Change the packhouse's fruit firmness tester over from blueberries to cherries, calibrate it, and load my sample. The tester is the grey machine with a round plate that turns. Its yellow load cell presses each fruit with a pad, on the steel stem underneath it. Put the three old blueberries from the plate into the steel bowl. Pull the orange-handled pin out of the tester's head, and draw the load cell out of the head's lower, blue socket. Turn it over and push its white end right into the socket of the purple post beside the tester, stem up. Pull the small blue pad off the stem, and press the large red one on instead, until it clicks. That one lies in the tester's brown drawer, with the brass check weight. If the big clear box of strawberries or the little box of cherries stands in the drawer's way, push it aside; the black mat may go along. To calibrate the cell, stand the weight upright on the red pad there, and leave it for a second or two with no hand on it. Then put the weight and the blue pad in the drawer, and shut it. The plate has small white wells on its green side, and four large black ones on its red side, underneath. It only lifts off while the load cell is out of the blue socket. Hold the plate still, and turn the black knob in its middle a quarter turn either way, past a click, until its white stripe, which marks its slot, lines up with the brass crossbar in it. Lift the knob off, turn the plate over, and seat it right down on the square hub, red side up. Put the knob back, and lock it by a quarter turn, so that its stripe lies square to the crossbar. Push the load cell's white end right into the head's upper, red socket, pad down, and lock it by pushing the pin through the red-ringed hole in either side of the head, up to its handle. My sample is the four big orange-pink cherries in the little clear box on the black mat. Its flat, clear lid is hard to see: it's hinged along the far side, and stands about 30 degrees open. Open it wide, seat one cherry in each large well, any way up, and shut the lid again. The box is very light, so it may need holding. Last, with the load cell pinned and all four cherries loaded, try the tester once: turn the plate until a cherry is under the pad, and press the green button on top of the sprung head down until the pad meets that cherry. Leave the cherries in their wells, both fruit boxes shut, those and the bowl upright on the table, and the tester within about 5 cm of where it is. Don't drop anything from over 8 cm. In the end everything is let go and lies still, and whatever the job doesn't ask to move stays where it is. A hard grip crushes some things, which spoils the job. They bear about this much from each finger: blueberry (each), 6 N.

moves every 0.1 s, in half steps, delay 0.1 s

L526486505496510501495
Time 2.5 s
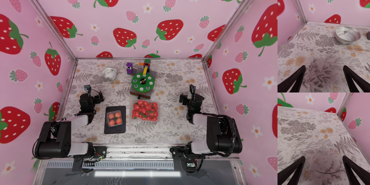C564 R594705347523550584597482484096 L419701349485549586599501516096

L553472509492518502495
L605450515482536503484
L639428519477550507487
L658434514465558508481
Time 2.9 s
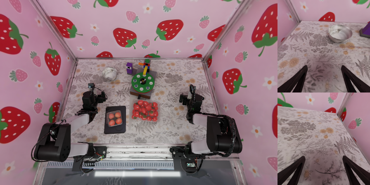C564 R594705347523550584597482484096 L429697351494553584600502506083

L662458498453562512487
L656478485446562516480
L654490479442562517487
L656492477444560516481
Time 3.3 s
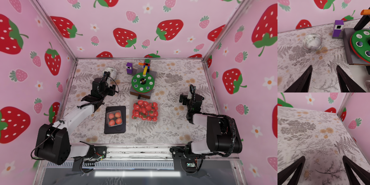C564 R594705347523550584597482484096 L456683357517564575596505474059

L656484477448558515487
L647482475460542514480
L637484476469526513487
L595516482478512509493
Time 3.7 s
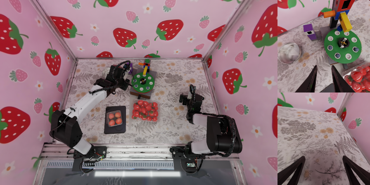C564 R594705347523550584597482484096 L483676359531577556585503448035

L558538499485502506500
L518558503489496505500
L501554512493494504500
L499530511
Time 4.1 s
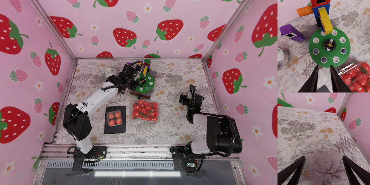C564 R594705347523550584597482484096 L495682357532583547582501443031

L501516510
L498510509
L498510507
L498510507
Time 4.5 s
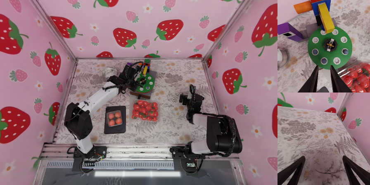C564 R594705347523550584597482484096 L495683357532582547582501443031

L498512507
L498512507
L498512507
L497512505
L497512505
L497510505
L497510505
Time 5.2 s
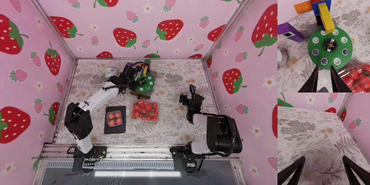C564 R594705347523550584597482484096 L495683358532582547582501443031

L497508505
L497508505
L497508505
L497508505
L497508505
L497508505
L497506503
L497504503
hold
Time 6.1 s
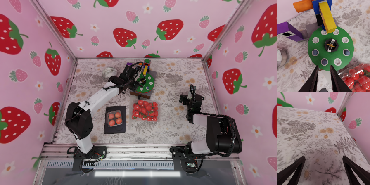C564 R594705347523550584597482484096 L495684358531582547582501443031

hold
L498510501500498500500
L498520501501496498500
L499528498
L500528500
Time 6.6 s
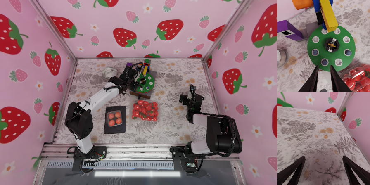C564 R594705347523550584597482484096 L495686358531583547583501444031

L506518507505496496500
L510516512507498496500
L510520514507498496500
L512522513505500496500
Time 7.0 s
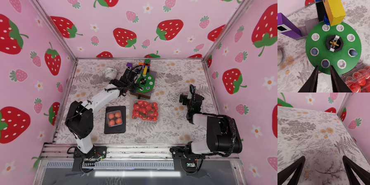C564 R594705347523550584597482484096 L495691358531582549584501446031

L511514509
L508504506
L505500503
L504502499
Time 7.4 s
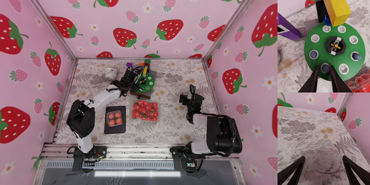C564 R594705347523550584597482484096 L496693360531581550584501446031

L503502497
L503502497
L503502497500502500483
L503502497500502500483
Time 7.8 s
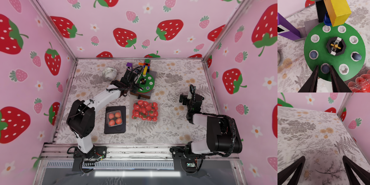C564 R594705347523550584597482484096 L496693360531580550584501446028

L503502497500502500491
L503502497
L503502497
L503502497
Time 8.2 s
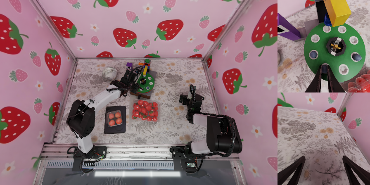C564 R594705347523550584597482484096 L496693360532580551584501446016

L505466496502502499500
L506428498505502496500
L495408506
L484392511503500495500
L443430534496496499500
L403476554488492503500
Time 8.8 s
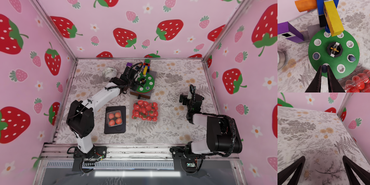C564 R594705347523550584597482484096 L495686362531580551585501447016

L370510570483490507500
L363534574481492508500
L370542570479496508500
L378536567481500508500
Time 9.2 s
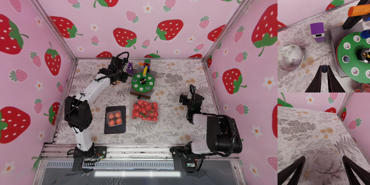C564 R594705347523550584597482484096 L470689378522584549591500459016

L380530567481500508500
L379534565481498508500
L403536547483502505500
L432540533485504505500
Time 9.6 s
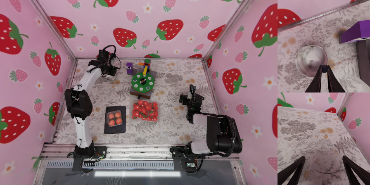C564 R594705347523550584597482484096 L448695393515588545594502466016

L475546505488508501500
L504548493491510498500
L519532486495512497500
L519516492497510497500
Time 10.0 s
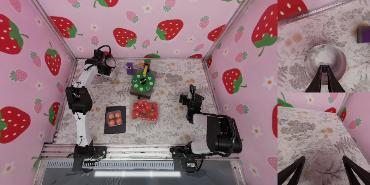C564 R594705347523550584597482484096 L441703394513591540594501467016

L518500499501508496500
L517494501501508498500
L516496499501508498500
L516496499501508498500
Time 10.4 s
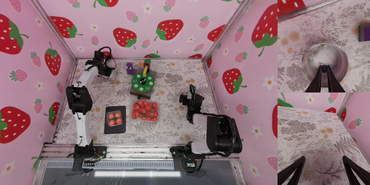C564 R594705347523550584597482484096 L442704394513591540594501466016

L518496499501508496500
L518496497499508496500
L517498495499508496500
L515498495499508496500
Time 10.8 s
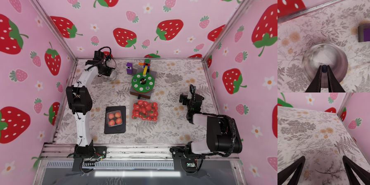C564 R594705347523550584597482484096 L442704394514590540594501466016

L515498495499508498500
L515498495499506498500
L515498495499506498500
L515498495499506498500
L515498495499506496500
L515498495499506496500
L515498494499506498500
L513498494498506499500
L513498494499506498500
L513496496499506498500
L512496497499506498500
L512494497
L512494497499506498500
L512494497
L512494497
L519508494499506496500
L527522492499508496500
L531536491499510496500
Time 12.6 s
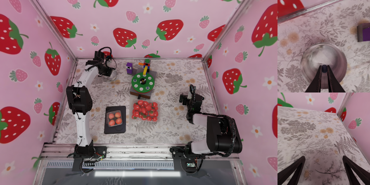C564 R594705347523550584597482484096 L443705394515590540593501465016

L533540490499510496500
L524524497501508496500
L518510503501506498500
L502506506504500499500
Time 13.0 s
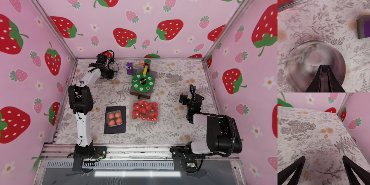C564 R594705347523550584597482484096 L446710392517591538592499462016

L489508505502496501500
L489508505502496499515
L490502503500496500515
L495500504500498500509
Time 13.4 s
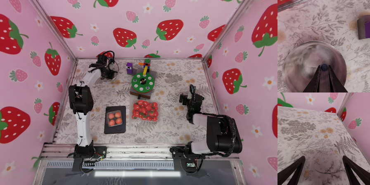C564 R594705347523550584597482484096 L446711392517591539592499462025

L496502501
L496502501
L496500501
L497456503504498501500
L496410507508498500500
L515374494510500499500
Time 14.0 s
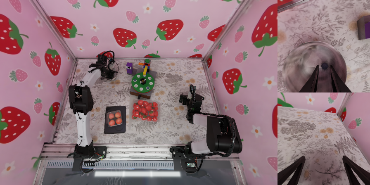C564 R594705347523550584597482484096 L446710392517591539592499462030

L534344482512502499500
L570358448513506496500
L605374425515508494500
L623394409516510491500
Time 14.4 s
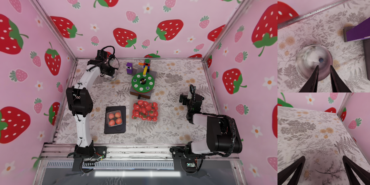C564 R594705347523550584597482484096 L455694387519589542591500458030

L625406415520508490500
L618416427520504490500
L614420435520502490500
L606414443524500489500
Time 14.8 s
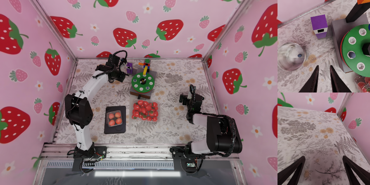C564 R594705347523550584597482484096 L474687373526587543587499450030

L598410444526500488500
L563452475519496492500
L533496505513492494500
L509522524507490496500
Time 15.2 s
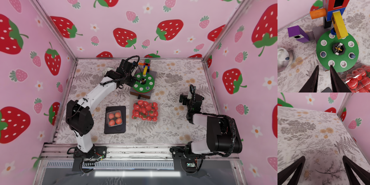C564 R594705347523550584597482484096 L493680364532582548584500445030

L496538530506490498500
L497526526504492499500
L496512520504494499500
L492496517506494498500
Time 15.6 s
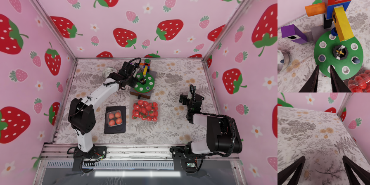C564 R594705347523550584597482484096 L493686366531582548585500447030

L492490515506494498500
L491492513504494499500
L490494509504494499500
L490494509502494499500
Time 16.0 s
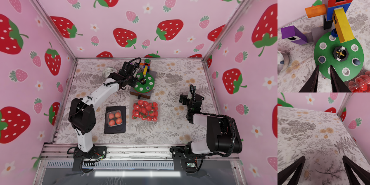C564 R594705347523550584597482484096 L493686367531581549585500447030

L490494509502494499500
L490494509502494499500
L490494509502494499500
L490494509502494499500
L490492509502494499500
L490494509
L492494509
L494494508
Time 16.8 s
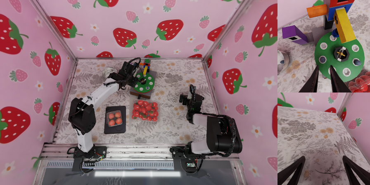C564 R594705347523550584597482484096 L493686367531581550585500448030

L493494506
L493494506
L493494506
L493494506
L493494506
L495494506
L497494505
L499494504
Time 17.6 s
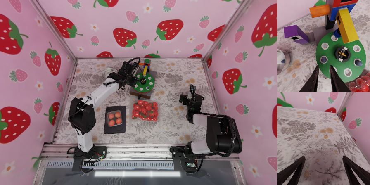C564 R594705347523550584597482484096 L492686367530581550586500449030

L501494502
L501494502
L504502507
L508512512504502499500
L511522516
L511532517
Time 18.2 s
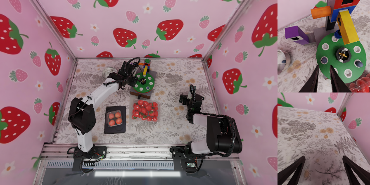C564 R594705347523550584597482484096 L493686369530580552586500449030

L511538516
L511540516
L507528510
L504516507
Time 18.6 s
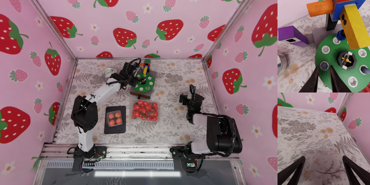C564 R594705347523550584597482484096 L494691371530580551586500449030

L503506503
L503502503
L500508500
L499512498
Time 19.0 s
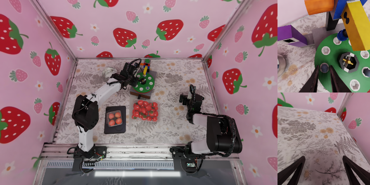C564 R594705347523550584597482484096 L494692371530580552586500449030

L498512499499500502484
L499512496499502502484
L499510498499502502491
L499510498
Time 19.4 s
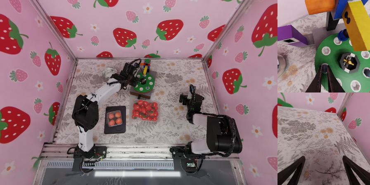C564 R594705347523550584597482484096 L494692371530580552586500450015

L499510498
L499510498
L499470498502502499500
L502430499506502498500
L492410502505500496500
L483394507
L439438520496498501500
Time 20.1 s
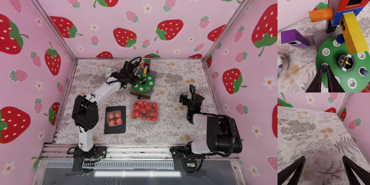C564 R594705347523550584597482484096 L494687372530579553587500450015

L401484531487496504500
L366512542483494507500
L357534546479496508500
L363546545479500508500
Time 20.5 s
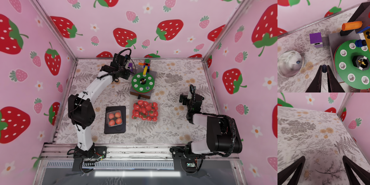C564 R594705347523550584597482484096 L473684382523582553591501459015

L373546542479502506500
L376542539479504506500
L374538539481502506500
L404542528483504505500
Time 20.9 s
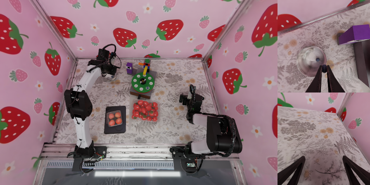C564 R594705347523550584597482484096 L451691392517586548593501464015

L433550514484506503500
L479560494485510500500
L511564486489512497500
L525542484493512496500
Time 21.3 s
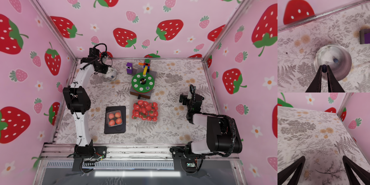C564 R594705347523550584597482484096 L436699396513589543594502467015

L522526489497510497500
L522510496499510496500
L522504498501508496500
L522502498499508496500
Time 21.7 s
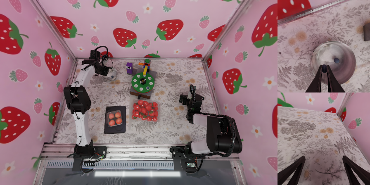C564 R594705347523550584597482484096 L436703395513590541594502465015

L522502496499508496500
L521502494499508496500
L521502494499508496500
L521502494497508497500
L521502494497508497500
L521504494497508497500
L521502494496508495500
L521504494496508495500
L521502494496508495500
L521502494497506497500
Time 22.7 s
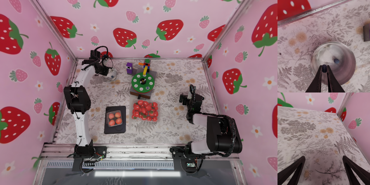C564 R594705347523550584597482484096 L436703395514590541594502465015

L521500494497506497500
L521500494497506497500
L521500494497506497500
L521500494497506497500
L521500494497506497500
L519500494497506497500
L513500494499506496500
L505500496
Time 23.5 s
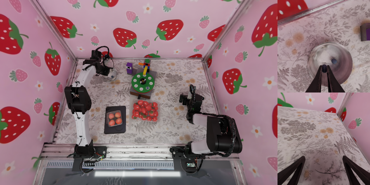C564 R594705347523550584597482484096 L439703395515590540593501463015

hold
hold
hold
L497502497
L497518497
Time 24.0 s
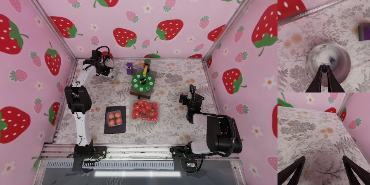C564 R594705347523550584597482484096 L439703395516590540593500462015

L497532497
L497546497
L496546501
L495530506
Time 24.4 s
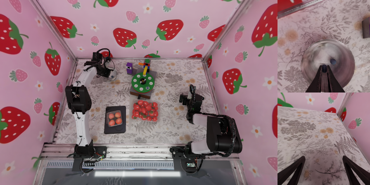C564 R594705347523550584597482484096 L440708393517591538592499462015

L497514509
L497504511
L498502509
L497504505502498499516
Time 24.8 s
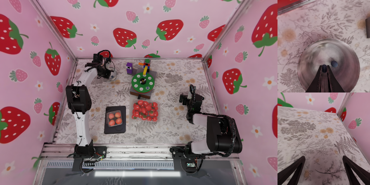C564 R594705347523550584597482484096 L440710394517591539592500462015

L495504506502498499516
L495504506500498500509
L495504506
L497504505
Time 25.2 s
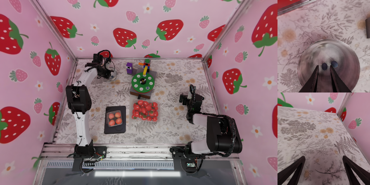C564 R594705347523550584597482484096 L440710394517590539592500462030

L495500504
L496450507506498500500
L497402509510498499500
L519372494510502499500
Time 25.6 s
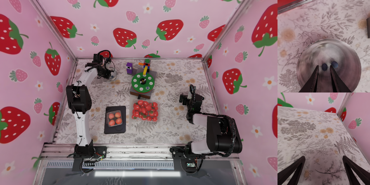C564 R594705347523550584597482484096 L440710394517591539592500462030

L541358475510504499500
L582380438510510497500
L616398420512514497500
L631418407513514496500
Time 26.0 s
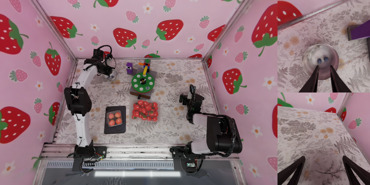C564 R594705347523550584597482484096 L447696390519589540590500457030

L632428419517512493500
L625444428517510493500
L621452435517508493500
L620436433521506492500
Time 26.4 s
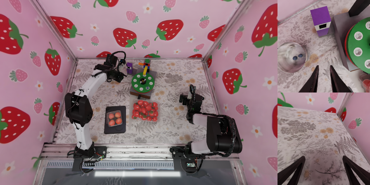C564 R594705347523550584597482484096 L474690372527588538583499444030

L621414431524506491500
L621402431526506488500
L620400433525506486500
L616422441521504487500
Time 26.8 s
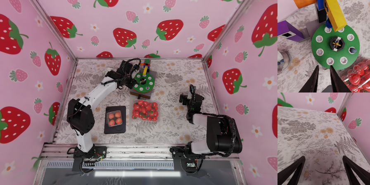C564 R594705347523550584597482484096 L494683360534585540577500436030

L611446446516504489500
L576486475511498495500
L547514505509494495500
L521532529507490496500
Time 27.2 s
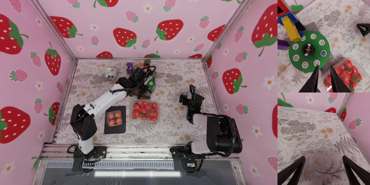C564 R594705347523550584597482484096 L512679348540582541571500429030

L508544539506488498500
L501528531506490498500
L495512525506490498500
L493498519506490498500
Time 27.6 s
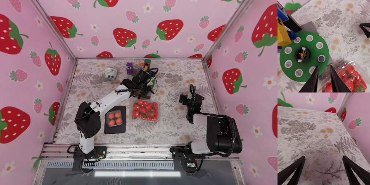C564 R594705347523550584597482484096 L515685350540582541571500430030

L491496517506490498500
L490498515506490498500
L490498515506492498500
L490498515504492499500
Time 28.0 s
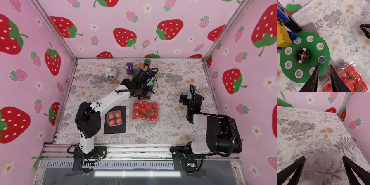C564 R594705347523550584597482484096 L516686351540581542572500430030

L490496515504492499500
L490496515504492499500
L490496515504492499500
L492496515504492499500
L490496515504492499500
L491496513504492499500
L493496512504494499500
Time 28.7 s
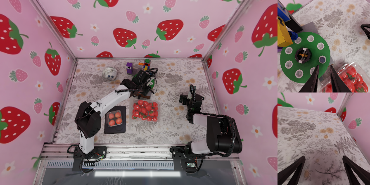C564 R594705347523550584597482484096 L515686351540581542573500431030

L495496510504494499500
L495496510504494499500
L495496510504494499500
L495496510504494499500
L495496510504494499500
L494498508
L493498506
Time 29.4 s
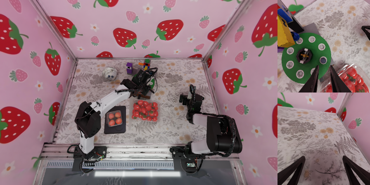C564 R594705347523550584597482484096 L515685352539581544574501432030

L495498504
L496496501
L498496501
L498496499
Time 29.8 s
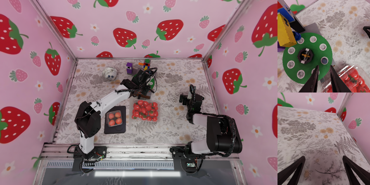C564 R594705347523550584597482484096 L515686353539581545574501433030

L500494500
L500494500
L503504503
L506512507
L509522510
L511534509
L511542509
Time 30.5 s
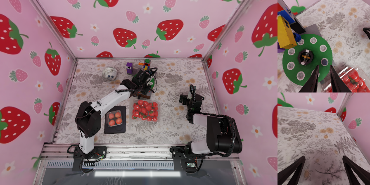C564 R594705347523550584597482484096 L516687354540580546575501433030

L511542509
L509530508
L506518505
L504508501
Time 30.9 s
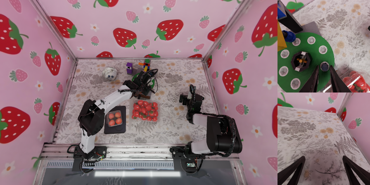C564 R594705347523550584597482484096 L517691355539580545575501433030

L502506499
L502510499
L500514500
L500514500499500502484
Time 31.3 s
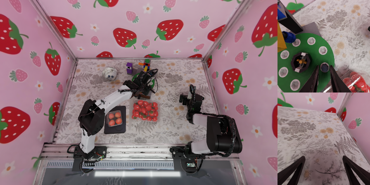C564 R594705347523550584597482484096 L517691355539580546575501433030

L499514498499500502484
L500512500499500502491
L501512498
L501512498
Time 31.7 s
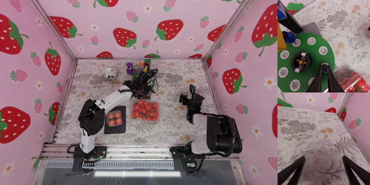C564 R594705347523550584597482484096 L517691355539580546575501434015

L501512498
L502474499500502500500
L502434499503502497500
L495408504
L486392508
L443402527499500498500
L402418542499500502500
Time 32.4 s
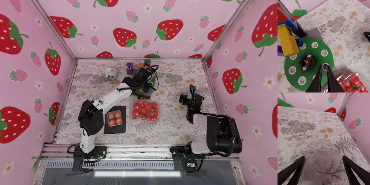C564 R594705347523550584597482484096 L516683358540579547576501434015

L369462558493500506500
L361494564492502509500
L370508561492506509500
L380516560496510507500
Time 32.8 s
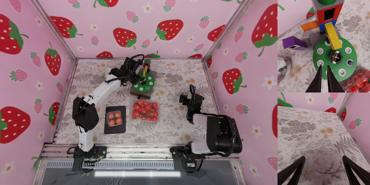C564 R594705347523550584597482484096 L494681370533582547580502441015

L387526563495510506500
L385540563493510506500
L384540566493510506500
L384536568495512506500
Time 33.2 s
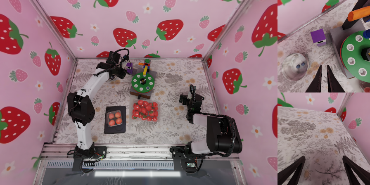C564 R594705347523550584597482484096 L472686383528584547582504443015

L386532567495512504500
L388534565497514503500
L416544546492516502500
L443554525488516501500
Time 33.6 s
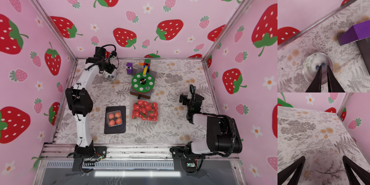C564 R594705347523550584597482484096 L446693399524585548583507445015

L484562501481516499500
L513564486479516498500
L525542478482514497500
L523520479488512495500
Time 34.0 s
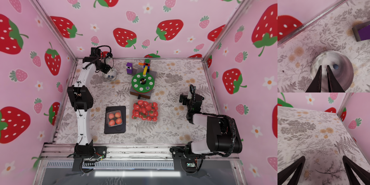C564 R594705347523550584597482484096 L441702401523588541582505444015

L523498485494510495500
L524492489498510494500
L522492489498510494500
L522492489496510495500
L522492489496510495500
L522492489498510494500
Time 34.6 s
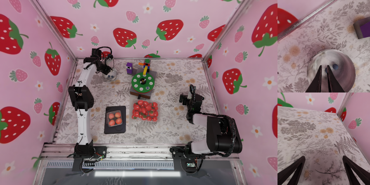C564 R594705347523550584597482484096 L441704400523589539582504443015

L522494489498510494500
L522496489496508495500
L522496489497508497500
L522496489499508496500
L520496490496508495500
L520496490497508497500
L521490492499508496500
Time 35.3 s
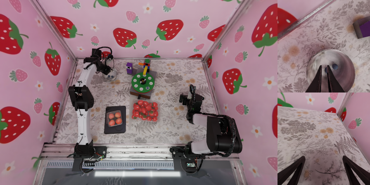C564 R594705347523550584597482484096 L441705400524589538582503442015

L521490492499508496500
L521490492499508496500
L521490492499508496500
L521490492499508496500
L519490492499508496500
L513490494499506496500
L506492498
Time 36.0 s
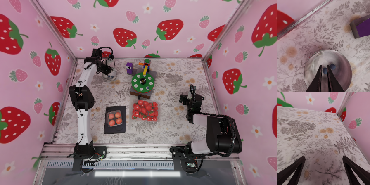C564 R594705347523550584597482484096 L443705399525589537580502440015

L502492499
L500496500
hold
hold
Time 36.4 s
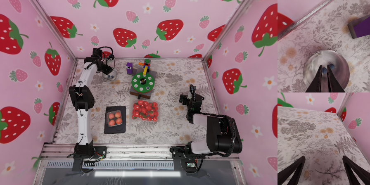C564 R594705347523550584597482484096 L444704399526589537580501440015

L514474490503502497500
L530452481507502496500
L564424454509504495505
L594388439515504494505
L619370431522502489500
L627376429524500489500
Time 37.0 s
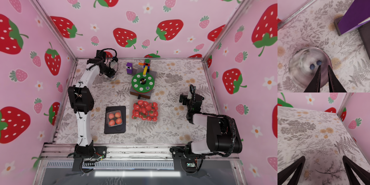C564 R594705347523550584597482484096 L454699389529590533577499436019

L623406424521498487506
L617430424517494489506
L615448422516492489500
L618448426516492489500
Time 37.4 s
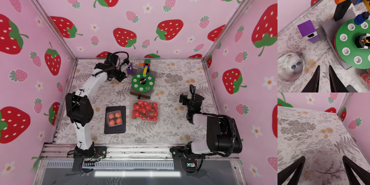C564 R594705347523550584597482484096 L477687373536586537573499431024

L618434427517490489506
L619422429521488487506
L611430432516486489500
L606446435510484493500
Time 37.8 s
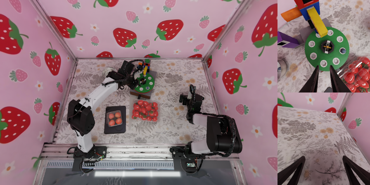C564 R594705347523550584597482484096 L503680356541582539569500428029

L572492468505482496500
L540524501504482499500
L514542527504482501500
L502550543506482500500
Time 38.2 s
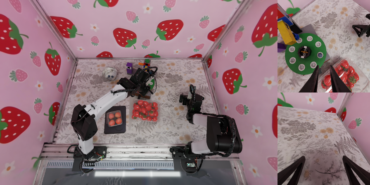C564 R594705347523550584597482484096 L515680348542581540570499429029

L498536534506486500500
L495520526506488498500
L494508523506490498500
L491506519504490499500
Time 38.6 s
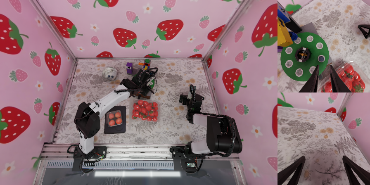C564 R594705347523550584597482484096 L516684350541581542572499430029

L491508517504492501500
L491510517502492501500
L491510517502492501500
L491510517502492501500
L491508517504492501500
L490508515504492501500
L490506515502492501500
L489508514502492501500
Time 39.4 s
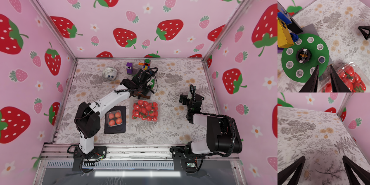C564 R594705347523550584597482484096 L516684351541581543572500431029

L489508512502492501500
L489508512502492501500
L491508511500494500500
L491508511500494500500
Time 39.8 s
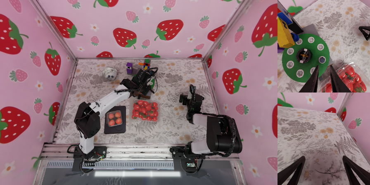C564 R594705347523550584597482484096 L515684351541580543573500431029

L491508511500494500500
L491508511500494500500
L492508509
L492508509
L494508508
L495508506
L495508506
L496508507
L495508506
L497518509
L500526513502496501500
L500534515
L499540517503494503500
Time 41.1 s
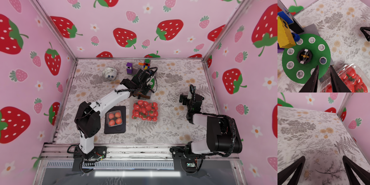C564 R594705347523550584597482484096 L516685352541580543573500432029

L499538517502494501500
L501534518502494501500
L501532518504494501500
L501532518504494501500
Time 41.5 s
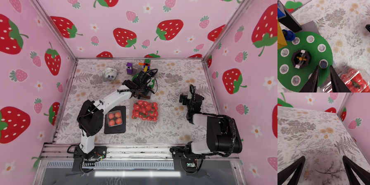C564 R594705347523550584597482484096 L516691353539581543574500432029

L501520512502496501500
L502506506502498499500
hold
hold
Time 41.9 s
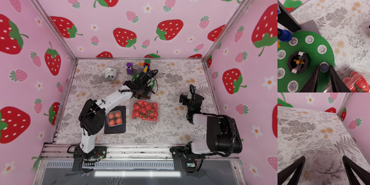C564 R594705347523550584597482484096 L517693355539581544574501433029

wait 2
L499502502500498500484
L499502502500498500484
L499502502500498500491
hold
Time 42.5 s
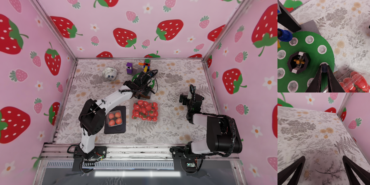C564 R594705347523550584597482484096 L517693355539581544574501433015

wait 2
L501482504502500499500
L502462506504500499500
L502444506
L501430504
L498438499
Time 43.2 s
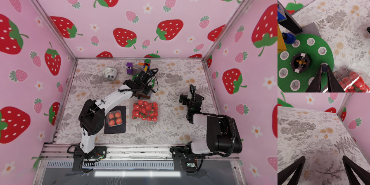C564 R594705347523550584597482484096 L518689356540580545574501433015

L491452492497500503500
L488468489
L491474490
L492480494
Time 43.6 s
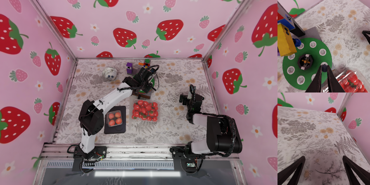C564 R594705347523550584597482484096 L518684356539580545574501433015

L494480493
L497478497
L498476499
L498476499
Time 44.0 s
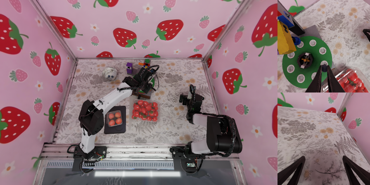C564 R594705347523550584597482484096 L517685355539581544574501433015

L498476499
L498476499
L498476499
L498478499
L498476499
L498478499
L498476499
L498476499
L498476499
L498476499
L498476499
L498478499
L498480499
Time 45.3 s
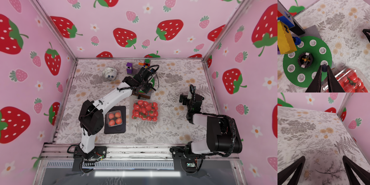C564 R594705347523550584597482484096 L517684355539581544574501433015

L498484499
L500484500
L500482500
L500482500
L498484501
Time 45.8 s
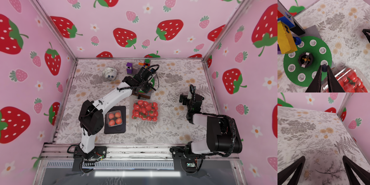C564 R594705347523550584597482484096 L517684355538581544574501433015

L498486501
L498486501
L480470510504498499500
L460454520505498496500
L416448541504496499500
L386446559502498501500
L368480568497500505500
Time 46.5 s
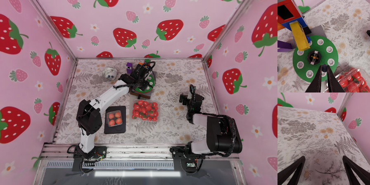C564 R594705347523550584597482484096 L506680361536581546578501437015

L367520566492502509500
L370544555488506510500
L376556553488510510500
L381562556488510510500
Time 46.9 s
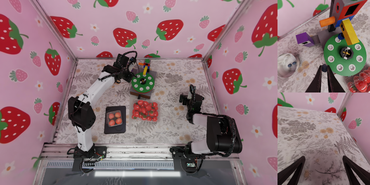C564 R594705347523550584597482484096 L481680374530583547582503442015

L380568559488510510500
L380568559488510508500
L380564559489510505500
L382564558490512503500
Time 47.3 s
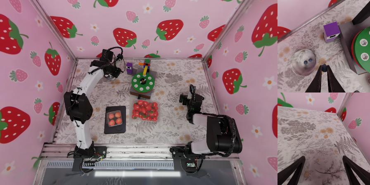C564 R594705347523550584597482484096 L458687387525586545583505444015

L383568556490514503500
L414576540486514502500
L444584523483516499500
L485582500479516498500
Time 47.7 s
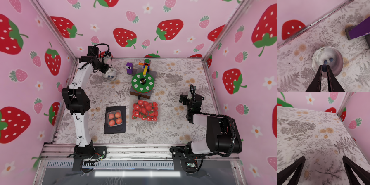C564 R594705347523550584597482484096 L439693397523587545584506445015

L514576485478516496500
L523556481482514497500
L522540481486510496500
L521530486491510497500
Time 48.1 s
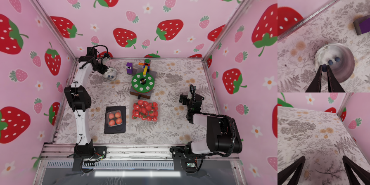C564 R594705347523550584597482484096 L436700397523590538582503443015

L522528489493508496500
L522528489493508496500
L522528489493508496500
L520528490493508496500
L522528489493508496500
L520528490493508496500
L520528490493508496500
L522528489493508496500
L522528491493508496500
L521528492493508496500
L521528492493508496500
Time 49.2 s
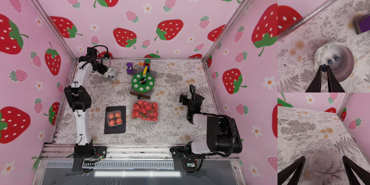C564 R594705347523550584597482484096 L436700397523590538582503442015

L520530490493508496500
L522534489493508496500
L522534489493508496500
L522534489493508496500
L522534489493508496500
L522534489493508496500
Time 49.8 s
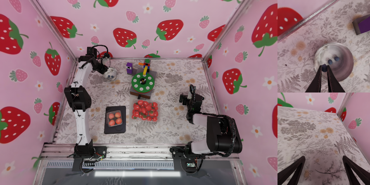C564 R594705347523550584597482484096 L436700398524590538582503442015

L518532490493506496500
L510528493493504498500
L505518496
L499510498
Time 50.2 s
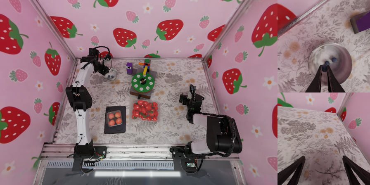C564 R594705347523550584597482484096 L439703396526590535580500440015

L499504498
hold
L499504498
R481484499497492497500 L502518499498502499500
R464468498494484495500 L502532501495504497500
R424440489482468489493 L505546503493504496500
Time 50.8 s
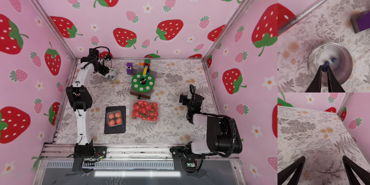C564 R593704346522551583597482485096 L439704396526590534580500439015

R389418483472454483493 L505552503493504496500
R361420468460442478490 L503530503
R354446451446436474493 L502504506
R351492434433432470490 L497496503
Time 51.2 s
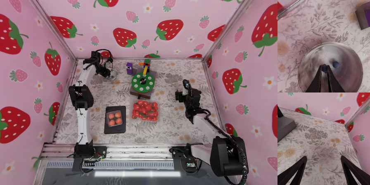C564 R576686348507552585596474507086 L440711396528591530579496438015

R348520424425430466493 L497494503502498501500
R346526418424428462490 L495494504502498501513
R346528418426426461493 L495494504502498501513
R350522417430426460490 L495452506508498500508
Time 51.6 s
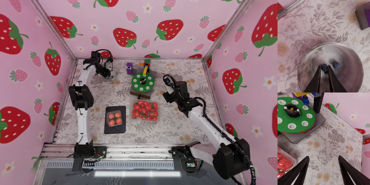C564 R548681343488573567581469549074 L440711396528591530579496438023

R355516418432426462493 L495412506515498500500
R359510417434424461490 L495398506515498500500
R360508416434424461493 L497386503516498499500
R365516411439432462490 L497396505515498500500
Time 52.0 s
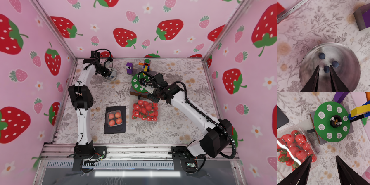C564 R516678337480591535546477586060 L440708397528590532579497438027

R370526407442438465493 L497416503513498500500
R380546406453456468487 L496434501510498499500
R385560413463472473490 L498446499506498500500
R409572425470486476494 L498448499506498500500
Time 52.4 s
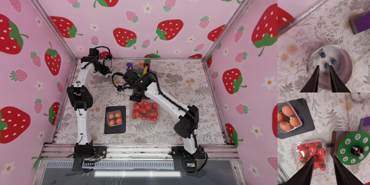C564 R492680331483597516520488597047 L440704397528590534579499438027

R426576439475496478500 L498446499508498500500
R471570459477504480500 L496448501508498500500
R504560470479506479500 L496448501508498500500
R522538477483506484500 L496448501508498500500
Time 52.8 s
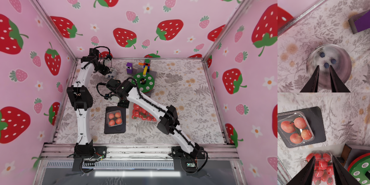C564 R476691324488599508513494599044 L440703397528590534579498438027

R520520484488504489500 L496448501508498500500
R517512487491502490500 L496448501508498500500
R517512487491502490500 L496452501508498500500
R517512487491502492500 L497462503506498500500
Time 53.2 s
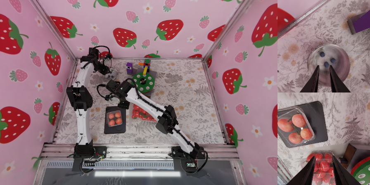C564 R477693323491599506514496599044 L440701397528589535579499438027

R515514487491502492500 L498480501
R515514487491502490500 L498498501
R516514485489502491500 L498504499
R517514487491502490500 L498504499
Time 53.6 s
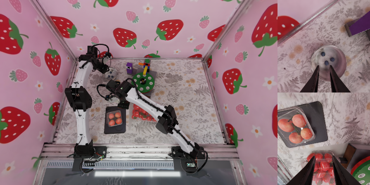C564 R477692323491599506514495599044 L440697397528588537579501438027

R517516487491502490500 L498504501
R517516487491502490500 L498504501
R517516487491502490500
R517516487491502490500 L498504501
R515516487491500492500 L498504501
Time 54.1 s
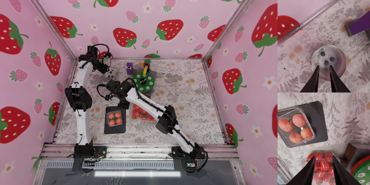C564 R478693323492600505515496599044 L440697397528588537579501438027

R510512491492500494500
R505508494 L498504501
R503506495
hold
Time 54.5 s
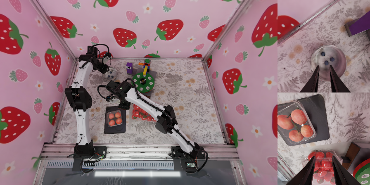C564 R479694322495600503515498599044 L440697397528588537579501438027

hold
hold
hold
hold
hold
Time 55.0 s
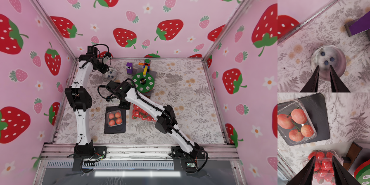C564 R479695321495600502515499599044 L440696397528588537579501439027

hold
L498504501
hold
L498504501
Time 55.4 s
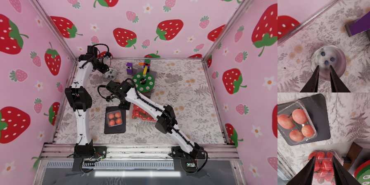C564 R479694321495600501515499599044 L440696397528588537579501439027

L500506500
L499508498
L499508498
L499508498
R502514499499500498500 L499508498
R504528499496500495500 L499508498
R502548499498502499500 L511510495506508500500
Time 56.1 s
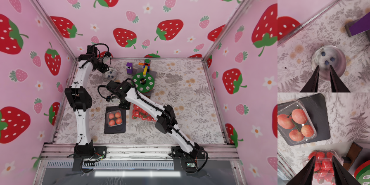C564 R479695321495600501515500599044 L440696397528588538579501439027

R500564500499502504500 L522512491513516502500
R496566501501502512500 L547496488536534508508
R484532509510502526500 L568460499562550513508
R470492517515500529500 L586428508586564514500
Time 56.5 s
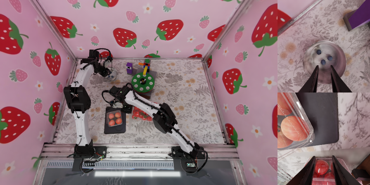C564 R483713318501600494516506599044 L444703390529589536572505431034

R466472520516500525500 L592408523602572514500
R484462517514500521500 L593408527606576514500
R512460507511500516500 L592416523606578514500
R539460499508500512500 L594420516605578515500
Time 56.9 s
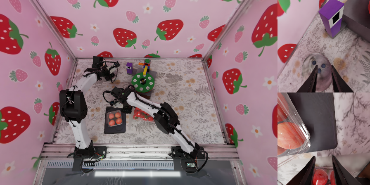C564 R482713320495600498516503599044 L455696389538574555549535420034

R548456498510500514500 L598418508605580515500
R554462499510498512500 L601428502603580515506
R555470496510496512500 L603440495601582516506
R555474496507496510500 L605430490594576514500
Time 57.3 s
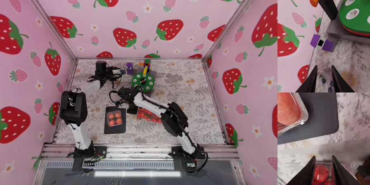C564 R492711318493600499518503598044 L470690389558549565513573433040

R557478496507496510500 L608426485589570513500
R557478496509496508500 L611440482564550510500
R558478493509496508500 L611456482542532508500
R558480491509494508500 L596480501522518504500
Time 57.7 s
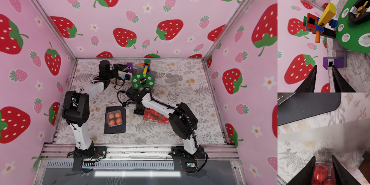C564 R502711317492600498518503598044 L484679387572532561495591458040

R560482493509494508500 L577498521513508502500
R560482493509494508500 L548506534509502502500
R560484493506494507500 L531510535506498500500
R562484490506494507500 L515512523
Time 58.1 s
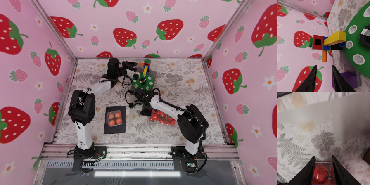C564 R513711315492600499518503598044 L497674388577527558492594467040

R564486489506494507500 L506514515
R564488485506494505500 L504520505
R564488485506494505500 L503522503
R564490485506494505500 L505522503
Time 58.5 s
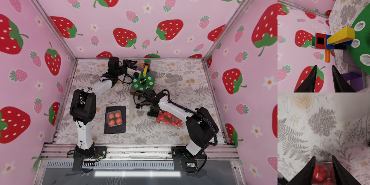C564 R524711314492600499518503598044 L498673390576526559492595468040

R566492485505494503500 L505522503
R566492485505494503500 L505522503
R564492485505494503500 L505522503
R555492490505492503500 L505522503
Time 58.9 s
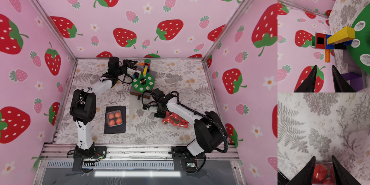C564 R536711311492600498519503598044 L498673391576526560492594468040

R544492495507492504500 L505520503
R525492495505492503500 L503512503
R512492492505492503500
R502492493505492503500 L501496502
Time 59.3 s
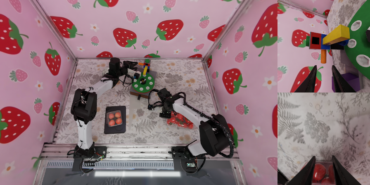C564 R542710312491600499518503598044 L498677391576528559492594466040

R502492493505494503500 L501494502
R502492493505496503500 L501494502
R502492493 L501494502
R502492493 L501496502
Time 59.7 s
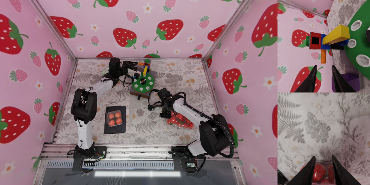C564 R542710312491600499517502599044 L498677391576528559492594467040

R502494493 L501494502
R502494493 L501496502
R500494494
R501496496
R501496496
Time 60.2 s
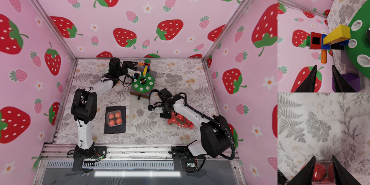C564 R542710311491600500517502599044 L498676391576527559492594467040

R501496496
R499496496
R499496496
R499496498
hold
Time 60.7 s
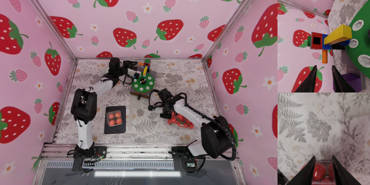C564 R542710311491600500516501599044 L498676391576527559492594468040

hold
hold
hold
hold
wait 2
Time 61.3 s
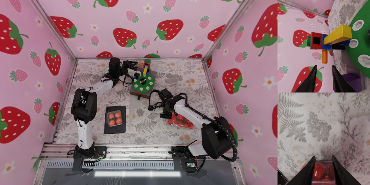C564 R542709311490600501516501599044 L498676391576527559492594468040

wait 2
R480466504 L511504503501502502500
R461432508 L523506508501504502500
R452388514502504499500 L533508513
R456364513504510501500 L535512513499504504500
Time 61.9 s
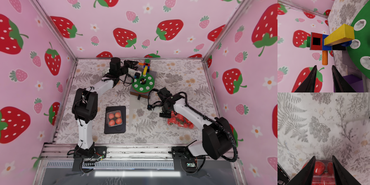C564 R537701313488599503514498599044 L501676393577526559492595469040

R466386525516538506500 L531514514
R469412536527562515500 L528516517
R466438554539582520500 L516514512
R460444576550594527500 L506514507
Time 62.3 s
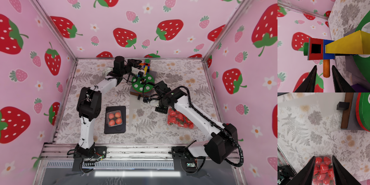C564 R531687317485598515529490595044 L506677395578525558491595470040

R451450596557602529500 L500512500
R450454607560608532500 L498506501
R453452608561608543500 L496504501
R457452607562606548500 L496504501
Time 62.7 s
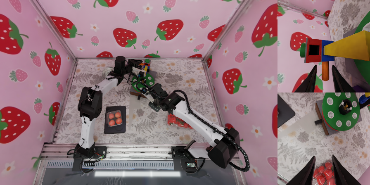C564 R524680326486589544566476571044 L506678395577526558491595469040

R466452598559600566500 L496504501499498502460
R469450586559594579500 L496504501499498502460
R473460577557586587500 L482500501499500502482
R468460574559582593500 L465488502500500500485
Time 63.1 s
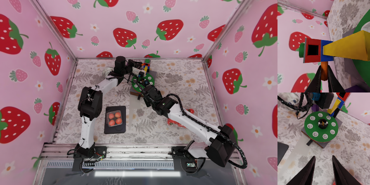C564 R519678336490572568594484530044 L506679395577527558491594468016

R465452571561580599500 L452486506500500500485
R467450570562578603500 L439482506501502502485
R466446568562578605500 L429482508
R469440565565578606500 L430480510
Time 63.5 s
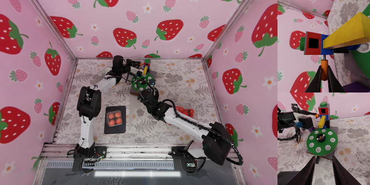C564 R514676344493547588597525494044 L501678397578527557491594468016

R474444562563574608500 L421482507500496500490
R482448558561572609500 L412484505496490499490
R487458554560564612500 L412494478474466489490
R488464550561556613500 L422490454458444477490
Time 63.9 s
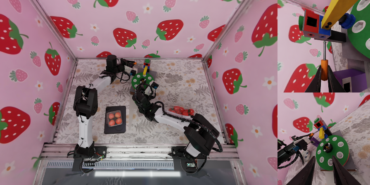C564 R509676351505527596576561479044 L490681399576529559493593464016

R492478544559550614500 L433484434445426468490
R495488541559546614500 L439480435439416464490
R498490542553540603500 L434490438436410461490
R505492544548536592500 L424504439432406460490
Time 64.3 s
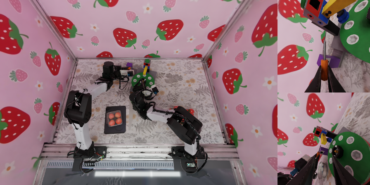C564 R506678358519508598530594486044 L480685388555542572524575438016

R514488548535524569500 L416516435428404461490
R522488552524516547500 L414524429424404462490
R530492552515512529500 L418520426424404462490
R525500549510508518500 L417516424425404460490
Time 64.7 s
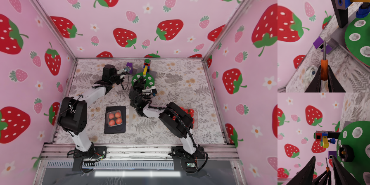C564 R507677364526502597506600496044 L471687381534558574559548435016

R512508532507504510500 L417522418424404462490
R501512518504502507500 L419520416424404462490
R497510511504502507500 L411530395435420469490
R497508509504502507500 L400542373446438479490
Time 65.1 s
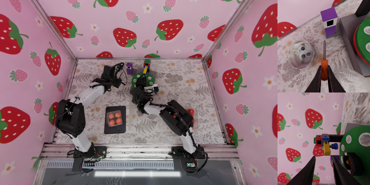C564 R510676368527501596503600498044 L462693372517579559589513457016

R498508509504504505500 L411550391465460487490
R498508509504504505500 L439550420484478494490
R498508509504504505500 L475546466495492497490
R498508509504504505500 L492542494
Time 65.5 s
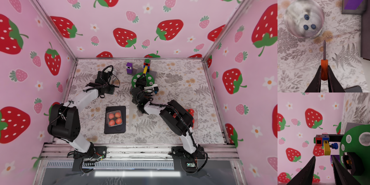C564 R510676368527501596502600498044 L449703357509588546597502477016

R498508509504504505500 L498518509
R498506509504504505500 L500512506
R500506506504504505500 L498510494
R501504504 L497506490
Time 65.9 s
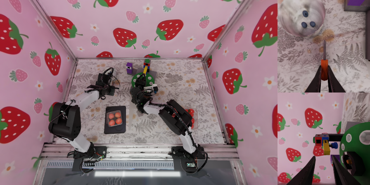C564 R509677369527501596502600499044 L449706358510587548597501477016

R503500503 L497508488
R503500503 L496508487
R503500503 L496508487
R503500503 L494510487
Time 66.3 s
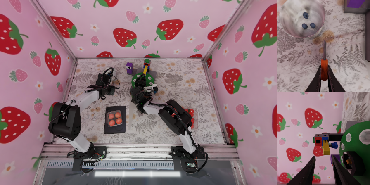C564 R509677369527500596501600499044 L449706359510587549597501478016

R504502501 L494508487
R504502501 L496510487
R504502501 L496510487
R504502501 L496510487
R504502501 L495510485
R504502501 L495510485
R504502501 L495510485
R504502501 L495508485
L496508487
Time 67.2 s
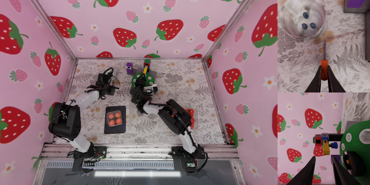C564 R509677369528500596500600500044 L449706359510587549597501478016

L496508487
L496508487
L496508487
L494508487
L496508487
L497504490
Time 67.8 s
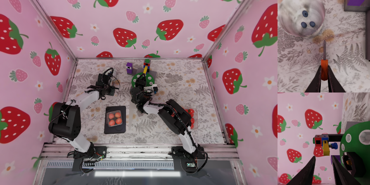C564 R510677369528500596500600500044 L449707358510587548597501477016

L498500494
L498498494
L498498494
R501502512500500500510 L497514497498500499490
R502504522500500500510 L498528499
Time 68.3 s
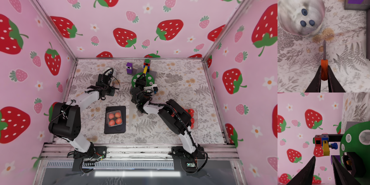C564 R510677369528500596500600500047 L449707358510587548597501477016

R505506532500498500506 L498542499496500499490
R506508534 L496552499494498500490
R501510533499496498488 L496534499
R497510532499494498488 L494516502
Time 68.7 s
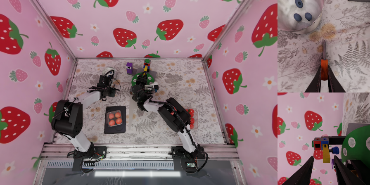C564 R512678374531499595499600501051 L449713358510589545597500477016

R492508521499494496492 L495502504
R491506511499494496500 L496504501502498499490
R490502503499494496500 L496504501502498499520
R490500501499494496500 L496506499500498500520
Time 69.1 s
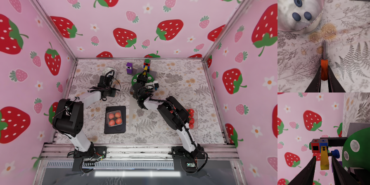C564 R513679377530499595498600501041 L450714358511588546597500478017

R492500500499494496500 L495506497500498500517
R492500500499494496500 L494506495
R492500500499496496500 L494506495
R494500500 L494506495
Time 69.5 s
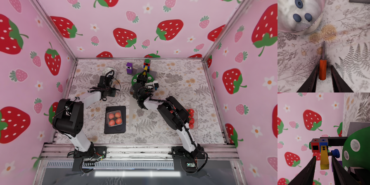C564 R512679377530499595498600501041 L450714359511588547598500478034

R494500500 L494464495500500500500
R496502499 L494420495504500501500
R496500499499498496460 L469396467
R496500499499498496460 L447376447510498499500
R494490479499498498481 L415386423514498498500
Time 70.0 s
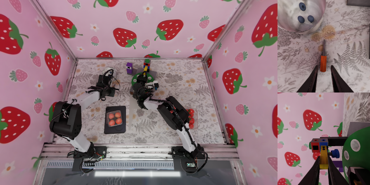C564 R512679377530499595498600501018 L448706357511587548598499479034

R490482459499498498483 L393420398511500501500
R486480446499498498483 L387444387509502502500
R485478436498498499483 L392448390511506501500
R486468433497500497490 L398440397515510500500
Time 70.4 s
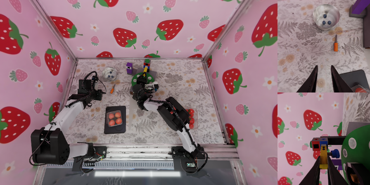C564 R511679374529499596498600501018 L430692344509582557599499485034

R487456435 L405436399516512499500
R477432450492500473490 L412436401516514499500
R464412465487500448490 L421438402516516499500
R449434482476500411490 L450458421510520499500
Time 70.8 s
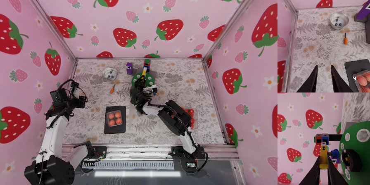C564 R508675366529500596508600497018 L406679328505574567600501492034

R437462492466500385490 L476474440508522498500
R434482495459500368490 L507480469506524498500
R432504497454500357490 L518478484506520500500
R433514499451500350490 L519478494507516502500
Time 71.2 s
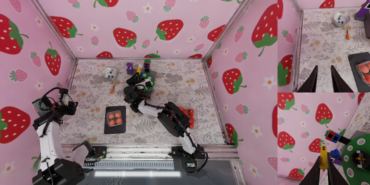C564 R498668367529498596555582485018 L401679321510574567599499487034

R434506501451500350490 L514476498507512502500
R437500498454500353490 L510476497507508502500
R438498493455500355490 L508476498507508502500
R443508492454500353490 L508476498505506503500
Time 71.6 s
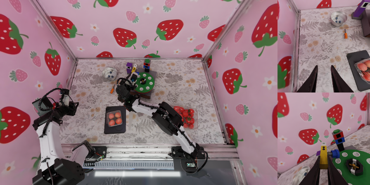C564 R490668368529499596590533473018 L402679321511573567599499485034

R450520492454500351490 L508476498505506503500
R455528495454500351490 L506478498505506503500
R457530494454500351490 L506480498505504503500
R457526494454500353490 L508480498505504503500
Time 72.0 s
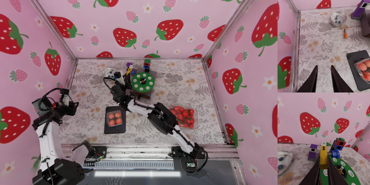C564 R483671369529500596589463473018 L402678321512573567599499484034

R456522492457498354490 L508480498505504503500
R454520493458498358490 L505480496505504503500
R454520493458498358490 L505480496505504503500
R460534493466498387490 L505480496505504503500
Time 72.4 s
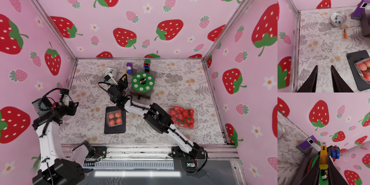C564 R477675370529501596544411487018 L402678321512573567599499484034

R469546493474498414490 L506480498505504503500
R480552502485498448490 L505480496505504503500
R487550512493498471490 L505480496505504503500
R494534523499498490490 L506480498505504503500
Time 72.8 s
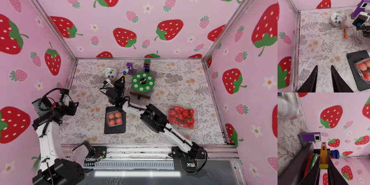C564 R473686371529502596500400502018 L402678321512573567599499484035

R498518528 L508480498505504503500
R504508536504496505490 L508480498505504503500
R508506541504496505490 L505480496505504503500
R502502529504496505490 L505480496505504503500
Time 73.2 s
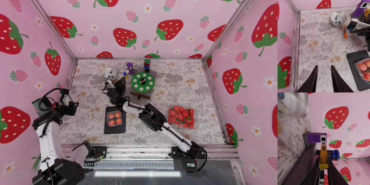C564 R474691374530502595498400503018 L402678321512573567599499484035

R494500514504496505490 L505480496505504503500
R487496500503494503490 L506480498505504503500
R485490498503494503490 L505480496505504503500
R486488496504494505490 L505480496505504503500
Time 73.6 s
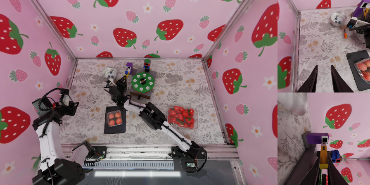C564 R476692378530502595498400502018 L402678321512573567599499484035

R486488496504494505490 L506480498505504503500
R486488496504494505490 L508480498505504503500
R486488496504494505490 L508480498505504503500
R486488496504494505490 L505480496505504503500
R486488496504494505490 L503480497505504503500
R491490497503496503490 L505480496505504503500
R493490498 L506480498505504503500
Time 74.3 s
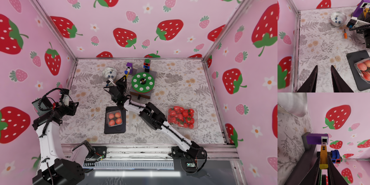C564 R476692378529502596499400502018 L402678321512573567599499484035

R495492497 L508480498505504503500
R495494497 L505480496505504503500
R495494497 L505480496505504503500
R495494497 L505480496505504503500
R495494497 L508480498505504503500
R497494497 L508480498505504503500
R497494497 L505480496505504503500
R495494497 L505480496505504503500
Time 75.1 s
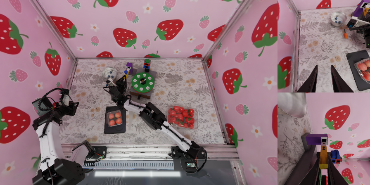C564 R475692378529501596499400501018 L402678321512573567599499484035

R495496497 L505480496505504503500
R497496497 L508480498505504503500
R497496497 L506480498505504503500
R497496497 L505480496505504503500
R495496497 L505480496505504503500
R496496499 L505480496505504503500
R494496502 L508480498505504503500
R493498504 L508480498505504503500
R493500504 L506480498505504503500
R493510506499498498490 L505480496505504503500
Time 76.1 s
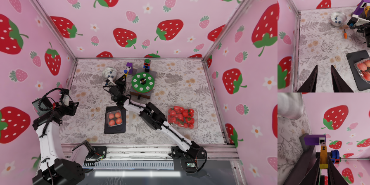C564 R475689378529500596502400499018 L402678321512573567599499484035

R495518506 L505480496505504503500
R496520507 L505480496505504503500
R498516507 L505480496505504503500
R500512508 L506480498505504503500
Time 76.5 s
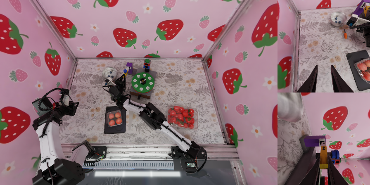C564 R474690379528500596502400499018 L402678321512573567599499484035

R503510510 L508480498505504503500
R503512510 L506480498505504503500
R503514510498500494490 L505480496505504503500
R502516508496500495490 L505480496505504503500
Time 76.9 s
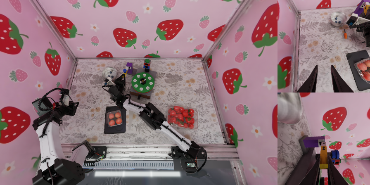C564 R473689379527499596502400499018 L402678321512573567599499484035

R504516507496500495490 L505480496505504503500
R504514507 L508480498505504503500
R506514505 L508480498505504503500
R506514505 L506480498505504503500
R506514505 L505480496504504501500
R506514505 L505480496505504503500
R506514505 L505480496505504503500
R506514505 L506480498505504503500
R506514505 L506480498505504503500
R506512505 L506480498505504503500
R506512505 L506480498505504503500
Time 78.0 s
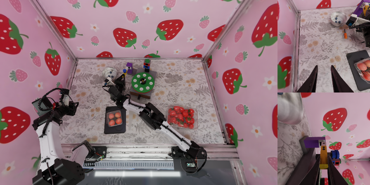C564 R473690379527500596501400499018 L402678321512573567599499484035

R503510503 L505480496505504503500
R502508501 L506482498504504501500
R501506502 L506484498504504501500
R502504501 L506484498504504501500
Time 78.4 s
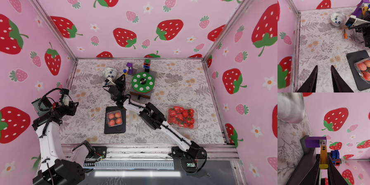C564 R473691380527500596500400500018 L402678320511573567599499484035

L506484498504504501500
L506484498504504501500
L506484498504504501500
L506484498504504501500
L504486499
L502492499
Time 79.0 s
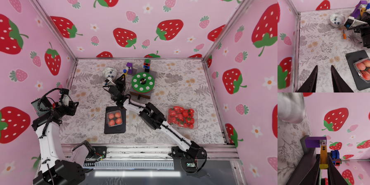C564 R473691380527500596500400500018 L403676320512572568599499483035

hold
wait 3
R502504499500502500490
R504506499
R506506500500506500490
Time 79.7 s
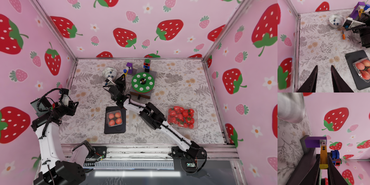C564 R474691380527500596500400500018 L403676320513572569598500482035

R508506500500506500490
R508502500
R506494500
R504488501
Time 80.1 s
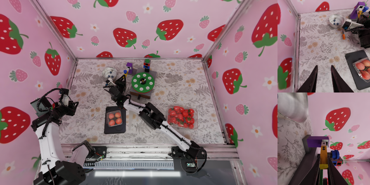C564 R474693380528501596499400501018 L403676320513572569598500482035

R502488501503502503490
R502488501
R502486501
R502488501
R502488501
R502486499
R502488499
R502488499
R502488499
R502488499
R502488499
R502488499
R502488499
R502490499
R502490499
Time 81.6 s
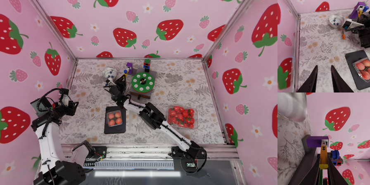C564 R474693380528500596500400500018 L403676320513572569598500482035

R500492500
R500492500
R500494500
R500494500
R498494501
R500494500
R498494501
R498494501
R498494501
R498494501
R498494501
R499492502
R499492502
R499494504
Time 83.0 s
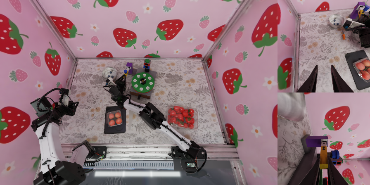C564 R474692380528500596500400500018 L403676320513572569598500482035

R501496504
R502498506
R502498506
R500498506
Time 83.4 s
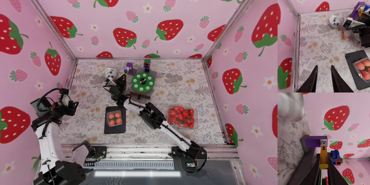C564 R475691380529500596501400499018 L403676320513572569598500482035

R500498506
R497500505
R497502505
R497502505
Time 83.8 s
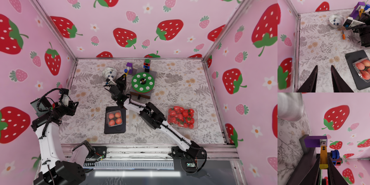C564 R475691381529500596501400499018 L403676320513572569598500482035

R497500505
R497502505
R497500505
R499500504
R499500504
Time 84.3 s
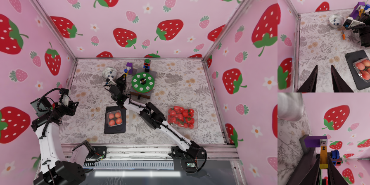C564 R475691381529500596501400499018 L403676320513572569598500482035

R499500504
R499500504
R499500504
R499500504
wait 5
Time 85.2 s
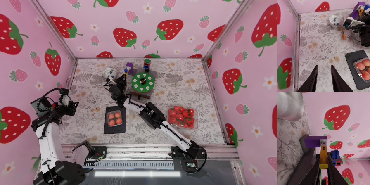C564 R475691381529500596500400500018 L403676320513572569598500482035

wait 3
R499500504
R501500510
R502500514
R505498515
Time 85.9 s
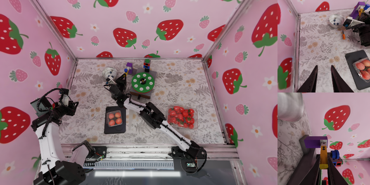C564 R475691382529500596500400500018 L403676320513572569598500482035

R505498515
R501498512
R502500514
R502500514
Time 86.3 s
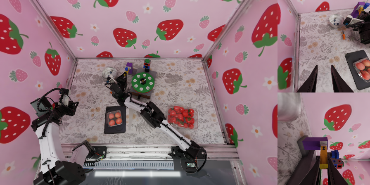C564 R476691385529500596500400500018 L403676320513572569598500482035

R501500512
R502500514
R502500514
R501500512
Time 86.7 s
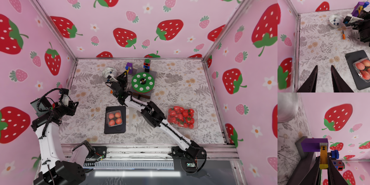C564 R477691387529500596500400500018 L403676320513572569598500482035

R500500508
R500500500500500500490
hold
R502500499
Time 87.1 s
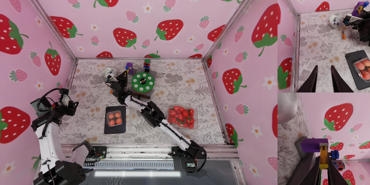C564 R477691388530500595500400500018 L403676320513572569598500482035

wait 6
R501500498500500500523
R501500498500500500523
R500500500500500500519
R499496498
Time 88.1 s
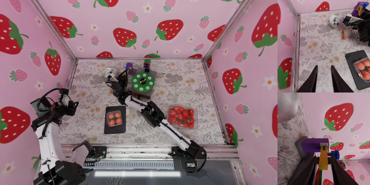C564 R477692388530500595500400499038 L403676320513572569598500482035

R496496495
R494496495
R493502492498500499515
R493506490497500497515
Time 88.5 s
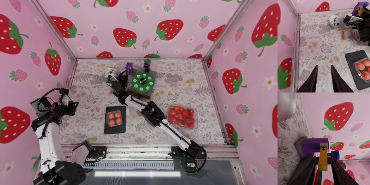C564 R478692388530499595501400499045 L403676320513572569598500482035

R493506490497500497508
R495506491
R493504492
R493502492
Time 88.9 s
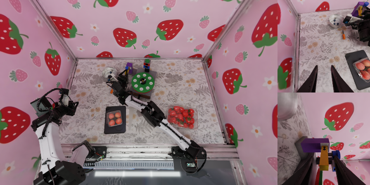C564 R478692388530499595500400499053 L403676320513572569598500482035

R493500492
R493500492
R493500492
R493500492
R493500492
R493500492
R493500492
R496500493
R499498496
R497496497
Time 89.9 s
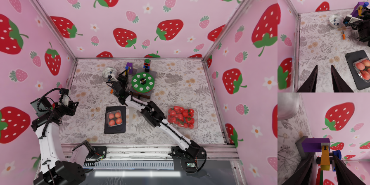C564 R478693388530500595500400500053 L403676320513572569598500482035

R497496497
R497496497
R497496497
R497496497
R497496497
R497496497
R497494497
R497494497
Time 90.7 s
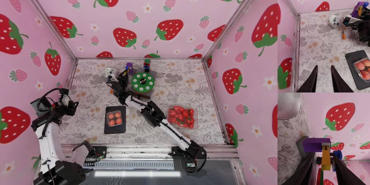C564 R478693388530500595499400500053 L403676320513572569598500482035

R497494497
R497492497
R499492498
R499492498
R496490487503504503500
R493486477503506503500
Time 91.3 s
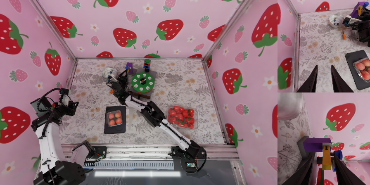C564 R478694388530500595499400501053 L403676320513572569598500482035

R488482468504508505500
R487480462506510505500
R491478461506510505500
R494474464506512507500
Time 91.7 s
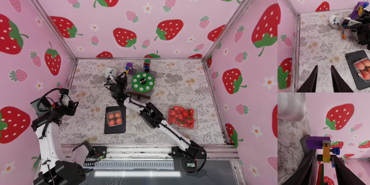C564 R475694383532500595498400501053 L403676320513572569598500482035

R502482479506508505500
R506488492503506503500
R505444490503504503500
R505398482504504505500
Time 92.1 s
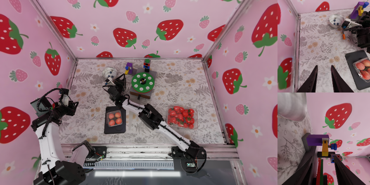C564 R474693380535500594498400500053 L403676320513572569598500482035

R498360471504500513500
R489334462505496525500
R473368443504484555500
R462424428500476577500
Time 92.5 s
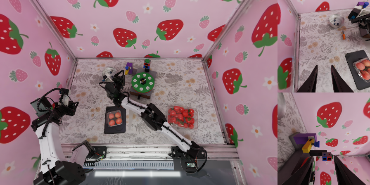C564 R473670375533501594509400498053 L403676320513572569598500482035

R466490420489476591492
R472530419481478599492
R495558418472490602495
R515564416465502606500
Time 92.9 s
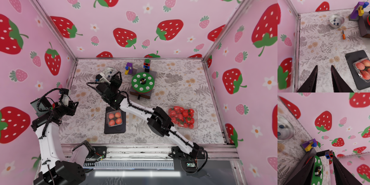C564 R468665363519514597546411504046 L403676320513572569598500482035

R535566414460518610500
R551568412455530609500
R571574410452544606494
R586582410450556598494
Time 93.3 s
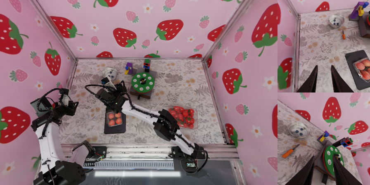C564 R474675350511542590586451512043 L403676320513572569598500482035

R598582415451564589500
R605582419455570580500
R607574439463566565500
R606564458470560555500
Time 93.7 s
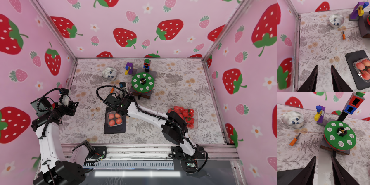C564 R487685337513563576599485495040 L403676320513572569598500482035

R579570491481544535500
R550578512487530519500
R516568526495516512500
R504560528498508507500
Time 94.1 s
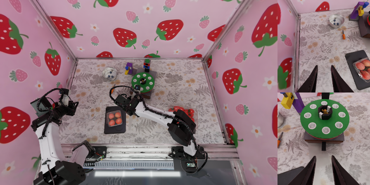C564 R499694335517573566597500475040 L403676320513572569598500482035

R504552520
R504542513
R505532509
R507530508498502494500
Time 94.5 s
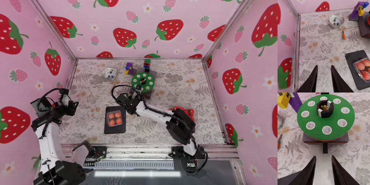C564 R499698337515574566596504473040 L403676320513572569598500482035

R509530508498502492500
R510530505496502493500
R512530505496502493500
R512530505495502491500
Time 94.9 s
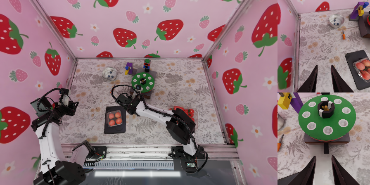C564 R498698337514574566596505473040 L403676320513572569598500482035

R512530505495502491500
R512528505495502491500
R512528505495502491500
R512528507497502490500
R512528505495502491500
R512528507495502491500
R512528507495502491500
R512528505497502490500
R512528507497502490500
R512528507497502490500
R512528507497502490500
R512528507498502492500
R512528505497502490500
R512526505498502492500
R510520505498502492500
R510518505498502492500
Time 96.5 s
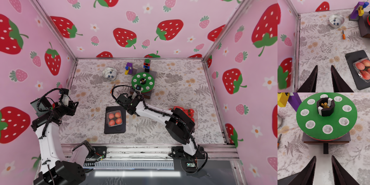C564 R499699337515574566596505473040 L403676320513572569598500482035

R510518505498502492500
R514528511497502490500
R518536518497502488500
R521544523495502489500
R522546525494502487500
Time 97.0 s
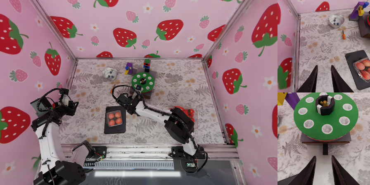C564 R499701338517574565596503472040 L403676320513572569598500482035

R519546523497502488500
R514548521497500490500
R512548519498500492500
R512548519498500494500
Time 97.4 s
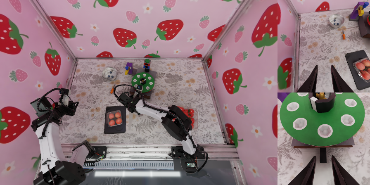C564 R502706341519574564596500471040 L403676320513572569598500482035

R511540516498500494500
R509530510496498495500
R506522507496498495500
R506518505496498495500
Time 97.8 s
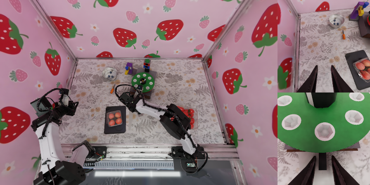C564 R502709343519574564596500471040 L403676320513572569598500482035

R502510499499498498500
R497502497500498500500
R499502496500498500460
R498498499500498500460
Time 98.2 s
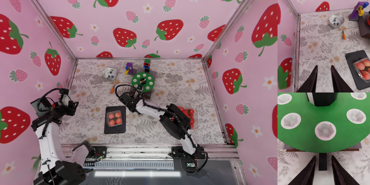C564 R502710342519574564596500471019 L403676320513572569598500482035

R500498500500500500481
R502498499500500500485
R504498501500500500485
R504498501500500500485
R501494483499500498490
R499490467501502498490
R493490448
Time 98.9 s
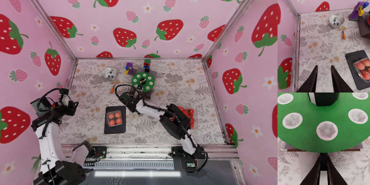C564 R502710342518574564596500472016 L403676320513572569598500482035

R490490430
R486490423
R486490423
R486492423
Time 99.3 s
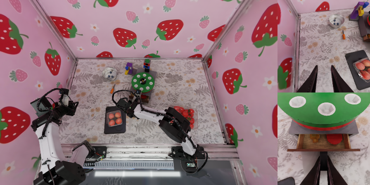C564 R499710333519574564596500472016 L403676320513572569598500482035

R486492423500502500490
R486492431
R486492439
R492490461
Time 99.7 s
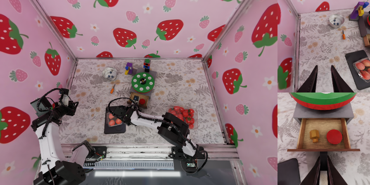C564 R496710322519574564596500472016 L403676320513572569598500482035

R498490478
R499490490
R498490494
R498490494501502502523
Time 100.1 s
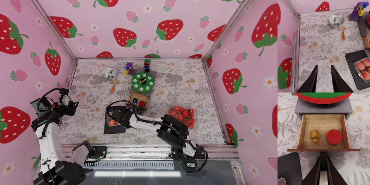C564 R495710319519574564596500472016 L403676320513572569598500482035

R498490494501502502523
R498490494500502500519
R498490494
R498490494
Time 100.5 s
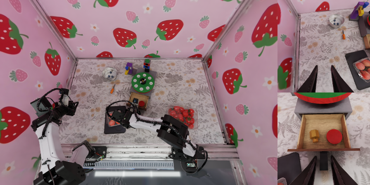C564 R495710319519574564596501471037 L403676320513572569598500482035

R499490496
R494472495502500501500
R491454498
R493424496
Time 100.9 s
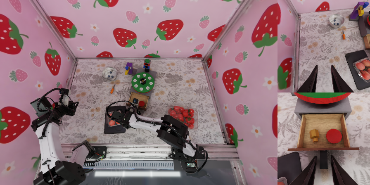C564 R495709319519574564596500471037 L403676320513572569598500482035

R496396493
R505404490
R511428488499500498500
R516462489498500494500
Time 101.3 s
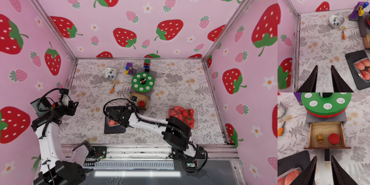C564 R493696318516574565596504472037 L403676320513572569598500482035

R515484494498500492500
R509488495
R505488496
R501488498
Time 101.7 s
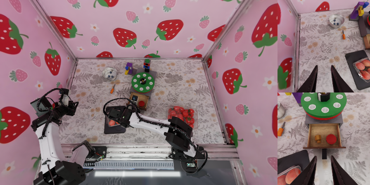C564 R494696317518574564596501471037 L403676320513572569598500482035

R501488498
R501488498
R499488498
R499488498
R499488498
R499486498
R499488498
R500488500
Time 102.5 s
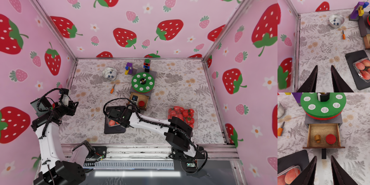C564 R494695317519574564596501472037 L403676320513572569598500482035

R500490500
R500490500
R500490500
R500490500
R500490500
R500490500
R500492500
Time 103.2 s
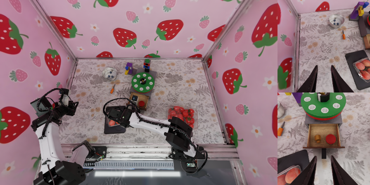C564 R494695317519574564596500472037 L403676320513572569598500482035

R500494500
R500494500
R500494500
R500494500
R500494500
R533478492500500500500 L512498513501502502500
R564464485499498498500 L525496528499502504500
R609456489493476498500 L559492558499504504500
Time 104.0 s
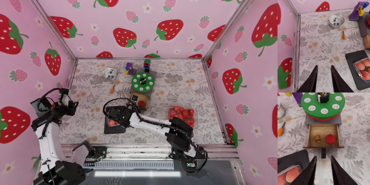C564 R496693316519574564596501472037 L404676321513572568598500481035

R635460500487456498500 L583488582497504503500
R646468515482436497500 L597482601499500502507
R634468529483422499500 L596474613501494502507
R621484522479410498500 L595472618501490504505
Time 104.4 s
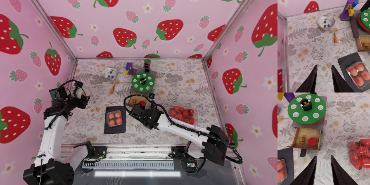C564 R522684315509578561599500486037 L421676332520575563596500471039

R622500510475400493500 L596472620501490502500
R615498508477396492500 L597474615501490502500
R604490507479390494500 L597478611499492502500
R569496500482402495500 L603482609499494502500
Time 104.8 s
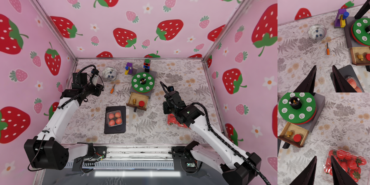C564 R549679320491585552599500517037 L440674350521577560595500467042

R536498494487412498500 L605484609497496503500
R495502491492432502500 L610492603495498504500
R481508493495454504500 L611496599490500503500
R478508496497472505500 L604506590490500503500
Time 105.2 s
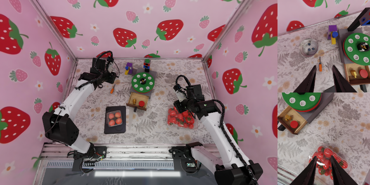C564 R559678319479589541588499547037 L460671370523577560593500464042

R482506503498482507500 L595514582488500503500
R486504508500488506500 L561526559491498505500
R488504510500490506500 L536534544495496504500
R490504509500492506500 L510538520495496504500
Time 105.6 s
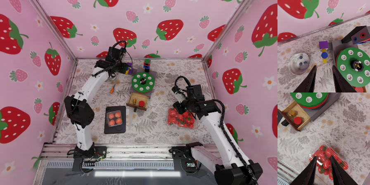C564 R558678318476589539584500554037 L477673385525577558592499461042

R491504511500494506500 L503532516497496503500
R491504511500494506500 L501518512
R491504511500496506500 L501508510
R491504511500496506500 L501502510
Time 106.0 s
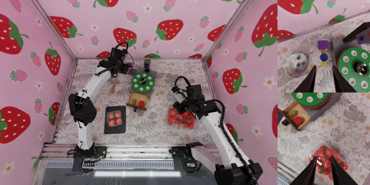C564 R558678318476589538584500554037 L477677386524579556592499462042

R491504511500496506500 L501502510
R491504511500496506500 L501500510
R491504511500496506500 L501502510
R493502512500496506500 L501500510
R495500512 L501502510
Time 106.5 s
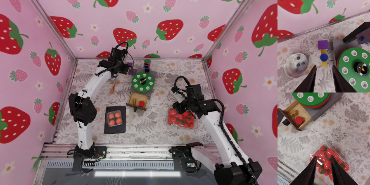C564 R557679318474589537584502555037 L477677386524579556592499462042

R497496509 L501502510
R496494507 L501500510
R498494507 L501502510
R498494509 L501500510
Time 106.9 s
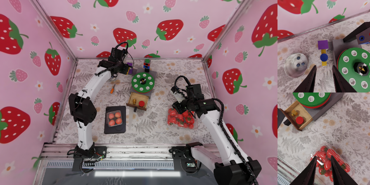C564 R557679318473589536583503555037 L477677386524579556592499462042

R498494509 L501502510
R498494509 L501502510
R498496507 L503502510
R498496507 L503502510
R500498506 L501502510
R500498506 L501500510
R500498506 L501502510
R499498504 L501502510
R499498504 L501502510
R499498504 L501502510
R499498504 L501502510
R499498504 L501502510
R499498504 L500500508
L500502506
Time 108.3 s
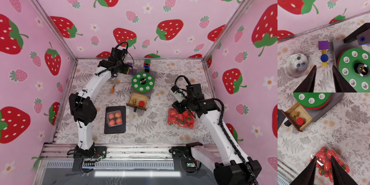C564 R557679319472589537583503556037 L477677386524579557593499462042

hold
hold
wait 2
L507508508
L513514517502500501500
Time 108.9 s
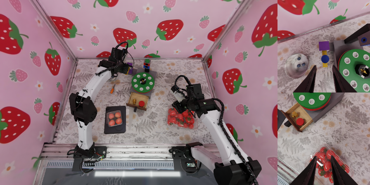C564 R557679319472588537583503556037 L477677387523579557593500463042

L514524521
L516530520
L513530517
L514528519
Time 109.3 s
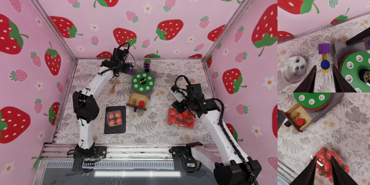C564 R557679319472588537583503556037 L478681390522579558593501463042

L510516512
L508506506
L506496500
L506494500
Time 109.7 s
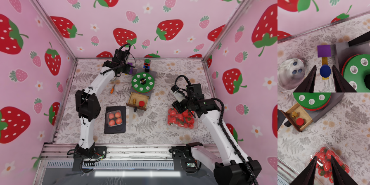C564 R557679319472588537583503556037 L479685392522579558593501464042

L503498497
L501500496
L500500494500500500460
L500502494498500501460
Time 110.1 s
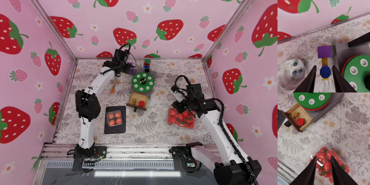C564 R557679319472588537583503556037 L479684393523578559593501463033

L500504492499500502478
L497504490497500503478
L497504490497500503478
L497474490502500499490
L497442488508500498490
L497424488512500497490
L495404489515500494490
L494390487517500493490
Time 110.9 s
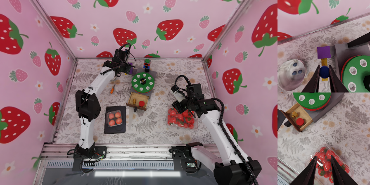C564 R557679319472588537583503556037 L479684393522578559593501464024

L494382487519500492490
L501376468517500493490
L506382450513500496490
L528422404502496499490
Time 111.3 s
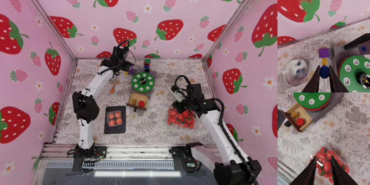C564 R557679319472588537583503556037 L479672391524573564593501464024

L547468363492494502490
L557532341483492505490
L557566348481490506490
L546576361483486505490
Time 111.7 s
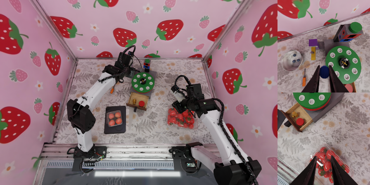C564 R557679319472588537583503556037 L489672372523577560593501464024

L541572371487482504490
L539558372494482500490
L544546372499484496490
L533554401503486497490
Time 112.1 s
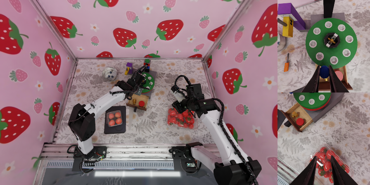C564 R557679319472588537583503556037 L498689349516585551594503466024

L526564432503488497490
L510554478505488496490
L498542509507488496490
L493526519506490498490
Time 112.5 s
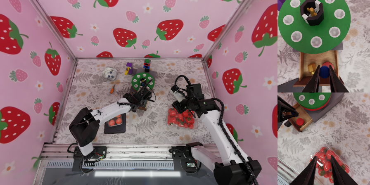C564 R557679319472588537583503556037 L505699338516584552595501469024

L486520510502494501490
L482514503
L481510499
L480512496499496504490
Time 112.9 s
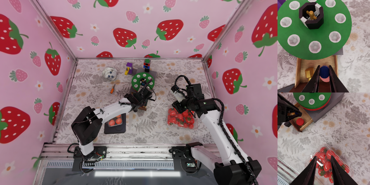C564 R557679319472588537583503556037 L506700340517583554595499470024

L478514496497496505490
L477514494498498507490
L477514494498498507490
L477514494498498507490
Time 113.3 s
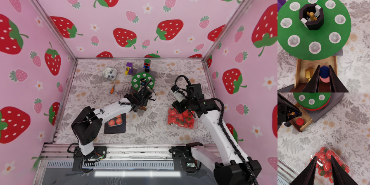C564 R557679319472588537583503556037 L507700340518582554595499470024

L477514494498498507490
L477514494498498507490
L477514492498498507490
L479510494498498507490
L484506496
L486504496
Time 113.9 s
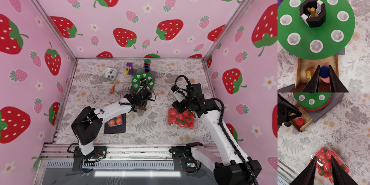C564 R557679319472588537583503556037 L505701340516583554596500471024

L486504496
L486504496
L486504496
L486504496
L486504496
L488504495
L491502497
L495498497
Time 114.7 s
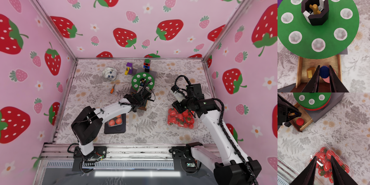C564 R557679319472588537583503556037 L504702339515583554596501471024

L498496499
L499494498
L500494500
L502510506
L503526512499500498490
L508540519499502496490
L511554522
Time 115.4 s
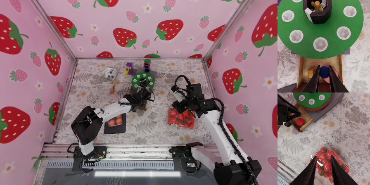C564 R557679319472588537583503556037 L503703340514583553596502472024

L513544515
L517526508498504494490
L518510505500504494490
L518508505501504496490
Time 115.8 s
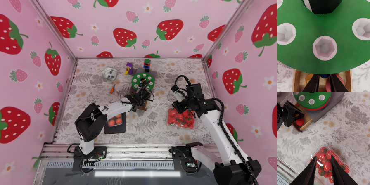C564 R557679319472588537583503556037 L502709342512584553596503473024

L516508504501504496514
L513510502499504496512
L513508502499504498510
L513508500
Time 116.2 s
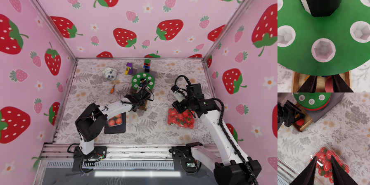C564 R557679319472588537583503556037 L503709342513583554596502473034

L513508500
L513508500
L511482495501504496500
L511458488503504495500
L508442479501504496500
L507424473499504498500
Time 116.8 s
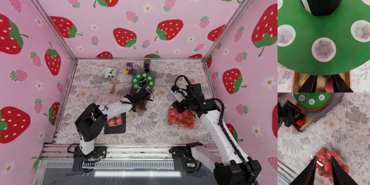C564 R557679319472588537583503556037 L502708342512584553596502473034

L513412461499504496509
L523410451498504494509
L527420442496502493516
L522432441496500495512
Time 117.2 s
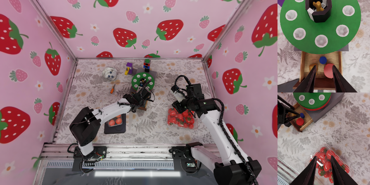C564 R557679319472588537583503556037 L504698335514585551596502471047

L513482459495498497507
L506526477494498502500
L502542493
L504550499
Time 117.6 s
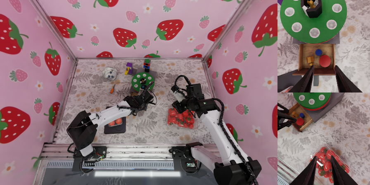C564 R557679319472588537583503556037 L504698330513586549596502471054

L509536502
L511520503
L514506504
L511504503
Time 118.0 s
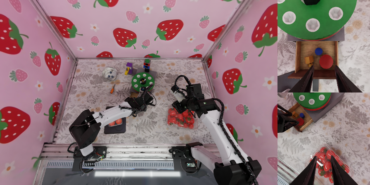C564 R557679319472588537583503556037 L504702330512587548596503471054

L511506501
L508506500
L508506500
L508506500
L508506500
L508506500
L508506500
L508506500
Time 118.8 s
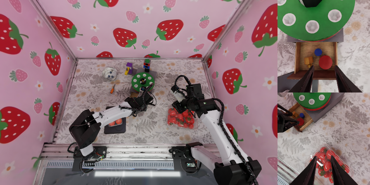C564 R557679319472588537583503556037 L505702330513586549596502471054

L506506500
L504504499
hold
hold
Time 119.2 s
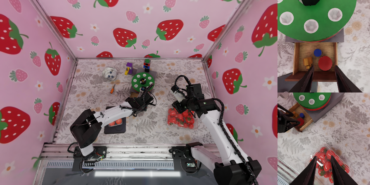C564 R557679319472588537583503556037 L505703331513586549596502472054

hold
L502510501
L505520503499500498500
L505532503
L504538501498502499500
L507538502
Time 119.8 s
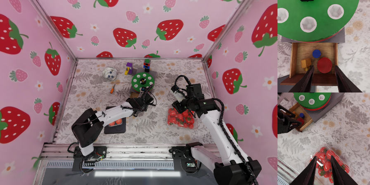C564 R557679319472588537583503556037 L506706331513586549596501472054

L509534503496502495500
L509522503499502496500
L505512503
L502508499
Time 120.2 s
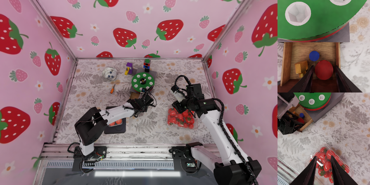C564 R557679319472588537583503556037 L506710332513586549596501472054

L501508498
L503506497
L503506495
L503506495
L503506495
L503506497
L503506495
L503506495
L503506497
L503506497
L503506497
L503506495
L503506497
L503506497
L503506497
L503506495
L503506495
L501506498
L501506498
L501506498
L501506496
L501506496
L501504496
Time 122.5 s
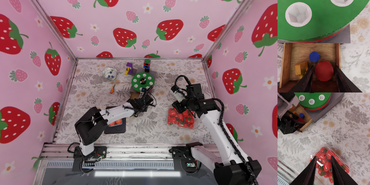C564 R557679319472588537583503556037 L506710332514586549596500472054

L501504496
L501504496499502502493
L501504496499502502493
L501504496
L497504497
L496504495
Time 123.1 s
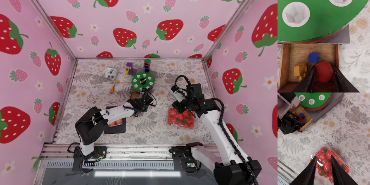C564 R557679319472588537583503556037 L507710332515586549596500472048

L496504495
L496504495
L494504495
L494504495499500502460
L494504495499500502460
L494504495499500502460
L494502495499500502460
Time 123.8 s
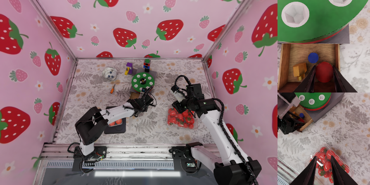C564 R557679319472588537583503556037 L507710332515586549596500472043

L494504495499500502460
L499472498500502500490
L502440501501502498490
L502412499
L502388499
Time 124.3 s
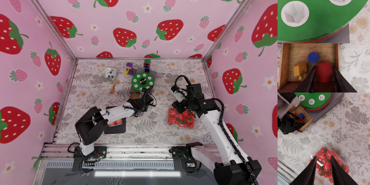C564 R557679319472588537583503556037 L507709332514587547596500472043

L498368507505502494490
L491364513505502494490
L466372541505504496490
L439380570506504498490
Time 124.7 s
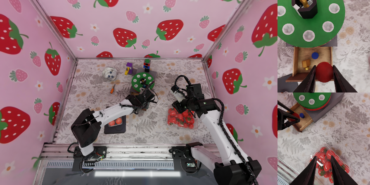C564 R557679319472588537583503556037 L508696333517586548596498471043

L418396595505506503490
L414406605505510503490
L422402604507514502490
L428406603505518503490
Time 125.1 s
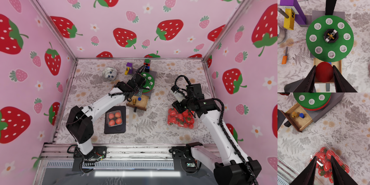C564 R557679319472588537583503556037 L496683350517585550596497473043

L430414600504518505490
L426422597502518506490
L427428591500518506490
L429432586500518506490
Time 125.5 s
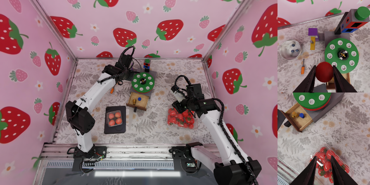C564 R557679319472588537583503556037 L484670370519583553595498470043

L452472562498516507490
L473512537492514509490
L496538514490512507490
L512536513495510504490
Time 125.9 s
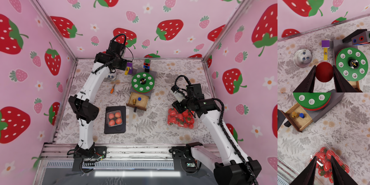C564 R557679319472588537583503556037 L475667384518583553594500467043

L511512507500506500490
L507488504506504498490
L506480505506504498490
L505480503506504498490
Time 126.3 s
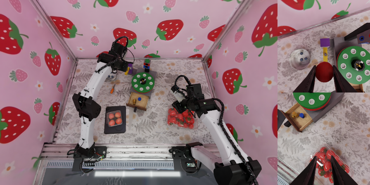C564 R557679319472588537583503556037 L475672385518585549594500465043

L505478503506504498490
L505478503506504500490
L505478503506504500490
L505478503506502498490
L505478503506502498490
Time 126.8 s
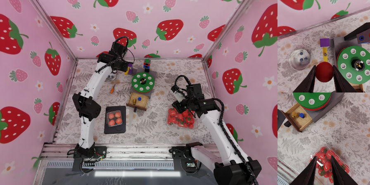C564 R557679319472588537583503556037 L476673385519585549594500465043

L505478503506502498490
L505478503506502498490
L505478503506502498490
L505478503506502498490
L505478503506502498490
L503482503
L502488501
L502494499
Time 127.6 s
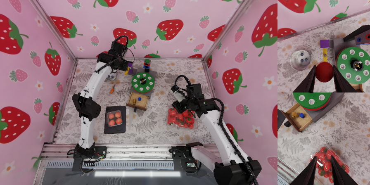C564 R557679319472588537583503556037 L476671386519584551593500464043

L501496498
L501494498
L501496498
L501496498
L501496498
L501496498
L501496498
L501496498
L506504505502502499490
L508512512
L512520519504504499490
L514528525
L517536528504504499490
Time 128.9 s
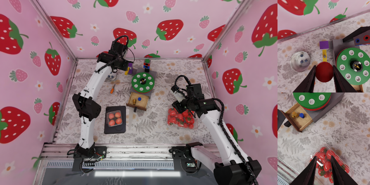C564 R557679319472588537583503556037 L477670387521583552593500463043

L517542528
L513540523
L511542517498502499490
L506538513
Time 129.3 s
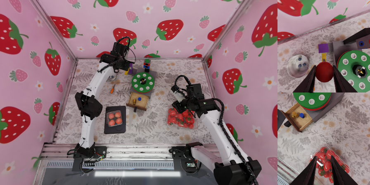C564 R557679319472588537583503556037 L479675390522582553592500462043

L500536508
L498524507
L498516507
L497514505
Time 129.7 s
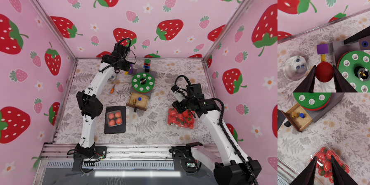C564 R557679319472588537583503556037 L479677390522583552592499461043

L495516506
L495516504
L495516504
L495516504
L495516504
L495516504
L495516504
L495516504
L495516504
L495516504
L495516504
L497516503
L499516502
L498514501
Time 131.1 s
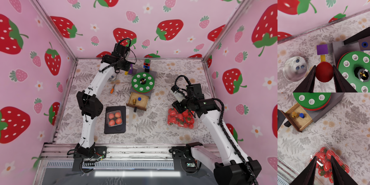C564 R557679319472588537583503556037 L480678391523582552592499461043

L498508501
L498504499
L500498500
hold
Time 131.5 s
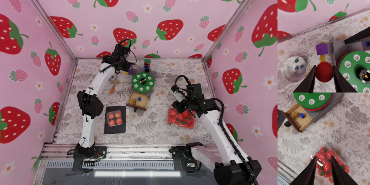C564 R557679319472588537583503556037 L480680391522583551592499461043

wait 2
L498496501500498500490
L495496504
L497496503
L497494503
L496490501
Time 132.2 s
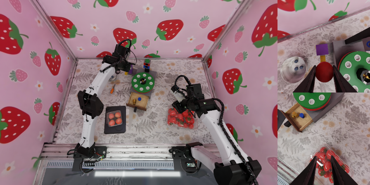C564 R557679319472588537583503556037 L480680391522583551592499461043

L496490499
L496494499
L496498499
L496500499
L496504501498498501490
L496504499
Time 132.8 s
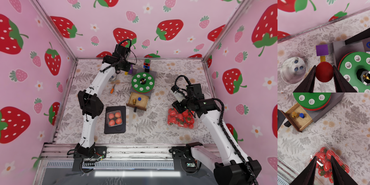C564 R557679319472588537583503556037 L480680391523583551592499461043

L495504497
L495504497
L495504497
L495504497
L495504497
L495504497
L495504497
L494504495
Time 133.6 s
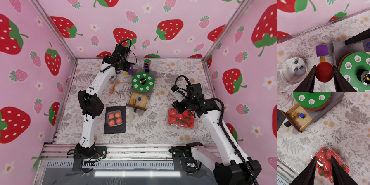C564 R557679319472588537583503556037 L480680392523583551592499461043

L494504495
L494504495
L494504495
L494504495
L494502495
L494504495
L494504495
L495504497
L494504495
L494502495
L495504497
L494504495
L495504497
L494502495
L495502497
L495502497
L493504498
L491504498
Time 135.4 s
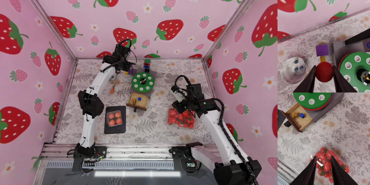C564 R557679319472588537583503556037 L480680392522583551592499461043

L489504499498496501490
L487504500
L487504500
L487504500
L487504500
L491504498
L496502499
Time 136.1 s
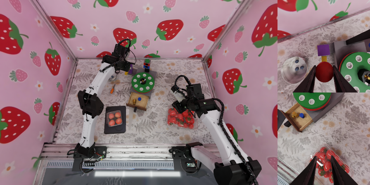C564 R557679319472588537583503556037 L479681392522583551592499461043

L496502499
L495502497
L497502497
L495502497
L495502497
L495502497
L495500497
L495500497
L495500497
L495500497
L495500497
L495500497
L497500497
L497500497
L495498497
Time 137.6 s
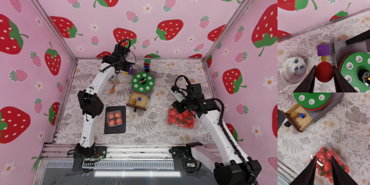C564 R557679319472588537583503556037 L479681392523583551592498462043

L495498497
L495496497
L495496497
L495496497
L495496497
L497506497498500501490
L497516497497500503490
L497526497495500504490
L497532497493500504490
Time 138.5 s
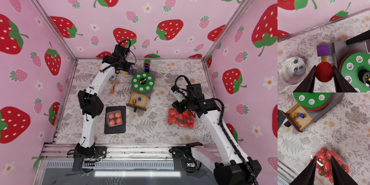C564 R557679319472588537583503556037 L479682392523583551592498462043

L497542497491500505490
L499550496489500505490
L499560496487500506490
L499570496485500506490
L499562496487500506490
L498552494487500506490
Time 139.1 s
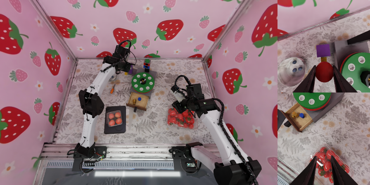C564 R557679319472588537583503556037 L479684392522584550592498462043

L498552494489500505490
L498552494489500505490
L498552494489500505490
L498552494489500505490
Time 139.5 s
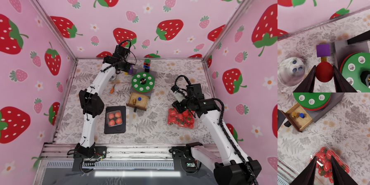C564 R557679319472588537583503556037 L479684392522584549592498462043

L498552494489500505490
L498552494489500505490
R488504503502488493500 L499524496494500502490
R477506507504478486500 L499498498500500500490
R450512515505452475500 L501508502496500501490
R427512522509432466500 L501516504494500502490
R415510529511416461500 L502512508
R414510527513410459500 L503508512498500501490
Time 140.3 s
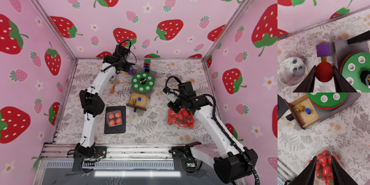C564 R546682321473592529563494578037 L479684392522585548592498462043

R417512529514408456500 L503508512500500500520
R418514524512406457500 L503508510502500499520
R419516522512406455500 L500474500504500499519
R420518519511406453500 L499436490506500498500
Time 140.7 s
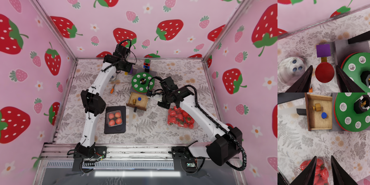C564 R532684326478595523524482595037 L479685392521586547592498462061

R422520517511404453500 L487404479509502495500
R423520514509404452500 L479382473511506495500
R425522516509404452500 L435416469516526489500
R427522515506402450500 L398432472526546482500
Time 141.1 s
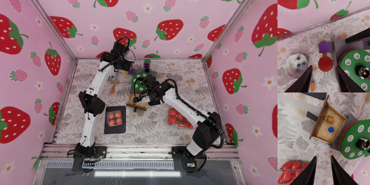C564 R516686330487597520474477594037 L476678390522586547592498461062

R429524513506402448500 L365440482542564473500
R430526510506402448500 L363424516562578463500
R433528507505402446500 L379436529570588461500
R437530504503404447500 L397456520566596462500
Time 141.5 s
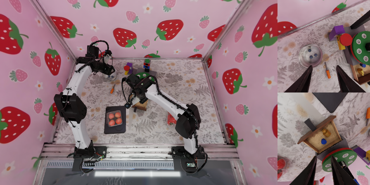C564 R500689335496597522430481569037 L448677384540580544583490445062

R457544504501422456500 L438458504558588470500
R477558500499442463500 L472462496550574477500
R506564492497464470500 L516464485535556483500
R512560492498480478500 L537460485525540486500
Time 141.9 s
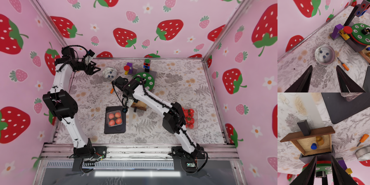C564 R490695336503597524408493539037 L429675387562565545561496421062

R510542493498488486500 L537464491518526490500
R508532491499492490500 L530476495512518492500
R505518494500494492500 L525480499510514493500
R504516493500494492500 L523480500508512491500
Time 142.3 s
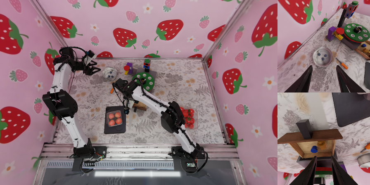C564 R491700336505597524406497535037 L431673385568561542553499415062

R506512492498494492500 L523480501508510491500
R506514492498496492500 L521482502508510493500
R505514490498496492500 L521482502508510493500
R505514490498496492500 L521482502508508493500
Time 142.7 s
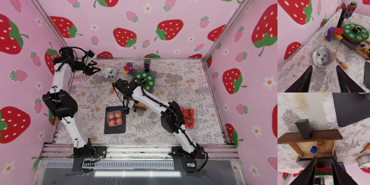C564 R491700336505597524406497534037 L431673385568560541552499415062

R505514490498496492500 L521484502508508493500
R507514489498496492500 L521484502508508491500
R507514489497496490500 L521484502508508491500
R507514489497496490500 L521482502508508493500
R507514489497496490500 L521484502508508493500
R507512489497496490500 L521484502508508493500
R507512489497496490500 L521484502508508493500
R507512489498496492500 L521482502508508493500
R507512489498498492500 L521482502508508493500
R508512491498498492500 L520484503507508494500
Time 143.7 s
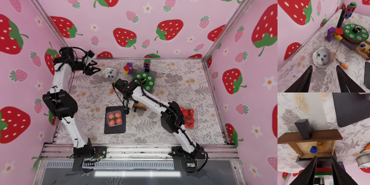C564 R490700336505597524406497534037 L431672385569560541552500415062

R508514491498498492500 L517484501507508494500
R508514491498498492500 L515486502507506494500
R508512491498498492500 L515486502505506494500
R508514491498498492500 L515486502505506496500
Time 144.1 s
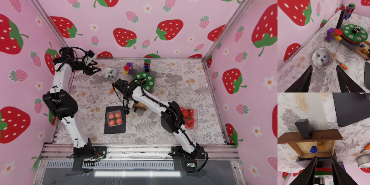C564 R490700336505597525406497534037 L432672385569559541552499414062

R507514489496498493500 L515486502505506496500
R507514489496498493500 L515486502505506496500
R507512489496498493500 L515488502505506496500
R509524489497496490505 L515486502505506496500
R513536488497496488505 L513488502505506496500
R515546487497494488500 L509488502505504496500
R513548488499494488500 L509488502505504496500
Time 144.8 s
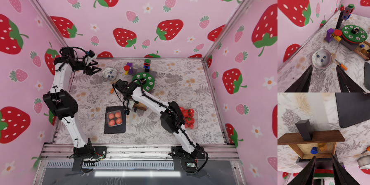C564 R491702336507597524406499533041 L432672385570559541551500414062

R508546491500494492500 L509490502505504496500
R503542495502494493500 L507490502505504496500
R501544496501496496500 L507490502505504496500
R501544498 L507490502505504496500
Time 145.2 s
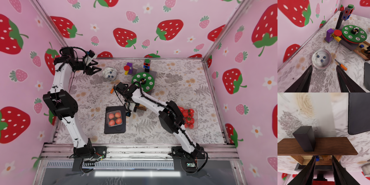C564 R493708335509597523405501532041 L433672385570558541551499414062

R501536498 L507490502503504497500
R503528495 L507490502504504499500
R503520495 L507490502504504499500
R506520492500498494500 L507492502
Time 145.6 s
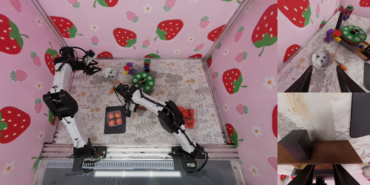C564 R492710335508597524405500532041 L433671385570558541551500414062

R503512497501498498500 L507494502
R500506500502500499500 L507494502
R498500501502500501460 L507496502
R500500500500500500460 L507496502
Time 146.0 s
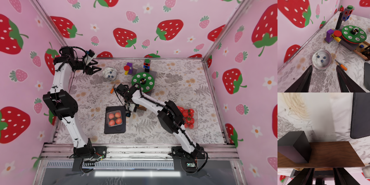C564 R492711336507597525405499532029 L433671385570558541551500414062

R501500498500500500472 L507496502
R501500498499500498472 L507496502
R501500498499500498472 L507496502
R502470499502500499490 L507496502
R500440500502500501490 L507496502
R500412500 L507496502
R502392499 L507496502
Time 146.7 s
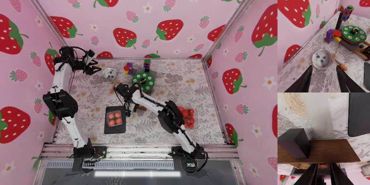C564 R491709336507596526405499532028 L433671385570558541550500414062

R493396506506514515490 L507498502
R487408514508530527490 L506498500
R477428528511552545490 L506498500
R464434542514568561490 L506498500
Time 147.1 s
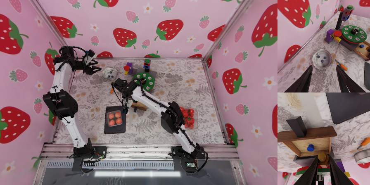C564 R488698338502596528408491537028 L433671386570558541550501414062

R457432559518580574490 L506498500
R450432571519588584490 L506498500
R446414577519588592490 L506498500
R443394582519586601490 L504498501
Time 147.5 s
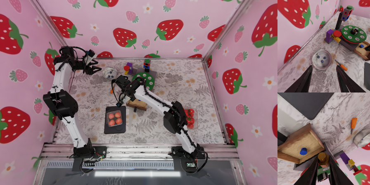C564 R484695345488593536433466566028 L433671386571558541550501413062

R446376585519582607490
R449364588519580613490
R456358590514576619490
R460354589513572621490
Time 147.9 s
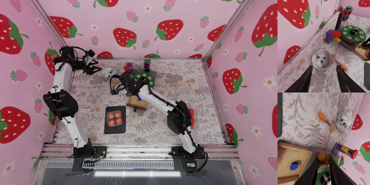C564 R478686356467579552489443581028 L433671386571558541549501413062

R467350587510564626490
R475342585509560629490
R485330582508552633490
R490318580511548636490
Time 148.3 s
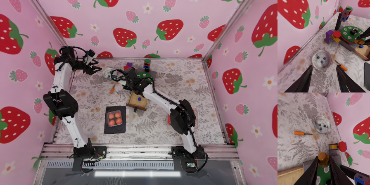C564 R477678368453560564543452577028 L433670386571557541549501413062

R517356587507546629490
R544398593504544620490
R538436578506530592490
R519460565512520567490
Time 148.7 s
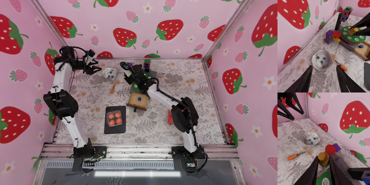C564 R481673378447541574574480564028 L433670386571557541549501413062

R488466543516508545490
R473476527516500533490
R475472516515498523490
R481456512516498520490
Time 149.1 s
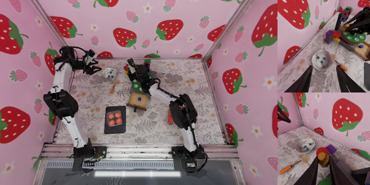C564 R484676385447532578581493558028 L433670386571557541549501413062

R484444509518500520490
R486442508518500518490
R485444506517500516490
R487448506515500516490
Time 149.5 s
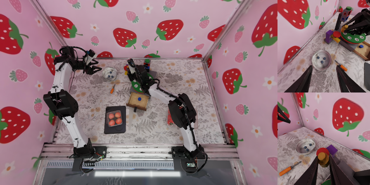C564 R483676386446531579581494558028 L433670386571557541549501413062

R487450506515500516490
R487448506515500516490
R487448506517500514490
R487450506515500514490
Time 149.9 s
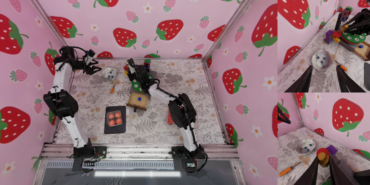C564 R483675386446530579582494558028 L433670386571557541549501413062

R487450506517498514490
R487450506517500514490
R487450506515500514490
R487452506515500514490
R487452506515500514490
R487452506515500514490
R487452506515500514490
R487452506515500514490
R489454505514498513490
R491460505514500511490
R495468504511500507490
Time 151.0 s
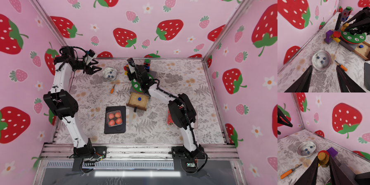C564 R482673386445526580582495558028 L433670386571557541549501413062

R495474504508500506490
R497478503506500505490
R497480503506500505490
R497480503506500505490
R493484511503500510490
R487488519501500516490
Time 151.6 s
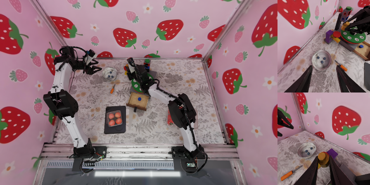C564 R482672386445525580582496558028 L433670386571557541549501413062

R483494526498500521490
R481500527497500524490
R485504525496500522490
R487502525496500522490
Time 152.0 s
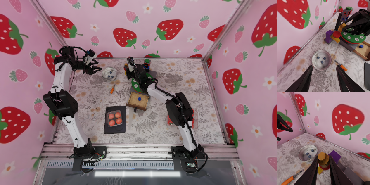C564 R479674389443523579582505557028 L433670386571557541549501413062

R493502519498500515490
R496504516499500511490
R502512506497500505490
R505518503496500501490
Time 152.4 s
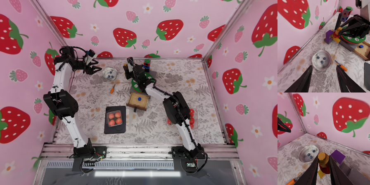C564 R477677391443523579582510557028 L433670386571557541549501413062

R504512501
R505510503
R505510503
R507510502
R505510503
R505510503
R507510502
R507510502
R507510502
R505510503
R505510503
R504510501
R504510501
R504510501
R502510501
R504510501
R504510501
R504510501
R504508501
R504508501
R502506501
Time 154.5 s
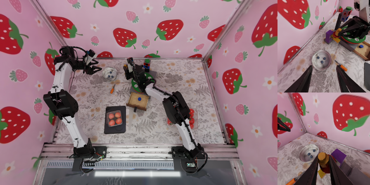C564 R477679390442524578581511557028 L433670386571557541549501413062

R503502503
R503500503
R503500503
R503500503
R506500505
R511500507
R514500511
R516500512
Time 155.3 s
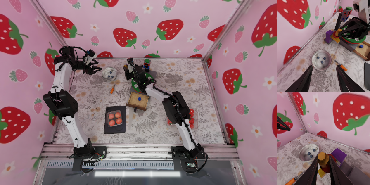C564 R478679390442524578581512557028 L433670386571557541549501413062

R514500511
R508500506
R502502501
R499502498
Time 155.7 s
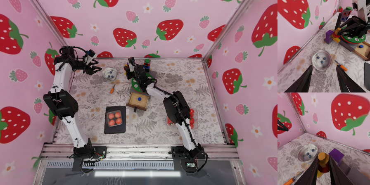C564 R479679391442524578582512557028 L433670386571557541549501413062

hold
hold
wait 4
R500498500499500498532
R500498500500500500532
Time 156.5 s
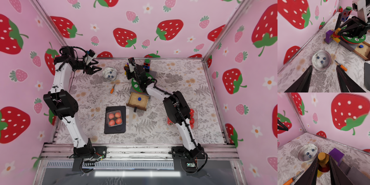C564 R479680391442524578582512557030 L433670386571557541549501413062

R500500500500500500528
hold
R501506498
R501510498
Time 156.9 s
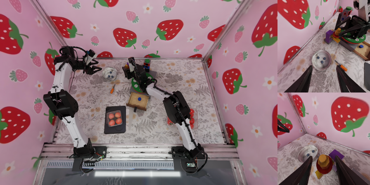C564 R479678392442521579581512557059 L433670386571557541549501413062

R501512498494500495500
R501512498494500495500
R503512497494500495500
R507486489502502493500
R513462481510502493500
R519456472513502486500
R523440466518502484500
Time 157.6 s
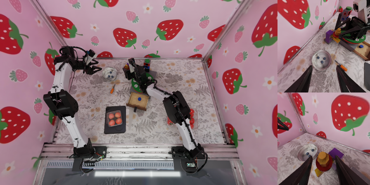C564 R480680390442523578582510557059 L433670386571557541549501413062

R519438467520500484500
R516454468518500482500
R508468477513500486500
R506480484507500489500
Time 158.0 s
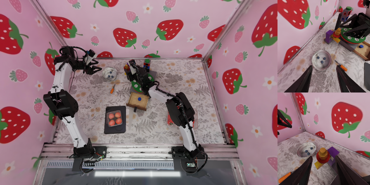C564 R483677387444521580582500558059 L433670386571557541549501413062

R503476489505500494500
R502470493
R502468493
R502468493
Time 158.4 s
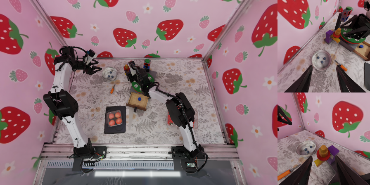C564 R483678386444522580581497558059 L433670386571557541549501413062

R502470493
R502468493
R502468493
R502470493
R502468493
R502470493
R502470493
R502470493
R502470493
R502470493
R502472493
R502480493
R501494496
R499510498
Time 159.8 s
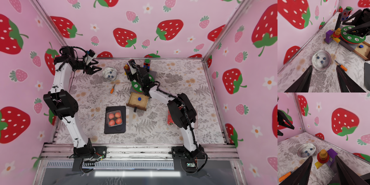C564 R483672385444519581582496558059 L433670386571557541549501413062

R499520498494500495500
R499518498494500495500
R499516498495500497500
R499516498
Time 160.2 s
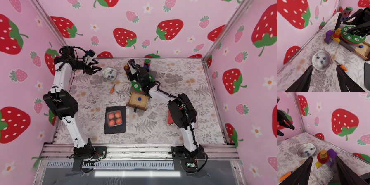C564 R483672385444520581582495558059 L433670386571557541549501413062

R500514500
R500514500
R493524506495500497500
R489534514493500496500
R483544522491500497500
R479552529490500495500
R478572532488502493500
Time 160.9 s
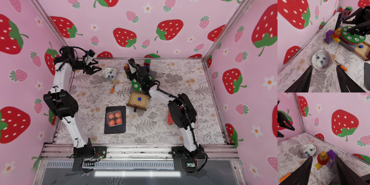C564 R482670387444518581582495558059 L433670386571557541549501413062

R479592529483502491500
R481600527483500491500
R482596524485500492500
R488580516488500493500
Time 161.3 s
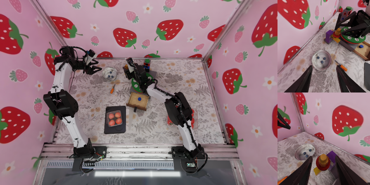C564 R480676390445522580582495557059 L433670386571557541549501413062

R491566511488500495500
R495532506496500499500
R499506502501500502500
R499508502
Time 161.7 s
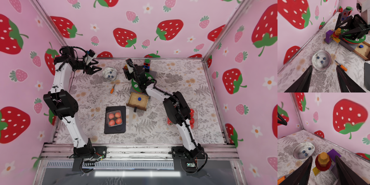C564 R479679391445524580582495557059 L433670386571557541549501413062

R499508502
R499510502
R499510502
R499510502
R499510502
R499510502
R499512502
R499512502
R499514502
R498516501
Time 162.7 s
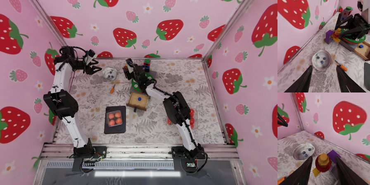C564 R479678391445522580582495557059 L433670386571557541549501413062

R499516502
R498516501
R499516502
R498516501
R498516501
R498516501
R498516501
R498516501
R499516502
R501516502
R499516502
R498516501
R498516501
R498516501
R499516502496500499493
R499518502496500499493
R499518502496500499488
R499518502496500499492
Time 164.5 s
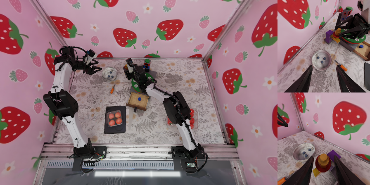C564 R479678391445522580582495557051 L433670386571557541549501413062

R497518503496500499488
R497518503496500499492
R497522503495500497495
R497528503
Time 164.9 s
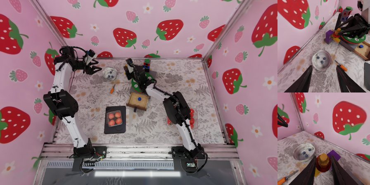C564 R479678391445522580582496557038 L433670386571557541549501413062

R497526503
R497524503
R499520502498500499462
R499518502498500499462
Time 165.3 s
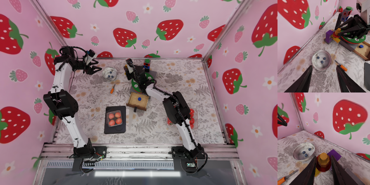C564 R479679391445523580582496557032 L433670386571557541549501413062

R499518502498500499475
R499518502498500499475
R499518502498500499475
R499518502
R499518502
R499518502
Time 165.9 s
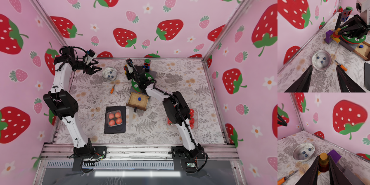C564 R479679391445522580582496557025 L433670386571557541549501413062

R499518502
R500518500
R500518500494500495490
R500518500494500495490
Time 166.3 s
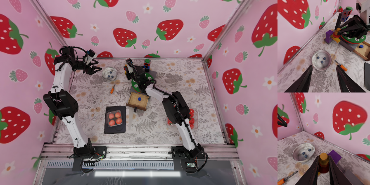C564 R479679391445521581582496557025 L433670386571557541549501413062

R500518500494500495490
R500518500494500495490
R500518500494500495490
R502518499494500495490
R501518498494500495490
R501518498495500497490
R501518498495500497490
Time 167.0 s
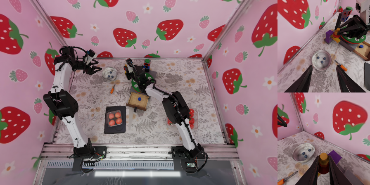C564 R479679392445521581582496557025 L433670386571557541549501413062

R501518498495500497490
R501518498495500497490
R501518498495500497490
R501518498495500497490
R501516498495500497490
R501516498495500497490
R501516498
R501516498495500497490
R501516498495500497490
R501516498
R501516498
R501508498498500499490
R499500498500500500490
R500474500
R500446500502500501490
R500418500
R501390498
R499386484509496487490
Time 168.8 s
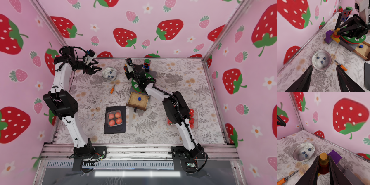C564 R478679392446527580582496557025 L433670386571557541549501413062

R497380468513490473490
R494398443518480447490
R491414428522470425490
R494430416524460412490
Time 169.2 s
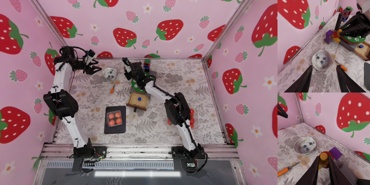C564 R478678387447541575576484562025 L433670386571557541549501413062

R499444411524454405490
R509452410522448404490
R517440416523442408490
R522436425523434414490
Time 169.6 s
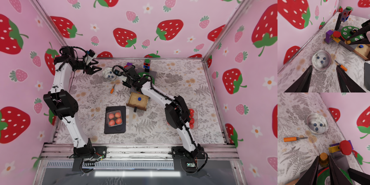C564 R477689369461572557535454582025 L433670386571557541549501413062

R523450431520430419490
R529458429514424421490
R533462428511420424490
R536460431506414427490
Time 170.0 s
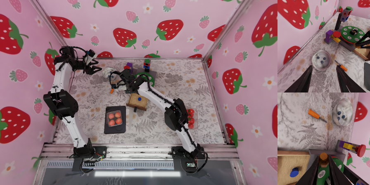C564 R481691357475586545489452587025 L433670386571557541549501413062

R541470434500412429490
R545476434494410431490
R549478433491408434490
R540480438490404438490
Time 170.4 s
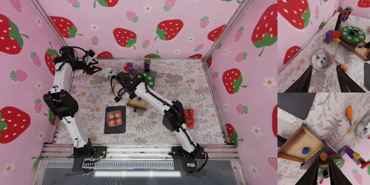C564 R487692345494595530439472574025 L433670386571557541549501413062

R528478446492400444490
R509492468497420463490
R502508485502440479490
R499516502506464492490
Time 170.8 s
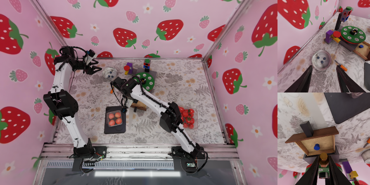C564 R492697334511597520409502541025 L433670386571557541549501413062

R492516515509478502490
R480490525514486513490
R477474528517490516490
R479464527517492514490
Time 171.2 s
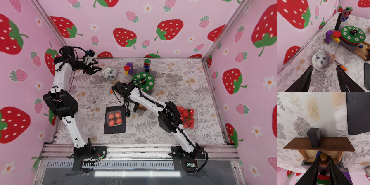C564 R493705332515597518406508534025 L433670386571557541549501413062

R478456525515494514490
R480452525515496514490
R480452525515496514490
R480452523515496514490
R480452525515496514490
R480452525515496514490
R480452525515496514490
R480452525515496514490
R480452523515496514490
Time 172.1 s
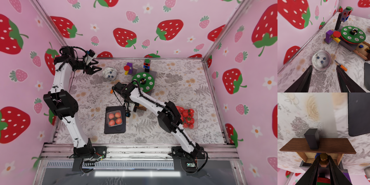C564 R493705333514597519406507533025 L433670386571557541549501413062

R482452522515496514490
R487456519512496511490
R489458514511498509490
R491458513511498509490
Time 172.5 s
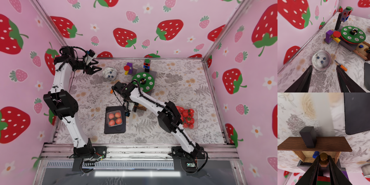C564 R492705334512597521405505532025 L433670386571557541549501413062

R491458513509498510490
R491458511509498510490
R491458511509500510490
R493458511509500510490
R493458511509500510490
R493460511509500510490
R493460511509500510490
R493460511509500510490
R493460511509500510490
R489470514510500512490
R489486514512500511490
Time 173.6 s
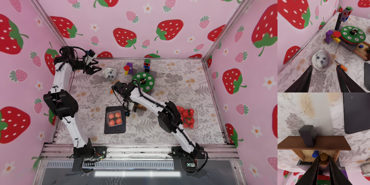C564 R491703335511597522405503532025 L433670386571557541549501413062

R489506514509500510490
R493528511507500504490
R495530510
R494524508
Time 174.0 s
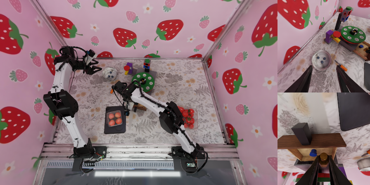C564 R490704336507596526405499532025 L433670386571557541549501413062

R498522507
R499524504
R502522501499500498514
R502516501498500499512
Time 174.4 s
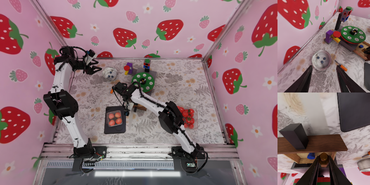C564 R490706336507596527405497532025 L433670386571557541549501413062

R502512501499500498511
R502512499
R499512498
R502512499
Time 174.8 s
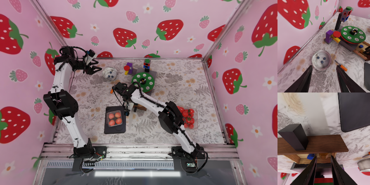C564 R490706337507596528405497532036 L433670386571557541549501413062

R499480498498500501500
R499448496499500502500
R502436491494498500500
R508438483488498495500
R520446475494524502506
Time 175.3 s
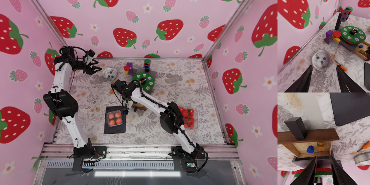C564 R488698338505595530405495532036 L433670386571557541549501413062

R529456473500550508506
R533482469507584517500
R527486471516606526500
R518490476523620535500
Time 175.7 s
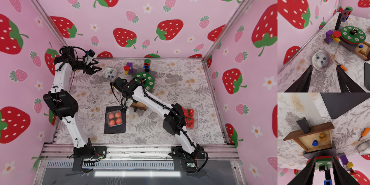C564 R491691336507595531416489553041 L433670386571557541549501413062

R511494482527626542500
R507496489533630549500
R508496491535630554500
R505496494538630558507
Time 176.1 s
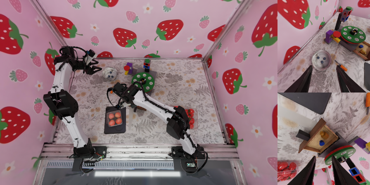C564 R495689332512592538460470587041 L433670386571557541549501413062

R501496496539628561507
R499492496543626567500
R500490494544624570500
R498486494546622576500
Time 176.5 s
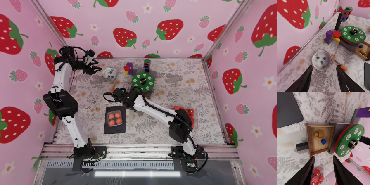C564 R496689330515587547523451584048 L433670386571557541549501413062

R496486499547622580500
R494490500548620584500
R494494500548618584500
R493496498547614588508
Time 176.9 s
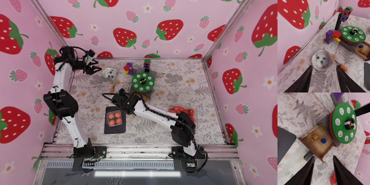C564 R497688327515581556577455545048 L433670386571557541549501413062

R493494498550610592508
R496498493548602586500
R494502487544592579500
R495522470532562551500
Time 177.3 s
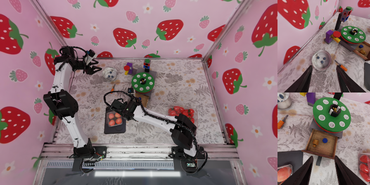C564 R496689324516574565599489487055 L433670386571557541549501413062

R501540456521534527500
R506564463511518507500
R506578479506510500500
R504576501506508500500
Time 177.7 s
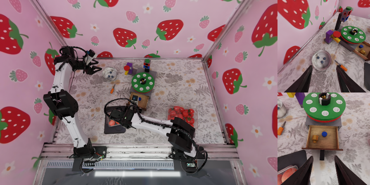C564 R496695317518572567597499476055 L433670386571557541549501413062

R504584507506506498500
R509578522505506496500
R513566538503506497500
R517546558
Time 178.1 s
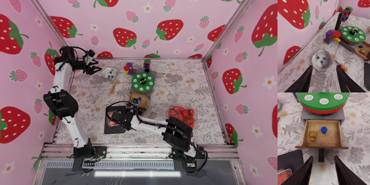C564 R496703317518572567597500474055 L433670386571557541549501413062

R526534574
R523526583503500497500
R517520585501498498500
R521522584
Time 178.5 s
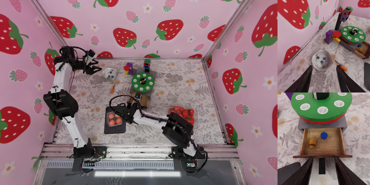C564 R499704330518571568596503471055 L433670386571557541549501413062

R523522583
R519524572500496494500
R514524563500496494500
R506526540500496494500
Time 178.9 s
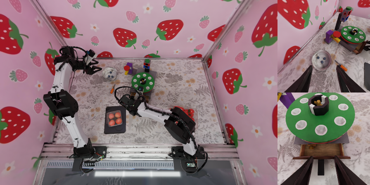C564 R503703339518571568596503471055 L433670386571557541549501413062

R501528525498496494500
R498528515
R497528511
R497526511
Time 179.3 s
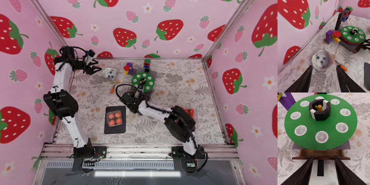C564 R504703342518570569596502473055 L433670386571557541549501413062

R499526511
R499526511
R499526511
R499528511
R499526511
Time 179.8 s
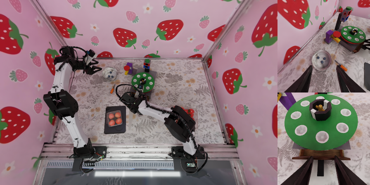C564 R504703342518570569596501474055 L433670386571557541549501413062

R498526509
R500526506
R499526504
R499526504
R499526504
R499526504
R499526504
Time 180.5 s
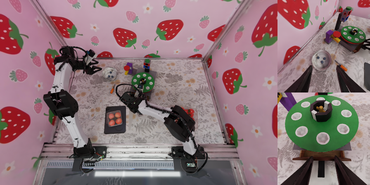C564 R503703343518570569596501474055 L433670386571557541549501413062

R501526502
R499526498
R500526494
R500524492494498500500
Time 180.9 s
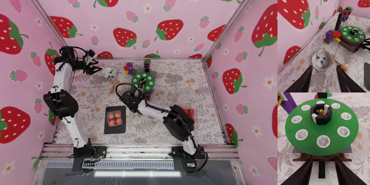C564 R504703345519568571596501472055 L433670386571557541549501413062

R500524492492498500500
R499526490492498500500
R498514494496500501500
R499502498500500500500
R495490485
R490478474
R490500465492500500500
R490522459487500498500
R495532470489500499500
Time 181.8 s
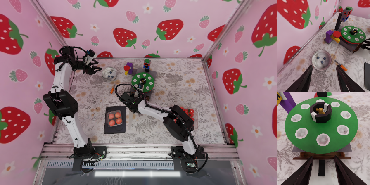C564 R503704343520569570596501472055 L433670386571557541549501413062

R501536481493500498500
R506522498
R509508508501502502500
R509496516
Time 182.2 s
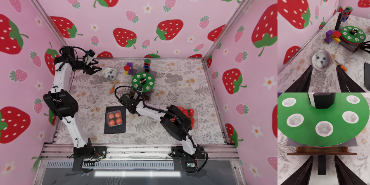C564 R502709341519572567596500472055 L433670386571557541549501413062

R511490524
R511490517
R508488512
R503486510
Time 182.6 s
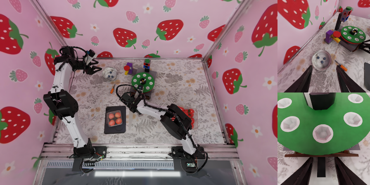C564 R503709343519573566596501472055 L433670386571557541549501413062

R502486508506500498500
R502486508506500498500
R502484508506500498500
R502484508506500498500
R502484508506500498500
R502486508506500498500
R502484508506500498500
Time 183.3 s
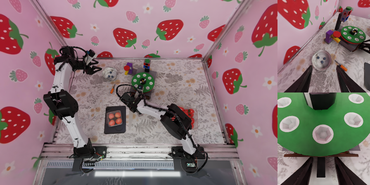C564 R503710343519573566596500472055 L433670386571557541549501413062

R502486508506502500500
R502486508506502500500
R502486508506502500500
R502486508506502500500
R504486505506502500500
R504486505506502498500
R504486505
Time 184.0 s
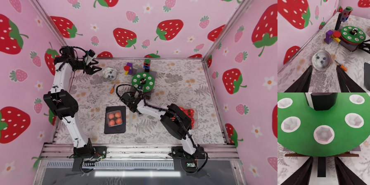C564 R503709344518573566596500473055 L433670386571557541549501413062

R504486505
R504486505
R504486505
R504486505
R504486505
R504486505
R504488505
R503490503
R502494501
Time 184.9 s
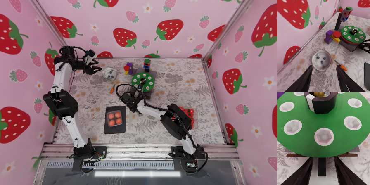C564 R503709344519571567596500472055 L433670386571557541549501413062

R502494499
R502496499
R502496499
R504496505
R505496511
R505496509
R504496507
R504498505
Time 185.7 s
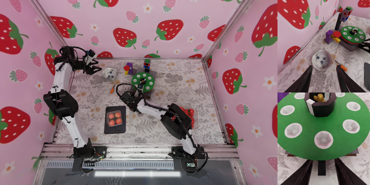C564 R504708345520571568596500472055 L433671386571557541549501413062

R501498504
R503498503
R502498506
R503498503
R503498503
R503498503
R503498503
R503498503
R501498504
R503498503
R501498504
R501498504
R501498504
R501498504
R503498503
R501498504
R501498504
R501498504
R501498504
R501498504
R501498504
R501498504
R501500502
R499502498
R495474491 L521494492502488499500
R493446483503500503500 L540488482502478501500
R487422469509502508500 L581486472501452504500
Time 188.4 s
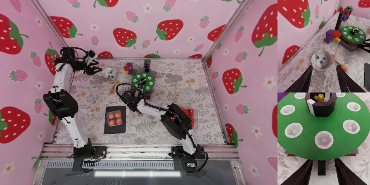C564 R503707345520571567596499472055 L435674384571558540551497414062

R482402453515504514500 L609458482511432507500
R471410452536512535500 L624448490515412508500
R459434454551516554500 L619446507518398505500
R462464457562522567491 L605460515513386502500
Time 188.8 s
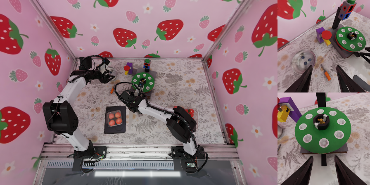C564 R502694342516563576594514469055 L461676371554565553572497430062

R463474467569526578491 L594474514508380500500
R465458475573530591494 L588478509506376500500
R466436477576530603500 L584480500506374500500
R475430478576530609494 L583484498507380502500
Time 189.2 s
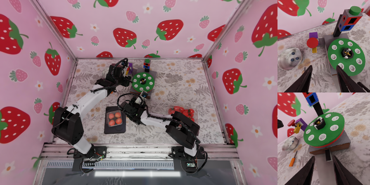C564 R500696339512543589583545467047 L483676367528568568593499462062

R483434478573530612494 L577496486505388503500
R497448476568530611500 L567510472504414505500
R509468472561528609500 L561516465502436508500
R518512476551522593494 L527530479502456508500
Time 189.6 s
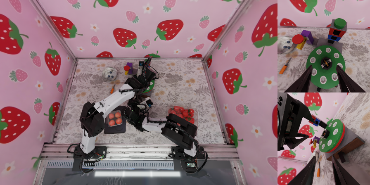C564 R500688338515514598546587481042 L508675364501568574600497501062

R522538483541518584494 L504536501506468507500
R511538503529506564500 L471544515505476509500
R502528520523498550500 L460540528505482509500
R498508528514494533500 L464528525507486508500
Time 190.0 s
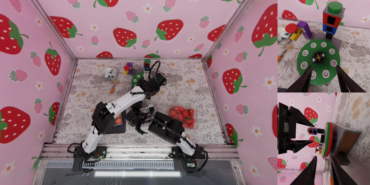C564 R504694339525501597513599495036 L513681361493569572599499511062

R493502531511490522500 L471518523506488507500
R483502513505486511500 L480508518508490506500
R475510501502482506500 L486502515508490506500
R471516492498482501500 L486502515508490506500
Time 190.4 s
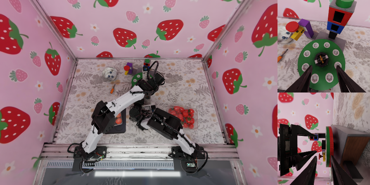C564 R507693344531498595500600502036 L511683362491569572599500513062

R470516490498480499500 L486502515508492506500
R470516490498482499500 L486500515508492506500
R470516490497482497500 L486496515510492505500
R472516490497482497500 L486496515510492505500
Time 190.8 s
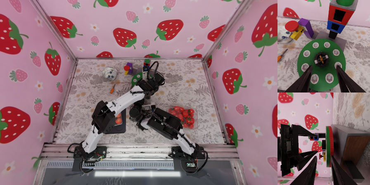C564 R507693344530498595499600502036 L511684362490569571599500514062

R472516490497482497500 L485496513508492506500
R472516490497482497500 L485498513508492506500
R470516490497482497500 L485498513508492506500
R472516490497482497500 L485498513508492506500
R472516490497482497500 L485498513508492506500
R470516490497482497500 L485498513508492506500
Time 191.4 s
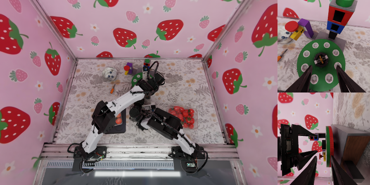C564 R507693344530498595499600502036 L511684362490569572599500514062

R470516490497482497500 L486500510507492504500
R472516490497482497500 L488500510505494503500
R472516490497482497500 L492502507
R472516490497482497500 L493504504
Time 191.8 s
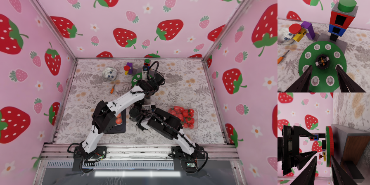C564 R507693344530498595499600502036 L510683363488567574599501516062

R470516490497482497500 L495504504
R472516490497482497500 L495504504
R476516490496484495500 L494506502
R478516490496486495500 L496504501
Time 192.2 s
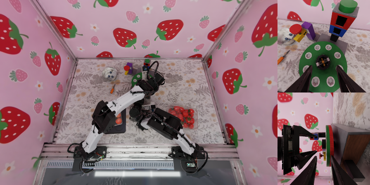C564 R506693345529498596498600502036 L510683364487566574599501517062

R480516489496486495500 L496504501
R480516489496488495500 L496504501
R481516491496488495500 L496504501
R481516491496488495500 L496504501
R478524490496484495500 L492516507
R476530488495482497500 L487526514499496502500
R478528488495482497500 L487538519
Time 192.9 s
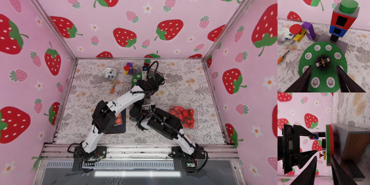C564 R506693345528498596498600502036 L509684364487566574598501517062

R480528487494484495500 L491540519
R481526487494486493500 L495540518
R481524487494486493500 L498540515
R483524486496486493500 L501528512
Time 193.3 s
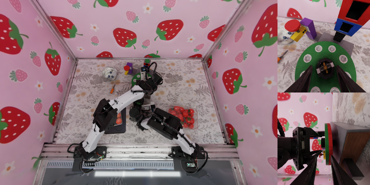C564 R505694345527499596497600502036 L508691367484566573598501520062

R483522486496486493500 L502516508
R484522488496488493500 L503506503
R483520486496488493500
R484520488496488495500
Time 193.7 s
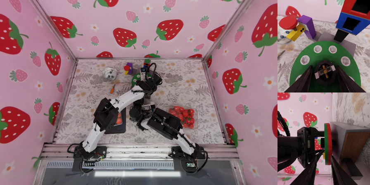C564 R505694345526499597497600502036 L508692368485566573598501520062

R484520488496488495500
R484520488496488495500 L501500498
R484520488496488495500 L504496499498504501500
R483520486496488495500 L504494499498502499460
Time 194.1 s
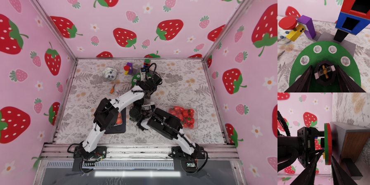C564 R505694345526499597497600502036 L508693368485566573598501519062

R484518488496488495500 L504494499499502498460
R486512489497492497500 L502494499499502498460
R489508493498494499500 L501494498498502501460
R492506494 L502494499498502501460
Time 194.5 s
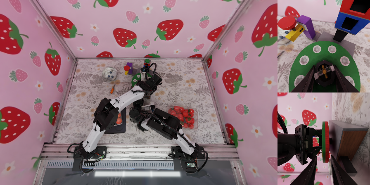C564 R504696344523500597499600501036 L508693368485566574598501519047

R492506494499494498500 L502494499
R492506494499494498500 L502494499
R492506494 L502494499
R494506493 L502494499
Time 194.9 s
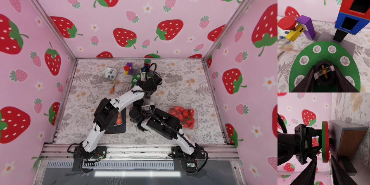C564 R504696344523500597498600501036 L508693368485566573598501519047

R494506493 L502494499
R494504493 L502494499
R494504493 L502496499
R494504493 L502496499
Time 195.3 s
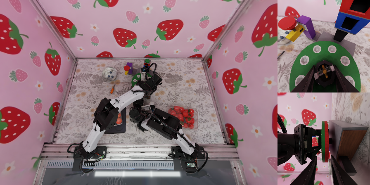C564 R504696344522500598498600501036 L508692368485566573598502519047

R494504493 L502496499
R494504493 L502496499
R494504493 L502496499
R494502495 L502496499
L502496499
L502496499
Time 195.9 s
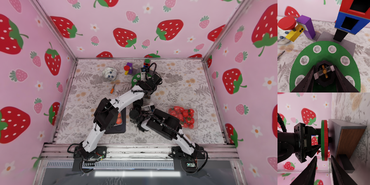C564 R504696343521500598499600500036 L508692368485567573598502518047

L502496499
L502496499
L502496499
L502496499
L502496499
L500496500
L500496500
L500496500
L502496499
L502496499
L500496500
R503500512
R504500522 L500498500
R505498532
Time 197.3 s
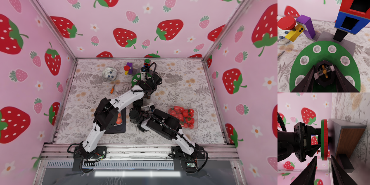C564 R503697343520500598499600500036 L508693368485567573598501518047

R506496540
R507492546
R505492546
R503494532
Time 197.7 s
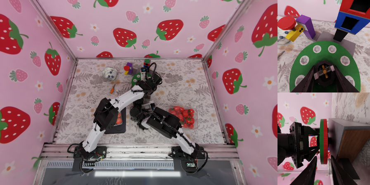C564 R504697348520500598499600501036 L508693368485567573598501518047

R500496523
R501500512
R502502508
R504502507498504499464
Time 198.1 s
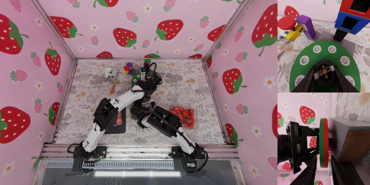C564 R504697349519500598499600500036 L508693368485567573598501518047

R504500507498504499463
R503498510500504500484
R503500510499502498483
R503500510498502499483
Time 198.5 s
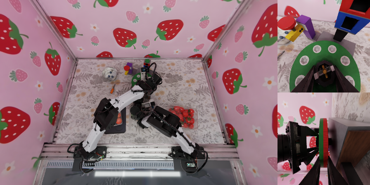C564 R504697349519500598499600500018 L508693368485567573598502518047

R503500510
R505500509
R504500507
R504500507
R505500509
R505500509
R505500509
R505500509
R505500509
R504500507
R504500507
R504500507
R504498507
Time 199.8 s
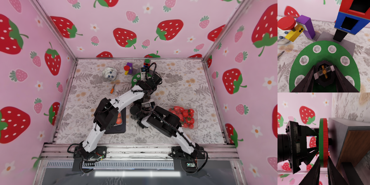C564 R504697350519500598499600500018 L508693368486567573598501518047

R504498507 L499492498500512500490
R504498507 L498486499501526498490
R504498507 L501488498500552500490
R504498507 L506488498498572501490
R504498507 L508488498499584504490
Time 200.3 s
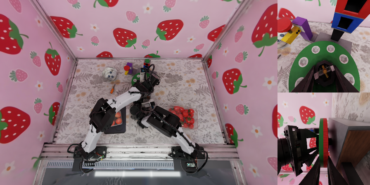C564 R504697350520500598500600500018 L508692368500565576600499501047

R504498507 L508488498500592506490
R504500507 L509488495500594508490
R504498507 L508488493501596510490
R504500507 L509498495499598511490
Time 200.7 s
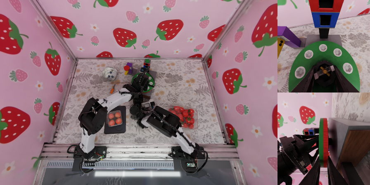C564 R504697350520500598500600500018 L509693368527566571594499465047

R504500507 L509508495498600509490
R504498507 L511508495500600506490
R504500507 L510506493501600504490
R504500505 L508506493501600504490
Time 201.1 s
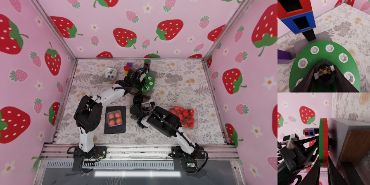C564 R504697350520500598500600500018 L509693368553568552570501428047

R504500507 L508506491501600502490
R504500507 L505506490502588499490
R506500507 L505502490503574497490
R504500507 L504502493505550494490
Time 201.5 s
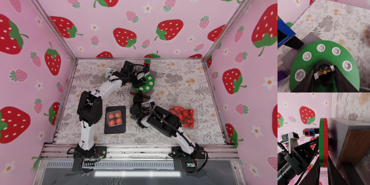C564 R504697350520500598500600500018 L510692368567570524533501406047

R504500507 L503504495503532495490
R504500507 L503504495500520494490
R504500507 L503506497498512492490
R506500507 L503510497494510493490
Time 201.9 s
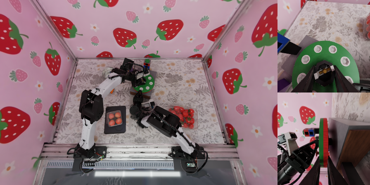C564 R504697350520500598500600500018 L510691368570570518520505402047

R506500505 L503512497494508493490
R504500505 L503512497494508493490
R504500505 L503512497491508492490
R504500505 L503512497491506492490
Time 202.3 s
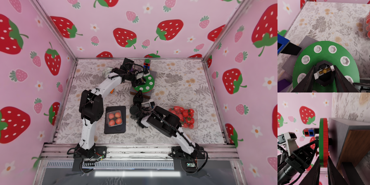C564 R504697350520500598500600500018 L510691368570570518519506402047

R504500505 L503512497491506492490
R504498505 L503512497491506492490
R504500505 L503512497491506492490
R506500505 L503512497491506492490
R504500505 L503512497491506492490
R504500505 L503512497492506494490
R504500505 L503510497494506493490
R504500505 L503508497495504497490
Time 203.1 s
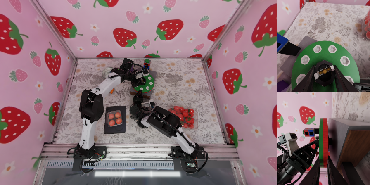C564 R504697350520500598500600500018 L510692368571569515518503402047

R504500505 L503502497
R504500505 L503502497
R506500505 L503502497
R504500505 L503502497
R504500505 L503502497
R504500505 L503502497
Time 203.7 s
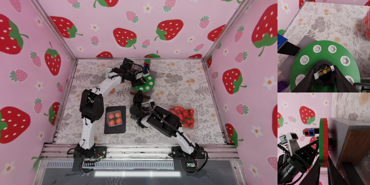C564 R504697350520500598500600500018 L510692368571569515518503402047

R504500505 L503502497
R504500505 L503502497
R506500505 L503502497
R504500505 L503502497
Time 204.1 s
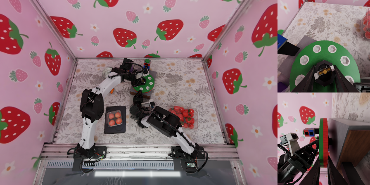C564 R504697350520500598500600500018 L510693368572568514517502402047

R502500501 L502500499
R499500498 L500496500500498500490
R502498491 L500482500504498499490
R504494484499502498490 L498470499506498498490
R504494486 L498448499510498497490
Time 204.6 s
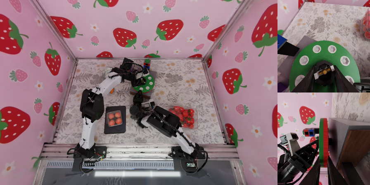C564 R504697350520500598500600500018 L510693368572568514517502401047

R504496486 L498428499513498494490
R502498487 L498406499515498494490
R502498487 L498388499517498493490
R502498487 L477388499506500498490
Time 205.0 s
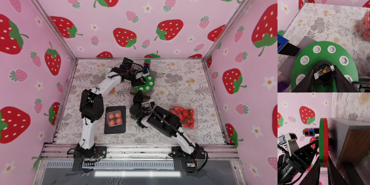C564 R504697350520500598500600500018 L510689367572568514517503401047

R502496487 L458396498497502503490
R502482487501500502490 L410404491495504506490
R505466490504502507490 L371430480494508508490
R503444491508502512490 L349478470485510513490
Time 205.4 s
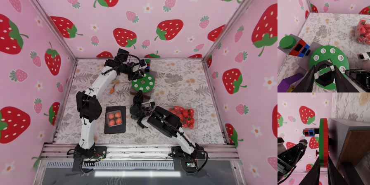C564 R504697349519501598500600499018 L500675371572567515517504401047

R502424493513502517490 L352480467487514514490
R500408494511504516490 L395464469496516507490
R500392494510504514490 L433470465497516505490
R499374496510504514490 L473494464495514504490
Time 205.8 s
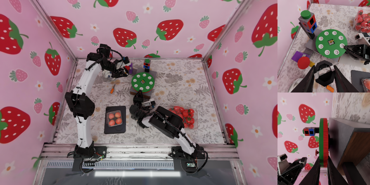C564 R504695349518503598503600497018 L479671371569571513516503401047

R499370496510504512490 L497506468492512502490
R502382479504506493490 L505506475494508500490
R505388459499506475490 L506504484496504499490
R498384457496506443490 L507502488
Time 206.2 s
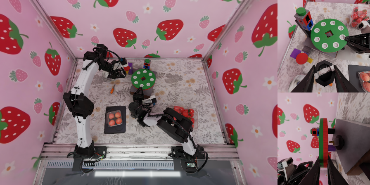C564 R504683348519504598508600495018 L476670368568573509511502401047

R492380459492504417490 L507502488
R496398472488504395490 L507502488
R498412480485504386490 L507502488
R498418486484502382490 L507500488
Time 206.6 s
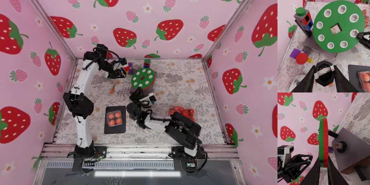C564 R504674343519504598558580485018 L476670368568573509511502401047

R498420486485502379490 L507500488
R496420487486500381490 L505498490
R497422488488502381490 L505496490
R497426490488500383490 L505496490
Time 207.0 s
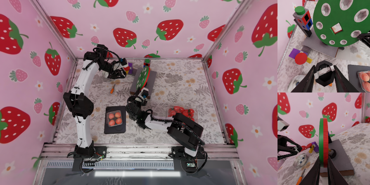C564 R504673343519505598593531481018 L476671368568573509511502401047

R498430492488502383490 L505496490
R510446497487506379490 L505496490
R519460501488510374490 L505496490
R533468505489516370490 L506496492
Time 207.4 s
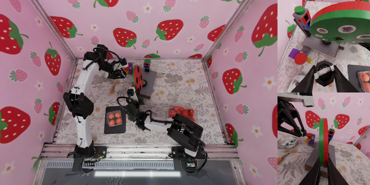C564 R498672341509506599591459495018 L476671368568573508511501401047

R540476509491518369490 L504494493
R537492514489516370490 L503490495
R525502513487510372490 L501490496
R520508525487504387490 L501488498
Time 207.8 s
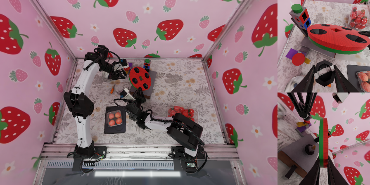C564 R502674343517507598540408500018 L477672367568573507510500401047

R526506538491500400490 L501488498
R521504536501500441490 L501488498
R509504522510500476490 L501488498
R492494507516498504490 L501488498
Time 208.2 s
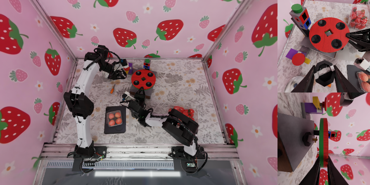C564 R507683349520509598492401511018 L477672367568573507510500401047

R487480500520498517490 L501488498
R489462499522500525490 L501488498
R491460498520500525490 L499488498
R491458497518500524490 L499488498
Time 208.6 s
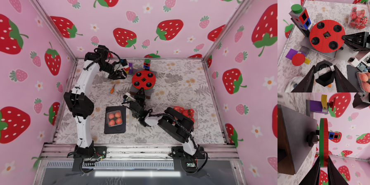C564 R507686349519508598489401510018 L477672367568573507510500401047

R493458496518500524490 L499488498
R493460496518500524490 L499488498
R493460496518500524490 L499488498
R493458498518500524490 L499488498
R493458498518502524490 L499488498
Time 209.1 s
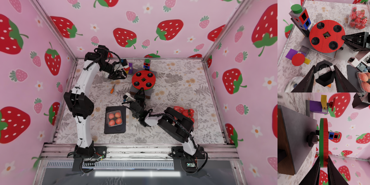C564 R507686349519507598490401509018 L477672367568573507510500401047

R493458498517502522490 L499490498
R493458496517502522490 L500494500
R493458498518502524490
R493458498518502524490
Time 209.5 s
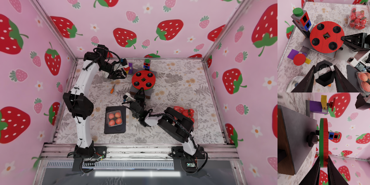C564 R507686349519507598489401509018 L477670367569572508510501401047

R493458498518502524490
R493458498518502524490
R493458496518502524490
R493458498518502524490
R493460498515502523490
R493462498515502523490
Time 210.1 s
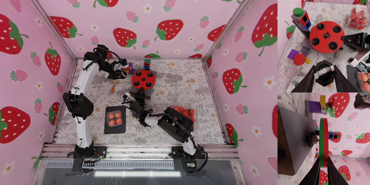C564 R507686349519507598490401509018 L477670367569572508510501401047

R493462498514502521490
R493462496514502521490
R493462498514502521490
R493462498514502521490
R493464496514502521490
R493462498514502521490
R493462498514502521490
R493468498518502524490
R493472496520504525490
R491476497521504527490
R493476496521504527490
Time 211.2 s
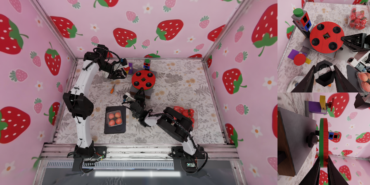C564 R506687349519506598492401507018 L477670367569572508510501401047

R493472496523506529490
R493472496523506529490
R491472497524506531490
R491466497524506532490
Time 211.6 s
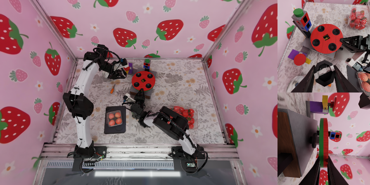C564 R506690349520504598493400505018 L477670367569572508510501401047

R491458497524504531490
R493454496521504529490
R493454496519502528490
R493454498518502526490
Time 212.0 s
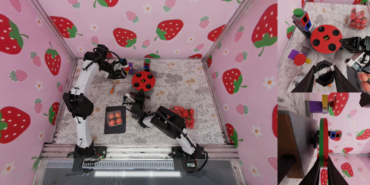C564 R506691349521502598496400503018 L477670367569572508510501401047

R493456498518502526490
R493456498518502526490
R491456497518502526490
R493458498518502524490
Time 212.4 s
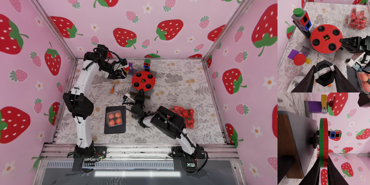C564 R506691349521501598496400502018 L477670367569572508510501401047

R493458498518502524490
R493458496516502525490
R491458497516502525490
R491458497516502525490
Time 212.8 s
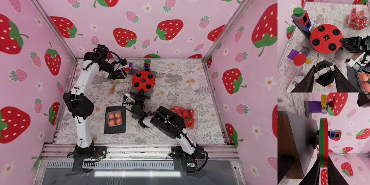C564 R506691349521501598496400502018 L477671367569572508510501401047

R493458498516502525490
R491458497516502525490
R493458496516502525490
R493458496516502525490
R493458498516502525490
R493458498516502525490
R493458496516502525490
R493458496516502525490
R493458498516502525490
R493458498516502525490
R493458496516502525490
R493458496516502525490
R493458496516502525490
R488460495516504526490
R484460494519504528490
R486464496517504528490
R491472497515502523490
R495474497512500519490
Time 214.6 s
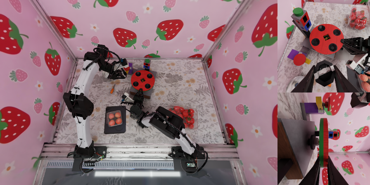C564 R505689349523499597500400499018 L477671367569572508510501401047

R496474499512500519490
R494480500511500517490
R494486500511500517490
R494492500511498517490
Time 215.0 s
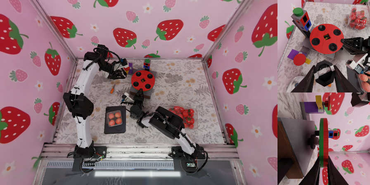C564 R505689349524499597501400499018 L477671367569572508510501401047

R494496500511498517490
R494494500512498519490
R494494500512498519490
R494486500512498519490
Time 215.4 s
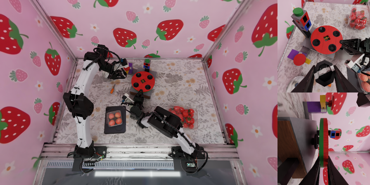C564 R505692349524499597500400499018 L477671367569572508510501401047

R494480500512498519490
R498498501504498507490
R502520501496498495490
R501524502
R500526500499500498490
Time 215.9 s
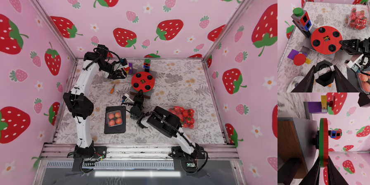C564 R505693349524499597500400499018 L477671367569572508510501401047

R500524500
R500520500
R500504500
R500504500
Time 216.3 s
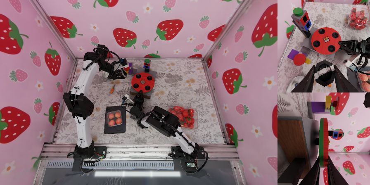C564 R505696349523500597498400500018 L477671367569572508510501401047

R500504500
R500504500
R500504500
hold
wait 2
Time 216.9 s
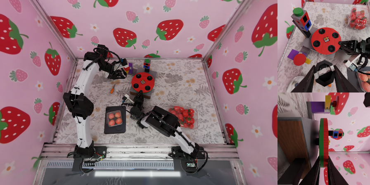C564 R505696349524499597500400499018 L477671367569572508510501401047

hold
hold
hold
L516504499
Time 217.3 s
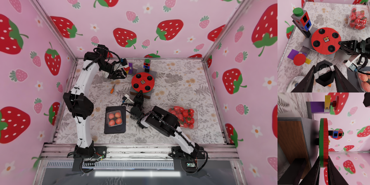C564 R505696349524499597500400499018 L477671367569572508510501401047

L535510498
L577510498503496497490
L611510501505490494490
L631516505507486494490
L638506515512484490490
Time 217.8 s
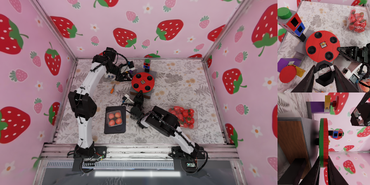C564 R505696349524499597500400499018 L490676364569572504509497400047

L602506526514482490490
L566516533512482492490
L530524537511484495490
L508522541512486497490
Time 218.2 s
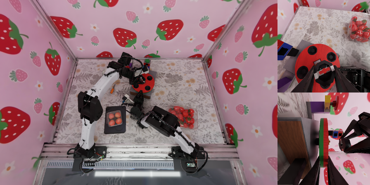C564 R505696349524499597500400499018 L509680362572569507512498401047

L501514533510490497490
L499510525508492500490
L496510522506494500490
L495512518504494501490
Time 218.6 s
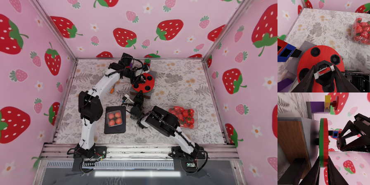C564 R505696349524499597500400499018 L510681365573568510514501401047

L492512517504494501490
L494512514502494501490
L494512514503494503490
L494510514503494503490
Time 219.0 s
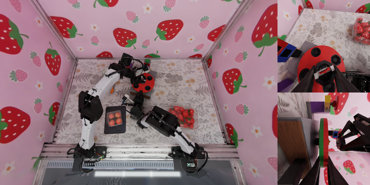C564 R505696349524499597500400499018 L510681365573568511514501401047

L494510514505494503490
L492508515504494501490
L492510515504494501490
L492508515504496501490
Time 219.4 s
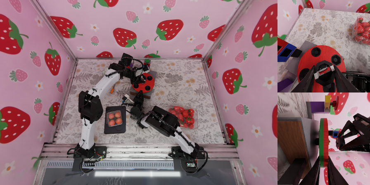C564 R505696349524499597500400499018 L510682365573568511514500401047

L494504514504496501490
L494502514504496501490
L494502514504496501490
L494502514504496501490
L494502514504496501490
L494502514504496501490
L496502514504496501490
L495502512
L495502510
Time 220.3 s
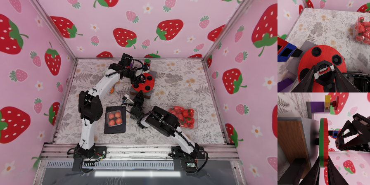C564 R505696349524499597500400499018 L510682366573568512515502401047

L496504507
L495504506
L495504506
L495504506
L496516507
L497526511501496502490
L498538513
L498548513499494502490
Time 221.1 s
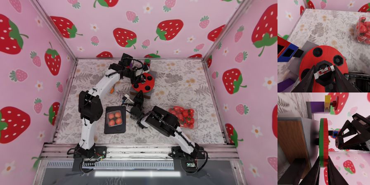C564 R505696349524499597500400499018 L510683367573567513516503401047

L497540511
L497524509
L498520507
L497524505
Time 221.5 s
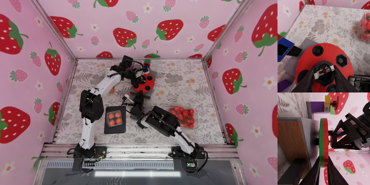C564 R505696349524499597500400499018 L510687368572568514517502401047

L497536503
L497538503
L497536505501498502490
L497538505499498502490
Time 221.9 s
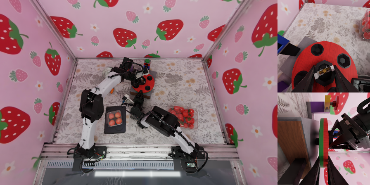C564 R505696349524499597500400499018 L510692367572568514517502401047

L497530505
L497526503
L497526503
L497526503
L497526503
L495526504
L497526503
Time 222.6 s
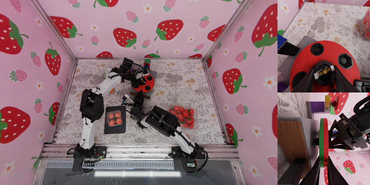C564 R505696349524499597500400499018 L510692368572568514517502401047

L497524503
L496524501
L494526502
L495516504499484504490
L493506506501470504490
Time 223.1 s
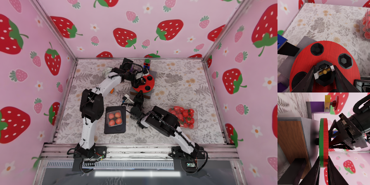C564 R505696349524499597500400499018 L510692368573567514517501401047

L492500507501444504490
L490494509500422506490
L489494512497410505490
L487494512497404503490
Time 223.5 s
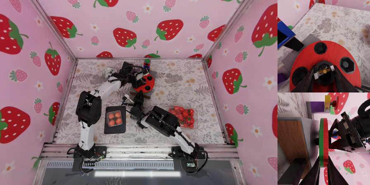C564 R505696349524499597500400499018 L510692368566567534543503410047

L486494515498402501490
L483494513498400499490
L483504513496398501490
L483514513497398503490
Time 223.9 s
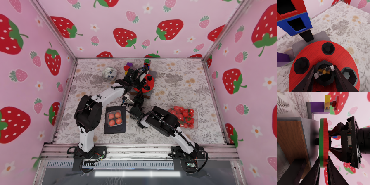C564 R505696349524499597500400499018 L510692368549568554573501432047

L483514513499396502490
L483512511498396501490
L482512510500396500490
L482512510504398499490
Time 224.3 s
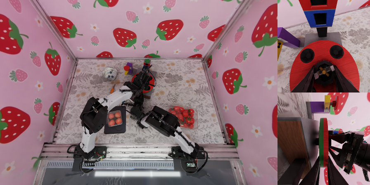C564 R505696349524499597500400499018 L509692368513571569597503478047

L483508505505414496490
L486502502505430494490
L488504503505456494490
L490502503505474496490
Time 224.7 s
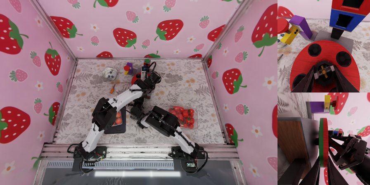C564 R505696349524499597500400499018 L508692368490570571599504511047

L494502500503486497490
L496502499502492499490
L496502501502494501490
L496502501
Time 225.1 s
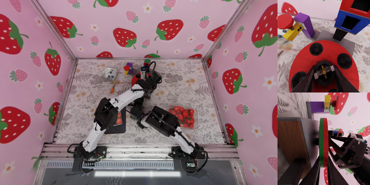C564 R505696349524499597500400499018 L508693368487570570598500518047

L496502501
L496502501
L496502501
L496502501
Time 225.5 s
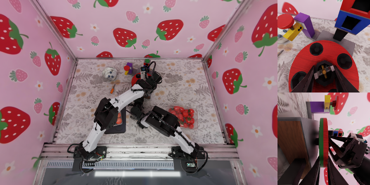C564 R505696349524499597500400499018 L508693368487570571598500518047

L496502501
hold
hold
hold
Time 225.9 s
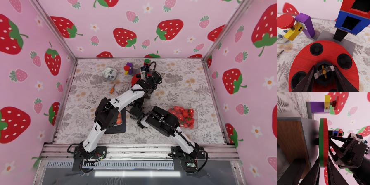C564 R505696349524499597500400499018 L508693368486569571598501519047

hold
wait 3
L498500501
L500498500
R500496500500500500507 L500498500499500498516
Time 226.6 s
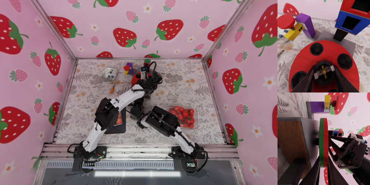C564 R505696349524499597500400499018 L508693368485569571598501519047

R500494500 L500498500499500498516
R500492500500500500514 L499474498503500495515
R500492500500500500511 L497448497506500492500
R500488500501500504507 L497424497509500489500
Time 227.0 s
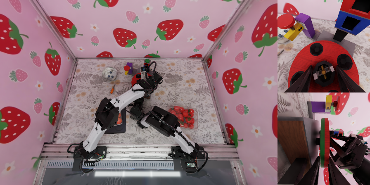C564 R505697349524500597498400500025 L508693369485569571598500520062

R500482500504500507500 L497402497513502486500
R500482500504500507500 L474374497506504492495
R500482500504500507500 L451350498499506498495
R500482500504500507500 L401372498498510499500
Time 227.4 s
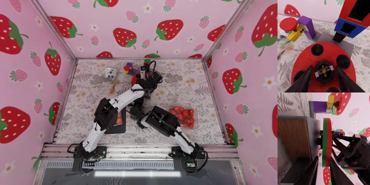C564 R505697349524500597497400501029 L507686369486569571598499520058

R500482500504500507500 L357410495496514499500
R500482500504500507500 L329448486494518502493
R500482500504500507500 L343456498499524496493
R500482500504500507500 L364456507504528493500
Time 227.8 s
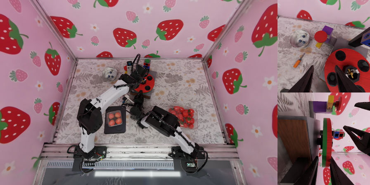C564 R505697349524500597497400501029 L479681368484574566598504520052

R500482500504500505500 L375454506508532491500
R500482500504500505500 L377454507508534491492
R500482500504500505500 L375456506508534493492
R500482500504500505500 L375452506508534493500
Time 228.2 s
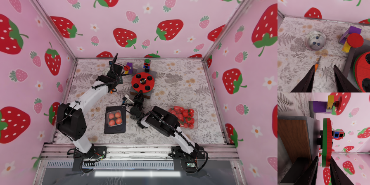C564 R505697349524500597497400501029 L456682369488576563599503514046

R500482500504500505500 L376450503511536495500
R500482500504500505500 L378444503512538497492
R500484500504500505500 L378438503512538497492
R498484501504500507500 L384452503510538497495
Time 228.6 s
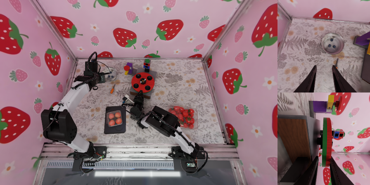C564 R505697349524500597497400501029 L429681370494578562600501508039

R498484501504500507500 L388464502508538498500
R499484502504500507500 L423464502508536498500
R498484501504500507500 L457470502506534500500
R498484501504500507500 L496476499506530500500
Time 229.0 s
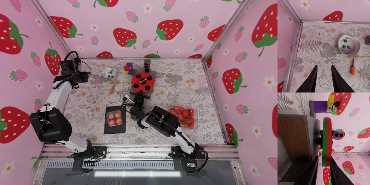C564 R505697349524500597497400501029 L405679371499578562600500501037

R499484502504500507500 L520474498506526498500
R499484502504500507500 L523472500508518498500
R498484501504500507500 L519470501508514498500
R498484501504500507500 L517470501508512500500
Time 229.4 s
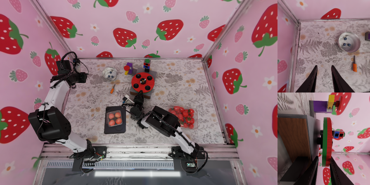C564 R505697349524501597496400501029 L406680370503579561600500495037

R498484501504500507500 L515470502508512500500
R499484502504500507500 L513470502508510500500
R499484502505500509500 L513470502510510499500
R499484502505500509500 L513470502510510497500
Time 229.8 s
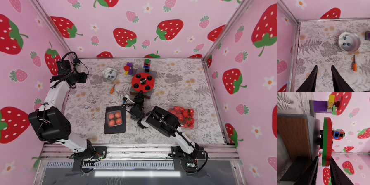C564 R505697349524501597496400502029 L406680370504579561600500494037

R496484501506500507500 L514470504510510497500
R497484503506500507500 L514470504510510499500
R499484502506500507500 L514470504510510499500
R497484503507500508500 L514470504508510500500
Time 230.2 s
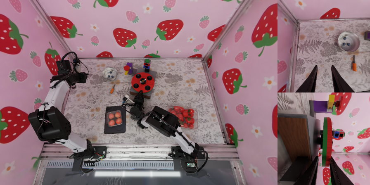C564 R505697349524501597496400502029 L406680370504579561600500494037

R499484502505500509500 L513470502510508499500
R496484501505500509500 L513470502510508499500
R499484502504500507500 L511470503510508499500
R499484502506500507500 L511470503510508499500
R497484503506500507500 L511470503510508499500
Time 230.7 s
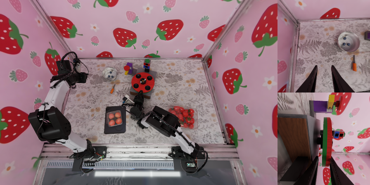C564 R505697349524501597496400502029 L406680370504579561600500494037

R497484503506500507500 L511470503508508500500
R496484501507500508500 L511470503510508499500
R499484502505500509500 L511470503508508500500
R499484502505500509500 L509470503508508500500
R499484502505500509500 L509470503508508500500
R497484503506500507500 L509472502508506500500
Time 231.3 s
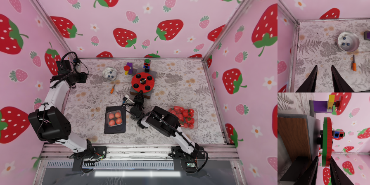C564 R505697349524501597496400502029 L406680371505579561600500493037

R499484502506500507500 L511472501508506500500
R499484502506500507500 L509472502508506500500
R496486501504500507500 L509472502508506500500
R496486501504500507500 L509472502508506500500
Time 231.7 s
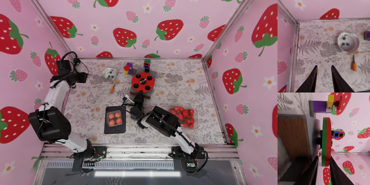C564 R505697349524500597497400501029 L406680371505579561600500493037

R497486503504500505500 L509472502508506500500
R495476491507500508500 L509472502508506500500
R493466477507500510500 L509474502508506500500
R490464467507500510500 L506474500508504500500
R491464463507502510500 L504476501506502500500
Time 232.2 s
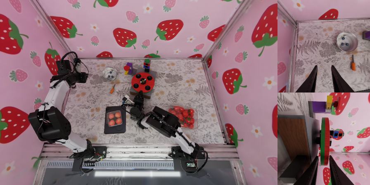C564 R504695346523500597498400501029 L407679371507578562600499491037

R493454469504502507500 L502478501506502500500
R499442475503504503500 L501478502506502500500
R495404485504504505512 L501478502506502500500
R490376495504504505512 L501480502
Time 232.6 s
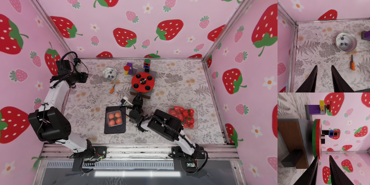C564 R503689342523499597500400499031 L407679371507578562600499490037

R459396531500506500507 L501480502
R428426565496508495500 L501480502
R399466595493508492500 L500480500
R394506607489508484500 L500480500
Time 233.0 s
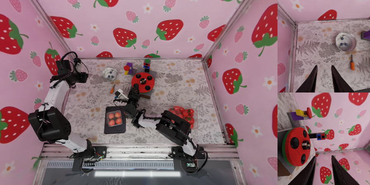C564 R495668347525497597508401495040 L407679371508578562599499490037

R396560614488506481500 L500480500
R396588614488502481500 L501484502
R421606599490500482500 L501486502
R445610581492498486500 L501486502
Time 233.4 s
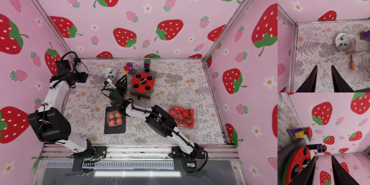C564 R478670363528498596506400496040 L407678371508578563599499490037

R479600563493498490500 L498486501
R496582556496498493500 L498486501
R507566552 L498486501
R509558552 L501488502
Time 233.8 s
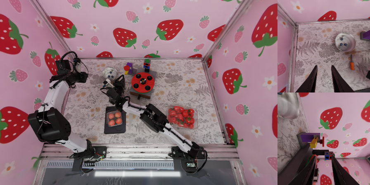C564 R473683372528500596500400500040 L407678371508577563599499490037

R511550545 L501488502
R509544539501500502500 L501490502
R506534527 L499492502
R501526518 L499492502
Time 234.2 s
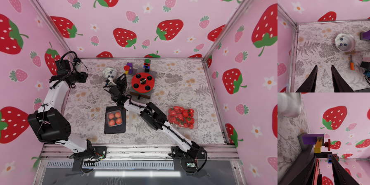C564 R476688378528500596500400500040 L407678371508577563599499490037

R500524513 L499492502
R499526511 L501492502
R499526511 L501492502
R499526511 L501492502
R499526511 L499492502
R499526511 L499494502
R499526511 L499494502
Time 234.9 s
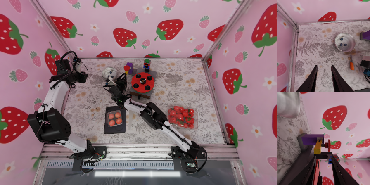C564 R475688378528500596500400500040 L407677371508577563599499490037

R503524510 L501494502
R502520508 L501494502
R502516508 L499494502
R504516507 L499494502
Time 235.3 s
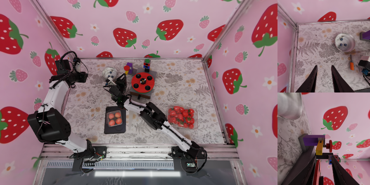C564 R475689379527500596500400500040 L407677371508577563599499489037

R502516508 L499494502
R504516507 L501494502
R504516507 L501494502
R504516507 L501494502
R502516508 L499494502
R504516507 L499494502
R502516508 L499496502
R502512508 L501496502
R502512506
R502510506
R502510506
R502510506
R503514512501502502513
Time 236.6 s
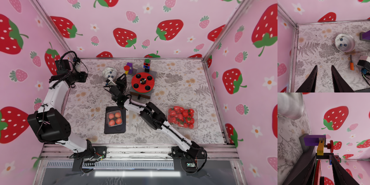C564 R475690379527500596500400501040 L407677371507577564599499489037

R505518517502502501513
R509524522502502499507
R512528526
R508520519
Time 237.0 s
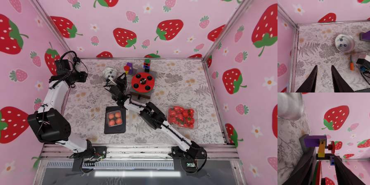C564 R476692381528500596500400500053 L407676371507577564599499489037

R503510512
R503504516
R505502524
R508506533500500500488
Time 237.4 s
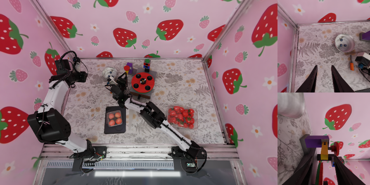C564 R476692383528500596501400500053 L407676371507577564599499489037

R514512540499500498488
R511516530497500497493
R505520517
R500518506
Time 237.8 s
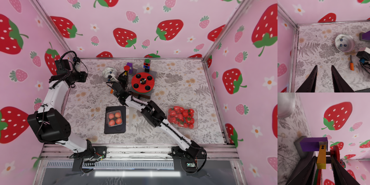C564 R479692388529500596501400499041 L407676371507577564599499489037

R494514502
R496510499
R494504495
R494504495499500498460
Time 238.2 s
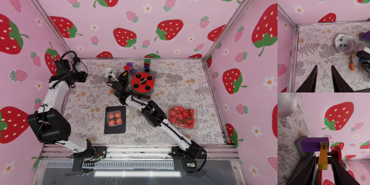C564 R478692388529500596501400500041 L407676371507577564599499489037

R495504497499500498460
R498504499499500498479
R498504499499500498483
R498504499499500498483
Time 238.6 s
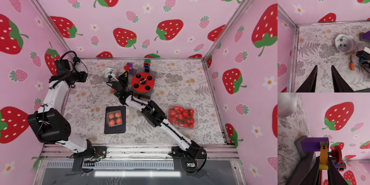C564 R478692388529500596501400500018 L407676371507577564599499489037

R498504499499500498483
R495494485500500500490
R495482470502502501490
R494480460
R489478449
R489472447
R490466447
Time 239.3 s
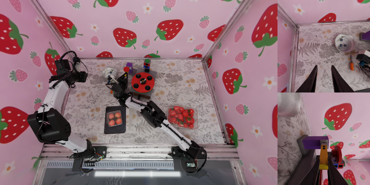C564 R477692384528500596501400500018 L407676371507576564599499489037

R494422452502502506490
R498376457503502512490
R506352465519502549490
R516346468532504587490
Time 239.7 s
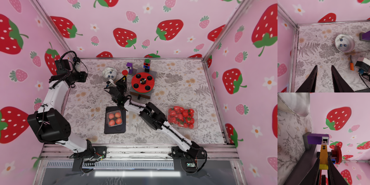C564 R475690377528502596498400503018 L407676371507576564599499489037

R526380467540504613490
R527418465541502625490
R525440463541500632490 L517506489499500502500
R523438464545498639490 L536512479497500505500
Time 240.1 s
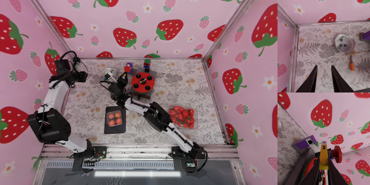C564 R479676374529501596543410488018 L407676371507576564599499489037

R525424463547500645490 L578538460491504505500
R527412463550500648490 L611568446483506505500
R533414463551500650490 L629592437476506503500
R537426464550500648490 L631600434474504504500
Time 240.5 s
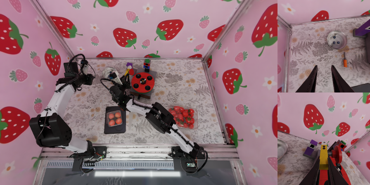C564 R482673370528501596585454475018 L422679366510578562598501483037

R548444465550500648490 L622604435473500506500
R554456470548498647490 L617606436473498506500
R560462470548498647490 L578600460480494504500
R562462471550498648490 L539600482487490504500
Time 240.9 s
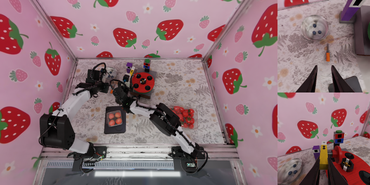C564 R489672364528501596593526472018 L449692355515585551596499473037

R565464472550500648490 L502600501487488504500
R566468476550500648490 L489596505489488505500
R568468478549500646490 L490572501491490505500
R570466475549500646490 L490554495493492504500
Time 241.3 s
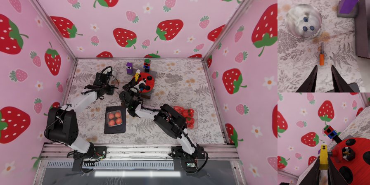C564 R497673360529501596563575481018 L450700357514586550597499475037

R559464489543498625490 L489542491491494505500
R551462502538498606490 L488542487489494505500
R533472528527498569490 L487544483489494505500
R523486543516498541490 L489544483489494505500
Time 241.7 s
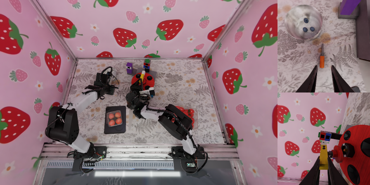C564 R506673360530500595509600497018 L450701358514585551597498476037

R515486544509498522490 L489546483487494506500
R510488541506498513490 L488546481487496506500
R504496526504496505490 L486546481487496506500
R500502515 L488546481487496506500
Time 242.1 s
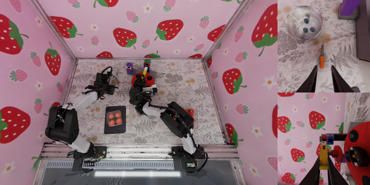C564 R508671366530499595499600502018 L450701358514585552597498476037

R498504507 L488546481487496506500
R497502505 L488546481487496506500
R499500504 L488546481487496506500
R501500504 L488546481487496506500
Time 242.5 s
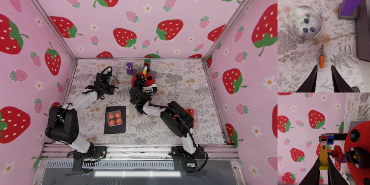C564 R508671366529499596500600501018 L450701358514585551597498476037

R501500504 L489542483487496506500
R501500504 L492530488491496505500
R501500504 L494512493
R501500504 L496506495
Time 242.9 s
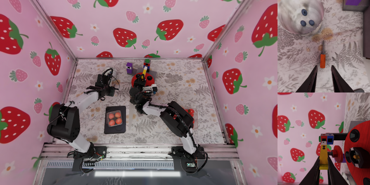C564 R508671366529499596500600501018 L449706357512587548597500477037

R501500504 L496504495
R501498504 L498504494
R503496503 L498504494
R502496501 L498504494
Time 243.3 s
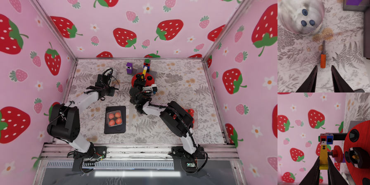C564 R508672367529499596500600501018 L449706357511587548598500478037

R501496502 L498504494
R501496502 L498504494
R501496502 L498504494
R501496502 L498506494
R501496502 L498504494
R501496502 L498504494
L499502496
L499502496
hold
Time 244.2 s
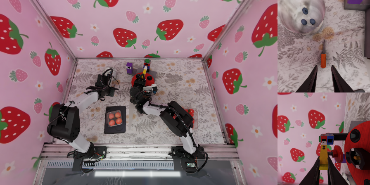C564 R508672367529499596499600502018 L449706356511587547598500478037

hold
R501500502
R502500506
R503500510
R501500510
R501500510
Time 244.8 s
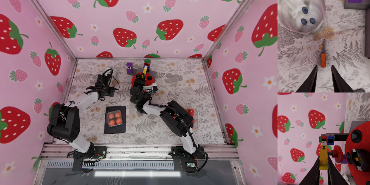C564 R509671368529498596499600502018 L449706356510588547598500478037

R501502510
R501504510
R501506510
R501506510
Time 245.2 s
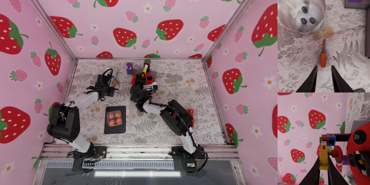C564 R509671369529498596499600503018 L449707356510588547598500478037

R501504510
R500504506
R499506504
R498508501
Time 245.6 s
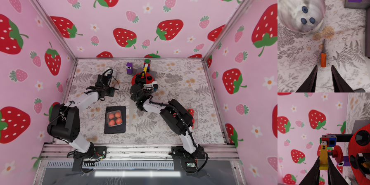C564 R509670371529497596498600503018 L449707356510588547598500478037

R498510501
R498508501
R498510501
R498508501
R498508501
R498508501
R498508501
R498508501
R498508501
R499504498
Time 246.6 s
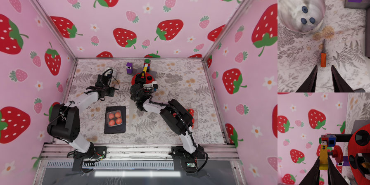C564 R509671371529498596499600502018 L449707356510588547598500478036

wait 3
R499504498
R500506500
R501504502
R501504504
R502504506
R503504510
R503502510
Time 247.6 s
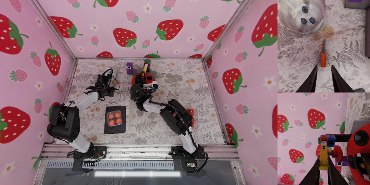C564 R509672372529499596500600502018 L449707356510588547598500478036

R503502510
R502500506
R499502504
hold
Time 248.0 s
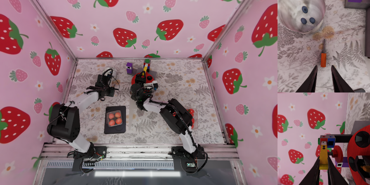C564 R510672373529499596500600501018 L449707356510588547598500478036

hold
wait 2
R502500508
R504500513
R504500513
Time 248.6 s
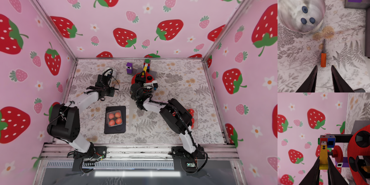C564 R510672373529499596500600502018 L449707356510588547598500478036

R505500515
R504500513
R504500513
R505502515
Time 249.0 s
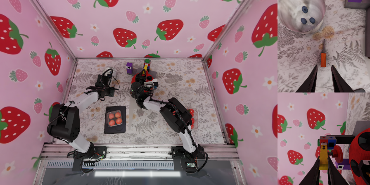C564 R510672376529499596500600501018 L449707356510588547598500478036

R505500515
R504500513
R504500513
R505502515
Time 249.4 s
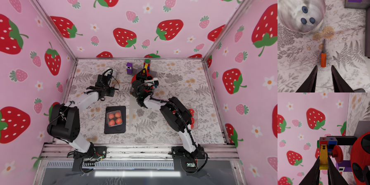C564 R511672378529499596500600501018 L449707356510588547598500478036

R504500513
R503502510
R500500500
hold
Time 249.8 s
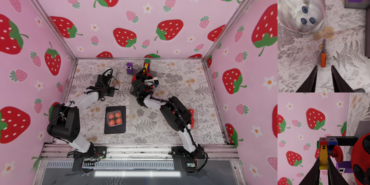C564 R511672379529499596500600501018 L449707356510588547598500478036

hold
hold
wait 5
R500500500499500498523
R500500500499500498523
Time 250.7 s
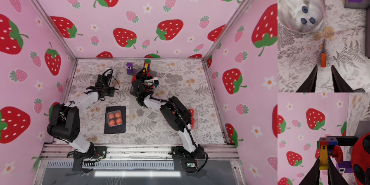C564 R511672379529499596500600501020 L449707356510588547598500478036

R500500500499500498519
hold
hold
hold
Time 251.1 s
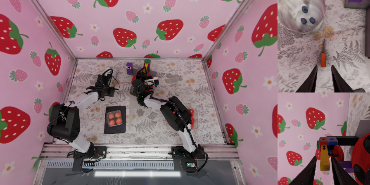C564 R511672379528499596500600501039 L449707356510588547598500478036

R501504496499502498515
R500508494498502499515
R498508494498502499508
R498510494
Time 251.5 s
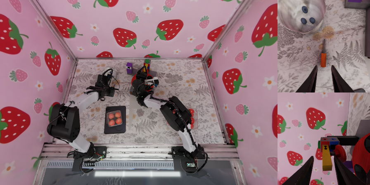C564 R511671379528498596499600502053 L449707356510588547598500478036

R499512496
R499510496
R499510496
R499510496
R499510496
R499512496
R501510496
R503510497
R503510497
R503510497
R503510497
R501510498
R501510498
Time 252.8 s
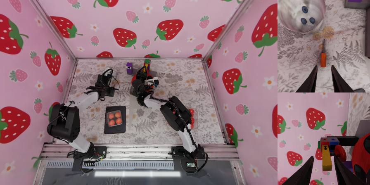C564 R511671379529499596499600502053 L449707356510588547598500478036

R501508498
R499506498
R499506498
R499506498
R500506500
R500506500
R500506500
R500506500
R500506500
R500506500
R500502500 L502510506502502499500
R500500500 L501522510502504499500
R500500500500500500489 L502532514502506499500
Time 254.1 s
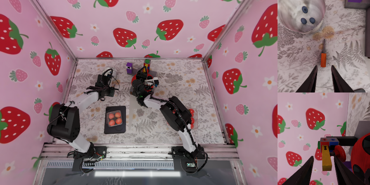C564 R511672379529499596500600501053 L449707356511588547598500478036

R500500500500500500489 L501540516502508499500
R500498500501500502493 L501550516500510500500
L501552516499510498500
R499492484 L502540514501508498500
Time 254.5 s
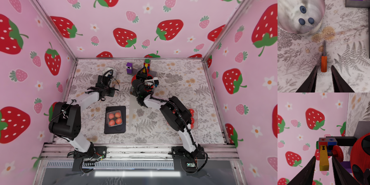C564 R511672379529500596500600500042 L449710358512587548597500476036

R497486468505500503500 L503526512501506498500
R493488456 L502524506500504500500
R490474453508500506500 L502530501496504501500
R485450444509498508500 L500530500494504502500
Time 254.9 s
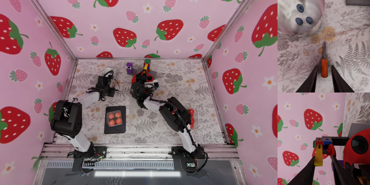C564 R511676375530501595502600498042 L449712359513586549597500474036

R483440434507498504500 L501530498494504500500
R478434425504488486500 L500524500496502499464
R479428423502480470500 L500520500496502499464
R487432427498470444500 L502476506500502500485
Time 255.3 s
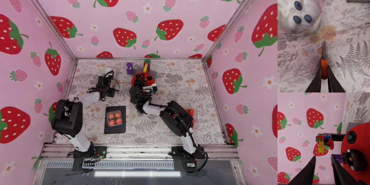C564 R508674366527501596508600496042 L449714359513587548597500474016

R486436431497462428500 L503430512504502499486
R480446433497456413500 L521392527513522502486
R473454431497450407500 L538360545526540503486
R466460427503446403500 L561370565538568508490
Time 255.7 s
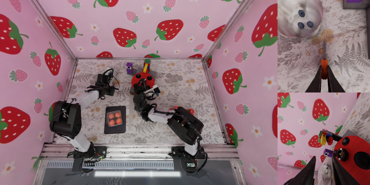C564 R508672353510503599551585492042 L450702362515584551595502469015

R463464423508444402500 L576400573541586513490
R460472420514444398500 L582420572547598519490
R459474418518442399500 L586430573553602524490
R458474414525442401500 L583436569562600527490
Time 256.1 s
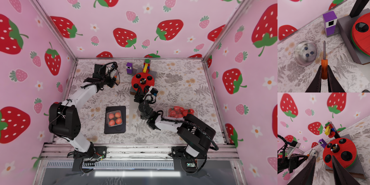C564 R505673341486508599587548509042 L460686374533573560575519436015

R457474412530440404500 L579430570571598527490
R455482411536438404500 L575428570579596529490
R452486410541438405500 L570428569586594529490
R448486409549436411500 L565434564590590530490
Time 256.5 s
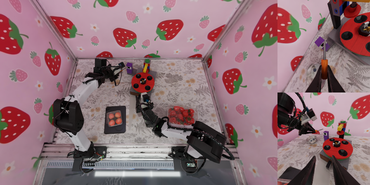C564 R502675330465512593594504534042 L469678382549561562542546422015

R446482408552436416500 L558440562592586529490
R447488405557434418500 L546454570596578528490
R448494401560432422500 L537464577598574527490
R448504396563430425500 L542478558575552520490
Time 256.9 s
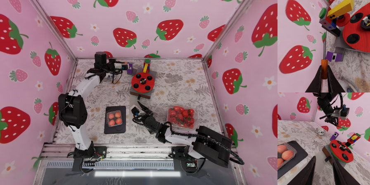C564 R495679317445518581569455557042 L476670391566544561504579439015

R449508392564428429500 L548488536550534512490
R446520387563428438500 L555490515526520505490
R443532385557428448500 L560486512517514501490
R435520429543446470500 L562498511510512499490
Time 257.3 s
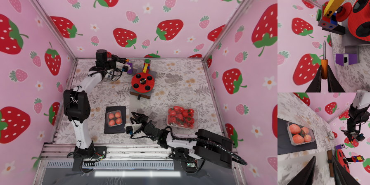C564 R487688299427529561516419557042 L481669397573535559490591459015

R431508477531466491500 L555516509502508499490
R434486509521482506500 L534524511
R434462517516488520500 L519522513
R452446514512492526500 L508514514
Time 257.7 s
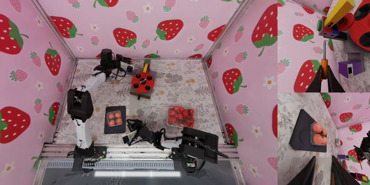C564 R481699295424537554495414551042 L487669396575534557488591460015

R467444510509494524500 L506510513
R476444505507494523500 L506510513
R478444504507494523500 L506512513
R478444504507494523500 L506512513
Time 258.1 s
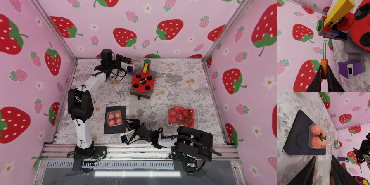C564 R479699296423535554495413550042 L487669397575534557488591460015

R478446504507496523500 L506512513
R478446504506496521500 L506512513
R480448504506496521500 L505512509
R480448504506496521500 L504506505
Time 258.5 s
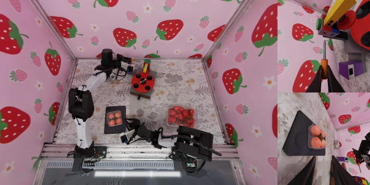C564 R479699296423534553496413550042 L488670398575534557488591460015

R480448504506496521500
R480448504506496521500 L502494501
R480448504506496521500 L502494501
R480448504506496521500 L502496501
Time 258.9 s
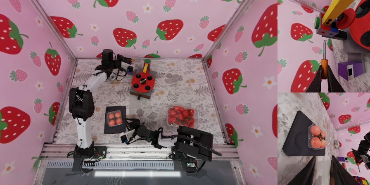C564 R479698296423534553496413550042 L488671398575535557488591460015

R480448504506496521500 L502496501
R482452503506496519500 L502496501
R486460502505496515500 L502496501
R492472500503498512500 L502496501
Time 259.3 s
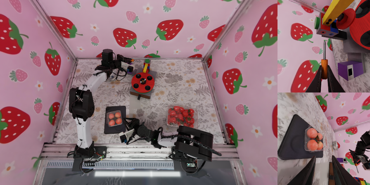C564 R477695297420529553500412548042 L488671398575535557488591460015

R496480499502498508500 L502496501
R496480501502500508500 L502496501
R496482501502500508500
R498482501502500508500
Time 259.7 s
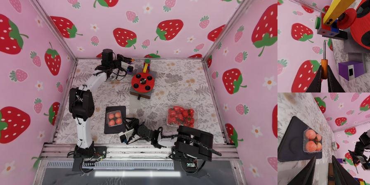C564 R476694297420529553500412548042 L488671398575534557488591460015

R498484501502500506500
R498486501
R498486501
R498486501
R498486501
R498486501
R498486501 L506500498499504498490
R498486501 L512500497499506496490
R498488501 L516502497499508496490
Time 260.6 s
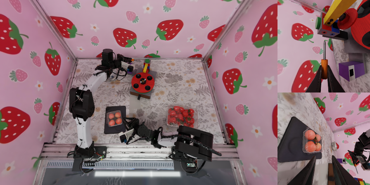C564 R476694297420528553501412548042 L488671398575534557489591460015

R498488501 L519502494499510496490
R498488501 L521502492499510496490
R498490501 L521502492496510495490
R500490500 L521500492496512495490
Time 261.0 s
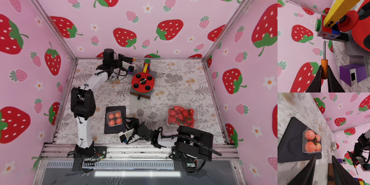C564 R476693297420527553501412548042 L491671399577533554489591461015

R500490500 L519500492496512495490
R500490500 L518502490496512495490
R500492500 L517506489495512497490
R500492500 L516508489495510497490
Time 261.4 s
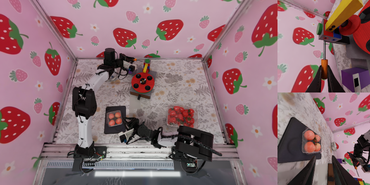C564 R476693297420527553502412548042 L493670399580531551489592462015

R500492500 L509508489496508499490
R500492500 L505510488494506500490
R500492500 L502508491494504500490
R500492500 L502508491494504500490
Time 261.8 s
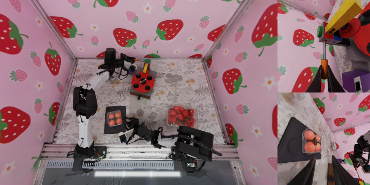C564 R476693297420527553502412548042 L494670399581530550489592462015

R500492500 L502510491494504500490
R500494500 L502510491494504500490
L502512491494504500490
L502510491494502500490
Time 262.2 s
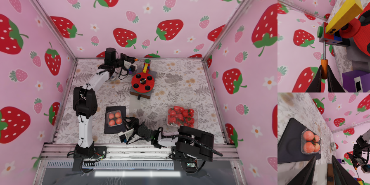C564 R476692297419526553502412547042 L494670399581530550489592462015

L500510492494502500490
L500510492494502500490
L500510492494504502490
L500510492494504502490
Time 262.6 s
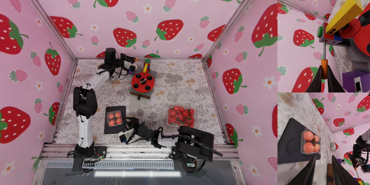C564 R476692297419526553503412547042 L494670399581530550490592462015

L500510492494504502490
L502510491
L502512491
L500510492
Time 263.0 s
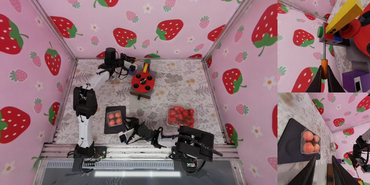C564 R476692297419526553503412547042 L494670399581530550490592461015

L500510492
L500510492
L500510492
L500510494
L502510493
L500508494
L500508492
L500506494
L500506494
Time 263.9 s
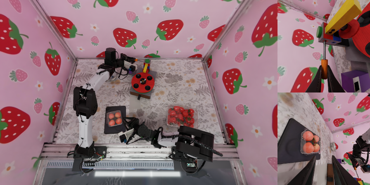C564 R476692297419526553503412547042 L494671398581531549489591460015

L500506494
L500508494
L500510494
L500512494
L500514494
L500514494
L500514494
L505512494
L508512493
L512512492
L515510494
L513508494
L510508493
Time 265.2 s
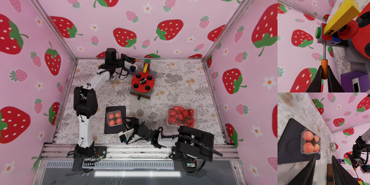C564 R476692297419526553503412547042 L495672398582531549489591460015

L508506493
L508506493
L508506493
L508506493
L508506493
L508506493
L507506494
L505506494
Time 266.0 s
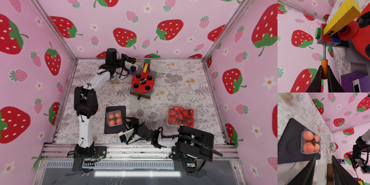C564 R476692297419526553503412547042 L496671398582531549489591460015

L505508494
L501508496
L501508496
L499508496
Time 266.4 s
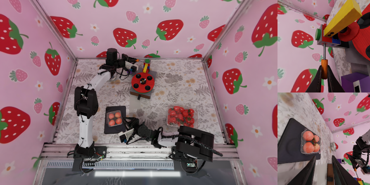C564 R476692297419526553503412547042 L496671398582531549489591461015

L499508496
L499508496
L499508496
L499508496
L499508496
L499508496
L499506496
L499506496
L499506496
L499506496
L499508496
L504504493
L507504489498500501490
L511502488
L514500485
L520494484
L522492483
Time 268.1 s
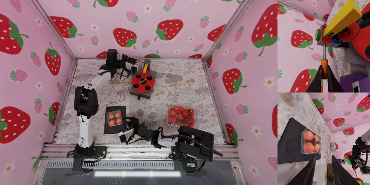C564 R476692297419526553503412547042 L497673398581531549489591461015

L525488480
L525488478
L521488479
L521486479
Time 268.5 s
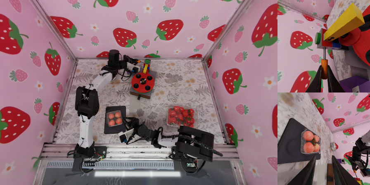C564 R476692297419526553503412547042 L499673397581531549489591461015

L524482476
L524482476
L522480477
L522478477
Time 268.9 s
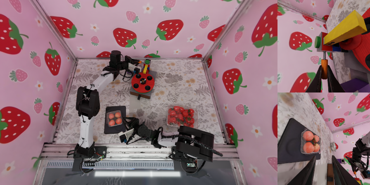C564 R476692297419526553503412547042 L501674396581531549489591461015

L520478477
L522478477
L526478476
L530478474
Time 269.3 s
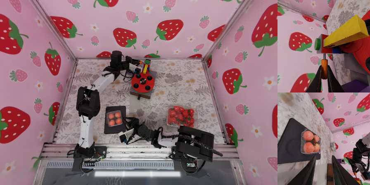C564 R476692297419526553503412547042 L502674396581531550489591461015

L534478473
L538478472
L540476472
L540476472
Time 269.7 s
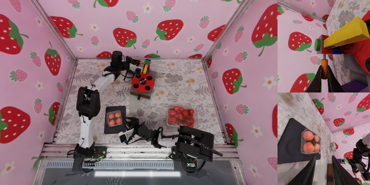C564 R476692297419526553503412547042 L503674396580532550489591460015

L500500500500500500490
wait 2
L504498499
L503492497
L503486497
L503482497500500500490
L503478495
L504472493
L504470493
L509470489
L514468485500502500490
L516468483500504500490
L522468481
L527466479
L529468477499506498490
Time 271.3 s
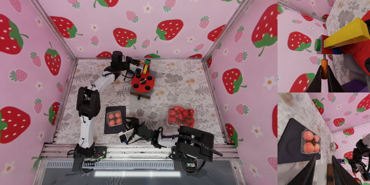C564 R476692297419526553503412547042 L503675396580533550488591460015

L534468475499506498490
L540466474501506498490
L544466472501508498490
L544466472501508498490
L542466473501508498490
L542466473501508498490
L542464473501508498490
L542466473501508498490
L542466473501508498490
L542466473501508498490
L542466473501508498490
L542466473501508498490
L540466474501508498490
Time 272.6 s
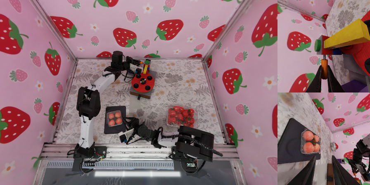C564 R476692297419526553503412547042 L503675396580533550488591459015

L540464474501508498490
L540464474501508498490
L538464474501508496490
L538464474501508496490
L536464475501508498490
L536466475501508498490
L538462474501506498490
L541460475
L541456475502502499490
L541454477
L541452477504500501490
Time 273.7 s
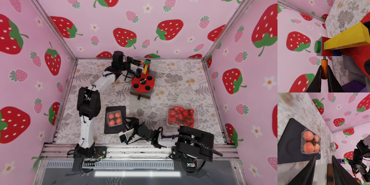C564 R476692297419526553503412547042 L504675395579534551488590458015

L538448480
L534448482506500498490
L532450482506500498490
L528452483506502498490
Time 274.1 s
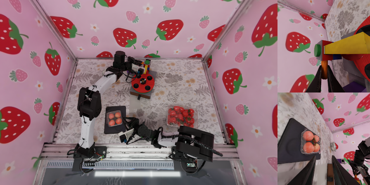C564 R476692297419526553503412547042 L506674395578536551487590458015

L528454483506502498490
L528452483506502498490
L528452483506502498490
L528452483505502496490
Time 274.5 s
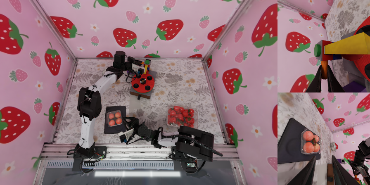C564 R476692297419526553503412547042 L506674395578536551487590457015

L528452483507502496490
L528454483507502496490
L528454483507502496490
R491504505504498501500 L534430480511502495490
R484508509509498502500 L539406478515504494490
R474512516514498504500 L536404479517504493490
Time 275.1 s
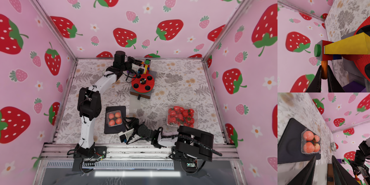C564 R476693297419526553502412547042 L506674394578536552487590458015

R462502520519496507500 L532408482517504493490
R453484524518496511500 L531418485515504494490
R451474525517496514500 L529420485514504492490
R455470524515498514500 L529420485514504492490
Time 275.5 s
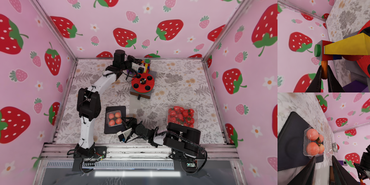C564 R472699300419526553500410544042 L506671394578535553487590458015

R458476521512498511500 L529420485514504492490
R473480514509498508500 L529420485514506492540
R482480510506498507500 L529420485514504492540
R489480505506498505500 L526422488514504492532
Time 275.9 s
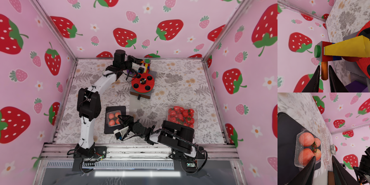C564 R468699302418521553503409541042 L508671393579535551487590458038

R490482503506498505500 L505424503517498493500
R490484503506500505500 L493422511517496493500
R490482503506500505500 L491424511517494493500
R490484503506500505500 L489424514517494493500
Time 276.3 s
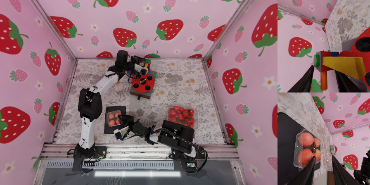C564 R468698302418521553503409541042 L511670391581535548486590459055

R490484503 L489424514517492493500
R490484503 L471430509515492494500
R493486504 L453434503515492494500
R493474504504500505486 L426432497515492494500
R492466502504500505486 L408424494517492495500
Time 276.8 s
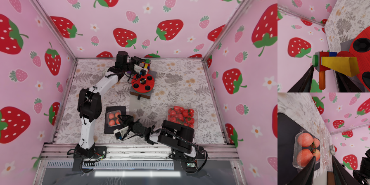C564 R467698302418520553503409540039 L510671389581535547485589457055

R492464502503500503476 L369428501502476493500
R492464502503500503483 L341428505489462491500
R492466502503500503478 L320430503473448487490
R494470502503500503487 L312438499462440484490
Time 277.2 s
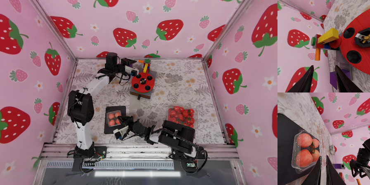C564 R467697303418520553504408540007 L488670387576540552493584447052

R493466506492500500493 L313452487453434483494
R495460510483500499494 L314468478449428482500
R495452518465498496494 L315482461444424481500
R494450523452498493494 L318488448444422479500
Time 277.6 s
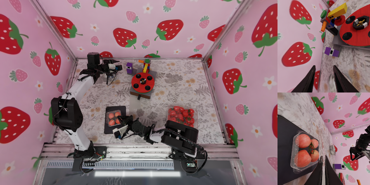C564 R467695304418523552502410544007 L465668384564548560514569429046

R495458525443498490494 L323492431444418479493
R495472518435496486494 L328494420444416479493
R500502513429496479494 L339498402445412477500
R503524510426494476494 L346502389445410477500
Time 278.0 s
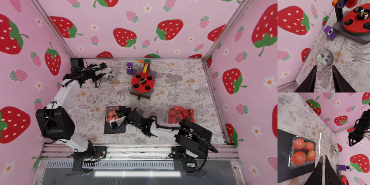C564 R464686311419538545502425566007 L437671372545563563553538424040

R505522509426494476494 L358508373448408478500
R506518507425494478494 L367508368452408479500
R504522505425494478494 L383506359459412481500
R505528503424494477494 L394504354466414483500
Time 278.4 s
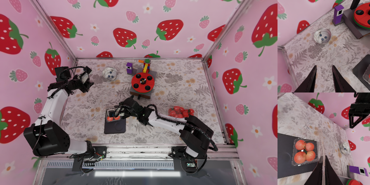C564 R463684318422554530498449586007 L418675351529576558583510446040

R506532500424492477494 L411502382476428488500
R506530498423492479494 L422502413481440493500
R507528496423492479494 L443498454489460499500
R508526493421492480494 L460496478495474504500
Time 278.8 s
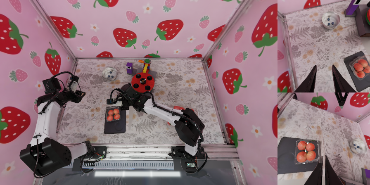C564 R461685324425565514495474596007 L409677336520581555595497469040

R511522486430494481494 L472488490500484508500
R513520480437494483494 L474484495503488510500
R516516468454494486494 L474484495503488512500
R514512464466494491494 L474482495503490512500
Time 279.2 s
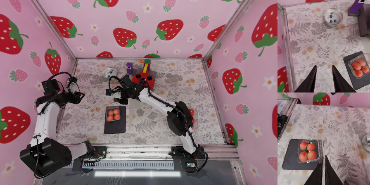C564 R460688329429571496494500600007 L408678335520582554596494474040

R514508463477494494494 L474482495503490512500
R508502471482496497494 L474482497505490511500
R508500477487496498534 L474482497505490511500
R506500479487496498534 L474480497505490511500
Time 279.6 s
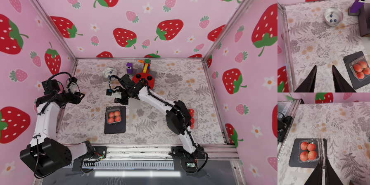C564 R461689327431572490493507599011 L408679335520582553596494474040

R506500479489496497524 L475480499505490511500
R505500482489498497500 L475480499505490511500
R506500484491498497500 L473480500505490511500
R506500484491498497500 L472480498506490513500
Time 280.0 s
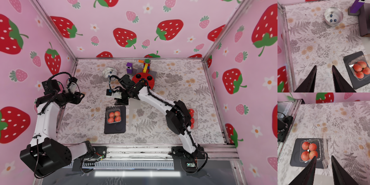C564 R462689326431572489493509599039 L408679335520582553596494474040

R514478485494496500500 L473480500506490513500
R521454486496496501500 L473480500505490511500
R536448489494496502500 L475480499505490511500
R546440493494496502500 L475480499505490511500
R544434493 L475480499505490511500
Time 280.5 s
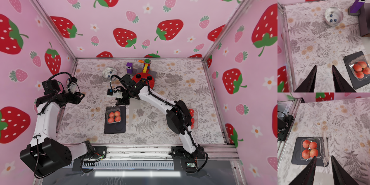C564 R464689327432573487494511599039 L408679334520582553596494474040

R537434491499494504500 L475480499505490511500
R522442483499494504500 L475480499506490513500
R513450480499492504500 L477480499505492511500
R508456479499494504500 L482482501507494508500
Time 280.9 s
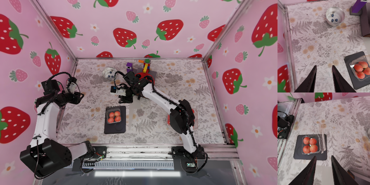C564 R469686329433573488495512599039 L407678334517583554597496476040

R506456479499494504500 L484488503504494505500
R507456481500494506500 L486490502504496505500
R507456481500494506500 L486488502504496505500
R505456482500494506500 L486488502504496505500
R505456482499494504500 L486488502504496505500
R505456482499494504500 L487488504504496505500
R505456482500496506500 L487488504504496505500
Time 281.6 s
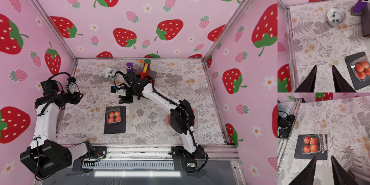C564 R469686328433573487494512599039 L407678334516583554597497477040

R505460482500496506500 L488488503506498505500
R507462481499496504500 L490488503506498505500
R507462481499496504500 L491488505506498505500
R507464481499496504500 L493488504506498505500
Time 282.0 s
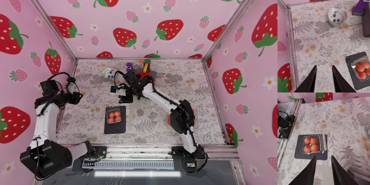C564 R469685328433573487494512599039 L406677334515583554597498477040

R507464481499496504500 L493490504
R507462481499496504500 L493490504
R507462481499496504500 L493490504
R507464481499496504500 L493492504
R507462481499496504500 L493492504
R507464481499496504500 L493492504
R507464481499496504500 L493492504
R507462481499496504500 L493492504
R507464481499496504500 L495492506
R507464481499496504500 L495496504
R507464481499496504500 L497498503
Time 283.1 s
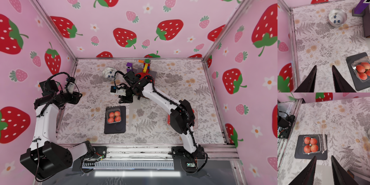C564 R469685328433573487494512599039 L405676334513582556598500478040

R507464481499496504500
R507464481499496504500
R505468482499496504500
R504482486
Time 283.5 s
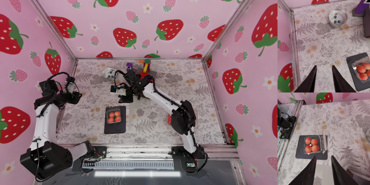C564 R469682328432572488493511599039 L405676334513582556598500478040

R503498491
R504510493495498497500
R502512493
R503512495
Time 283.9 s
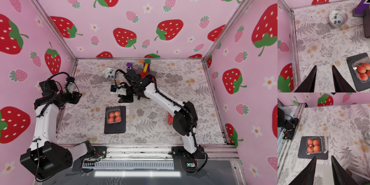C564 R469679327430571487493511599039 L405676334513582556598500478040

R503512495
R501510496
R499508488504492493500
R496506480513488486500
R497502461528474475500
R494502445542464467500
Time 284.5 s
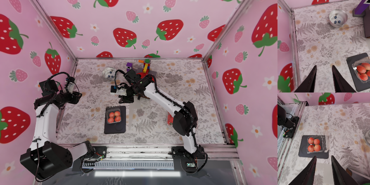C564 R470679325433573487490509599039 L405676334513582556598500478040

R491524434548456457500
R495548433549454448500
R483560451554456449500
R471574465556458448500
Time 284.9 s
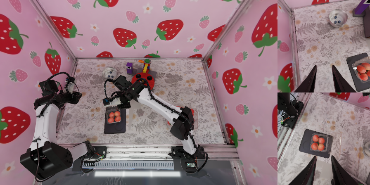C564 R465677314447584491467489594039 L405676334513582556598500478040

R454596478556460450500
R445608485556462450500
R457610496545472455500
R473602506533480463500
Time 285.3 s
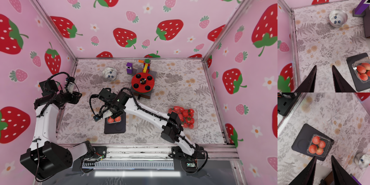C564 R455685306462593505444473579039 L405676334513582556598500478040

R497588520521490471500
R510574528512496476500
R512562528507500481500
R510558526504502484500
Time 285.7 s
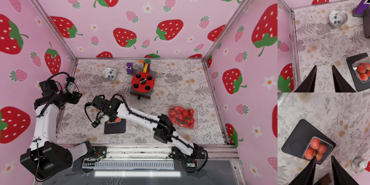C564 R452693306471595511436472572039 L405676334513582556598500478040

R510554520502502485500
R509548516502502487500
R508542512502500487500
R507540510502500487500
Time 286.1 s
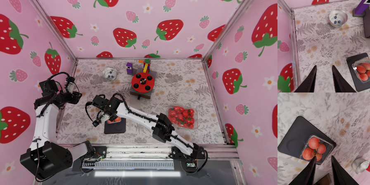C564 R452695308472595511436473572039 L405676334513582556598500478040

R507540510502502487500
R509542510500502487500
R511544509500502487500
R511544507500502487500
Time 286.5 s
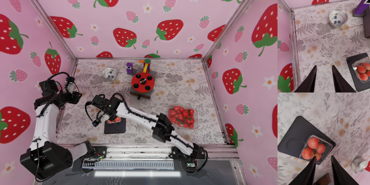C564 R452695308472595512436472571039 L405676334513582556598500478040

R511544507500502487500
R511544509500502487500
R511546507500502487500
R511544507500502487500
R511544507500502487500
R511544509500502487500
R511544507500502487500
R511544507500502487500
R511546507500502487500
R511546507500502487500
R511544509500502487500
R511544509500502487500
R511544507500502487500
R511546507500502487500
R511544507500502487500
R511544507500502487500
R511544509500502487500
R510556512500504487500
R510564514500504487500
R511574516500506487500
R510578518500508487500
R508566519501506489500
R505554517502506491500
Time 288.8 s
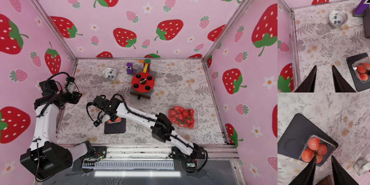C564 R453698308473596511435474572039 L405676334513582556598500478040

R506554513501506489500
R509554510501506489500
R509554510500506487500
R509552510500506487500
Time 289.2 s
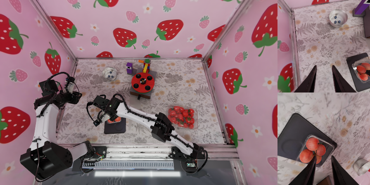C564 R453699309473596512436473572039 L405676334513582556598500478040

R509546510501506489500
R509546510501504489500
R509546510501504489500
R509546510501504489500
R509546508500504487500
R509546510500504487500
R511546509500504487500
R511546509500504487500
R511546509500504487500
R509546510500504487500
R509546508500504487500
R509540508499504490500
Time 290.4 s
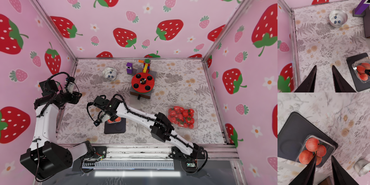C564 R453702309474596512436474572039 L405676334513582556598500478040

R508528506500504494500
R506520507500504494500
R506522507500504494500
R506520507500504494500
R506520507500504494500
R506520507500504494500
R506520507500504494500
R509530508502506491500
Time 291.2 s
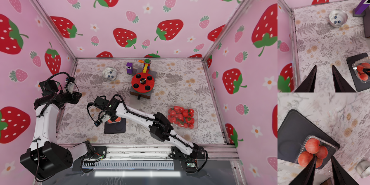C564 R453703310475596512436474572039 L405676334513582556598500478040

R511540509501506489500
R512546507501506489500
R510544505502504491500
R507544504501504496500
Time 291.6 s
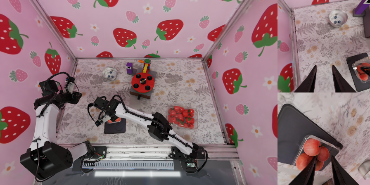C564 R454706310479597513436476573039 L405676334513582556598500478040

R506550505
R505542503
R499524504
R496504501501498502500
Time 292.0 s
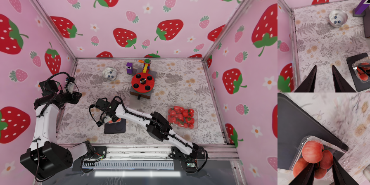C564 R455711311480597513437477574039 L405676334513582556598500478040

R493492496499496504500
R494492495499496504482
R494492495499496504482
R494492495499496504490
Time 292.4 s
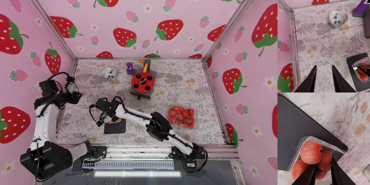C564 R454711311480597513437477574032 L405676334513582556598500478040

R496492495499498504490
R496492495499498504490
R494464493501496504490
R493436490502496506490
R496422487501496504490
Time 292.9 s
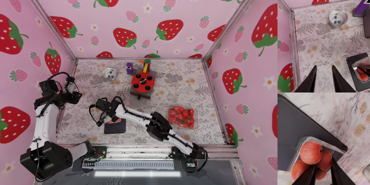C564 R454710311479597513437476574032 L405676334513582556598500478040

R499420484
R507428481
R511434480
R511452482
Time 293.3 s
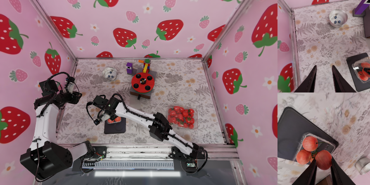C564 R453700311477596514438474574032 L405676334513582556598500478040

R508470483
R508488483
R504488484
R499486488
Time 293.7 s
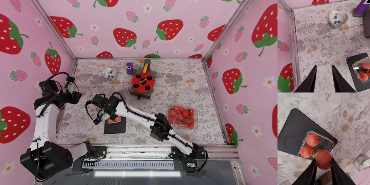C564 R455697311479597514437476574032 L405676334513582556598500478040

R497486488
R497486488
R497486488
R497486488
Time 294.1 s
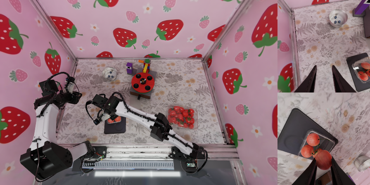C564 R455697310479597513437476574032 L405676334513582556598500478040

R497486488
R497486488
R497486488
R497486488
R497486488
R497486488
R497486488
R497486488
R497486488
R497486490
R498488494
R499488498
R500488500
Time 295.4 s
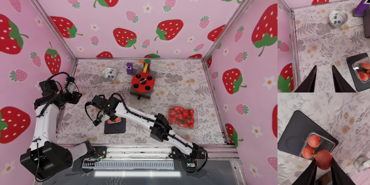C564 R454697309479597513436476573032 L405676334513582556598500478040

R500488500
R500488500
R500488500
R523460500497516511490
R544432500494532521490
R580408510489560533490
R594390528489582547490
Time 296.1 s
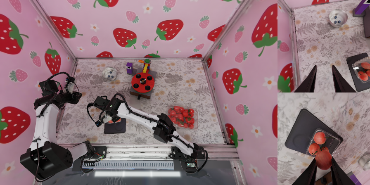C564 R462693306479597512444478580032 L405676334513582556598500478040

R612408561487598554490 L521498487499510498500
R614430583485606556490 L543496475501522498500
R609452593483604555490 L588496445501542498500
R606462596482600553490 L627494414502562499500
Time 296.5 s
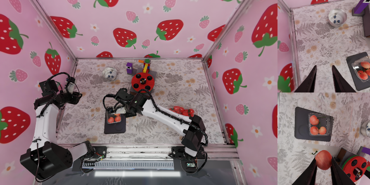C564 R483680313467593519489476596032 L406676333514582556597500475040

R599466602486590550490 L662504398499576498500
R599468608488582545490 L667514394499582498500
R595478622489570541490 L666534405498582499500
R592490629490562536490 L665548418499582498500
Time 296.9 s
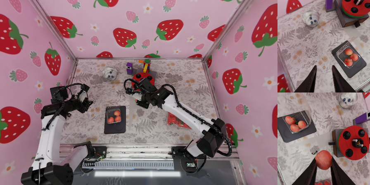C564 R503676328461587530539486591032 L429675321531581550582503443040

R588492628491554534490 L662564433498580499500
R582494622495548531490 L656574448499576496500
R544524591494532523490 L621576472501560496500
R509548566496518516490 L591574492501544496500
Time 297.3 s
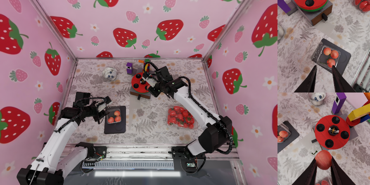C564 R522675347461583539569498573032 L457687309549583526546500411040

R481554543499506511490 L549566511505524496500
R474554531500502508490 L525558520507512496500
R480540523 L511550516507508496500
R483524520 L507544510507506496500
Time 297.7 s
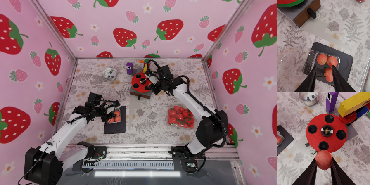C564 R521682351460583539571501571032 L461698311551583522540500408040

R486516517 L507528504505506494500
R490516515 L506514500505506494500
R491518513 L508506498503504495500
R491518513 L508504493501506496500
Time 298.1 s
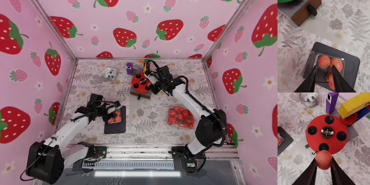C564 R521681352459582540571501571032 L462701313551583524539503408040

R493518511 L507506489499506496500
R493518511 L507508488497506497500
R493518511 L507508488497504497500
R491518511 L507508488497504497500
R493520511 L507506488497504497500
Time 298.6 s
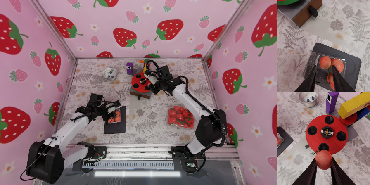C564 R520681352459582540571501571032 L462701313551582524539503408040

R492518509 L506506486497504497500
R494516508 L506506486497504497500
R494514508 L506506486497504497500
R496514507 L506506486497504497500
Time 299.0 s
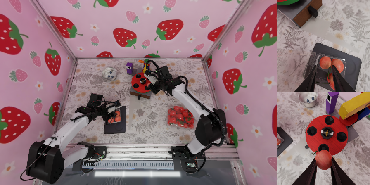C564 R520682352458582540571501571032 L462701313551582524539503408040

R496514507 L506508486497504497500
R496514507 L505506488497504497500
R496514507 L504502493
R496514507 L505500494
R495514506 L505500494
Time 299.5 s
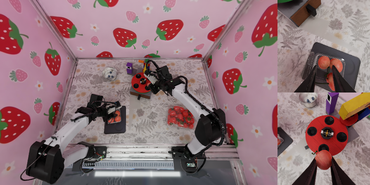C564 R520682353458581540571501571032 L462701312552582523539502408040

R499510502 L505500494
L505500494
L505500494
L503500495
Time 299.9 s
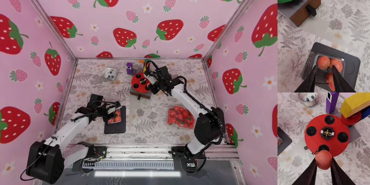C564 R520684353458582540571502571032 L462701312552582523539502408040

L503500495
L503500495
L505500494
R497508503 L503510497
R494518508501500498490 L501520498499500496500
R490526509 L499530498
R489534512 L499536498
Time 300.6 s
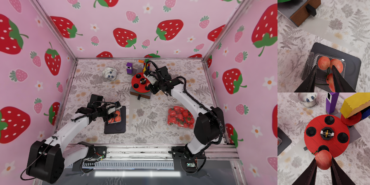C564 R519685353458581540571502571032 L462703312552582523539502408040

R489534512503502497490 L501532502
R490530515505502496490 L504530505
R493518512505502496490 L510528505
R497508511505502496490 L514528506
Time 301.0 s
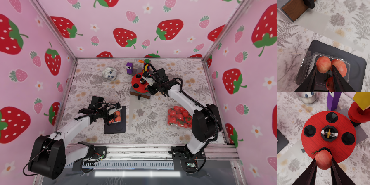C564 R517690354458582539570502571032 L462708312552582523539501408040

R500502508 L513522500
R502500508 L508512500
R501502504 L505502503
R501502502499502498490 L501502504499498498500
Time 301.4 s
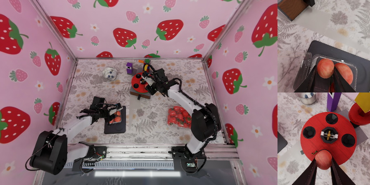C564 R517691355458581540570501571032 L462711313553582524539502408040

R501504502499502498520 L501502502499498498482
R503502503499502498520 L502502501499498498482
R503502503499502498515 L504502499498498499490
R502502501 L503504497498498499490
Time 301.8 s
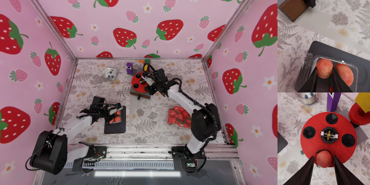C564 R517691355458581540570501571051 L463711313553581524539502408033

L501504498498498499490
R503502503 L499504498
R506472500504500499500 L501480498
R510442497507500502500 L503456497500498500490
R522422489507502502500 L504432493
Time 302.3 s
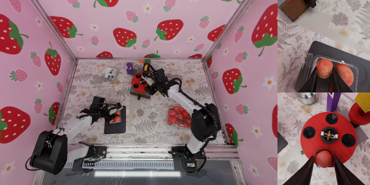C564 R517691355458581540571501571051 L463710313553582524539501408033

R532400480507502502500 L505412494
R559396468515504508500 L502426487
R591408461518510511500 L498450478493498504490
R617432451519514513500 L495478475489498505490
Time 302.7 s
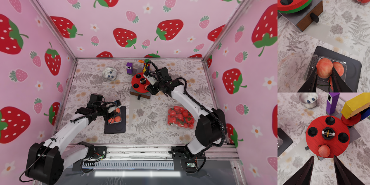C564 R521682351457580543572501570051 L464698314554579527539505408033

R621444452521514515500 L494490481489498505490
R588458468519508513500 L495494491495498504490
R559464480518504511500 L497490497
R522472496514498506500 L498490501
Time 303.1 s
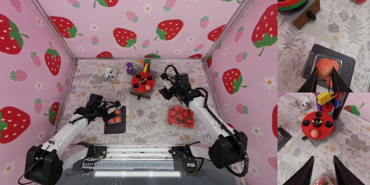C564 R540676343457574552579503562051 L463698311553581523539501408033

R508480500511496503500 L499490502
R502480501509496502500 L499488502
R505478503508498500500 L501488502
R507480502508498500500 L501488502
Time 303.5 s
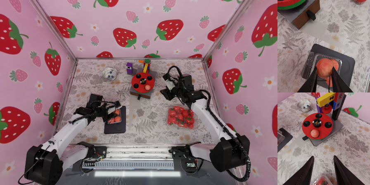C564 R541676343455572553578503563051 L463698311553582523539500408033

R507480502508498500500 L499488502
R507480502508498500500 L499488502
R507482502508500500500 L499488502
R507482502508500500500 L499488502
R507482502508500500500 L499488502
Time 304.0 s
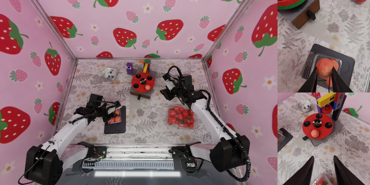C564 R541675343454572553578503563051 L463698311553582523539500408033

R507480502508500500500 L499488504
R507480502506500500500 L501492504
R507480502506500500500
R507480502506500500500
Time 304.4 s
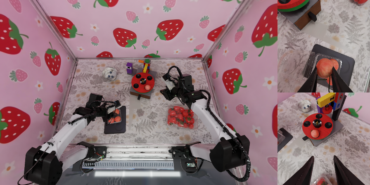C564 R541676343454572553578503563051 L463696311553582524540501408033

R507480502506500500500
R509480502506500498500
R506480500506500498500
R504482501506500498500
R502484499
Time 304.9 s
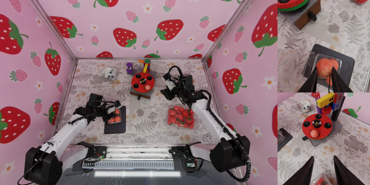C564 R541675343454571553578503563051 L463696311552582524540501408033

R502486499
R502486499
R502486501
R502486501
R502486499
R502486499
R502486501 L501484498500498500490
R502486501 L505466496500496500490
R502486501 L515424495500490500490
R502486501 L522392496500484500490
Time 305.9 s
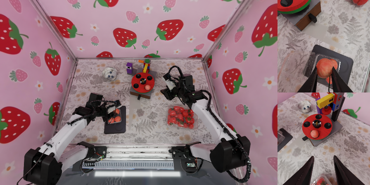C564 R541675343454571553578503563051 L464693311552582525541502409033

R502486499 L537398527498470499490
R502488501 L546424555492460500490
R502490501 L556470592486448502490
R502492501 L562498619485440505490
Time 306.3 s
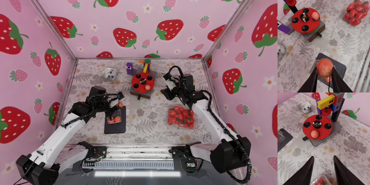C564 R541674343454571554578502563051 L473674317552579533549504413033

R502494501 L566512637490440503490
R502494501 L568510651498442501490
R502494501 L567514655502446499490
R502494501 L566520653504452499490
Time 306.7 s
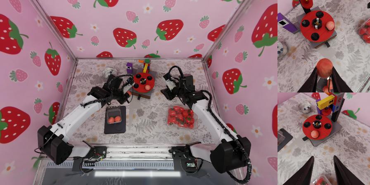C564 R541674343454571554577502563051 L485675336540583539569500428033

R502492501 L549532615504464499490
R502494501 L532542578506476498490
R502494501 L512542542504486499490
R502494501 L510536533506492498490
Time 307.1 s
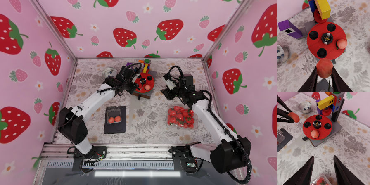C564 R541674343454571554577502563051 L493680352533583545580500440033

R502494501 L507528525504494499490
R502496501 L503526518
R502496501 L501526512
R502496501 L501524510
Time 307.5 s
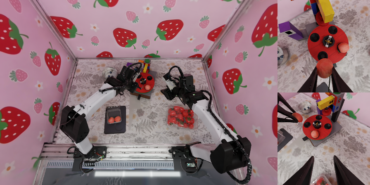C564 R541674343454571554577502563051 L494680354534582547581500441033

R502496501 L501524510
R502496501 L501524510
R501496502 L501526510
R501496502 L501526510
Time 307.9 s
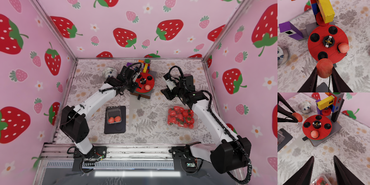C564 R542673343455571555578501563051 L494680354534582547581500442033

L501526510
L501526510
L501526510
L500524506
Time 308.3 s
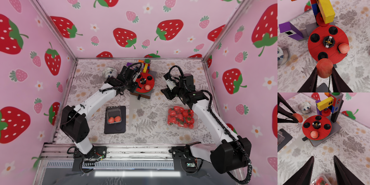C564 R542673343455570555578501563051 L494681355534582547581500442033

L499516502
L498508501
L498504501
L498506499
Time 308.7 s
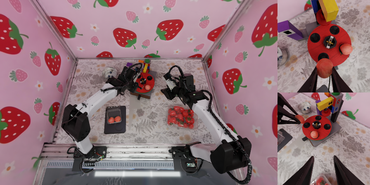C564 R542673343455570555578501563051 L494683355533582547582501442033

L498506499
L498506499
L497506497
L497506497
L497506497
L497506497
L497506497
L498504499
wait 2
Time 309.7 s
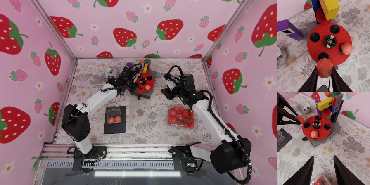C564 R542673343455570555578501563051 L494683355533582547582501442033

hold
L501510504
L503522510
L506532513
L506540515500498500490
L506540515
L507534517
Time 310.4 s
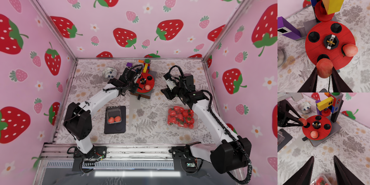C564 R542673343455570555578501563051 L495688356532582547582501442033

L504520513
L503510510
L500502506
L499500504
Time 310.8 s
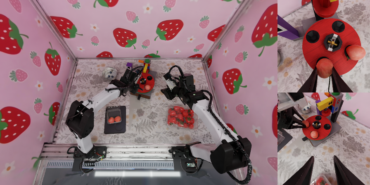C564 R542673343455570555578501563051 L496691358532582547582501442033

L501500504
L503498503
L503498503502498499521
L503498503502498499521
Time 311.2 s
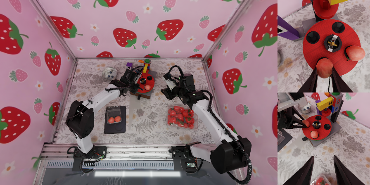C564 R542673343455570555578501563051 L496691358532582548582501443035

L503498503502498499515
L504498501
hold
hold
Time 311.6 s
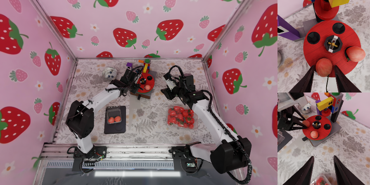C564 R542673343455570555578501563051 L496691358532581548582501443052

L498468494501500498500
L493438492505500496500
L487414477503504497500
L481390464503506497500
L466392429502530508500
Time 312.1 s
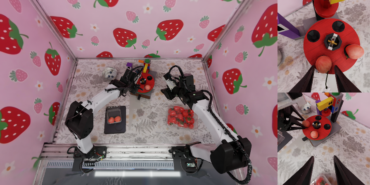C564 R542673343455570555578501563051 L494687356531582547582501443052

L452414393497554520500
L440444359491582534494
L432474334484600544494
R484502501502500501491 L427502323482612551500
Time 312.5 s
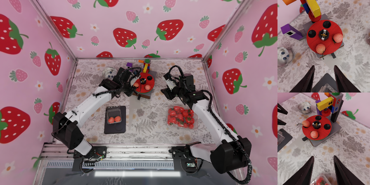C564 R542673343455570555578501563051 L489675344534584541567509426049

R468504499502502501491 L421516319480618554500
R425506501507506502469 L414532323479620554493
R390510501508508506474 L409538333480622554493
R367516514511512507468 L401558362483616549500
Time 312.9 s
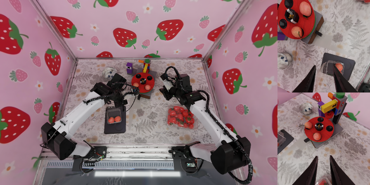C564 R531672342454569556576499564018 L477679319523596515511513401041

R365522530509518508482 L393572392486608546500
R382522552509518508495 L409576431489584534500
R396508571512516511500 L432572460490562524500
R438518560512514511500 L460558485495540512500
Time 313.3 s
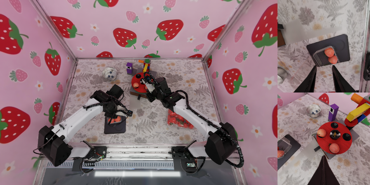C564 R512678343454569556577499564000 L465691306508600501469504405041

R474540539507512508500 L481552499499524504500
R494542521506510505500 L493544504500514500500
R495542512504506505500 L497540505498508499500
R496534507503504503500 L497524503498506499500
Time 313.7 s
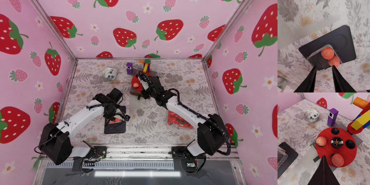C564 R507682350455565561580499560000 L463701307506600501457504410041

R495524504 L495510497
R497518503 L493502492
R498518501 L492500488494502502500
R499522498 L489502484492502502500
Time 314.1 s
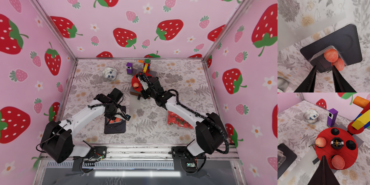C564 R506682350454564562580499560000 L463702308507600503457506410041

R499522498 L489502483492502502500
R499522498 L489502483492502502500
R501524498 L489502483492502502500
R501524498 L489500483492502502500
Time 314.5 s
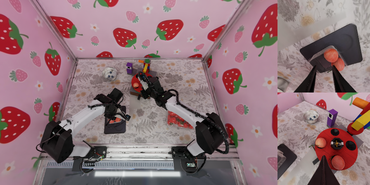C564 R506682350454564562580499560000 L463702308506600503457506410041

R501524498 L490500482492502502500
R501524498 L490500482492502502500
R501524498 L490500482492502502500
R499522498 L489500483492502502500
R499514498 L490500482490502501500
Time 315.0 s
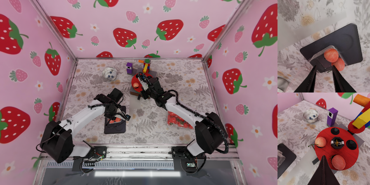C564 R507685350455564562580500559000 L463702308506600503457506410041

R498504499 L491500484492502500500
L491500484492502500500
L491500484492502500500
L493500483492502500500
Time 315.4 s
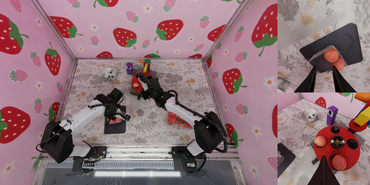C564 R507685350455564562581500559000 L463702308506600503456506410041

L493500483492502500500
L493500483492500500500
L493500483492500500500
L493500483492500500500
L493500483492500500500
L493500483492500500500
L494498485492500500500
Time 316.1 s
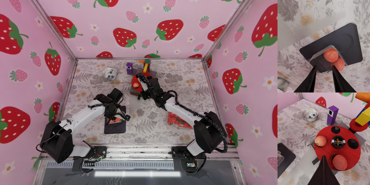C564 R506685350455564562581500559000 L463702308506600503456505410041

L494498487494502500500
L498498492
L500498494
L501498496
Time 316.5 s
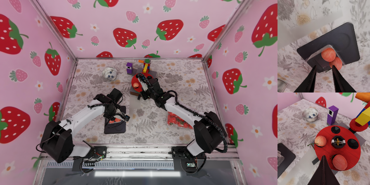C564 R506685350455564562581500559000 L462702307505600501456503410041

L501498496
R496512501 L502504493496506493500
R494528502 L501510489492510488500
R493542504 L502516487490514482500
R491550505 L507518489494518479500
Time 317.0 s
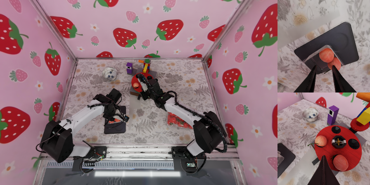C564 R506687350455564562581500559000 L461704306507600497455501411041

R493536506 L513520494496516480500
R493516506 L515522500502512485500
R496508507 L521518502503508489500
R499516504498500501500 L525518501503506491500
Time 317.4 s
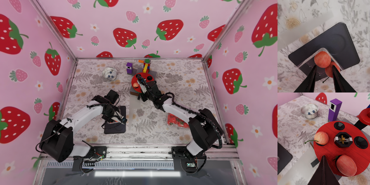C564 R505692350454564562580500559000 L461708303513599493450501414041

R501526502496498499500 L531516499504504493500
R501530502493498498500 L532518495502504493500
R502528499493500498500 L527514494
R504528499493500496500 L520508498
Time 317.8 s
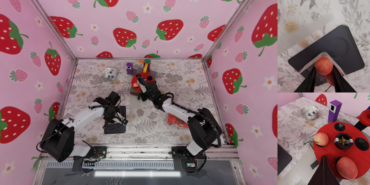C564 R504693351454563562580500560000 L463710303514599495447503415041

R522516498495502497500 L512504499499498498500
R536508496496506499500 L508504498498498501500
R553508497495508497500 L507504496498498501482
R568510499493512496500 L508504498498498501482
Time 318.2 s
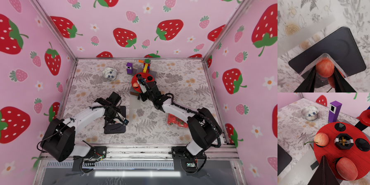C564 R506693351454562563581500559000 L464711303514599495448503415036

R575510507493514496500 L509478503501498498488
R573510514493516496500 L511454509503498497488
R569516523491516497500 L511434507503498497488
R563522529491516497500 L511416507
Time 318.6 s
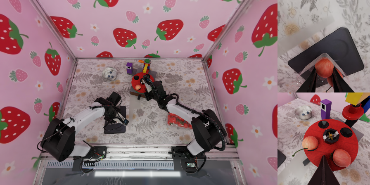C564 R514693353457562566584501554000 L464709303514599494448502415036

R558524533490516495500 L505426496501500498490
R553524537488514495500 L500442487496500501490
R541520548490512495500 L500464485494500502490
R535514556491512497500 L501476489
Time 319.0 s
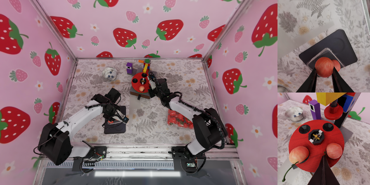C564 R521693359462562569588501547000 L464700304515599495448503414036

R526514553491510497500 L505482494
R521516544491508497500 L508482498
R516518526491504497500 L509482502
R514518513491504497500 L509482503
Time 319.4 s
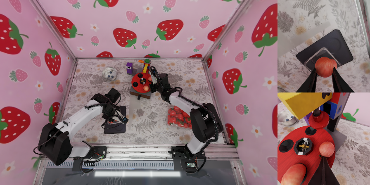C564 R524692368466562571590501543000 L463700302513599492448500414036

R515486500493502498500 L509482503
R514456498496502499500 L510482505
R517418493 L510482505
R517380489 L512482505
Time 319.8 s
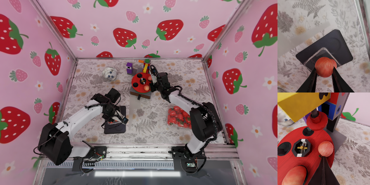C564 R524692367467564569590501543000 L463700302513599492448500414036

R539378461500494500500 L512482505
R559402432498488499500 L510482505
R588450395493476496500 L510482505
R597488371488466493500 L512482505
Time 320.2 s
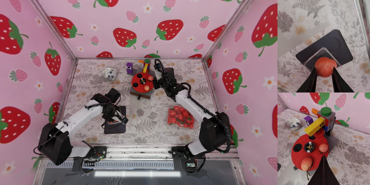C564 R531673361465562570590501544000 L463700302513599492448500414036

R577508387488466493500 L510482505
R548506415492468494500 L510482505
R514502450495474497500 L510482505
R501506468495480497500 L512482505
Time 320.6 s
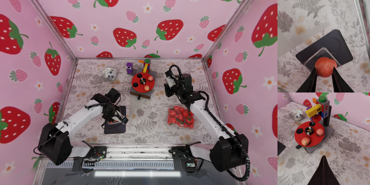C564 R543674348459565564584500554000 L463700302513599492448500414036

R500502479496486499500 L510482505
R502500485498492501500 L509484503
R504498486498494501500 L509486502
R505498488 L509486502
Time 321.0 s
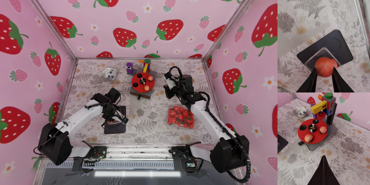C564 R542675347457566561582500557000 L464699303513599493448501414036

R503494491 L509486502
R503492491 L507486502
R503492491 L507486502
R503492491 L507488502
R503492491 L507490502
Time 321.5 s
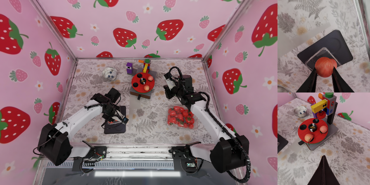C564 R542675347457566561582500557000 L464699302513599493448501414036

R503492491 L507490502
R503492491 L507490502
R502492493 L507490502
R501496498 L507492502
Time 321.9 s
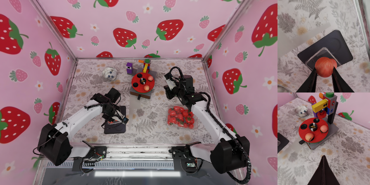C564 R542674345456566560581501558000 L464698302513599493448501414036

L507492502
L505492503
L505492503
L505492503
L505494503
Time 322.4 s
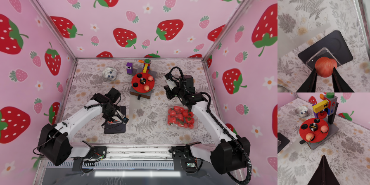C564 R542674345456566560581501559000 L464698303514599493448502414036

L504494501
L504494501
L504494501
L504494501
L504494501
L507476502502488493490
L509458503502478487490
L519416507503452476490
L525384513503432468490
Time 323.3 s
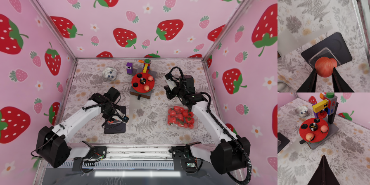C564 R543674345456566560581501559000 L466694303518598496453505412036

L544392550502412458490
L557418585500398452490
L569460621500390450490
L582478651503384447490
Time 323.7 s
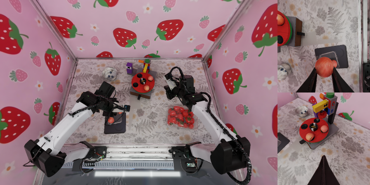C564 R543674345456566560581501559000 L472676309536593512493515401036

L585488675507382446490
L584490692513382444490
L576496701519384444490
L569502705521384446490
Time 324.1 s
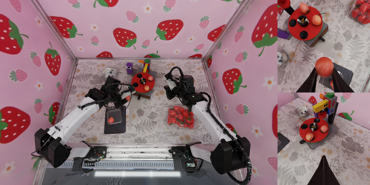C564 R543674345456566560581501559000 L482678329543584532548508413036

L555514671522410456490
L543518638521436467490
L526512595520462477490
L519504572519476486490
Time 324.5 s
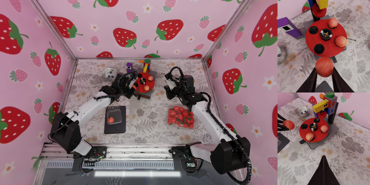C564 R543674345456566560581501559000 L491684349540577550579500438036

L511496553518484490490
L509496543515490495490
L504496536514492498490
L503498532512494499490
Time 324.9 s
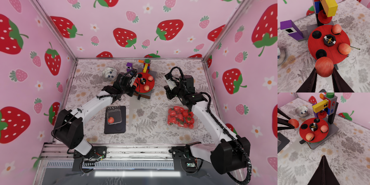C564 R543674345456566560581501559000 L492684353540573555582498443036

L503500530513494500490
L503500530513494500490
L503500530513494500490
L502502529511494501490
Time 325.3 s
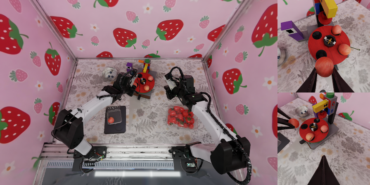C564 R543674345456566560581501559000 L492684353540573555582498443036

L502502529511494501490
L502502529511494501490
L502502529511494501490
L502502529511494501490
L502502529511494501490
L501500525510494499490
L501494518508496498490
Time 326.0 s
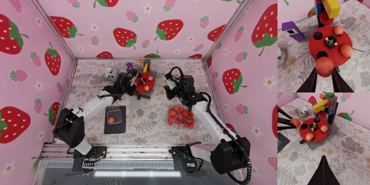C564 R543674345455566560581501559000 L492685355538572557583500445035

L501490512508498498490
L502494508
L502496506
L501498504
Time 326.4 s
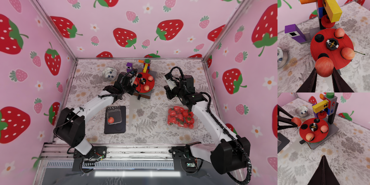C564 R543674345455566560581501559000 L492684356539571559584501445035

hold
hold
hold
hold
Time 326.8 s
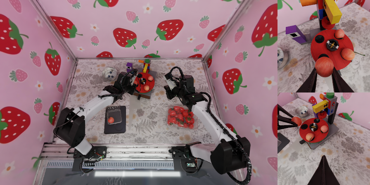C564 R543674345455566560581501559000 L493684357539570560584501445035

hold
L498504499
L499504498
L501514502
L502526506
L505534509497500503490
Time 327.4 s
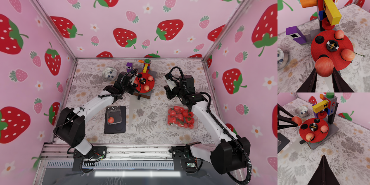C564 R543674345455566560581501559000 L493684357539569561584501445035

L503540512
L503540512
L504532513499498502490
L503518510
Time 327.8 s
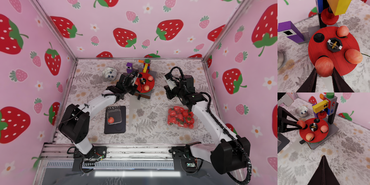C564 R543674345455566560581501559000 L494691359538571559584501445035

L502508506
L501498504
hold
hold
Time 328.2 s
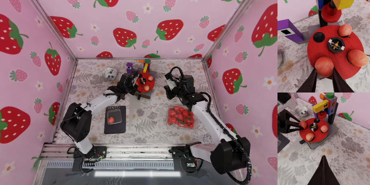C564 R543674345455566560581501559000 L494692359537571559584502446035

L501498502501500498490
L501498502501500498520
L501498502501500498520
L500502500500500500515
L498504499
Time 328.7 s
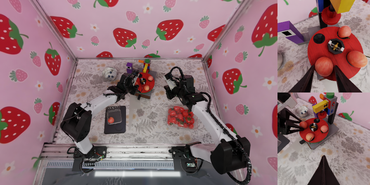C564 R543674345455566560581501559000 L494691360537570560584502446053

L498504499
L498504499
L490484486
L482464474
L475436457
L467408445498502501500
L458410408486506510500
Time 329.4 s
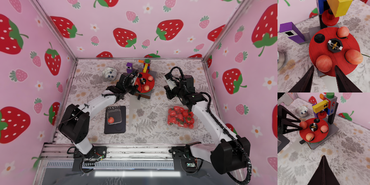C564 R543674345455566560581501559000 L493687358538570560584502446054

L452430374473510523500
L443460344458516535500
L434476326450518544500
R482498501 L414502317444518550493
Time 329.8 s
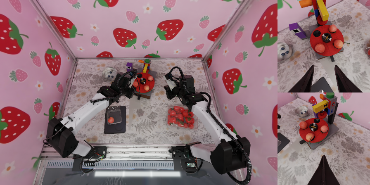C564 R543674345455566560581501559000 L489674340534579550580503441054

R462496505504500499500 L401520312439520556493
R418488504506500500500 L386542311437520561488
R377482501509500502500 L375550312433522562492
R354484508509504503500 L366572337429522565500
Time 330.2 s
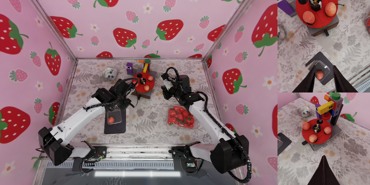C564 R531674344453567558578500562000 L478677316517596524573504432040

R353490518510508505500 L359594360426524568500
R372508540508512506500 L379600400436522559500
R388520558506514505500 L402596435449518546500
R434540551504514505500 L433576465467512529500
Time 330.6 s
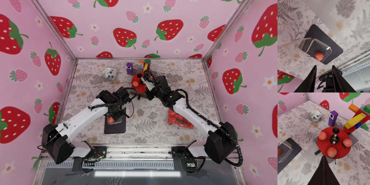C564 R507676346451566557576500565000 L463692303491599495566503425040

R470552534503514503500 L456560484480508516500
R494546514505510503500 L474546497490506507500
R498540507505508503500 L482540503493506504500
R497530503504506501500 L482526497495504504500
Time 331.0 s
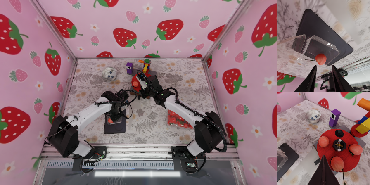C564 R504683351453565560579500562000 L461701304487599492563502423040

R496522501 L482514489493504504500
R498514499 L480506481491502505500
R497514497 L477502478490502507500
R498518494 L476502476488502508500
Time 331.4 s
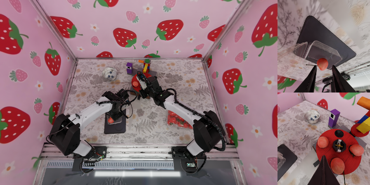C564 R504683351453564561579500561000 L461702305488599494562503422040

R498518494 L476502474488500508500
R498520494 L476502474488500508500
R498520494 L476502474488500508500
R498520494 L476502474488500508500
R498520494 L476502474488500508500
R498520494 L476502474488500508500
R500518494 L476500476488500508500
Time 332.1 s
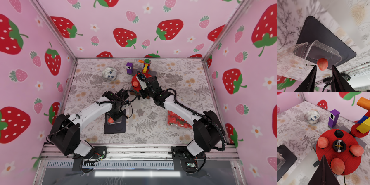C564 R504684351453564561579499561000 L461703305487599493562502422040

R501510498 L481500478490500507500
L489498484493500504500
L493500490
L493500492
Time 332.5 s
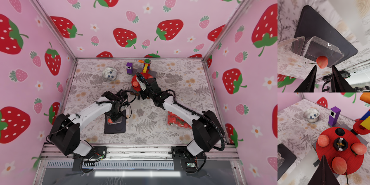C564 R504685351454564561580499560000 L459703304485598490562501422040

L495500491
L495500491
L493500492
L493500492
L493500492
L495498491
L495498491
L496500493
L496500495
L496500495
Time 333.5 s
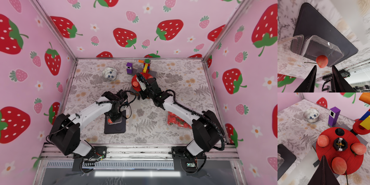C564 R504685351454564562580499560000 L459703303485598489562501422040

R496514501 L493508496498504501500
R492528502 L489516497498506499500
R490542503499498502500 L490522501499506498500
R488548503 L496522507503506495500
R491530505 L501522510505506494500
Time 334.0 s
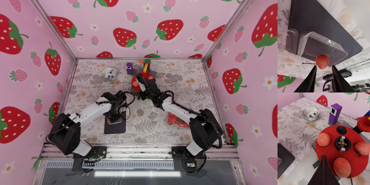C564 R503690351455565561580499560000 L456705302484598487561500421040

R493508506 L503524510507504494500
R497506503501500502500 L500522506507502496500
R500518500496498499500 L496518501507502496500
R499526498495498497500 L491512498509500495500
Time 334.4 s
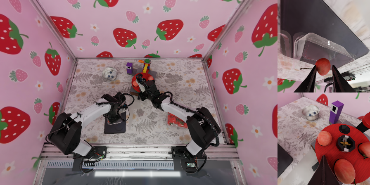C564 R503692351454564562580500560000 L455709301484598487560499420040

R499528498493498498500 L487506498508500493500
R501530498493498496500 L495498504510500493500
R505528494493498496500 L503492510510502493500
R521518492493502496500 L508498512507502496500
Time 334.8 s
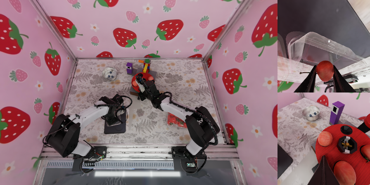C564 R502693352452563562579500561000 L452711299484598488560499420040

R536508487495504497500 L505502511
R554508486495508497500 L505502511506500498482
R571510485493510496500 L505502509504500499482
R578510496493514496500 L507478510505500496488
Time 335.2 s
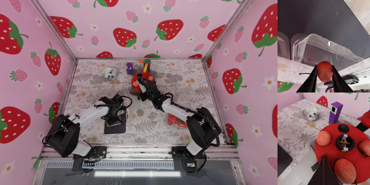C564 R504693351453562563580501560000 L453711300485598489560500420035

R579510506493514496500 L510454512507500496488
R574512518493516496500 L509432510507500496488
R570512525493516496500 L509416510507500496490
R565520529490516495500 L504424501504500499490
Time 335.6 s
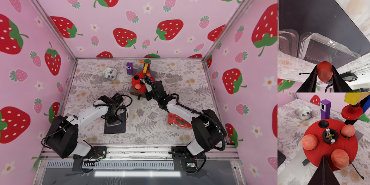C564 R514693353457562566584501554000 L453707301486598490559500420035

R562530532488516493500 L497440490
R550522542488514495500 L497462488
R541516555491514497500 L498474492
R532516551491512497500 L502478501
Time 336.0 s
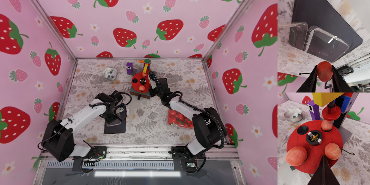C564 R522693361463562570589501546000 L452700299485598488559500420035

R524516545491508497500 L506480507
R518518526488506495500 L507480508505498496490
R515518510488504495500 L509480508505498496490
R514488498491502497500 L509480510507500496490
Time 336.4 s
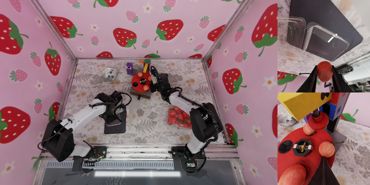C564 R524692367465562571590501543000 L452700299484598487559499420035

R514458492495502497500 L509482508507500496490
R517420487 L509484508505500496490
R518384484 L509484508507498496490
R537378462500494500500 L509484508507498496490
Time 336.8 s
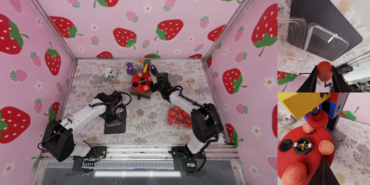C564 R524690366467565568590501543000 L452700299484598487559499420035

R557398437498486499500 L509484508507498496490
R585442400494476495500 L509484508505500496490
R597478375490466495500 L509484508505500496490
R577502387489466493500 L507484508505498496490
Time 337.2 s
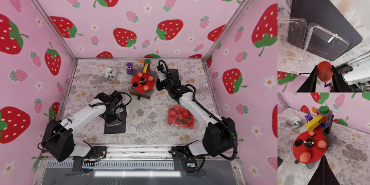C564 R534674358464563569589501546000 L452700299484598488559499420035

R550500416494468493500 L506486507505498496490
R514498450497474497500 L506488505
R501500466498480499500 L506488505
R498496478498486501500 L506488505
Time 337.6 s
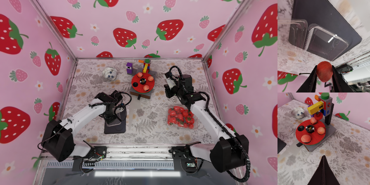C564 R542675347458566562583500556000 L452699299484598488559500420035

R502492485498490501500 L506488505
R502490487500494500500 L506488505
R503490489 L506488505
R503488489 L506490505
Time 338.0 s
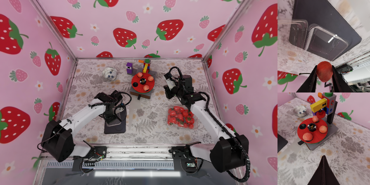C564 R542676347457567561582501557000 L452699299485598488559500420035

R503488489 L506490505
R503488489 L506492505
R503488489 L506492505
R503488489 L506492505
R503490491 L506492505
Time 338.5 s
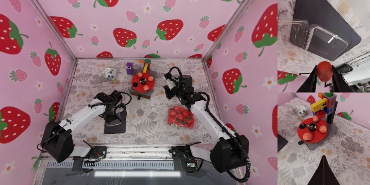C564 R542675346457567561582500558000 L452699299485598489559500420035

R502492493 L506492505
R501498498 L506492505
L506492505
L505492503
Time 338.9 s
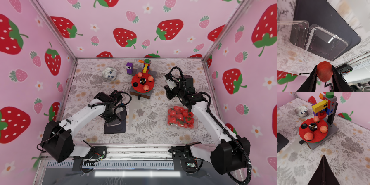C564 R543674345456566561581500558000 L453699300485598489560500420035

L502494501
hold
hold
hold
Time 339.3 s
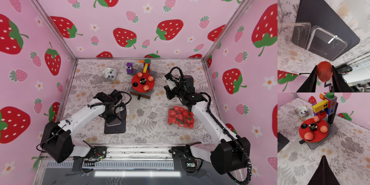C564 R543674345456566560581500559000 L453698300486598490560500420035

L510482497505498494490
L519464494507496489490
L537422491519492480490
L553390489527488471490
L570394519533482465490
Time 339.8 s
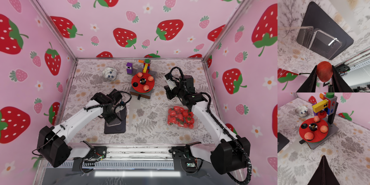C564 R543674345456566560581501559000 L456690300492600498561503421035

L581412549533478463490
L588454593531476464490
L597480624533476463490
L605494650538478460490
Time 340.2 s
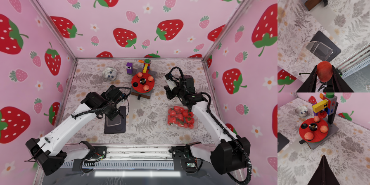C564 R543674345456566560581501559000 L466675307509598516569506428035

L611492665543480456490
L602496676547480455490
L594502683549478454490
L585506690552478451490
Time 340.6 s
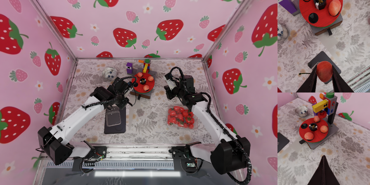C564 R543674345456566560581501559000 L479676327521592533577505436035

L581506695554480451490
L570514661546486459490
L559526622535492469490
L547522580525498478490
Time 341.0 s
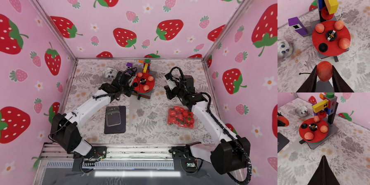C564 R543674345456566560581501559000 L489680352533577554584503446035

L534518557518500484490
L522512539514500490490
L515512529510500493490
L511514522507500494490
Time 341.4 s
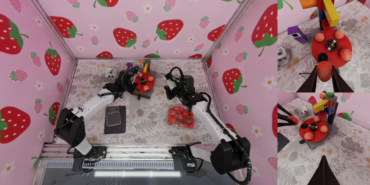C564 R543674345456566560581501559000 L493681356536573558584502446035

L508516521507500494490
L508518519505500494490
L507518517
L505520515
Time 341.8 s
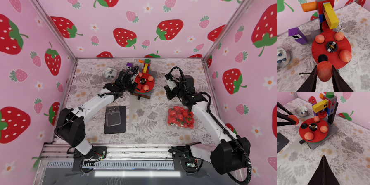C564 R543674345456566560581501559000 L493680357537572559584502446035

L505520515
L505520515
L505520515
L505520515
L505516515
L506510515
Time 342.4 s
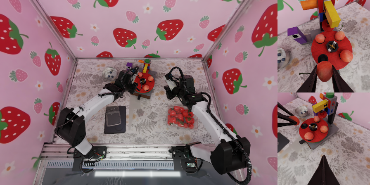C564 R543674345456566560581501559000 L493682357537572559584501446035

L506508513
L506508513
L506508513
L506508513
L506508513
L505510511
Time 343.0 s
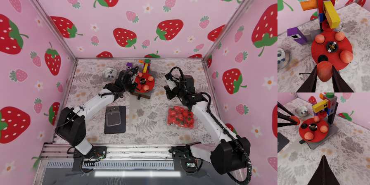C564 R543674345456566560581501559000 L493682358537571559584501446035

L503508510
L502508508
L502508508
L502508508
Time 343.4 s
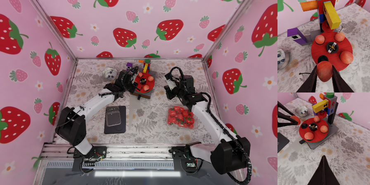C564 R543674345456566560581501559000 L493682358538571560584501446035

L502508508
L502508508
L504520513
L504530522
L506540527504498499490
L508544527
L512540526
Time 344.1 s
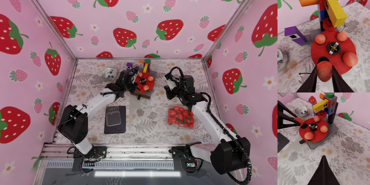C564 R543674345456566560581501559000 L494686360537571559584501446035

L512536528505500496490
L511522524507500496490
L508512519505500496490
L503504512506500498490
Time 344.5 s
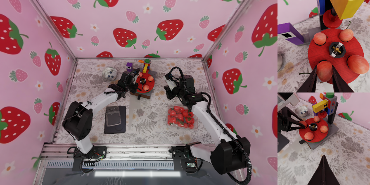C564 R543674345456566560581501559000 L495691362537571560584501446035

L503502510
L502500506
L502498501502502499490
L501498502502500499520
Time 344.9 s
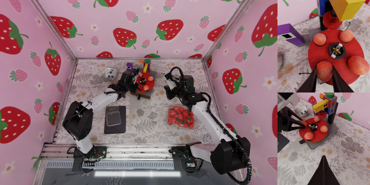C564 R543674345456566560581501559000 L495691362537571560584501446035

L501498502502500499520
L501498502502500499515
hold
hold
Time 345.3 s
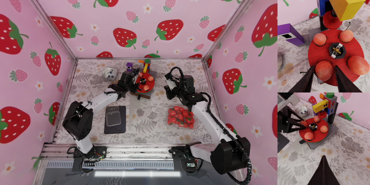C564 R543674345456566560581501559000 L495691362537571560584501446053

hold
L496478493
L491456484504500499500
L479424473504504499500
L473394464506506500500
L446388443497524518500
L424398427486544536500
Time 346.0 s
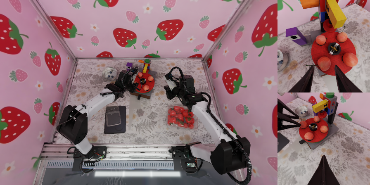C564 R543674345456566560581501559000 L492680358538570560583502445053

R482496518502504501500 L401420406476562553500
R465492537506510500500 L388442383469572563500
R428504565507524502500 L378486355462576568500
R395518583507534504500 L371516340458576569500
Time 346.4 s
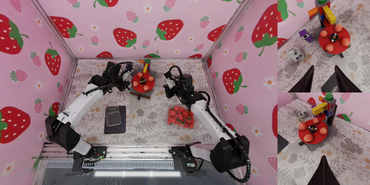C564 R540674348457566562582500557000 L479667351534581547568514428053

R413546574504534505500 L367534333457574565500
R452560558504532505500 L366532337459574560500
R490550538504526505500 L393540363466562548500
R502536529507518504500 L418546391471552536500
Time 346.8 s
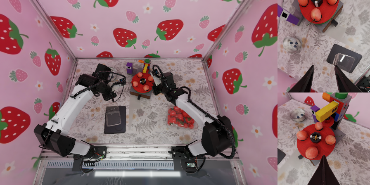C564 R526681357463566565587500550000 L460671331519595523537515408053

R502528514505512503500 L455546432480536523500
R502526506502508501500 L477542463487524514500
R502522501 L490522480494514508500
R502522499 L495508489499508504500
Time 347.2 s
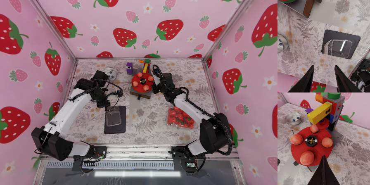C564 R526682360465563569589500545000 L453679321510599510520508402053

R501524498 L496500493501506502500
R501526496 L495498491
R501526496 L495498489
R501526496 L496496487
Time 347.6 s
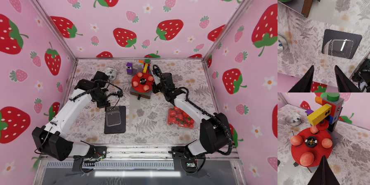C564 R526682360465563570589500545000 L453679322510599511519509402053

R501526496 L496496487
R501526496 L496496487
R501526496 L494496487
R501524496 L494496487
R499516496 L496496487
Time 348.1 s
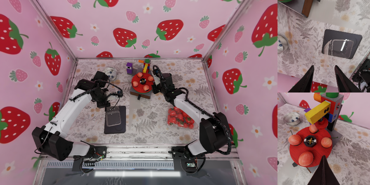C564 R527685360466564569590500543000 L453679322510599511519509402053

R498506499 L496498487
L494496487
L494496487
L496496487
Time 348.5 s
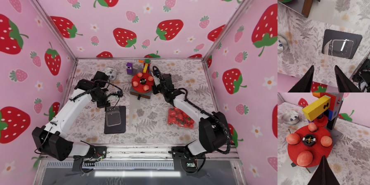C564 R527685360467564569590500543000 L453679322510599511519509402053

R497502497 L496496487
R497502497 L496496487
L496496487
L494496487
L494496487
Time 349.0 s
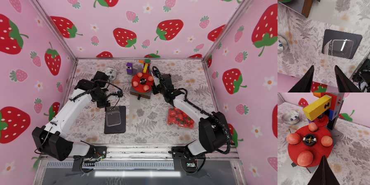C564 R526685359467564569590500543000 L453679322510599511519509402053

L494498487
L496500487
L497500488
L497498488
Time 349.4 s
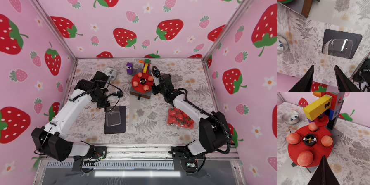C564 R526685359467564569590500543000 L453679322510599511518509402053

L495498491
L495498489
R499508502 L497512488
R497518505 L496526487495502504500
R493526506 L499540490
R492532509 L501546498
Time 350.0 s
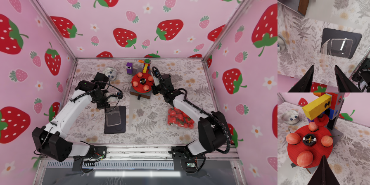C564 R526687360467564569590500543000 L452683320509599509518507402053

R492530509 L503546503502502499500
R493528511 L505544509506500498500
R496516507 L505526511506500498500
R497506505 L505510511506500498500
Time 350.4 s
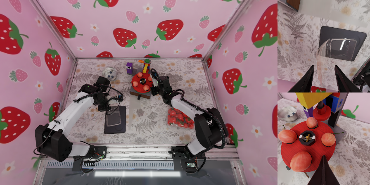C564 R525692360467565569590500543000 L452689319509599508518506402053

R499506504500498500500 L508500514506500498500
R499516502 L508502512506500498500
R501522502496498499500 L507500510502500499480
R502528499493498498500 L507496508498500501480
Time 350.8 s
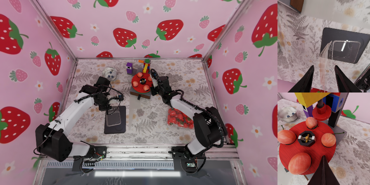C564 R525693361466563570590500543000 L453690322510599512518510402046

R503528497493498496500 L506496505496500501467
R505526496491500497500 L506494505494500502477
R497516482493496498500 L502496501494500502476
R490506472495494497500 L502498499494500502487
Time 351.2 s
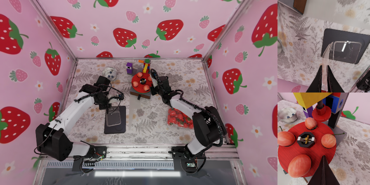C564 R525693362466563570590500543000 L453689322510599512518510402010

R477508459495490497500 L503496489507500504495
R467508445493486498500 L503490480518500505496
R458508444493482498500 L504486470533500507495
R457508448493482498500 L504482465542498508496
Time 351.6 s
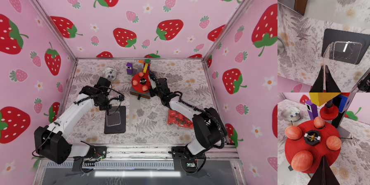C564 R520693357463562569588499547000 L454689319509598518516517403006

R457510461493484498500 L505486474551494510496
R458512471493486498500 L506488484557492510495
R473512479493490498500 L503494491559488510496
R486512487493494496500 L502494493559488508496
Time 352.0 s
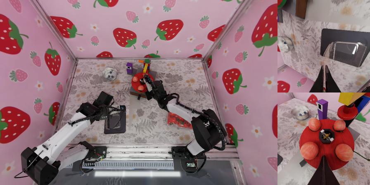C564 R514693353459562567585499552000 L455688312505592539511538408006

R499484490493496498500 L501498496559486508496
R502458487493496498500 L502500493560486505496
R506420484493496498500 L502502491560486505496
R509382481 L499502490560486505496
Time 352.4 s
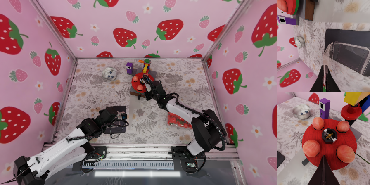C564 R514692352460565564585499553000 L456689307501574567507567426006

R525352507506502505500 L500500492553486503496
R543348531511510507500 L498500494548486500496
R564374562511516507500 L496494501532486497496
R582398586510522505500 L496490507521488494496
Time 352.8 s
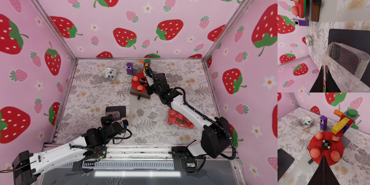C564 R517669357460559570587500550000 L457692304498558582504582442006

R562406603510520505500 L497486511513488494496
R531412612507514504500 L499488511511490495496
R485428619 L498492509509492495536
R460438620 L498492507507494496536
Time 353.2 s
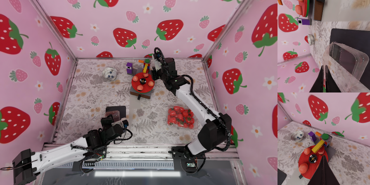C564 R522653376465551578591500540000 L457691304497555583507583445015

R465472592 L501478496507494496525
R479508556493500498500 L503466482507494496500
R497552518488500495500 L502454466507494496500
R502564508488500495500 L500444456507492496500
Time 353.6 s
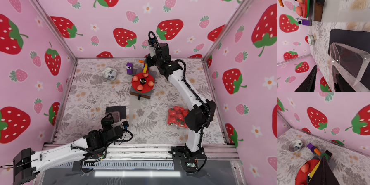C564 R516651390465551578591500540000 L458689301499555583506583445040

R506546505493500496500 L491438463508490498477
R506530505 L481438472506486500477
R504512507 L476446505493486498470
R504500507 L478454532480490496482
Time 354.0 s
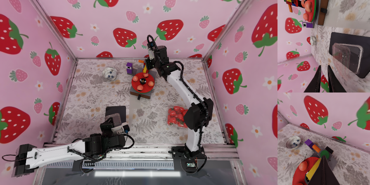C564 R517657389466555576592500540000 L460681296500555583509583445006

R504500507 L481474562458494492495
R504500507 L493492575443506490500
R504502505 L514518561447516491500
R504502505 L530538537458526492500
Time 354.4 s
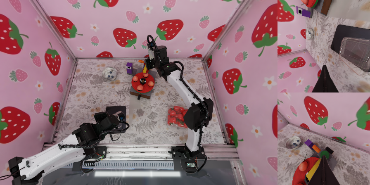C564 R517657389466555577592500540000 L451678306491570571522571433000

R504502505 L538550510474528495500
R504502505 L530544502486520494500
R504502505 L521528502494512495500
R502502506 L514516504499506496500
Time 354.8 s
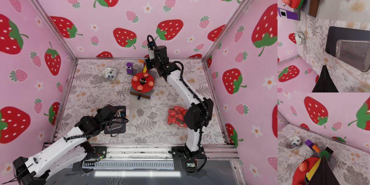C564 R517657389466555577592500540000 L454686308498581559514558420000

R502502506 L513502509
R502502506 L509502508
R501500504 L506502507
R501500504 L506502505
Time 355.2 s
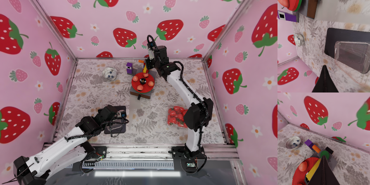C564 R517657389466555576592500540000 L455686308500581559514559420000

R501500504 L506502505
R503498503 L504502505
R501498504 L506502505
R501498504 L506502505
R501498504 L504502505
R501498504 L504502505
R503498503 L506502505
R503498503 L504502505
R503496503 L504502505
R503496503 L504502505
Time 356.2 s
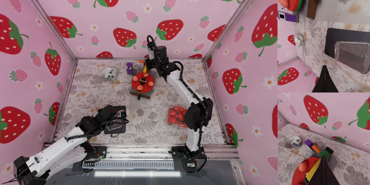C564 R517657390466555576592500540000 L455686309500581559514559420000

R503496503 L504502505
R503496503 L504502505
R503496503 L503502503
R503496503 L503502503
R502496501
R501496502
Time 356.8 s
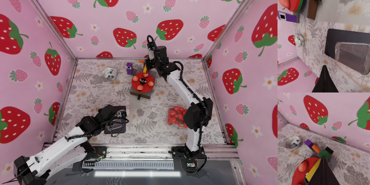C564 R517658390466555576592500540000 L456686309501580559514559420000

R501496502
R500494500
R500496500
R500494500 L502510487501498502500
R500494500 L503518474
R500494500 L504532457501492502500
R500494500 L504538449502488501500
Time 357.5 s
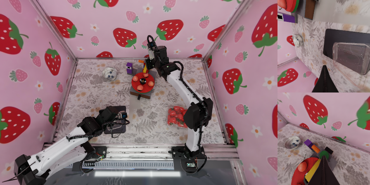C564 R517658390466555576592500540000 L457689307500581558513558419000

R500494500 L500538450504484501500
R500494500 L495536454504482501500
R500494500 L494532464506482498500
R498494501 L496528474506486498500
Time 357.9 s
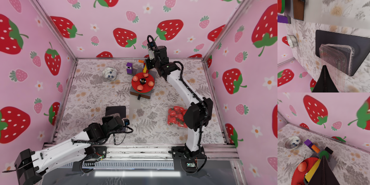C564 R517658390466555576592500540000 L459697298500582558514557419000

R498496501 L494528481506488498500
R500496500 L497528484506490498500
L499530488506490498500
L498532492504492499500
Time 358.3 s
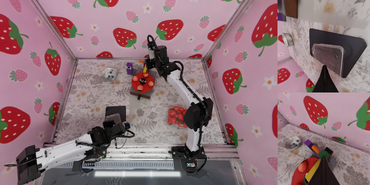C564 R517657390466555577591500540000 L459702294498582558515557419000

L495526497502492501500
L494522500502494506500
L492522494498496507500
L489520491496496507500
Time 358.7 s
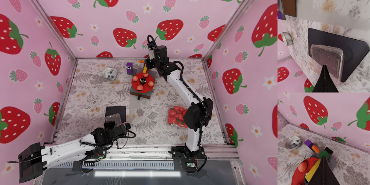C564 R517657390466555577591500540000 L460704295497580560517560422000

L488518487493498504500
L488518487493498504500
L489518484493498504500
L489520484493500504500
L487520485493498504500
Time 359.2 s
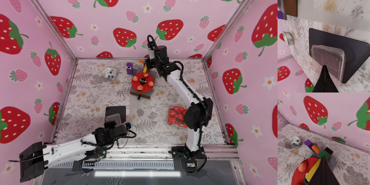C564 R517657390466555577591500540000 L460704295496579561517561423000

L487520485493498504500
R499510502 L493510492497500503500
R499520504 L499500498500502500500
R500532506502502501500 L499486498
R500546506 L501474498
R501554504 L501456496
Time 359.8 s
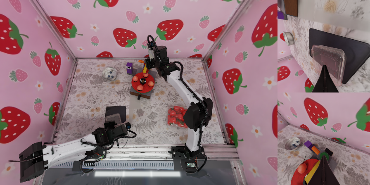C564 R517660391466554577591500540000 L460704295496579561518561423000

R501544504 L501440498
R501542504 L498418507
R502546501 L489408514
R502548501 L481420514498500507500
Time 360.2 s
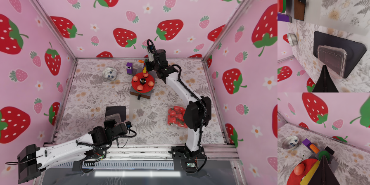C564 R516663391465552578591500540000 L462693297499579561519560423000

R504558499493502496500 L480438510498502507500
R503566497488502495500 L481468499497502509500
R503574497484502494500 L484482496497502509500
R505588496481502493500 L490486495497502505500
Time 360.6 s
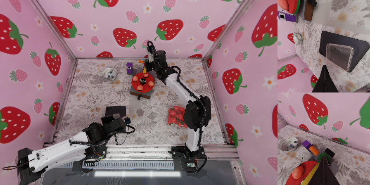C564 R516664392465549580591500540000 L460687299497579561519560422000

R505596494479502492500 L493486498
R504600493476502490500 L496486499
R505602490476502490500 L496486499
R507594489476502490500 L498486499
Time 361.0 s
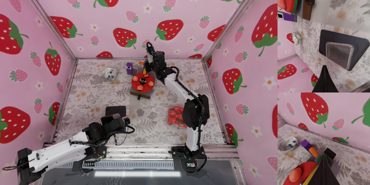C564 R516668394465550579591500540000 L460688298497580560517560422000

R509584487479502492500 L498486499
R508576485479502492500 L498484499
R508574485479502492500 L498484499
R508574485479502492500 L498484499
R508576485479502492500 L498484499
R508576485479502492500 L498484499
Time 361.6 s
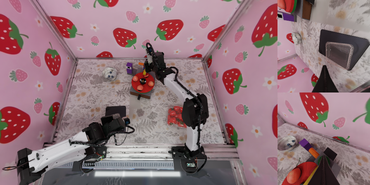C564 R515670394465551579591500540000 L460687298496580560517560421000

R508576485479502492500 L498486501
R508574485479502492500 L498492499
R508576485479502492500 L498496499
R508572485481502491500
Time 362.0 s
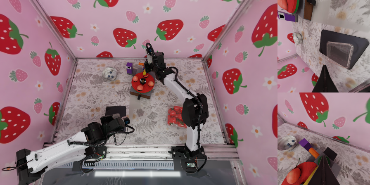C564 R515670394465551578591500540000 L460686298497580560517560422000

R509566483481502491500
R508566483481502491500
R508566483481502491500
R508566483481502493500
R508566483481502493500
R508566483481500491500
R508566483481502491500
R508566483481502493500
R508566483481502493500
R508566483481502493500
R508566483481502491500
R508566483481502491500
R508566483481502491500
R508566483481500493500
R508576483479500492500
R508586483478500490500
R508586485478502490500
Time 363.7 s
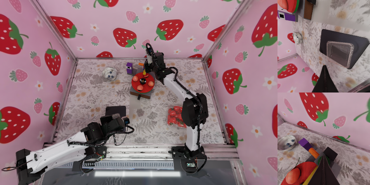C564 R515671394465552578591500540000 L459686298497580560517560422000

R508588485476502490500
R509588483476502490500
R509588481476500490500
R508588479474500491500
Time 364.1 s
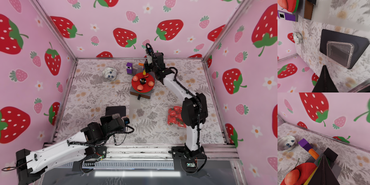C564 R515671395465551579591500540000 L459686298496580560517560422000

R508586479474502489500
R511586480476502488500
R511586480476502488500
R508586479474500489500
R508586479474500491500
R511584474474500489500 L493498511496492493514
R514584469471502488500 L486496523491484484507
R511564474476500490500 L463492544479466464513
R508544479483500492500 L452490556468456447507
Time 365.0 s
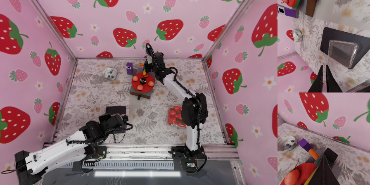C564 R515671395465551579591500540000 L456685301494581558526558423009

R507526481484500494500 L440484566469452430519
R507512481486500494500 L445478566476456419513
R506490484486500494500 L438474564493464414519
R506470486488500495500 L434464565508468414513
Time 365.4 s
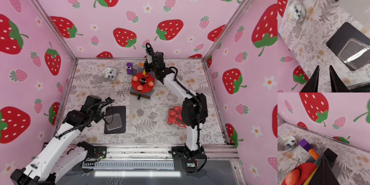C564 R515670395465551578591500540000 L436682313501589546575530441033

R502464493491500497500 L422468554522472425517
R499468502493500498500 L416466548531472437511
R517470478493500498500 L408470534534472454516
R536468454493500498500 L400476523534472467511
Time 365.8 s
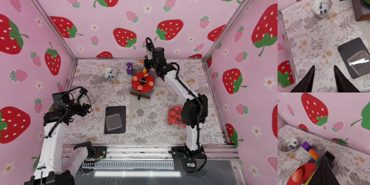C564 R515663395466553578591500540000 L417678319511583555594510467051

R570478404493500498500 L427486515526482476506
R598478365491500497500 L453496512520492482500
R607476347496496499514 L491502513515504487500
R599466356503490503510 L508504514512510490500
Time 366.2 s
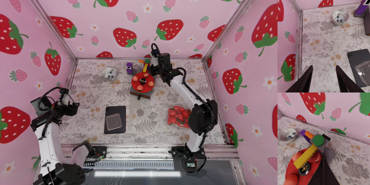C564 R526669380469562572592501539001 L402675319507575565599503486059

R587468364508480506528 L514506513508512493500
R576472369511472507519 L514508511507510494500
R567472380515466508533 L511508509505510494500
R560472386517462508522 L511510509505510494500
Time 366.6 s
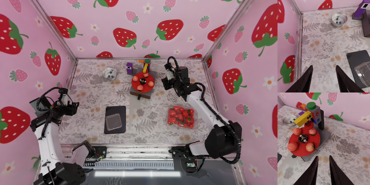C564 R544673357465567566590504543034 L402674320508574567599502486059

R539454413523464506520 L511510509505510494500
R520438434526468503509 L511508507505510496500
R497440461524474503505 L511508507505510496500
R488454474520482503500 L511508507505510496500
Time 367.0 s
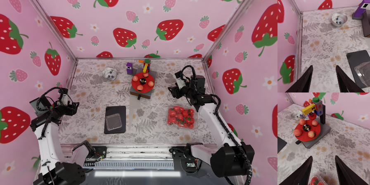C564 R554669345456562565584503554059 L402675320508574567599502486059

R487470485513488502500 L511508507507510496500
R490476488511492501500 L511508507507510494500
R491472490511494501500 L511508507505510494500
R491470492511494503500 L513508509505510496500
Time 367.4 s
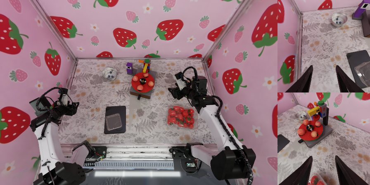C564 R553669344454561564582502557059 L402674320508574567599502486059

R493470492511494503500 L513508509505510496500
R493470492511494503500 L513508509505510496500
R493472492511496501500 L511508507505508496500
R493472492511496501500 L511508507505508496500
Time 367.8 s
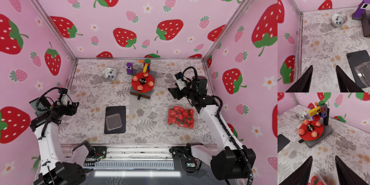C564 R553669344453561564582502558059 L402674320508574567599502485059

R493472492509496502500 L511508507505508496500
R493472492509496502500 L511508507505508496500
R493472492511496501500 L511508507505508496500
R494470493511496503500 L511508507505508496500
R494470493511496503500 L508504506503508497500
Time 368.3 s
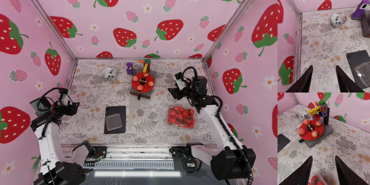C564 R553669343453561564582503558059 L402675320510573568599501484059

R494470493511496503500 L506502505501506498500
R494470493511496503500 L503502503
R494470493511496503500
R494472495511498501500
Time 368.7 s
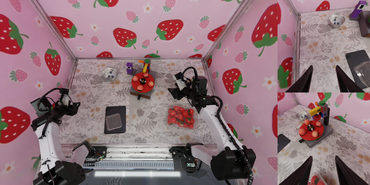C564 R553669343453561564581503558059 L403676320512572568598500482059

R497478497509498502500
R498488501
R499494502
R499494502
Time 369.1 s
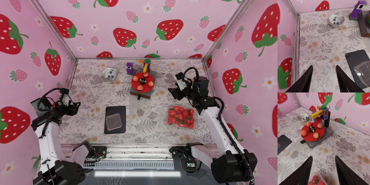C564 R552666342452559565581502559059 L403676321513572568598500481059

R499494504
R499494504
R499494504
R499494504
R499494504
R499494504
R499496502
hold
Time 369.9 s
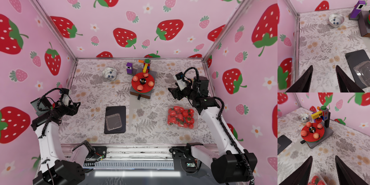C564 R552666343451558565581501559059 L403676321513572568598500481059

hold
hold
hold
hold
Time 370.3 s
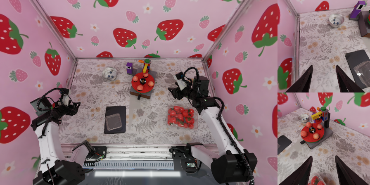C564 R552665343451558566581501559059 L403676321513572568598500481059

done
